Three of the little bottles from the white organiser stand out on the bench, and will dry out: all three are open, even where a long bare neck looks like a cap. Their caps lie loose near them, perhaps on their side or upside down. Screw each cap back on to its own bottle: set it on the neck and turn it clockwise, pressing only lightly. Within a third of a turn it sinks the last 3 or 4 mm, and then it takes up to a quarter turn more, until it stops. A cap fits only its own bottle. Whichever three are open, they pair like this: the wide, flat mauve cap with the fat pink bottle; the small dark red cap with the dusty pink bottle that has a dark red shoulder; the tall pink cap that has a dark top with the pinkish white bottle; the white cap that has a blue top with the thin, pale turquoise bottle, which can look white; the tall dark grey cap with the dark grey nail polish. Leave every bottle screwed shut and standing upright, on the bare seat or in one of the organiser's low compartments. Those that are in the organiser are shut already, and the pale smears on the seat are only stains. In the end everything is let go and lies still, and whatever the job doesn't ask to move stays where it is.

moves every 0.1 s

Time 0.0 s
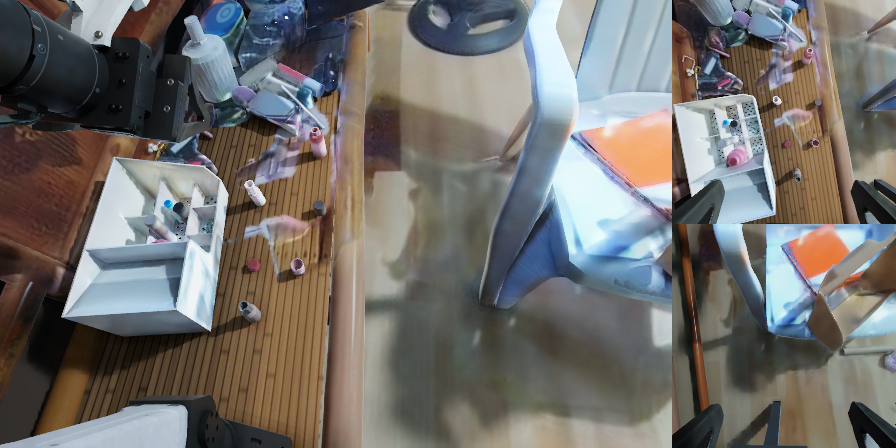C560 R583565286510588546598501478092 L450565322511588546597500476092

R489507506502497506474 L500510494498506504461
R478513511504494512473 L501520488496512507461
R467519517506490518486 L501527482495518510480
R459516521509488522500 L501525480496522512500
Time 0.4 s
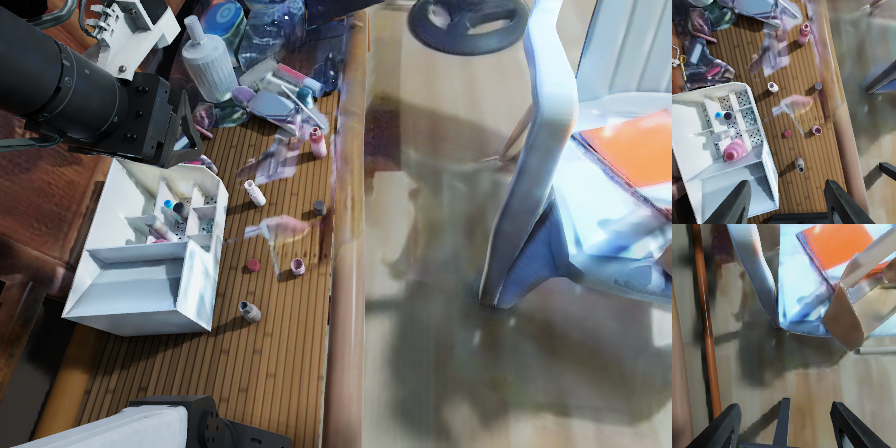C560 R578572288499589545598510482066 L451573318511592537594502467054

R465506519510491517500 L501513486500518510500
R463503520512490518500 L500513487500519510500
R460503521513489520500 L499517487499520511500
R465501516511491517500 L499515488499516509500
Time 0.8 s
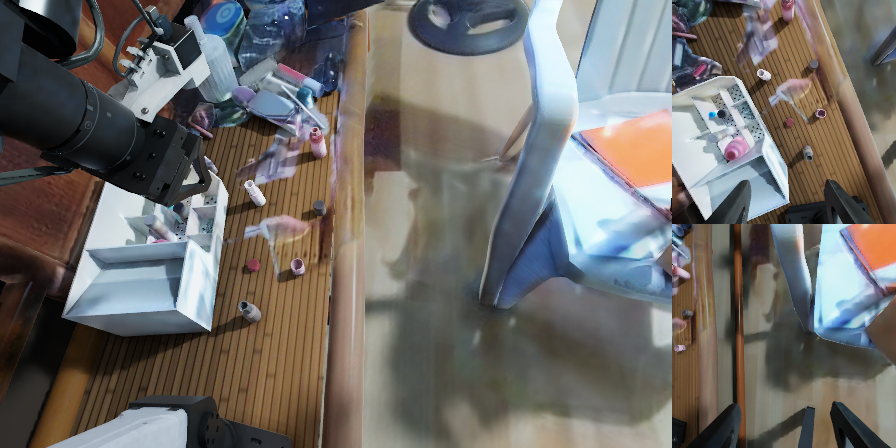C560 R570578293480585548596527491066 L452579313511594532587506451054

R462502518511490518500 L499517487499518509500
R459501520513489519500 L499518487499520510500
R465500516511490517500 L498514488499517509500
R463500517512489518500 L499516488498519509500
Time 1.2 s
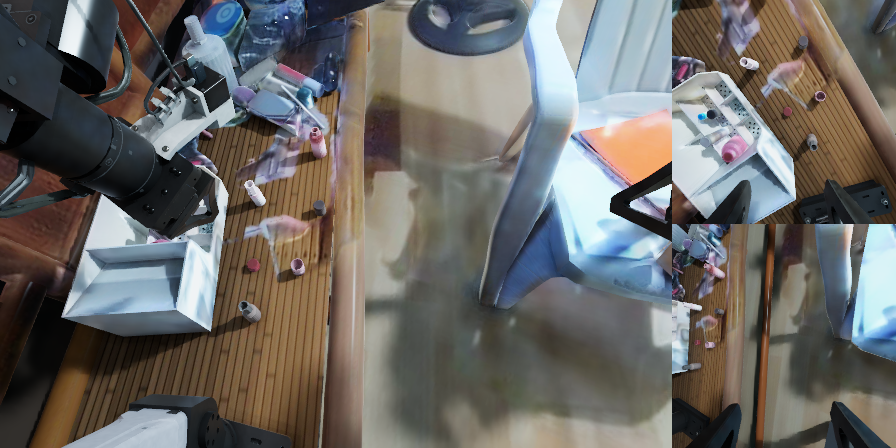C560 R561582297464578551591542501066 L452585309509596526578510438054

R461499519513487519500 L498519487498521509500
R465500515511488516500 L498516488498517507500
R463500517512487517500 L498517487498519508500
R461501520513485519500 L499519486498521508500
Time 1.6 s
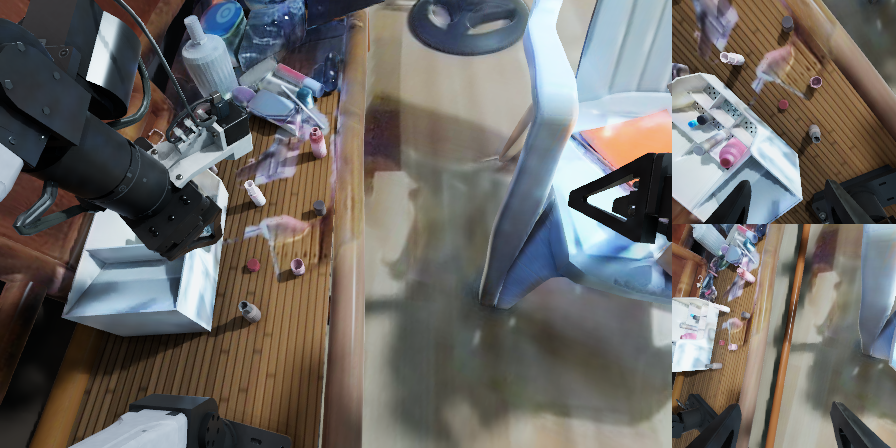C560 R552586301449568552584552514066 L452592305508597521567511426054

R467501515510488516500 L499516487498518507500
R466502517512486516500 L498518487497519507500
R463501518515484517500 L498520487497521507500
R457505519518481517500 L499527483494525507500
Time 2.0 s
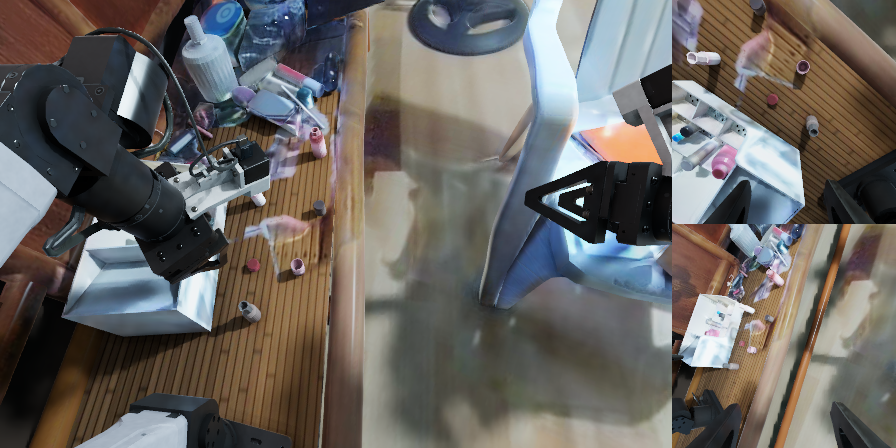C560 R543591306434556551574561529066 L452599301506599515552510415054

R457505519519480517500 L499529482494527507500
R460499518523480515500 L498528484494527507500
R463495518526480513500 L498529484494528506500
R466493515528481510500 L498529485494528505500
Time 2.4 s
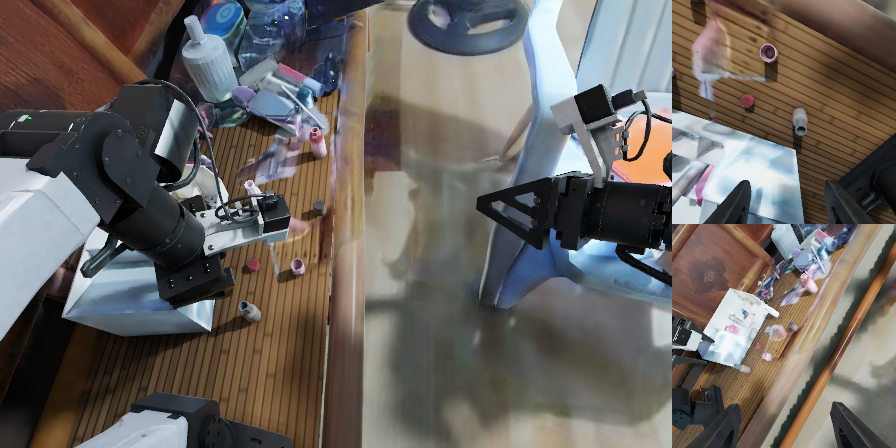C560 R533596311421540546561561551066 L453610296504600506530505405054

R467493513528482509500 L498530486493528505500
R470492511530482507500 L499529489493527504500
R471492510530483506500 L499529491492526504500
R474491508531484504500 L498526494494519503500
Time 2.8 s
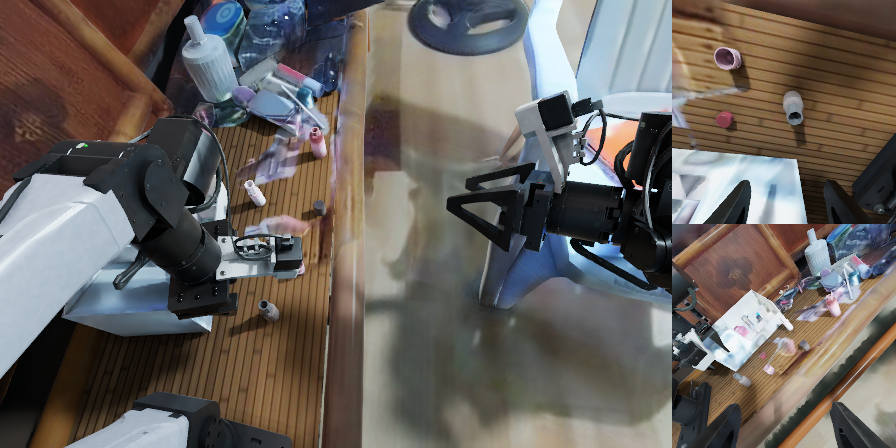C560 R525599315413526543550549571066 L453619293502600499508499400054

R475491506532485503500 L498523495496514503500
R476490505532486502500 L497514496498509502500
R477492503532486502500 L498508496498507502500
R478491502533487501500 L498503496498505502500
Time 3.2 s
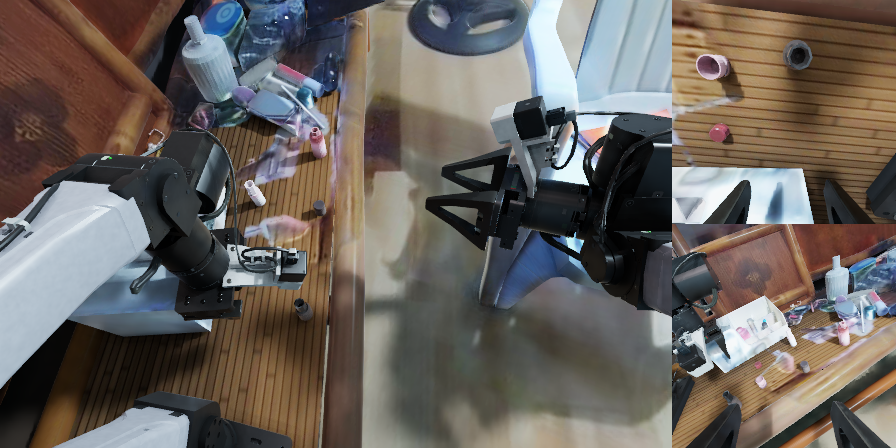C560 R519599319409515539542529586066 L453623294502600500501500400054

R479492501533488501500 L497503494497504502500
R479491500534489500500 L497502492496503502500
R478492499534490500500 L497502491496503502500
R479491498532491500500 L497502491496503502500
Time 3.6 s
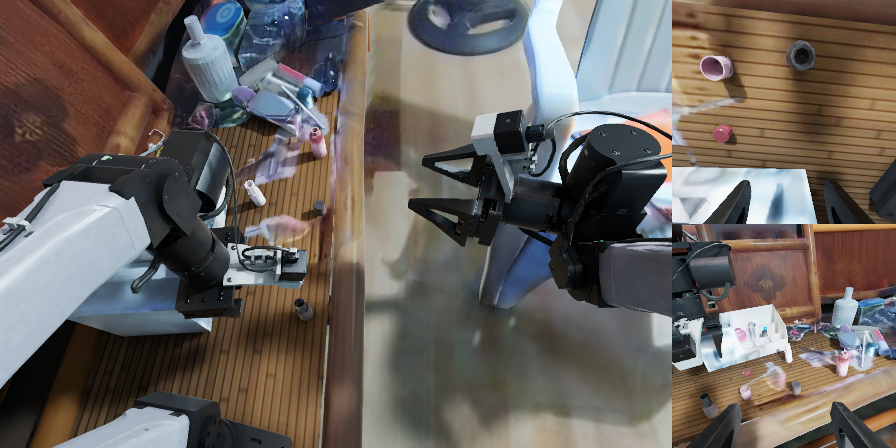C560 R514599321406505535535504594066 L453623294502600500500500400054

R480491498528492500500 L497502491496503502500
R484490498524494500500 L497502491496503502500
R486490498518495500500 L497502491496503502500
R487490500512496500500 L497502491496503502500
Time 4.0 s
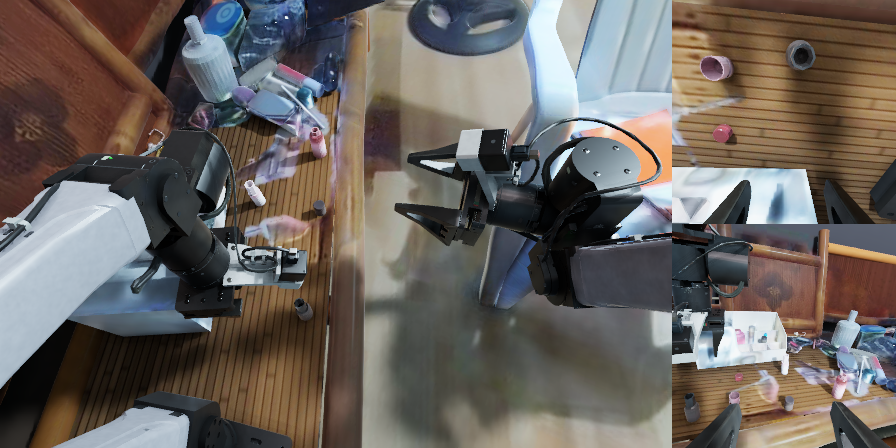C560 R510599321405499531531487594066 L453623294502600500500500400054

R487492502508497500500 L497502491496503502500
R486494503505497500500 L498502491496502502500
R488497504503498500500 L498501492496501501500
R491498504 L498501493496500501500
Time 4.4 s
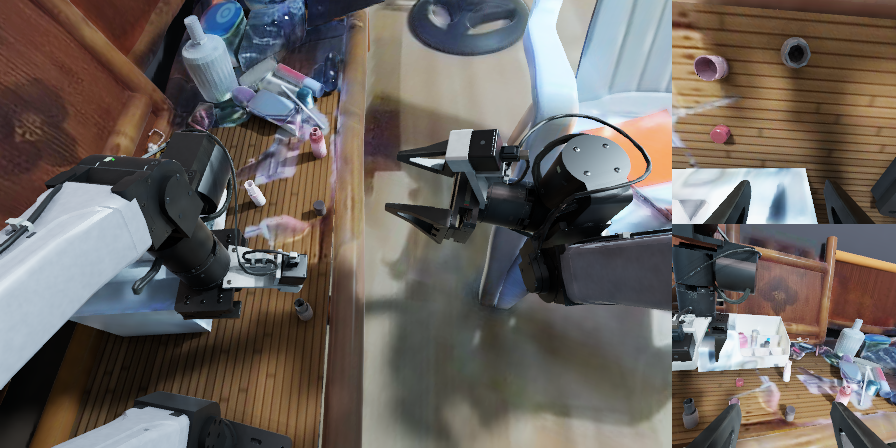C560 R507597320404497528528484594066 L453623294501600500498500400054

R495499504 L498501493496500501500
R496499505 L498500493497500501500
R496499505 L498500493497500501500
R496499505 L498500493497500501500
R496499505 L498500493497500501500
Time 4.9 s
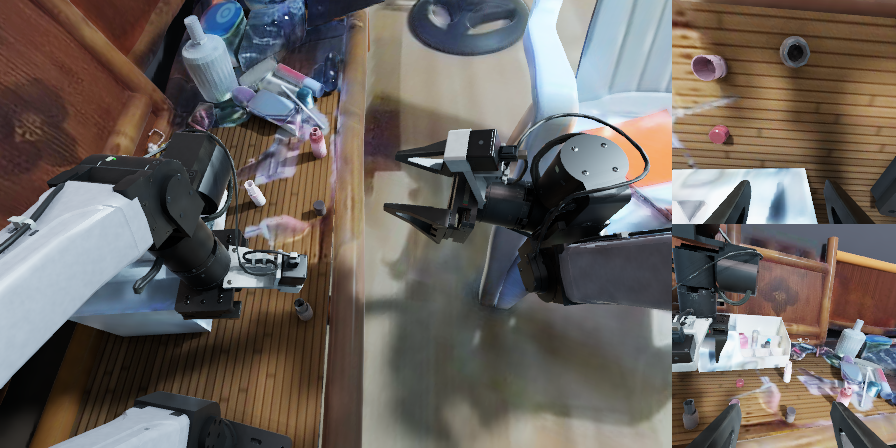C560 R506597320404497528528483595066 L452624294501600499498499400054

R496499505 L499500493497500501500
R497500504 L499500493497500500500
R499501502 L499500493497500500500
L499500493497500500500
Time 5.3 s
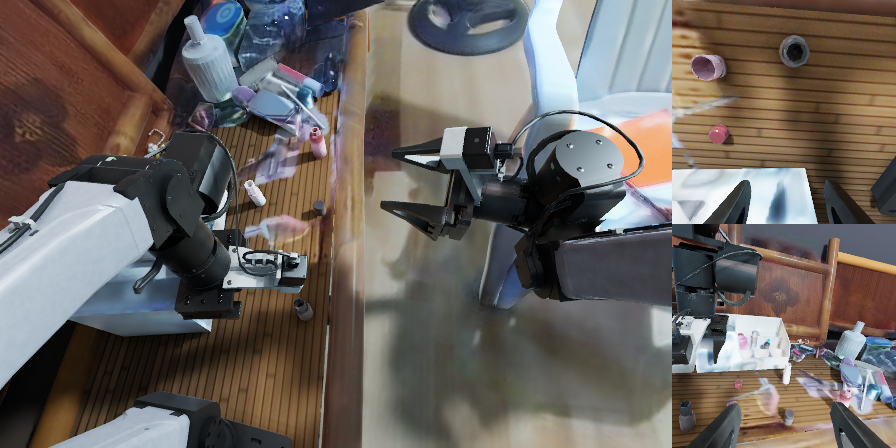C560 R505597321404497528528482594066 L452624294500600499497499400054

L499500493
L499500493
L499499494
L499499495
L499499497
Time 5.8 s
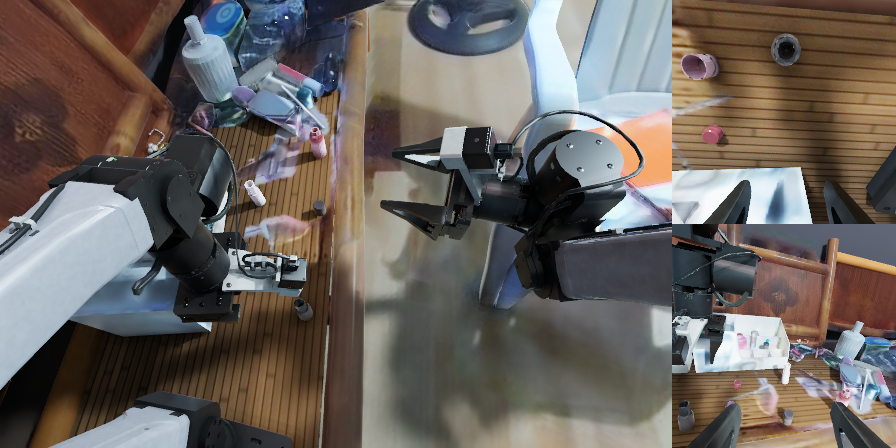C560 R506597321404497528528482594066 L452624292500600497497497400054

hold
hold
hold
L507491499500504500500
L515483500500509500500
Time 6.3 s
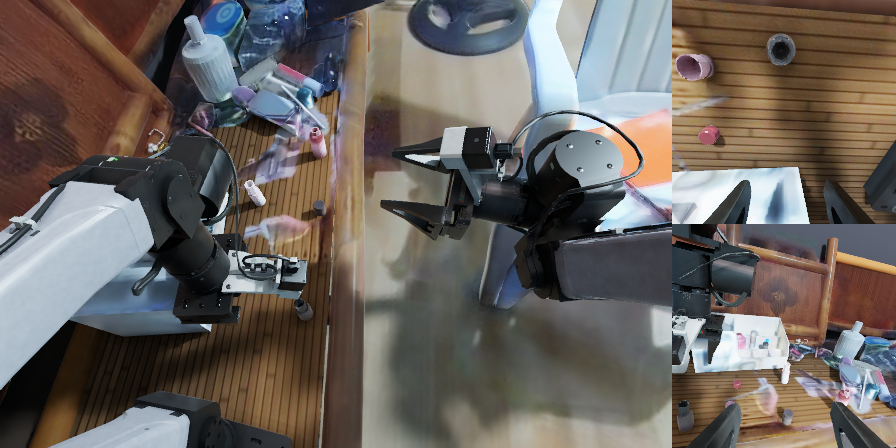C560 R506597321404497528528482594066 L453623291500600496495496400054

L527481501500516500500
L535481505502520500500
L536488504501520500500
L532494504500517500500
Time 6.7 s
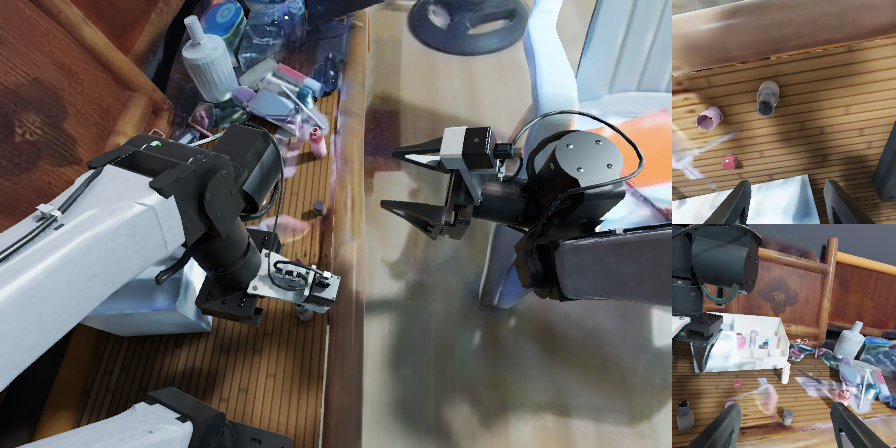C560 R506597321404497528528482594066 L463620291498600495473495404054

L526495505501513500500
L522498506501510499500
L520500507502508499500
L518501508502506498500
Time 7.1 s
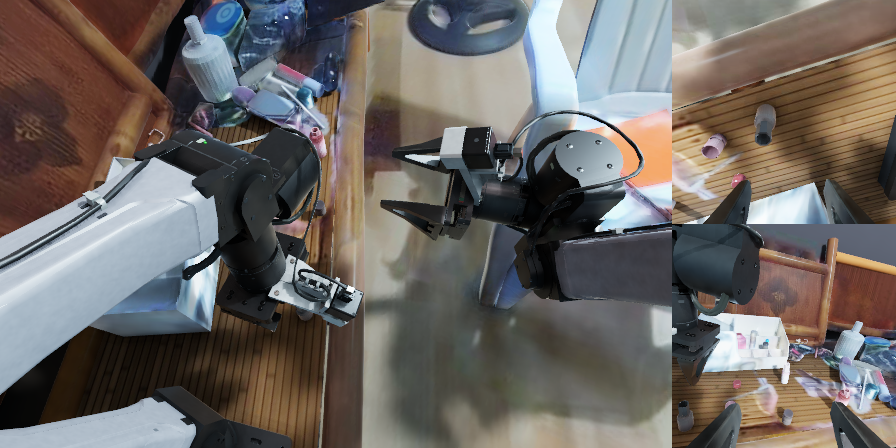C560 R506597321404497528528482594066 L468621289496600493462492408054

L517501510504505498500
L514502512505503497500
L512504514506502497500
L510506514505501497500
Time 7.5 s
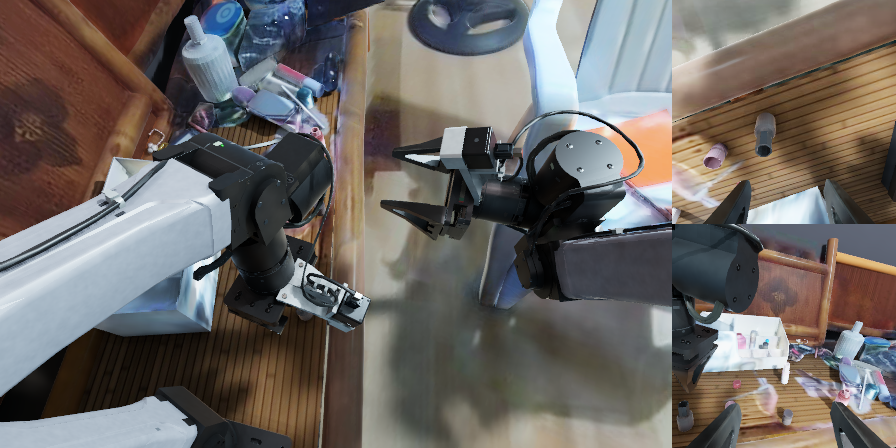C560 R506597321404497528528482594066 L470622289496600493459492409054

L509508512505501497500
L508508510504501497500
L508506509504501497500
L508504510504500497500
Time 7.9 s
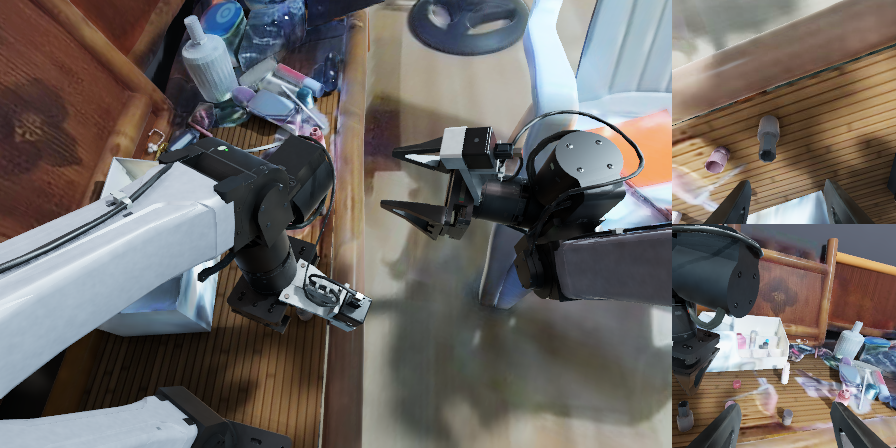C560 R506597321404497528528482594066 L470623289496600493459492409054

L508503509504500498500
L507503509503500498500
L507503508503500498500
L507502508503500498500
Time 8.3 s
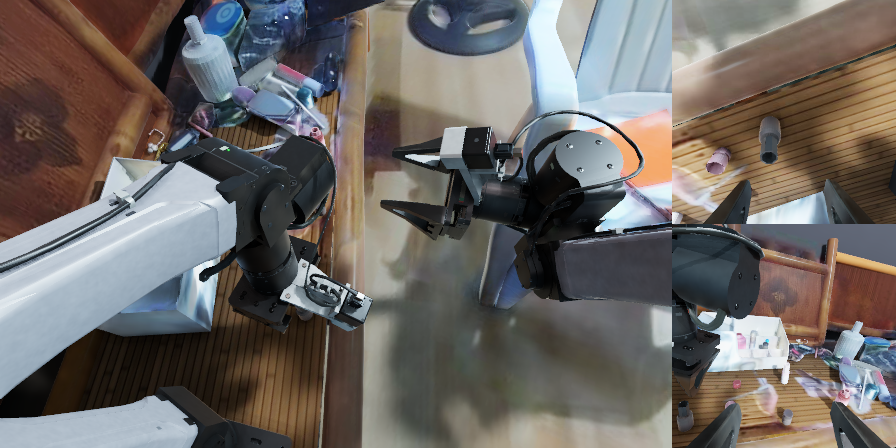C560 R506597321404497528528482594066 L470623290496600493459492409054

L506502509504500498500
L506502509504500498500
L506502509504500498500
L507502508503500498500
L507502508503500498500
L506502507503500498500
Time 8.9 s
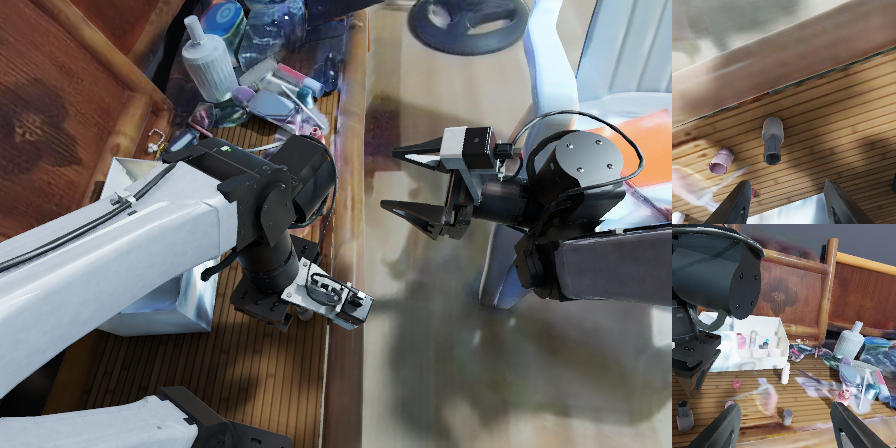C560 R506597321404497528528482594066 L471624290497600494459493409054

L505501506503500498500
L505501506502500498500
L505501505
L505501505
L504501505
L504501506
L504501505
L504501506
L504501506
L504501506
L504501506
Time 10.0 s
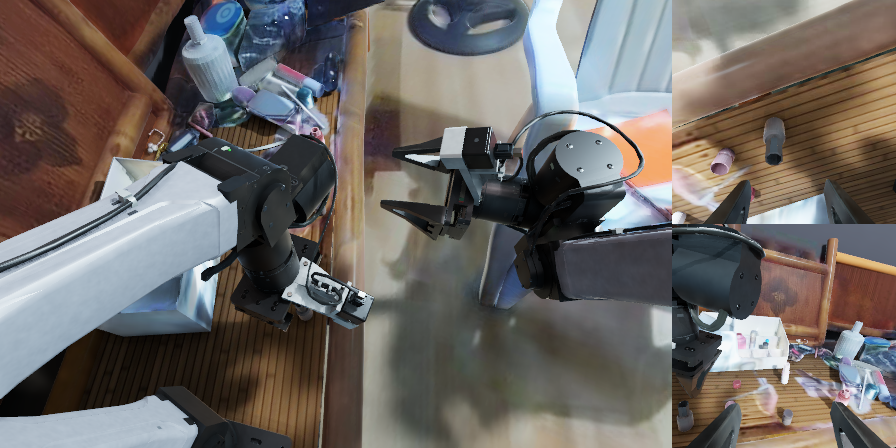C560 R506597321404497528528482594066 L471624290497600494459494409054

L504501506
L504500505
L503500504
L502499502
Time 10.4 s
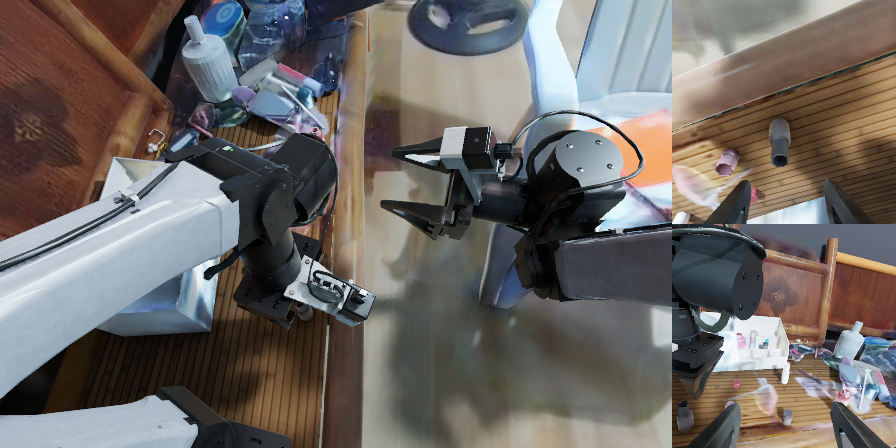C560 R506597321404497528528482594066 L472624291498600496458495409054

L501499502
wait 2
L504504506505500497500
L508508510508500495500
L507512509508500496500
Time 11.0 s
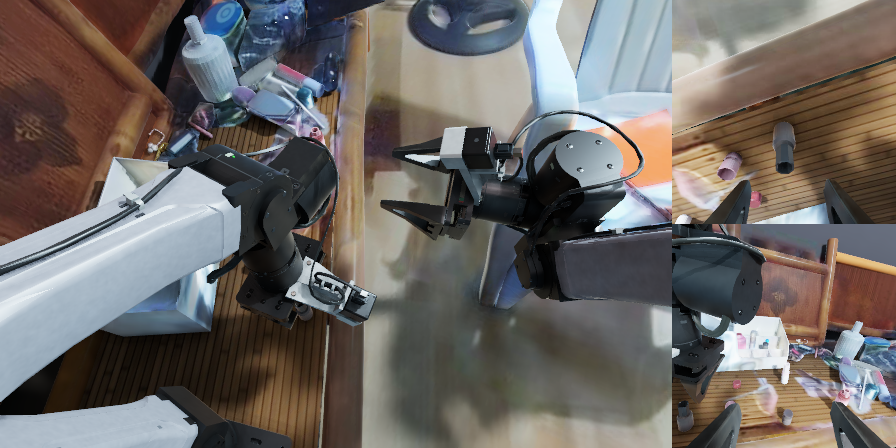C560 R506597321404497528528482594066 L472626292499600498458497409054

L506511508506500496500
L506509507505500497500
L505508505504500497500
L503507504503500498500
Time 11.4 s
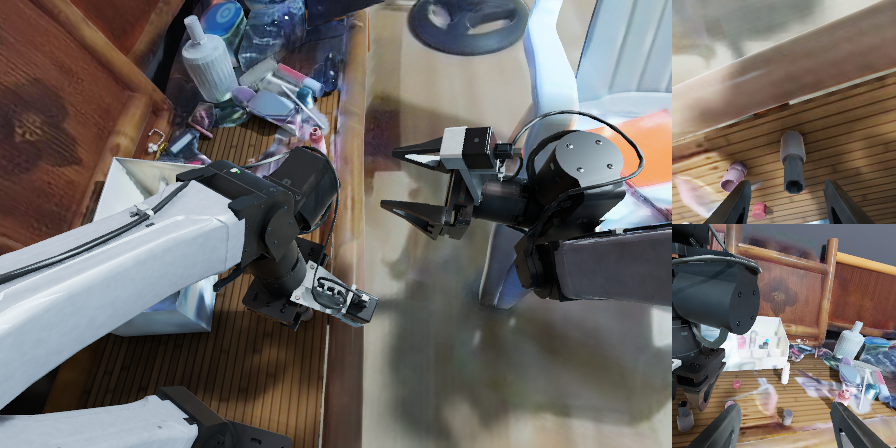C560 R506597321404497528528482594066 L473630293501600501458501409054

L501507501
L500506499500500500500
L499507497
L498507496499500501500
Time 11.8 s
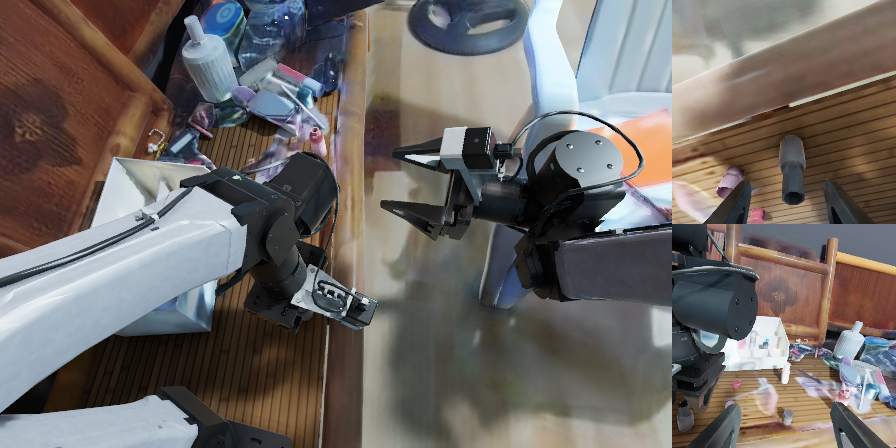C560 R506597321404497528528482594066 L473632293501600501458501409054

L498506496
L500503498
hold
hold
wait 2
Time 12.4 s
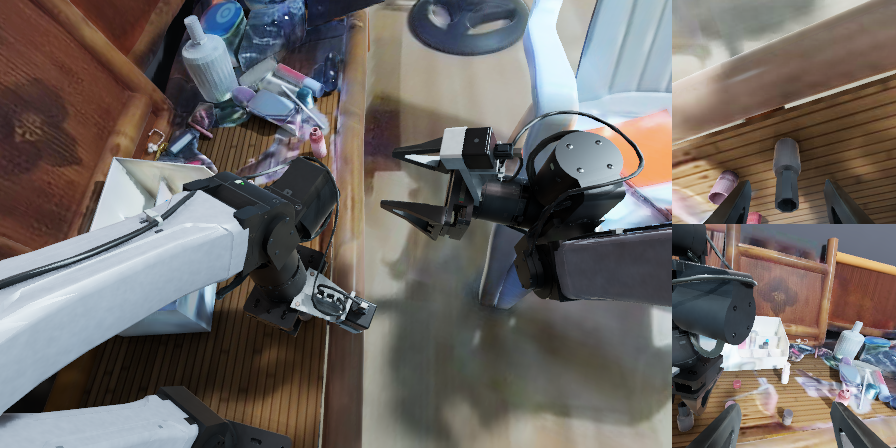C560 R506597321404497528528482594066 L472633292501600500458500409054

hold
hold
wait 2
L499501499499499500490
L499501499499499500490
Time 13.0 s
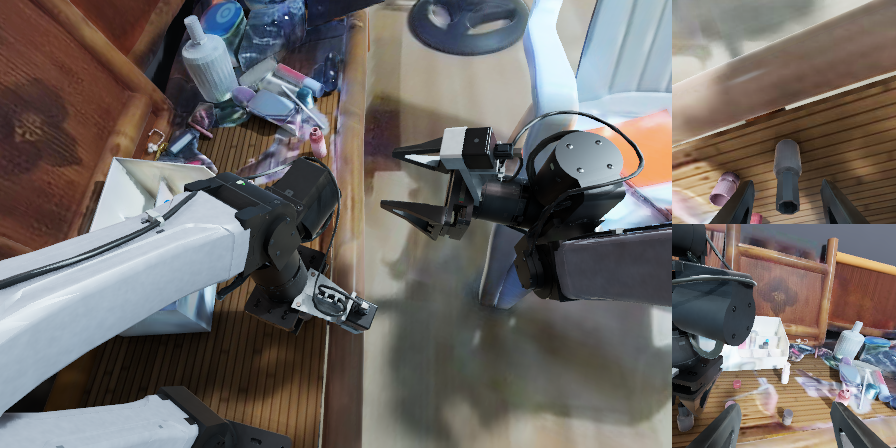C560 R506597321404497528528482594066 L473633292501600500457500410047

L499501499499499500481
L499500500500499500481
L499500500500499500481
L499500500500499500481
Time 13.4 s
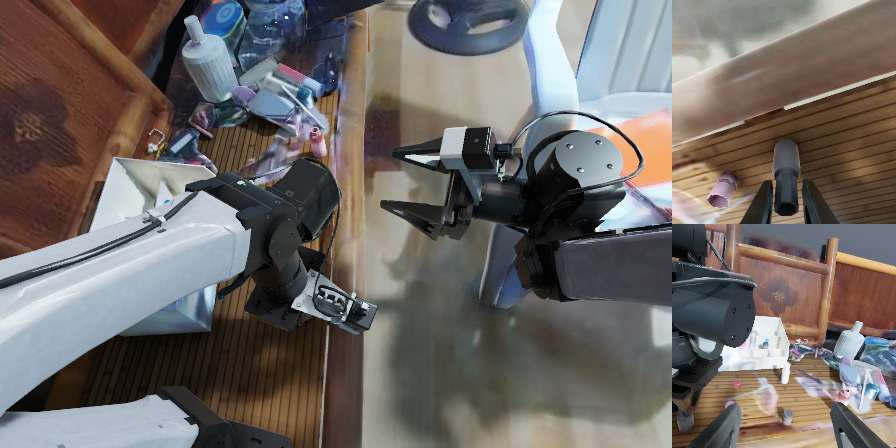C560 R506597321404497528528482594066 L473633292500600500457500410019

L499500500500499500484
L499499501500499500488
L499499501500499500488
L499500501500499500493
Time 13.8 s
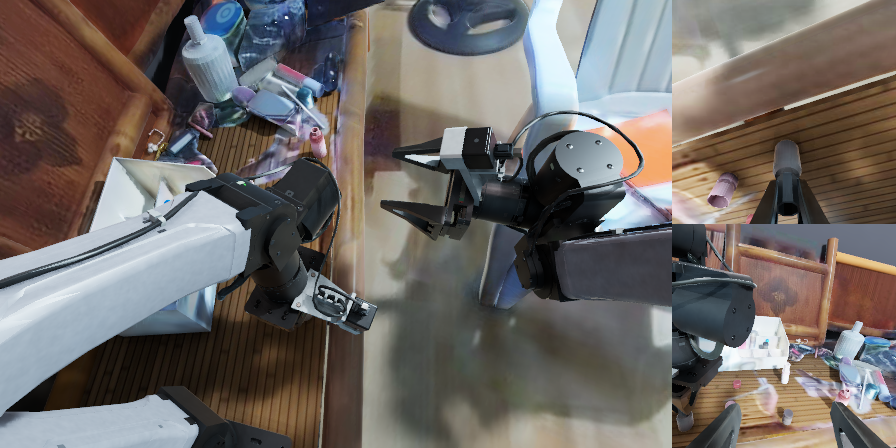C560 R506597321404497528528482594066 L473633292500600500457500410014

L500500500500500500493
L500487500500498499493
L500475501500496499490
L502462504500489495490
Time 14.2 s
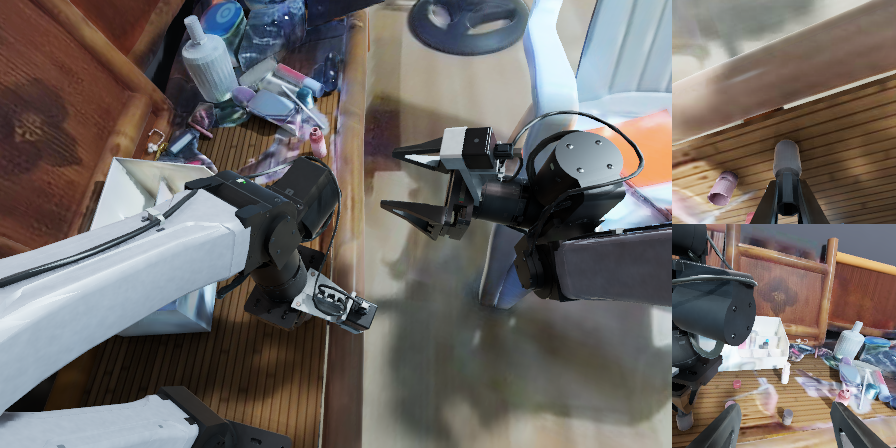C560 R506597321404497528528482594066 L473631292501600500458500409014

L505452506500483492490
L507449507498478489490
L508451505495476488490
L510452505493475488490
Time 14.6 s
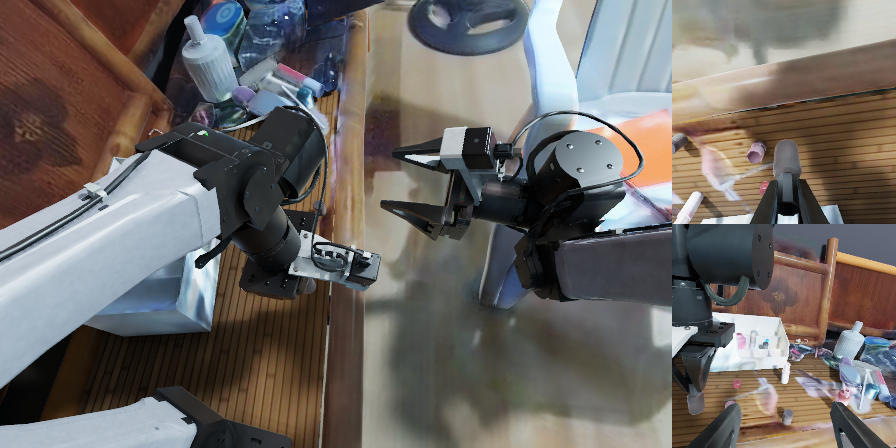C560 R506597321404497528528482594066 L476618298510599504476506403014

L512453506492475487490
L514453507491476486490
L515456508490476486490
L518456510489476485490
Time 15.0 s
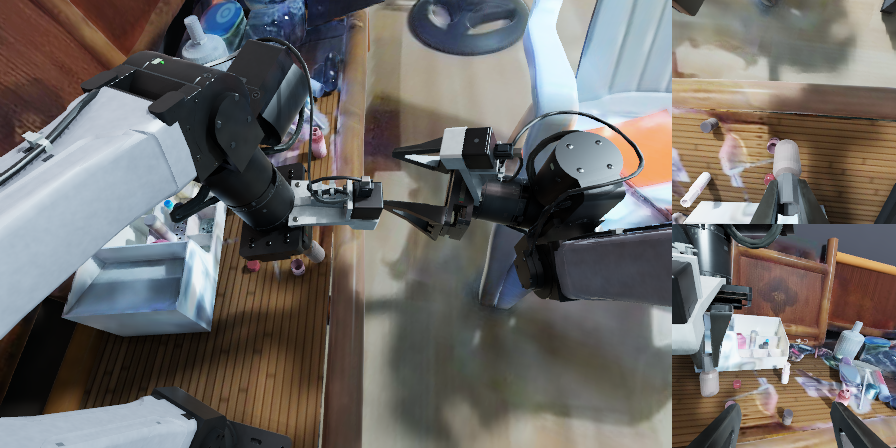C560 R506597321404497528528482594066 L480605304521598504499505400014

L519455511488476485490
L522454514488477484490
L523453515487477483490
L527455516487478483490
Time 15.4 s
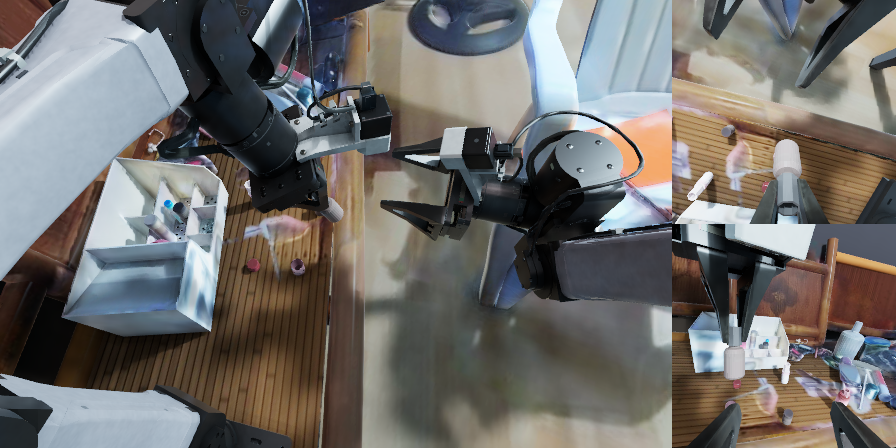C560 R506597321404497528528482594066 L487592312533594504520497402014

L529456517486479482490
L530467515487482483490
L528477512489486485490
L522486507490489488490
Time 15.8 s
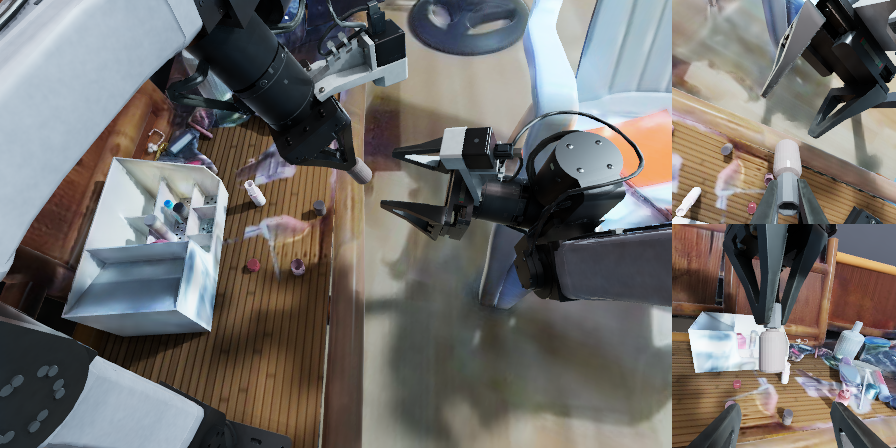C560 R506597321404497528528482594066 L496585319544590502535485407014

L519493504493492489490
L517496503495494490490
L515498503497495490490
L514501503498496491490
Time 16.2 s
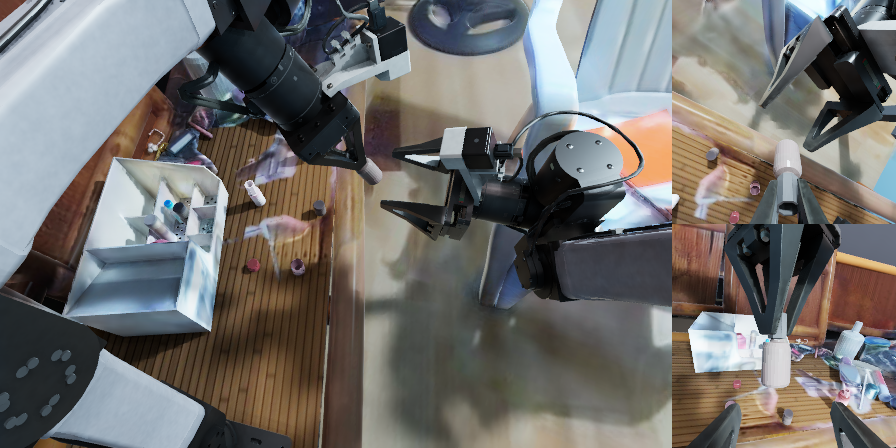C560 R506597321404497528528482594066 L498586319548588498540477412014

L514500503500498492490
L514498504502500493490
L515497503503501493490
L515498502503502493490
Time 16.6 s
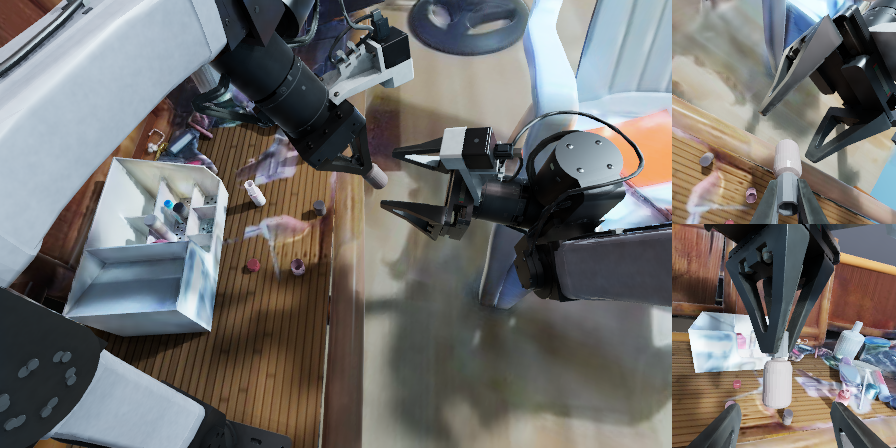C560 R506597321404497528528482594066 L499589320549587498541475412014

L513496502503502493490
L511492502503501494490
L510490503503501494490
L509490502502501494490
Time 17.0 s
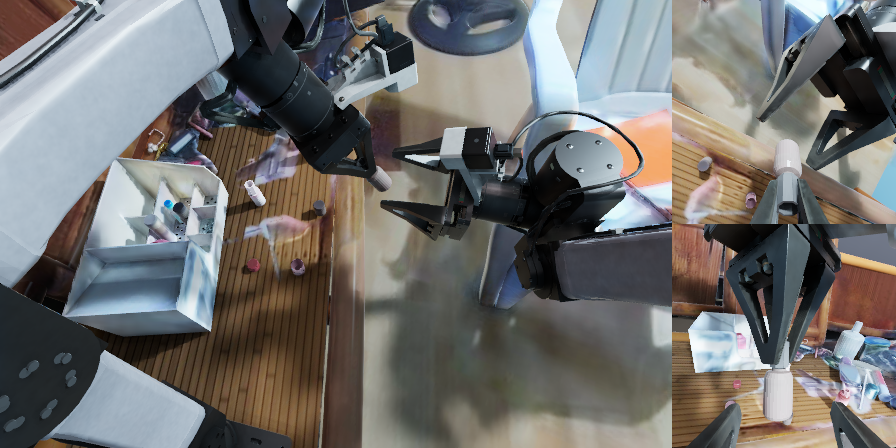C560 R506597321404497528528482594066 L500590320549587498541475412014

L508490501502501494490
L508490501502501494490
L508490501502501494490
L508490501502501494490
L508490501502501494490
L507491501502501495490
L505492501502500496490
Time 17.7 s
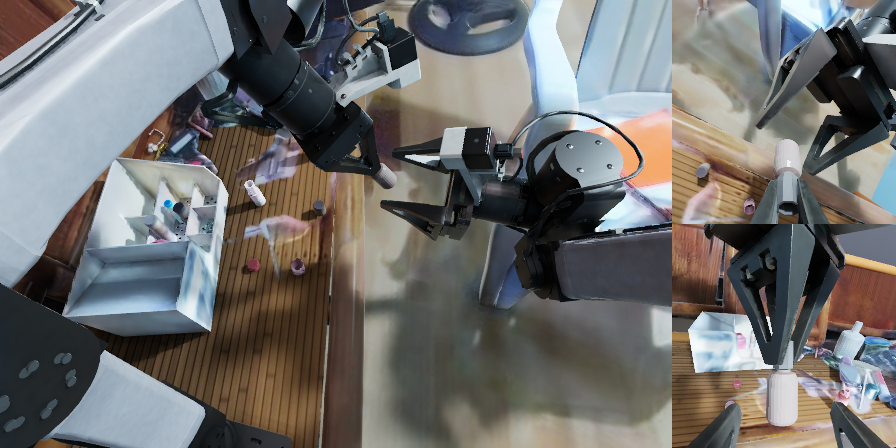C560 R506597321404497528528482594066 L502589320552585498539474412014

L503493501
L502494500
L501495500
L501495499
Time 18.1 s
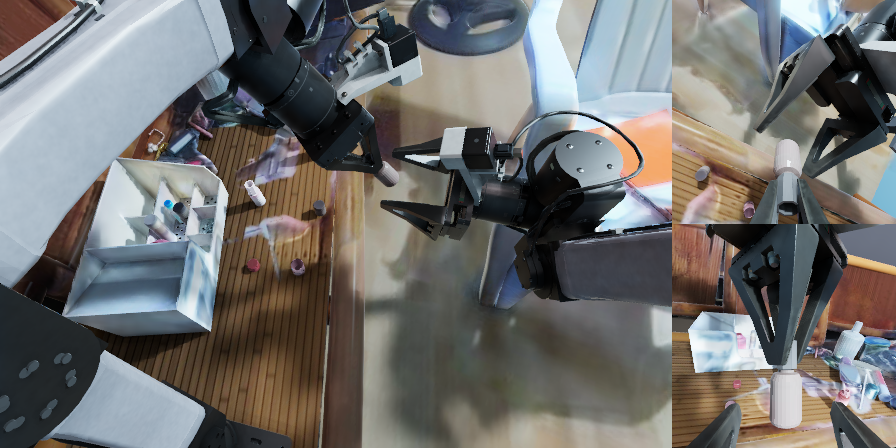C560 R506597321404497528528482594066 L502589321553585499539474412014

L500495499
L500495499
L500495499
L500495499
L500495499
L500495499
L500495499
L500496499
L500497499
L500498499
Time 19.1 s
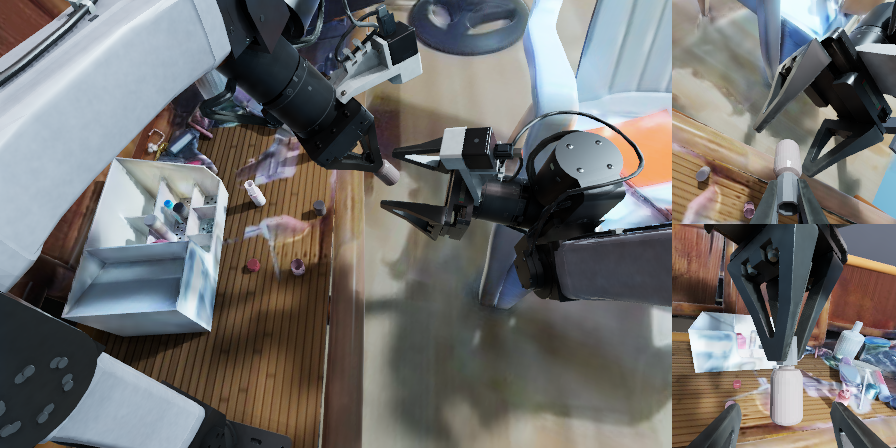C560 R506597321404497528528482594066 L502588320554584499539474412014

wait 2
L503501499
L506505499
L507507499500501500490
L507508500
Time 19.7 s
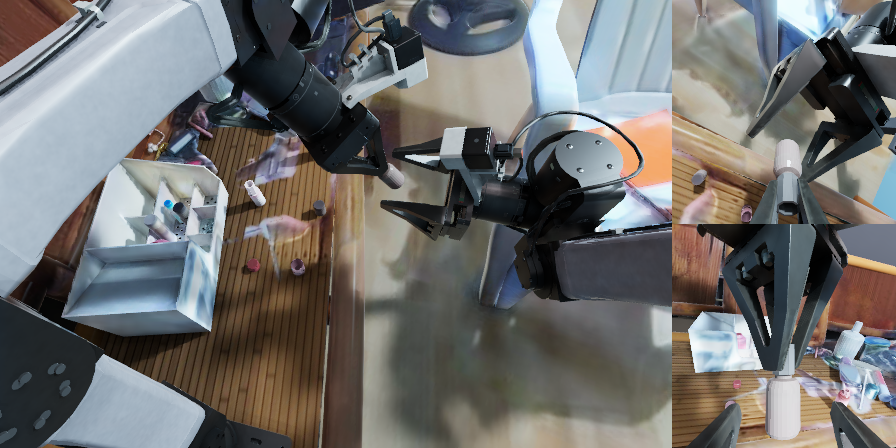C560 R506597321404497528528482594066 L504589319554584499538474411014

L505506502
L504506502
R500500501500500500460 L502504502
R500500501500500500460 L501504501
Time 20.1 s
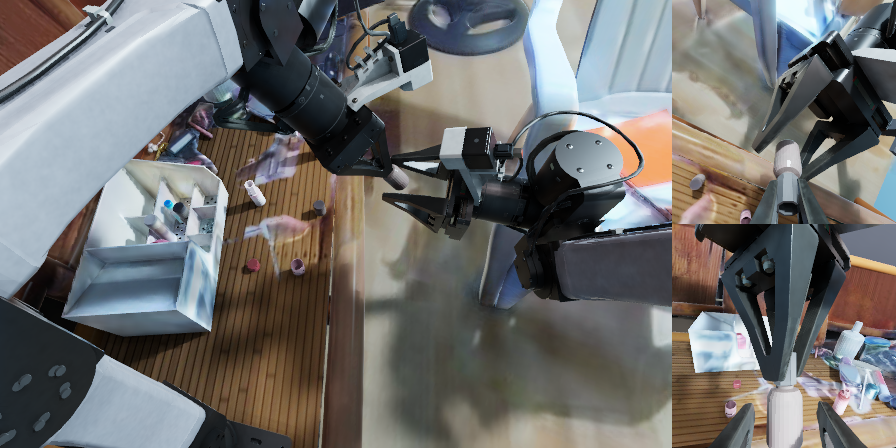C560 R506597321404497528528482594037 L505590320554584499538475411014

R500500500500500500460 L500503501
R500500501500500500473 L500503501
R500500501500500500480 L500503501
R500500501500500500480 L500503501
R500500501500500500480 L500503501
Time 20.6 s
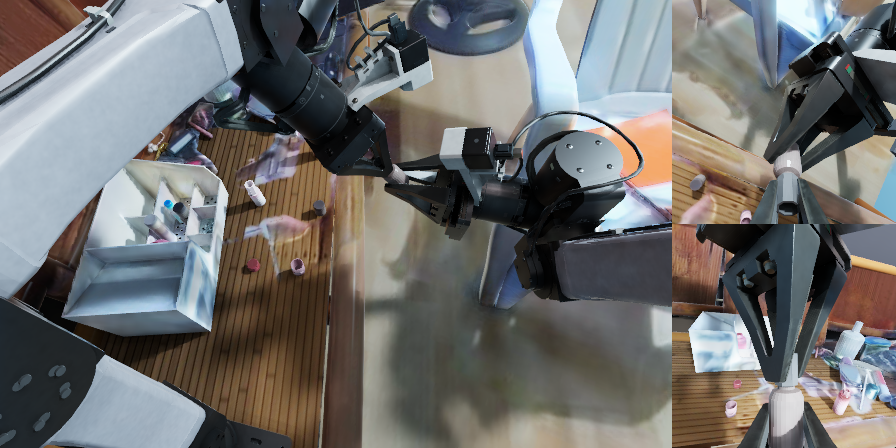C560 R506597321404497528528482594021 L505590320554584499538475411014

L500503501500500501540
L500503501500500501540
L500503501500500501526
L499503501
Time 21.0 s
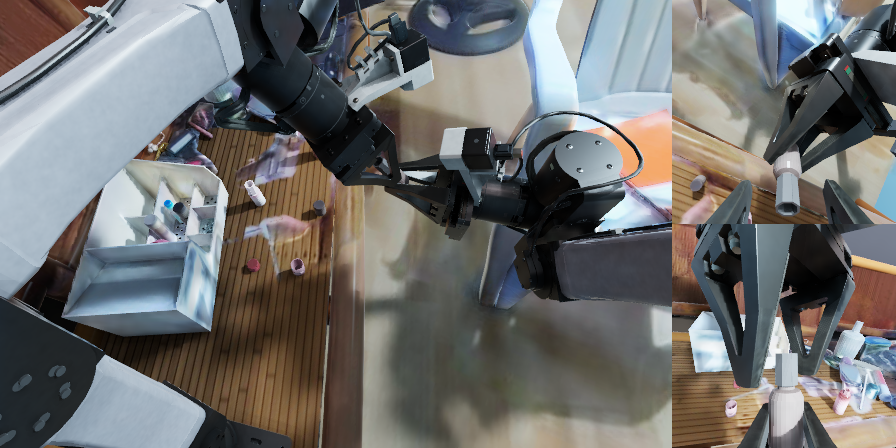C560 R506597321404497528528482594021 L505590320554584499538475411052

L499503500
L499503500
L499503500
L493492501498498501500
L486482500497496501500
L481474501492489504500
L477470501488483506500
L473482502484479509500
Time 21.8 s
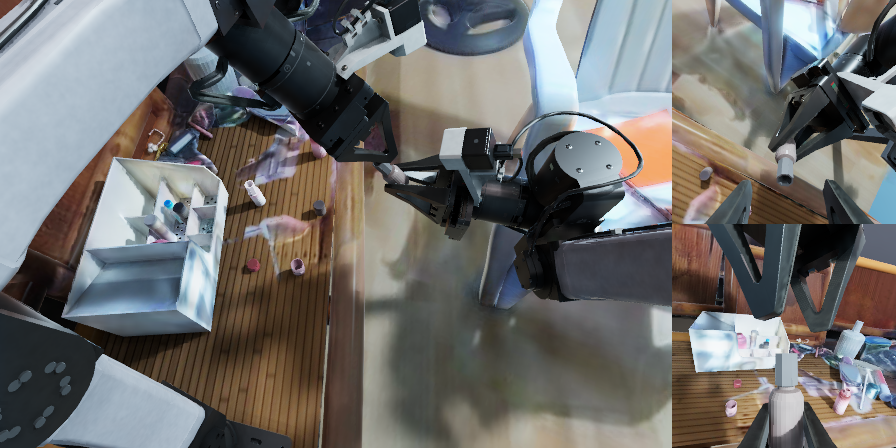C560 R506597321404497528528482594021 L503580322556583504544474414052

L470501503480477511500
L469520506478476514500
L469527508479476514500
L471528510482475514500
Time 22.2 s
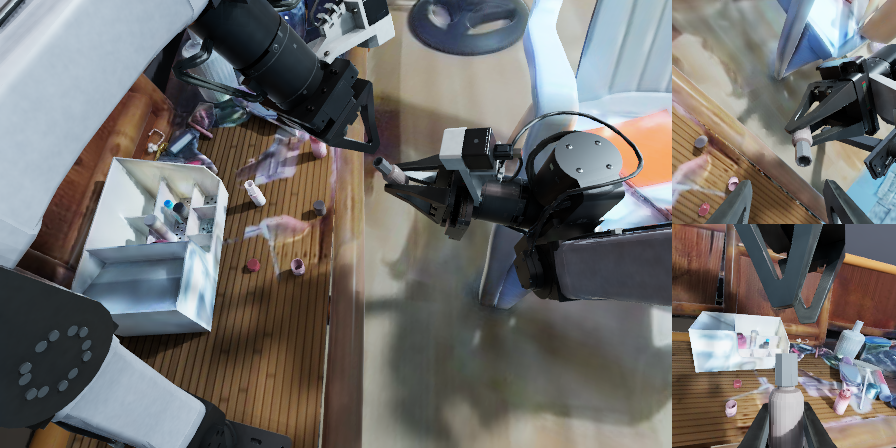C560 R506597321404497528528482594021 L498582324549587501563466430052

L473527511484475514500
L473531511484475514500
L474536511484475515500
L473539511484474515500
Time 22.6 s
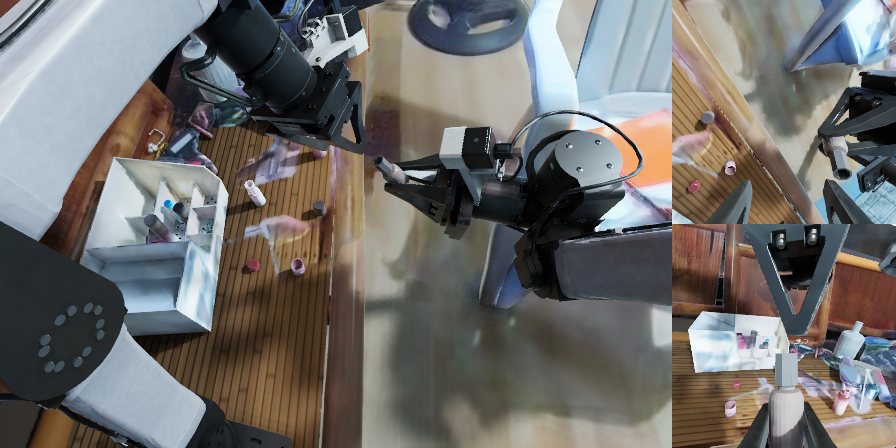C560 R506597321404497528528482594021 L493589327541591500579465450052

L474541512485474515500
L475541514487474515500
L476541516489474516500
L476541517490474516500
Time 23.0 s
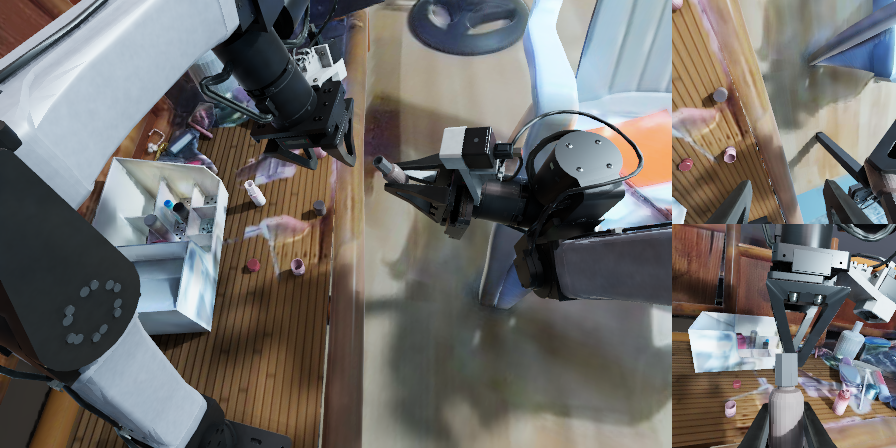C560 R506597321404497528528482594021 L489598330531595497592469474052

L476542517491473516500
L476543517492473516500
L475543517493473516500
L475543516494473517500
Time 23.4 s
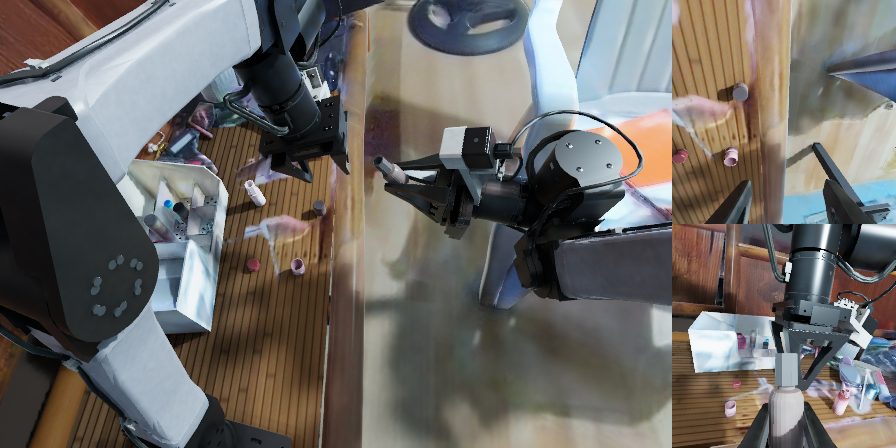C560 R506597321404497528528482594021 L486608333522598496598478498052

L475544516494473517500
L476544514495473517500
L478543513496475517500
L480535510497480515500
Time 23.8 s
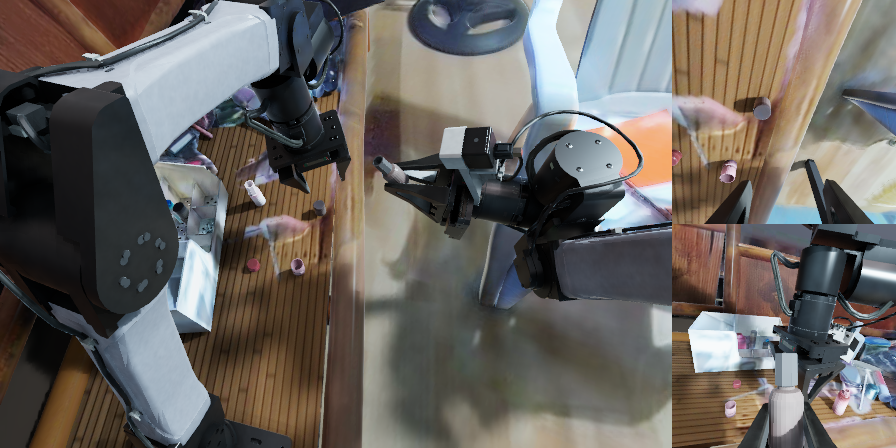C560 R506597321404497528528482594021 L483619337512599496597489521053

L482530508497484514500
L483527505497486512500
L484527503497488512500
L485526501497490511500
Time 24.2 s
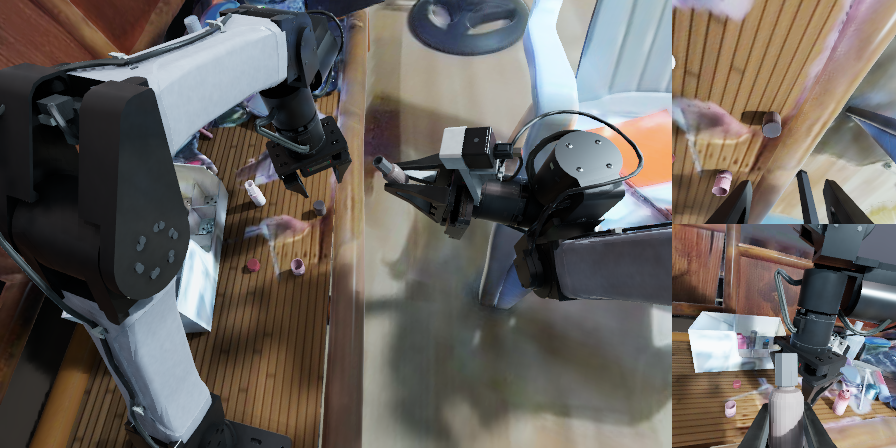C560 R506597321404497528528482594021 L481624339507600497594494534053

L486521500497493510500
L488519500497495509500
L489519499497497509500
L489522498497498509500
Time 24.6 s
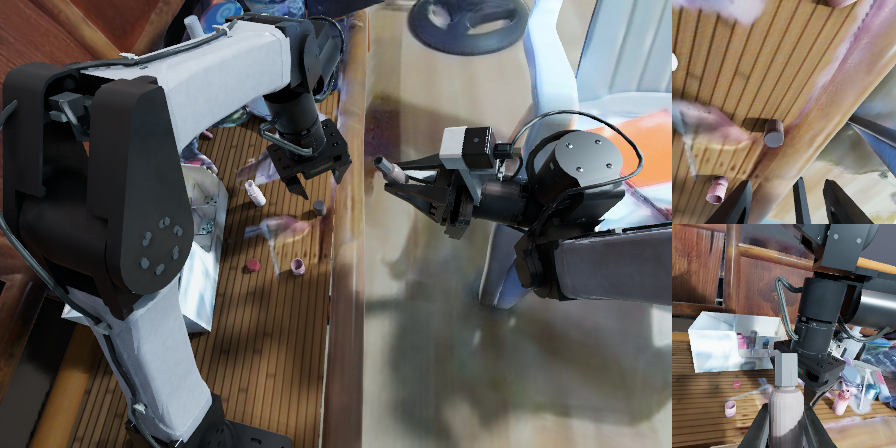C560 R506597321404497528528482594021 L481626340506600498592496539053

L489523496496498508500
L488521497496499508500
L488517498497499508500
L489515498497499508500
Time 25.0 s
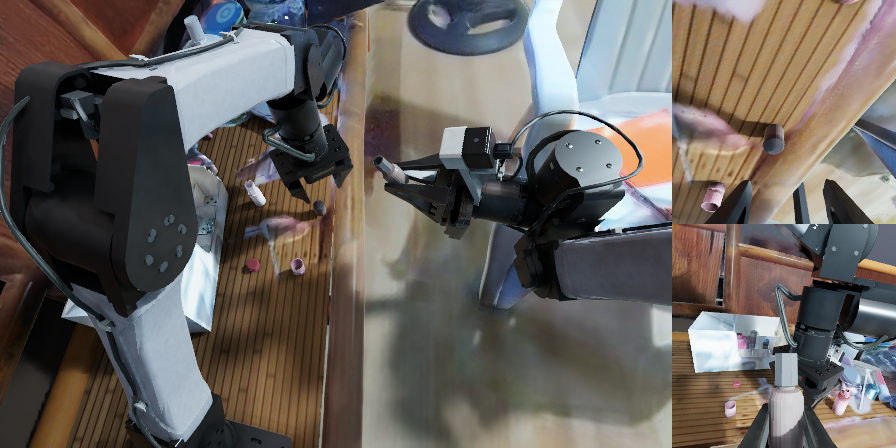C560 R506597321404497528528482594021 L481628340505600498592496540053

L488513497497499508500
L488513496496500507500
L488513496496500507500
L489513496496500507500
L489513496496500507500
L488513496496500507500
L488513496496500507500
L488513496496500507500
L489513496496500507500
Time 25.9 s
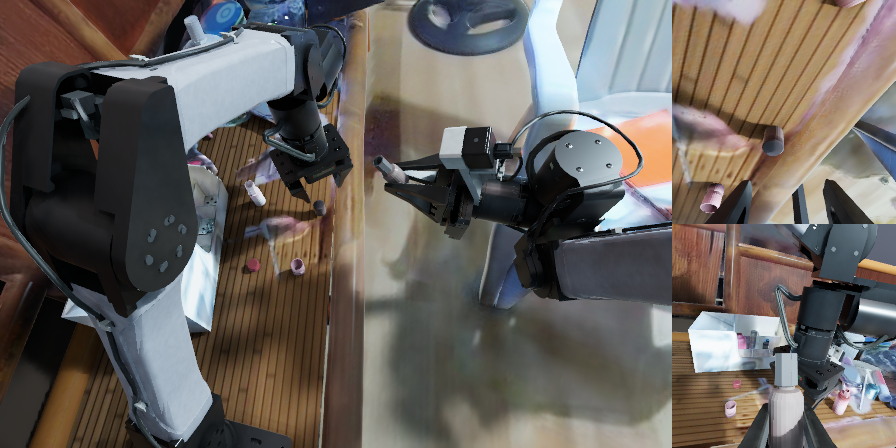C560 R506597321404497528528482594021 L480629340504600498592497540053

L488513495496500507500
L489511495496500507500
L490508496497500506500
L491508497497500506500
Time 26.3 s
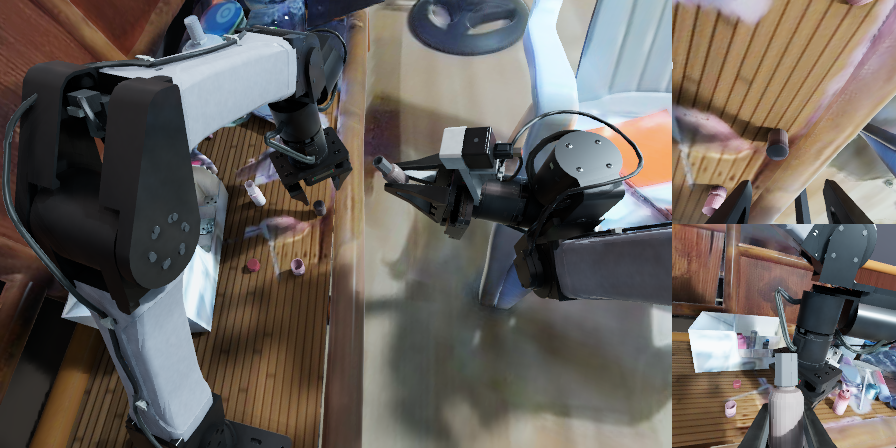C560 R506597321404497528528482594021 L480630340503600497592498540053

L492508497497500505500
L492508497497500505500
L492507497497500505500
L492507497497500505500
L492507497497500505500
L492507497497500505500
L492507497497500505500
L493506497497500504500
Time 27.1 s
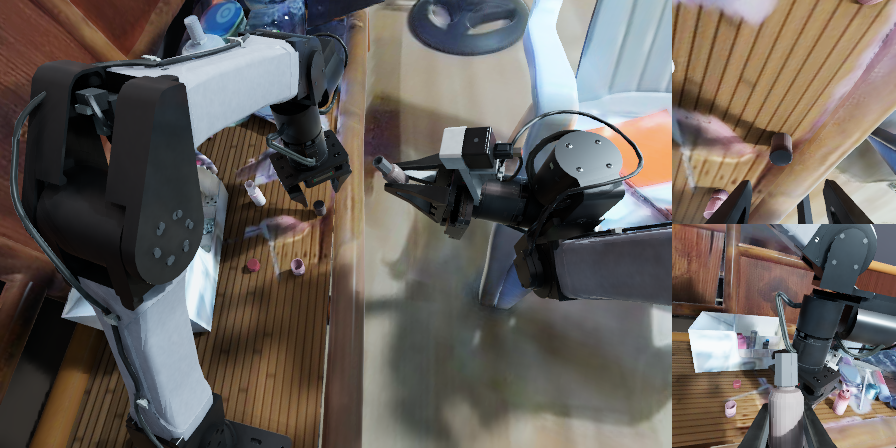C560 R506597321404497528528482594021 L479632340501600496592501540053

L494502497498500503500
L496499497
L497498497
L497498497
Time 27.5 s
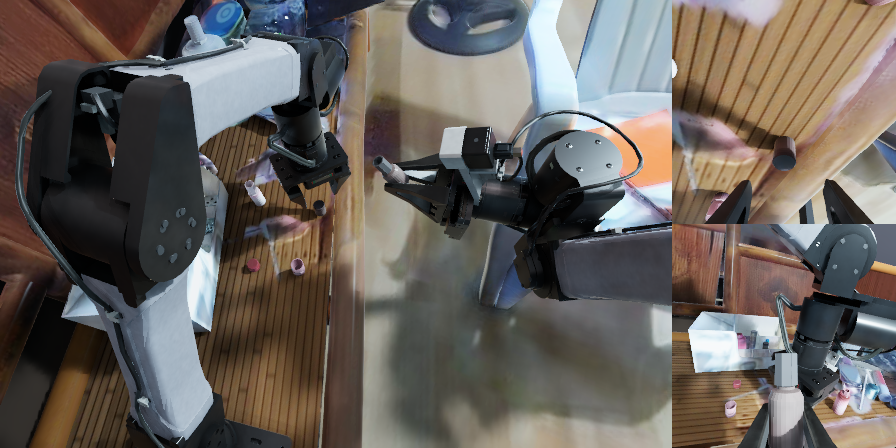C560 R506597321404497528528482594021 L478632340499600496592502540053

L497498497
L498503502503500500500
L498507507507499498500
L498511507507499498500
L500509509507500498500
L502505512507500497500
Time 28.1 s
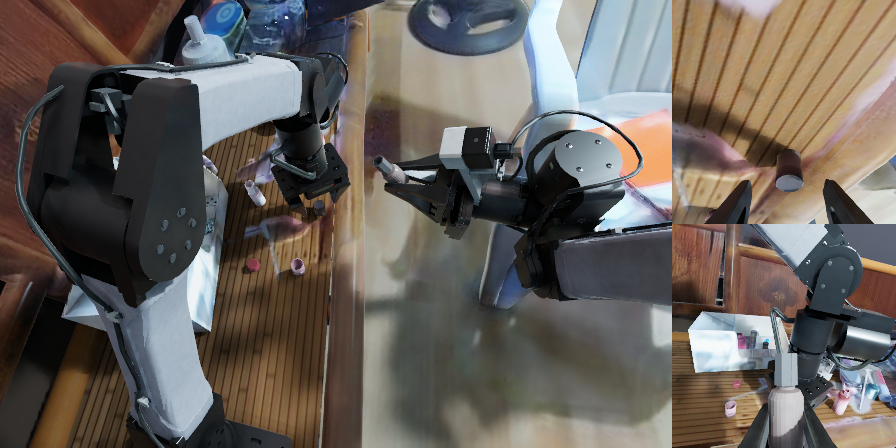C560 R506597321404497528528482594021 L478637339499600497592502540053

L502504511506500498500
L501504507505500498500
L500505504503500499500
L498505501501500500500
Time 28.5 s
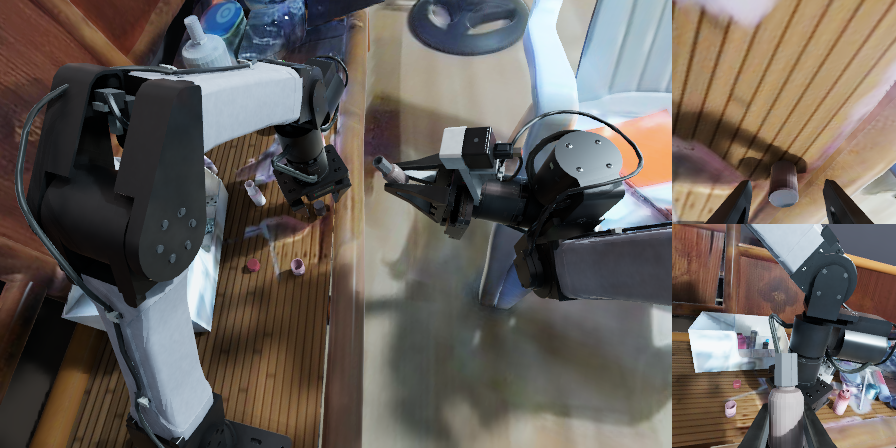C560 R506597321404497528528482594021 L478639340500600500592500540053

L498505500
L497506498499500500500
L497506498
L498504499
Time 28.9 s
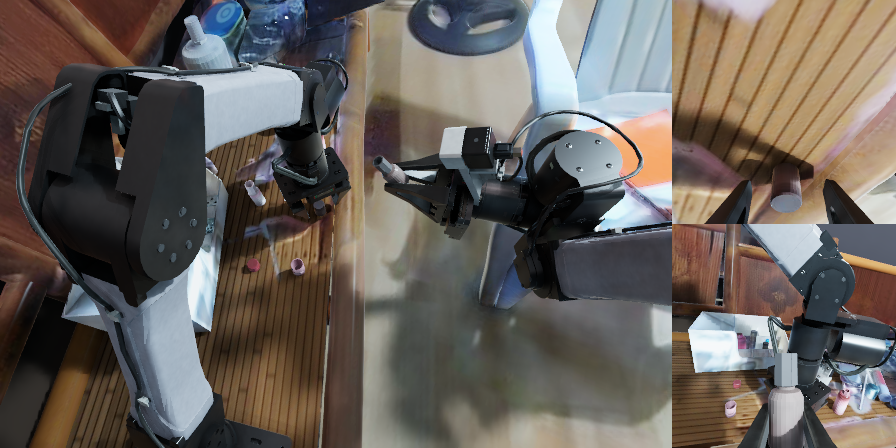C560 R506597321404497528528482594021 L478640339500600499592500540053

L498503500
L498503500
L499503500
L499503500
L498503500
L498503500
L499503500
L498503500
L499503500
L498503500
L499503500
L499502500
L499502500
L498503500
L498503500
L498502500
L499502500
L499503500
L499502500
L498502500
L498502500
L498502500
L499502500
L499502500
L499502500
L499502500
L499503500
L500503501
L500503501501500500490
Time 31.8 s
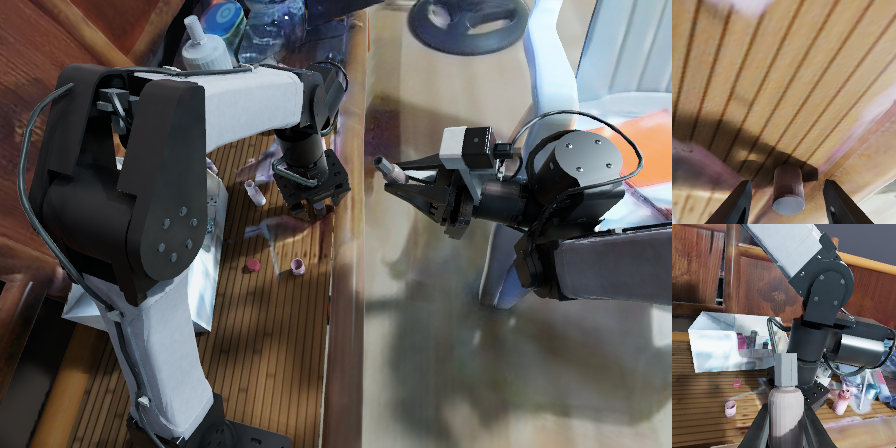C560 R506597321404497528528482594021 L478641339500600499592501540051

L500503501501500500490
L499502501501500500481
L499501501501500500481
L499501501501500500481
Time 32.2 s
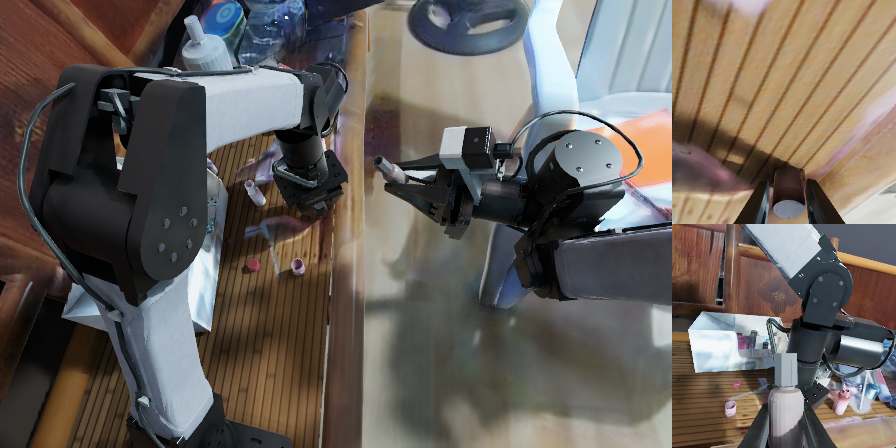C560 R506597321404497528528482594021 L478641339500600499592501540025

L499501501501500500481
L499500502501499500484
L499500502501499500486
L499500501501500500491
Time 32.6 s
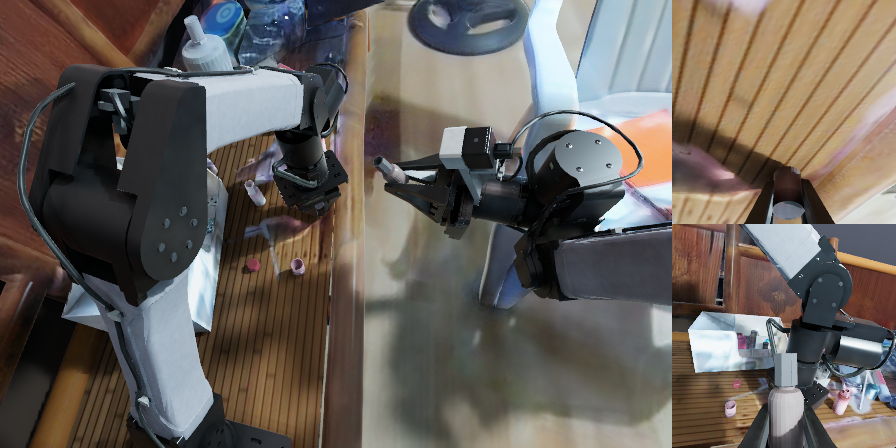C560 R506597321404497528528482594021 L478641339500600499592501540019

L499500501501500500491
L500487501501497499491
L500474501501495498490
L501461500500488495490
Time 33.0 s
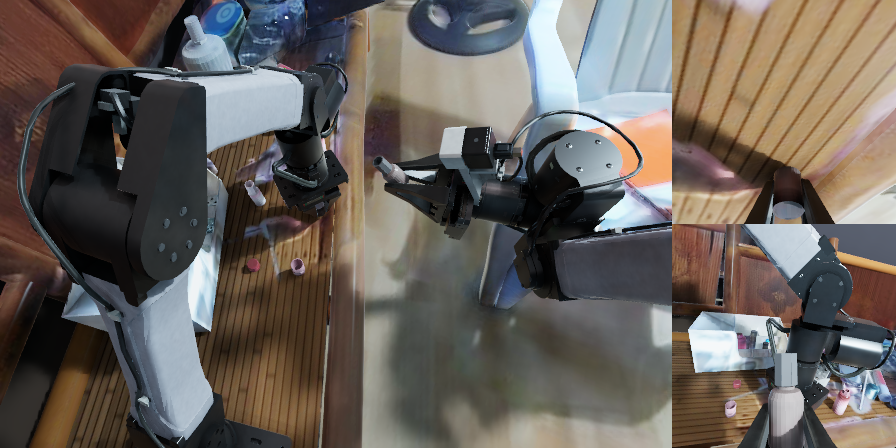C560 R506597321404497528528482594021 L478641339500600498591501542019

L503448498500482491490
L506439495500477488490
L506435491500474486490
L508436487498473485490
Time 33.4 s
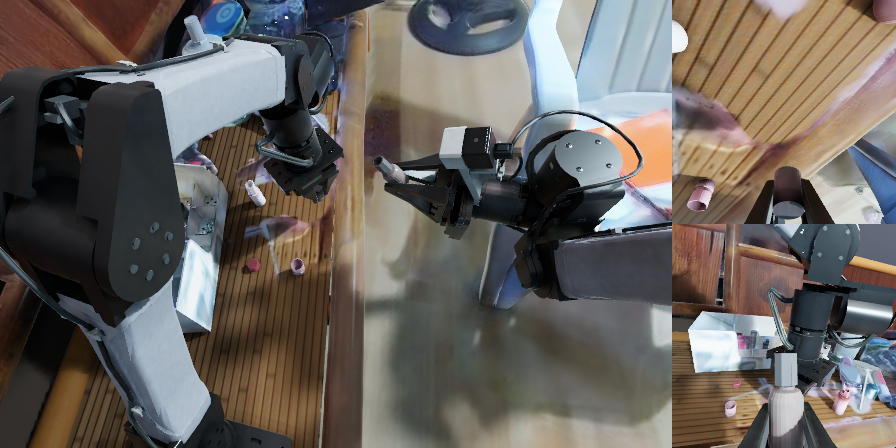C560 R506597321404497528528482594021 L479628339508600500581493558019

L510438484496473485490
L511438482494473484490
L512438481494473484490
L512437479493474484490
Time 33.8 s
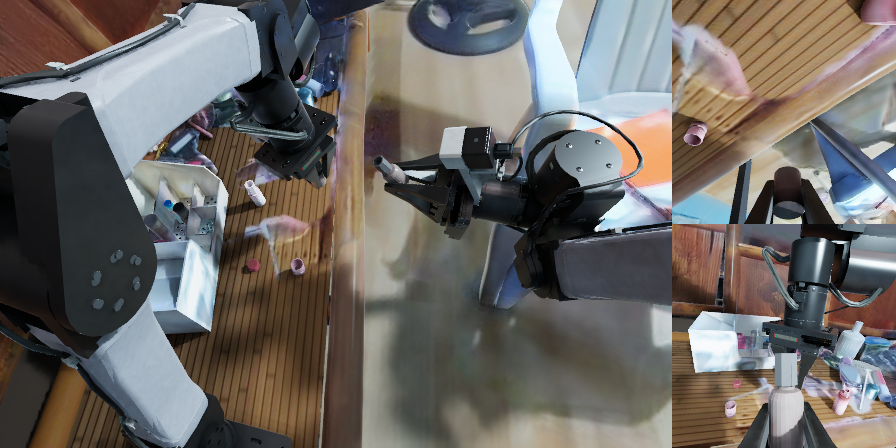C560 R506597321404497528528482594021 L481614336519598500563487576019

L513436478493474483490
L514435477492474483490
L514435475491474483490
L516435473489475482490
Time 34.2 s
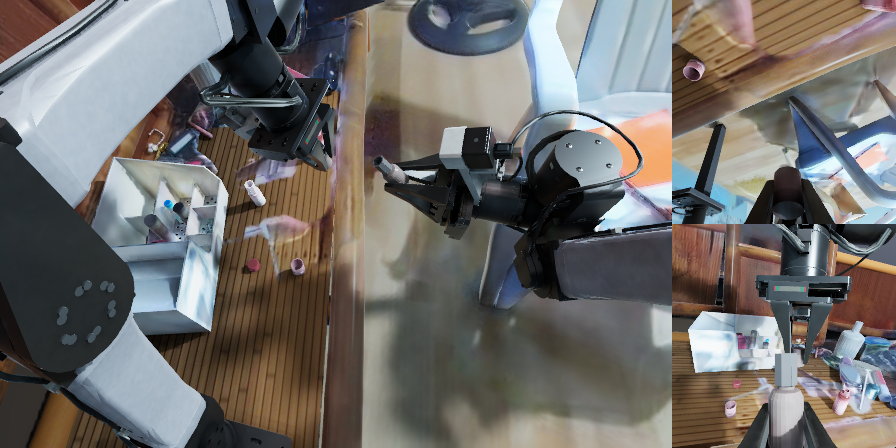C560 R506597321404497528528482594021 L485599332532595501542485590019

L518435471489475481490
L521438470489478482490
L524441469489481482490
L524456473491486485490
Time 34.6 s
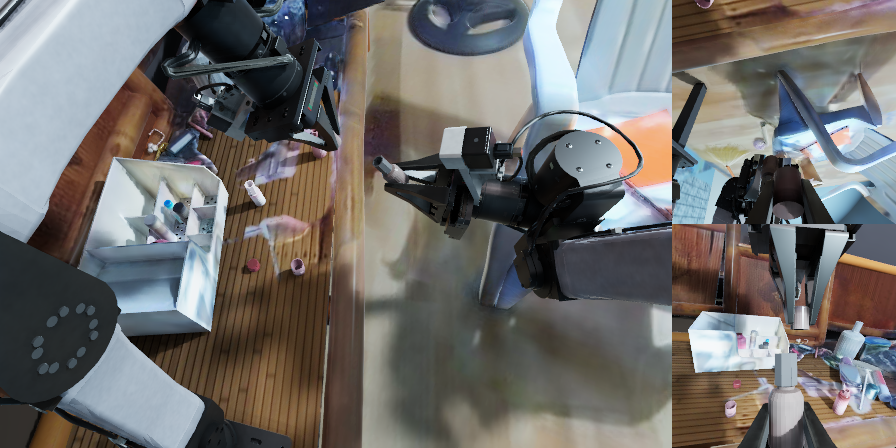C560 R506597321404497528528482594021 L490585328544590502520488597019

L524470475493491487490
L520480478495494489490
L515484482496496491490
L513488488499498492490
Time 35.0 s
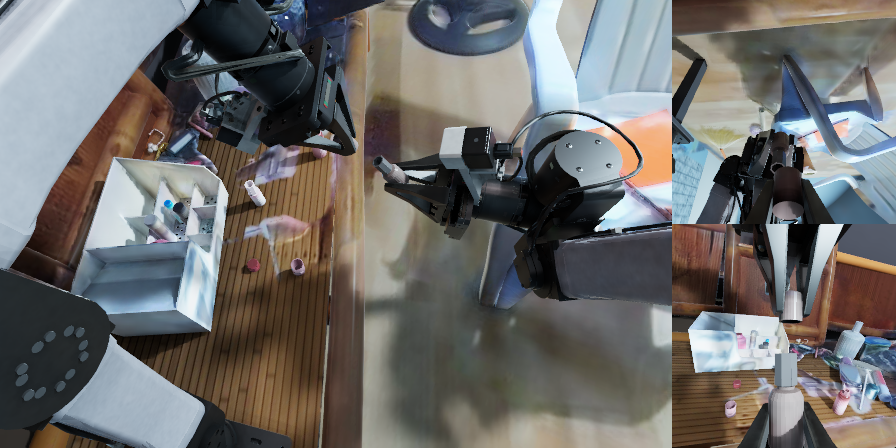C560 R506597321404497528528482594021 L494583323548588499513494599019

L512489492501499492490
L512492493502500493490
L512491494503501492490
L512489495504501492490
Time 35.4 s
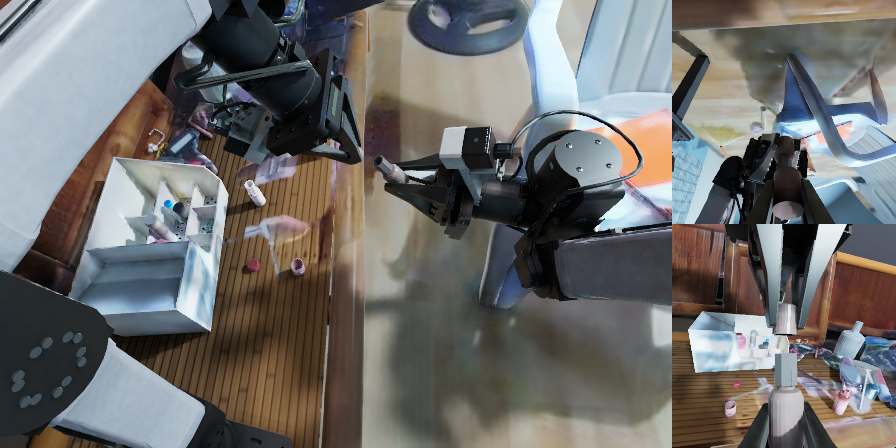C560 R506597321404497528528482594021 L496586322548587497512497599019

L510486496504501493490
L509484496504501493490
L508483496504501493490
L508483496504501493490
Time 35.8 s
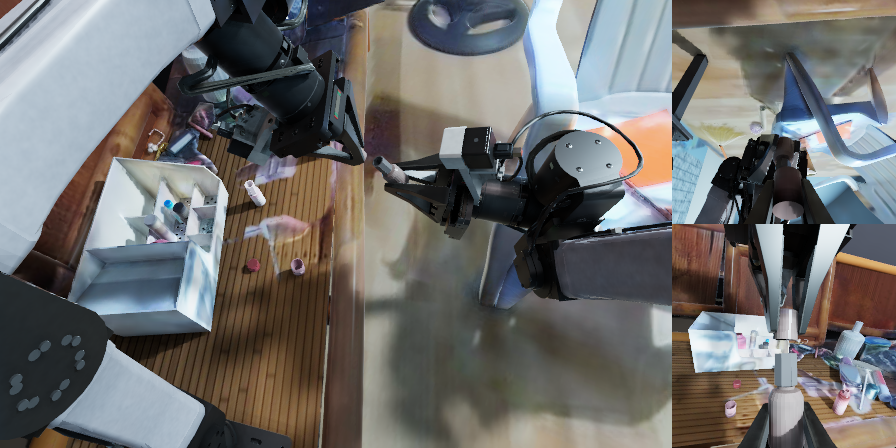C560 R506597321404497528528482594021 L496586322549587497512496599019

L507483495504501493490
L507483495503501493490
L507483494503501494490
L507484494503501494490
L507484495503501494490
L507484495503501494490
L506484495503501494490
L506484495503501494490
L506484495503501494490
L506484495503501494490
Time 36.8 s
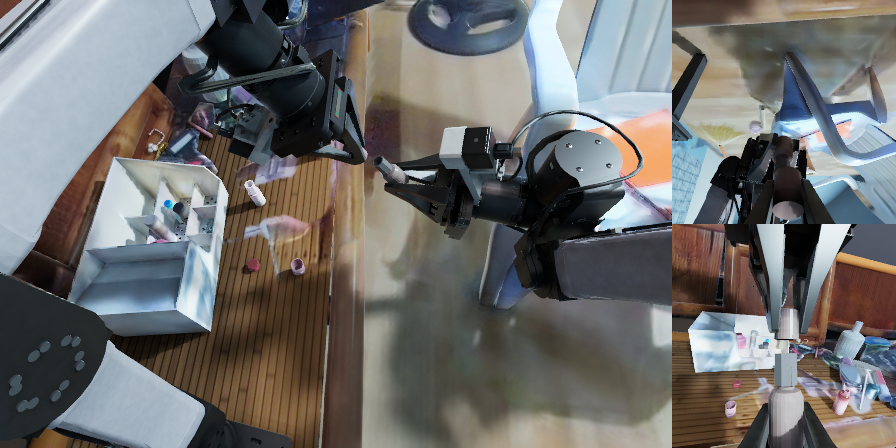C560 R506597321404497528528482594021 L497586322549587498512496599019

L506484495503501494490
L506485495503501494490
L505489497503501496490
L504495499501501497490
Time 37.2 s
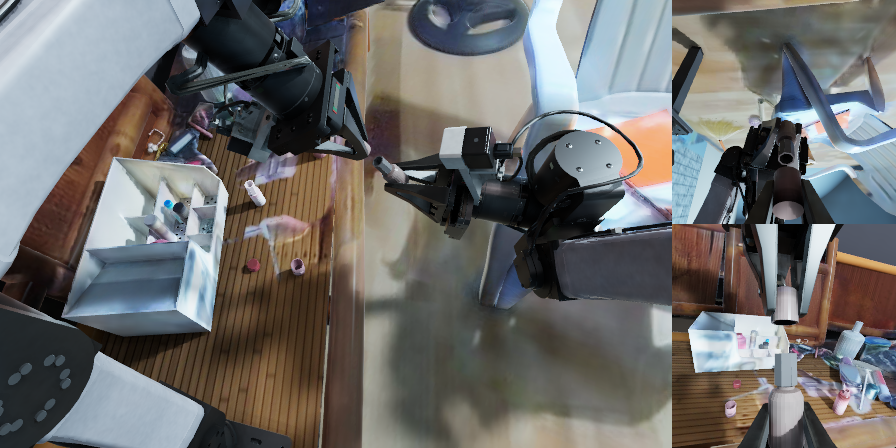C560 R506597321404497528528482594021 L498582321553585500512493599019

L503499500
L502500501
hold
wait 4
L502503501
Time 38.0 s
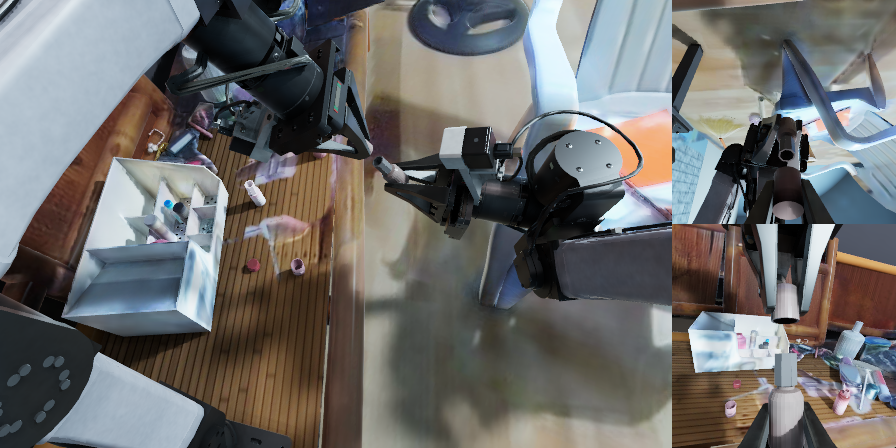C560 R506597321404497528528482594021 L498582321554584499512493599019

L503506500
L504510500
L505511499
L506509500
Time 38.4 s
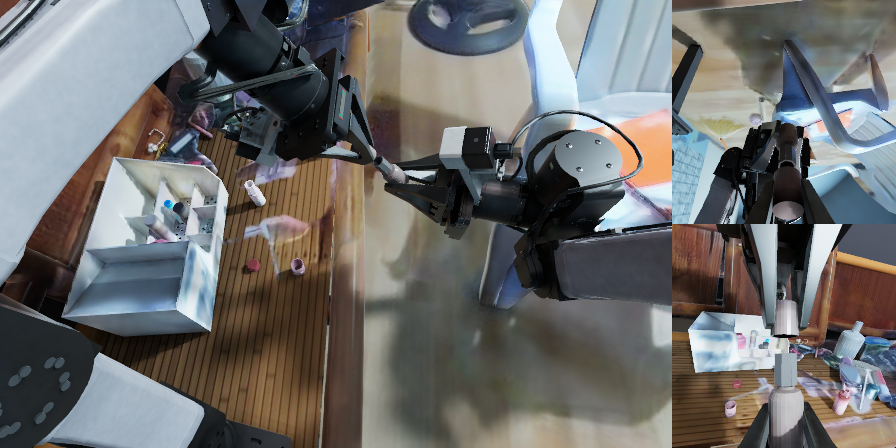C560 R506597321404497528528482594021 L499585321554584499513493599019

L506508500500500500490
L506508500
L506509500
L506510500
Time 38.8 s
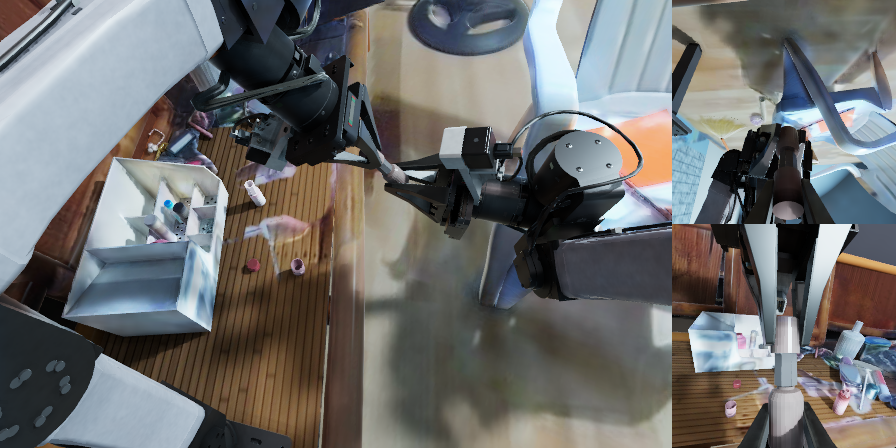C560 R506597321404497528528482594021 L501587321555584498514493599019

L505510501500500500490
L503508501
L503507501501501501490
L504508500
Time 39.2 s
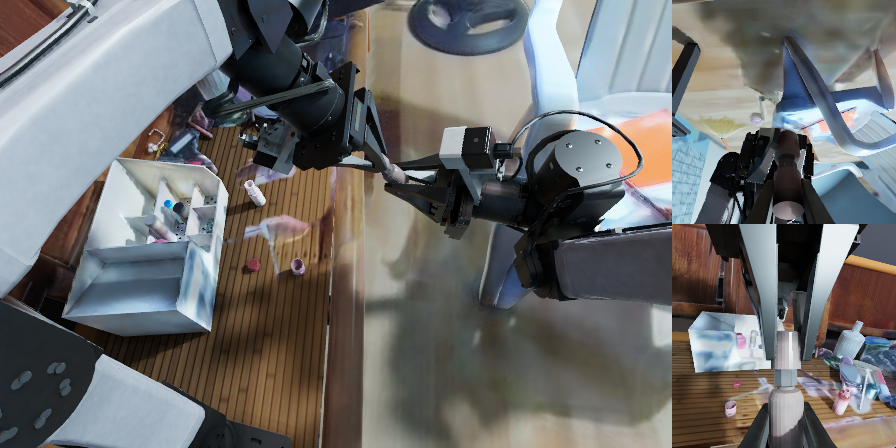C560 R506597321404497528528482594021 L503588321555583498514493599019

L504507500
L504508501
L505508501
L504508501
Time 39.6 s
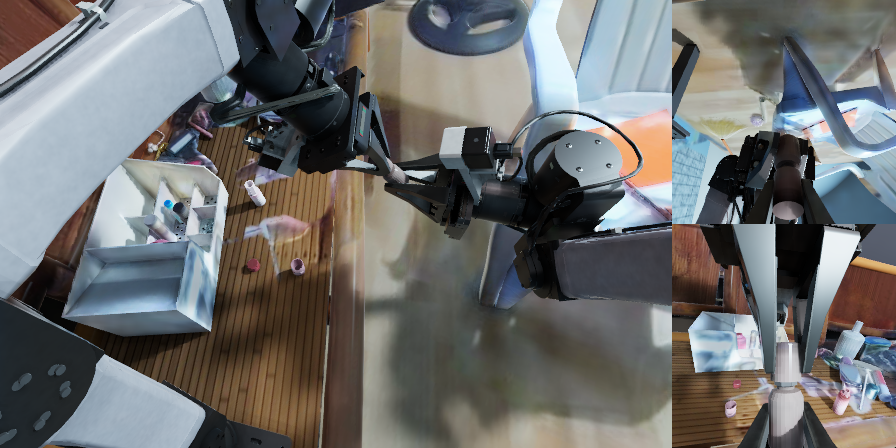C560 R506597321404497528528482594021 L504590321555583498515492599019

L503506501
L502505501
L502504501
L502504501
L502504501
L502504501
L501504501
L501504501
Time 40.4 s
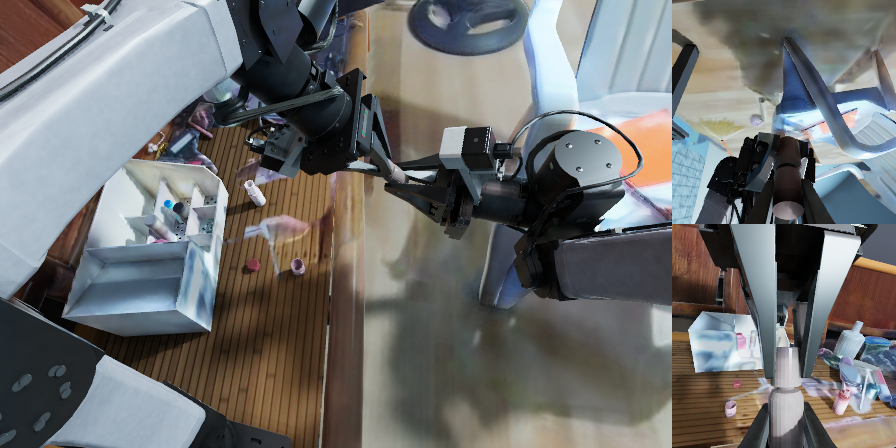C560 R506597322404497528528482594021 L504590321555584498515492599019

L501504501
L501504501
L502503501
L501504501
L501503501
L501503500
L501503500
L501503500
L501503500
L501503500
L501503500
L501503500
R499498499 L501502500
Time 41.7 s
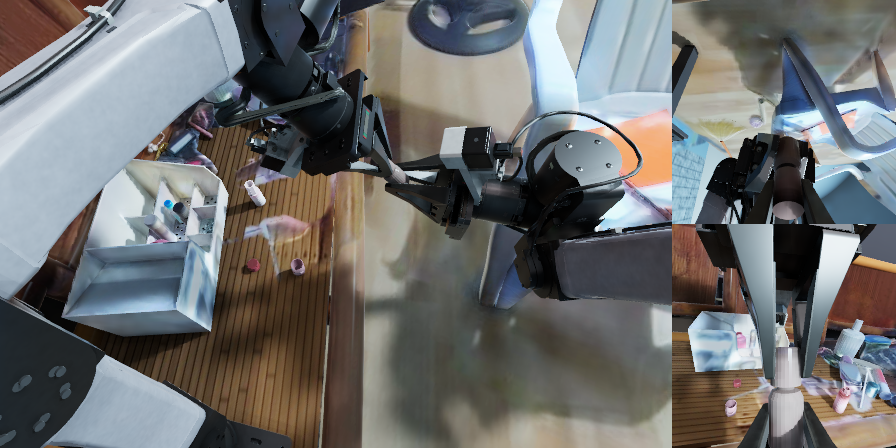C560 R506598322404497528528483594021 L504591321555584499515492599019

R499498499
R499498499
R499498499
R499498499 L501503500503506500490
R499498499 L501503500507511500490
R499498499 L501503500514522500490
R499498499 L501503500521532500490
R499498499 L501502500525539500490
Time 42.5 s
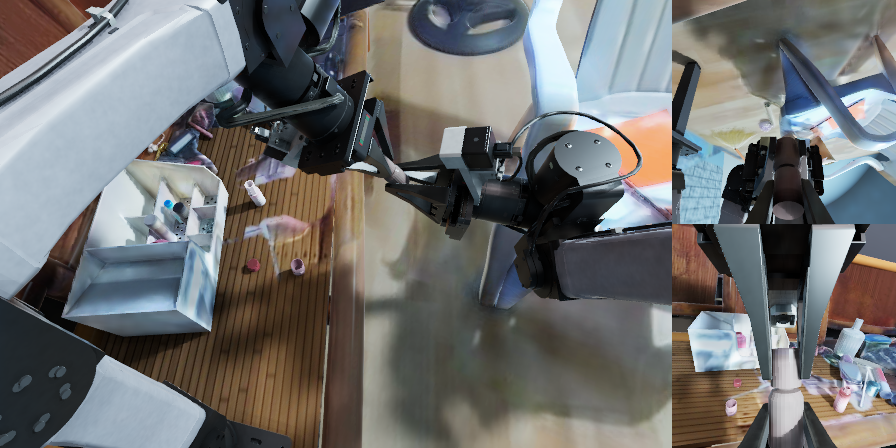C560 R506598322404498528528484594021 L504591321554584499532481593019

R499497499 L501502500527542500490
R499497499 L501502500529544500490
R499497499 L501502500529545500490
R499497499 L501502500530545500490
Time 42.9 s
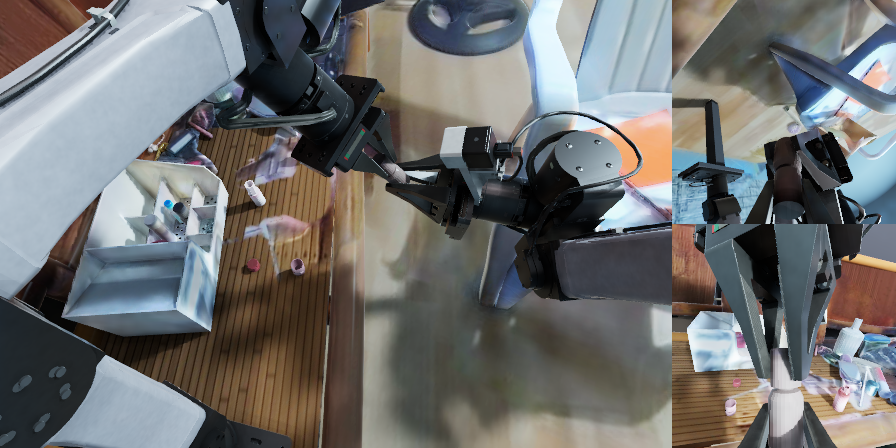C560 R506598322404498529529484594021 L505591321554584499563460567019

R499497499 L501501500530546500490
R499497499 L501501500530546500490
R499498499 L501501500530547500490
R499498499 L501501500530547500490
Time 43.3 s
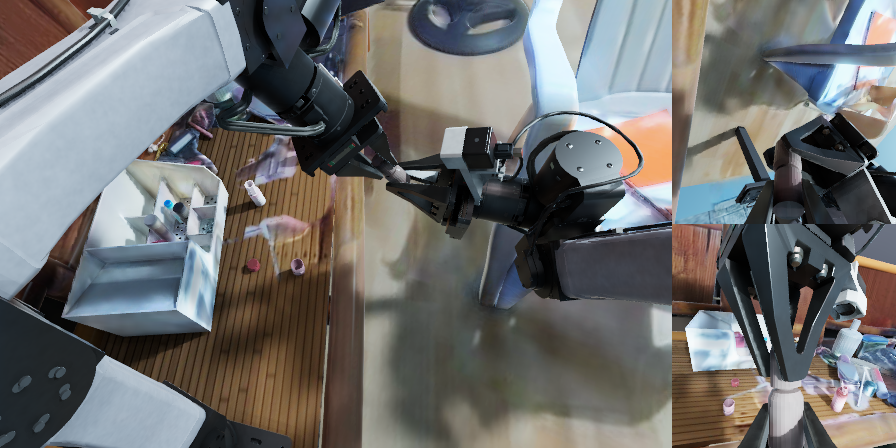C560 R506598322404498529529482594021 L505591321554584499581448526019

R498498499 L501501500531547500490
R498498498 L501501500531548500490
R498498497 L500500500500500500490
R497498496498498501490 L500500500500500500490
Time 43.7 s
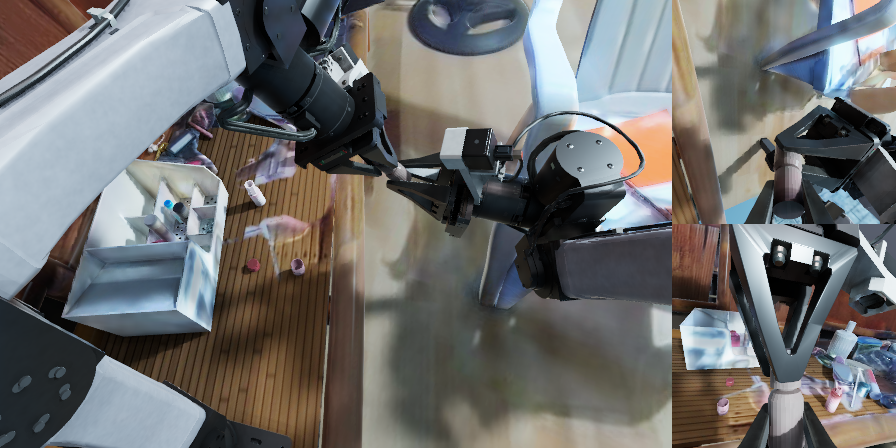C560 R506597323405497531531480593021 L506590321554584500584446499019

R497499496497498501490 L500500500498498500490
R498499496498498501490
R498499496498498501490
R498499496498498501490 L496494500
R497499496498498501490 L491487500
R498499496498498501490 L492487500
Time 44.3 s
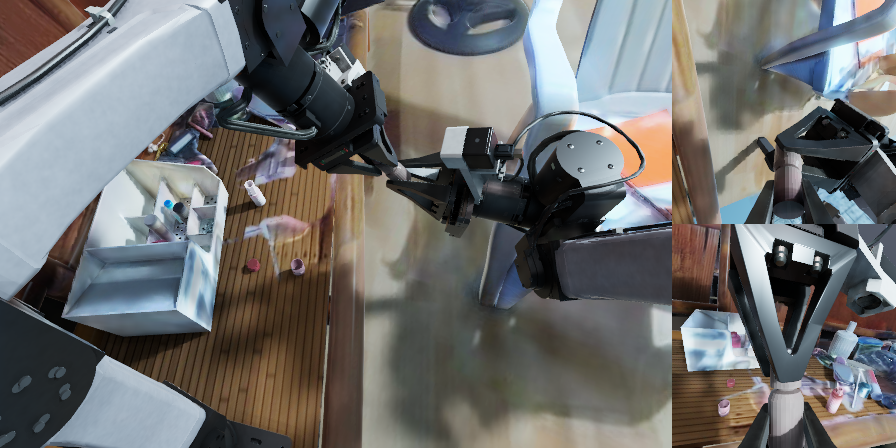C560 R506597322405497530530480593021 L505590321554584500584446500019

R498500497498498501490 L492489500502503500490
R499502497497498500490 L494491500504506500490
R499503497497498500490 L494492500506509500490
R499503497497498500490 L494492500508512500490
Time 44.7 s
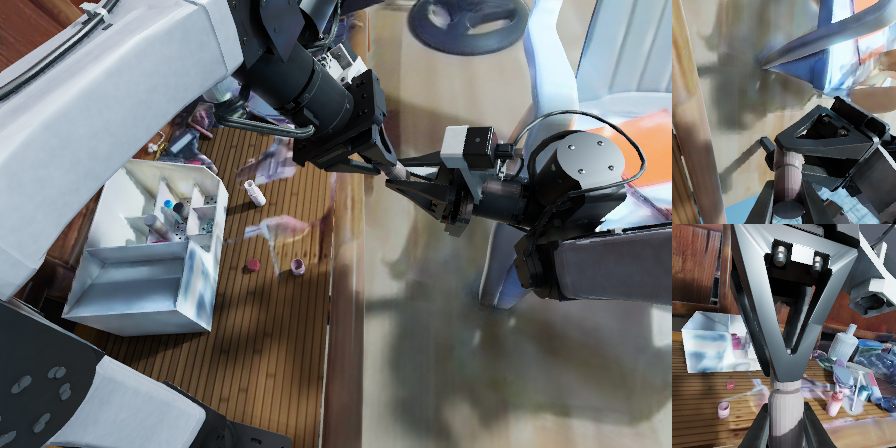C560 R506596322405496530530479593021 L505589321554584500584446497019

R499503498497498500490 L494492500510515500490
R499504497496498500490 L500500500500500500490
R499504497495498500490 L500500500500500500490
R499505497495498500490
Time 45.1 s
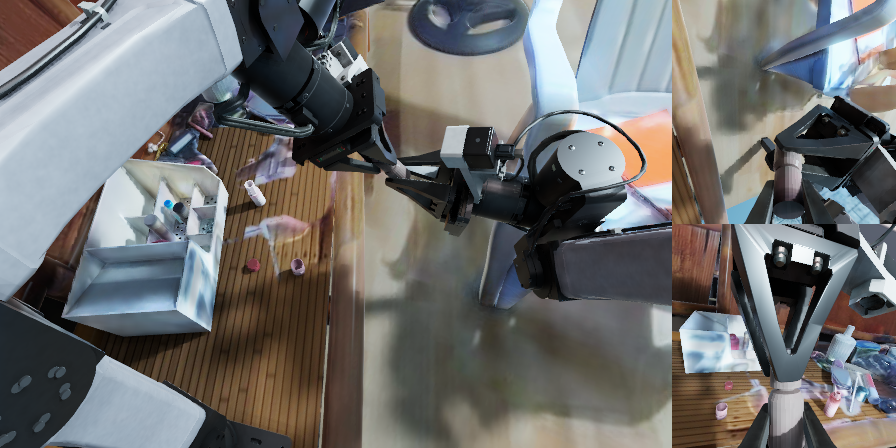C560 R506596323405496531531478593021 L505589321554584500584446496019

R499505497495498500490
R499505497495498500540
R499505497495498500540
R499505497495498500540
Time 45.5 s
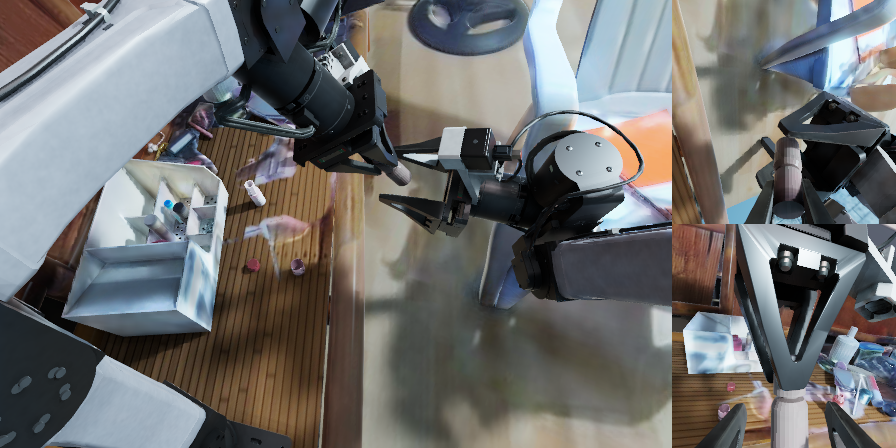C560 R505596322404495529529478593061 L506589321554584500584446496019

R502505499495499500512 L498499502
R503505500495500500506 L498499502
R503505501496500500500 L498499502
R503505501496501500500 L498499502
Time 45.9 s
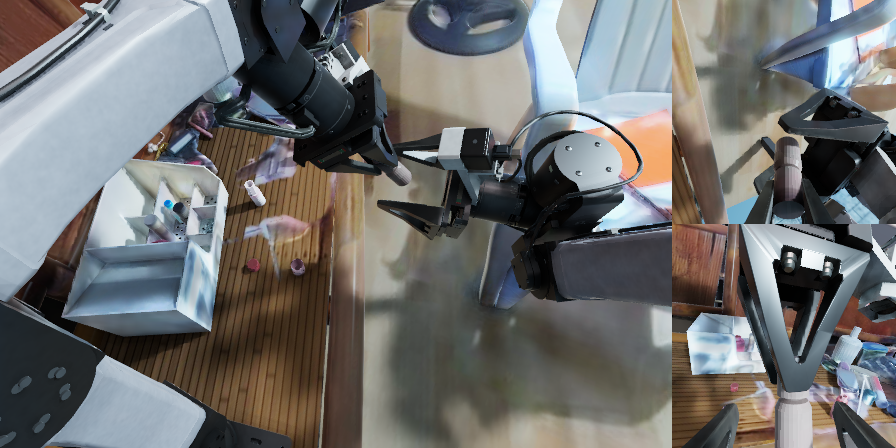C560 R505596321404495528528479594069 L506589321554584500584446496019

R503505502496501500500 L499499501
R503506502496501500500 L492489501500500501490
R503506502496501499500 L485479501500499502490
R503506502496501499500 L473484509500499507490
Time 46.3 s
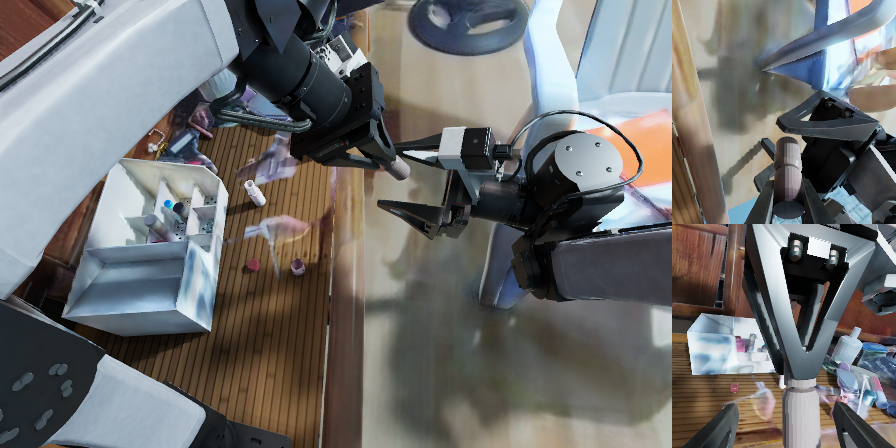C560 R505596321404495528528479594069 L504586322554584502584446494019

R503506502496501499500 L463494514499500511490
R503506502496501499500 L462507512497501513490
R503506502496501499500 L463520511496503515490
R503506502496501499500 L465525511498506515490
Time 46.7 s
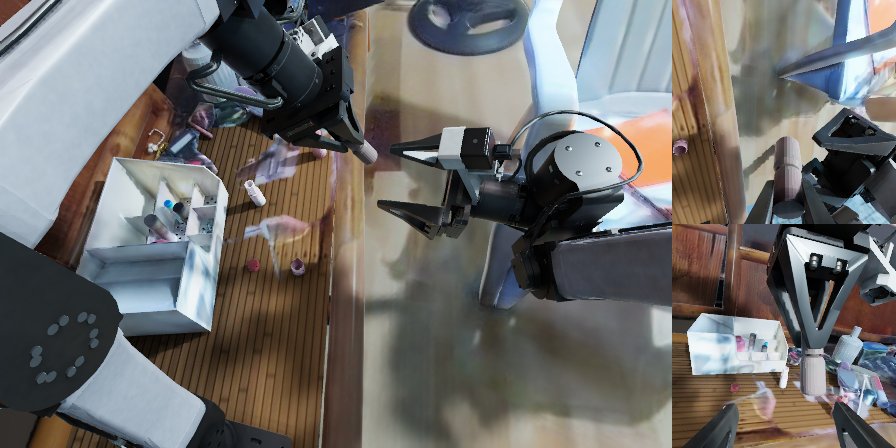C560 R505596321404496528528480594069 L495588329546589502589455494019

R503505502497501500500 L467526514500507515490
R503504501 L467528516501508515490
R503503501 L468529517502510515490
R503503501 L470530518503511515490
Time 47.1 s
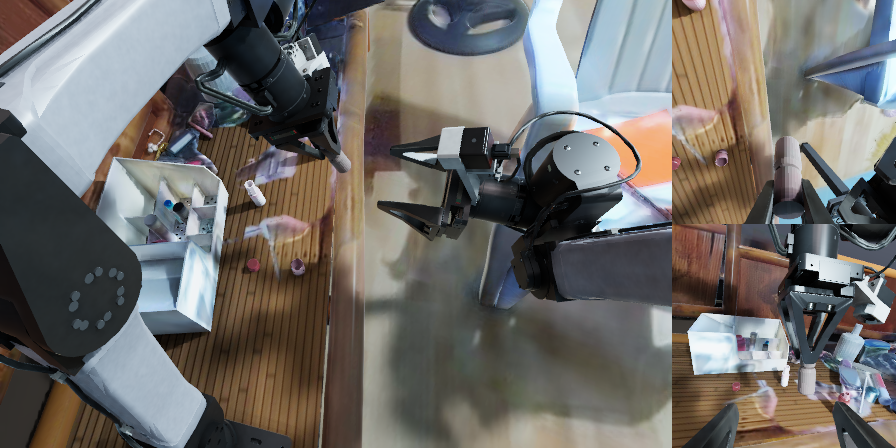C560 R505596321404496528528481594069 L487598334534594500593467487019

R503502501 L471532519503512515490
R503503501 L472534520503512515490
R502503501 L473534520504512514490
R502502501 L474536520503513515490
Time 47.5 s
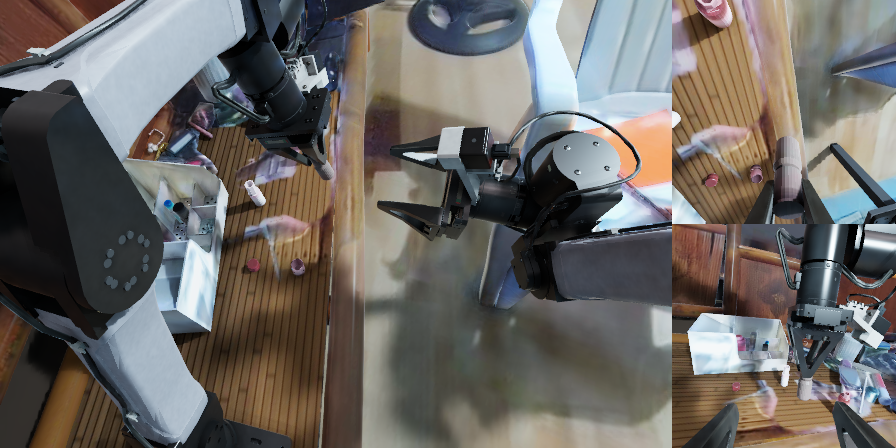C560 R505596321404496528528481594069 L482609340522597499594478475019

R502502501 L474539519503514515490
R502503501 L478533515502512513490
R502503501 L479533513501511513490
R502503501 L480529511501511512490
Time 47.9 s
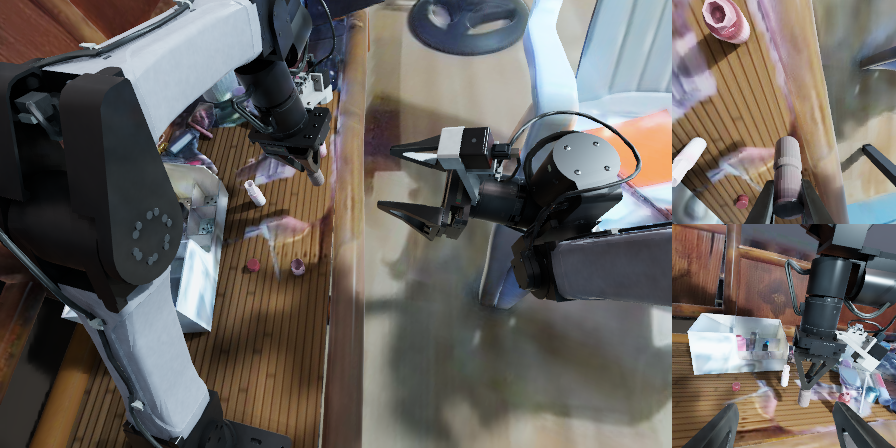C560 R505596321404496528528481594069 L478619344512599499592489463019

R502503501 L483524509501509510490
R502503501 L485524505500508509490
R502502500 L487521503500507508490
R501502500 L488520502499507508490
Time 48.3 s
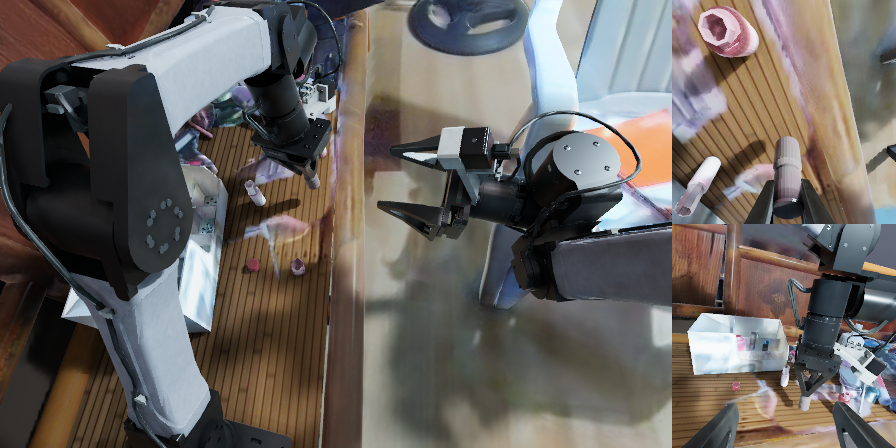C560 R505596321404496528528481594069 L476625347506600501589495455019

R501502500 L490519500499505507490
R501502500 L491517499498504506490
R501503500 L493515498498503505490
R501502500 L494513498498502504490
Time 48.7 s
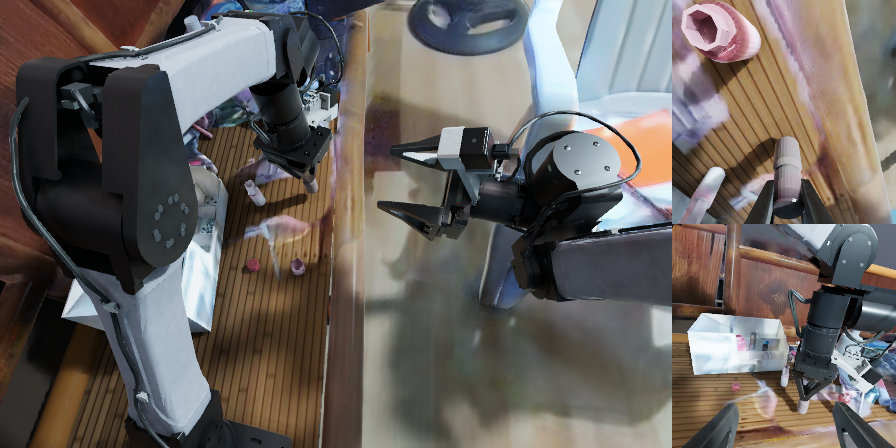C560 R505596321404496528528481594069 L475629347503600501587498451019

R501503500 L494513497498501504490
R501503500 L494514496498500504490
R501503500 L494514496498500504490
R501503500 L494511496498500503490
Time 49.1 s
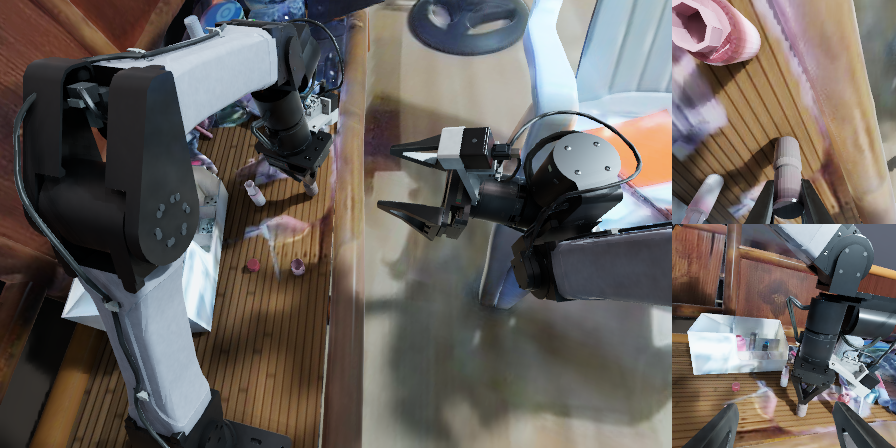C560 R505596321404496528528481594069 L474631347503600502587498451019

R501503500 L494508497498500503490
R501503500 L494506497498500503490
R501503500 L495506496497500503490
R500503500 L495506496497500503490
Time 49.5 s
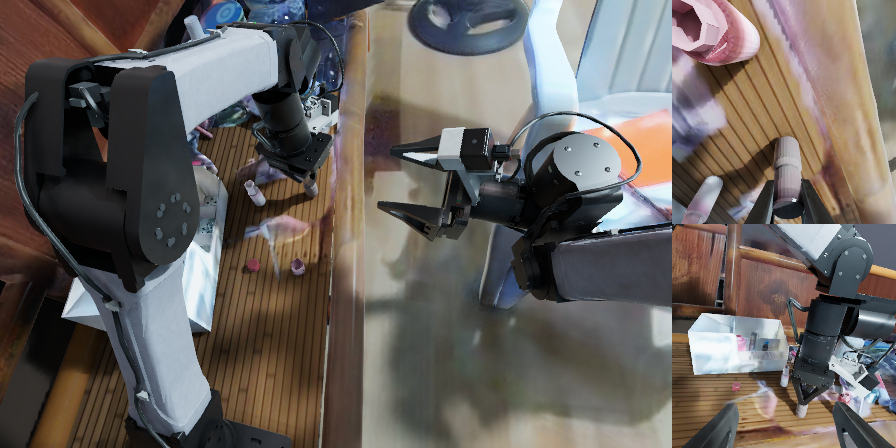C560 R505596321404496528528481594069 L474631348503600502587498451019

R500503501 L495506495497500503490
R501502501 L495505496498500503490
L495504496498500503490
L494504496498500503490
L494504495497500503490
L494504495497500503490
L495504495497500503490
L495504496498500503490
L495504496498500503490
L495504496498500503490
L495504496497500503490
L494504495497500503490
L495504496498500503490
L496503496498500503490
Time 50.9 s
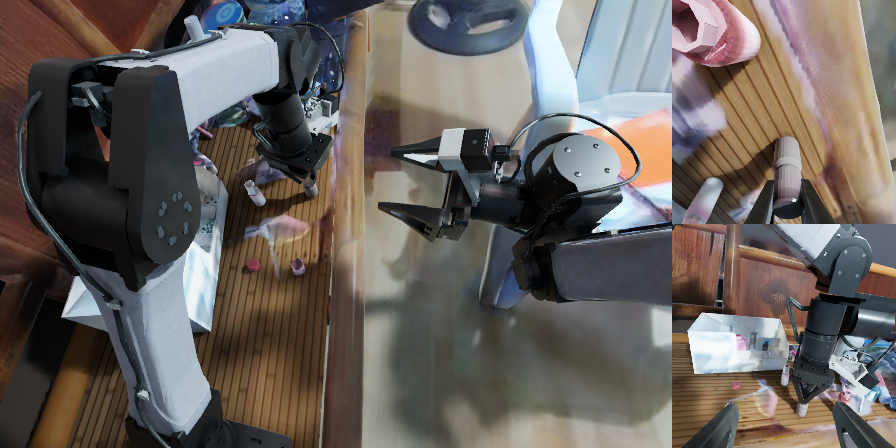C560 R505597321404496528529482594069 L474632348502600502587499451019

L496503496498500503490
L495503496498500502490
L495503496498500502490
L496503496498500502490
L497503496498500502490
L496503496498500502490
L497503497
L497504498
L497504498499500502535
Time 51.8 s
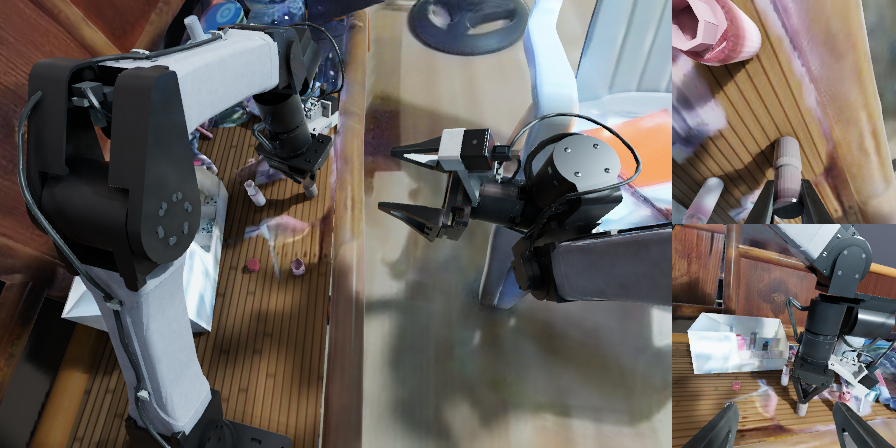C560 R505597321404496528529482594069 L474632348502600502587499451024

L497504498499500502535
L497503498499500502523
L496503497
L496503497
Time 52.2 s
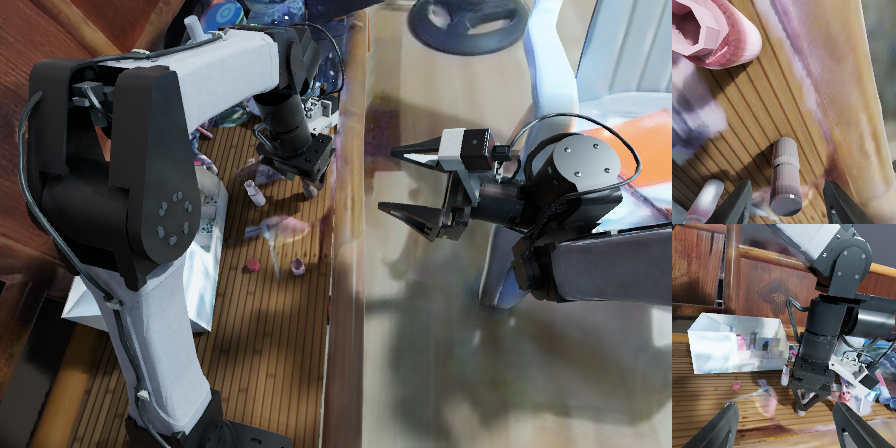C560 R505597321404496528529482594069 L474632348502600502587499451053

L496503497
L496503497
L496490497
L496477497
L498461505500502500505
L500448514502505499505
L502455524503508498500
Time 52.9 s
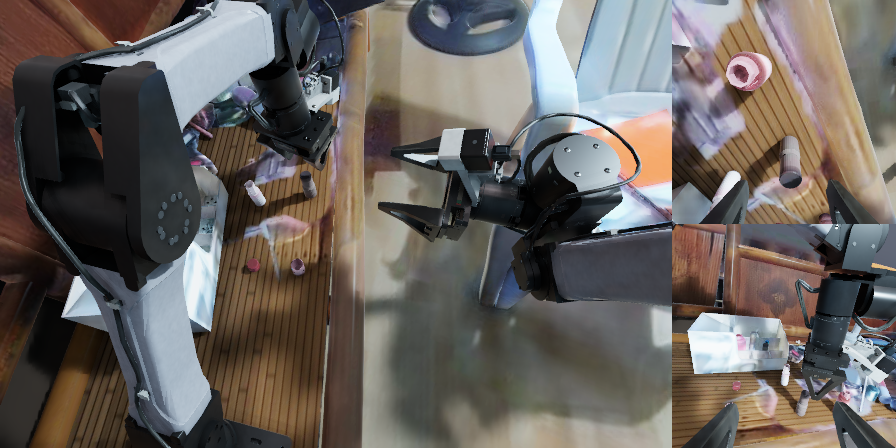C560 R505597321404496528529482594069 L476621354504600509585501448057

L502471527501508498500
L499491521497507499500
L498501517495506499500
L498500514495506499500
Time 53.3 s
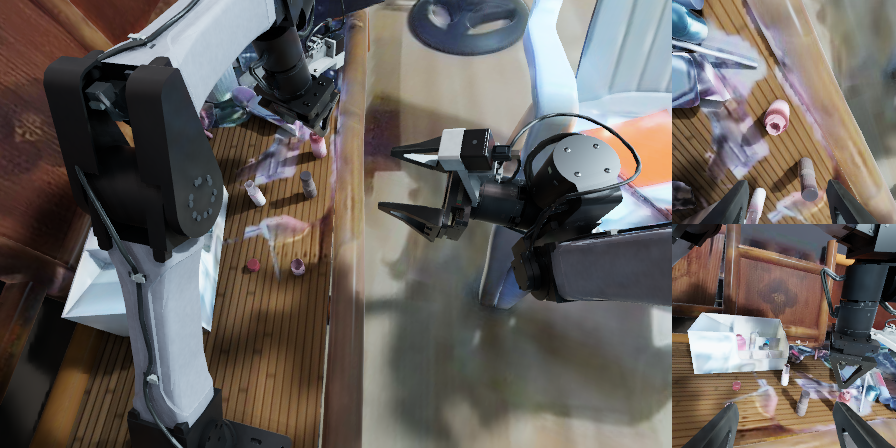C560 R505597321404496528529482594069 L477617365505599514581504442057

L500497514497505498500
L500500510497505498500
L499504504497504498500
L499506502496503498500
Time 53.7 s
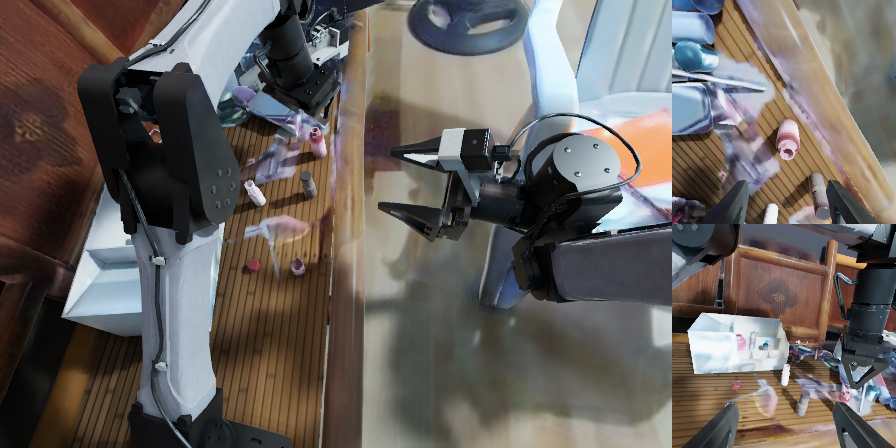C560 R505597321404496528529482594069 L478617371506599515578504438057

L499505501497503498500
L499505500497502498500
L498506497497501498500
L498508497498500497500
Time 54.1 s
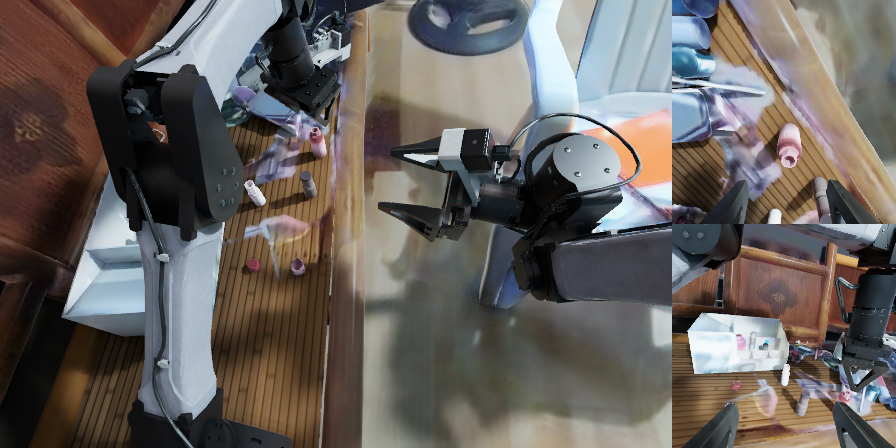C560 R505597321404496528529482594069 L478619372507599514577504436057

L498511497498500497500
L498508498498500498500
L499498503501500497500
L500494504502499497500
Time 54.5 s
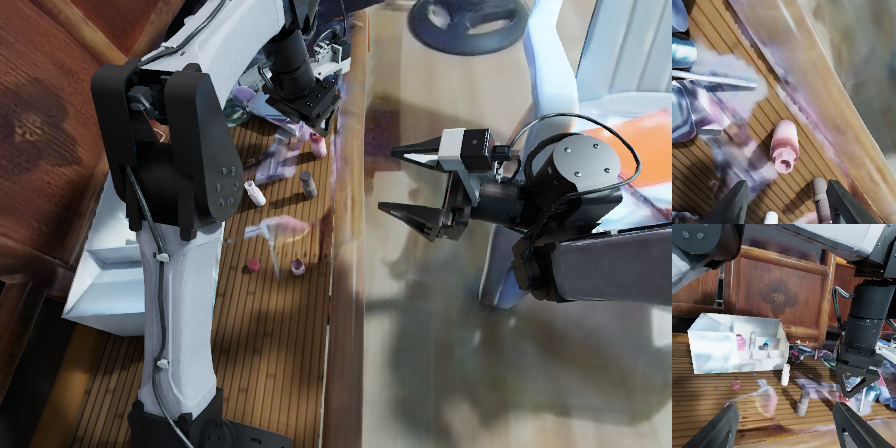C560 R505597321404496528529482594069 L478623370506599510576502436057

L500494504502499497500
L500494503501499497500
L499494502501499497500
L499494502501499497500
L499494502501499497500
L499494502501499497500
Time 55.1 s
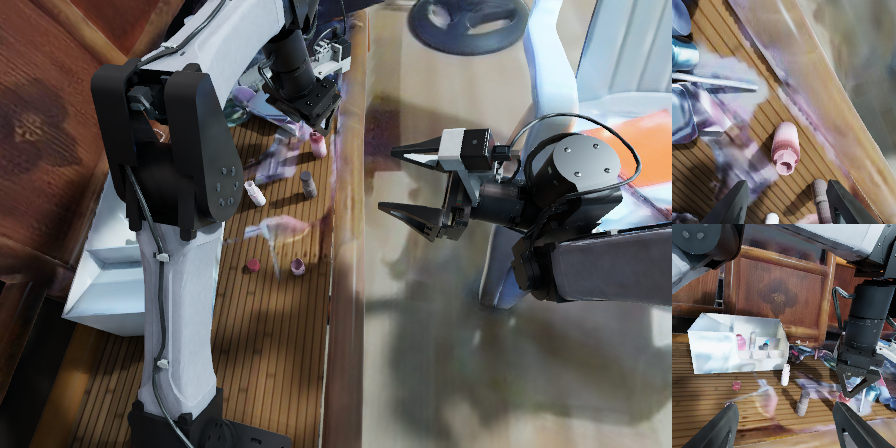C560 R505597321404496528529482594069 L478623370507599511576502436057

L499494502501499497500
L500495501
L501495501
L502495501
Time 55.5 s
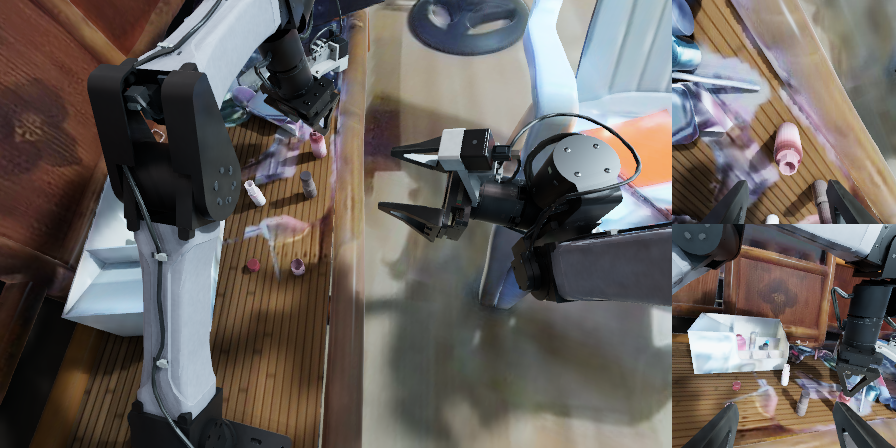C560 R505597321404496528529482594069 L477623371508599511577501436057

L501495500
L501495500
L501495500
L501495500
L501495500
L501495500
L501495500
L500495500
L500495500
L501495500
L500495500
L500495500
L500495500
L501500504
L502504508503500499500
L502509508
L502514507
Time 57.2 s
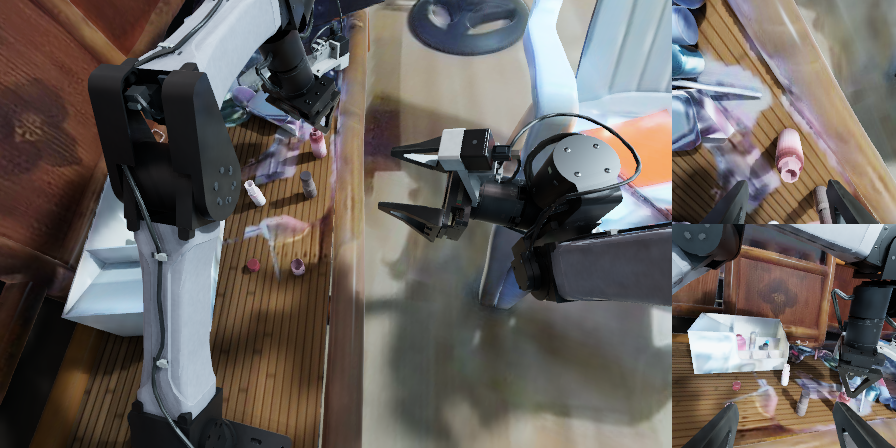C560 R505597321404496528529482594069 L478624372509599513577501436057

L501517503
L501515502
L500512502
L500509501500500500500
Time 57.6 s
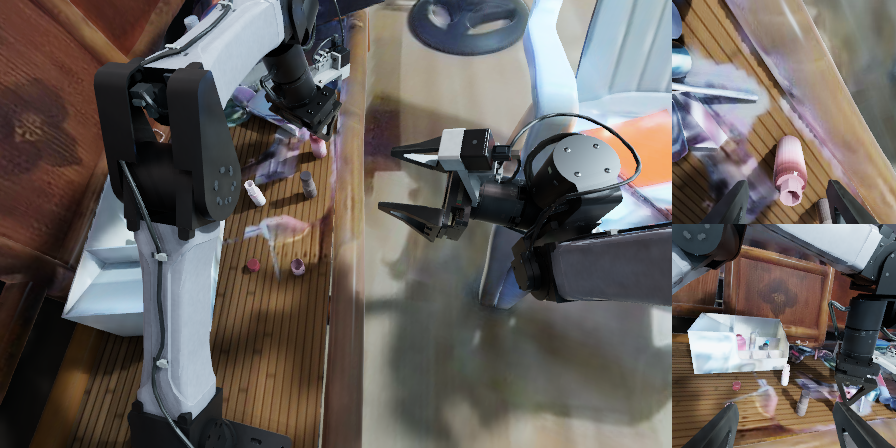C560 R505597321404496528529482594069 L478628372509599513577501436057

L500507500
L500508498499500501500
L499510495497500501500
L499507496
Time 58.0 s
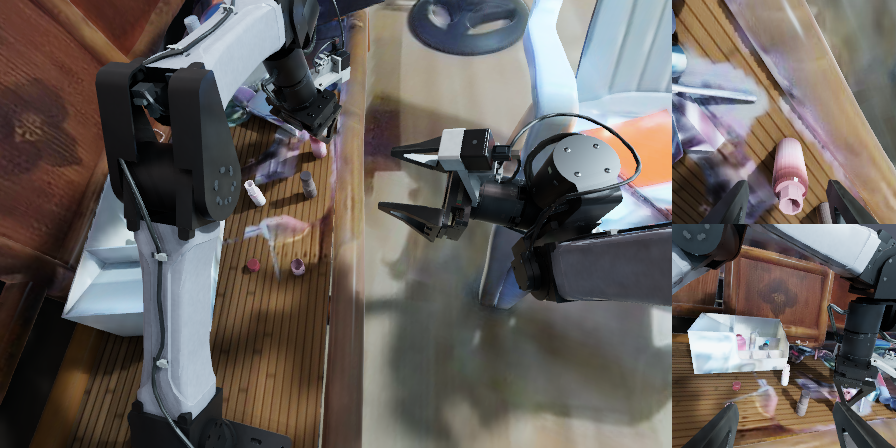C560 R505597321404496528529482594069 L478630372509599512577501436057

L499507497
L499507497
L499507497
L499507497
L499507497
L499507497
L499507497
L499507497
L499507497
L499507497
L499507497
L499507497
L499506497
L500505498
L500505498
L500505498
L500505498
L500505498
L500505498
L500505498
L500505498
L500505498
L500505498
L500505498
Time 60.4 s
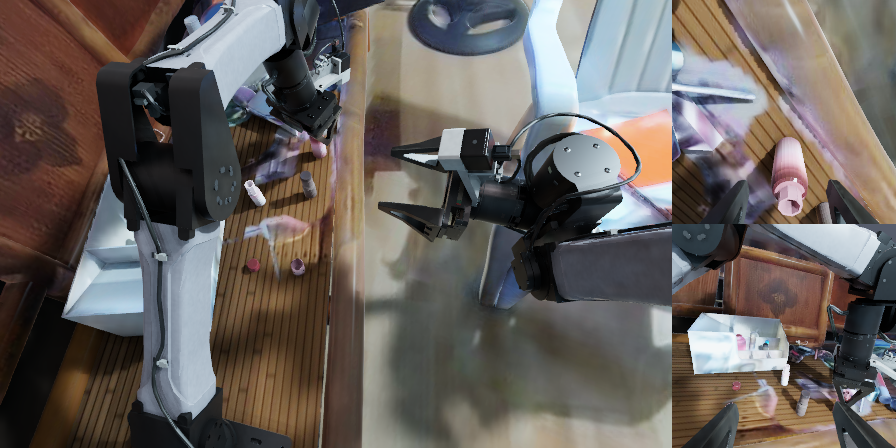C560 R505597321404496528529482594069 L478630372509599512577501436057

L500504498
L500503499
hold
hold
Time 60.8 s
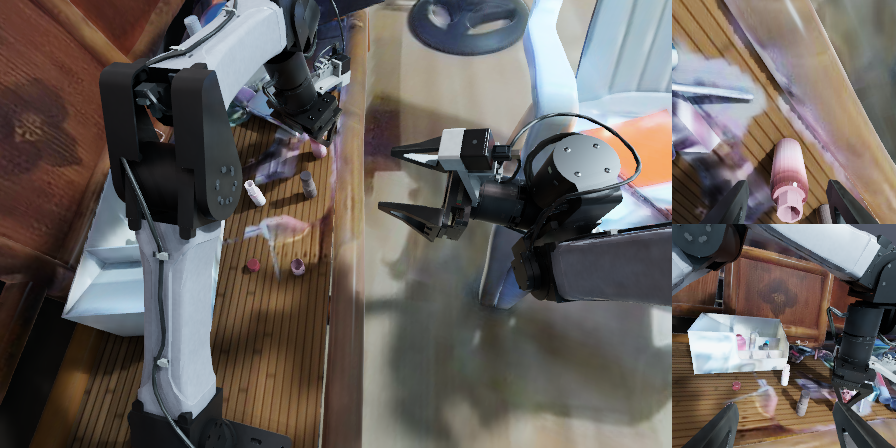C560 R505597321404496528529482594069 L478631371509599511577500436057

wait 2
L500501500
L499503500
L499503499
L499502500
L500499502501500500490
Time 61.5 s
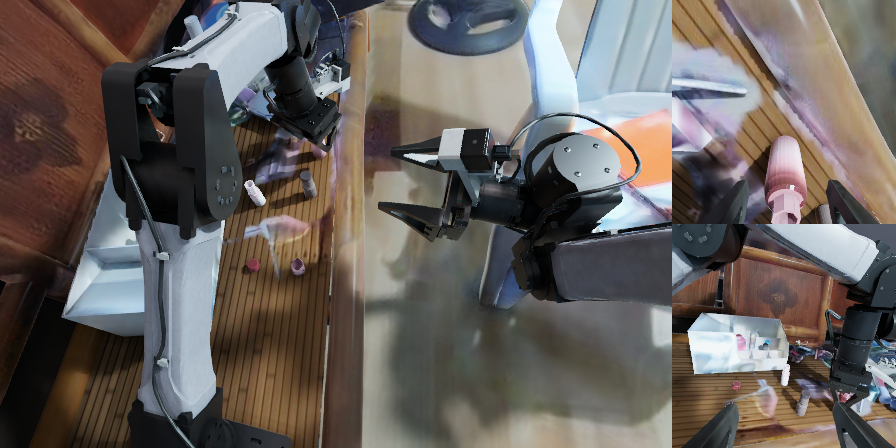C560 R505597321404496528529482594069 L477633370508599509577499436055

L500497504502500500490
L500497504502500500481
L500497504502500500481
L500497504502500500481
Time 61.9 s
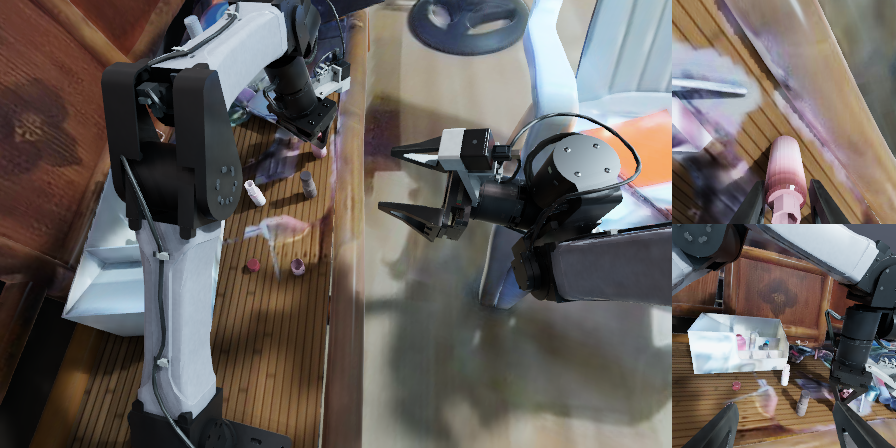C560 R505597321404496528529482594069 L477633370508599509577499436029

L500497504502500500481
L500497504502500500482
L500497504502500500483
L500498503502500500490
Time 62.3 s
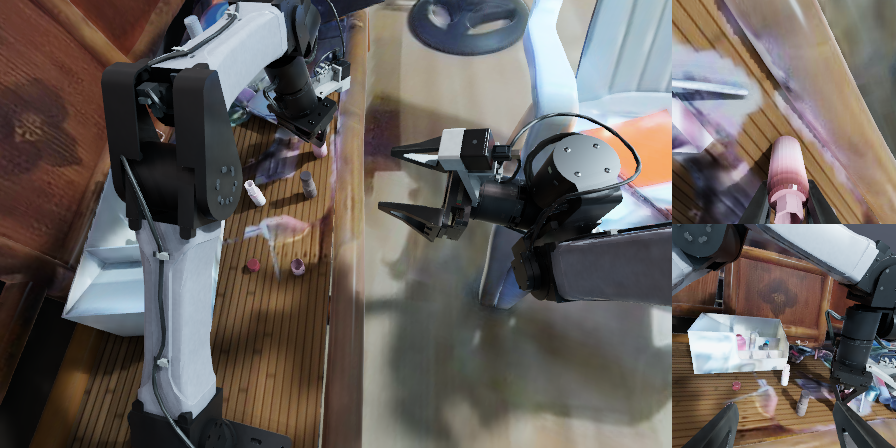C560 R505597321404496528529482594069 L477633370508599509577500436024

L500498502501500500490
L500485501501500499490
L500472500500500498490
L503454492501501493490
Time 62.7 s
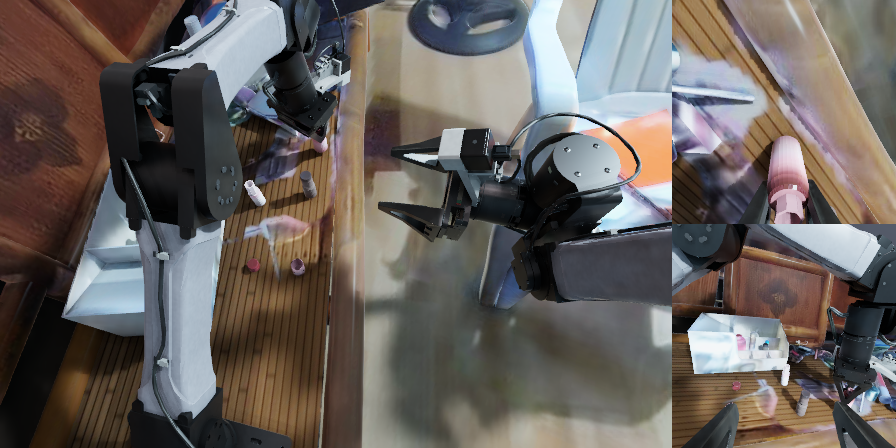C560 R505597321404496528529482594069 L478630373510599513577501436024

L505442481499501489490
L508438461497503486490
L511427451498504483490
L510439459499504486490
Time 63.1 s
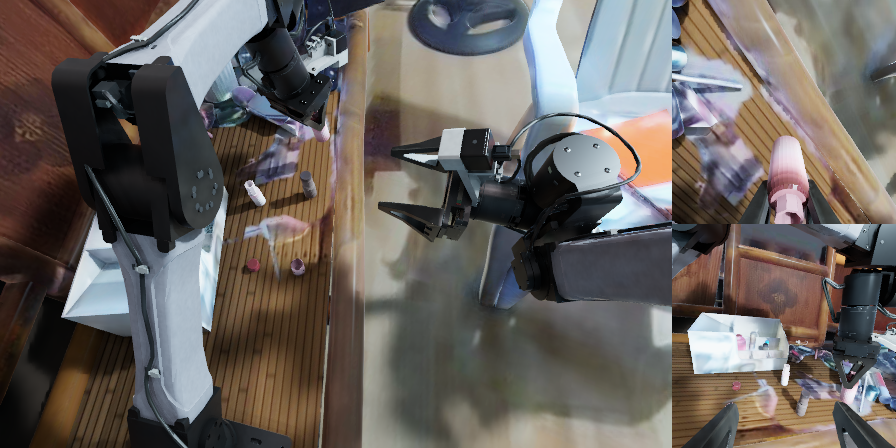C560 R505597321404496528529482594069 L480616366520597512575492435024

L513443457500505485490
L515451452498506485490
L518450440498508483490
L522441438501509481490
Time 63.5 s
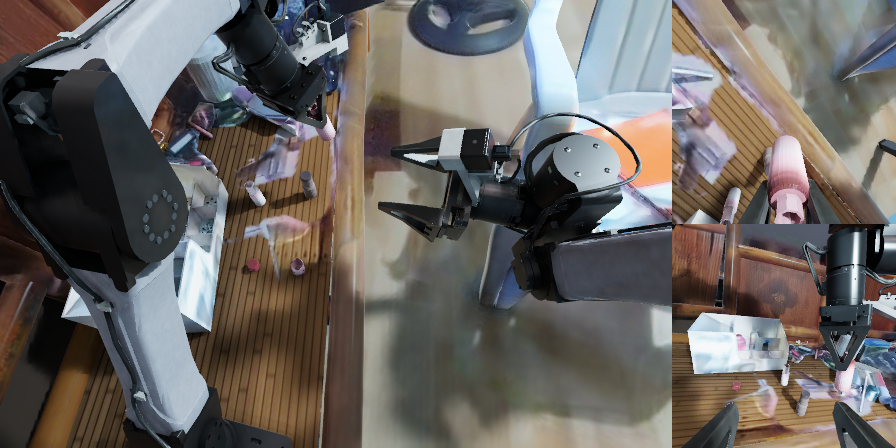C560 R505597321404496528529482594069 L483604354532594510571483432024

L527439436503510480490
L529442436503511480490
L531453439503513482490
L531462443503513483490
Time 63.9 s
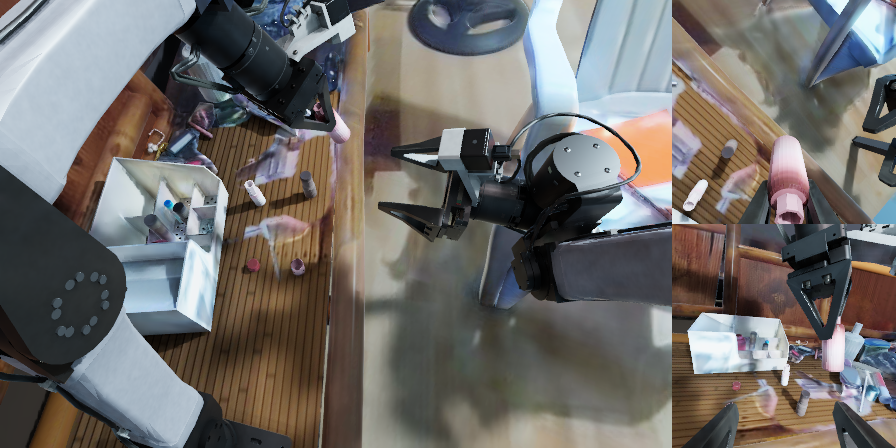C560 R505597321404496528529482594069 L489589338547587511562476425024

L526470451502512486490
L526477457503512487490
L525480463505512488490
L524483468506511489490
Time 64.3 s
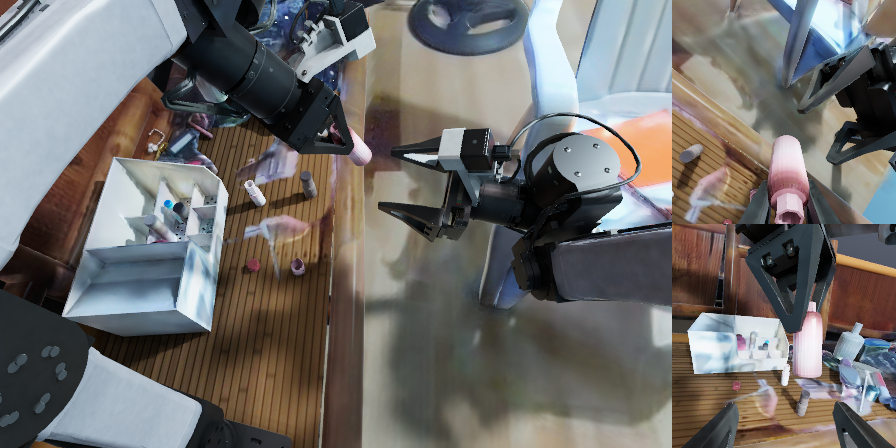C560 R505597321404496528529482594070 L494586325555584506553471420024

L522487478508510489490
L520490486508508489490
L518493490508507490490
L517492493507507491490
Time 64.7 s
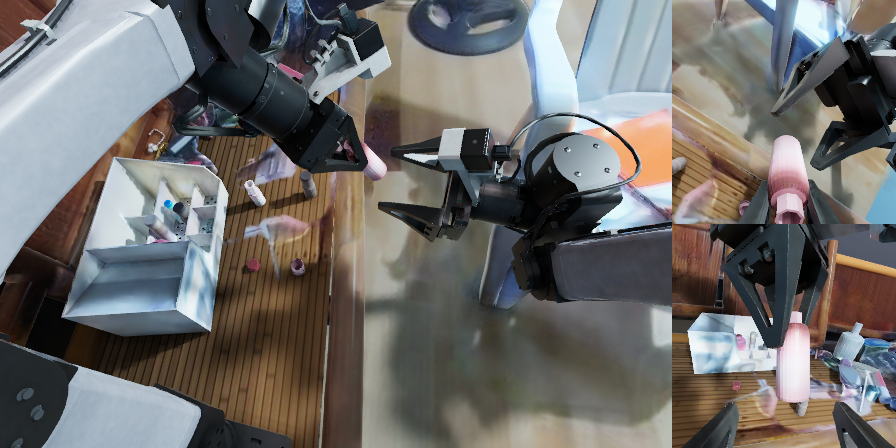C560 R505597321404496528529482594070 L498588322558581505547471417024

L516490494508506492490
L515489494507506493490
L514491493507506493490
L513491493506505494490
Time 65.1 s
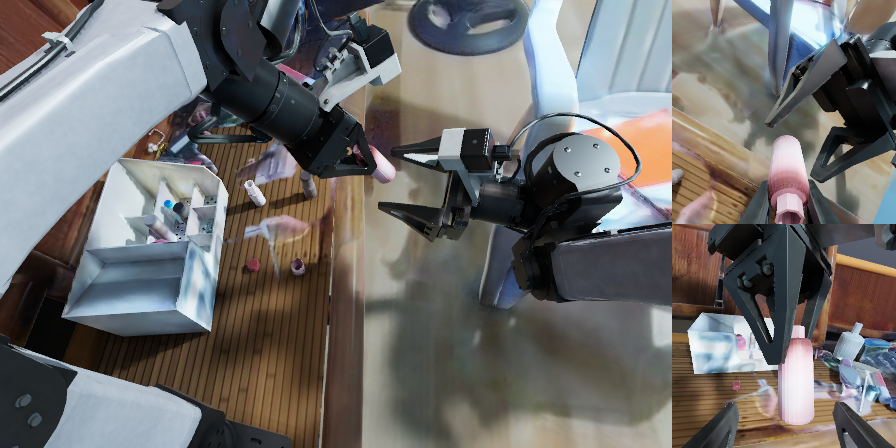C560 R505597321404496528529482594070 L500590322560580505544473415024

L511491493506505494490
L510487494506504494490
L508485494505504494490
L507484494505503494490
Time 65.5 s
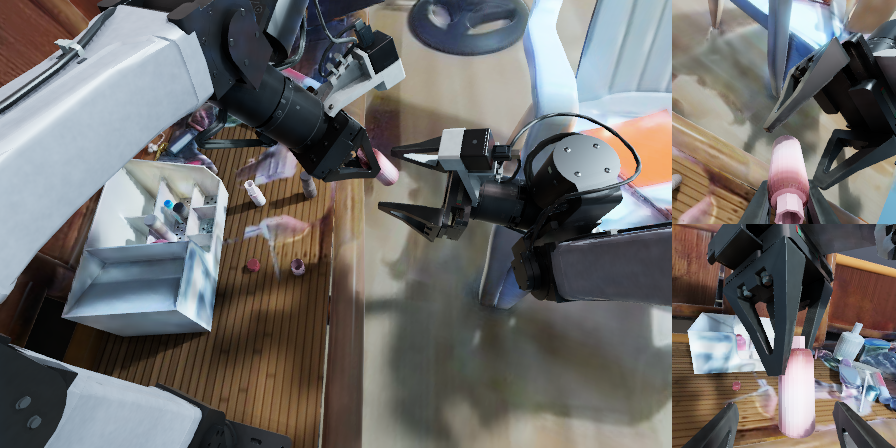C560 R505597321404496528529482594070 L501592322560580506543473414024

L507484493504503494490
L507484493504503494490
L507484492504503495490
L507484492504503495490
L507484492504503495490
L506484493504503495490
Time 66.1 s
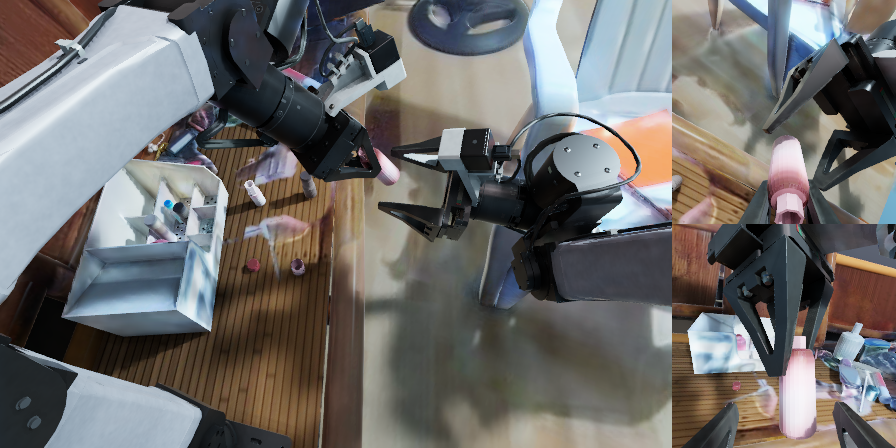C560 R505597321404496528529482594070 L501591322560579506543474414024

L506484493504503495490
L506486494503503495490
L505489495502503495490
L505490495502503496490
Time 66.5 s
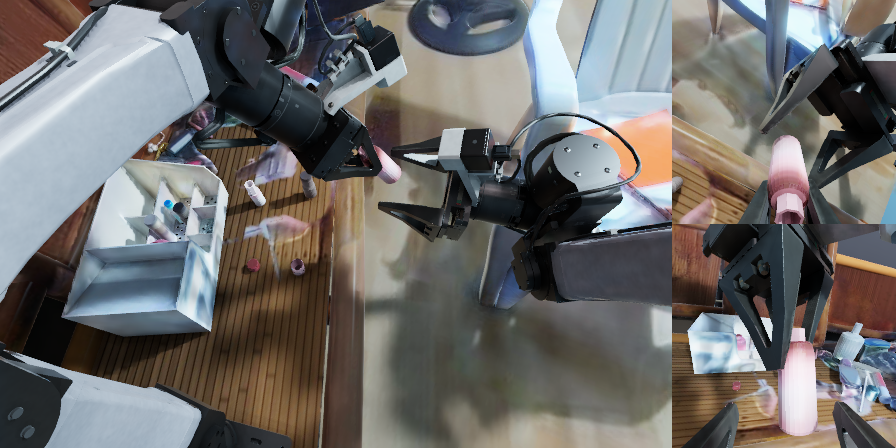C560 R505597321404496528529482594070 L502590321561579507542474413024

L505491495502502496490
L505491495502502496490
L505491495502502496490
L505491495502502496490
L504491495502502496490
L504491495502502496490
L504491495502502496490
L504491495502502496490
L504491495502502496490
L504492496502502497490
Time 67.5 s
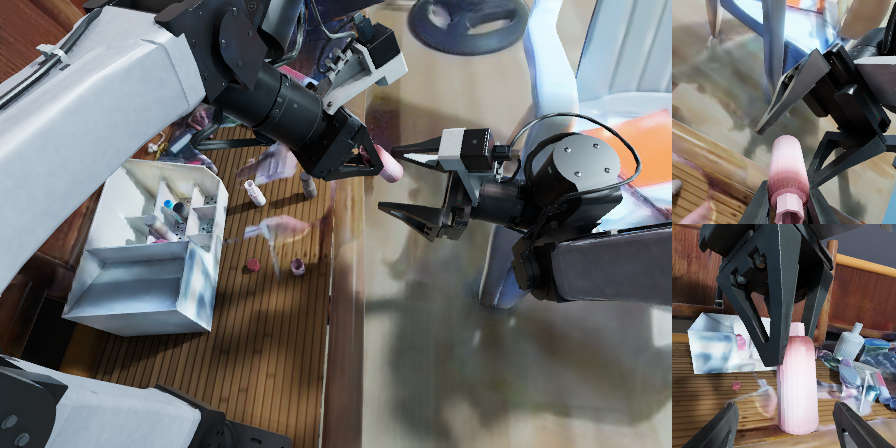C560 R505597321404496528529482594070 L502588321563577507541475412024

L503495497
L503498498
hold
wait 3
L502505499
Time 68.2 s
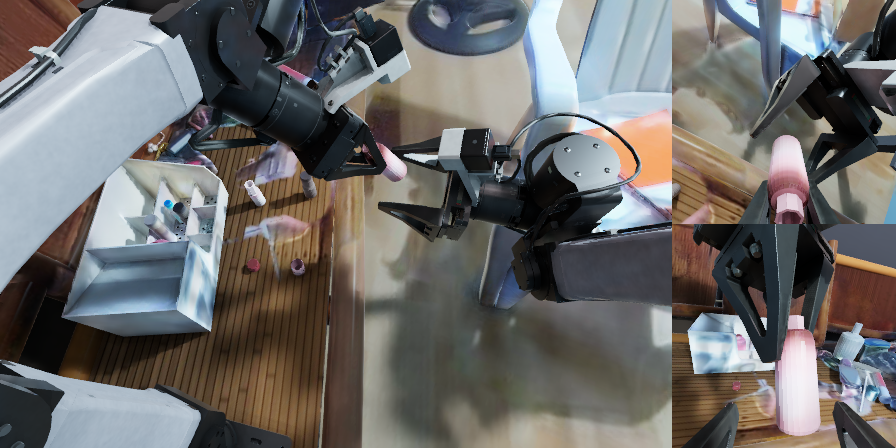C560 R505597321404496528529482594070 L503588320564576507540475412024

L503510498499501500490
L504513497
L504512498
L504509500
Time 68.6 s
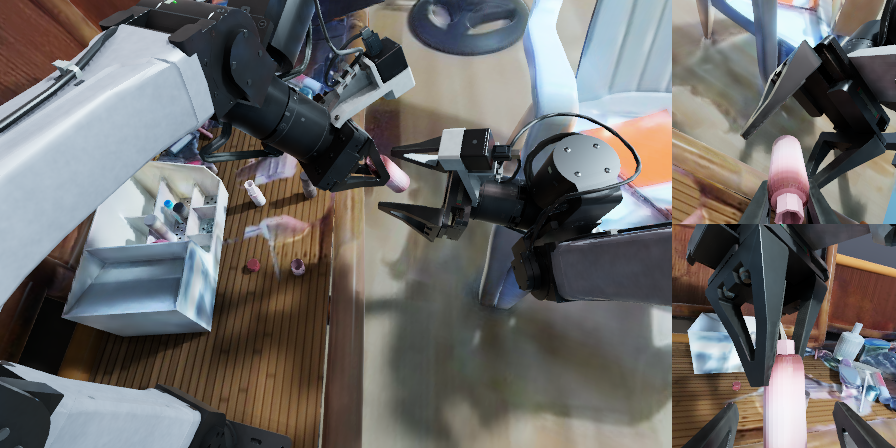C560 R505597321404496528529482594070 L504592318564577505538474411024

L503505501
R500500500500500500460 L502501502
R500500500500500500460
R500500500500500500460
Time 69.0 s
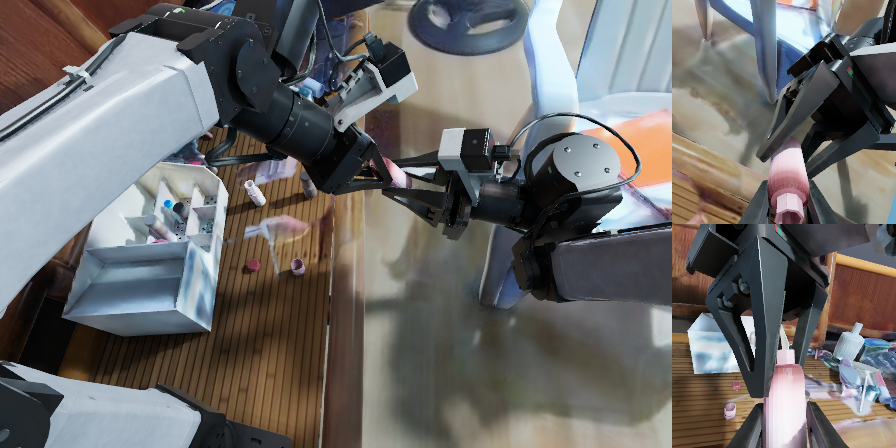C560 R505597321404496528528482594028 L505593319564576505538475411024

R500500500500500500469
R500500500500500500476
R500500500500500500476
R500500500500500500476
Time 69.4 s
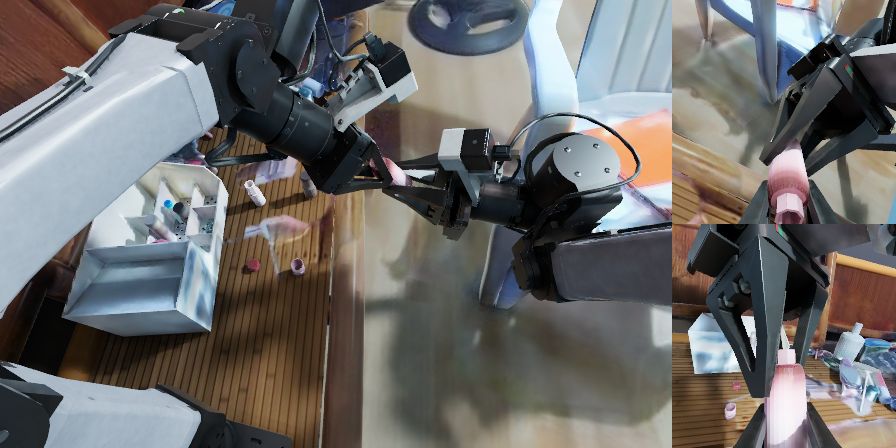C560 R505597321404496528528482594025 L505593319564576506538475411024

L499500501498499500534
L499500501498499500534
L499500501499500500522
hold
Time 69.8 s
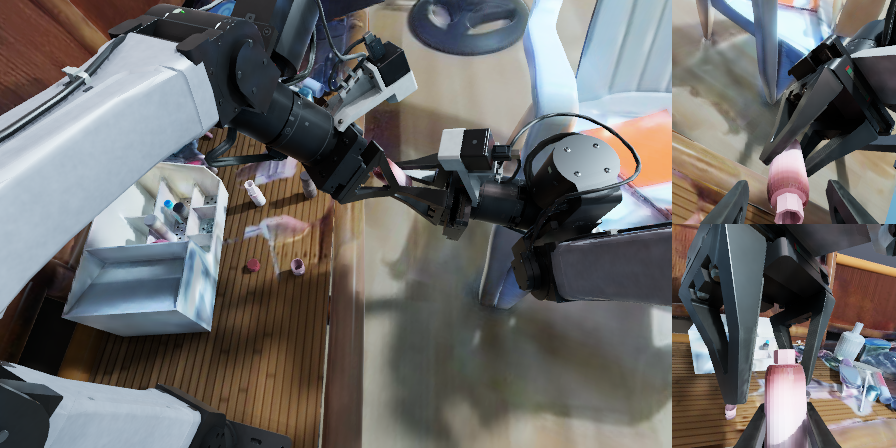C560 R505597321404496528528482594025 L505593319564576506539474412057

hold
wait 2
L492489501498498500500
L485479500496496500500
L473473499495496505493
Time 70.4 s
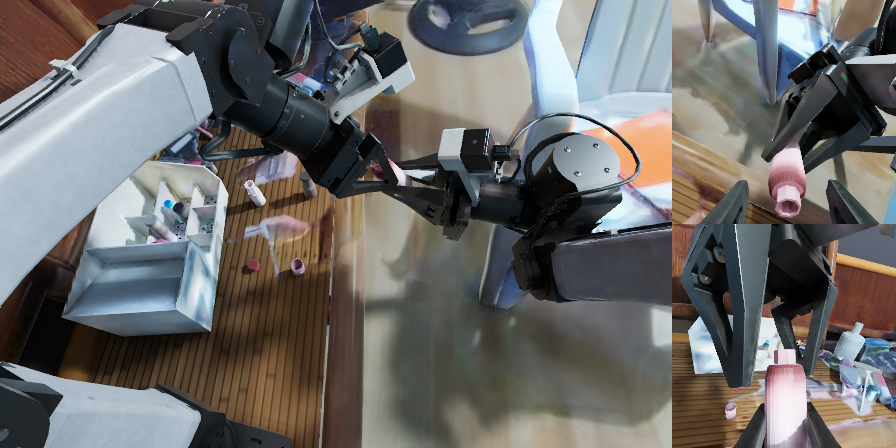C560 R505597321404496528528482594025 L503589320565576507540473412056

L461475496494497509493
L462484491494500511500
L458507487493502515500
L455525485492503518500
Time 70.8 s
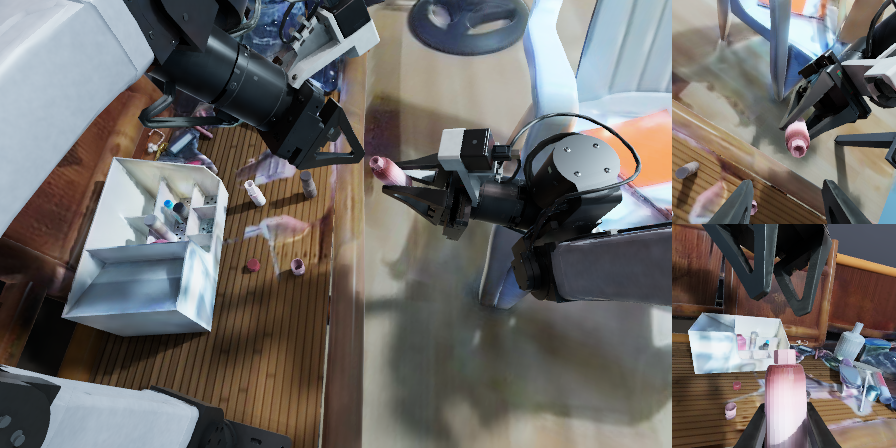C560 R505597321404496528528482594025 L494581321561579509544476413051

L451533487492504520500
L451538488493505520500
L452544486494507520500
L453547485494508520500
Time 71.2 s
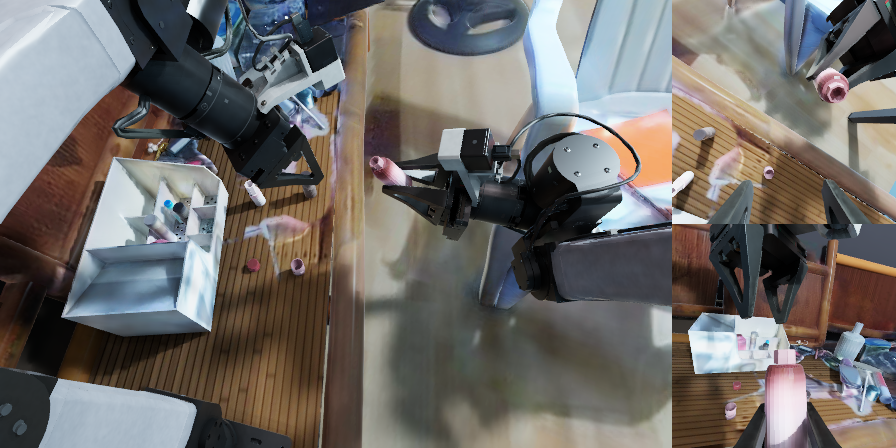C560 R505597321404496528528482594025 L482589320550587507545481413051

L454546486495510520500
L456543487496511520500
L457542488497512520500
L458543489498514519500
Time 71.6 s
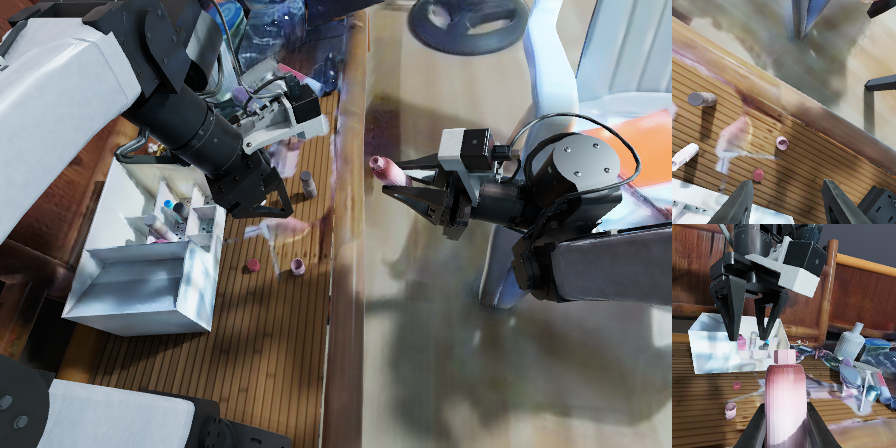C560 R505597321404496528528482594025 L471600317536593501541485410051

L458544492499515519500
L461542494500515518500
L462542496500516518500
L463544496499517518500
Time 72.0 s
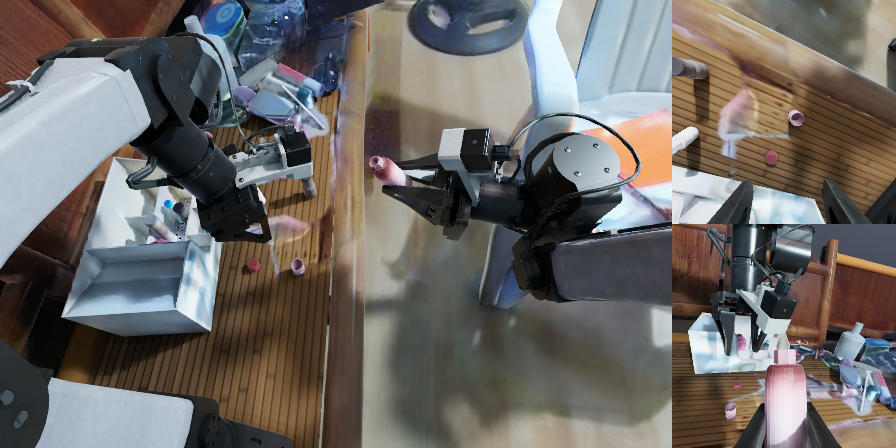C560 R505597321404496528528482594025 L463612315523597499531492405051

L466540497498515516500
L469540497498515516500
L472537497498515515500
L475533495497514514500
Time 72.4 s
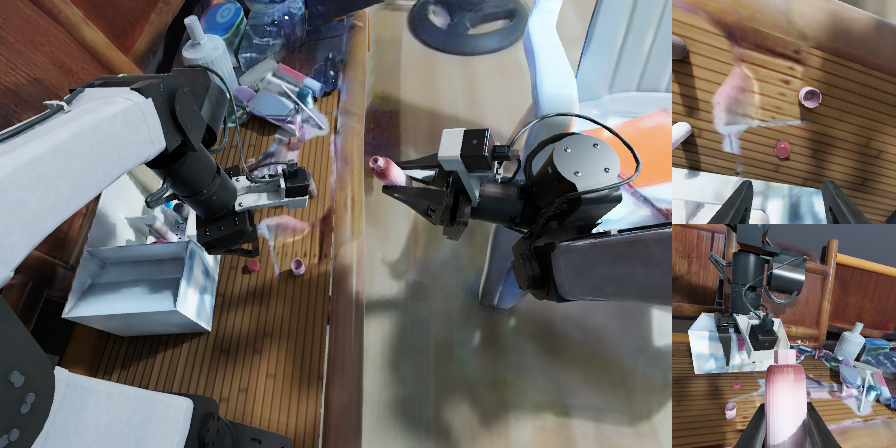C560 R505597321404496528528482594025 L457621315513599499520496402051

L478530496496513512500
L482527495496511511500
L484525494496510510500
L485522492495509509500
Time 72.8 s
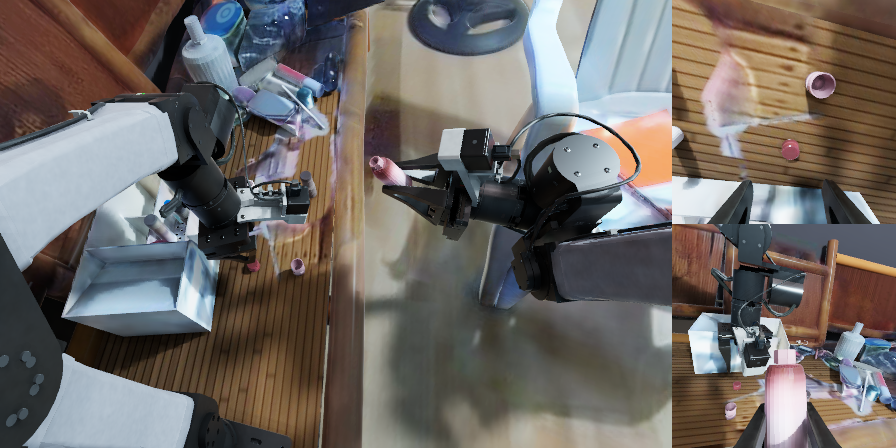C560 R505597321404496528528482594025 L454627315507600499512498401051

L487517492495508508500
L489516492495506507500
L490517491494505507500
L490519490494505506500
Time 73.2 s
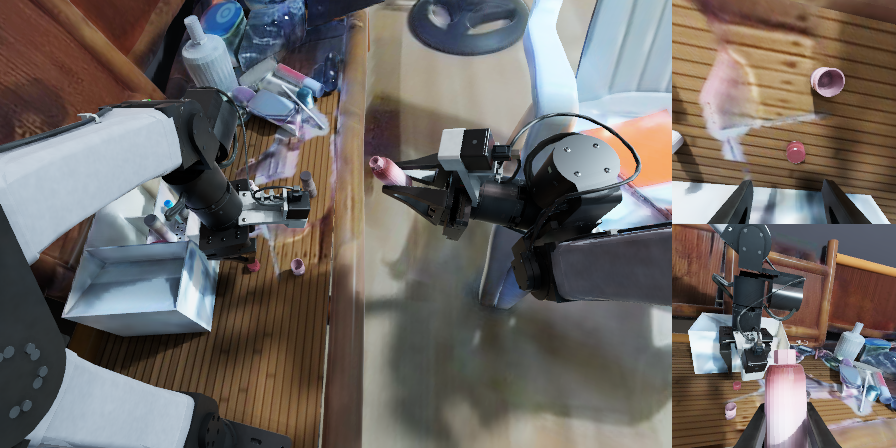C560 R505597321404496528528482594025 L453630316505600500509499400051

L491520489494504506500
L491517489494504506500
L491513490494504506500
L492511490494504506500
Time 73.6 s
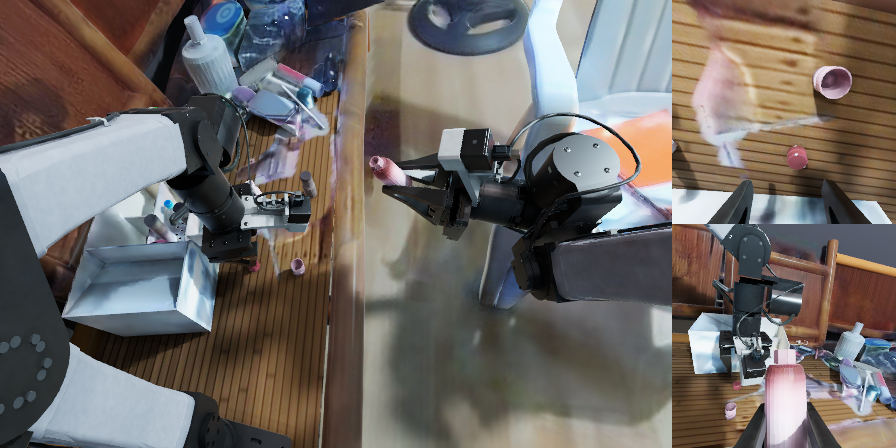C560 R505597321404496528528482594025 L453632316505600500508499400051

L492510489494504505500
L492510488493503505500
L492510488493503505500
L492510488493503506500
L492509488493503506500
L492509488493503505500
L492509488493503505500
L492509488493503505500
L492509488493503505500
L492509488494503506500
L492509488494503506500
L492509488493503506500
L492509487493503505500
L492509487493503505500
L492509487493503505500
L492509487493503505500
L492509487493503505500
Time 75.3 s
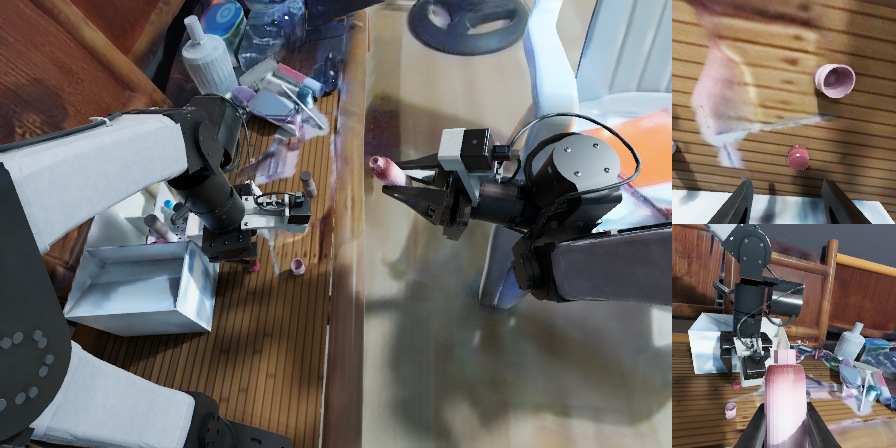C560 R505597321404496528528482594025 L453632316504600499507499400051

L493508488494503505500
L494507488494502504500
L494507489494502504500
L494506489494502504500
L494506489494502504500
L495506489495502504500
L495506489495502504500
L494511493500502503500
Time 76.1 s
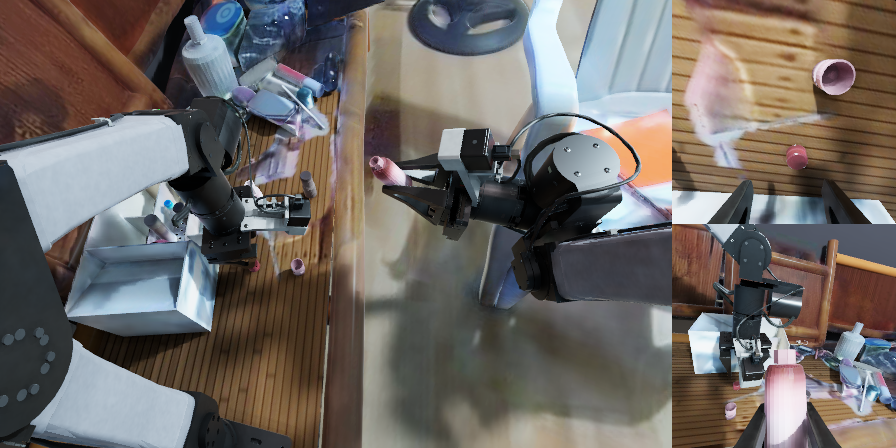C560 R505597321404496528528482594025 L452633316503600499507498400051

L494515498505502502500
L494513500505502502500
L495510504505501502500
L496507506505501503500
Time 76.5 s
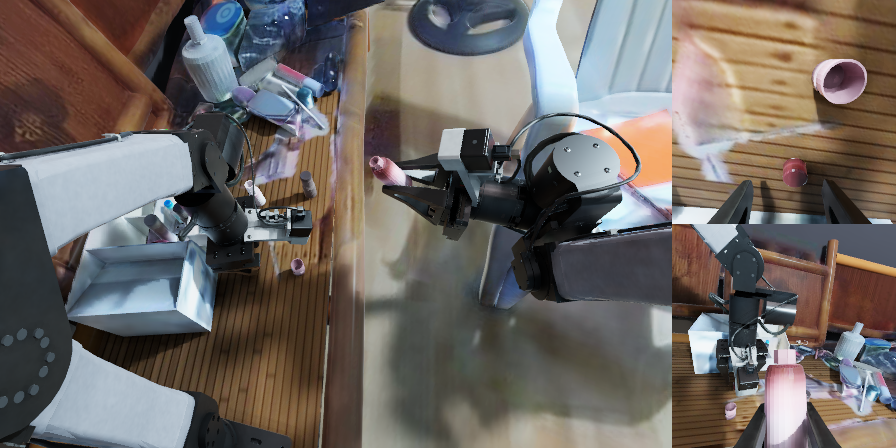C560 R505597321404496528528482594025 L452638315503600502506502400051

L495508502503501503500
L494508497500501503500
L494508495498501503500
L494509492497501503500
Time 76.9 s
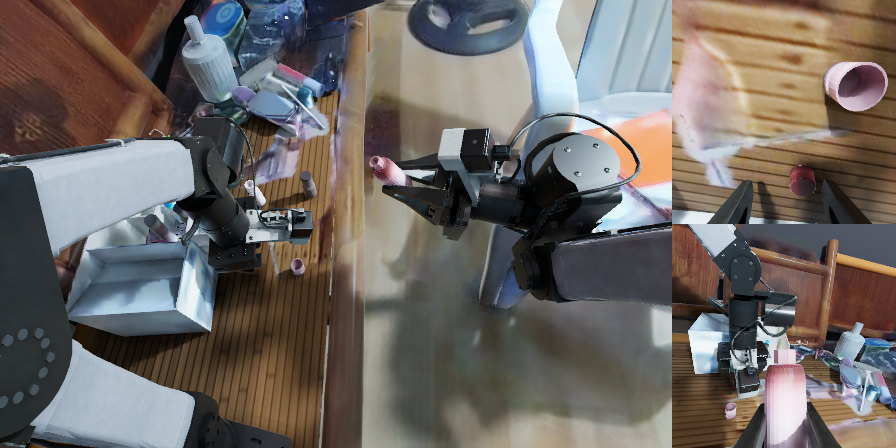C560 R505597321404496528528482594025 L452639316503600504506504400051

L494511489495501503500
L494511489495501503500
L494509491496501503500
L494508492496501503500
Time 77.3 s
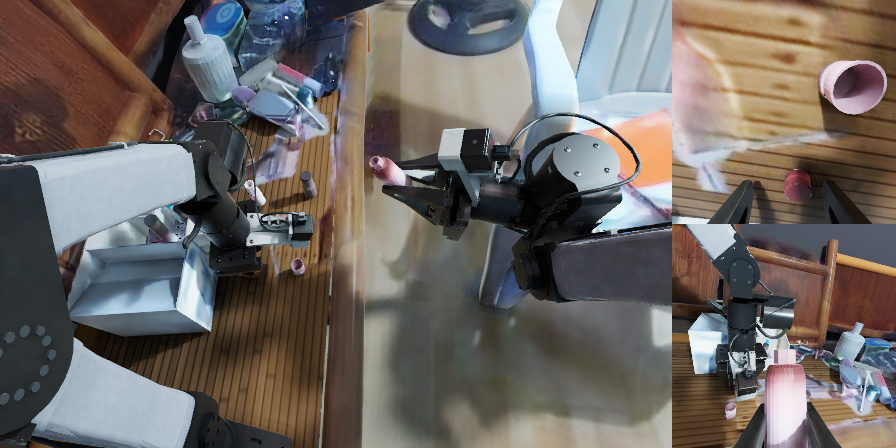C560 R505597321404496528528482594025 L452640315503600503506503400051

L495507492496501503500
L495507492496501503500
L495507492496501504500
L494506492496501504500
L494506492496501503500
L494506492496501503500
L494506492496501503500
L494506492496501503500
L494506492496501503500
L495506492496501503500
L495506492496501503500
L494506492496501504500
L494507492496501504500
L494506492496501503500
L494506492496501503500
L494506492496501503500
L494506492496501503500
L494506492496501503500
L494506492496501503500
L495506492496501503500
L495506492496501503500
L495506493496501503500
L495505493497501503500
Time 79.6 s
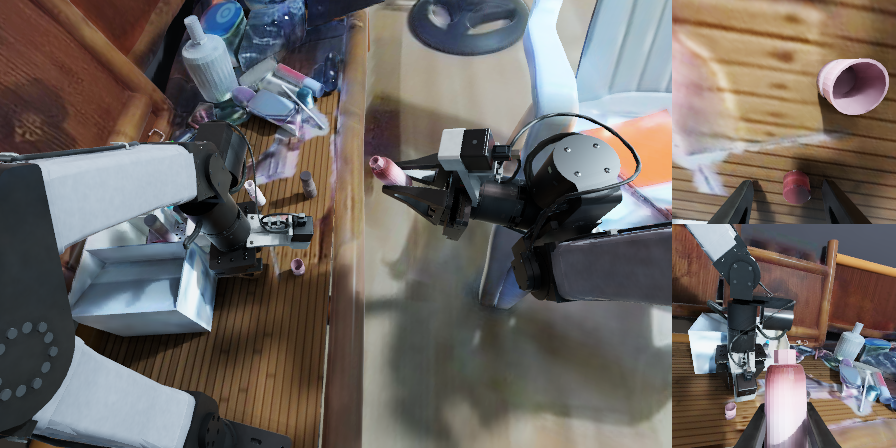C560 R505597321404496528528482594025 L452641315503600503506502400051

L496505493497501503500
L496504494497501503500
L496504495497501502500
L496503495497501502500
L496503495498501502500
L496503495498501502500
L496503495498501502500
L496504495498501502500
L495505495
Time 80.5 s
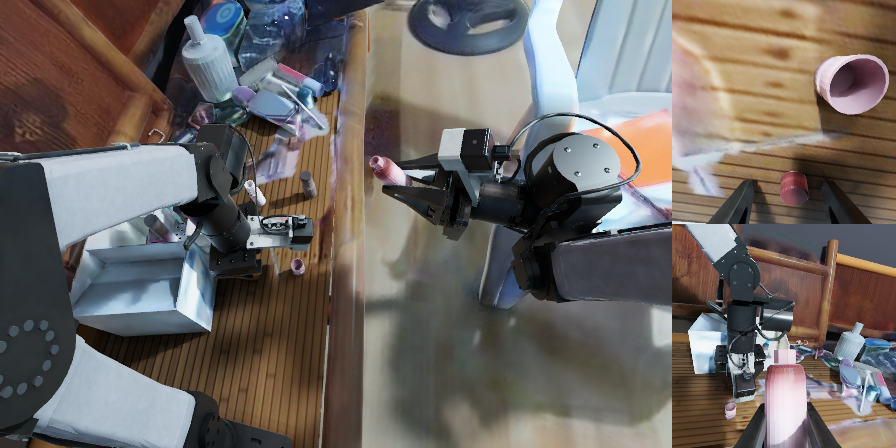C560 R505597321404496528528482594025 L451641315502600502506502400051

L495505496498501502490
L496504496498501502490
L496504496498501502481
L496504495498501502481
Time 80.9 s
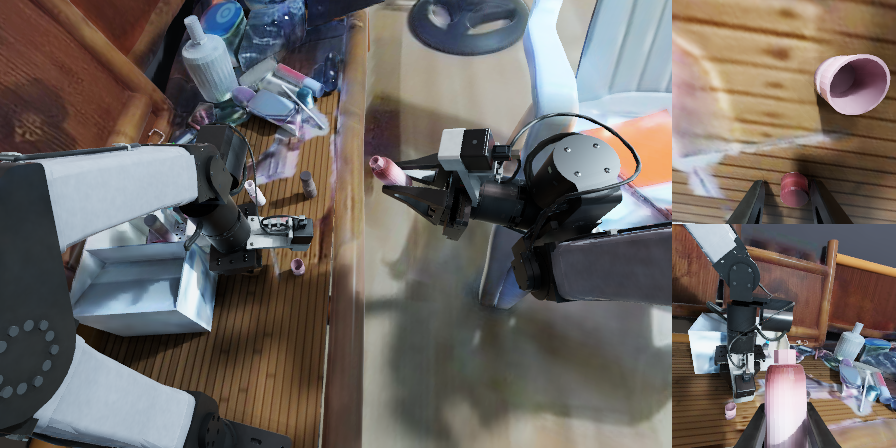C560 R505597321404496528528482594025 L451641315502600502505502400030

L496504495498500502481
L496504495498500502483
L496503496498500502485
L496503496498500502486
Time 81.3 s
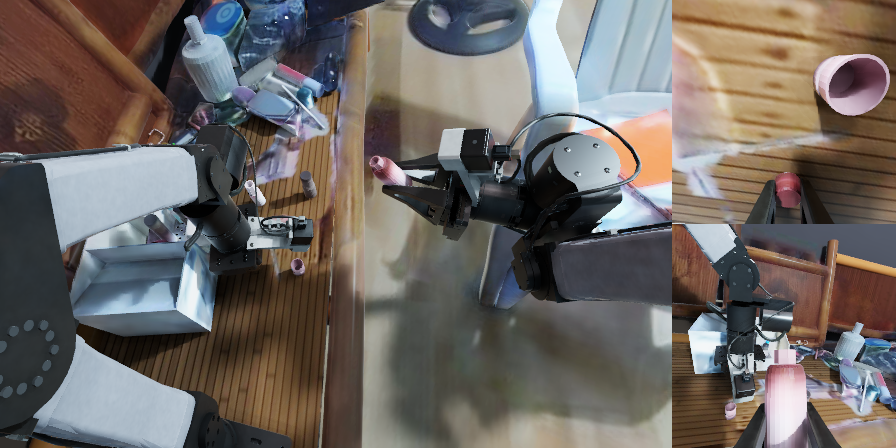C560 R505597321404496528528482594025 L451642315502600502505502400018

L496503496498500502491
L496503496498500502491
L496490496498501502491
L496476496
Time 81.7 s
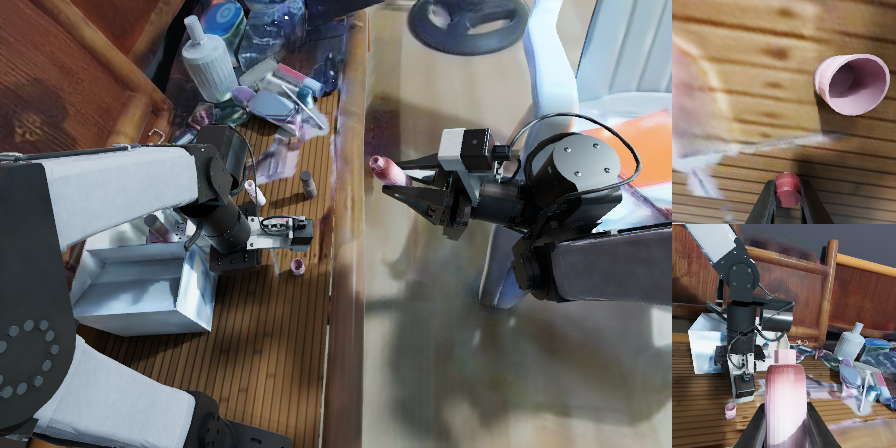C560 R505597321404496528528482594025 L451641314502600502505502400018

L501459497498499501490
L507444499499497500490
L509448498499489499490
L509461491496481497490
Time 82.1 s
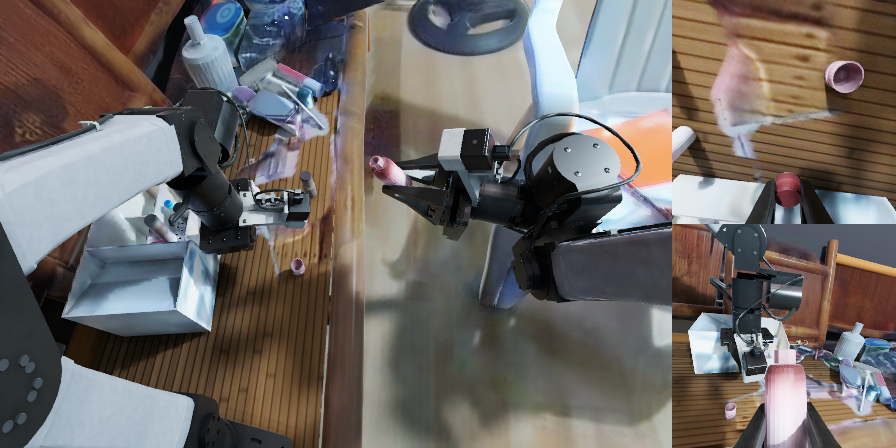C560 R505597321404496528528482594025 L452629318502600505509505401018

L509473485493475496490
L509476486494472495490
L513473491496471494490
L515471494497471493490
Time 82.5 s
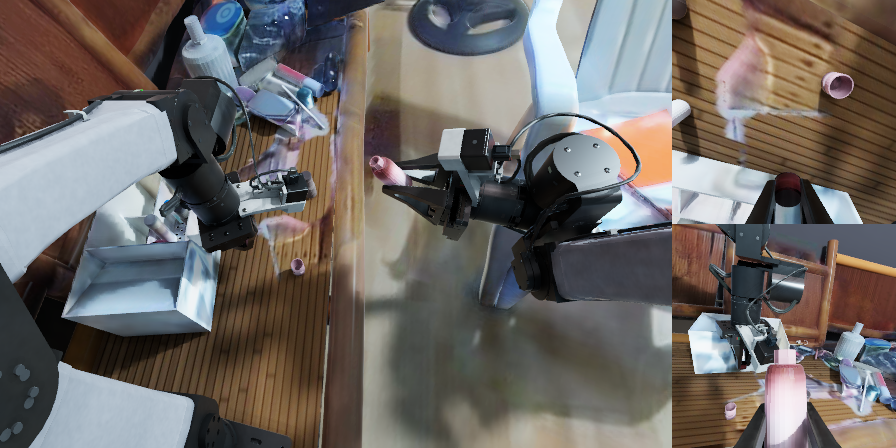C560 R505597321404496528528482594024 L453624316503600502533500406018

L516470495497470492490
L516470494497470492490
L516470493496470492490
L517470493496470492490
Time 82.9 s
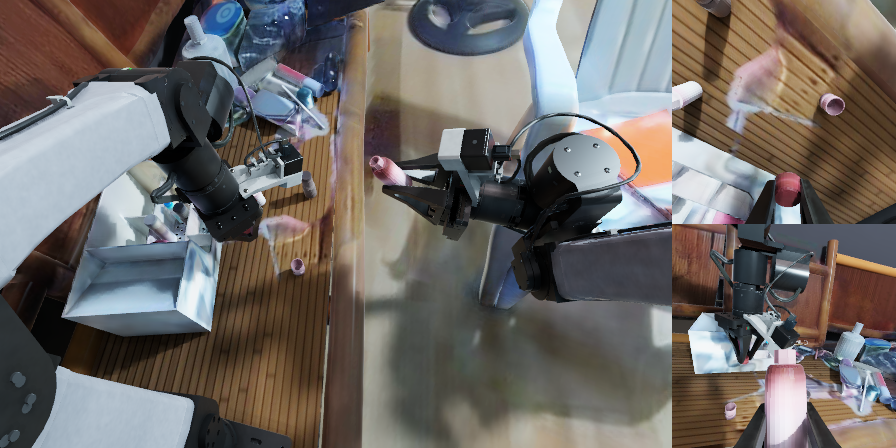C560 R505597321404496528528482594024 L456619317508600501557497418018

L518470494495470492490
L518470494495470492490
L518470494495469491490
L517471493494469491490
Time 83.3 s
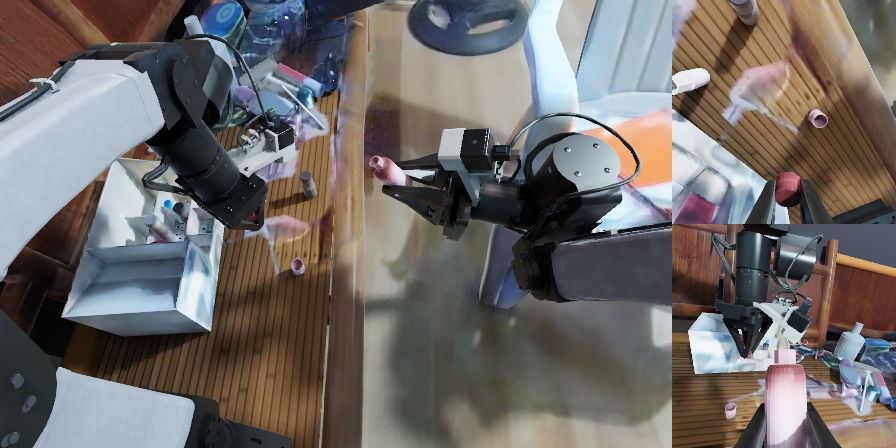C560 R505597321404496528528482594024 L460613318513599501577491437018

L518471492494470491490
L518470493494470492490
L519470493494470492490
L519470494493470492490
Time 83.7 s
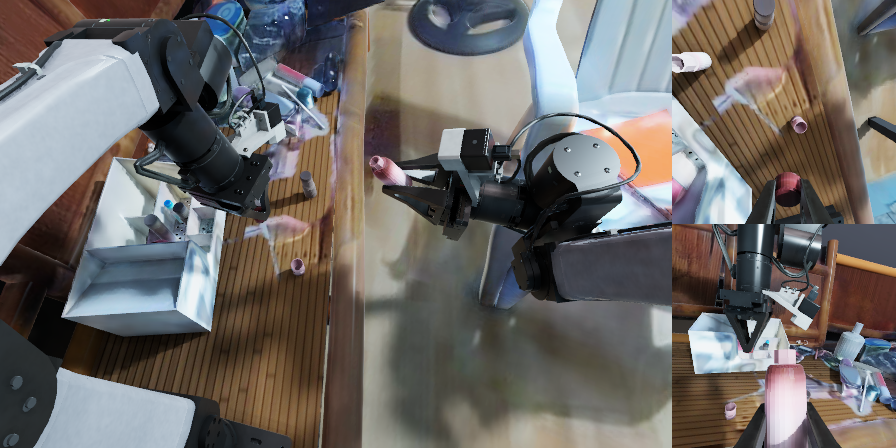C560 R505597321404496528528482594024 L463608319518598501590484460018

L518470494493470492490
L518471493492470491490
L518472493491471491490
L519473492490471491490
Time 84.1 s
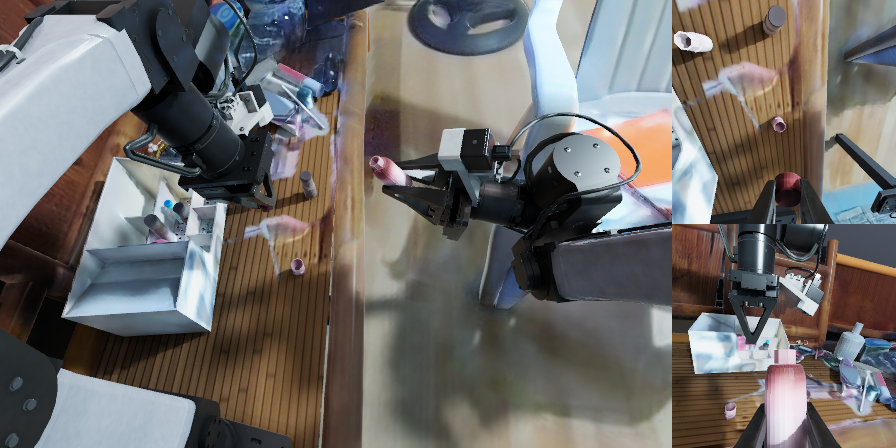C560 R505597321404496528528482594024 L467602320523597502596477486018

L520473493490471492490
L520475493489471492490
L520476493488471492490
L519477494488471492490
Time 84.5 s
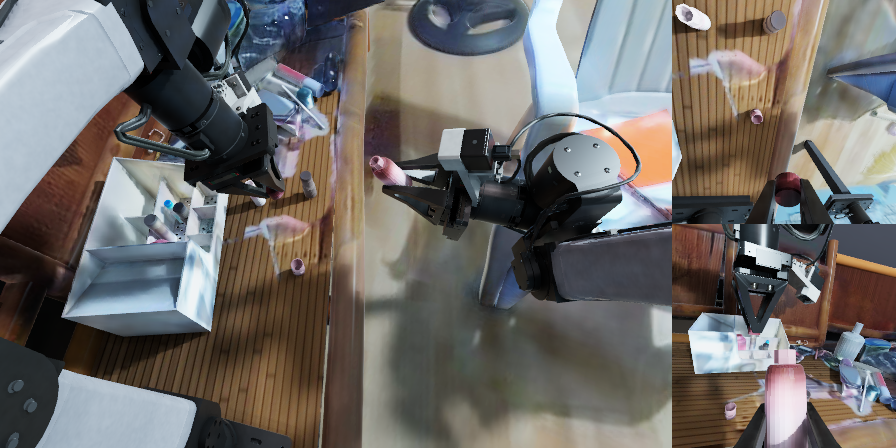C560 R505597321404496528528482594024 L471596320528596503595472513018

L520478494487471492490
L520478494487471492490
L520478494486471492490
L520478494486471492490
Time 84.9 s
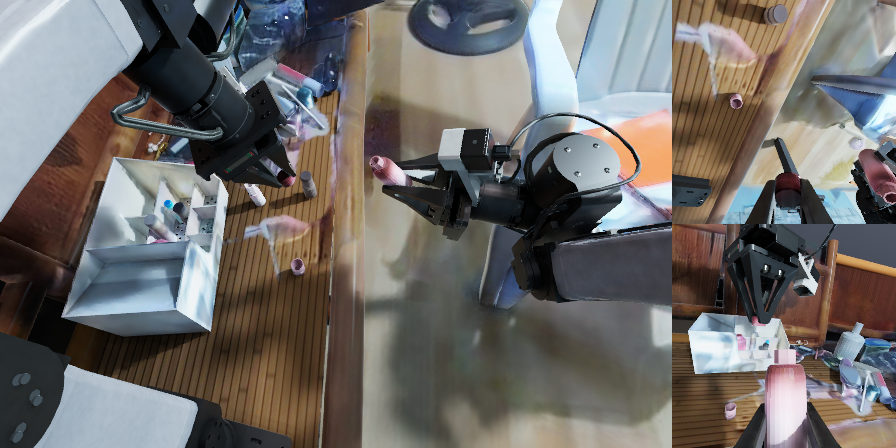C560 R505597321404496528528482594024 L475590321533594503586468540018

L520478494485472491490
L521479494485472491490
L521479494484472492490
L522479494484473492490
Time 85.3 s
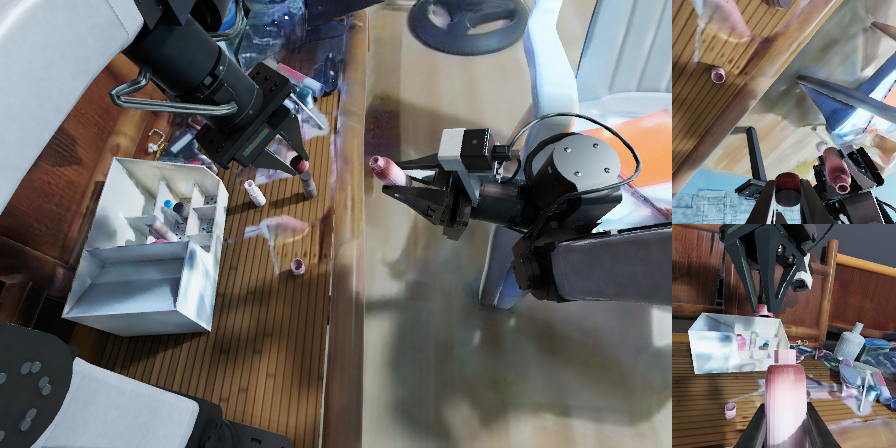C560 R505597321404496528528482594024 L480586321539592502571469563018

L523479494484473492490
L523480493483473492490
L524481493483473492490
L524482494482473491490
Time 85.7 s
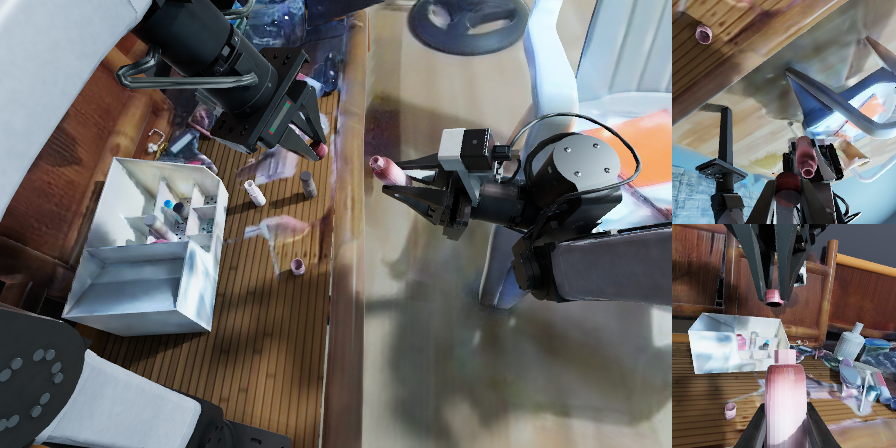C560 R505597321404496528528482594024 L486581322544590502551473581018

L526485494482473491490
L526487494482474491490
L521490495486480493490
L520493498488482493490
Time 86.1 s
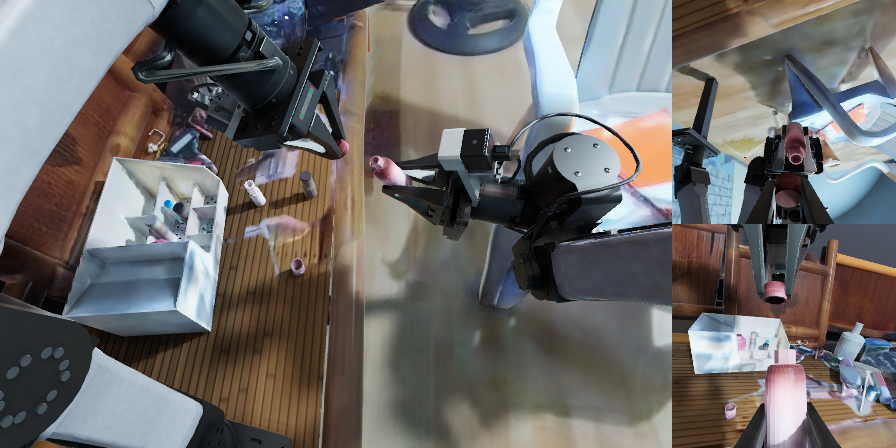C560 R505597321404496528528482594024 L491580320548588499531484594018

L518496501490483494490
L519498501491484493490
L516500501493487494490
L513502500495491495490
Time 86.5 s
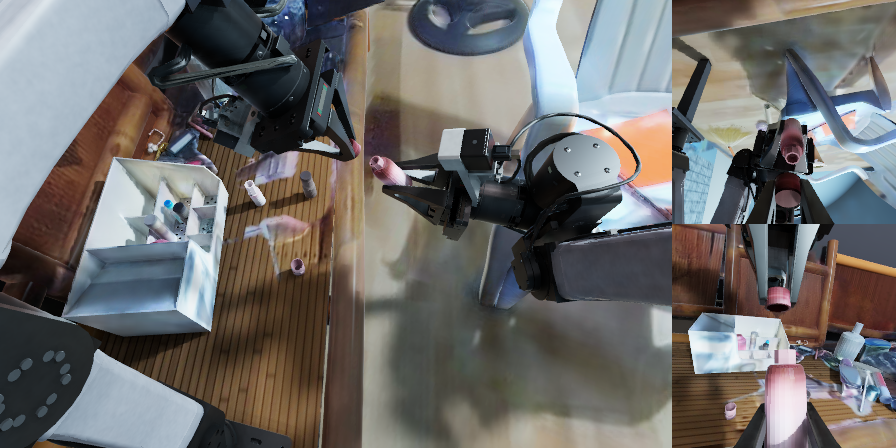C560 R505597321404496528528482594024 L494581320550586498518492598018

L512501500497494495490
L512501499498496495490
L512500498499497495490
L511498498500498496490
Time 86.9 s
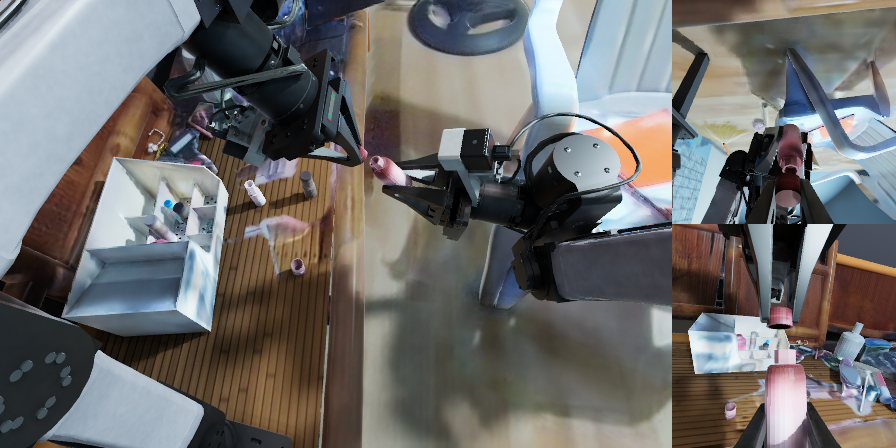C560 R505597321404496528528482594024 L496584320551586497514495599018

L510495498500499496490
L508492498501499496490
L506492498501499496490
L506492497501499496490
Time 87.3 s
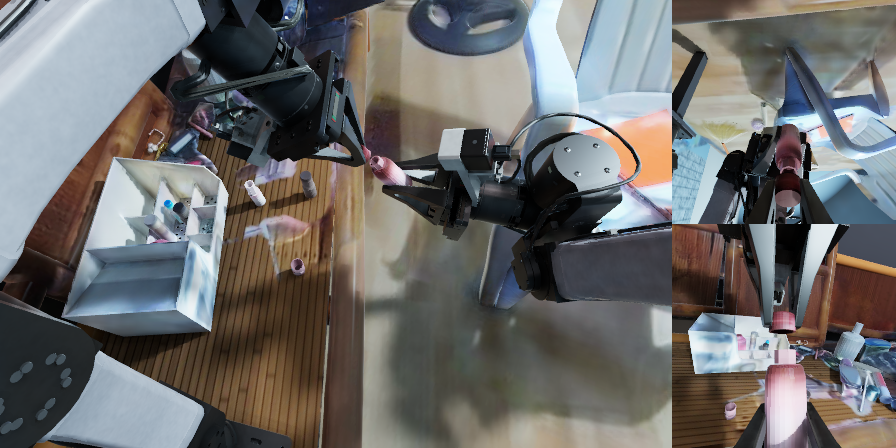C560 R505597321404496528528482594024 L497585320551586498514494599018

L506492497500499496490
L506492496500500496490
L505492496500500496490
L505492496500500497490
L505492496500500497490
L505492497500500497490
L505492497501500497490
L505492497501500497490
L505492497501500497490
L505492496500500497490
L505492497500500497490
L505492497500500497490
L505492497501499497490
L504492497501499497490
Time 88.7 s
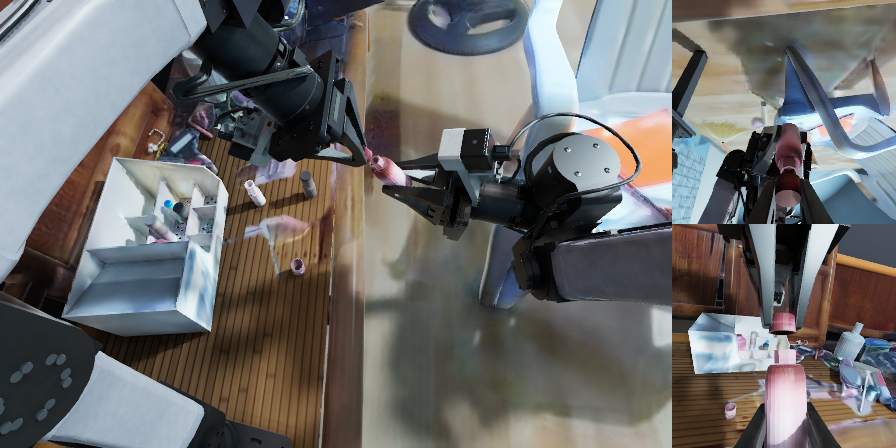C560 R505597321404496528528482594024 L497585320552586498513495599018

L504492497501499497490
L504492497501500497490
L504492497501500497490
L504492497501500497490
L503492497501500497490
L504492497501500497490
L503493497
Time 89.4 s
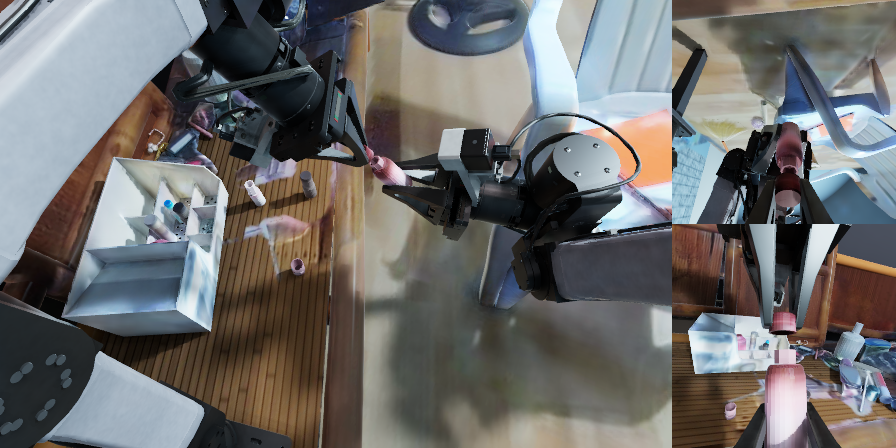C560 R505597321404496528528482594024 L497585320552585498513495599018

L503493498
L503493498
L502493498
L501499499500500499490
L500505500500500501490
L500505500
L500505500
L501503501
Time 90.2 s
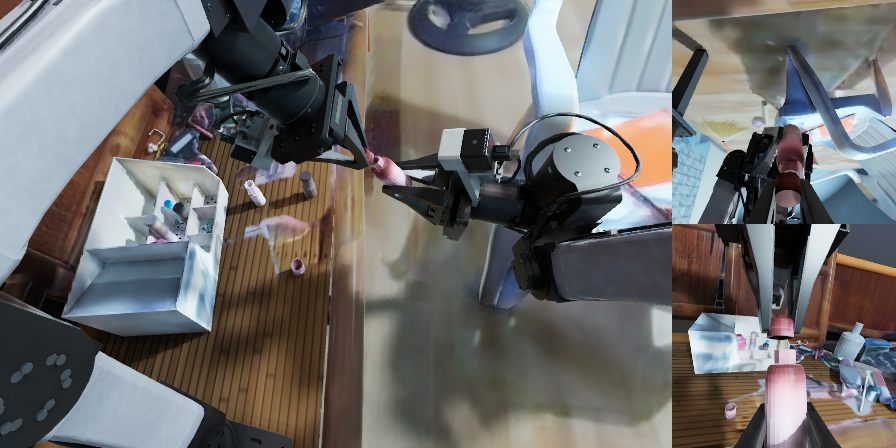C560 R505597321404496528528482594024 L497586320552585497513495599018

L502505501
L504507501
L504508501
L505508501
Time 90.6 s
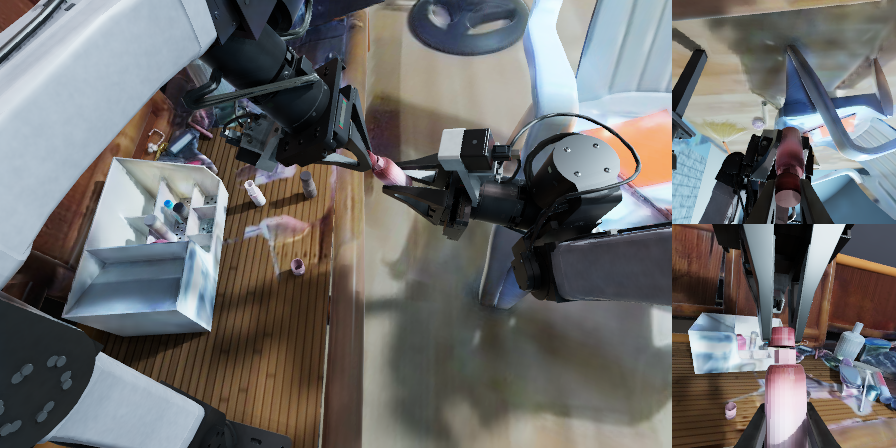C560 R505597321404496528528482594024 L499587320552585497514494599018

L505509500500500500490
L505511499
L504510500499499500490
L503508500499497498490
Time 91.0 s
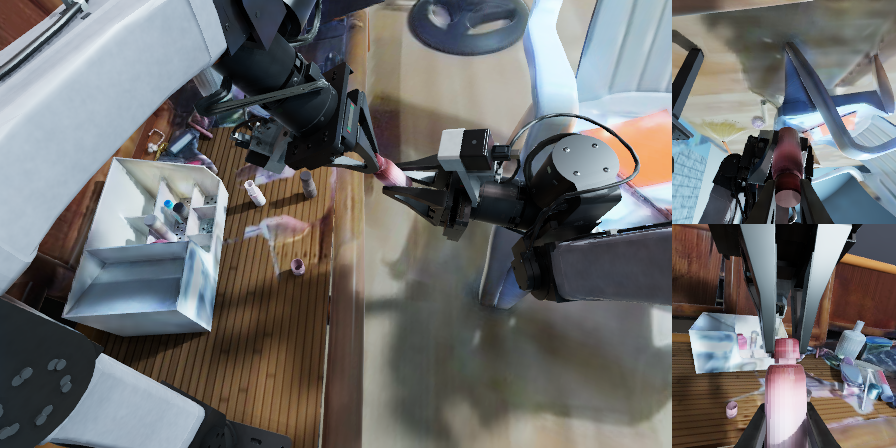C560 R505598321404497528528483594024 L500589321554584498515493599018

R499498500 L502507498498497498490
R499497499 L502507498497498499490
R499497499 L501505499497498500490
R500497500 L501506498497499500490
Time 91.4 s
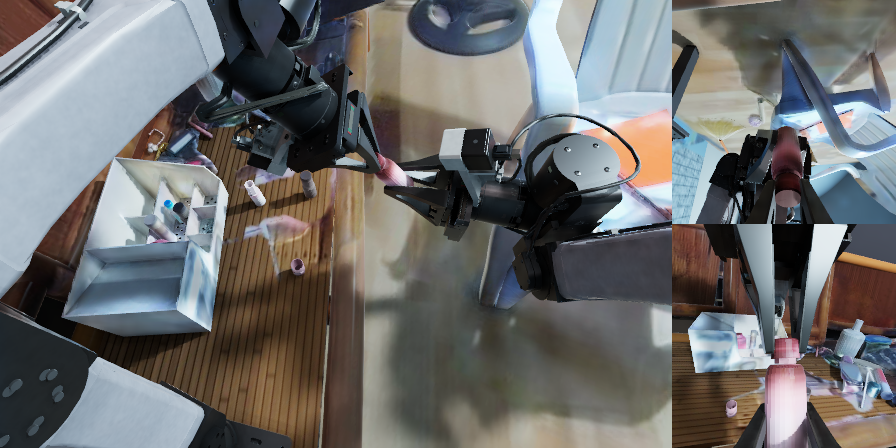C560 R505598321404497528529484594024 L501589321555584499513492599018

R500497500 L501506497497499501490
R500497500 L501506497497499501490
R499497499 L501506497497499500490
R499497499 L501506497497499500490
R500497500 L501506497497500501490
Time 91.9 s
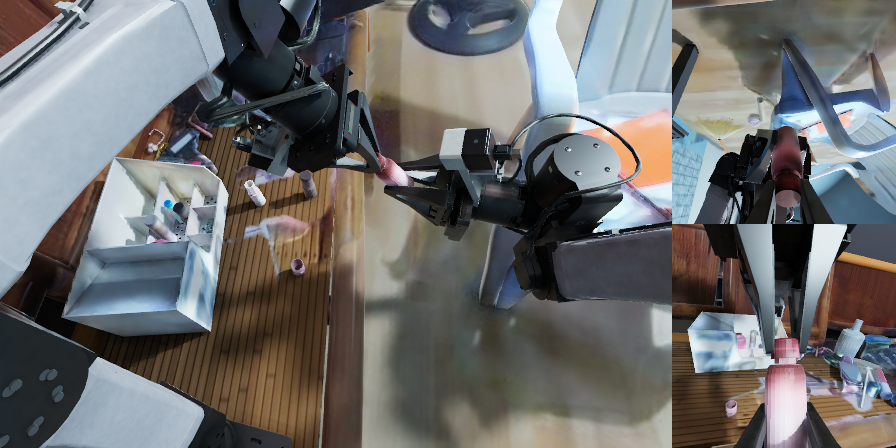C560 R506598322404497529529484594024 L501589321555583499513492599018

R499497499 L500506497497500501490
R499497499 L500506497497500501490
R499497499 L500506497497500501490
R499497499 L500506497497500501490
R499497499 L500506497497500501490
R499497499 L500506497
R500497500 L501506498
R500497500 L501505498
R500496500 L501505499
R500496500 L501505499
R499497500 L501505499
R499497500 L501505499
R500496500 L501505499
R499496500 L501505499
R500497500 L501505499
R499496500 L501505499
R499496500 L501505499
R500496500 L501506499501505500490
R500496500 L502506499504510500490
R500496500 L502506499512521500490
R499496500 L501505499519531500490
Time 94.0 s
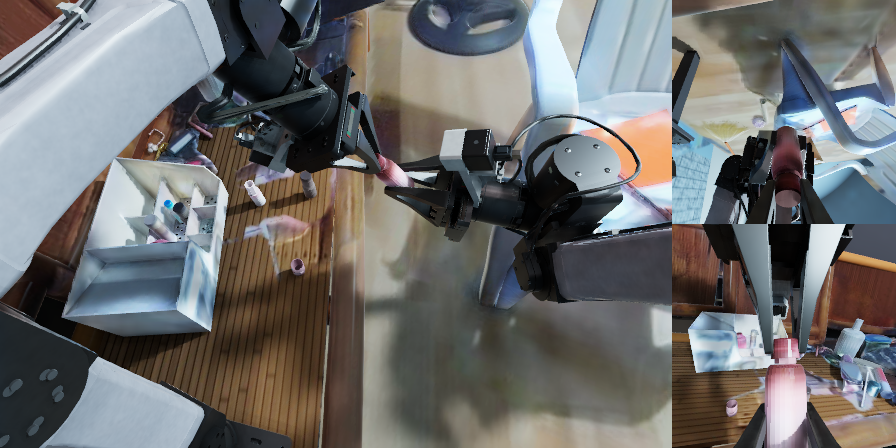C560 R506598321404497529529484594024 L501589321555583499521487597018

R499496500 L501505499523538500490
R499496500 L501505498526542500490
R499496500 L501505498527543500490
R499496500 L500504498528544501490
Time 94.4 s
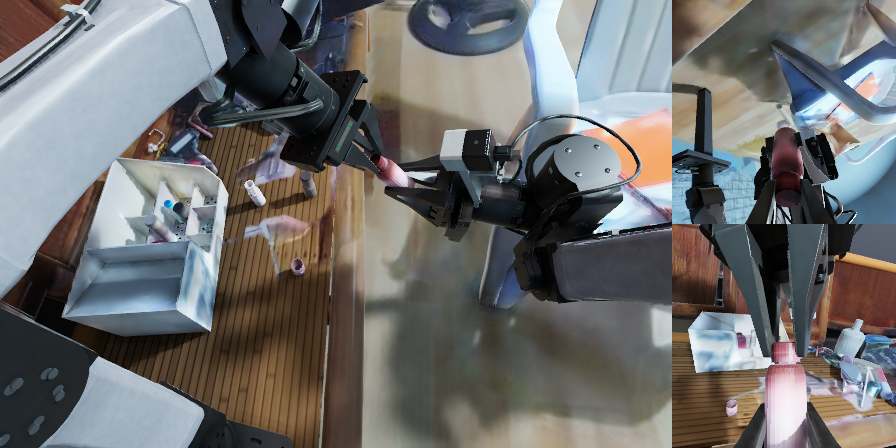C560 R506598321404497529529484594024 L502589321556583499553465577018

R499496500 L500504498528545501490
R499497500 L499504498529545501490
R499497500 L499504498529545501490
R499497500 L498504498529545501490
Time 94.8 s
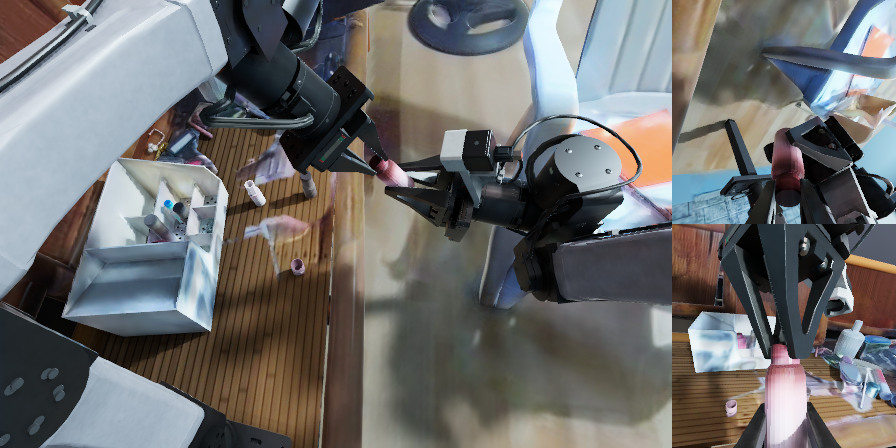C560 R506598321404497529529483594024 L503589321556583499577448538018

R499497501 L498504498529545501490
R499497501 L498504498529545501490
R499497501 L498504498529545502490
R499497501 L498504498529545502490
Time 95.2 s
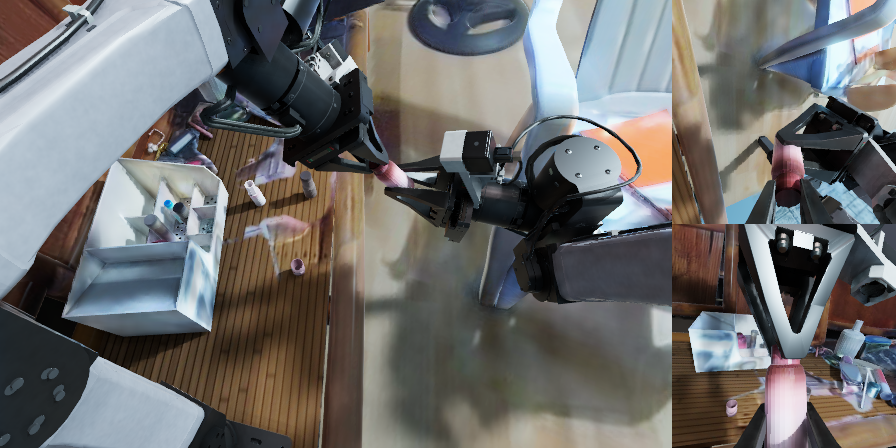C560 R506598321404497528529483594024 L503589321556583500582444491018

R500497501 L498504498529545502490
R500496501 L498504498529546502490
R500496501 L498504499530546502490
R500496501 L497504499530546502490
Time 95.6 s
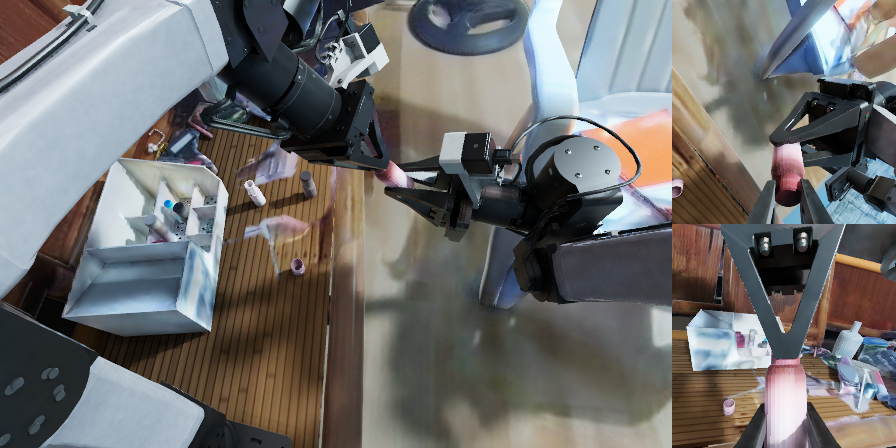C560 R506598321404497529529480594024 L503588321557582500572451451018

R500497501 L500500500500500500490
R499497500496499501490 L500500500500500500490
R499497500496499501490 L500500500498497500490
R500497500
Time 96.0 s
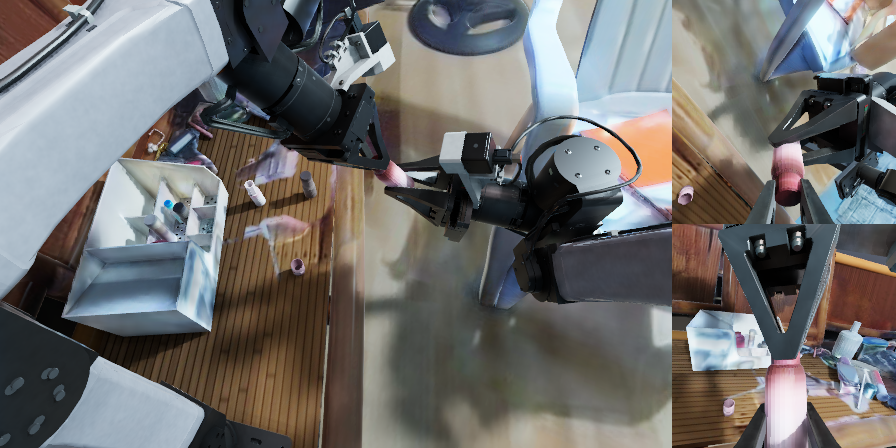C560 R506598321404497529529481594024 L504588321557582500569452447018

R500497500 L496495499
R499497500 L492490499
R499497500 L493490499501501500490
R500497501 L494490499501502500490
R500498501 L495490499504506500490
R500498501 L495490499506509500490
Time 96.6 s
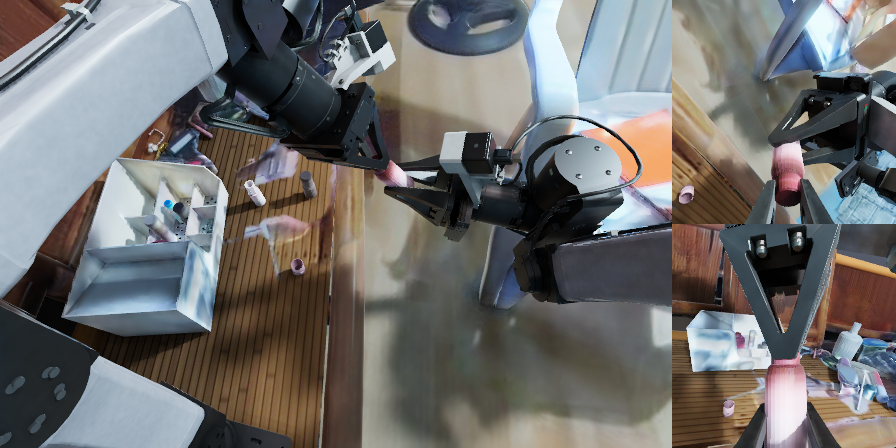C560 R506598321404496529529480594024 L503588320557582499569452445018

R500498501 L495491499509513500490
L495491500510515500490
R500499501497499500490 L500500500500500500490
R500500500496499500490 L500500500500500500490
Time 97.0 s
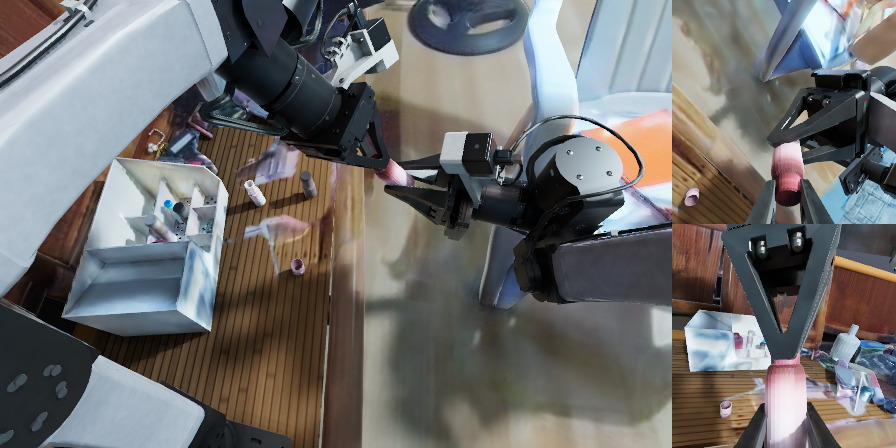C560 R506597321404496529529479593024 L504588320557582499567453442018

R500500500496499500490
R500500501496499500490
R500500501496499500490 L498500500
R500500500496499500490 L496497500
R500500500496499500490 L494494500
R500500500496499500490 L493492500
R499500500496499500490 L492489500
R500500500496499500490 L492488500
R500500501496499500490 L492488500
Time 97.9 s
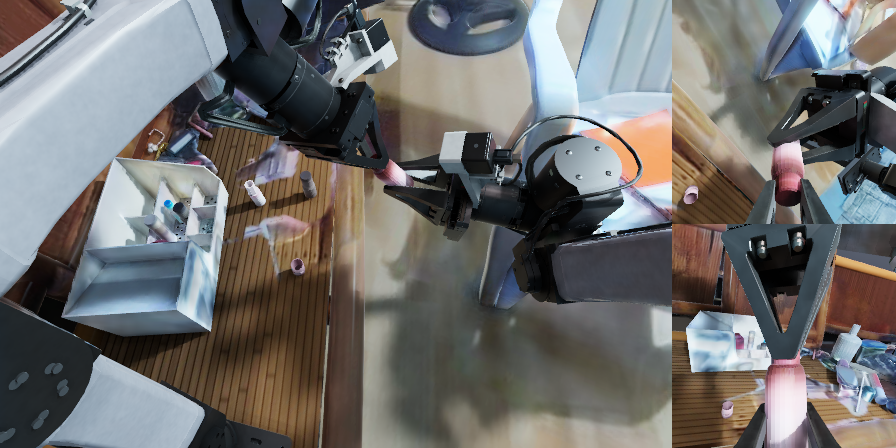C560 R505597321404496529529479593024 L503588320556583499568453443018

R500500501497499500490 L493488500
R501500501497500500490 L493488500
R501501501497500500490 L493489500
R502502501497500500490 L494490500502502499490
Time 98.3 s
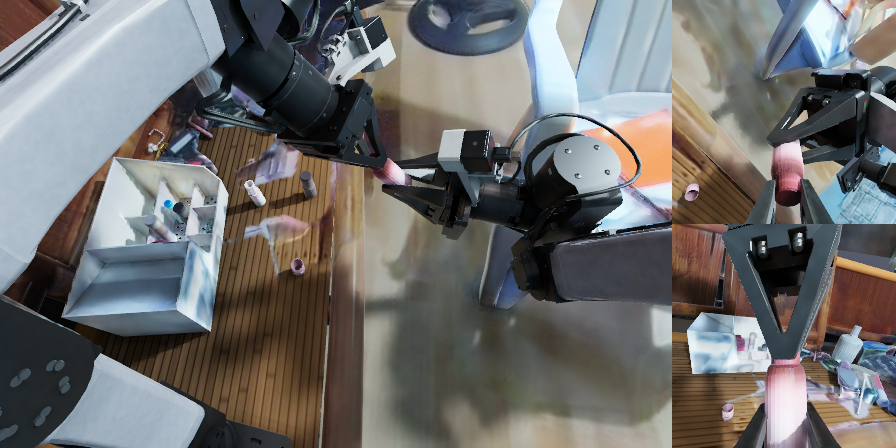C560 R505596321404495528529480594024 L503587320556583498568453444018

R502503501497500499490 L495491500504504499490
R503503501497500499490 L495491500505505499490
R503503501497500499490 L495491500507508499490
R503503501497500499490 L495491500509511499490
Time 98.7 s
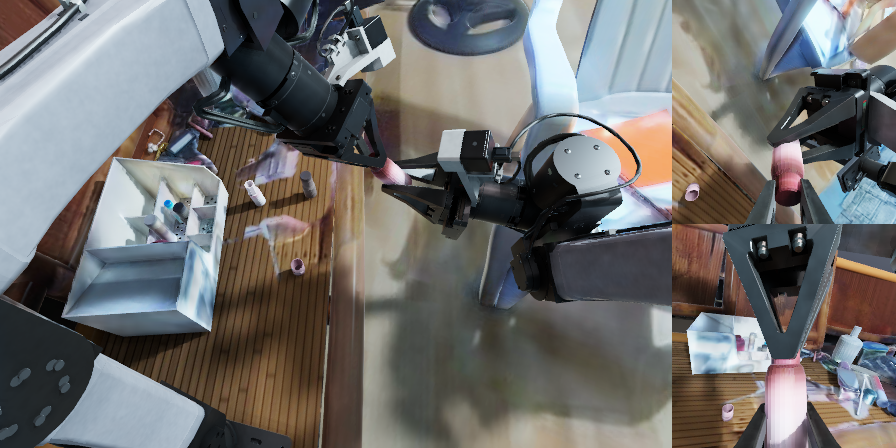C560 R505596321404495528529479593024 L503587320556583498567453443018

R503503501496500499490 L500500500500500500490
R503504501496500500490 L500500500500500500490
R502504501495500500490
R501503501496500500490
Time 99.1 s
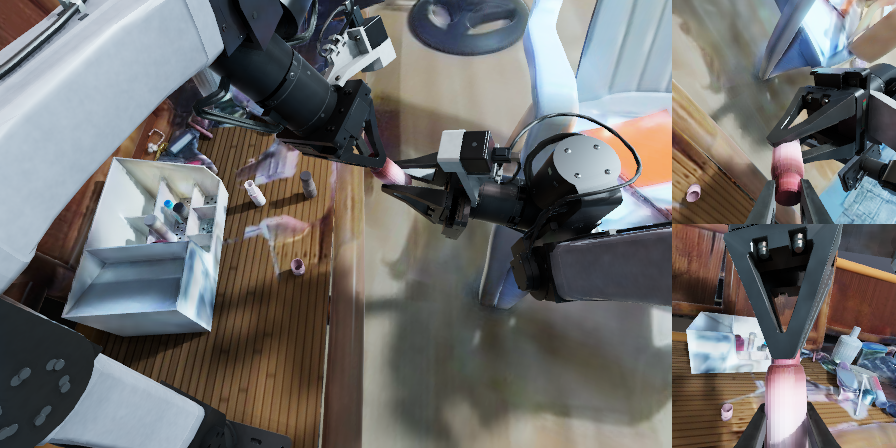C560 R505596321404495528529479593024 L503587320556583498567453442018

R501503501496500500490 L498496500
R501503501496500500490 L496494500
R502503501496500500490 L495492500
R502504501496500500490 L493490500
R502503501496500500490 L494490500
R501504501496500500490 L494490500
R501504501496500499490 L494490500
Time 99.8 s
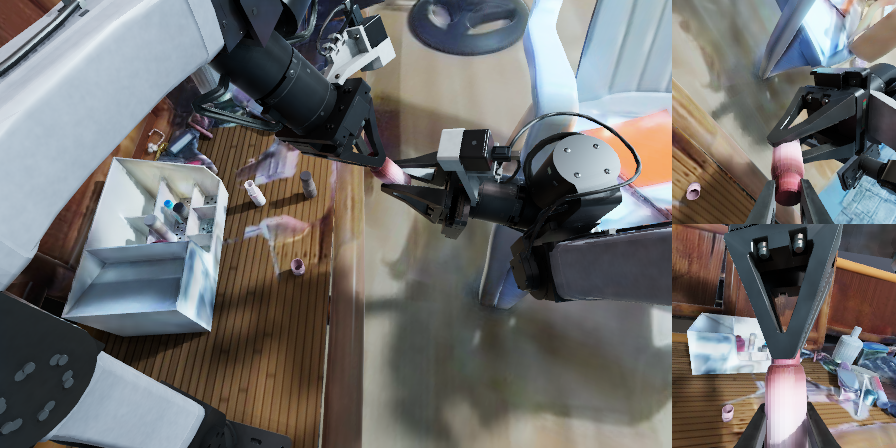C560 R505596321404495528528479594024 L502587320556583497567453443018

R501504500496500499490 L494491500
R502504500497500499490 L494491500
R502505501497500499490 L495491500
R502505501497500499490 L495492500
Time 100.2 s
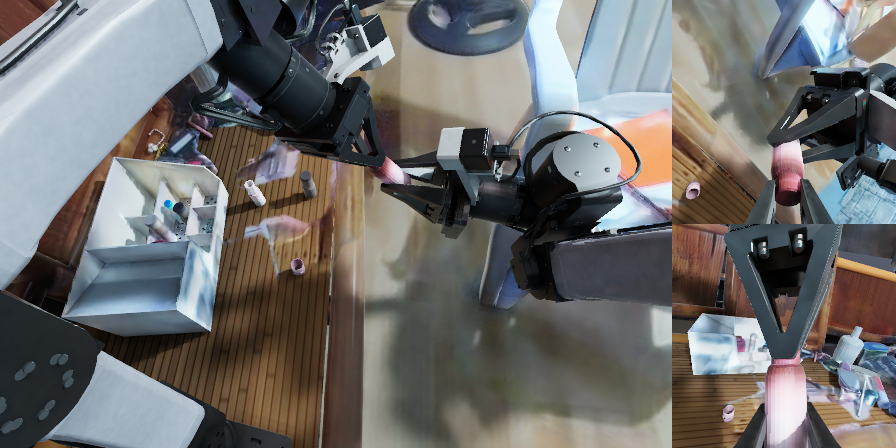C560 R504596321404495528528480594024 L502586320556583497567452443018

R502505501497500499490 L495492500
R502505501497500499490 L495492500
R502505501497500499490 L495492500
R502505501497500499490 L495492500
R502506501497501499490 L495492500
R502507500497501500490 L495494500
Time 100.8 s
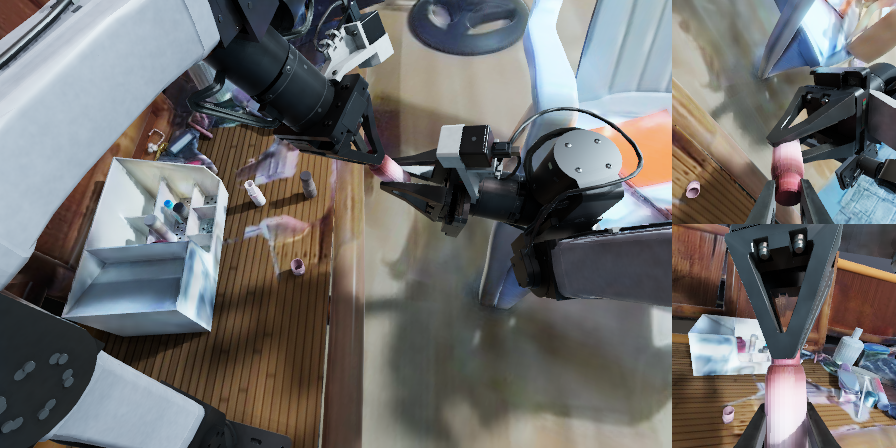C560 R504595321404496527528479594024 L502585320557582497567452443018

R502509500496501500490 L496495500
R503509501497501500490 L496496500
R503509501497501500490 L496496500
R503509501497501500540 L496496500
R503509501497501500540 L496496500
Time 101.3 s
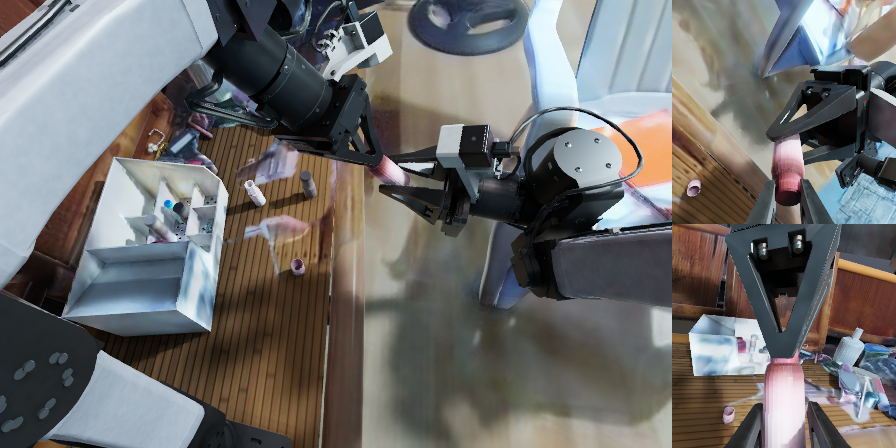C560 R504595321404496527528479594047 L501585320556583496567452443018

R503509501497501500537 L497496501
R501509500497501500509 L502495503503500499490
R500509499497500500500 L504495503503500499490
R499509499497500500500 L504496504503500499490
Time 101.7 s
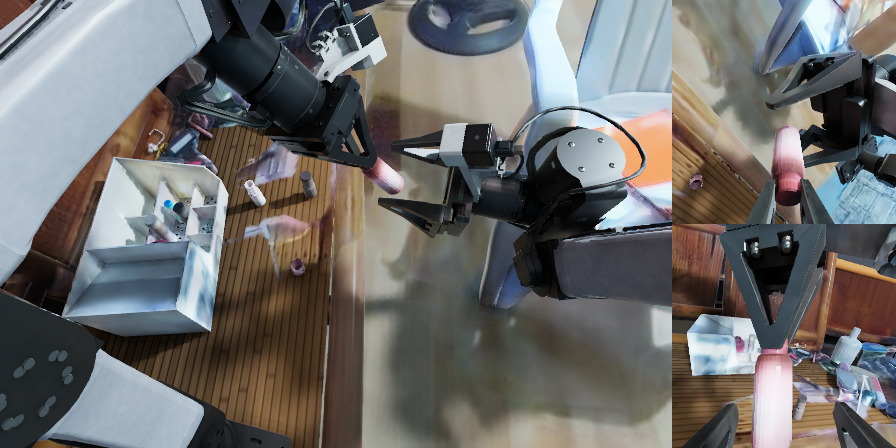C560 R505595322404496528528479594070 L500585319556583496567452443018

R499509499497500500500 L504496504503500499490
R499509499497500500500 L504497504503500499490
R499509499497500500500 L496486504501497500490
R499509499497500500500 L488475504500495501490
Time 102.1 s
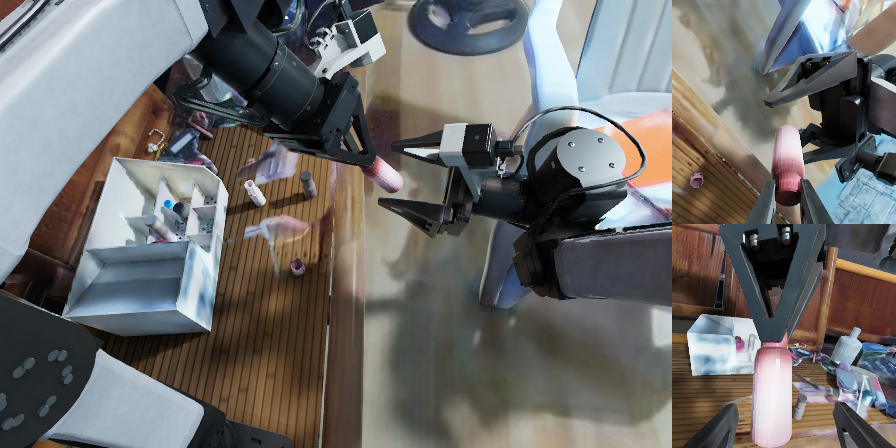C560 R505595322404496528528479594070 L499582319556583496567452443018

R499509499497500500500 L480479516500492504490
R499508499497500500500 L475494525498491508490
R499506498 L475511529495491511490
R500503499 L477523532495492512490
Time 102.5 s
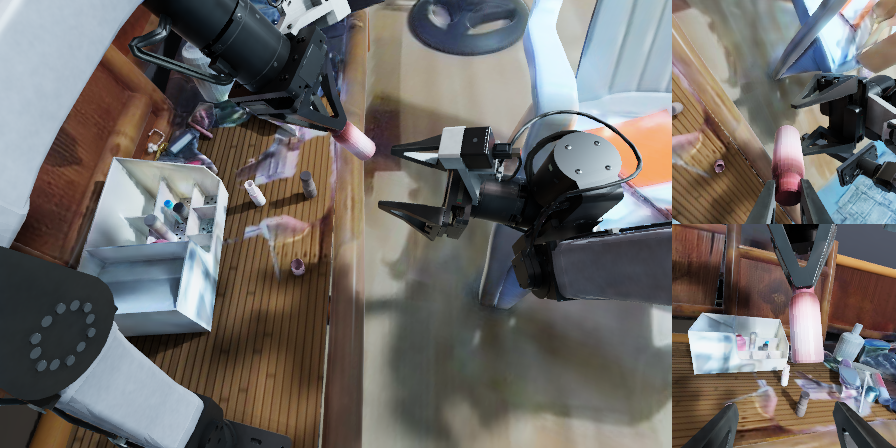C560 R505596321404496528528482594070 L491578327551586501575456450018

R499502499 L480527533497494513490
L482529535500495513490
R499502499 L488523528501496510490
L488525528501497510490
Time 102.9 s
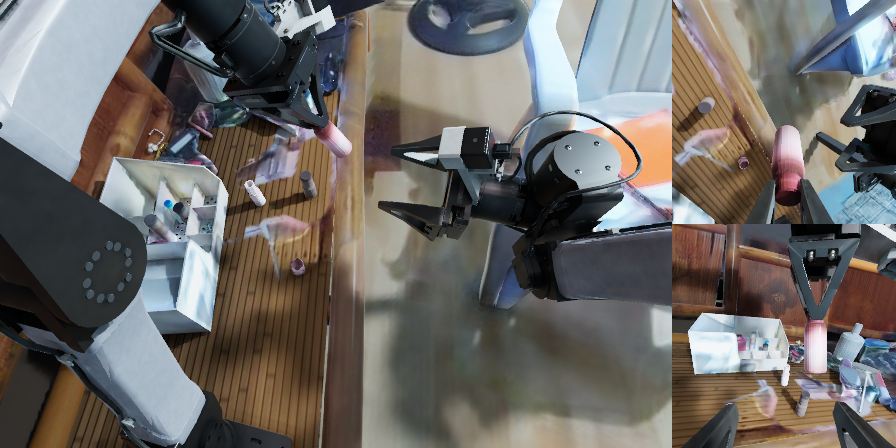C560 R505597321404496528528482594070 L486585335542591500581463455018

R499502499 L489526533501498511490
L487531539501498513490
L489528531500498511490
L488530527500498511490
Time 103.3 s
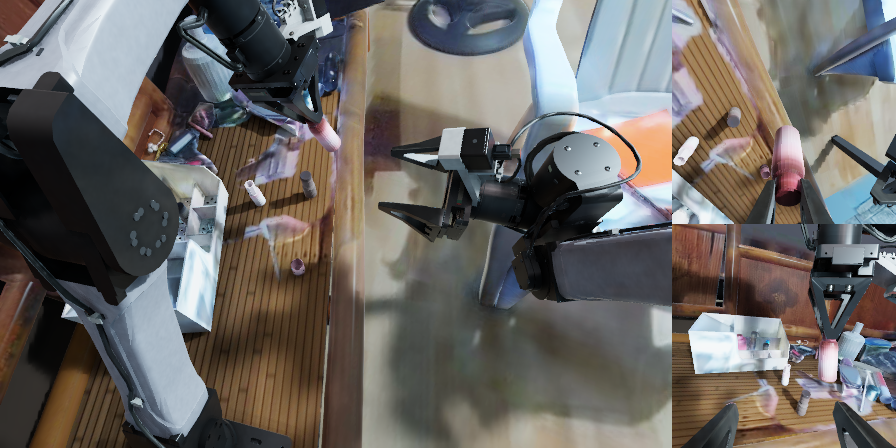C560 R505597321404497528528482594070 L483593345533595500585471456018

L488529528501498512490
L488534534502498513490
L490530528501498511490
L489533527501499511490
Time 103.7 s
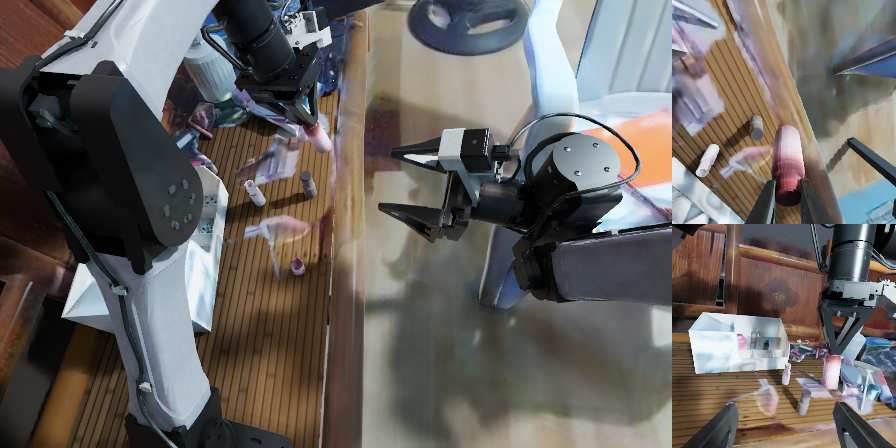C560 R505597321404497528528482594070 L480601352523597499587479456018

L489533530502499512490
L489536533502499513490
L489542532502500514490
L489542527501500514490
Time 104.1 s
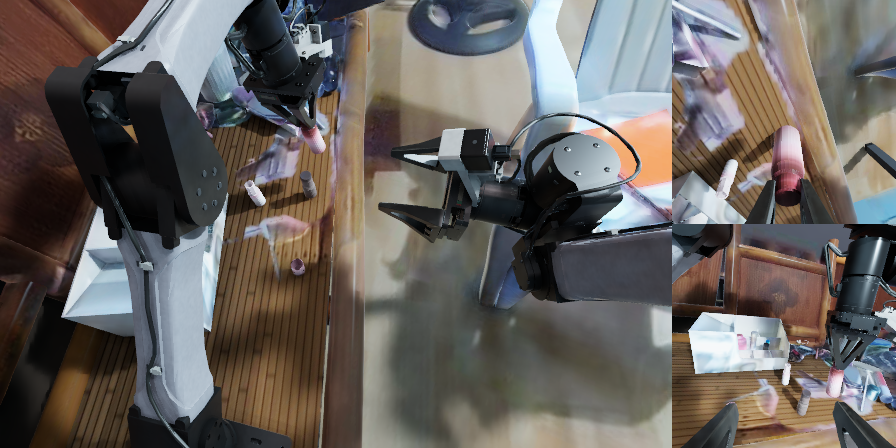C560 R505597321404496528528482594070 L477611359514599498589487456018

L492533521502500511490
L495528520503500510490
L498525518503501509490
L499524518504501508490
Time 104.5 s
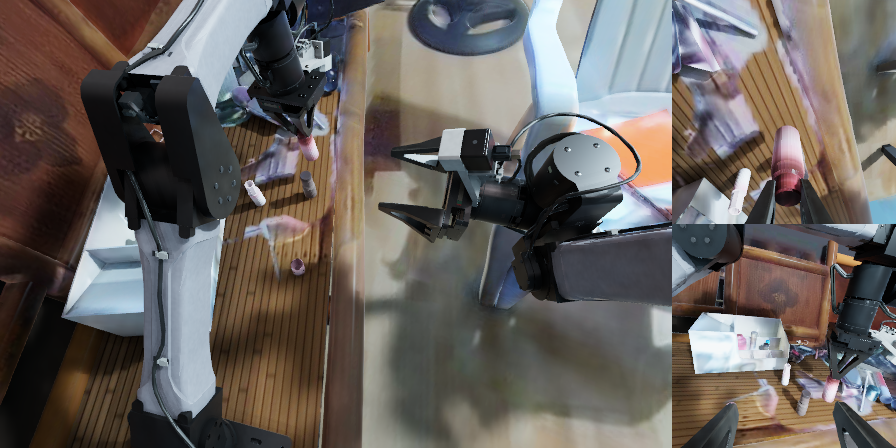C560 R505597321404496528528482594070 L475618362506600497589493455018

L501525514503501507490
L502523511503501505490
L503523510503500504490
L503525509503500504490
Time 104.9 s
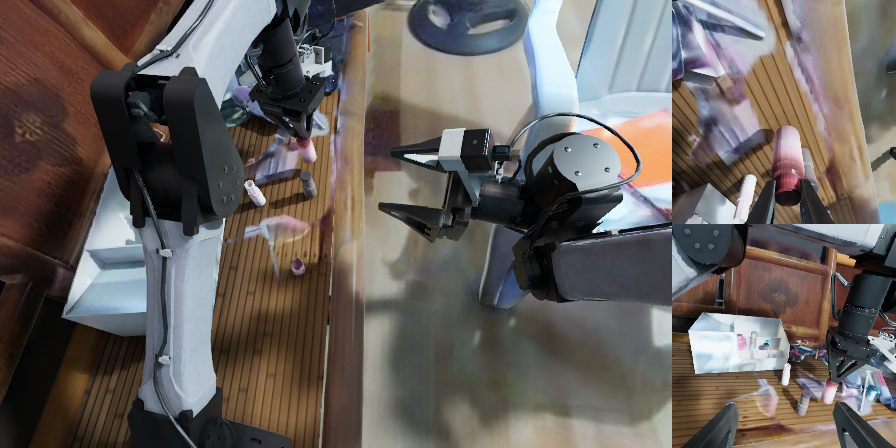C560 R505597321404496528528482594070 L474621363503600497589496455018

L504524508503500504490
L504522509504500503490
L505519510504500503490
L506515510504500503490
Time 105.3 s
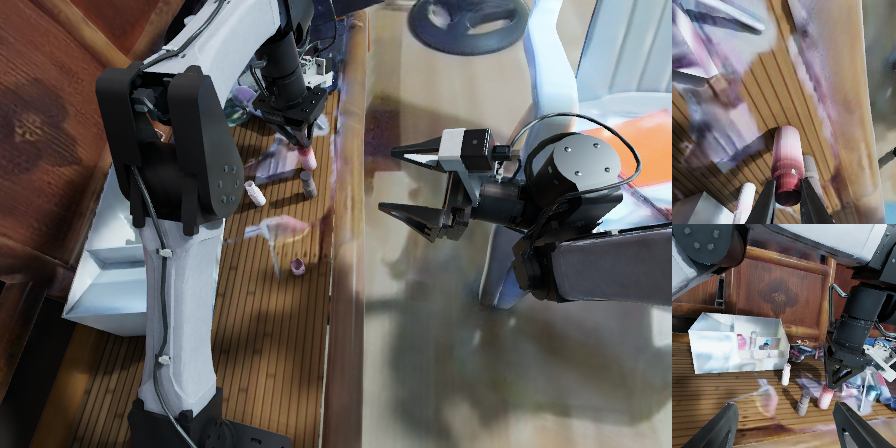C560 R505597321404496528528482594070 L473625363502600496589496455018

L506511510505500503490
L506511509504500502490
L506511508504500502490
L506511507503500502490
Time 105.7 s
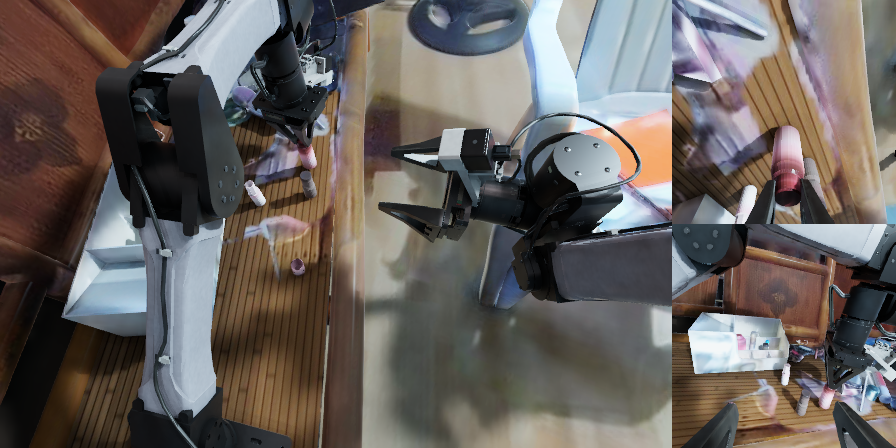C560 R505597321404496528528482594070 L473625364502600497589497455018

L505511506503500503490
L505510506503500503490
L505510506503500503490
L505510506503500502490
L506510506503500502490
L506510506503500502490
L506510506503500502490
L506510506503500502490
L506510506503500502490
L505509505503500502490
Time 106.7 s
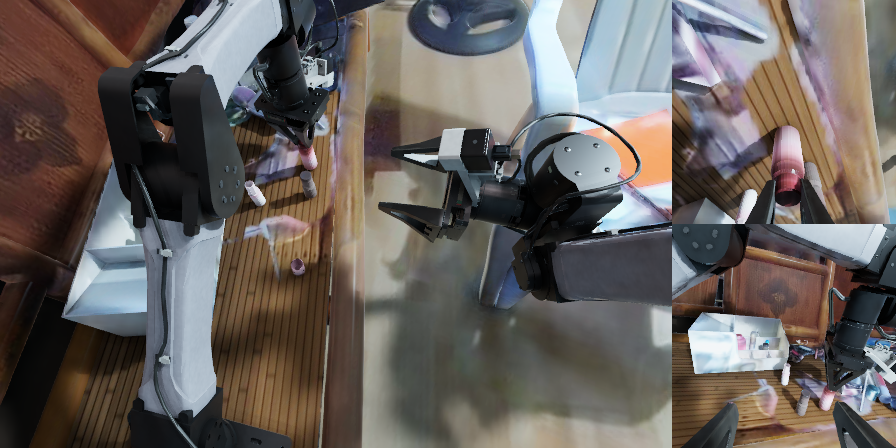C560 R505597321404496528528482594070 L474627364502600498589498454018

L504506505
L502503503
L501501503
L500501503
L500501503
L500501502
L500501502
L500501502
L500501502
L500501502
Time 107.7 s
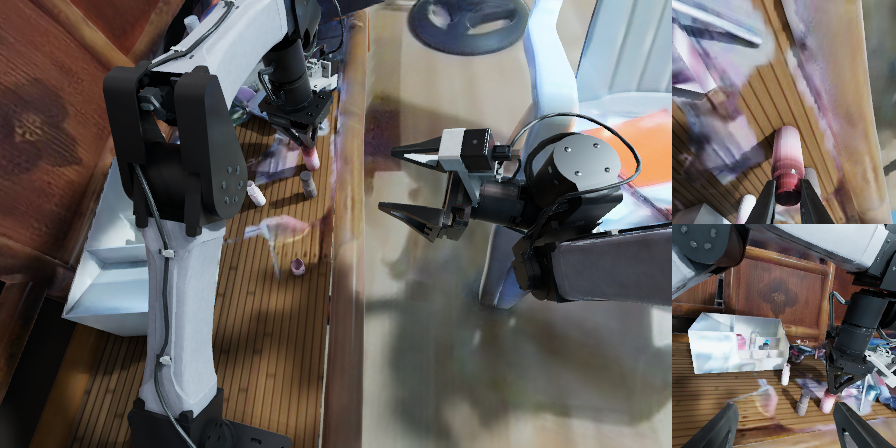C560 R505597321404496528528482594070 L475628365501600499588499453018

L500501502501498501540
L500501502501498501540
L500501502501498501526
hold
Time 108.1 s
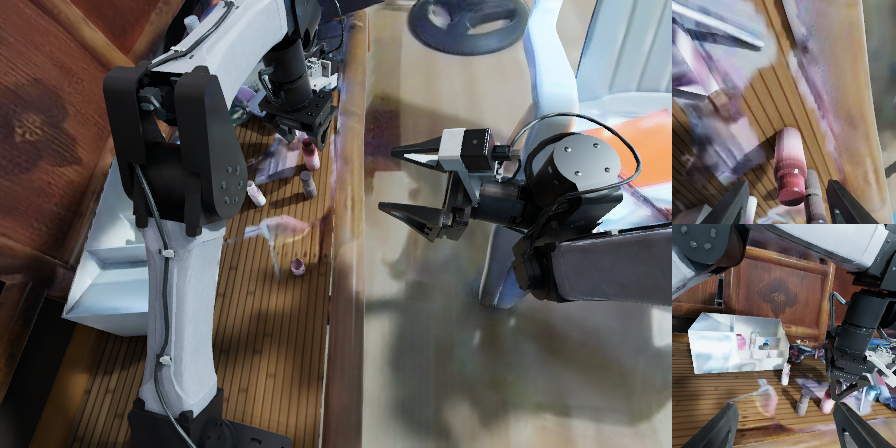C560 R505597321404496528528482594070 L474628365501600499588499453057

hold
hold
hold
L501487500
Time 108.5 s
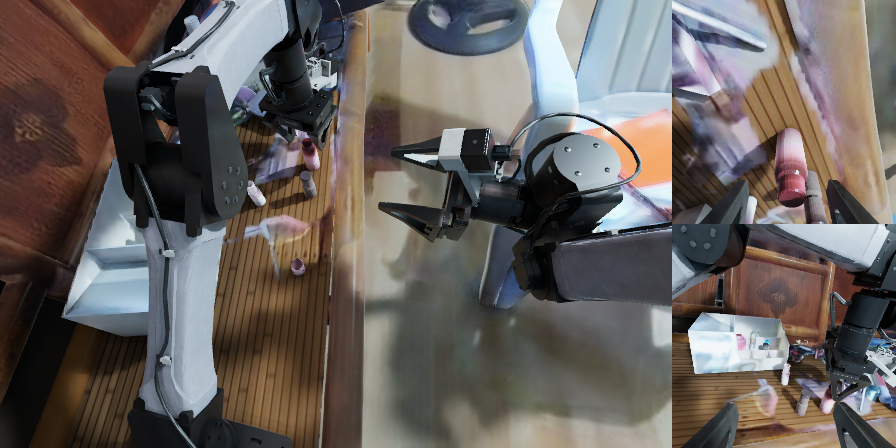C560 R505597321404496528528482594070 L475628365500600500589500454057

L500473500
L494460495501494499495
L486457484500489499495
L473471468494483500500
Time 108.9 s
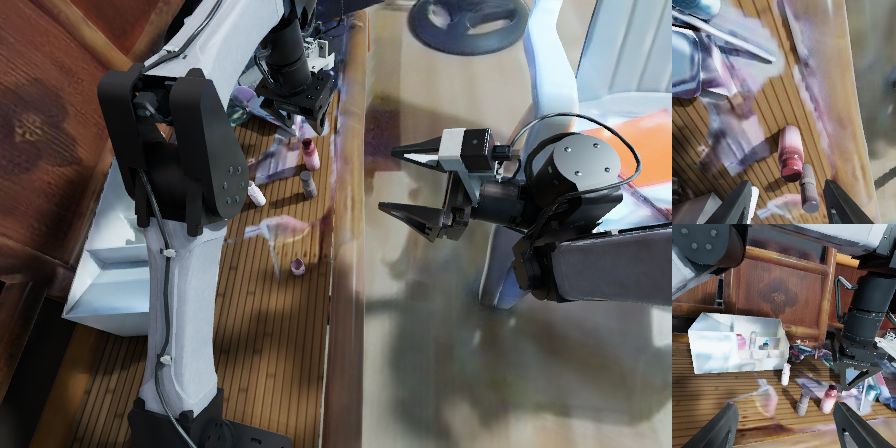C560 R505597321404496528528482594070 L475620366501600503591501458053

L465472462493479501500
L468475472495482500500
L465481473497480500500
L465488471498479500500
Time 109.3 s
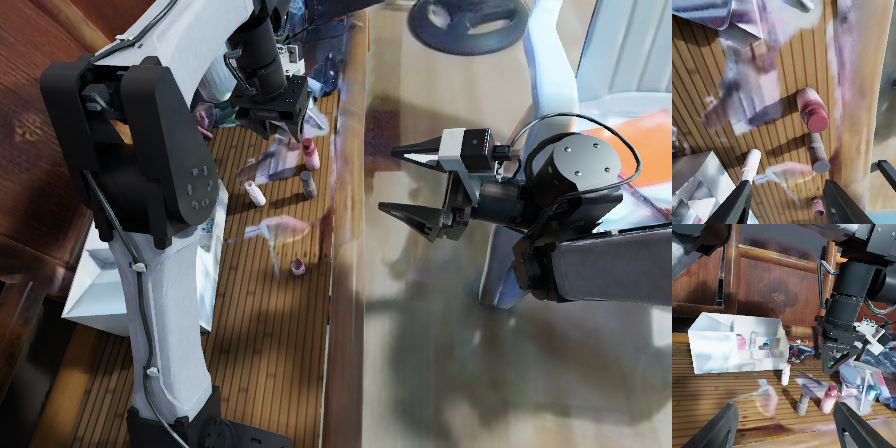C560 R505597321404496528528482594070 L466617357499600497597500476053

L470490474499481500500
L471489484504481499500
L473491490506481499500
L475494488505483499500
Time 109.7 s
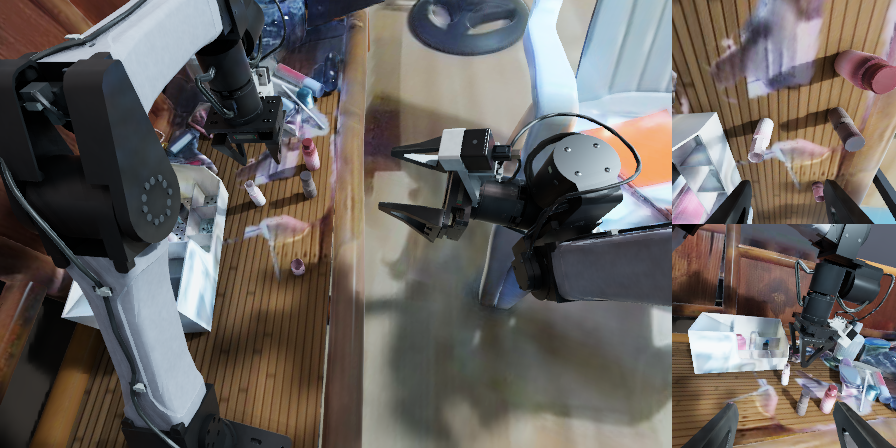C560 R505597321404496528528482594070 L457618349499600493600501494053

L479496493505485499500
L483498497505487499500
L486498498505489499500
L488497499505490499500
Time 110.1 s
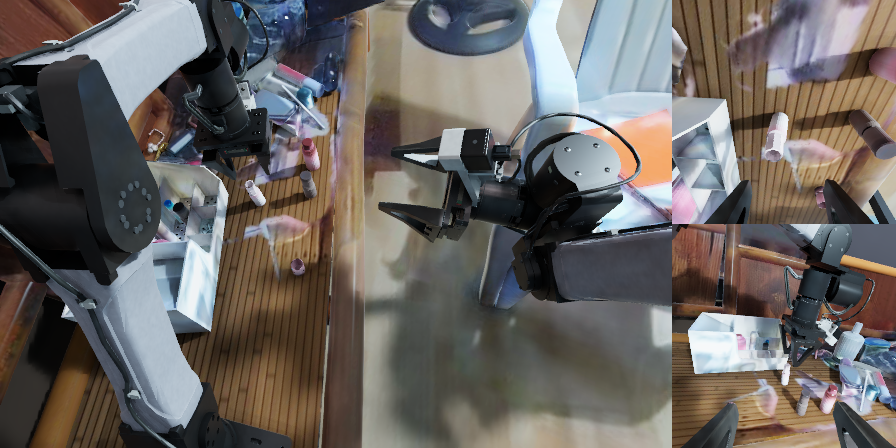C560 R505597321404496528528482594070 L453622346499600493600501505053

L491496500505493499500
L493495502505495499500
L494496503505496499500
L495496503504497499500
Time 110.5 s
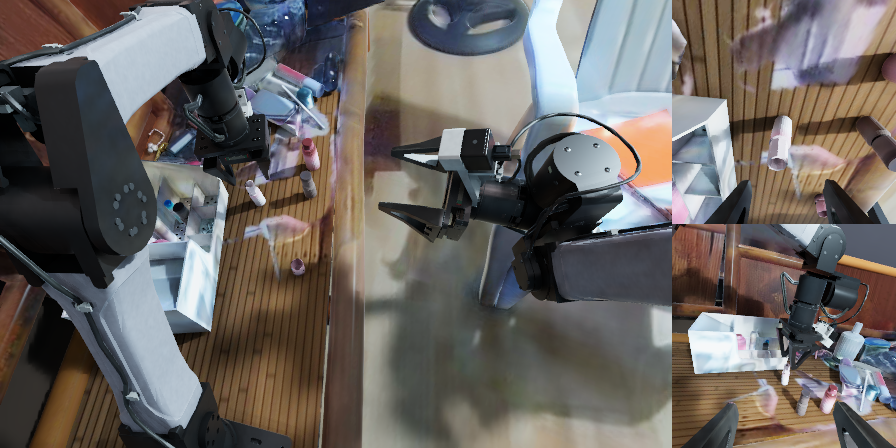C560 R505597321404496528528482594070 L452624346499600494600501509053

L495495503504497499500
L495493503504497499500
L494492501503498499500
L494491501503498499500
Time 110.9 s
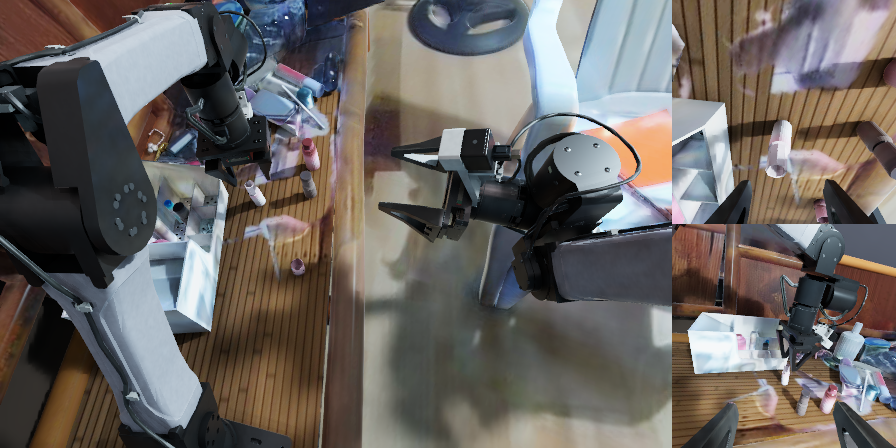C560 R505597321404496528528482594070 L452625346499600495600501510053

L494490501503498499500
L494490500503498499500
L494490500502498499500
L495490500502498499500
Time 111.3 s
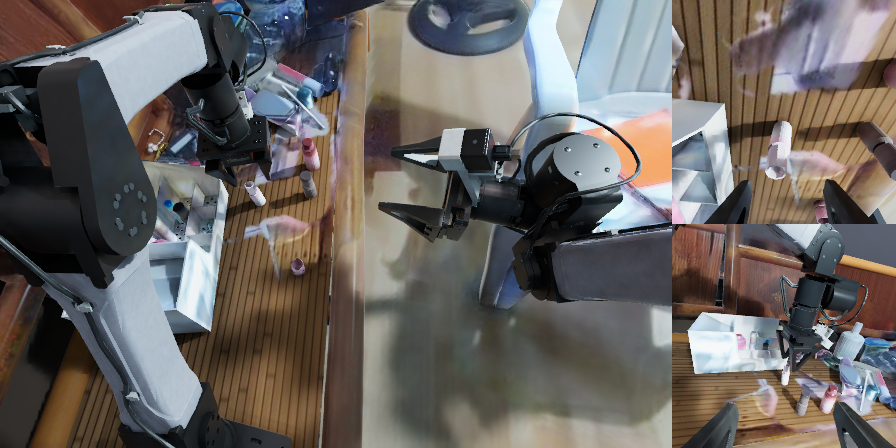C560 R505597321404496528528482594070 L452626346499600495600501510053

L494489500502498499500
L494489500503498499500
L494489500503498499500
L494489500503498499500
L495489500503498499500
L494489500503498499500
L496490501
L497492500
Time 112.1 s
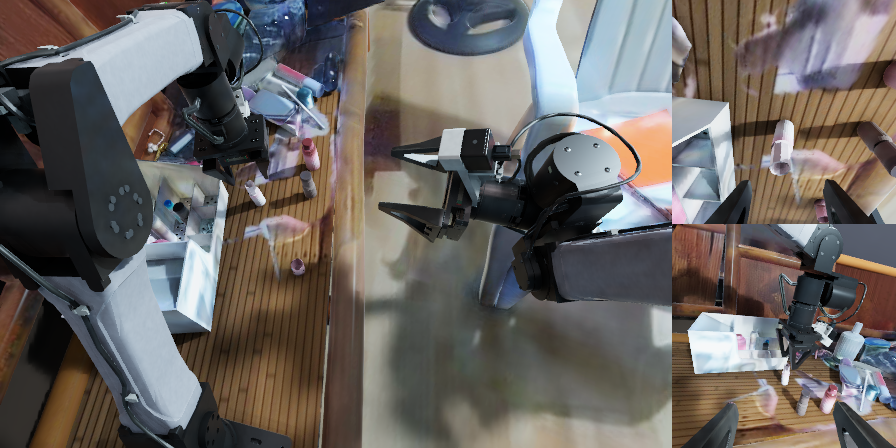C560 R505597321404496528528482594070 L451624346499600496599501511053

L497493500
L497493500
L497493500
L497493500
L498494500
L499496500
hold
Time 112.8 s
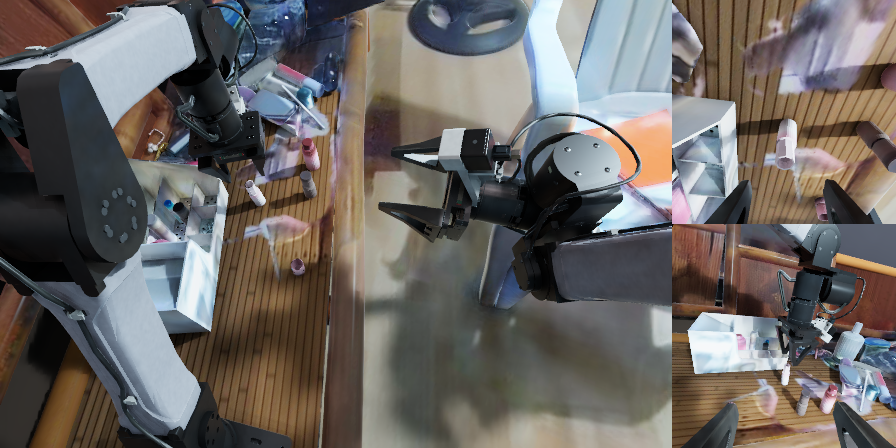C560 R505597321404496528528482594070 L450623347499600498599501512053

hold
hold
L500505503502500499500
L499509506505500499500
L499513506505500500500
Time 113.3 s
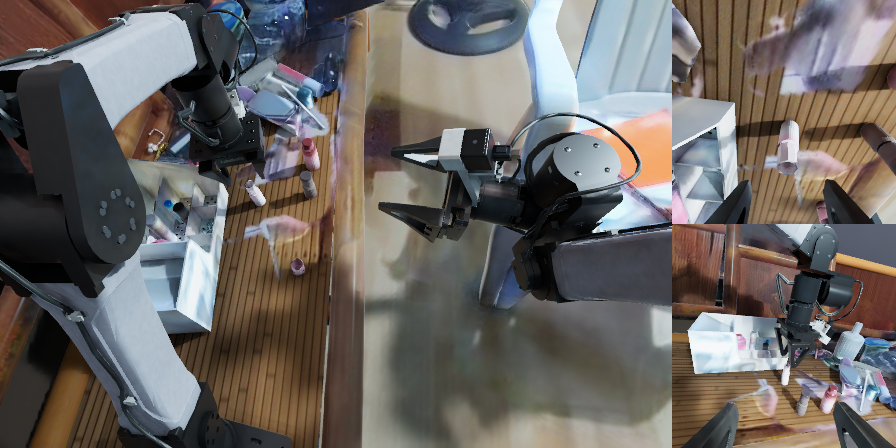C560 R505597321404496528528482594070 L450625346500600498599501512053

L500512508505500500500
L501511509505501500500
L501510508504501500500
L501509506
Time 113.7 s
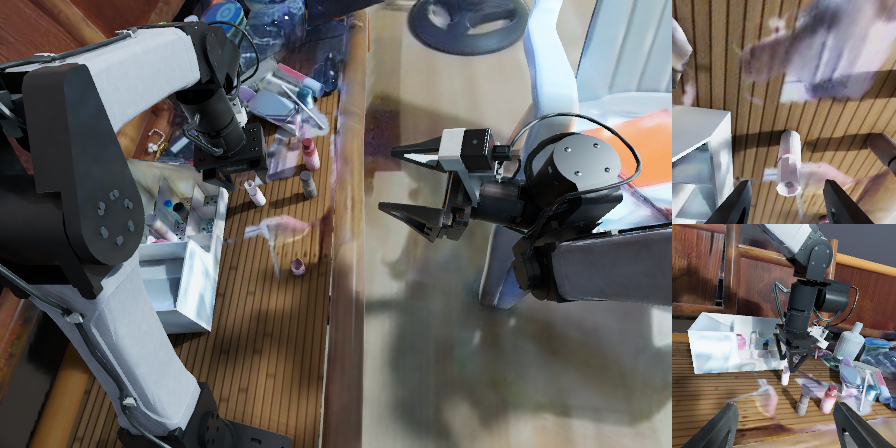C560 R505597321404496528528482594070 L449628347500600500599500512053

L501507504502501500500
L501507501500500500500
L501508499
L501509498498501500500
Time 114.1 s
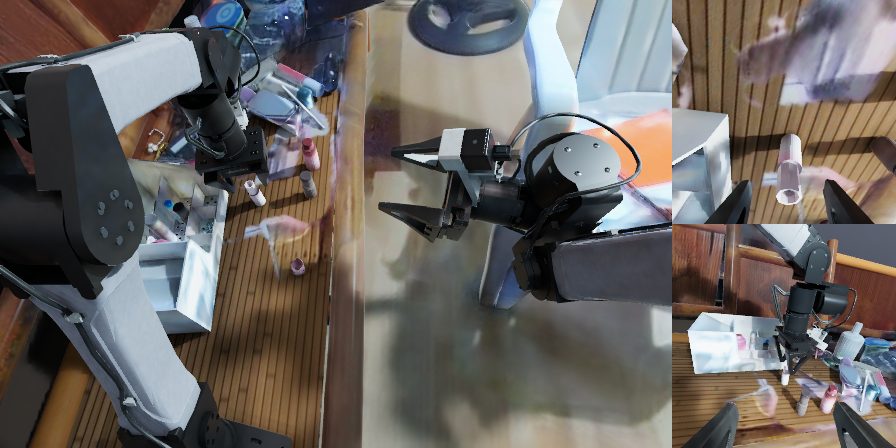C560 R505597321404496528528482594070 L449630346500600500599500512053

L501508498
L501506500
L501506500
L501506500
L501506500
L501506500
L501505500
L501505500
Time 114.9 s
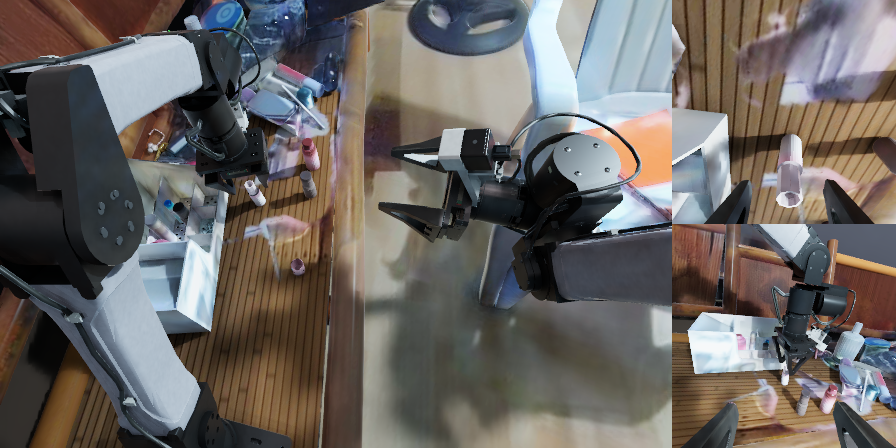C560 R505597321404496528528482594070 L449630346500600500599500512053

L501505499
L501505499
L501505499
L501505499
L501505499
L501505499
L501504499
L501502500
hold
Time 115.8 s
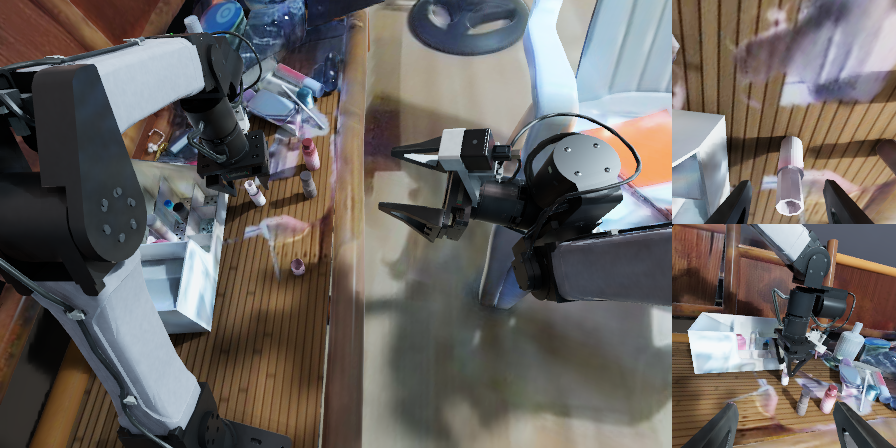C560 R505597321404496528528482594070 L449632346500600499599500512053

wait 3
L501499502
L500499503501500500500
L500499503502500500490
L500498503502500500490
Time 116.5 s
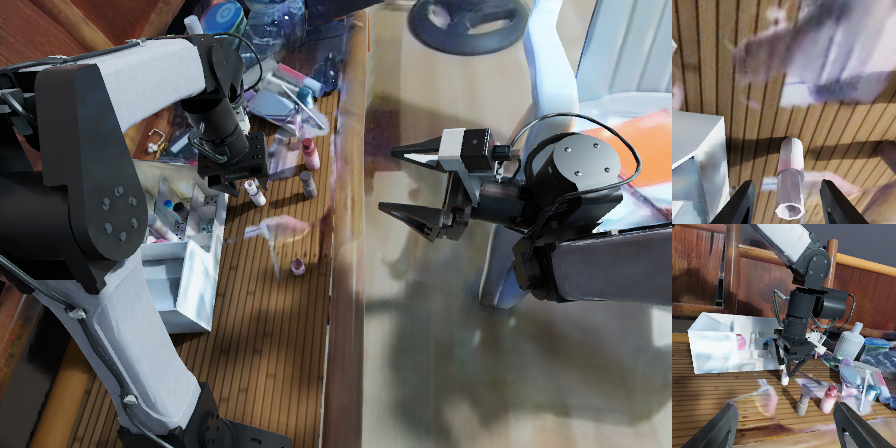C560 R505597321404496528528482594070 L449632346500600499599501512046

L500498503502500500481
L500498502501500500481
L500498501501500500481
L500498501501500499481
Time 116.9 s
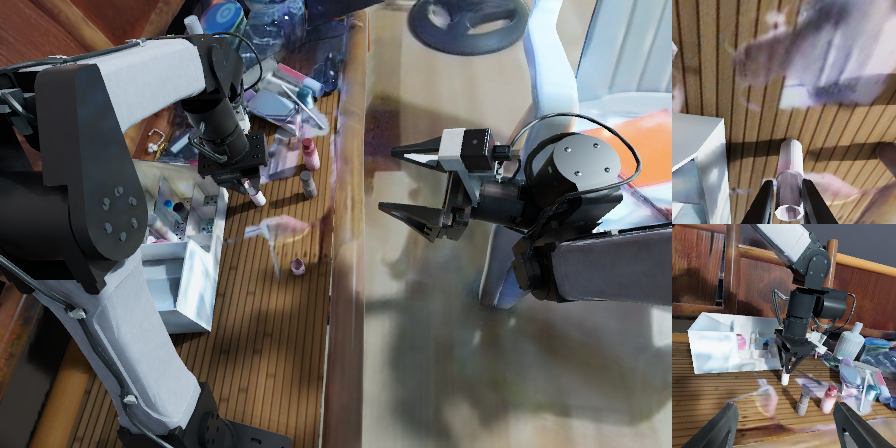C560 R505597321404496528528482594070 L449632347500600500599500512019

L500498501501500499484
L500498501501500500487
L500498501501500500492
L500498501501500500492
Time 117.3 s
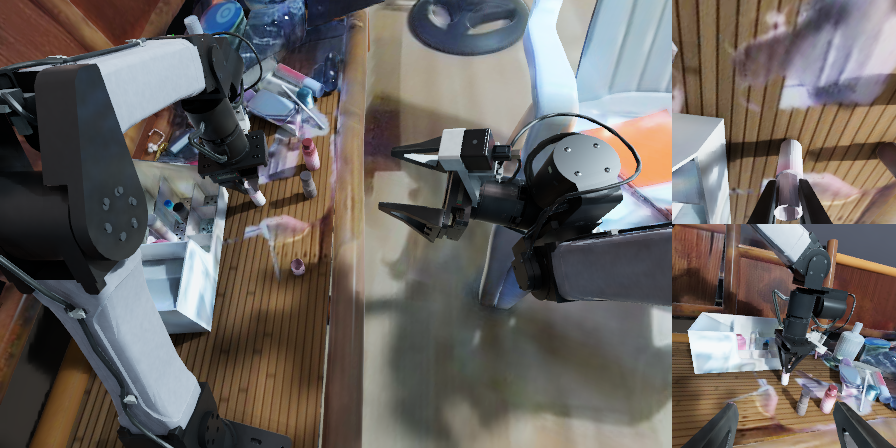C560 R505597321404496528528482594070 L449632347500600500599500512017

L500485501501500499492
L500472501501499498490
L508454496501499494490
L515439491500499490490
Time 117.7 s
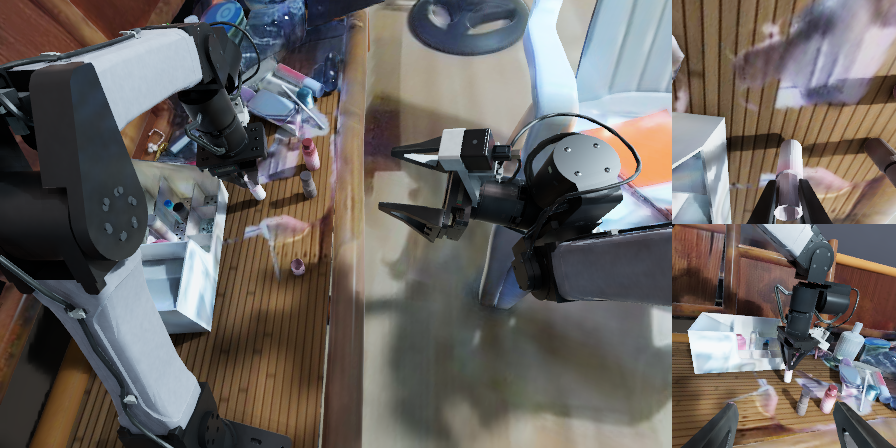C560 R505597321404496528528482594070 L451628348502600500599498512017

L525431480500501487490
L533425472500502484490
L541426465500504483490
L533445471499504487490
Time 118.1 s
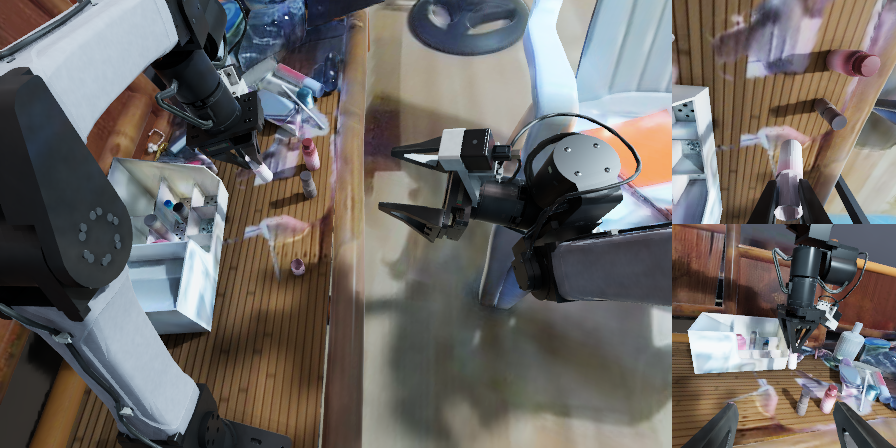C560 R505597321404496528528482594070 L458611344515599502598485510017

L537449469499505487490
L540449467499506486490
L547442463501508484490
L554436462504510483490
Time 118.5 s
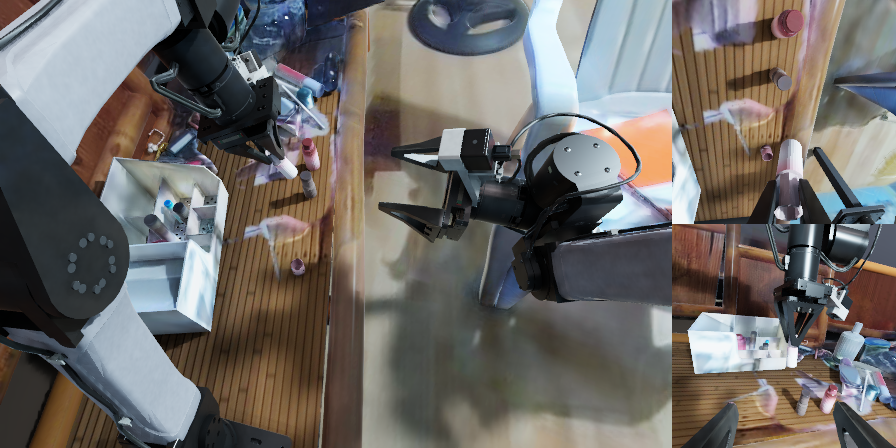C560 R505597321404496528528482594070 L470600337527596499596473502017

L555437460505511482490
L551447462505511483490
L546456465504510484490
L537464471504508487490
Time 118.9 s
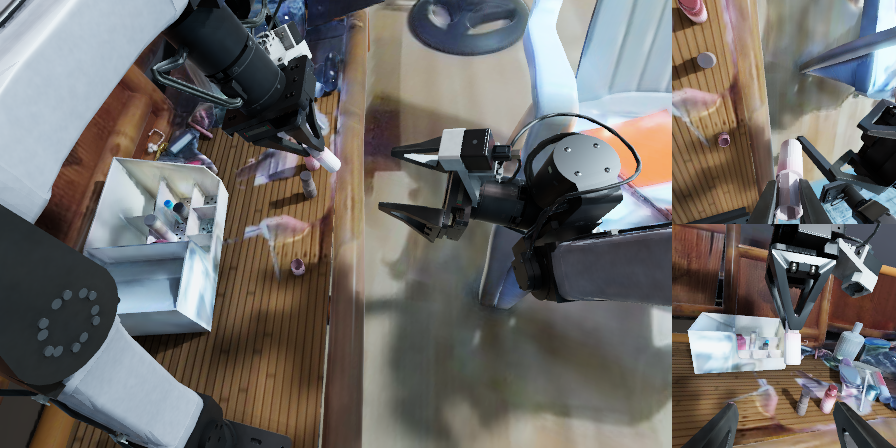C560 R505597321404496528528482594070 L486589328540592500591460487017

L535472475504508488490
L532478478504507489490
L528481481504506490490
L523487486505504490490
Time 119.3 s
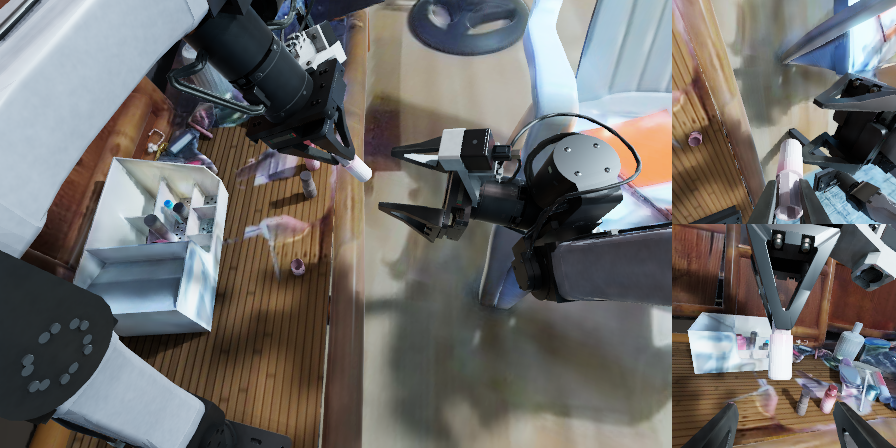C560 R505597321404496528528482594070 L494586322545589496587455479017

L520491492506503490490
L517492495506502491490
L517490497506502491490
L515489499506501492490
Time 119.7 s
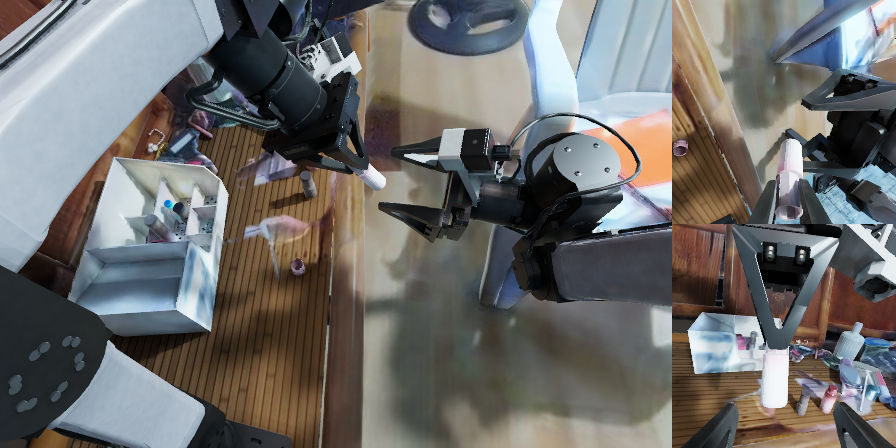C560 R505597321404496528528482594070 L498589321549587495584452475017

L513490498506501493490
L512490498506501494490
L511490498506501494490
L510488498506500494490
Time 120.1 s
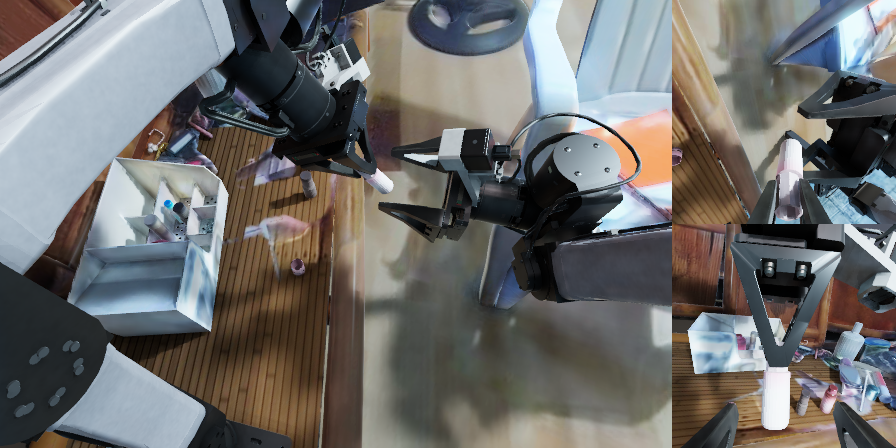C560 R505597321404496528528482594070 L500591321549587495583451473017

L508486498505500494490
L507483498505499495490
L506482498505499495490
L506483497504499495490
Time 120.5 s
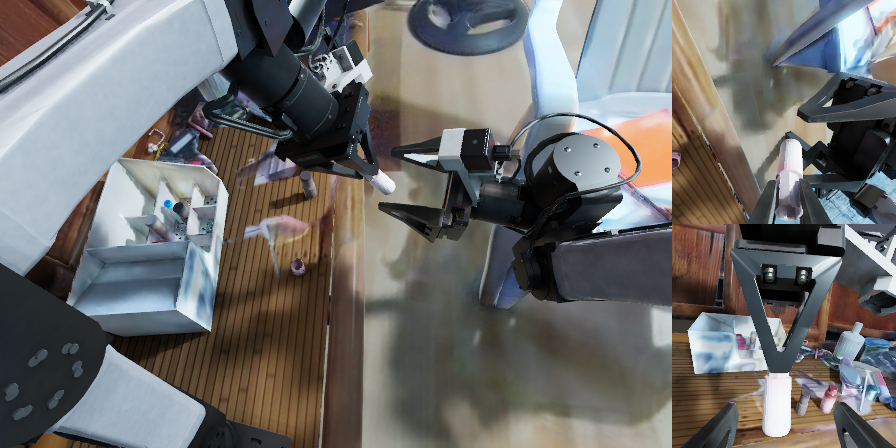C560 R505597321404496528528482594070 L500592321550587496583451473017

L506483497504499495490
L506483497504499495490
L505483497504500495490
L505483497504500495490
L505483497504500495490
L505483497504500495490
L505483497504500495490
L505483497504500495490
L505484497504500495490
L504489498503499497490
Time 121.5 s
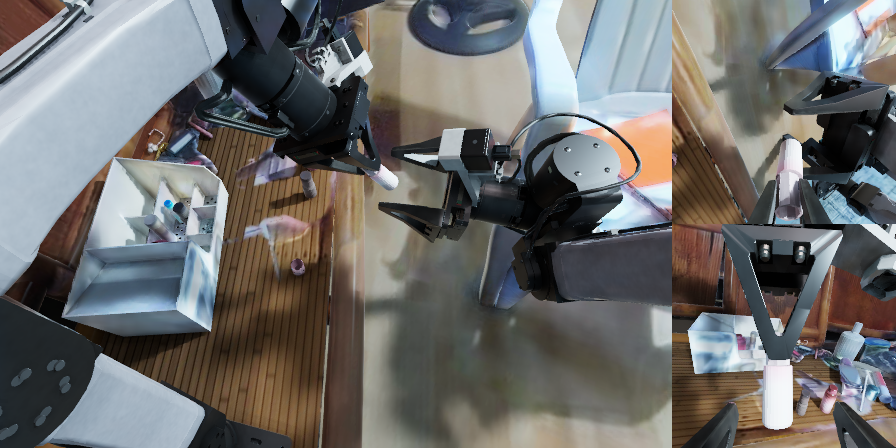C560 R505597321404496528528482594070 L501588320552585498581449471017

L503495500
L502499501
L501500502
L501500502
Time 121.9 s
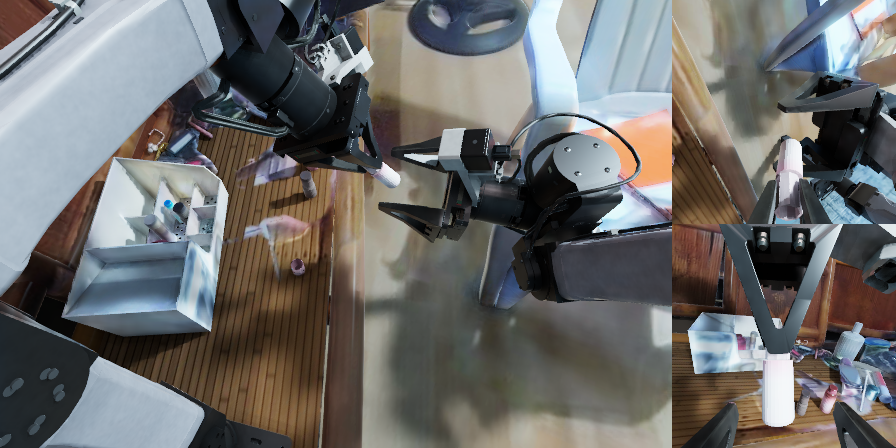C560 R505597321404496528528482594070 L501587320553585499581449471017

L501500502
L501500502
L501500502
hold
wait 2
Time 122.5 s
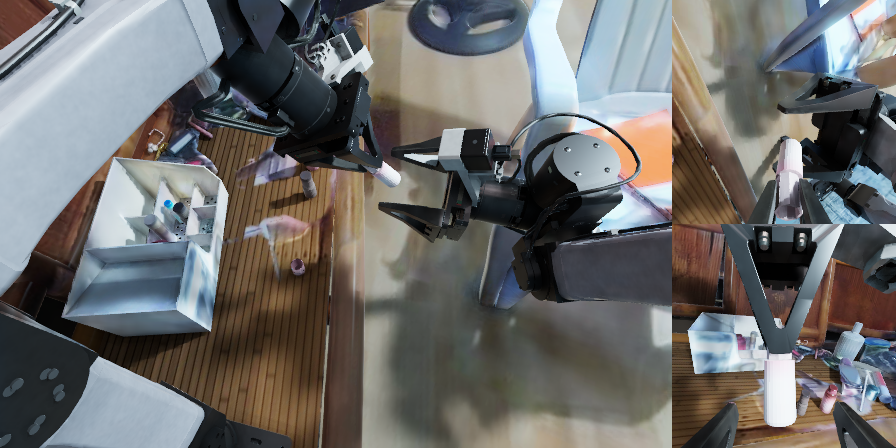C560 R505597321404496528528482594070 L502587320553585499581449472017

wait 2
L503505501500501499490
L506509502
L507512502501501499490
L507515501
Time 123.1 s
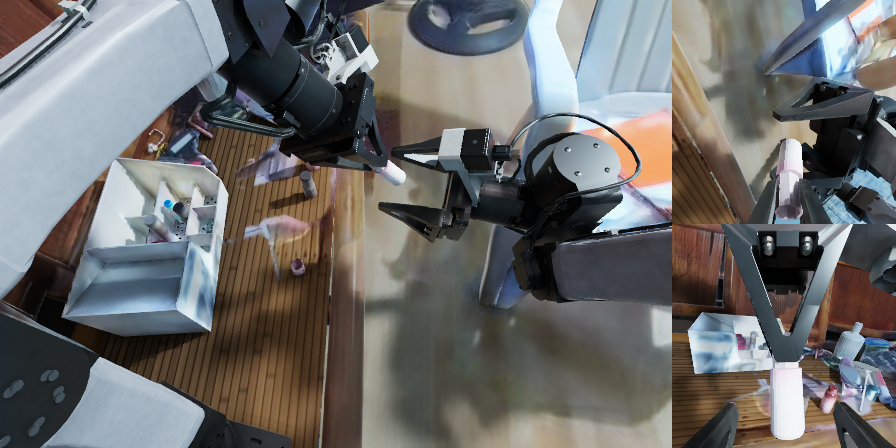C560 R505597321404496528528482594070 L503588321554584500580448470017

L505513500
L503509501
R500500500500500500460 L501508501
R500499500500500500460 L500507500
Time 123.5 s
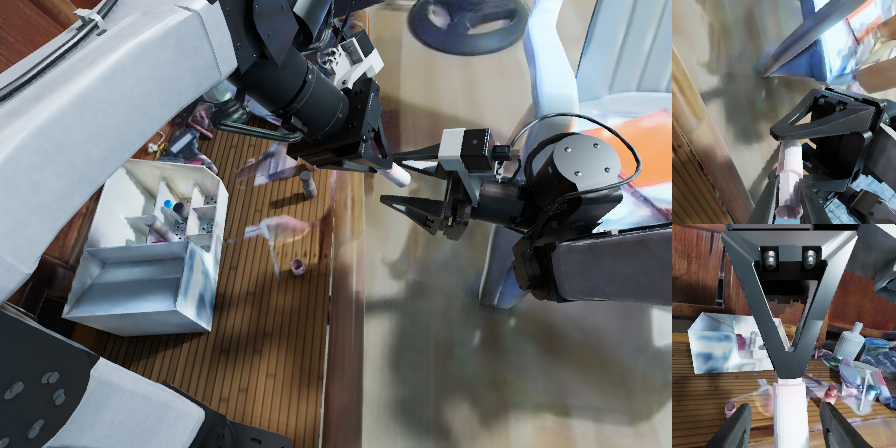C560 R505597321404496528528482594041 L505590321555584501580448470017

R500500500500500500460 L499507499
R500500500500500500469 L499507498
R500500499500499500479 L499507499
R500500498500498500482 L499507499
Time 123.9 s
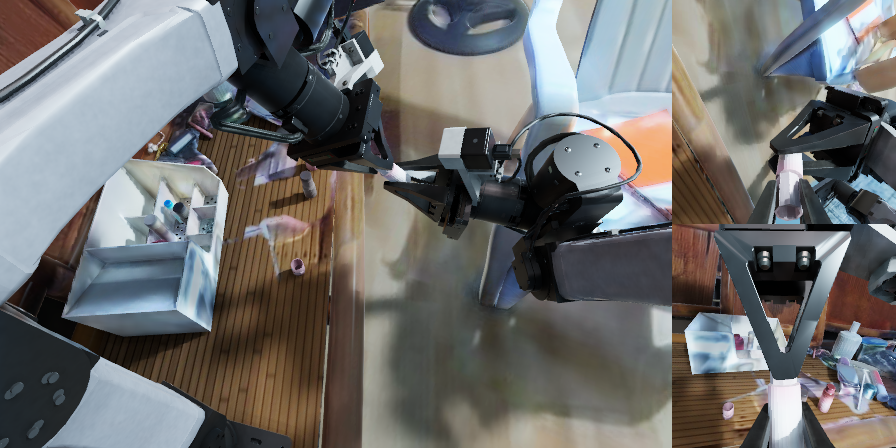C560 R505597322405496530530482594019 L505590321555584501580448470017

R500500498500498500482 L499507499
R499500498500499500482 L499507499
R499500498 L499507500499500501536
R499500498 L499507499499500501536
L499506499499500501524
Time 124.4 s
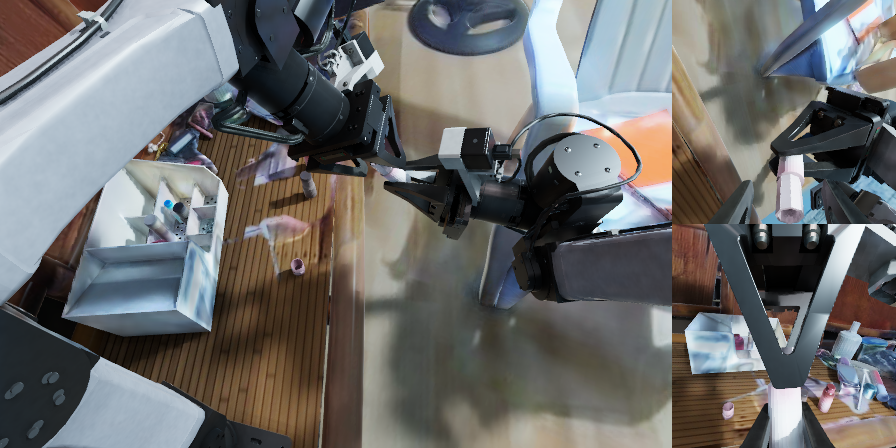C560 R505597322405496530530482594019 L505590321555584501580448470051

R499500498 L499505499
R499499498 L498505499
L498505498
L498505498
L491493498498497501500
L483481498497494502500
L473479495500488506500
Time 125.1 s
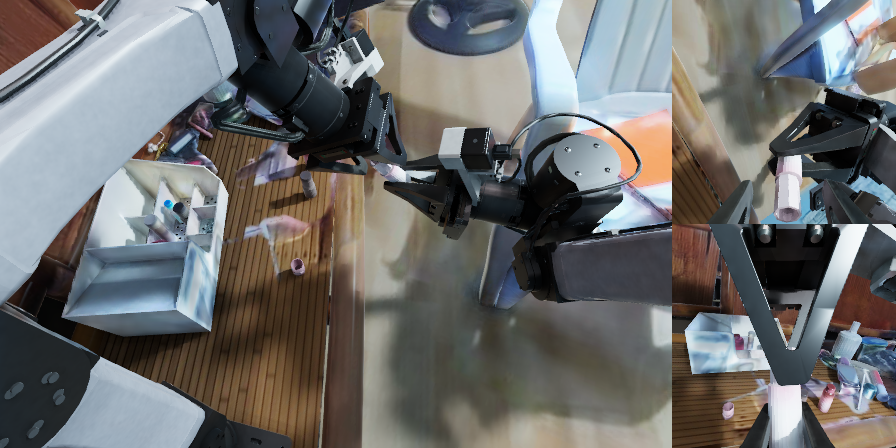C560 R505597322405496530530482594019 L505588322555583502580448470051

L465479491503482509500
L459497484506478513500
L457515481507475516500
L460531484508474517500
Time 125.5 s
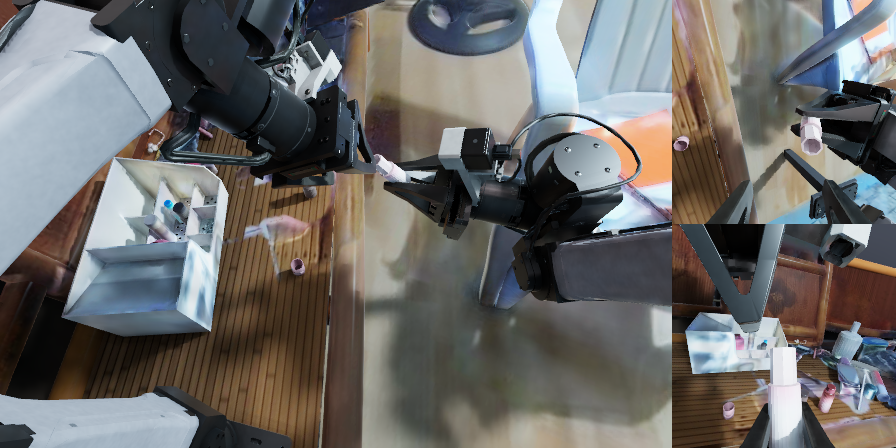C560 R505597322404496529529482594019 L494587315546587516588456483051

L467534493512475516500
L471532499517475515500
L471530503520475515500
L472528505522475515500
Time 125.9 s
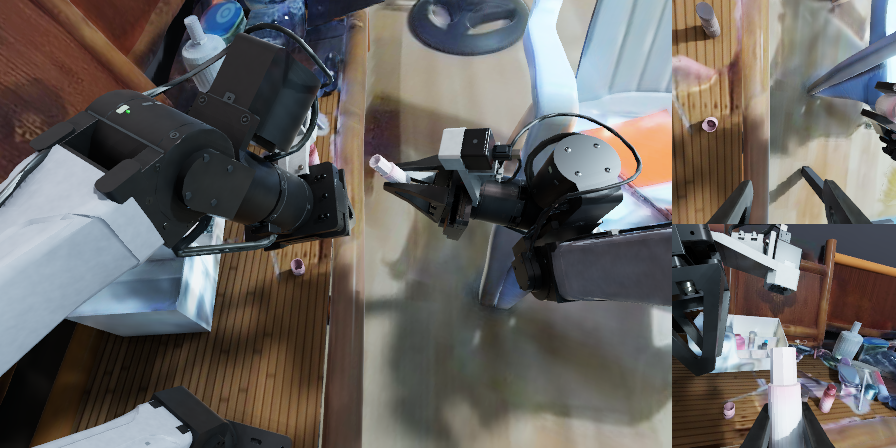C560 R505597322404496529529482594019 L487599307529590531595471496051

L471528507523475514500
L471528508525476515500
L470527508526476515500
L471526510528478516500
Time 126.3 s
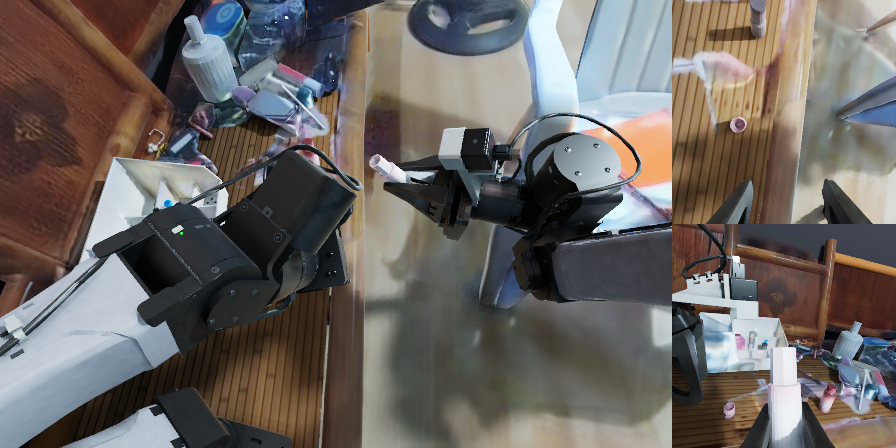C560 R505597322404496529529482594019 L482613303510586549599485506051

L470525511528478516500
L471522512528480516500
L474518514527482516500
L478512514524485514500
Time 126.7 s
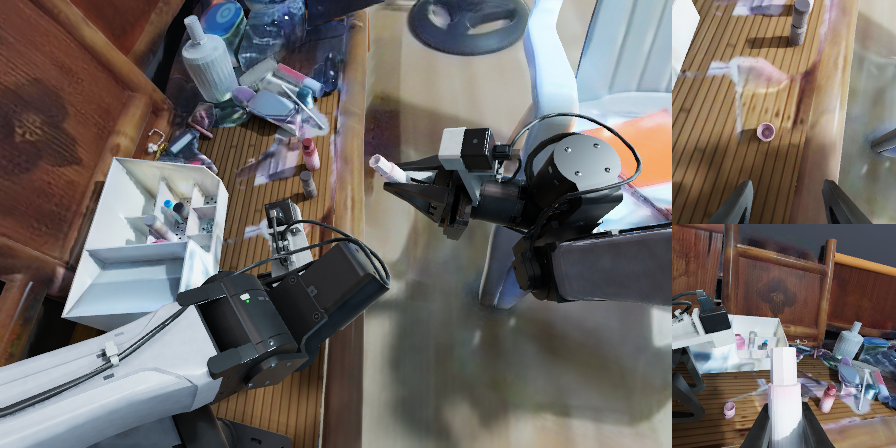C560 R505597322404496529529482594019 L476624303491576564599499516051

L480507515522487511500
L483503514520488509500
L484503513517490509500
L485503511515491509500
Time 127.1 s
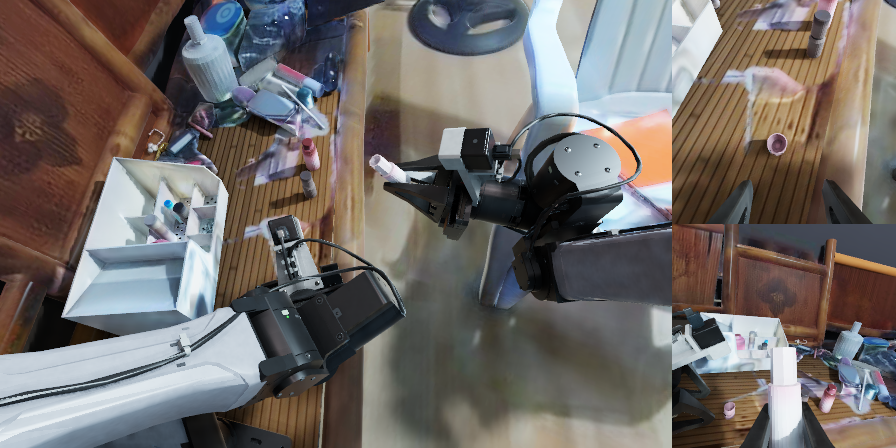C560 R505597322404496529529482594019 L474629305481567572597503523051

L486499509512493507500
L487498508511494506500
L487498508510494505500
L486501508509494505500
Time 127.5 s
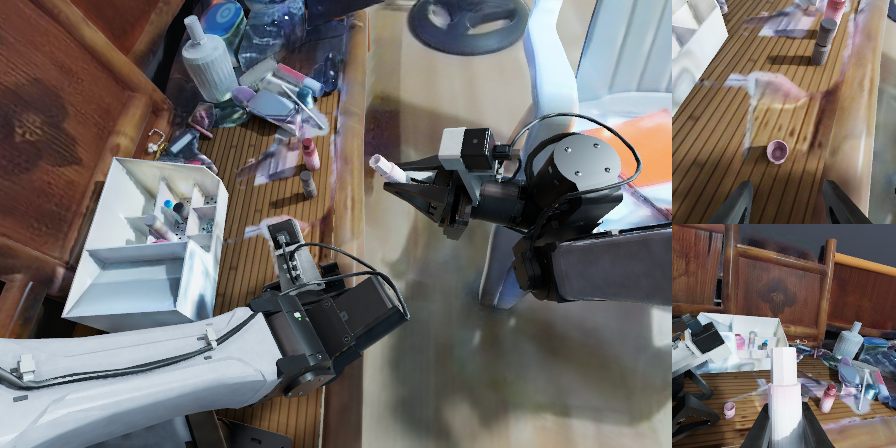C560 R505597322404496529529482594019 L474630306478563574596501527051

L486503508508494505500
L486501508508494505500
L486499506507495505500
L485496505507495506500
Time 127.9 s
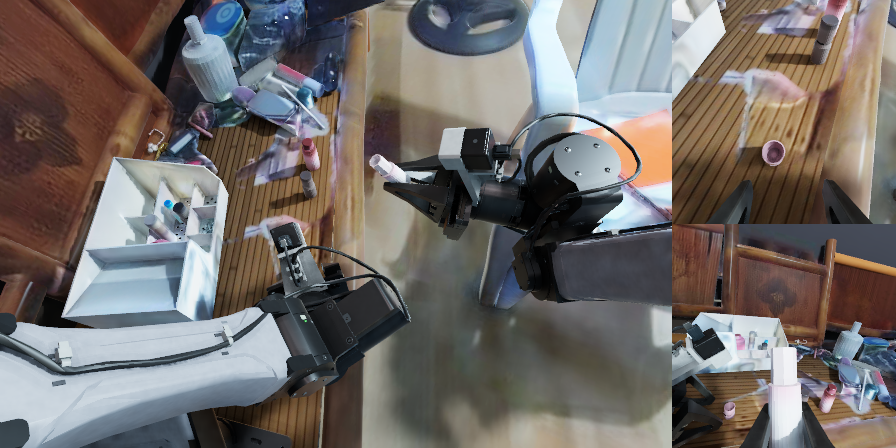C560 R505597322404496529529482594019 L474632307479562575596499528051

L484495505506496506500
L484495504506496507500
L484496504505496507500
L483495504505496508500
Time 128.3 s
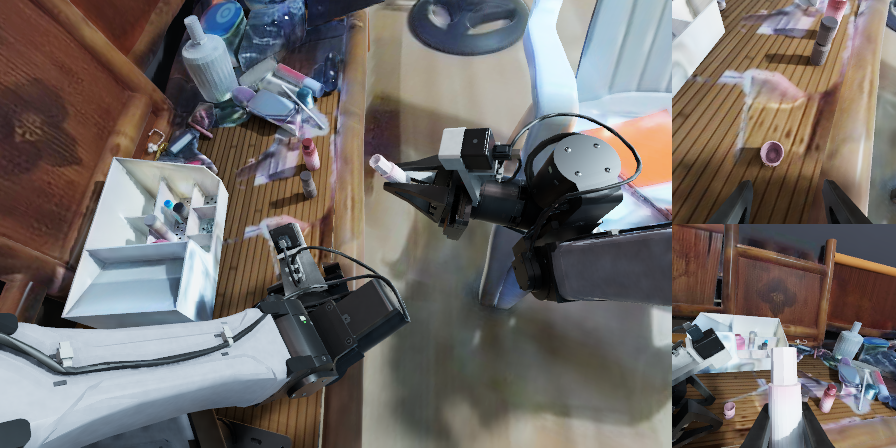C560 R505597322404496529529482594019 L474632307479562576596497528051

L483495504505496508500
L483495504505496508500
L483495504505496508500
L483495504505496508500
L483495504505496508500
L483495504505496508500
L485496503504497507500
L489497502503498506500
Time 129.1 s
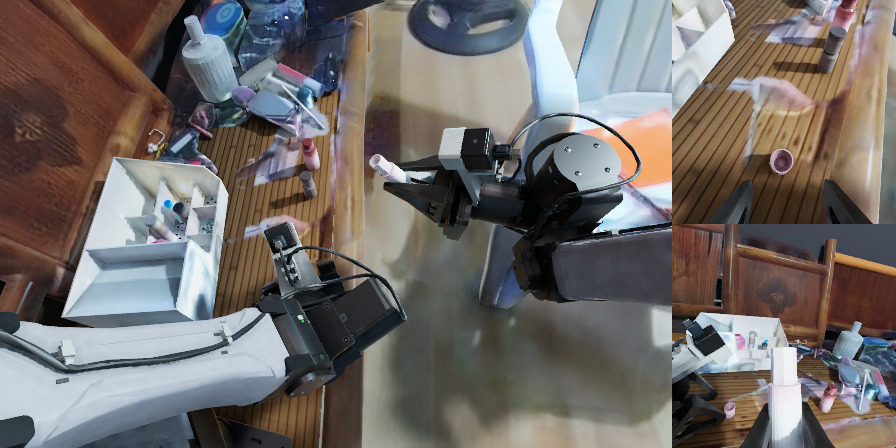C560 R505597322404496529529482594019 L472631308475559577595499531051

L493498501502499505500
L495498501502499504500
L495499500501499503500
L496499500501499503500
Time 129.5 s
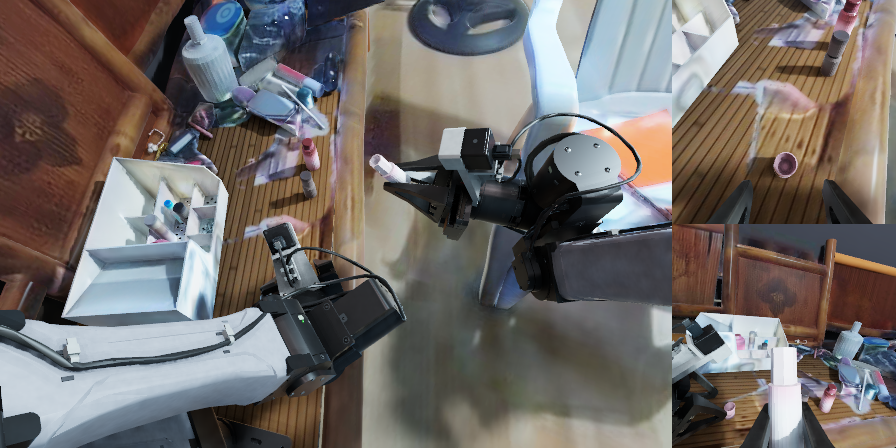C560 R505597322404496529529482594019 L471631308474558577595501531051

L496499500
L496499500
L497498500
L497498500
L497498500
L498498500
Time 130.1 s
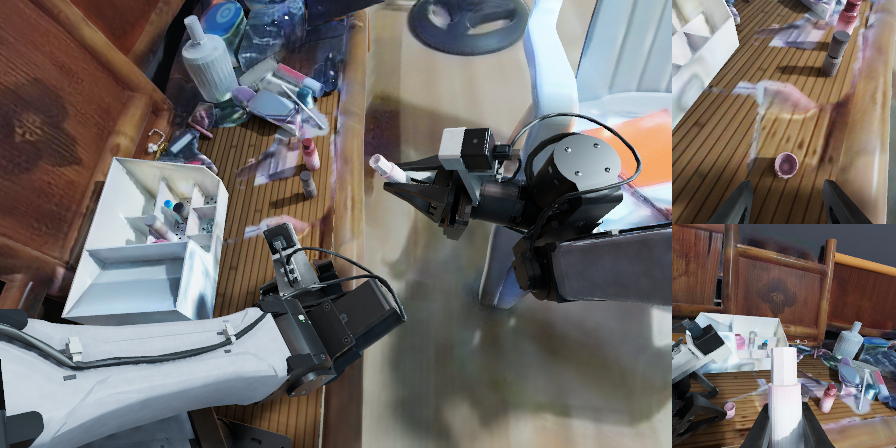C560 R505597322404496529529482594019 L471631308474558577595501531051

L498498500
L498499500
L498499500
L501502504501500500500
L503506509502500498500
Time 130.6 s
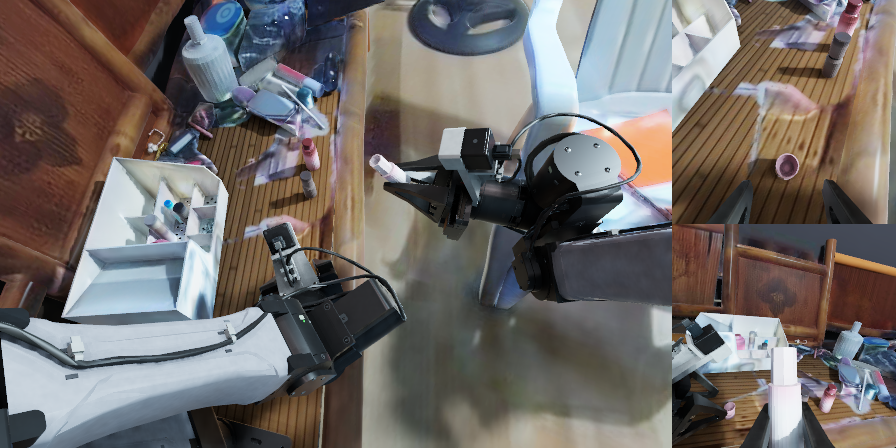C560 R505597322404496529529482594019 L471631308473557578595501532051

L501510510
L501511510
L503511510
L504510509
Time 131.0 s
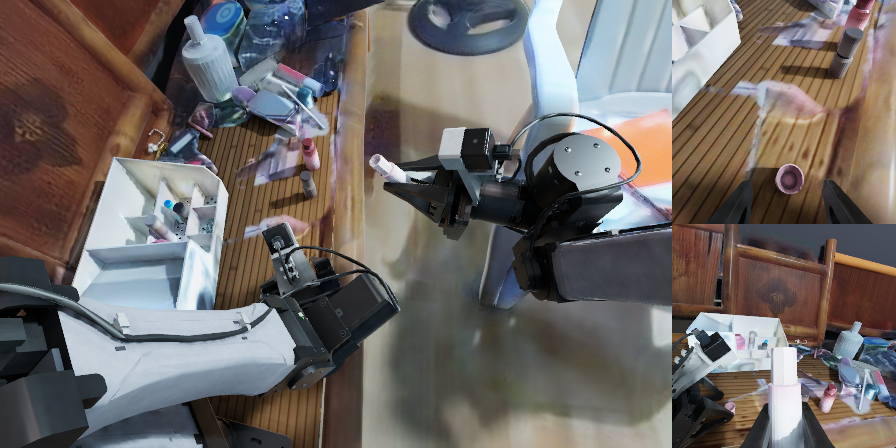C560 R505597322404496529529482594019 L469635311472556578594500534051

L504508507
L503507505500503500500
L502508504499503501500
L500509503498502502500
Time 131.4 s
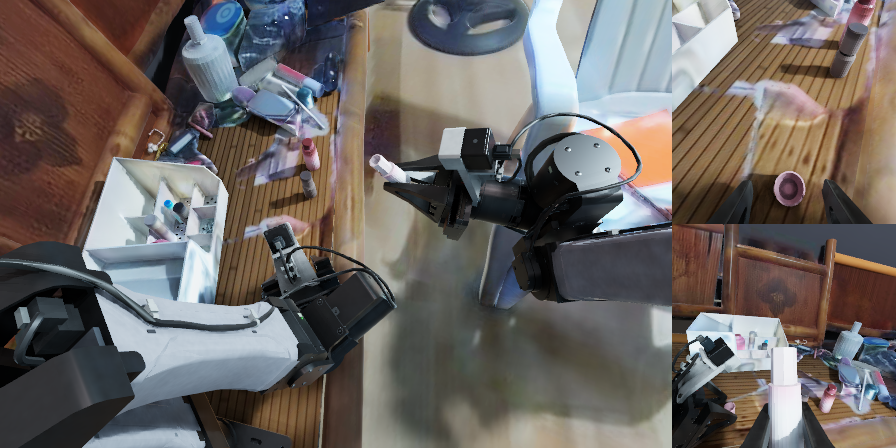C560 R505597322404496529529482594019 L469637312472555578594500534051

L500510502497502502500
L501507502498502501500
L502505501498503501500
L502503500498503500500
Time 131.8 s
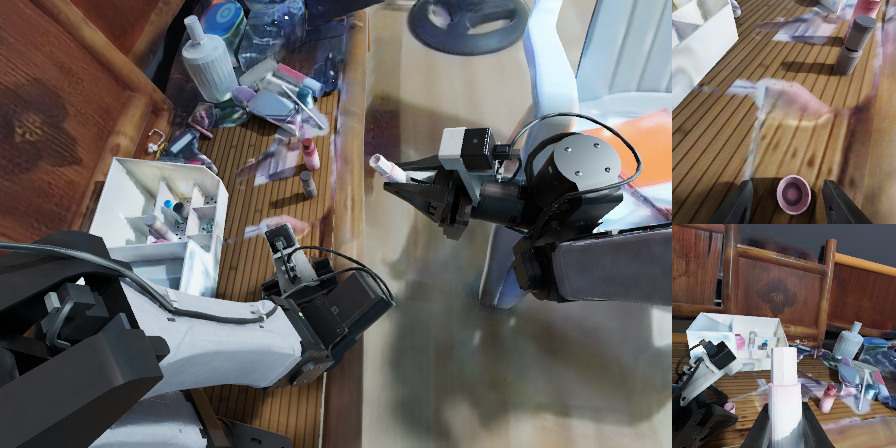C560 R505597322404496529529482594019 L468639313471555578594502534051

L503503500498502500500
L503503500
L503503500
L503503500
L503503500
L503503500
L503503500
L503502500
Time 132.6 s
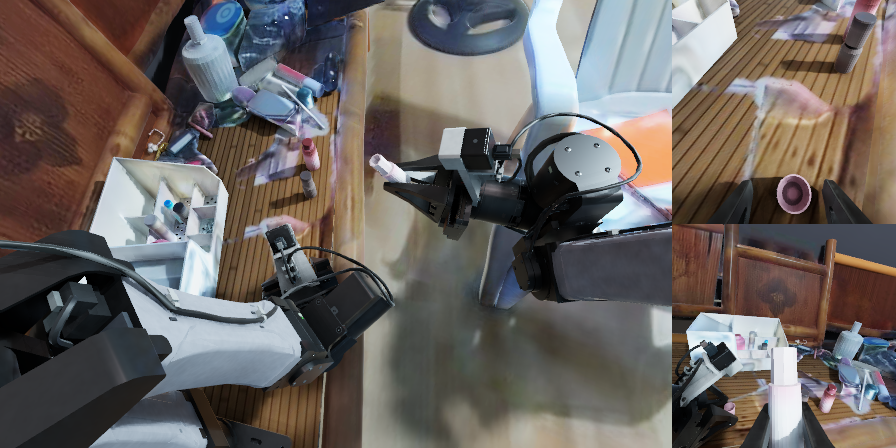C560 R505597322404496529529482594019 L468639313471556578594502533051

L503501501
L502501501
hold
hold
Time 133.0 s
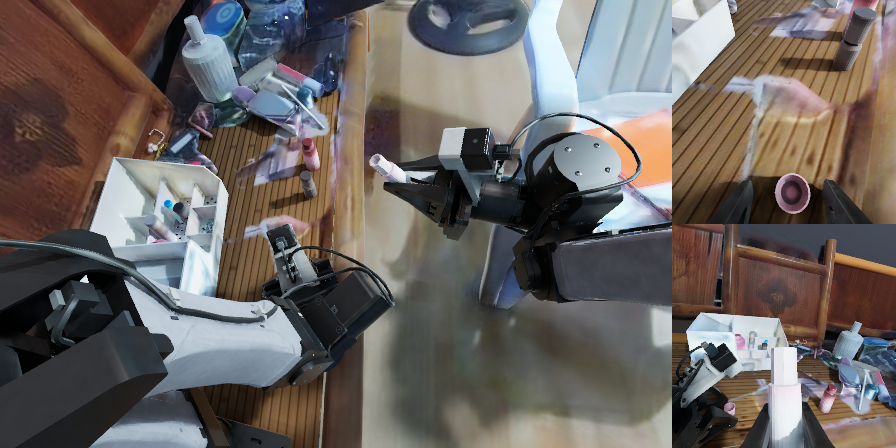C560 R505597322404496529529482594019 L469639313472557578595503533051

hold
hold
L501500500500501500490
L501499500500501500490
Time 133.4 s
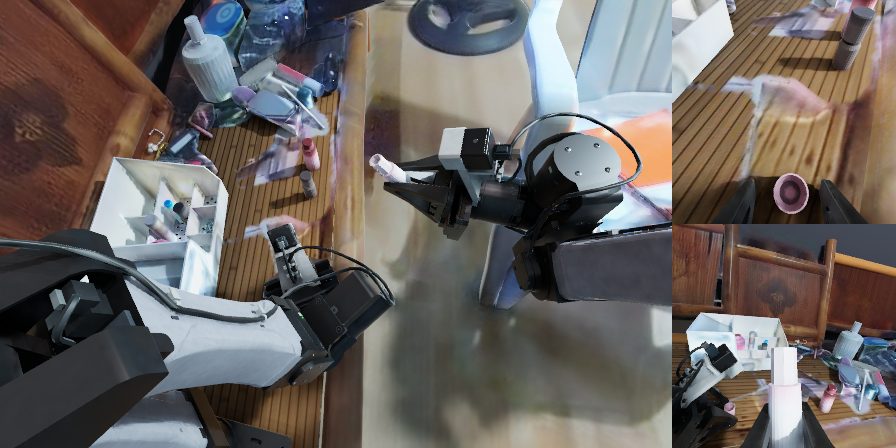C560 R505597322404496529529482594019 L469639313472557578595503532045

L501499500500500500481
L500500500500500500481
L500499500500500500481
L500499500500500500482
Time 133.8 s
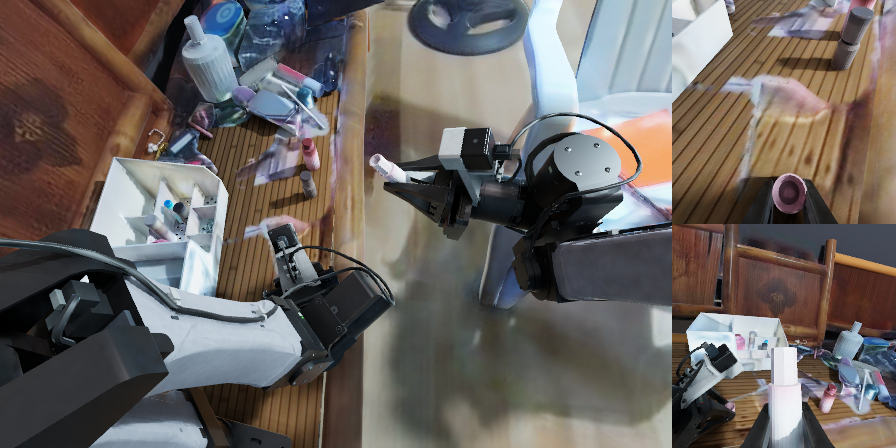C560 R505597322404496529529482594019 L469639313472557578595503532021

L500500500500500500485
L500499500500500500485
L500499500500500500490
L500500500500500500490
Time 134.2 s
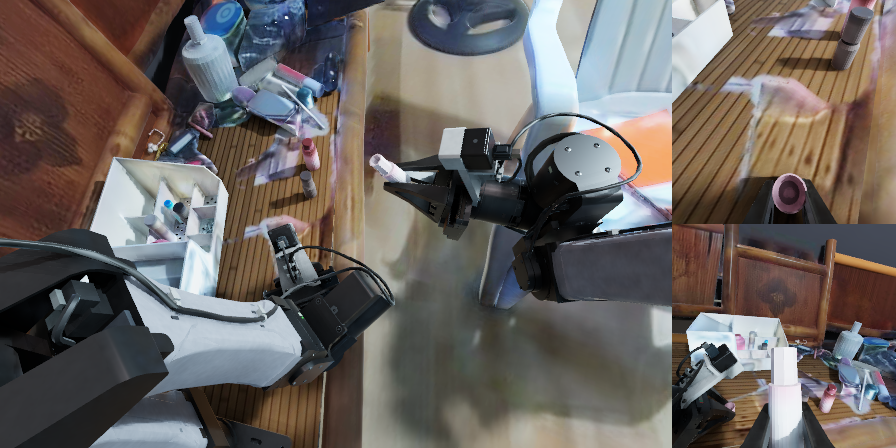C560 R505597322404496529529482594019 L469639313472557578595503532021

L500492500500500500490
L500483500
L500481500492501498490
L501482499485502497490
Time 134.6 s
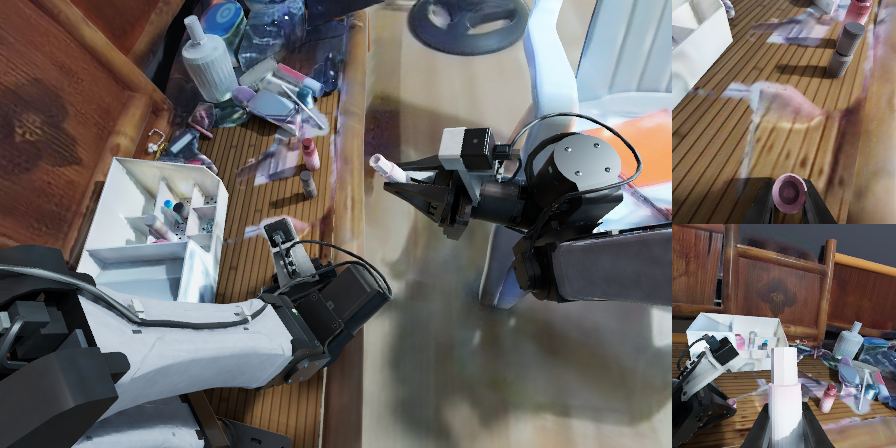C560 R505597322404496529529482594019 L470635314474559577595499532021

L499489498479502497490
L497496494476503498490
L495501491474504498490
L496501490474504496490
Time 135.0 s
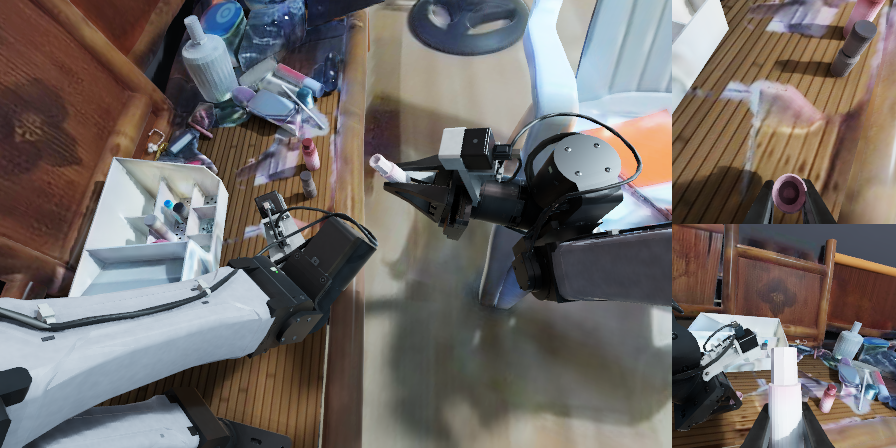C560 R505597322404496529529482594019 L468633315477573564594501533021

L497499491475503495490
L499498491476503493490
L500498491476503493490
L499499490476503493490
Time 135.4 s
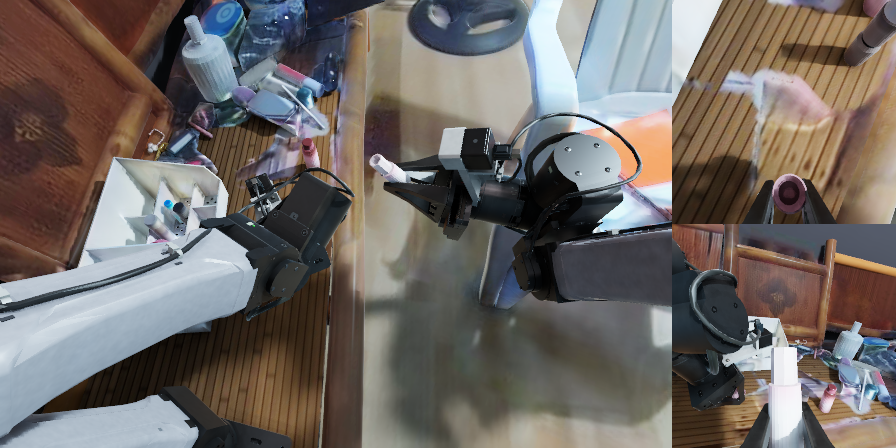C560 R505597322404496529529482594019 L467633317483586548594500534021

L499501490475503493490
L499502489474503493490
L499502488474503492490
L500500487475503492490
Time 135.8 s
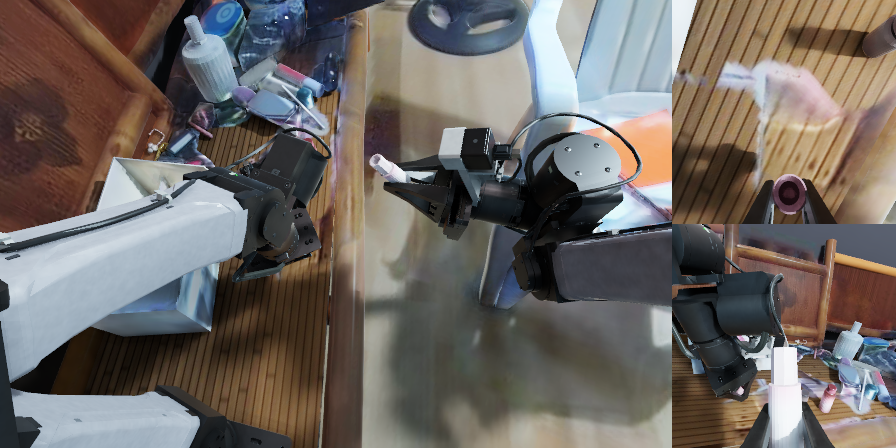C560 R505597322404496529529482594019 L465633318489595529594501535021

L500499486475503492490
L501499486474503491490
L500499486474503491490
L500498485474502491490
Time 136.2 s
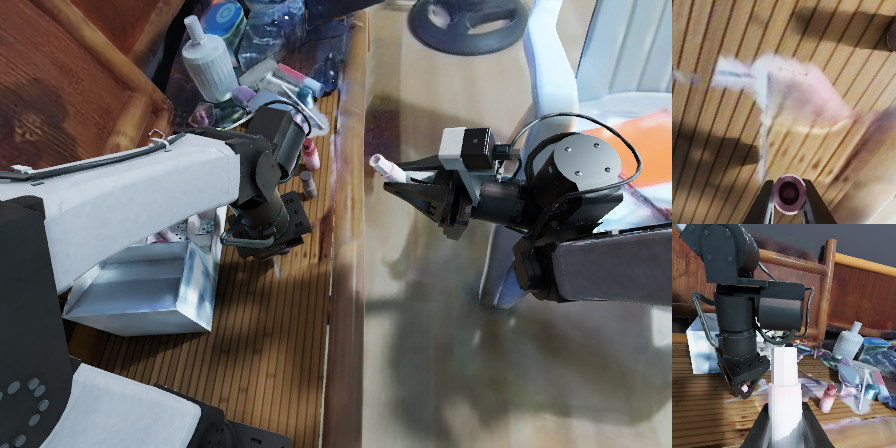C560 R505597322404496529529482594019 L464634319496599510594501535021

L501497484474502491490
L501496483474502491490
L501496482473502491490
L500496481473502491490
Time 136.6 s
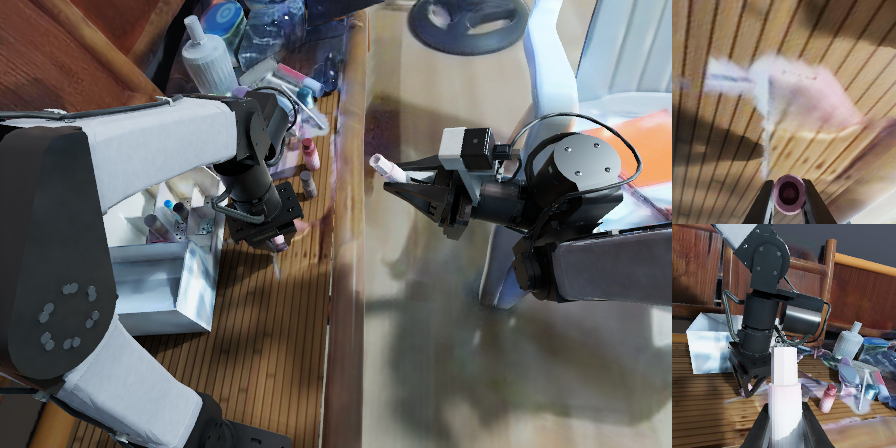C560 R505597322404496529529482594019 L462635320502599490594501534021

L501496480472502490490
L502495479472502490490
L504495477471503490490
L505495476471503489490
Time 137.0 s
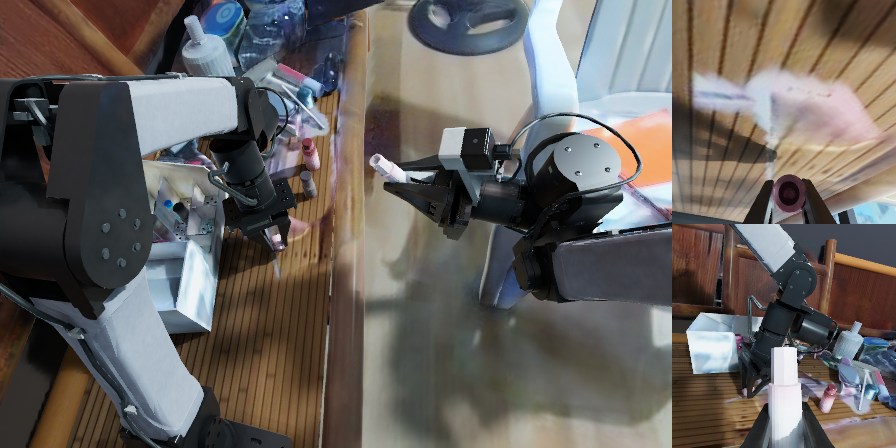C560 R505597322404496529529482594019 L461638321508595471595501532021

L506495476477502491490
L505495476482501494490
L506494477487500496490
L505496480489500497490
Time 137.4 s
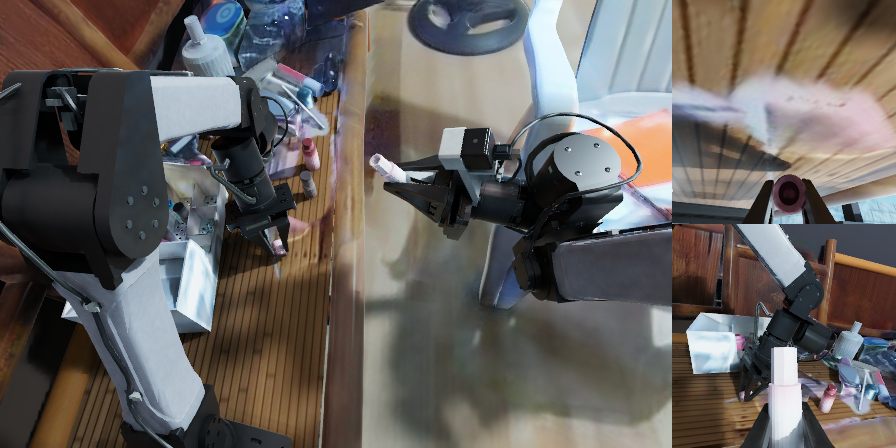C560 R505597322404496529529482594019 L461640320512592462595501530021

L505499482490499497490
L505499482490499498490
L505497482490499498490
L505496483491499498490
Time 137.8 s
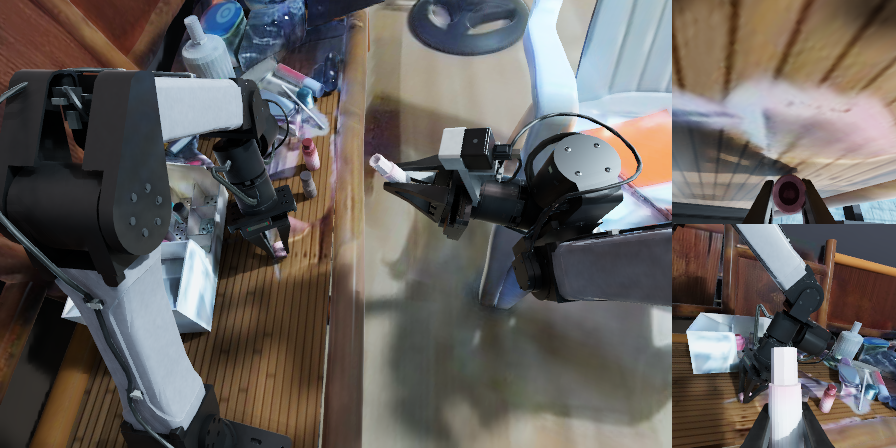C560 R505597322404496529529482594019 L462641319512591461595501530021

L505495483491499498490
L505495483491499498490
L505495483491499498490
L505495483491499498490
L505495483491499498490
L504495484492499498490
L503495485493499499490
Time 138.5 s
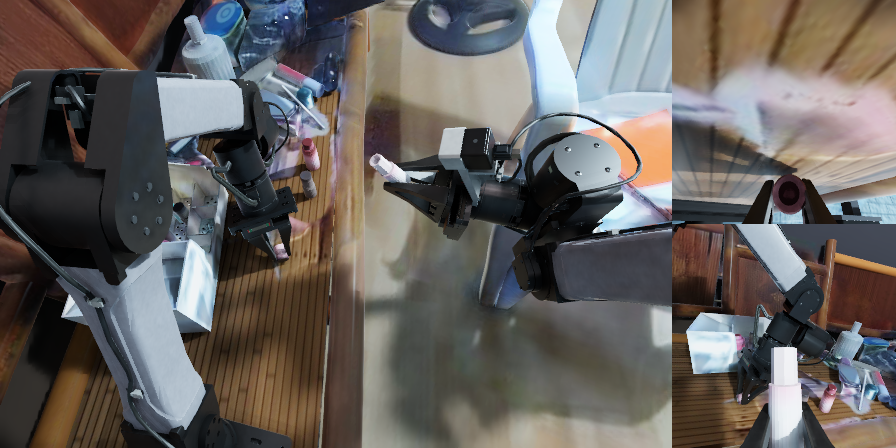C560 R505597322404496529529482594019 L462641318514590458595500531020

L501496488494500499490
L500496489495500500490
L500497490495500500490
L500497490495500500490
L500497490495500500490
L500497491496500500490
L500497491496500501490
L500497491496500501490
L500497491496500501490
L499496491496500501490
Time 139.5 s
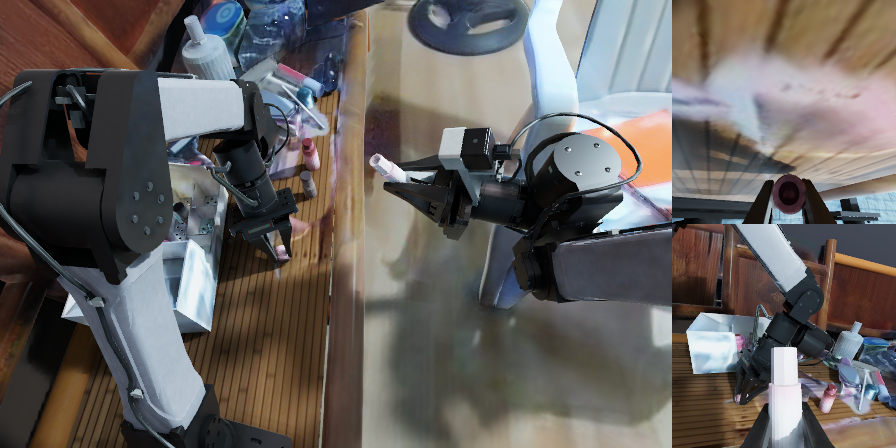C560 R505597322404496529529482594019 L463641317514589457595500531020

L499497491496500501490
L499497492496500501490
L499497493497500500490
L499497493497500500490
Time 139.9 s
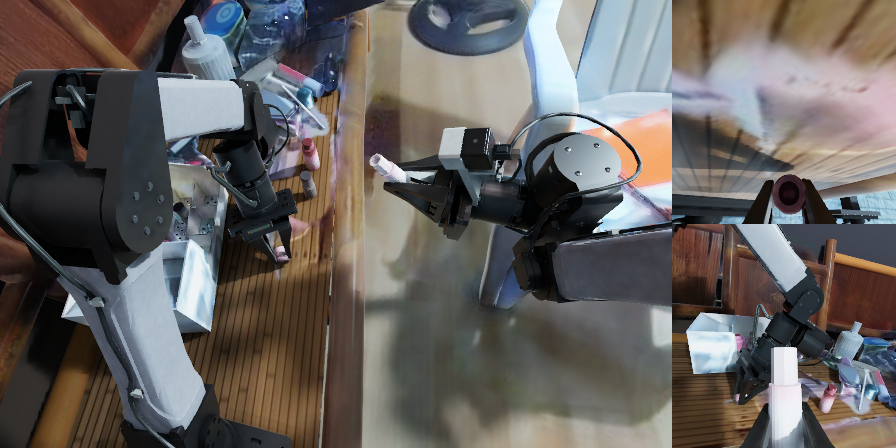C560 R505597322404496529529482594019 L463640317514589456595500531020

L500498493
L500498494
L500500495
L500502496499500500490
L500502496499500500533
L501501497499500500533
L501500499500500500520
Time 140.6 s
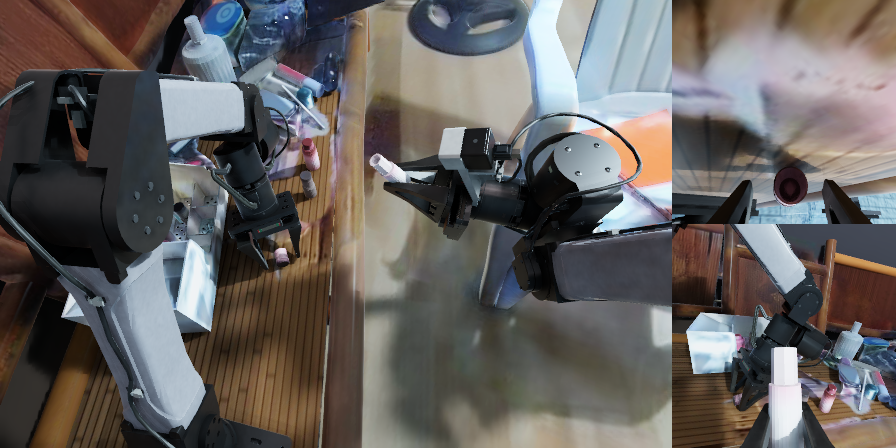C560 R505597322404496529529482594019 L463641316514588455595501531052

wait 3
L500493501
L499485503
L499481504
L499478505
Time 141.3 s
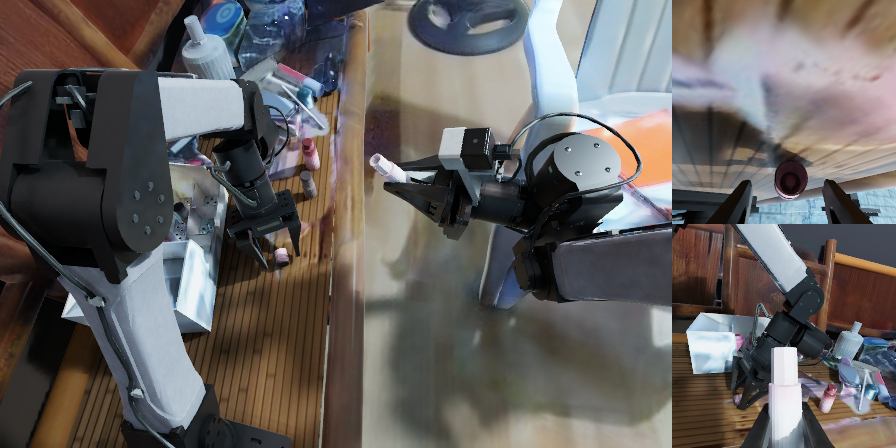C560 R505597322404496529529482594019 L463639316514588455595501531052

L499480505508500503500
L498481505515499505500
L497482505521499507500
L498484510525499509500
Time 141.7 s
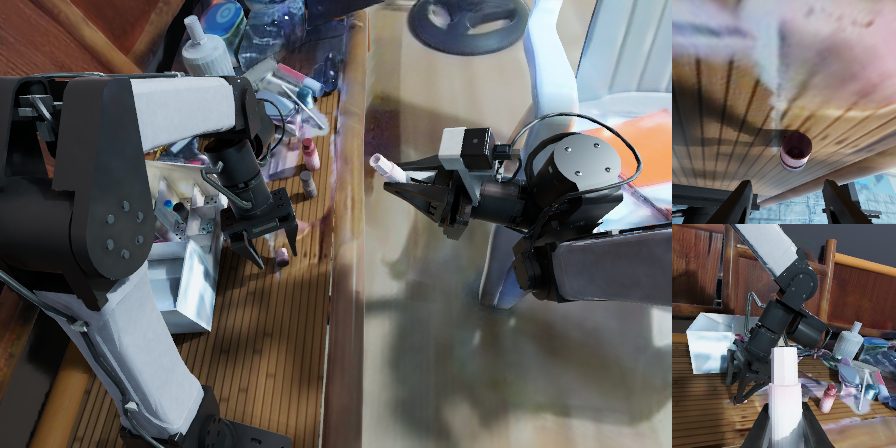C560 R505597322404496529529482594019 L462635314513591462595500531052

L499490515526499509500
L499494516525499509500
L498495517525499509500
L498494518526499509500
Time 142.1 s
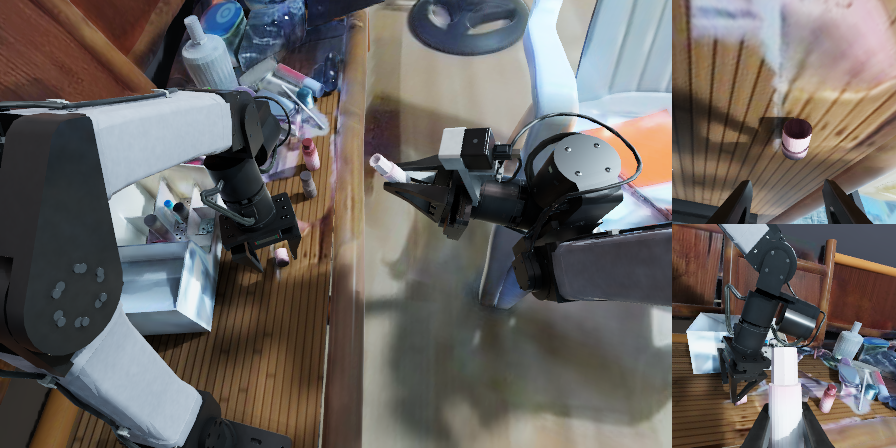C560 R505597322404496529529482594019 L463634312506597477595501530052

L499493519526498508500
L499493520527498508500
L499493521527498508500
L500492521527498508500
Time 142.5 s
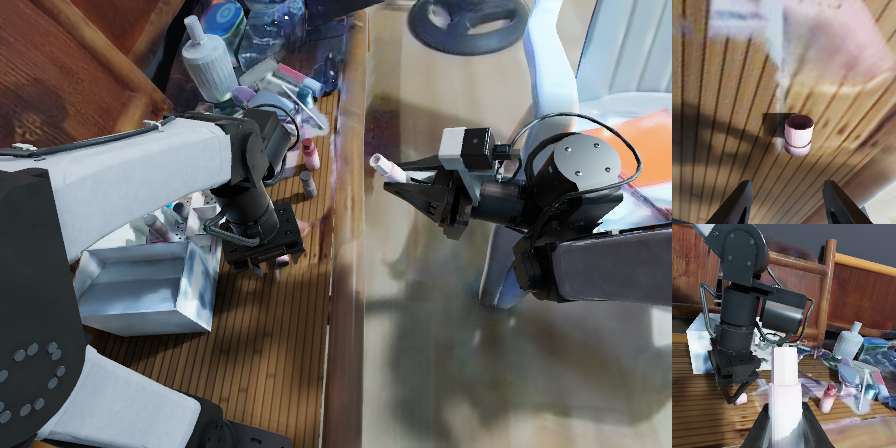C560 R505597322404496529529482594019 L463634311500600492596503528052

L500491522528498507500
L500490522528498507500
L500489523528498506500
L501488524529498506500
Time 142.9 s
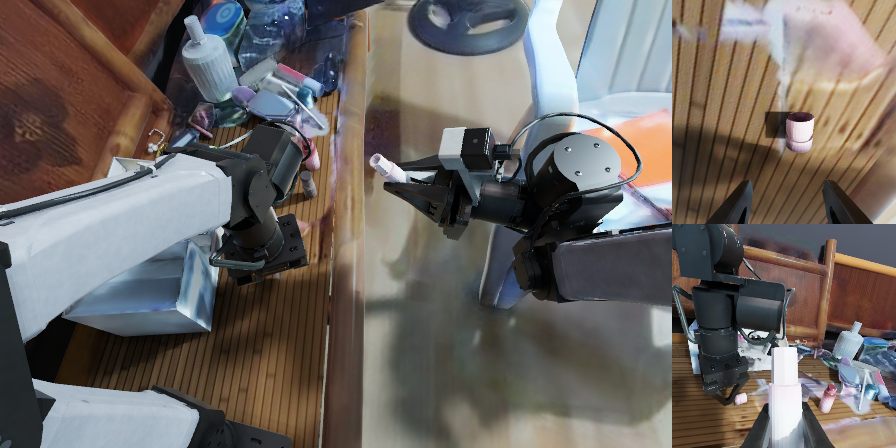C560 R505597322404496529529482594019 L463634309493599508596504526052

L501487524529497506500
L502486524529497506500
L502485524530497506500
L502484524530497505500
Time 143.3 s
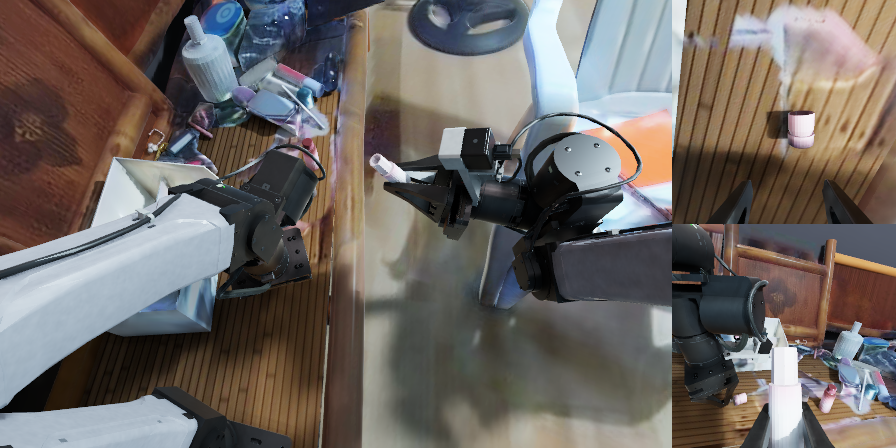C560 R505597322404496529529482594019 L463635308487596523597507524052

L502484524530497505500
L503482525531497504500
L504482524531497504500
L504480524531497503500
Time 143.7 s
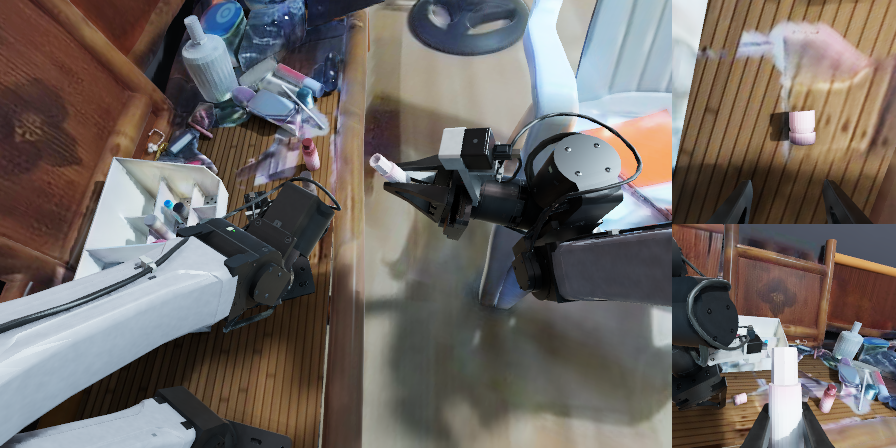C560 R505597322404496529529482594019 L462635307481590539597511522052

L504479524531496503500
L505478524531496502500
L505478522532496502500
L505477521532496501500
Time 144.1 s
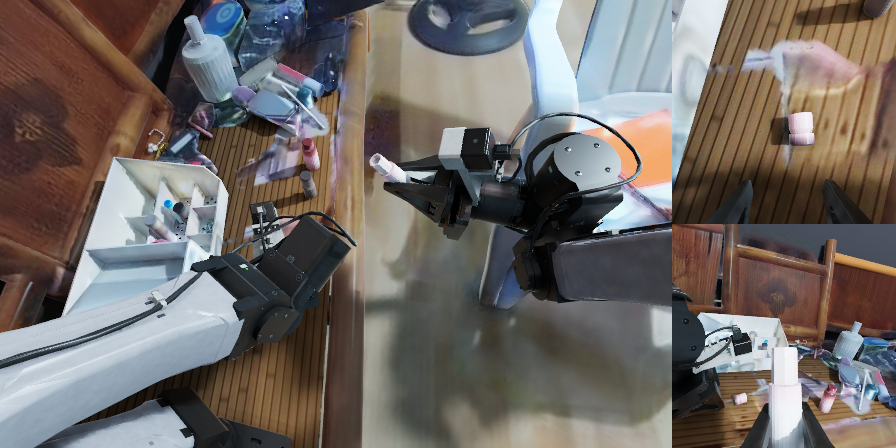C560 R505597322404496529529482594019 L462636307476581553597515520052

L506477521532496501500
L507476521532496500500
L507477521532495499500
L506479520532495499500
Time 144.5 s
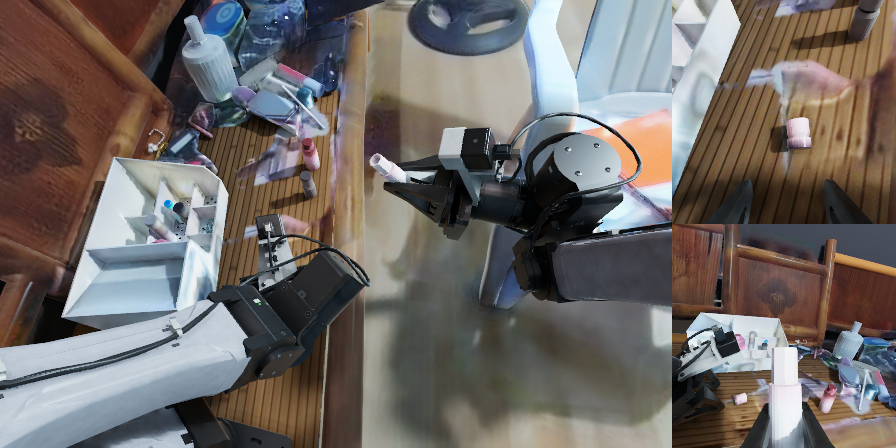C560 R505597322404496529529482594019 L463635307473569567596518520052

L504481520531493497500
L505481520532492494500
L506481521528492490500
L507482521524492488500
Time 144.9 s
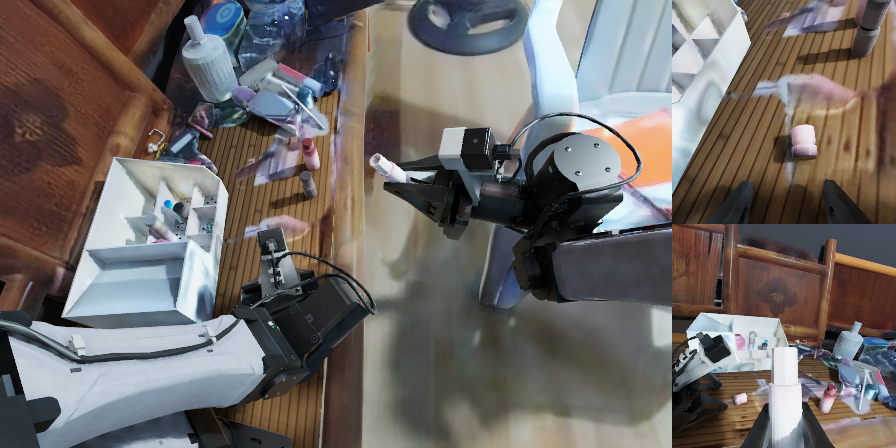C560 R505597322404496529529482594019 L462637309470558576595518524052

L507482520520492487500
L507482518517493488500
L505482515515494490500
L503482513514495492500
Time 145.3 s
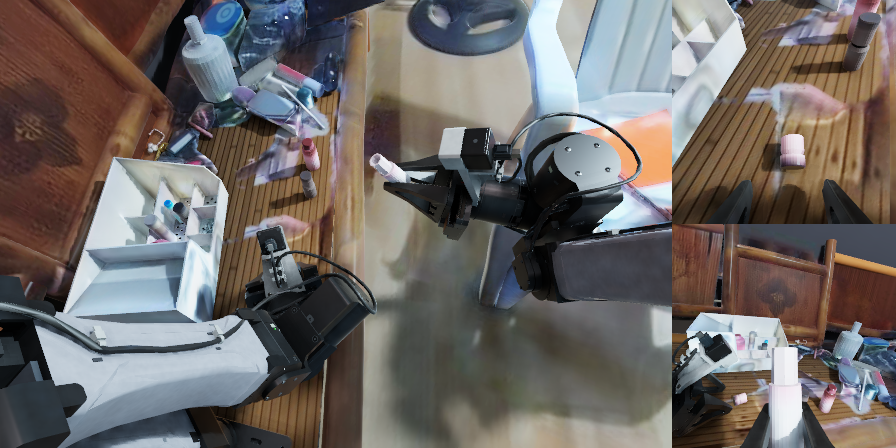C560 R505597322404496529529482594019 L464636310472555579596511526052

L501483512513495493500
L501483511512495494500
L501483511512494494500
L501483511512494494500
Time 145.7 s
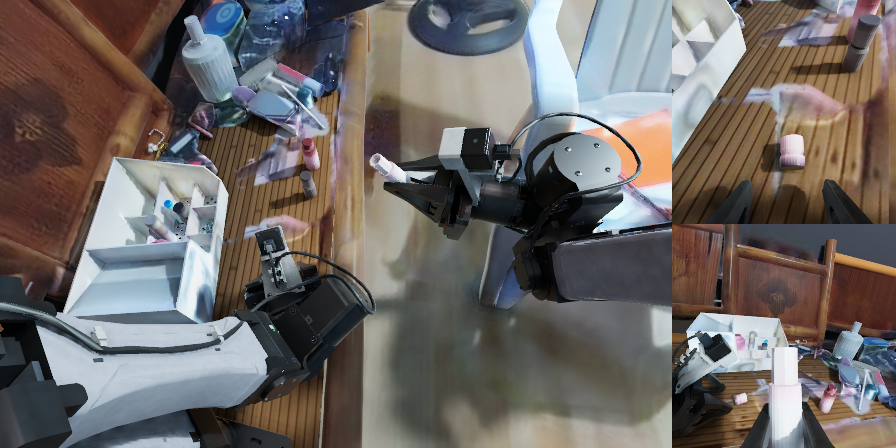C560 R505597322404496529529482594019 L463636311472555579596510526052

L501483511512495495500
L501483511511495495500
L502483511511495495500
L501483511511495495500
L501483511511495495500
L501483511511495495500
L501483511511495495500
L501483511511495495500
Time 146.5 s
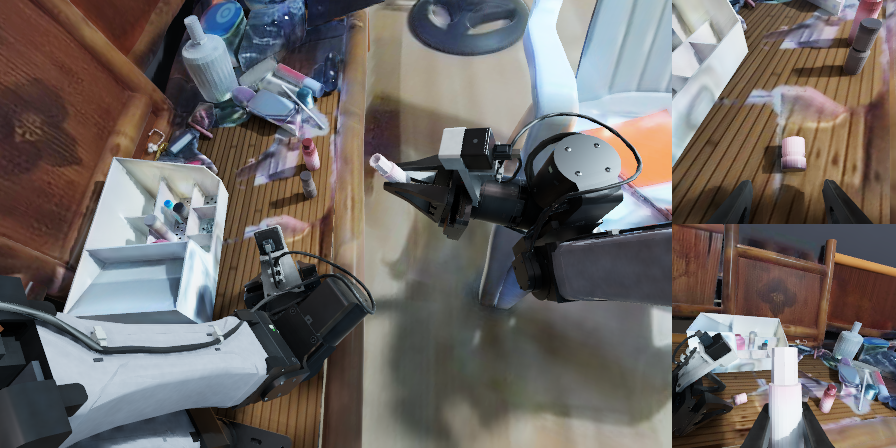C560 R505597322404496529529482594019 L463636311472553580596510528052

L502484511511496495500
L503487509509497495500
L503490506506498496500
L502493504504498497500
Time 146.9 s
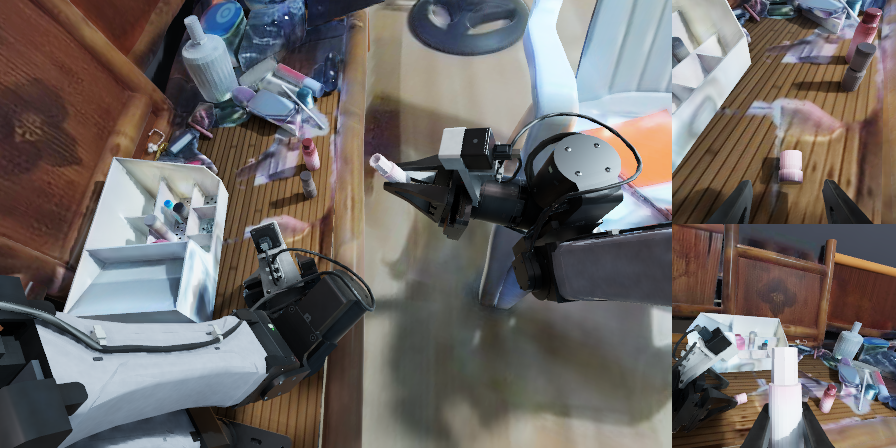C560 R505597322404496529529482594019 L463633313471550582595506530052

L502494503503499497500
L502494503503499497500
L502495503503499497500
L502495503503499497500
L502495503503499497500
L502495503503499498500
L504497507504502496500
L506500510505504495500
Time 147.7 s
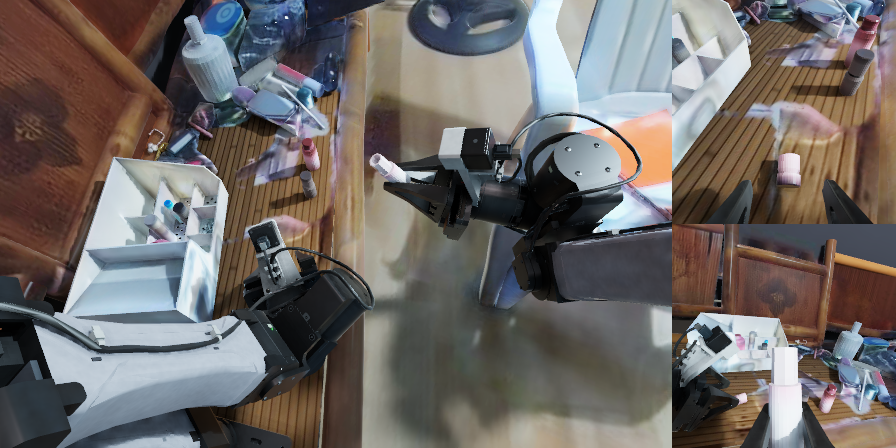C560 R505597322404496529529482594019 L463633313471548583595503531052

L505504511504504496500
L506508510502505497500
L507509511501505497500
L507509510501505497500
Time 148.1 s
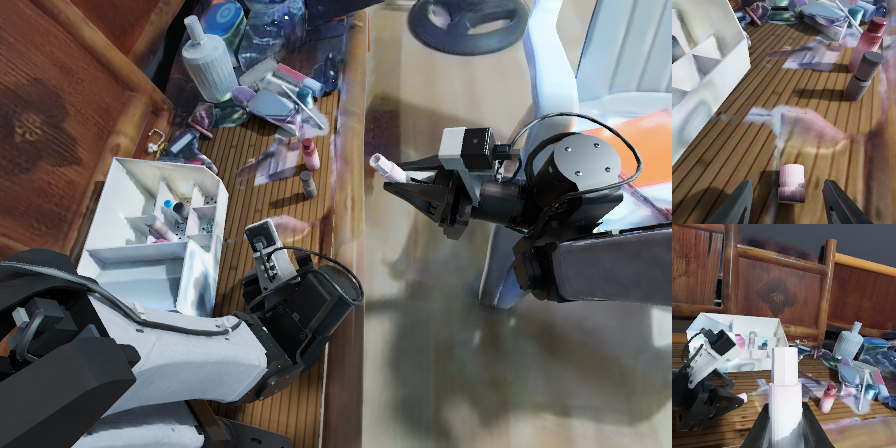C560 R505597322404496529529482594019 L462635316472547584595502531052

L508507508501505497500
L508506506500505498500
L507506504499504499500
L504508503498504500500
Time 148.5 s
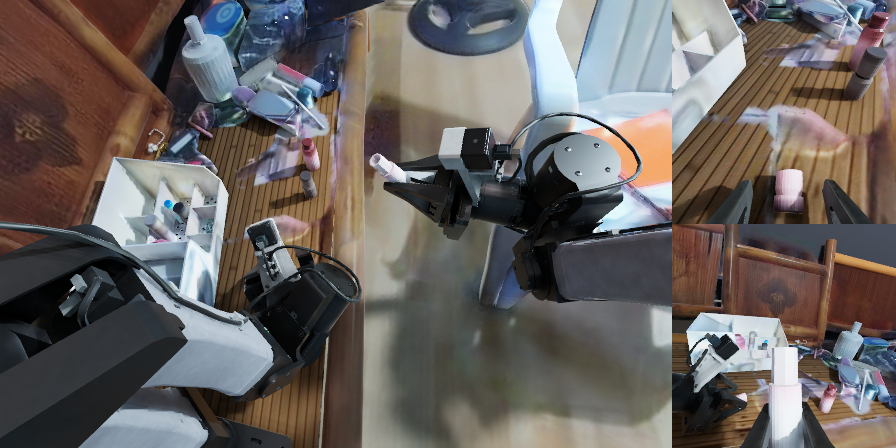C560 R505597322404496529529482594019 L462637317473546584595502530052

L503509502498504501500
L503507502498504500500
L505505501499504499500
L506502501499503499500
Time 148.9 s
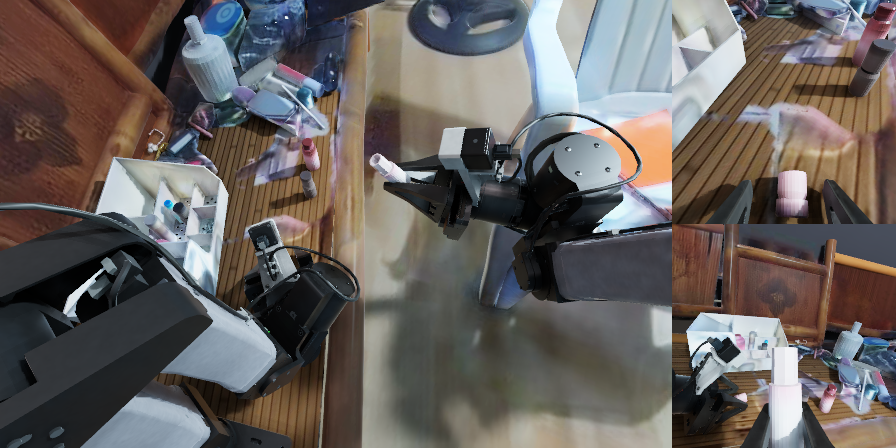C560 R505597322404496529529482594019 L461639318472546584595503530052

L505503501499503499500
L505503500498503499500
L505503500498503499500
L505503500498503499500
L505503500498503499500
L505503500498503499500
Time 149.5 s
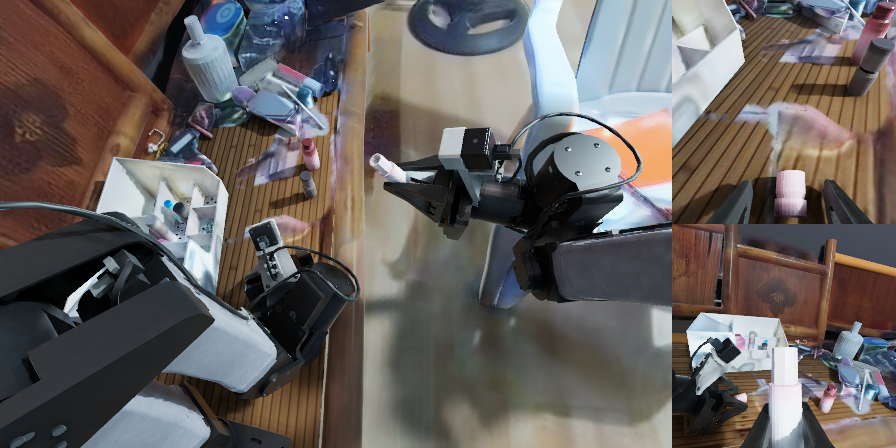C560 R505597322404496529529482594019 L462639318473547584596502529052

L504502500499503500500
L503501500
L502500501
hold
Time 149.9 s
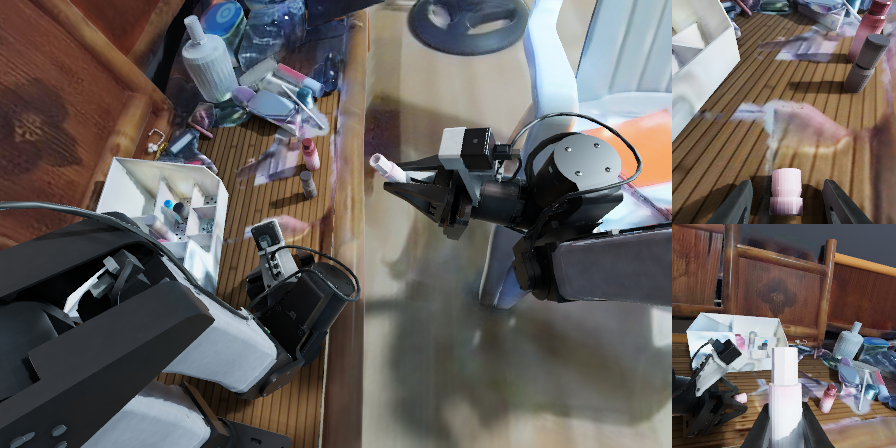C560 R505597322404496529529482594019 L462639318474548584596502528052

hold
hold
hold
hold
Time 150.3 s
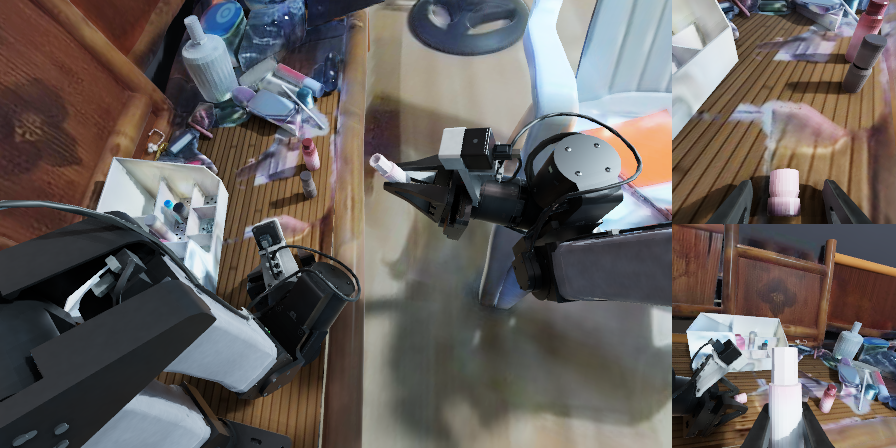C560 R505597322404496529529482594019 L463639318475548584596502527052

hold
hold
hold
L500501499500500500490
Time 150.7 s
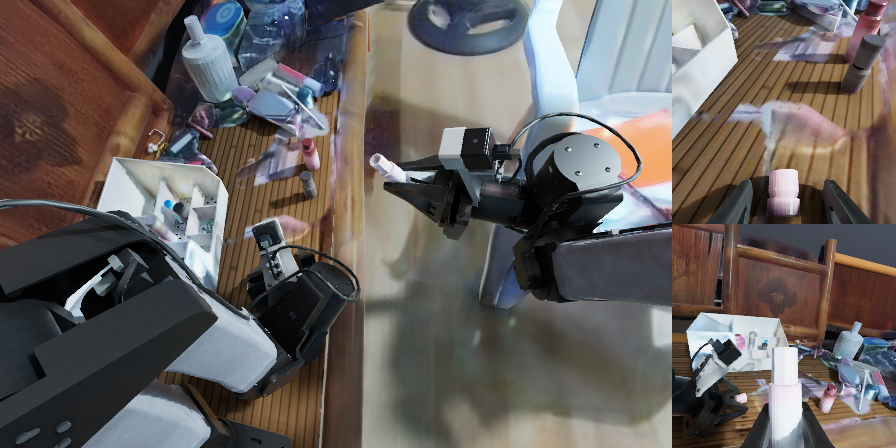C560 R505597322404496529529482594019 L463639318475547584596502527050

L500501499500500500490
L500501500500500500481
L500500500500500500481
L500499500500500500481
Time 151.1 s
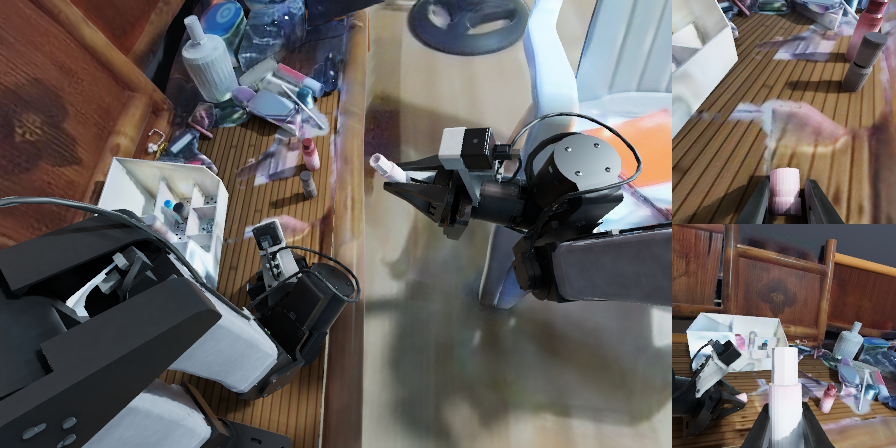C560 R505597322404496529529482594019 L463640318475548584596503527024

L500499500500500500482
L500499500500500500485
L500499500500500499485
L500499500500500499490
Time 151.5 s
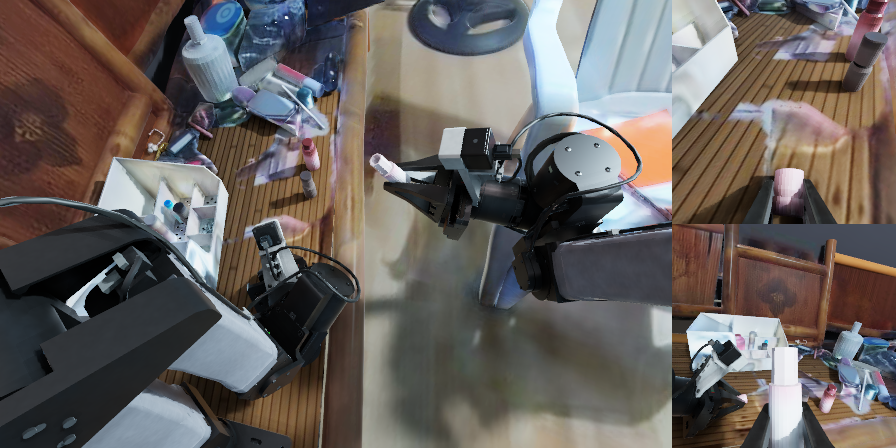C560 R505597322404496529529482594019 L463640318475548584596503527021

L500499500500500500490
L500493500500500500490
L500486500
L500485500
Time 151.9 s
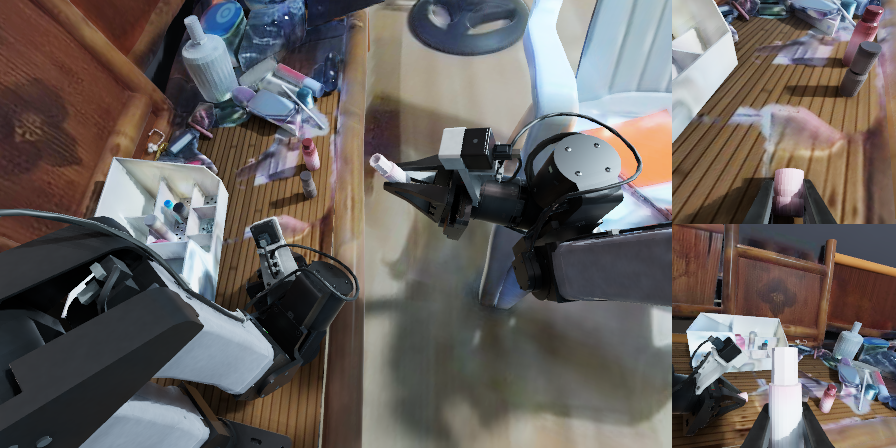C560 R505597322404496529529482594019 L463637318476546585596500527021

L499490499
L498497497497500503490
L498499498497500503490
L500497499491501502490
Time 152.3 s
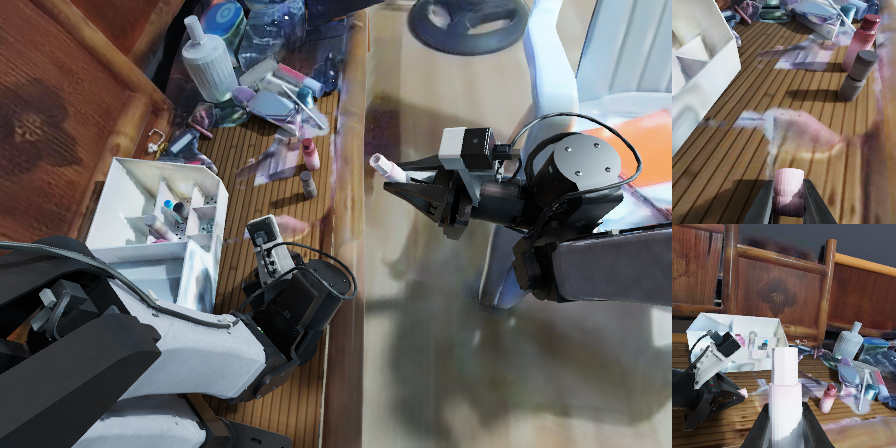C560 R505597322404496529529482594019 L462636318476548584596502527021

L501497500484503502490
L502496500477504500490
L502500497472506500490
L500506491468506500490
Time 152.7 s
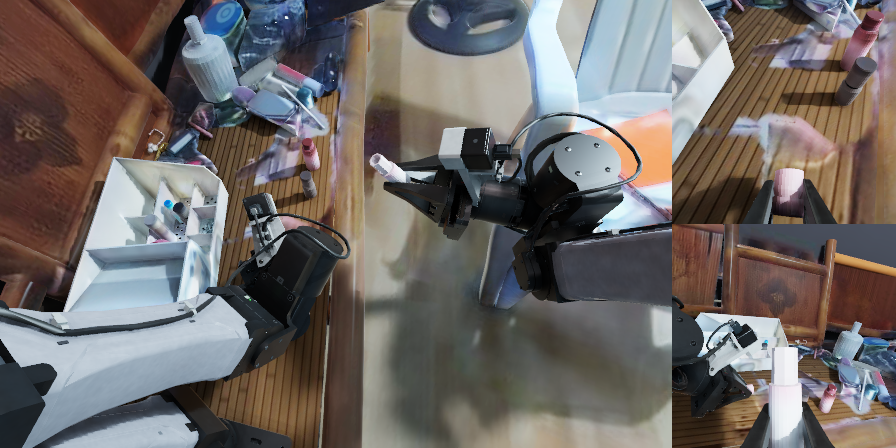C560 R505597322404496529529482594019 L463633321479561577597502526021

L500509486467506499490
L501508485469506497490
L502505485472505496490
L502502486475504495490
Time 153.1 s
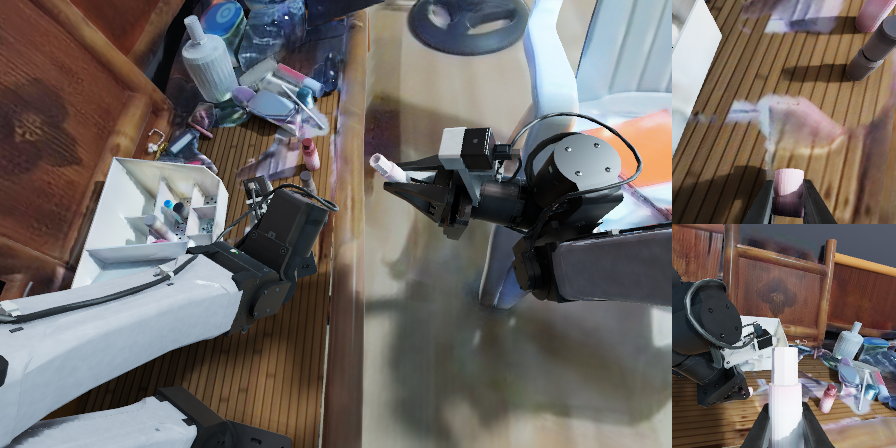C560 R505597322404496529529482594019 L463635320483579559597504522021

L503501487478503495490
L502501487478502495490
L502502487478502496490
L502501488479502495490
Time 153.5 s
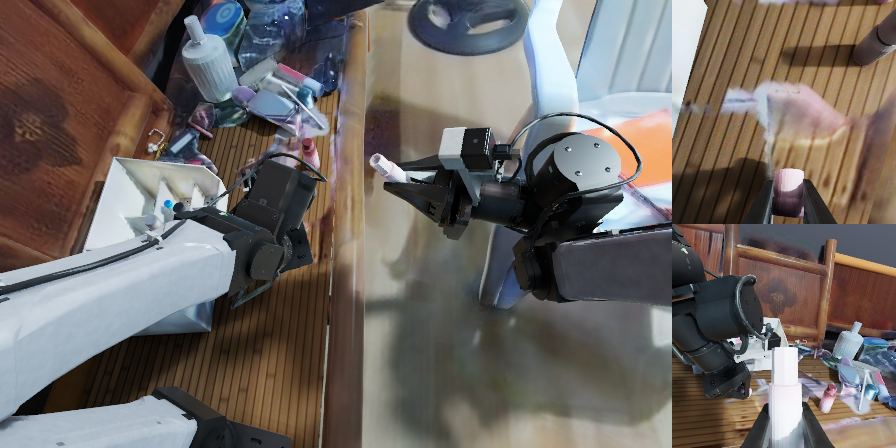C560 R505597322404496529529482594019 L463635319488589544598503522021

L503499488479501495490
L502499488479501494490
L503498488480501494490
L502497487479500494490
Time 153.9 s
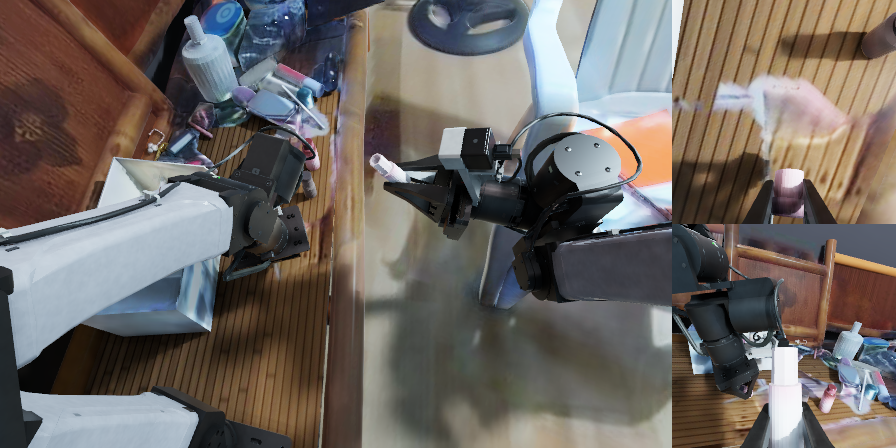C560 R505597322404496529529482594019 L463635320493595530597500522021

L503497486479500495490
L503496486479500494490
L502496485479500494490
L501496483478500494490
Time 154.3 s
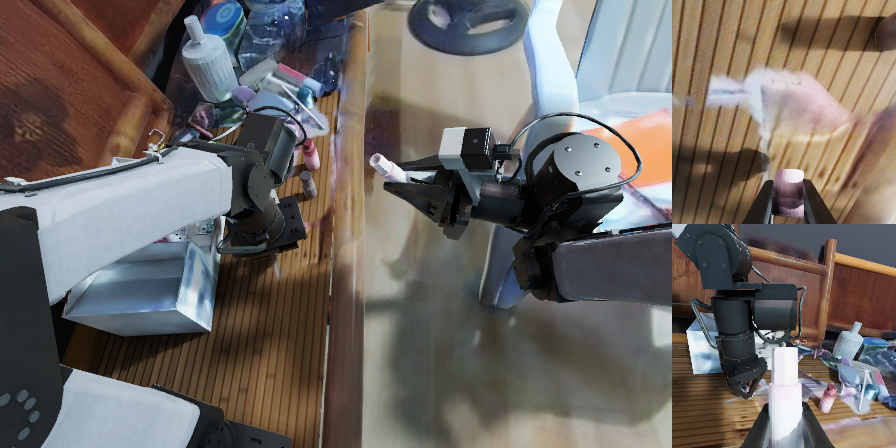C560 R505597322404496529529482594019 L463636320497599515597499524021

L502495483478499494490
L503494483478499494490
L503494482478499494490
L502494481477499494490
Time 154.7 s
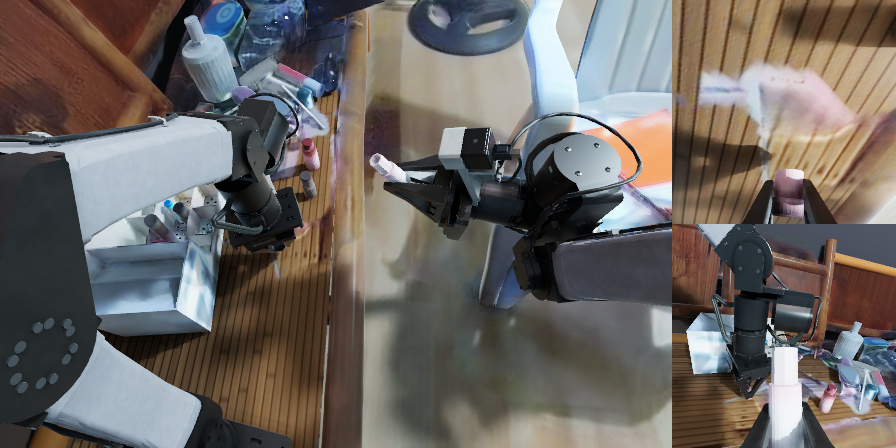C560 R505597322404496529529482594019 L463636321502600500597498526021

L502495480477499494490
L503494480476499494490
L504493479476499494490
L504492479476499494490
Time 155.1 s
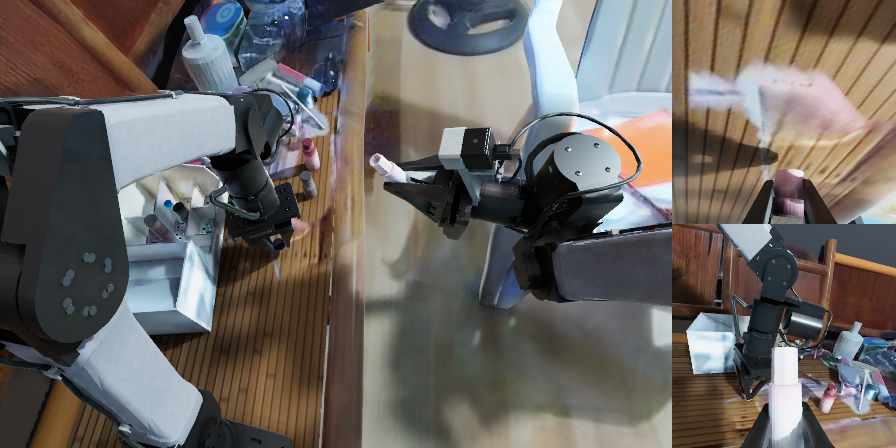C560 R505597321404496529529482594019 L463637321506599485596498527021

L503491478476498495490
L503491478473498494490
L503490477471497494490
L503491477474498494490
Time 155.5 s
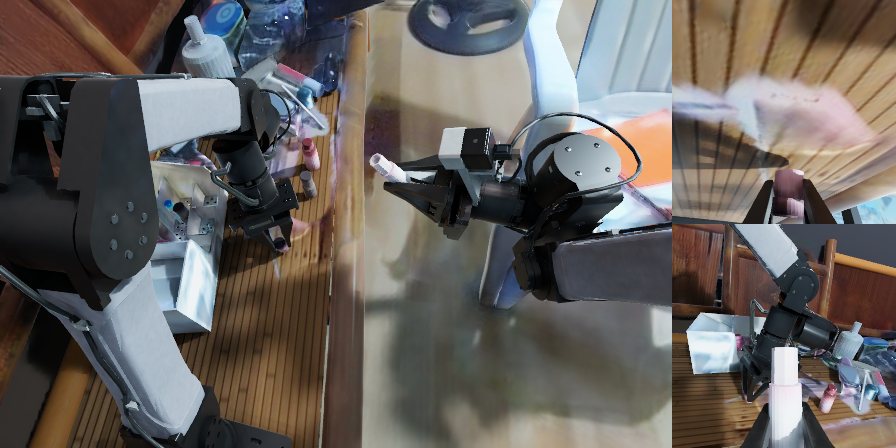C560 R505597321404496529529482594019 L462639321511595469596499530021

L503491475478498496490
L504491475483499497490
L504493478486499498490
L504492480488499498490
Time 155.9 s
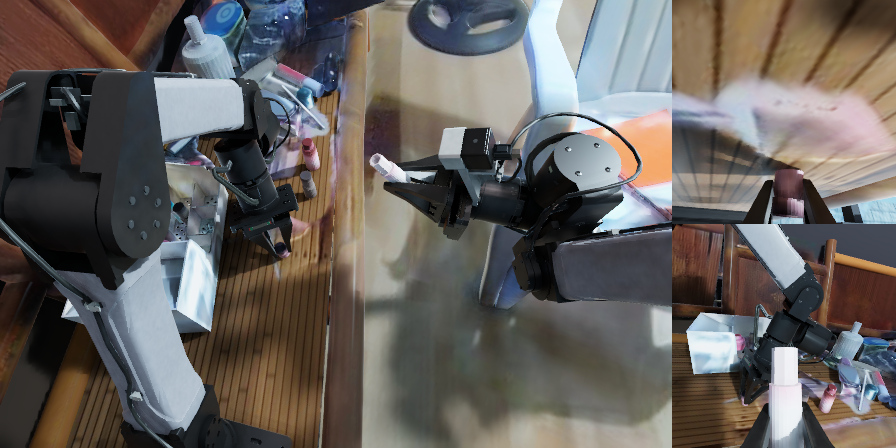C560 R505597321404496529529482594019 L462641320512592462595500530021

L503493481489499498490
L503495482489499498490
L503495482490499498490
L504494482490499499490
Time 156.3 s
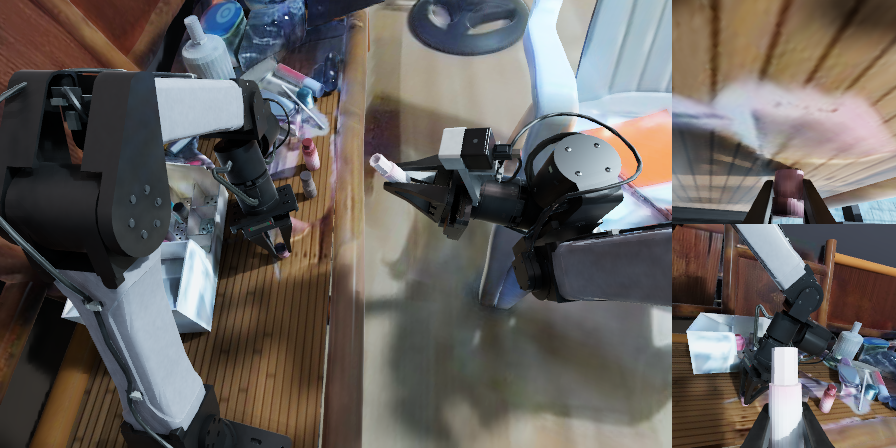C560 R505597321404496529529482594019 L462641320513592462595499530021

L503494482490499499490
L503495482489499499490
L504494482490499499490
L503494482490499499490
L504494482490499499490
L503494482490499499490
L503494482490499499490
L503494482490499499490
L503494482489499499490
L504494482490499499490
L503494482490499499490
L503494482490499499490
L503494482490499499490
L503494482490499499490
L503494482490499499490
L503494482490499499490
L503494482490499499490
L502495485492499500490
L500495488494500500490
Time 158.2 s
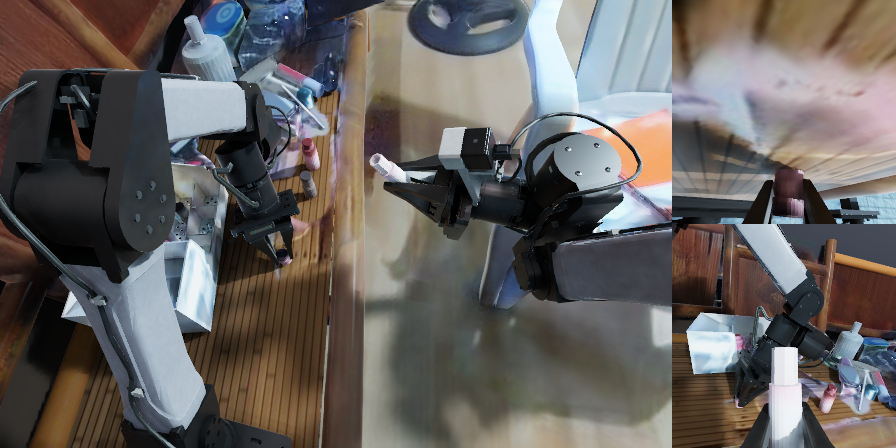C560 R505597321404496529529482594019 L463641316515588456595500531021

L499495494
L498495496
L498496497
L498496498
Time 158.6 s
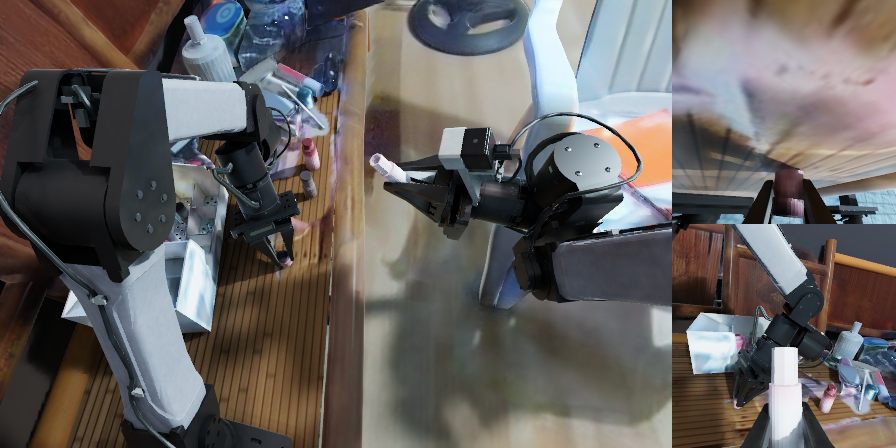C560 R505597321404496529529482594019 L464641316516588454595499531021

L498496498
L498496498500501502533
L498496498500501502533
L498496498500501502520
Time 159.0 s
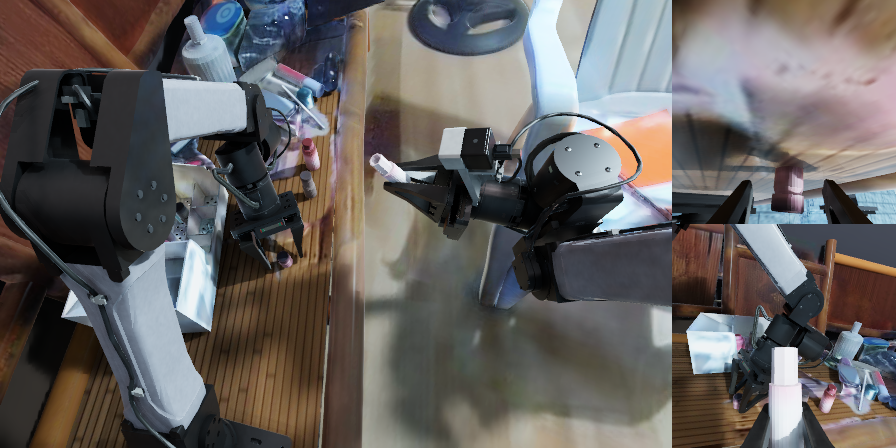C560 R505597321404496529529482594019 L464641315516588454595499532052

L497496498
L497496498
L497496499
L496486501
L495477504
L495472506506498506500
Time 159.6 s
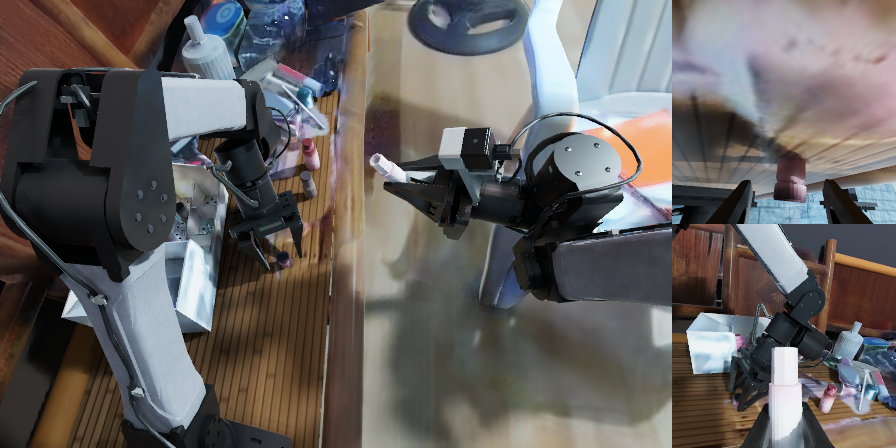C560 R505597321404496529529482594019 L464639315515587453595500532052

L496472509513496509500
L496474505518494512500
L496476504521493514500
L498482506524493514500
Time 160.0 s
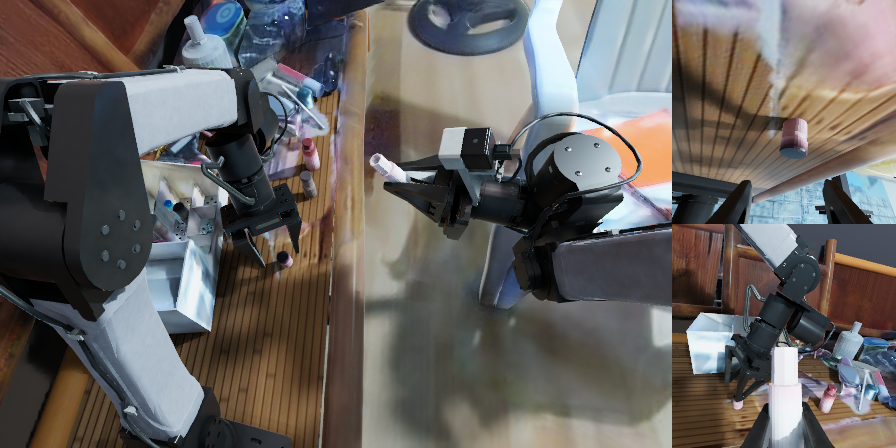C560 R505597321404496529529482594019 L464632313511592461593504536052

L498487512526492514500
L498491514528492514500
L498493517529491513500
L498498520525493510500
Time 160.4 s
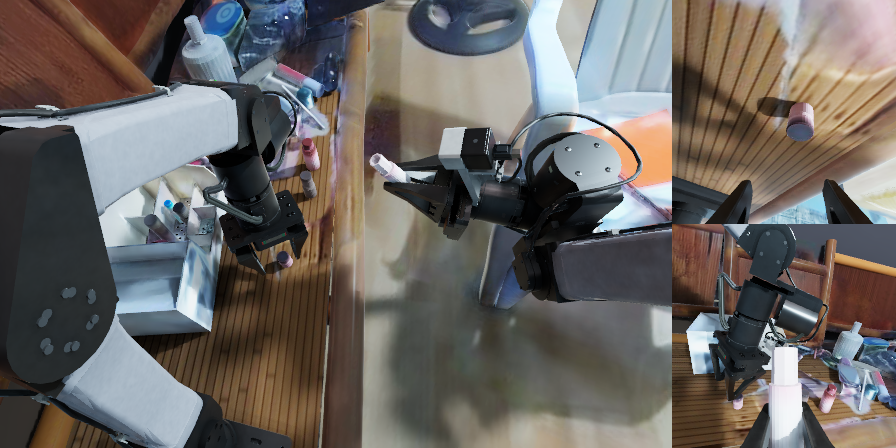C560 R505597321404496529529482594019 L464630310503597476591507541052

L497501523520494507500
L497504525517495505500
L497503523515496504500
L498500520513497504500
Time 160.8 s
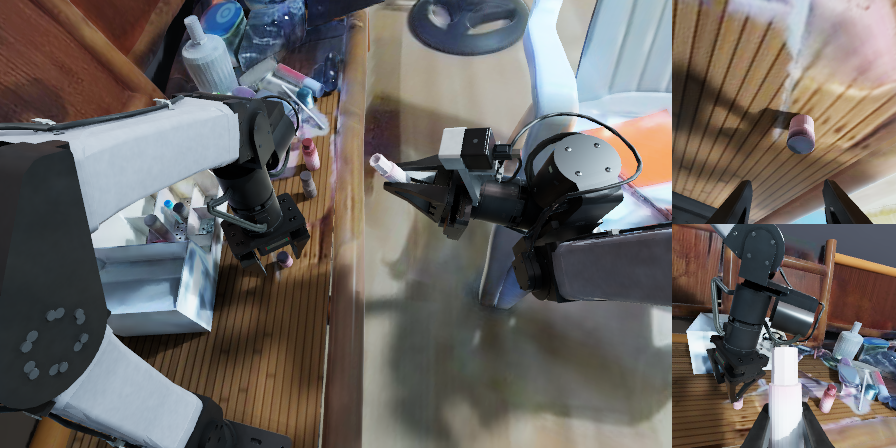C560 R505597321404496529529482594019 L464632311501598482589507545052

L498497520512498503500
L498496519512499503500
L498496518511499503500
L498496518511499503500
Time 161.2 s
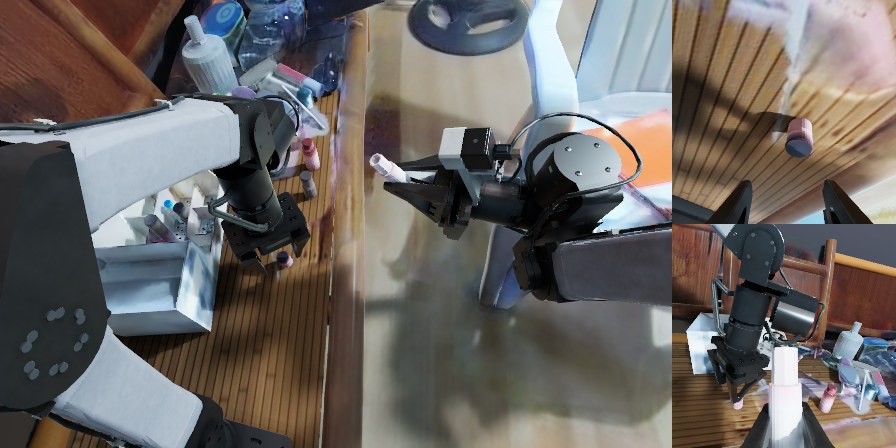C560 R505597321404496529529482594019 L464632312501599483589507545052

L498495517511499503500
L498496517511499503500
L498496517511499503500
L498496517511499503500
L498495517511499503500
L498495517511499503500
L499495515510499502500
L500495514509499502500
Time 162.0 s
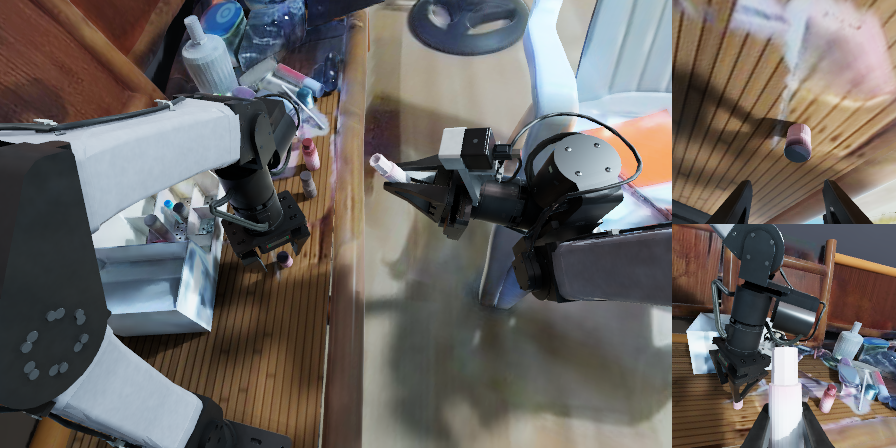C560 R505597321404496529529482594019 L463632313499599485589508545052

L500495513509499501500
L500495512509500501500
L499495512508500501500
L499494512508500501500
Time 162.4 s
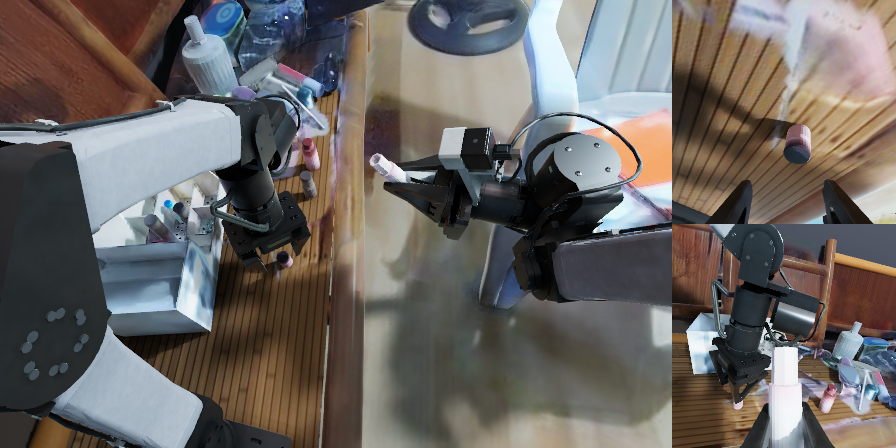C560 R505597321404496529529482594019 L464633313499599485589508546052

L500494513508500501500
L500494513508500501500
L500494513508500501500
L500494513508500501500
L500494513508500501500
L500494512508499501500
L500495509506499501500
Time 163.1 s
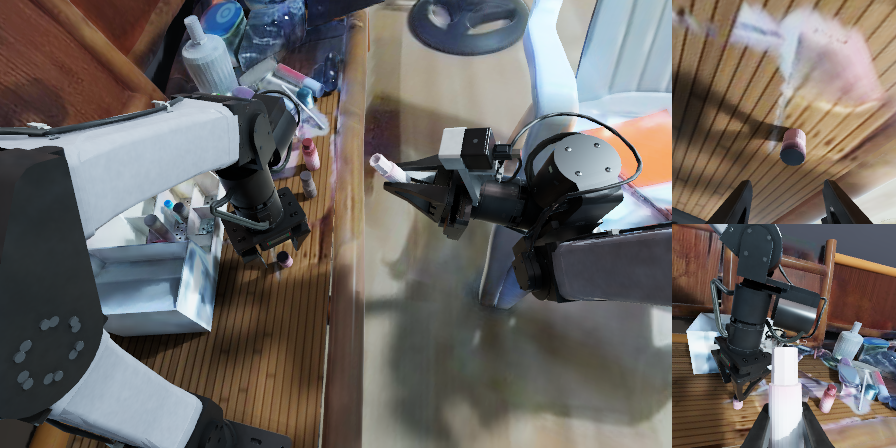C560 R505597321404496529529482594019 L463632315498599490589506546052

L500497506504499500500
L500499503
L500499503
L500499502
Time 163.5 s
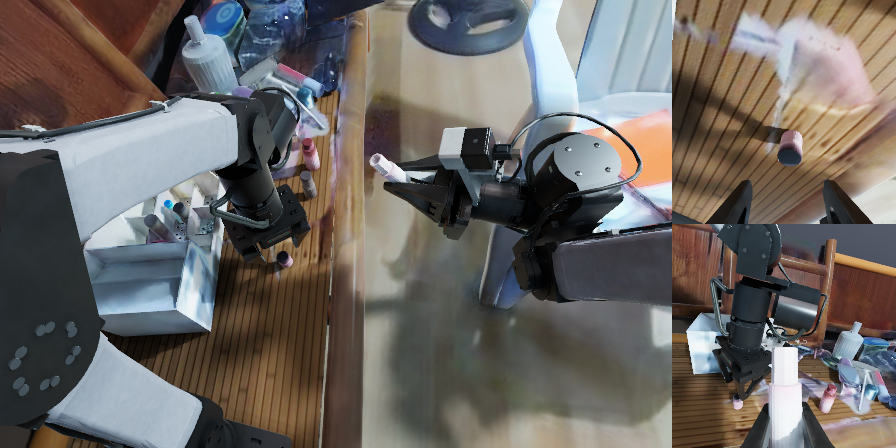C560 R505597321404496529529482594019 L464631315498600491589505546052

L500499502
L502504508507500499500
L504509513512500497500
L504513512511500497500
L503514511508500498500
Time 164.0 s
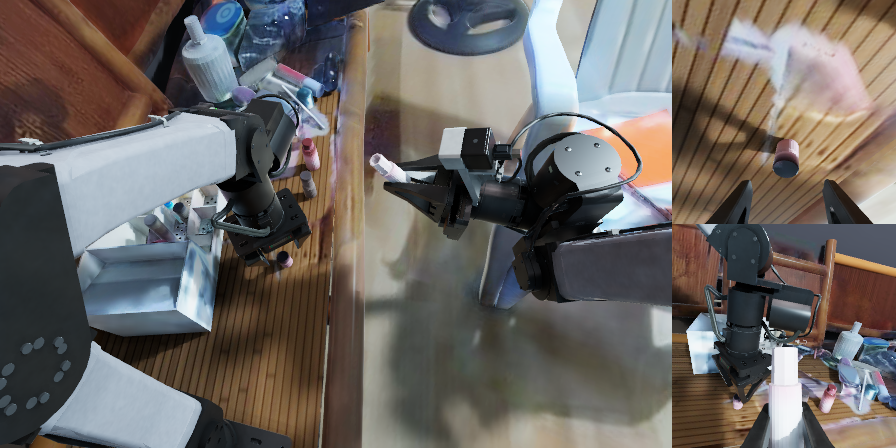C560 R505597321404496529529482594019 L464634316500600498589501546052

L503513510506500498500
L503514508504500499500
L502513505
L501512502
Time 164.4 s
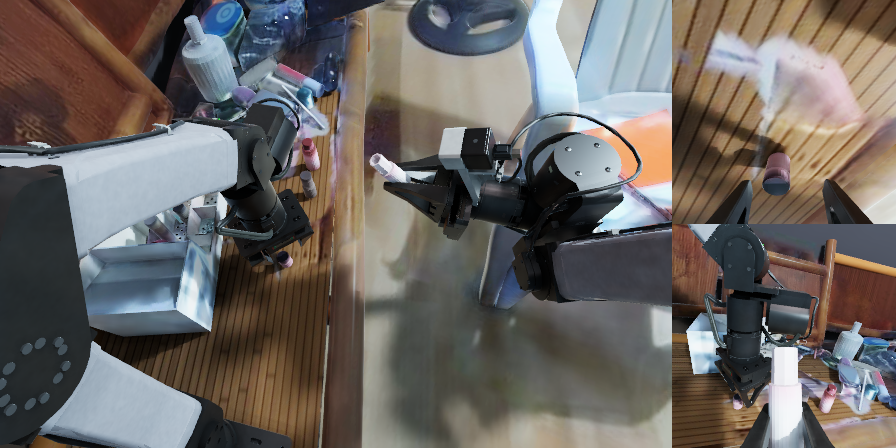C560 R505597321404496529529482594019 L465636318502600503589497546052

L499513498499499501500
L498514495497499501500
L498514495496499501500
L499514496496500501500
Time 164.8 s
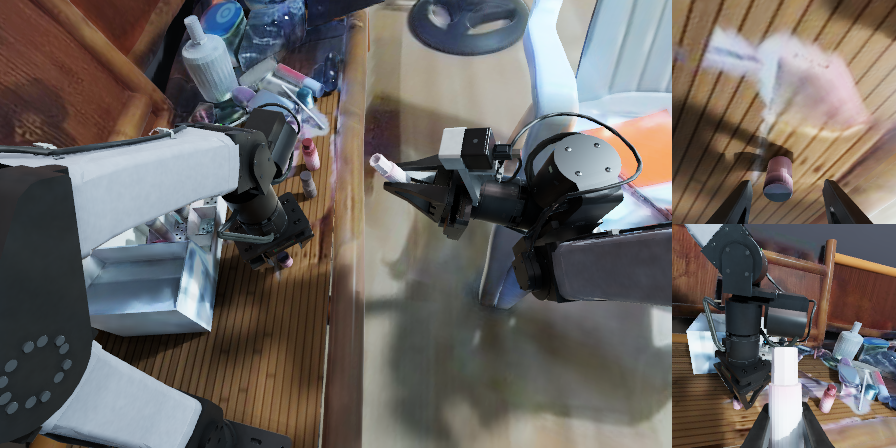C560 R505597321404496529529482594019 L464638318501600502589498546052

L499513496497500501500
L499510497
L499509497
L499508498
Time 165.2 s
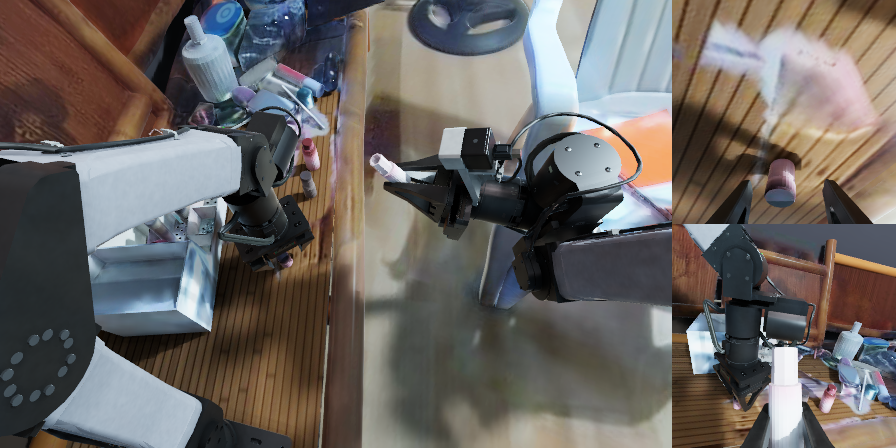C560 R505597321404496529529482594019 L464638317501600501589499546052

L499508498
L499508498
L499508498
L499507498
L499506498
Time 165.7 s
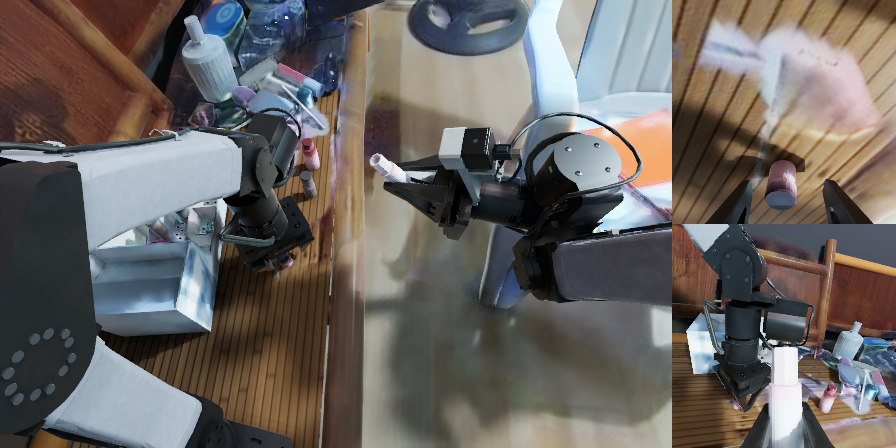C560 R505597321404496529529482594019 L464639317501600501589499546052

L500506498
L499506498
L499506498
L499506498
L499506498
L499506499
L499505499
L500503499
hold
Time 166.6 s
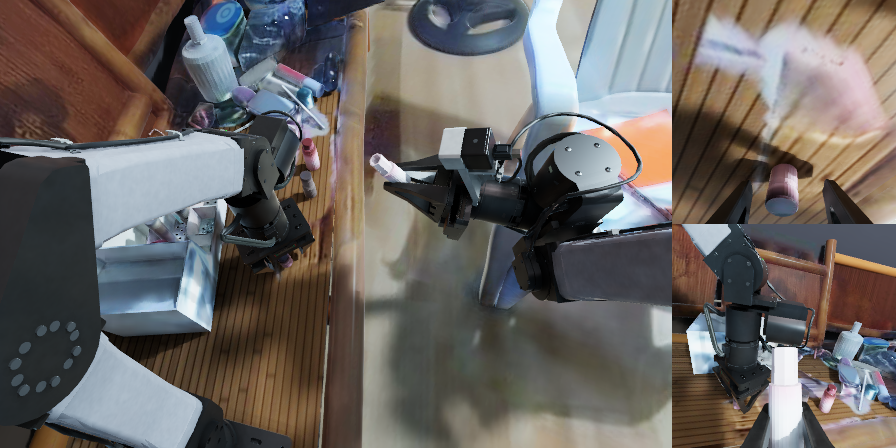C560 R505597321404496529529482594019 L464640317501600500589499546052

hold
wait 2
L500501500499500500490
L500501500499500500490
L500501500500500500481
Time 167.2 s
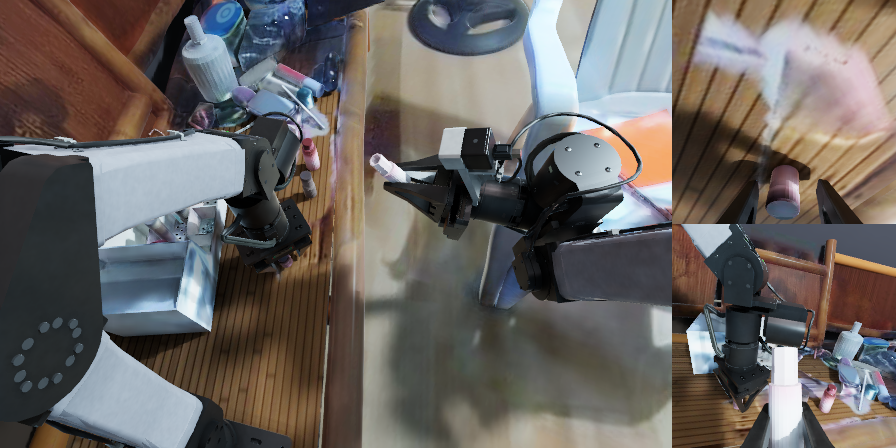C560 R505597321404496529529482594019 L464641316500600499589500546040

L500500501500500500481
L500499501500500500481
L500499501500500500482
L500499500500500500485
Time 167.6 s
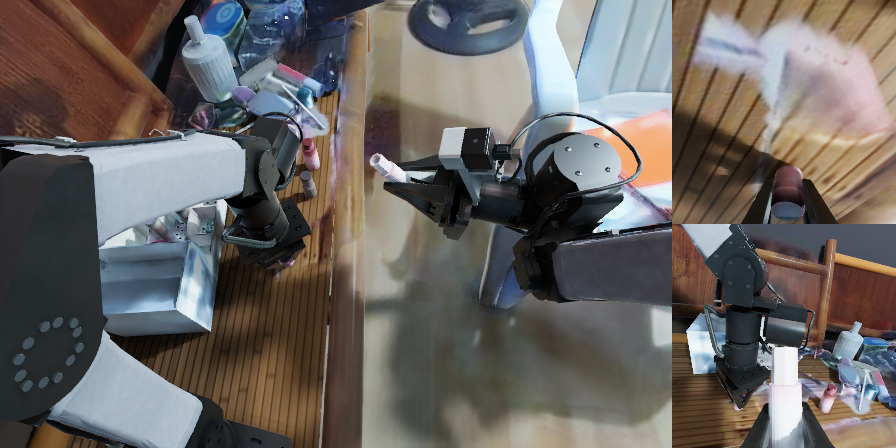C560 R505597321404496529529482594019 L464641316500600499589500546021

L500499500500500500485
L500499500500500500490
L500499500500500500490
L500487500500498499490
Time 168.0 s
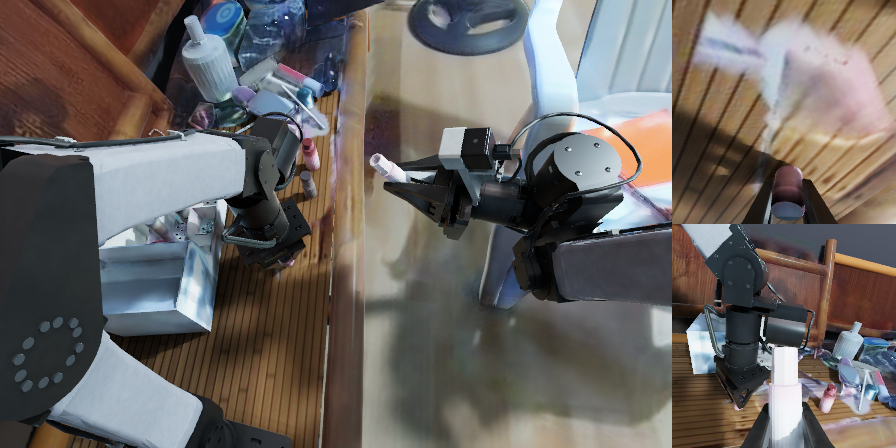C560 R505597321404496529529482594019 L464641316500600499589500546021

L500474500500495498490
L503460501500488495490
L506448502500482492490
L511443501499478489490
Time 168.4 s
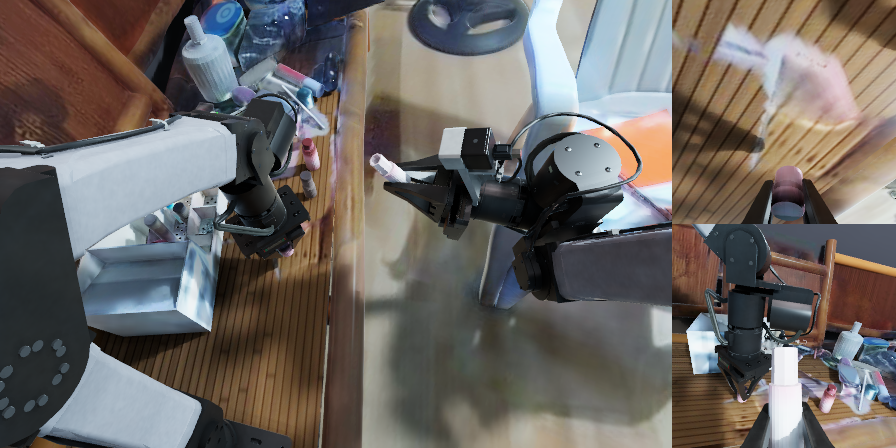C560 R505597321404496529529482594019 L465632319503600502584496554021

L511444496496475487490
L513445493494474486490
L514444491493473485490
L517442491492474484490
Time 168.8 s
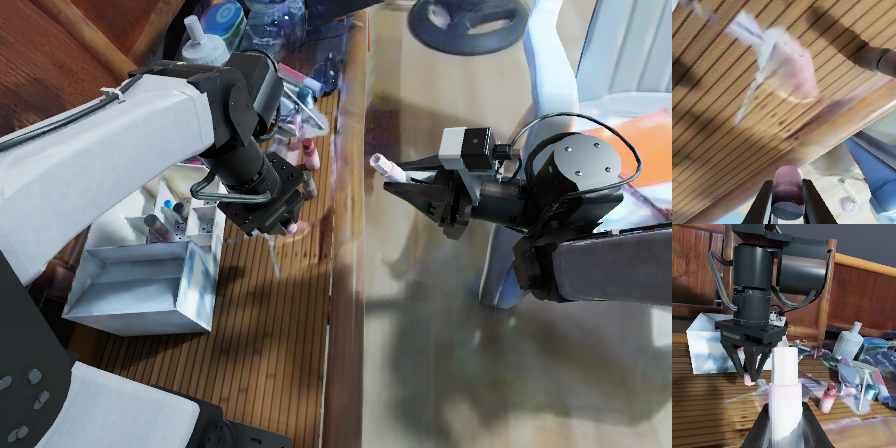C560 R505597321404496529529482594019 L469618320513599503569489571021

L518440491492473484490
L520440491491474483490
L521439490490474483490
L524438489489475482490
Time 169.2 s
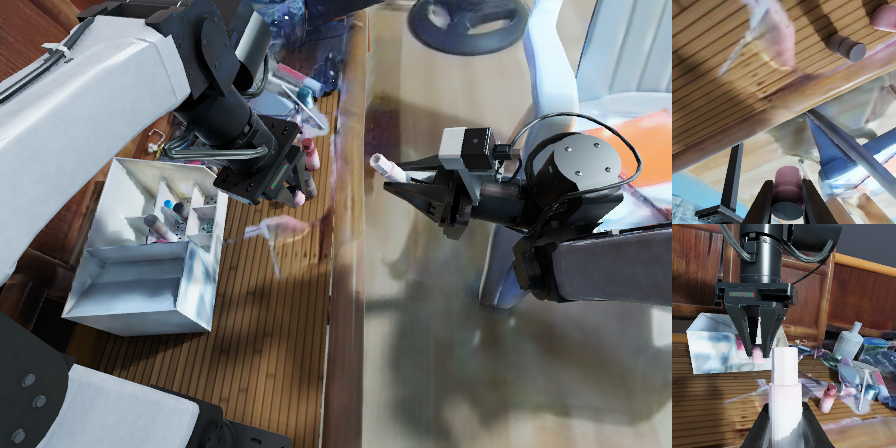C560 R505597321404496529529482594019 L475602322526597504549484586021

L526438489488475482490
L530440488486477482490
L532443489484478482490
L536453488484482483490
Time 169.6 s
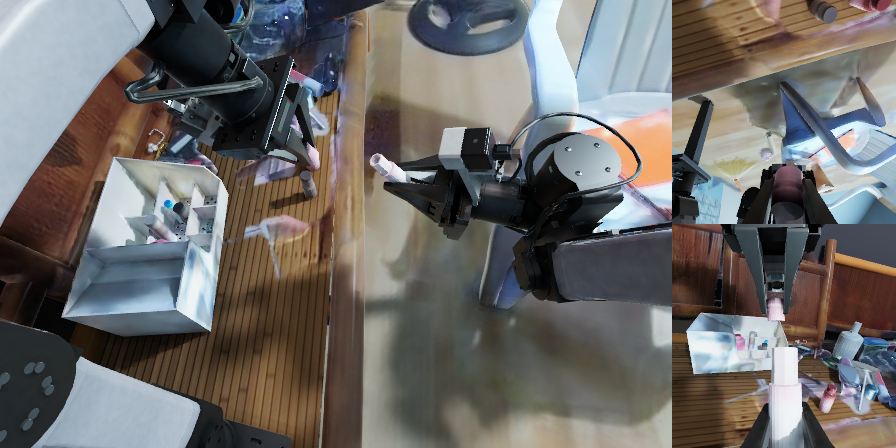C560 R505597321404496529529482594019 L483584324540592506526482595021

L537461487484485484490
L532476486486489486490
L526486488489492489490
L520494490491494491490
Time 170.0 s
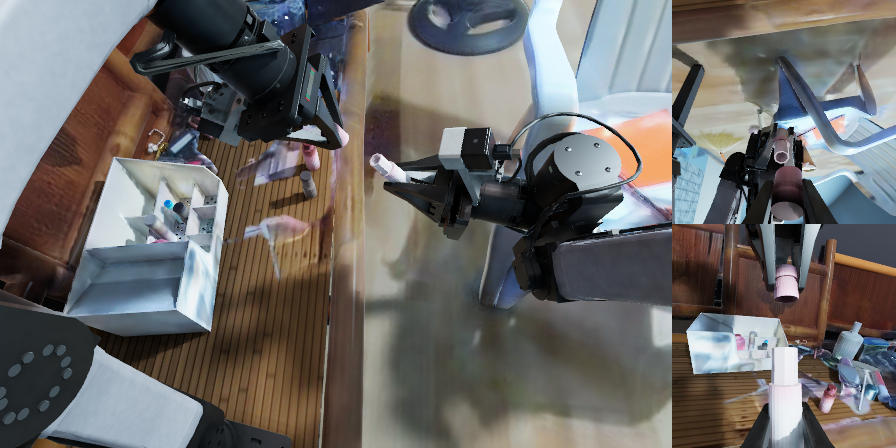C560 R505597321404496529529482594019 L491578322548588503514489598021

L516495493494496492490
L514498496496498493490
L512501497497499494490
L512501498499500494490
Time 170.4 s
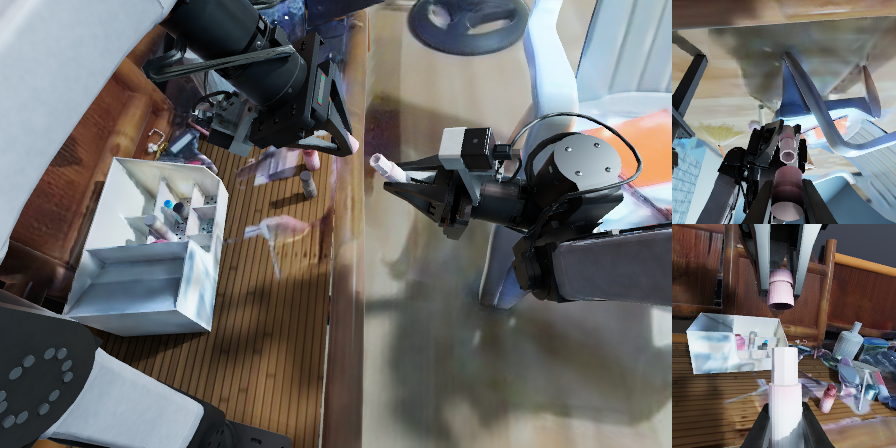C560 R505597321404496529529482594019 L494580321549587500511494599021

L512501499500501494490
L511498499501501493490
L510494499501501493490
L508492498501501494490
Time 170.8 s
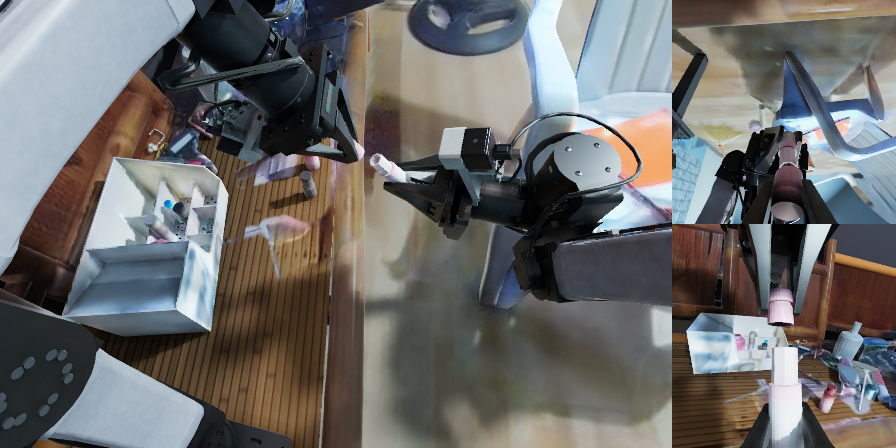C560 R505597321404496529529482594019 L495583321549587499511495599021

L508490498501501494490
L507490497501501494490
L507490497501501494490
L507490497501501494490
L506490497501501494490
L506490497501501495490
L506490497501501495490
L506490497501501495490
L506490497501501495490
L506490497501501495490
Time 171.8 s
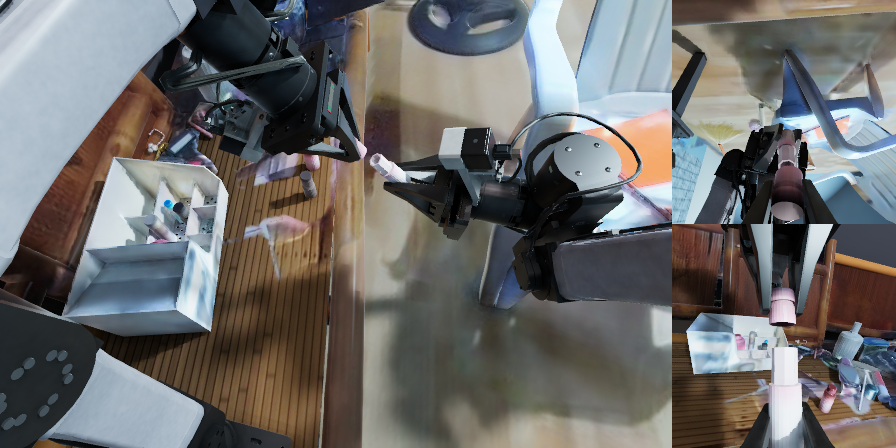C560 R505597321404496529529482594019 L496582321550586499511494599021

L505491497501501495490
L504491498501501496490
L502492499502500497490
L501493499
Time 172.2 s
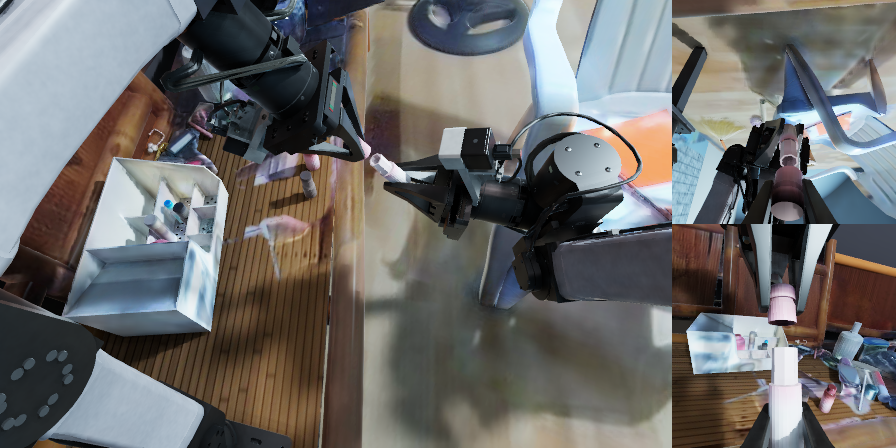C560 R505597321404496529529482594019 L497582320552585498512495599021

L501493499
L500494499
L500495499
L500495499
L500495499
L500495499
L500495499
L500495499
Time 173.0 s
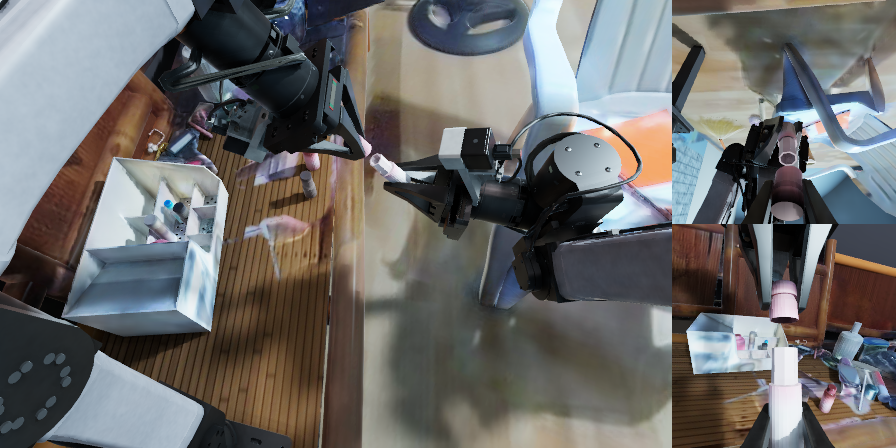C560 R505597321404496529529482594019 L497581320553585499512494599021

L500495499
L500497499
hold
hold
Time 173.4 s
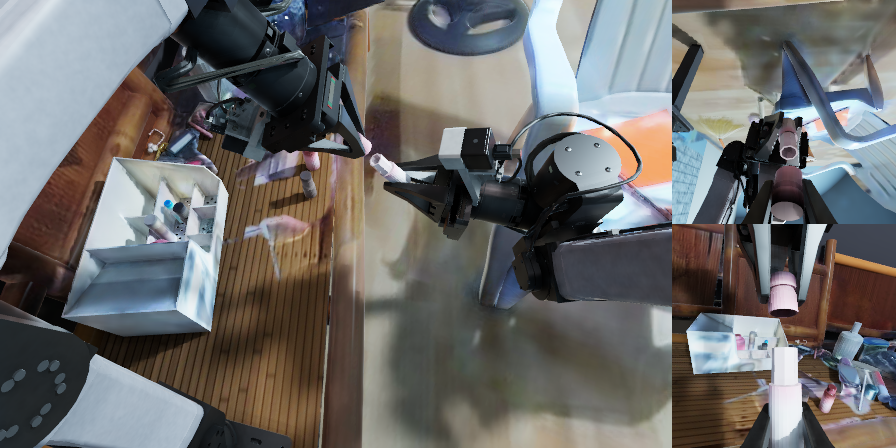C560 R505597321404496529529482594019 L497580320554584500512493599021

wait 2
L501504500
L503507500
L504510500
L506511501499501500490
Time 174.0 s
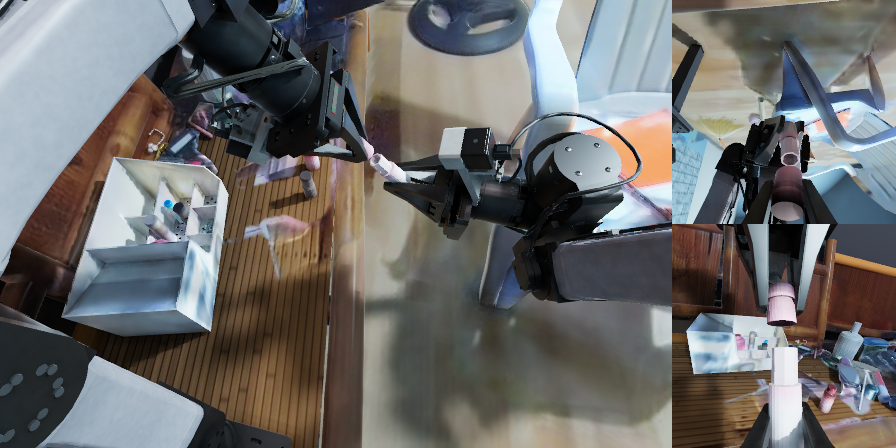C560 R505597321404496529529482594019 L498582320554584499512493599021

L506510502
L506510502
L507511501
L507512501
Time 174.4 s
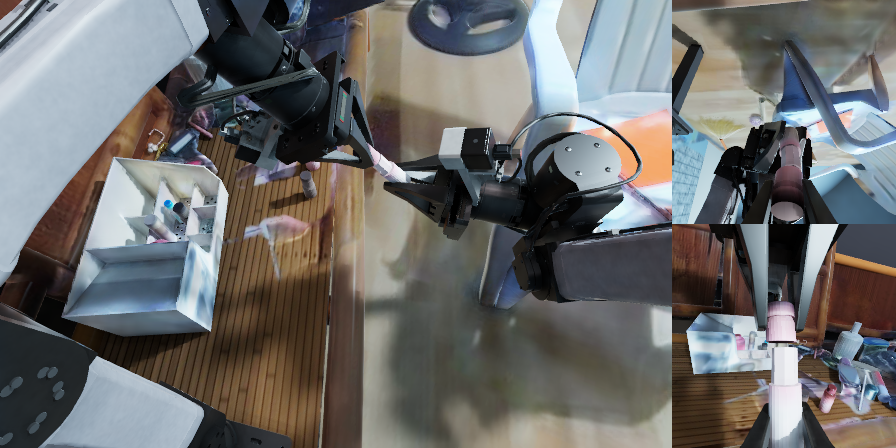C560 R505597321404496529529482594019 L499585320554584499512493599021

L507511502
L506512501499501500490
L506510500500502500490
L507509500501503500490
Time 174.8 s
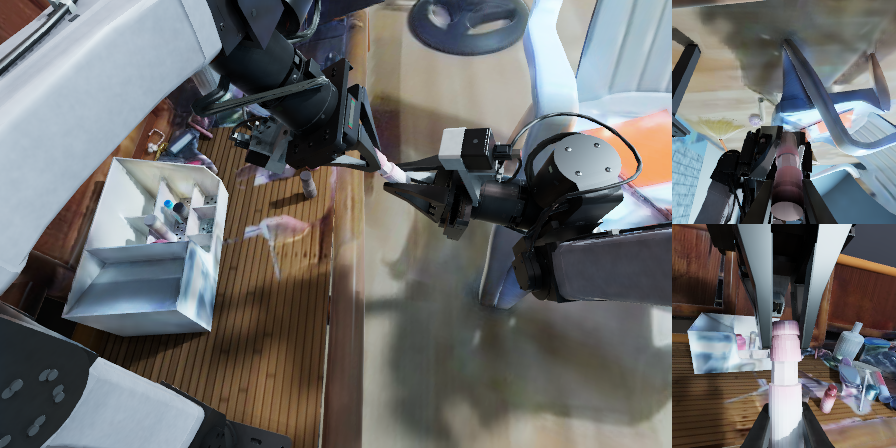C560 R505597321404496528529482594019 L501587320555584499513493599021

L506509500501503500490
L507509501501503501490
L507509500
L506509500
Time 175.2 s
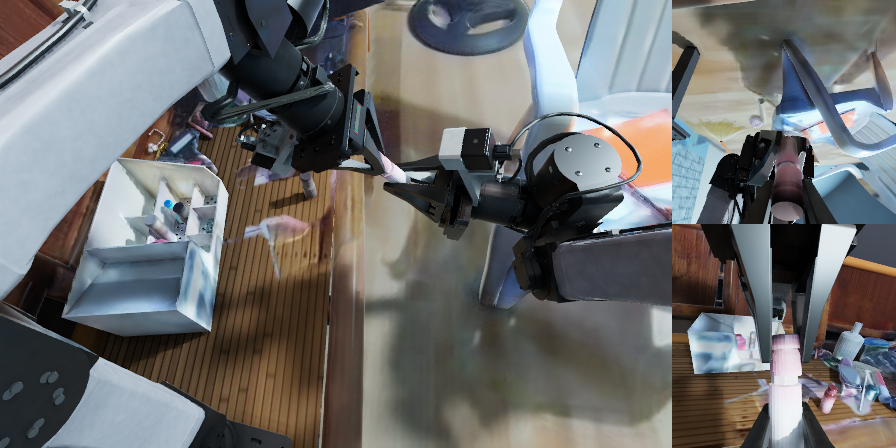C560 R505597321404496528529482594019 L502589320554584499514491599021

L505508500
L504505501
L504505500
L504505500
L504505500
L504505500
L504505500
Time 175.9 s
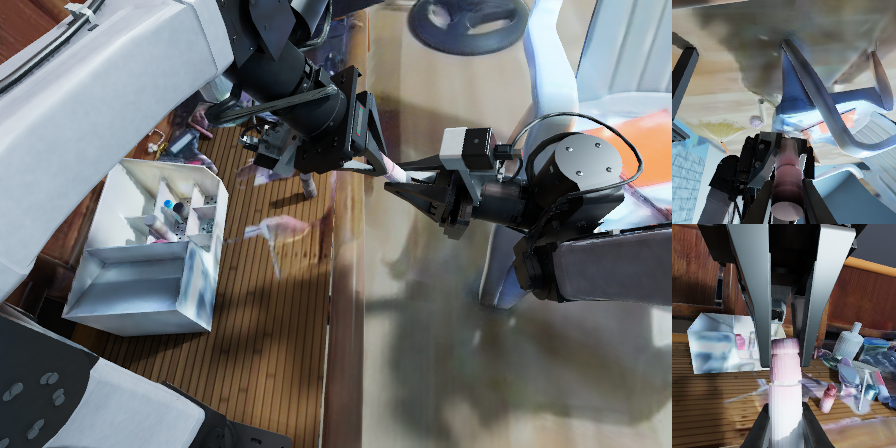C560 R505597321404496529529482594019 L503589320554584500515491598021

L503505500
L503505500
L502505500
L502505500
L502505500
L502505500
L502505500
L502505500
L502505500
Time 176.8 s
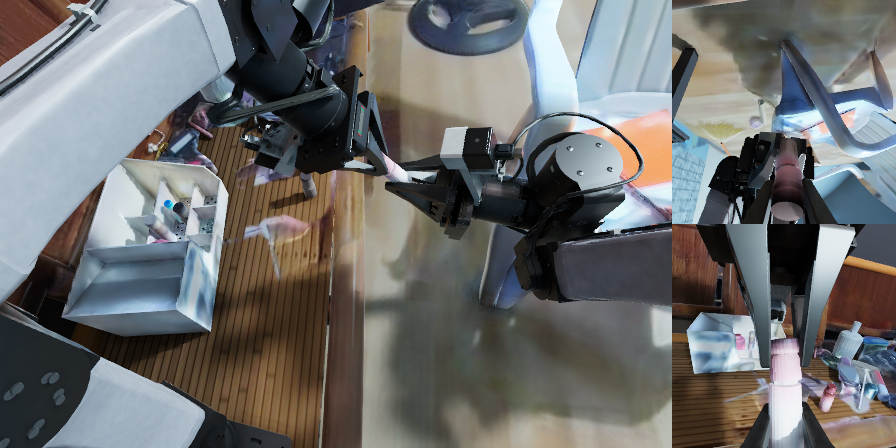C560 R506597322404497529529483594019 L503589321554584500515491598021

L502504499
L502503499
L502503499
L502503499
L502504499502506500490
L503504499505511500490
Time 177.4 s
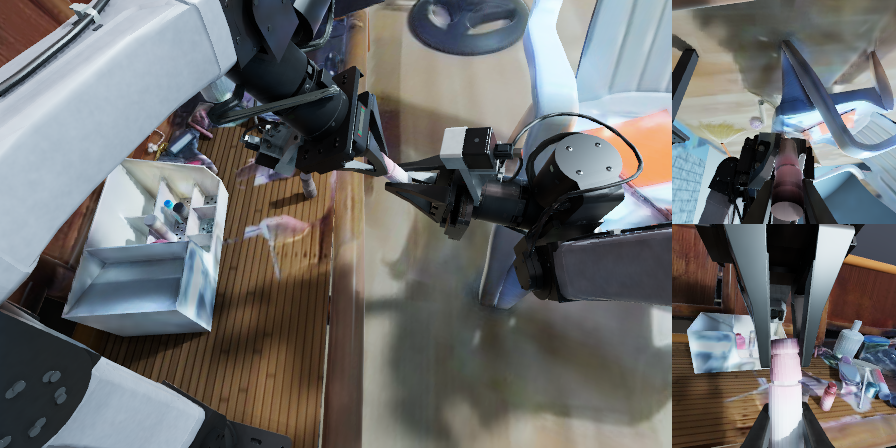C560 R506597322404497529529483594019 L503590321554584500516490598021

L503504499512522500490
L503504499519531500490
L503504499523538500490
L502504499526542500490
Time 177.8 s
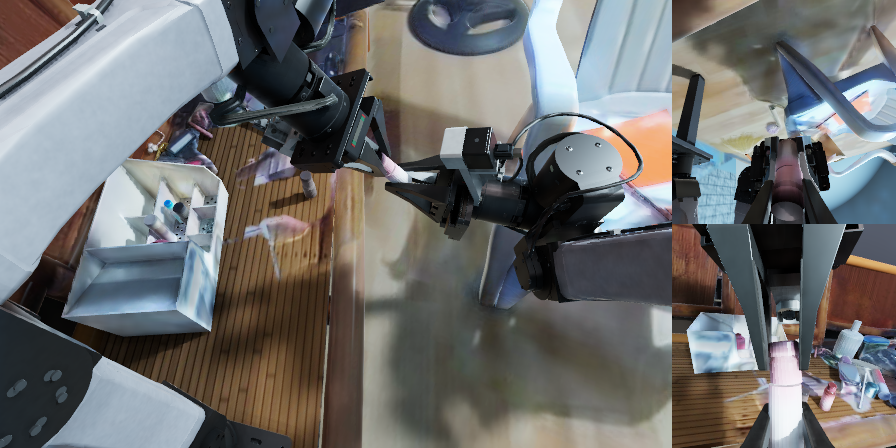C560 R506597322404497529529483594019 L503590321554584500541475588021

L502503499527544500490
L501503499527545500490
L501503499528545500490
L501503499528545500490
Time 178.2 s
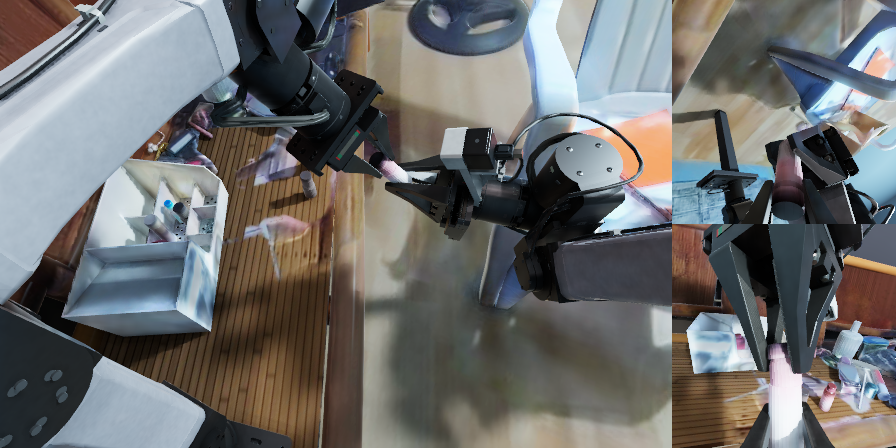C560 R506597322404497529529483594019 L504590321553584500570456556021

L501503499528545500490
L501503499528546500490
L501503500528546500490
L501503500528546500490
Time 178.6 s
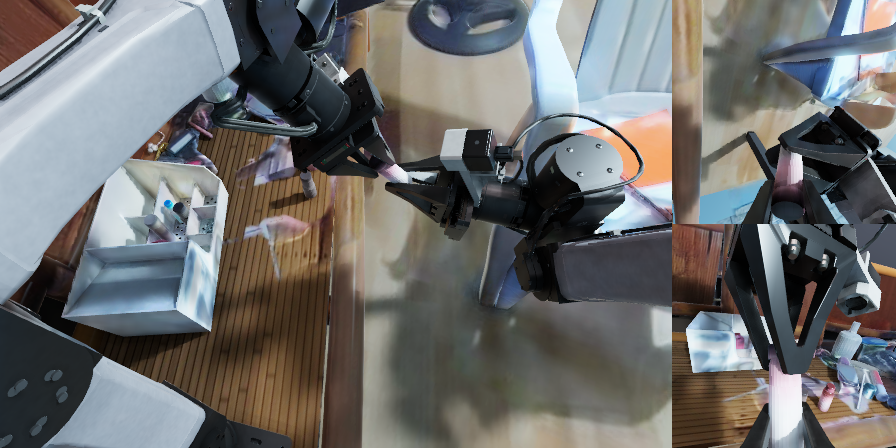C560 R506597321404497529529481594019 L504589321553585500584447512021

L501502500529546500490
L501502500529547500490
L501502500529547500490
L500500500500500500490
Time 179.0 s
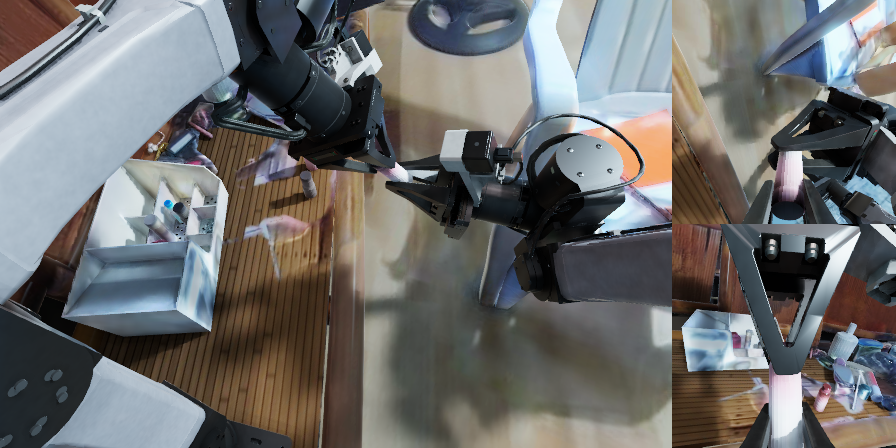C560 R506597322405496531531479593019 L505589321554584501581448473021

R499500499496498501490 L500500500500500500490
R499500498496498501490 L500500500498498500490
hold
L495493500
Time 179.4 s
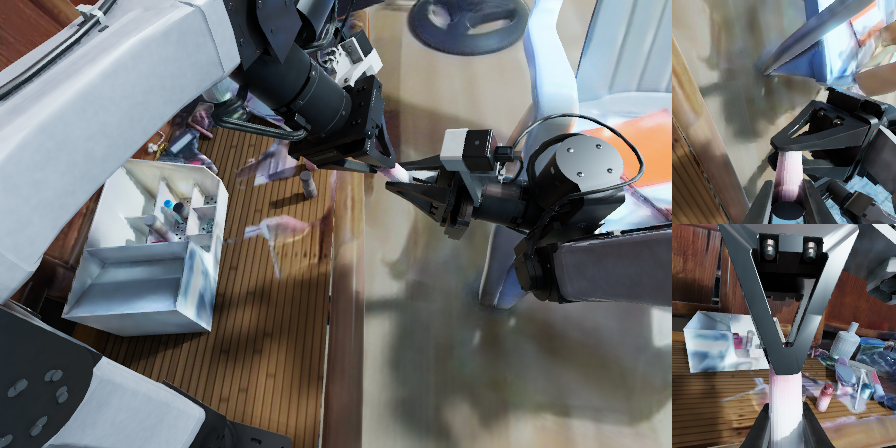C560 R506597322405496530530481593019 L505589321554584501581448474021

L490486500
L491486500
L492487500502502500490
R501502501 L493489500505506499490
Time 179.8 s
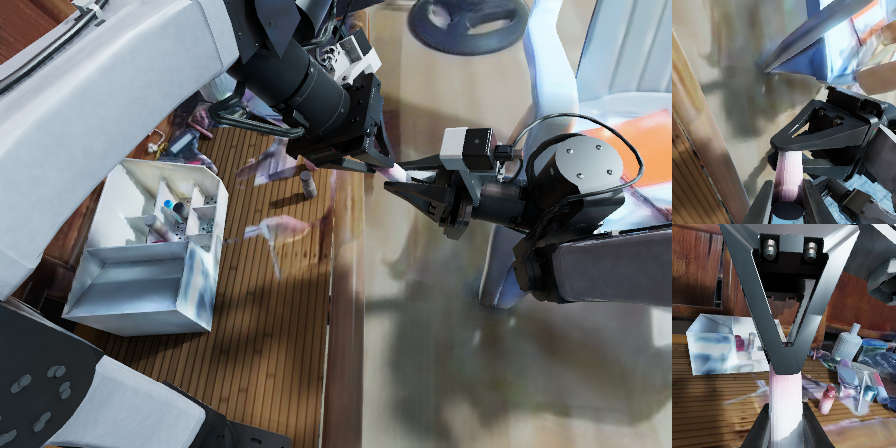C560 R505596321404496529529482594019 L504588320553585500582448475021

R501502501 L493489501507509499490
R501502501 L493489502509512499490
R501502501 L500500500500500500490
R501503501
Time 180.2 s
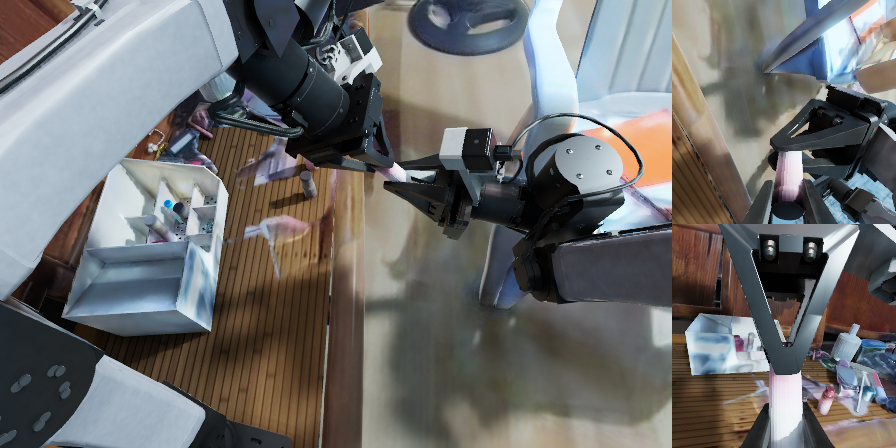C560 R505596321405496529530481594019 L504588320553585500581448473021

R502503501
R501503501
R501503501 L497497500
R501503501 L495494500
R502503501 L494493500
R501503501 L493491500
R502503501 L494491500
R502502501 L494491500
R501503501 L494490501
R501502501 L494490501
R501502501 L494490501
R502502501 L494490501
R502502501 L495490501
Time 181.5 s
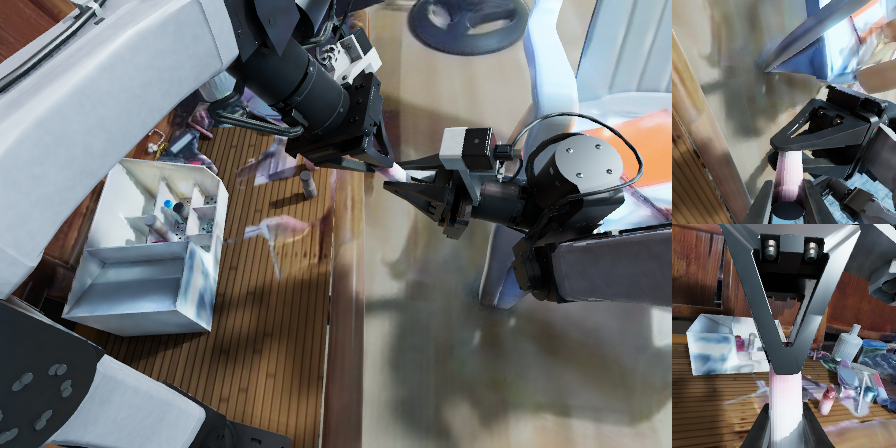C560 R505596321404495529529481594019 L504588320553585499582449474021

R502503501 L496491501
R502504501 L496492500
R502505501 L496493500
R502505501 L496493500
R502505501 L496493500
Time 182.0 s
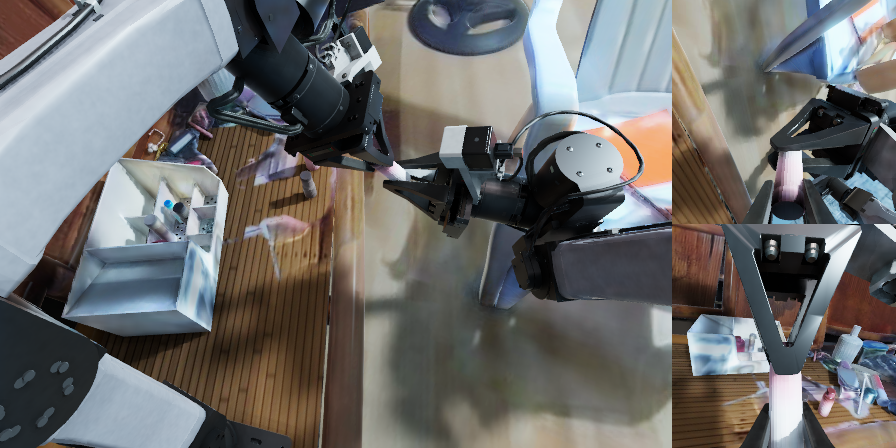C560 R505596321404495528529481594019 L504588320553585499582449474021

R502505501 L496493500
R503505501 L497493500
R503506501 L498494500
R504506501 L499494500
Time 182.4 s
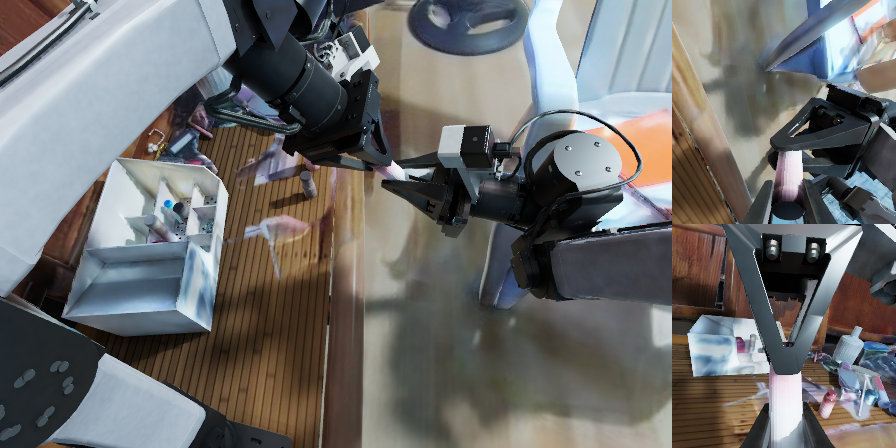C560 R505595321404495528528481594019 L504587320553585499582449474021

R504506501 L499495500
R504506501 L499495500
R504506501 L499495501
R504506501 L499495500
R503506501 L499495500
R502506500 L499495500
R502505500 L499495500
R501505500 L499495501
R501505500 L499495501
R501505500498500499540 L499495501
R502505500498500499540 L499495501
R502504500499500499536 L499496501
R502500500502501499508
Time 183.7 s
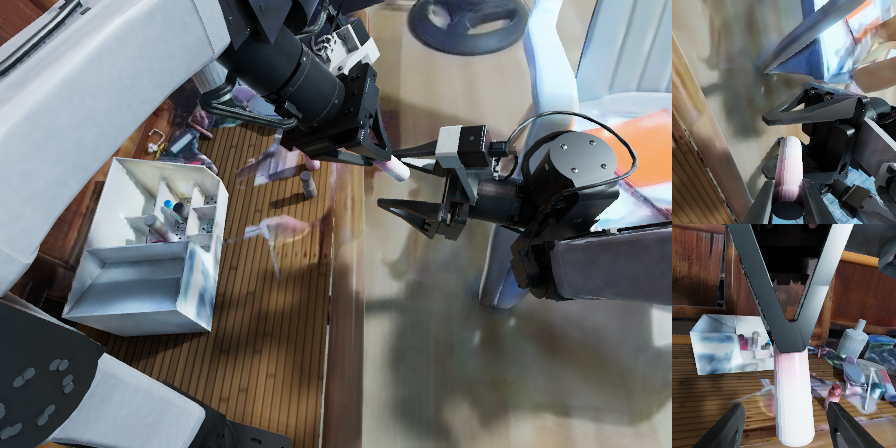C560 R504597321404497528528485595062 L504586321554584499581448472021

R502499500503501500500 L499502498
R502497500504501500500 L499501499
R502497500504501500500 L498501499
R502497500504501500500 L499502499
R502497500504501500500 L492491499499498502490
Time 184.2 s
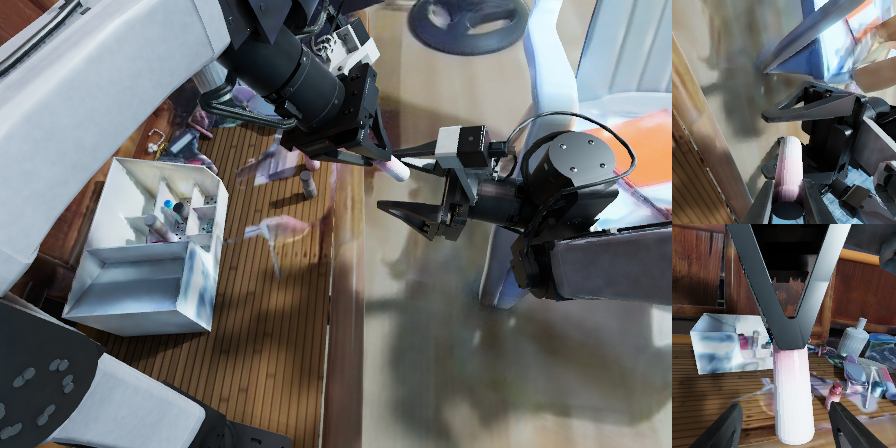C560 R504598321404498528528486595064 L504586321554584499581448473021

R502497500504501500500 L484480499498497502490
R502497500504501500500 L471481505497495506490
R502497500504501500500 L462491509496494509490
R502497500504501500500 L463506507493495511490
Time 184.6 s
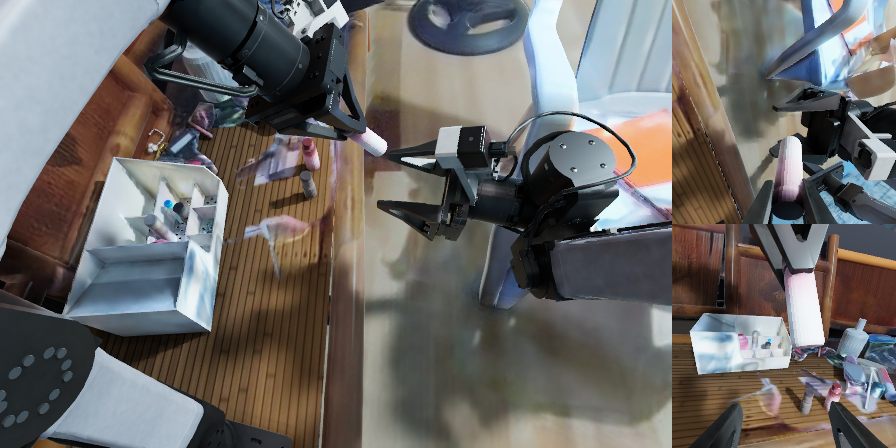C560 R504598321404497528528485595064 L496576323553584504583449476021

R502498500503501500500 L462523510491496514490
R502498500 L462533513492497515490
L461536516494497516490
L461538518495498516490
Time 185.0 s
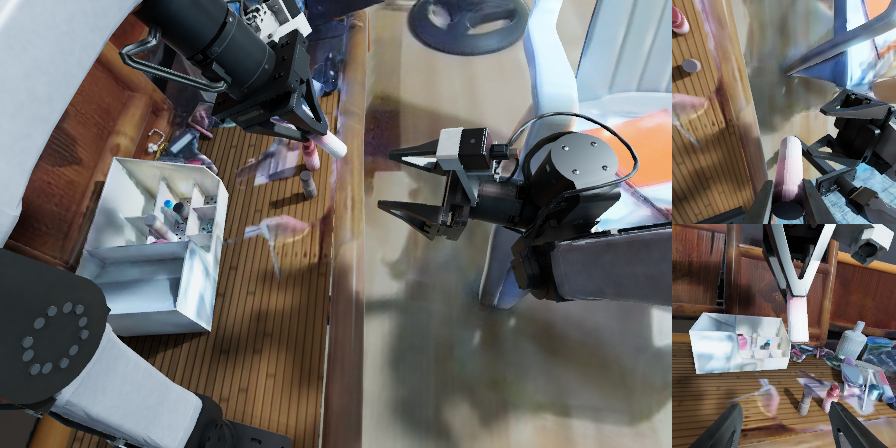C560 R505597321404497528528483595064 L485581328545589503588456482021

L462540518496499516490
L463543517496500516490
L463546517496501517490
L464549519497502517490
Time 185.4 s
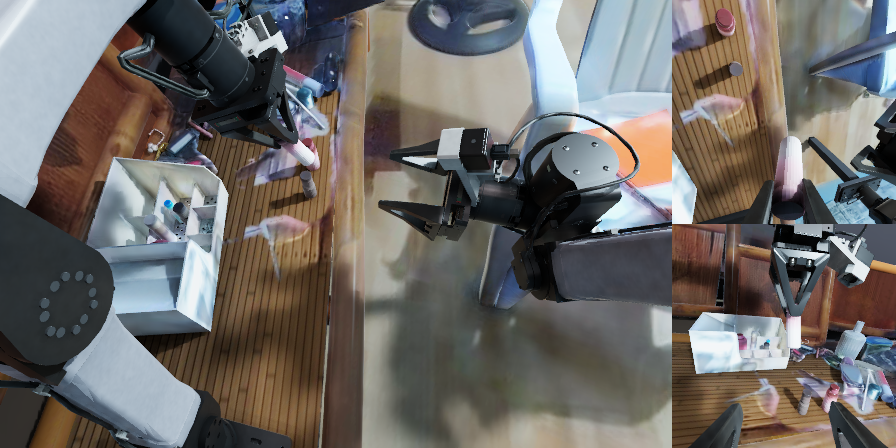C560 R505597321404497528528483594064 L475589332535594501593466484021

L465550521497502516490
L465552522499503516490
L466552523500504516490
L467552522500504516490
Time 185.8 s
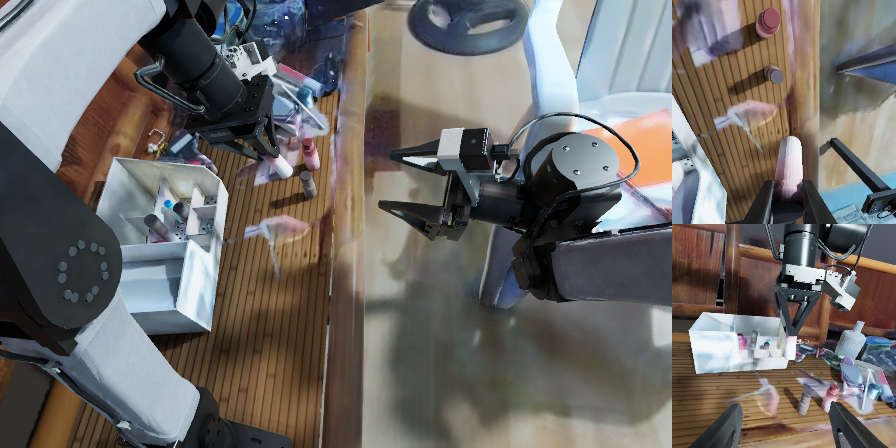C560 R505597321404497528528483594064 L466600337524597499595476482021

L468553523500505516490
L468554522500505516490
L472548518500505515490
L475547515500505514490
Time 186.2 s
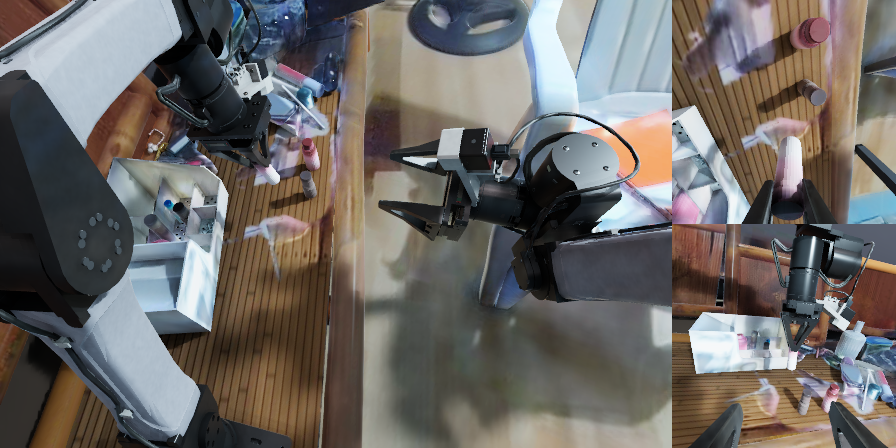C560 R505597321404497528528483594064 L460611342515599500596485477021

L478545513500505513490
L481539510500504512490
L483538508499504511490
L486536506499504511490
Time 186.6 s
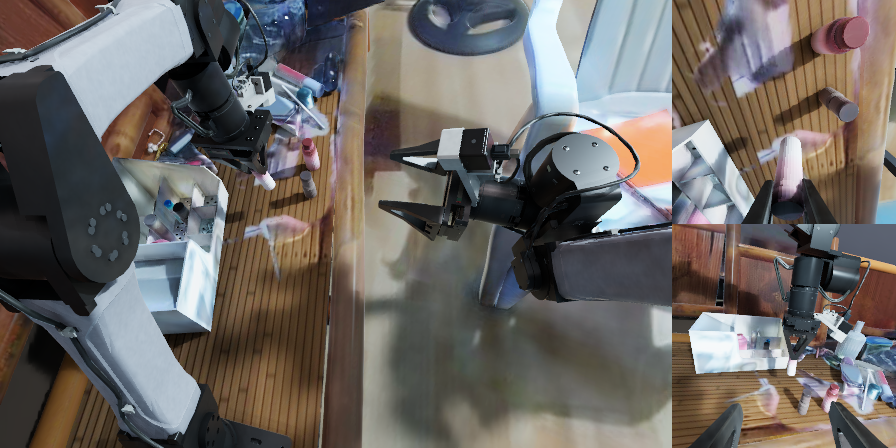C560 R505597321404497528528483594064 L457618345509600501596492472021

L487535505499504510490
L489534502498503509490
L491531501498502508490
L492529501498501507490
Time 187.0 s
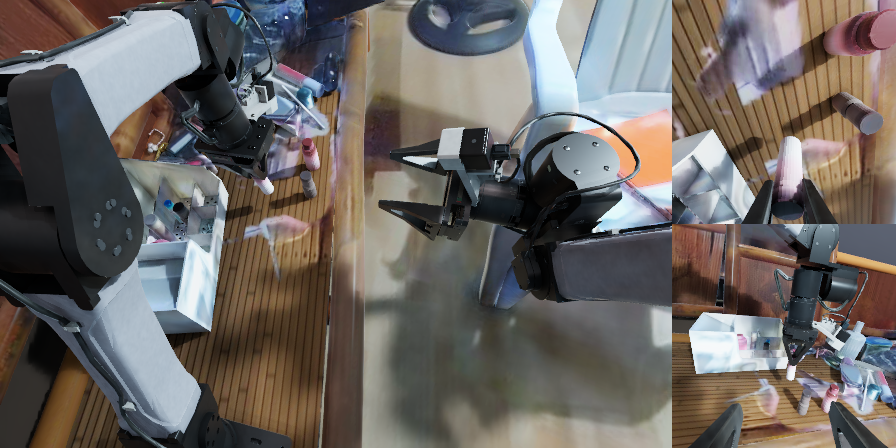C560 R505597321404497528528483594064 L456622346506600502595495469021

L493528500498501507490
L494528499498500506490
L494529498497500506490
L494528498497500506490
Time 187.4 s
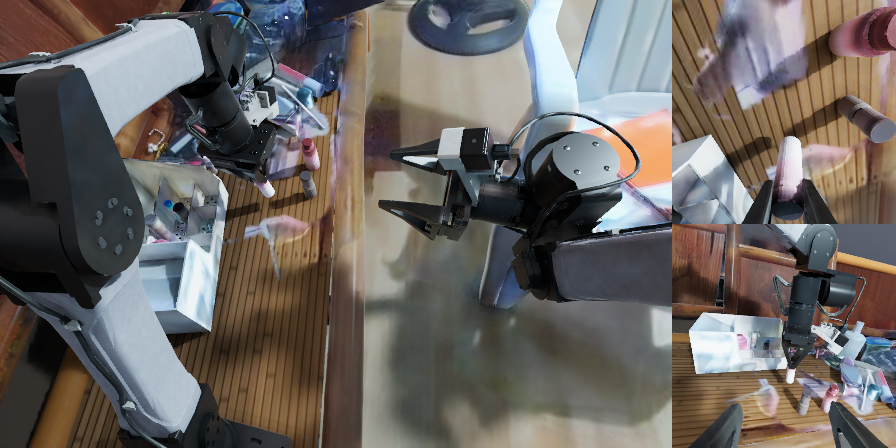C560 R505597321404497528528483594064 L455625346505600502595496468021

L494525499497500506490
L494522498497500506490
L494521498497500506490
L495520497497500506490
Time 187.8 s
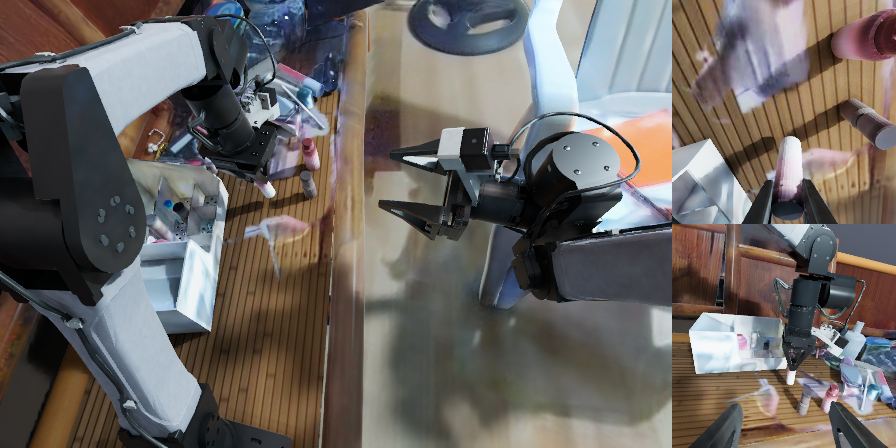C560 R505597321404497528528483594064 L455626347505600502595496468021

L495520497497500506490
L494520496497500506490
L494520496497500506490
L494520496497500506490
L495519497497500506490
L495519497497500506490
L495519496497500506490
L494519497497500505490
L494519496497500505490
L495519496497500506490
L495519496497500506490
L495518496497500505490
L494518496497500505490
L495518496497500505490
L495518496497500505490
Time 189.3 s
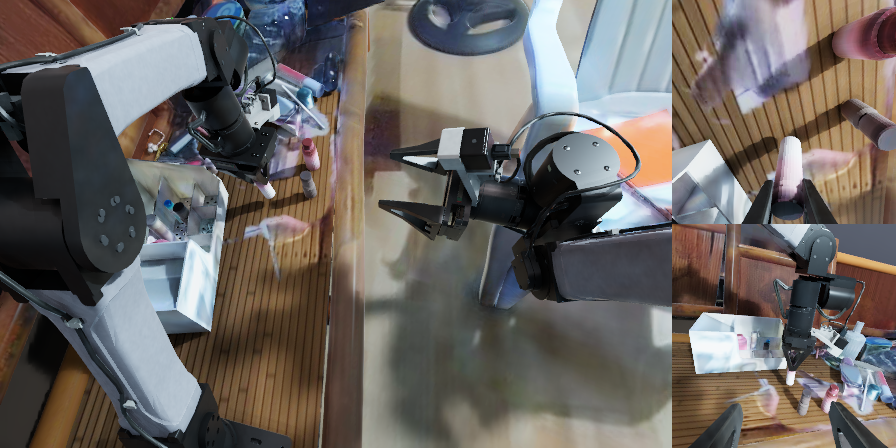C560 R505597321404497528528483594064 L455626346505600502595496468021

L495518496497499505490
L495518496497499505490
L495518497497499505490
L495518496497499505490
L495518497497499505490
L495519497497499505490
L495519497497499505490
L495519497497499505490
L495519497497499505490
L495519496497499505490
L495517496497499505490
L496510498498499504490
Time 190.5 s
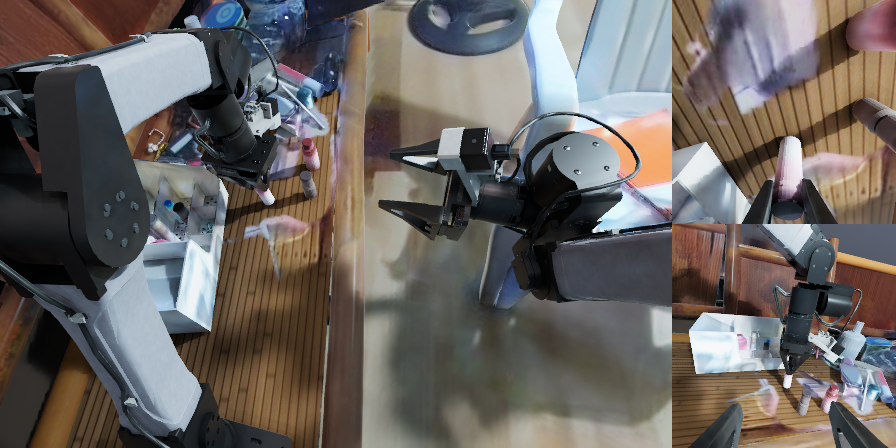C560 R505597321404497528528483594064 L454630346503600500595498468021

L498505500500499503490
L498504500
L498504500
L498505499
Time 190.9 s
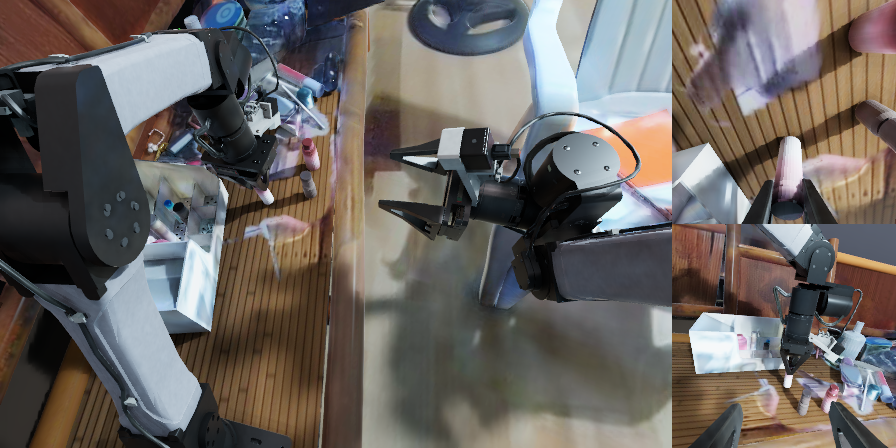C560 R505597321404497528528483594064 L454630346502600501595498468021

L498504499
L498504499
L498504498
L498505498
L498504498
L499504498
L499504498
L498504498
L498504498
L498504498
L498504498
L498504498
L499504499
L500503499
L500502500
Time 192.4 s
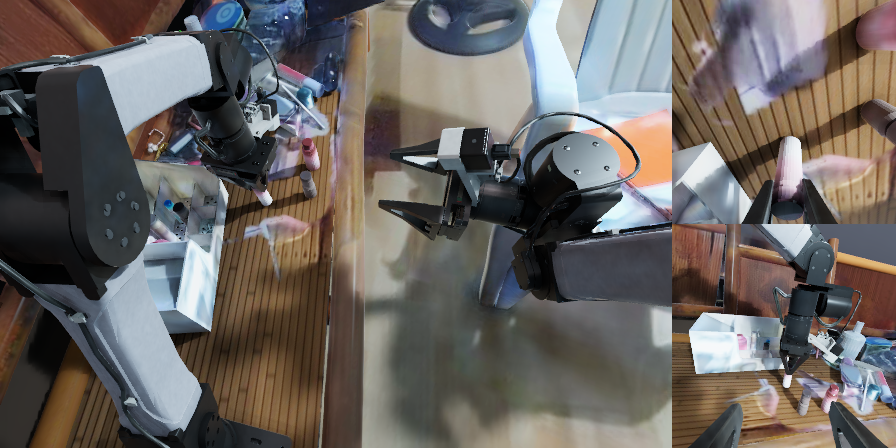C560 R505597321404497528528483594064 L453631346500600501595500468021

L501502500
L501502500
L501502500
L501503500
L501503500
L501502500499500500532
L501502500499500500532
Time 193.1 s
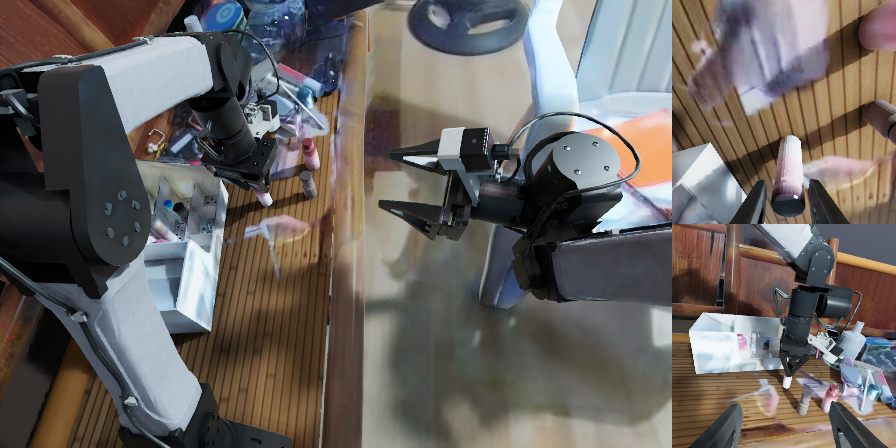C560 R505597321404497528528483594064 L453631346500600500595500468041

L501501500499500500521
hold
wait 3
L501490500
L501479500
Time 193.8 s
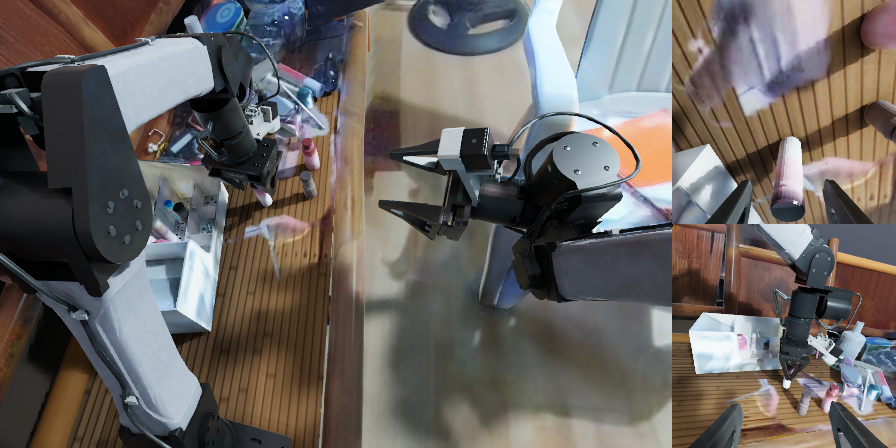C560 R505597321404497528528483594064 L453631346500600500595500468052

L501464500
L501453498
L500447494
L500445489
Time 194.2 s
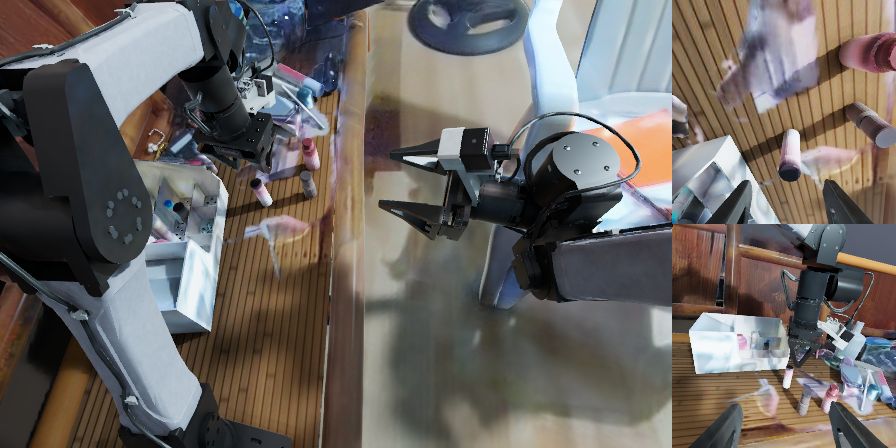C560 R505597321404497528528483594064 L454620350500600503595500468052

L499459486497500500500
L499473484497500500500
L499484484497500500500
L499485488
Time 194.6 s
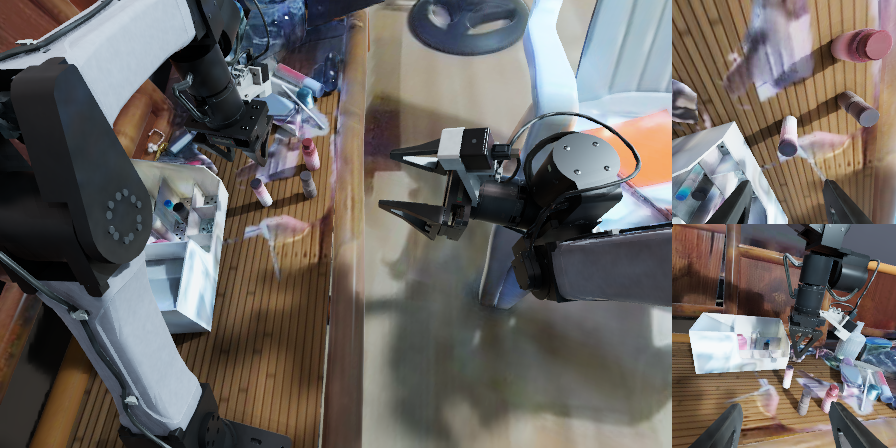C560 R505597321404497528528483594064 L453615348500600500595500468052

L499485490
L500485491
L500485492
L500485492
L500485492
L500485492
L499485492
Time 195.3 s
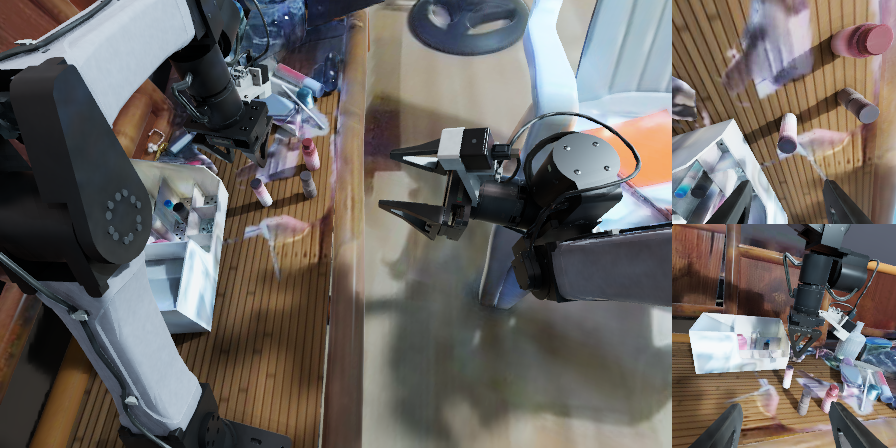C560 R505597321404497528528483594064 L453615347500600499595500468052

L500486493
L500489496
L500493497
L500495498
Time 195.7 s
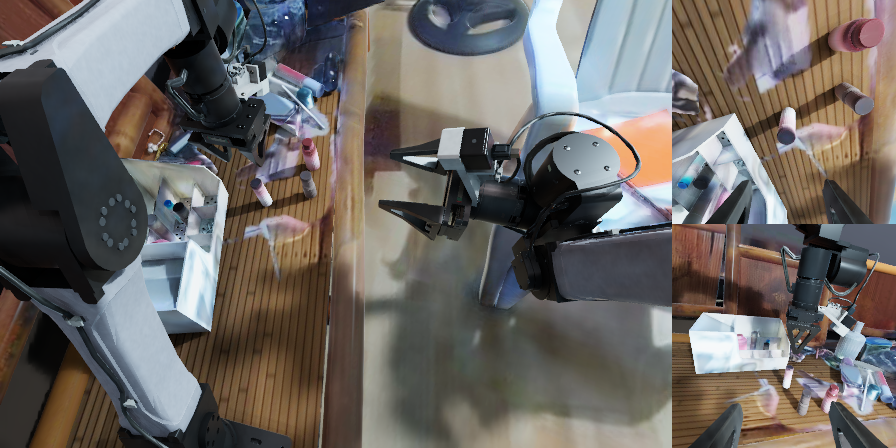C560 R505597321404497528528483594064 L453613346500600500595500468052

L500495498
L500495498
L500495498
L500495498
L500495498
L500495498
L500495499
L500496499
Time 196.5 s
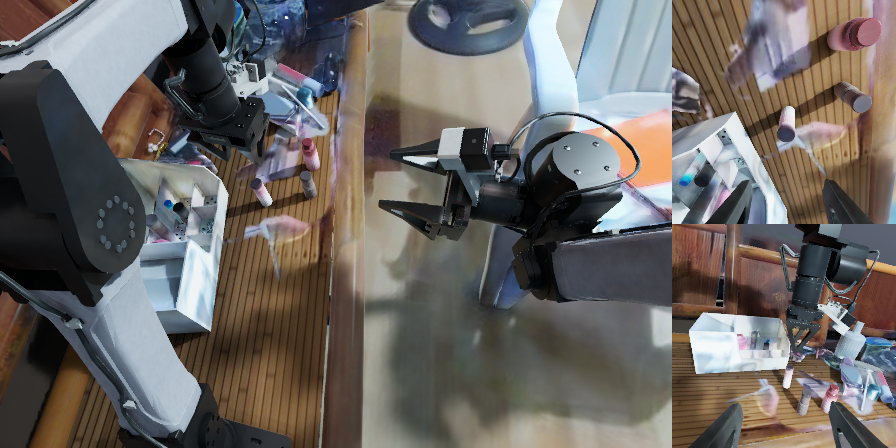C560 R505597321404497528528483594064 L453612346500600500595500468052

L500498499
hold
hold
hold
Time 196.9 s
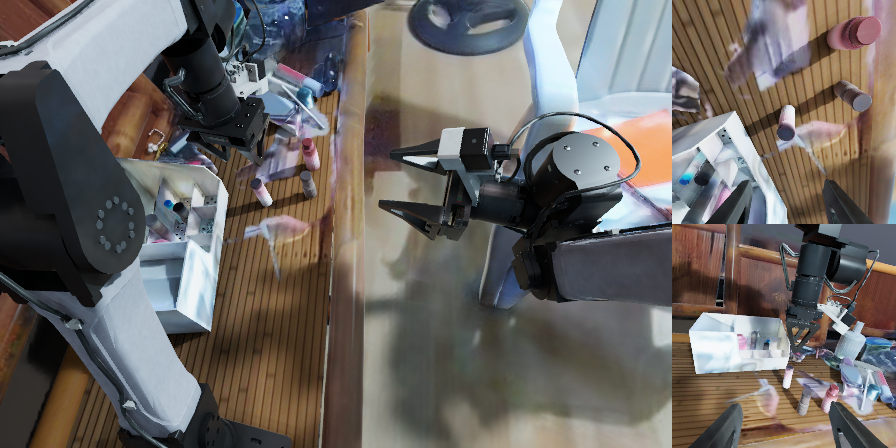C560 R505597321404497528528483594064 L453612346500600500595500468052

hold
hold
hold
hold
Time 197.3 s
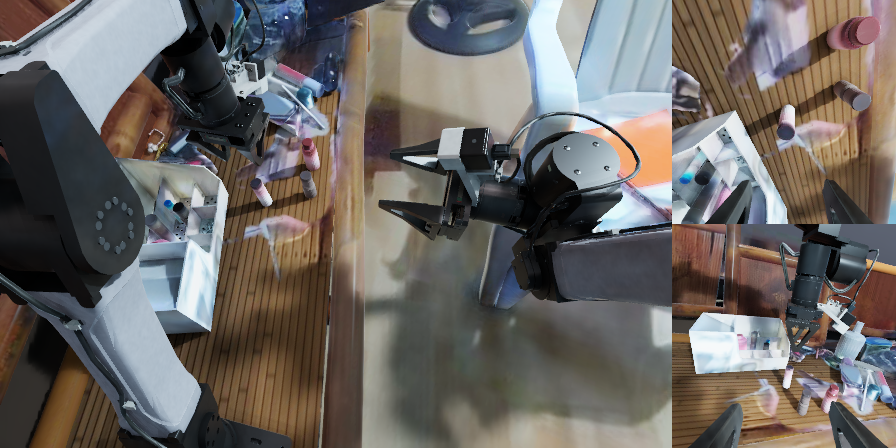C560 R505597321404497528528483594064 L453612346500600500595500468052

hold
hold
hold
hold
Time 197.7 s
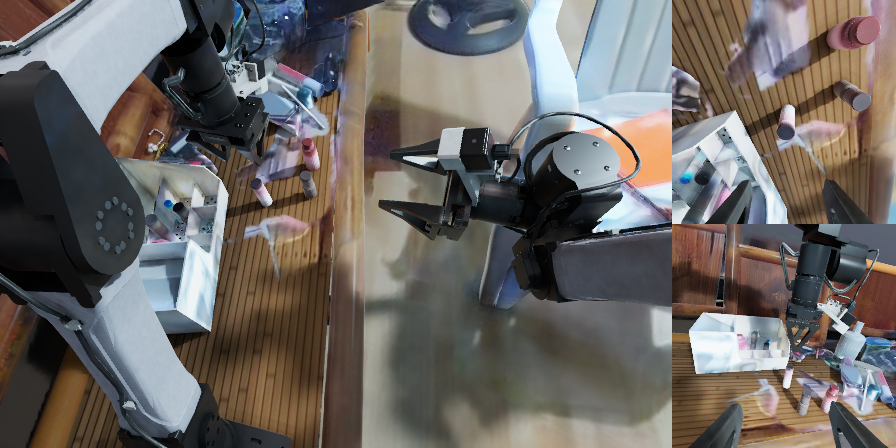C560 R505597321404497528528483594064 L453612346500600500595500468052

done
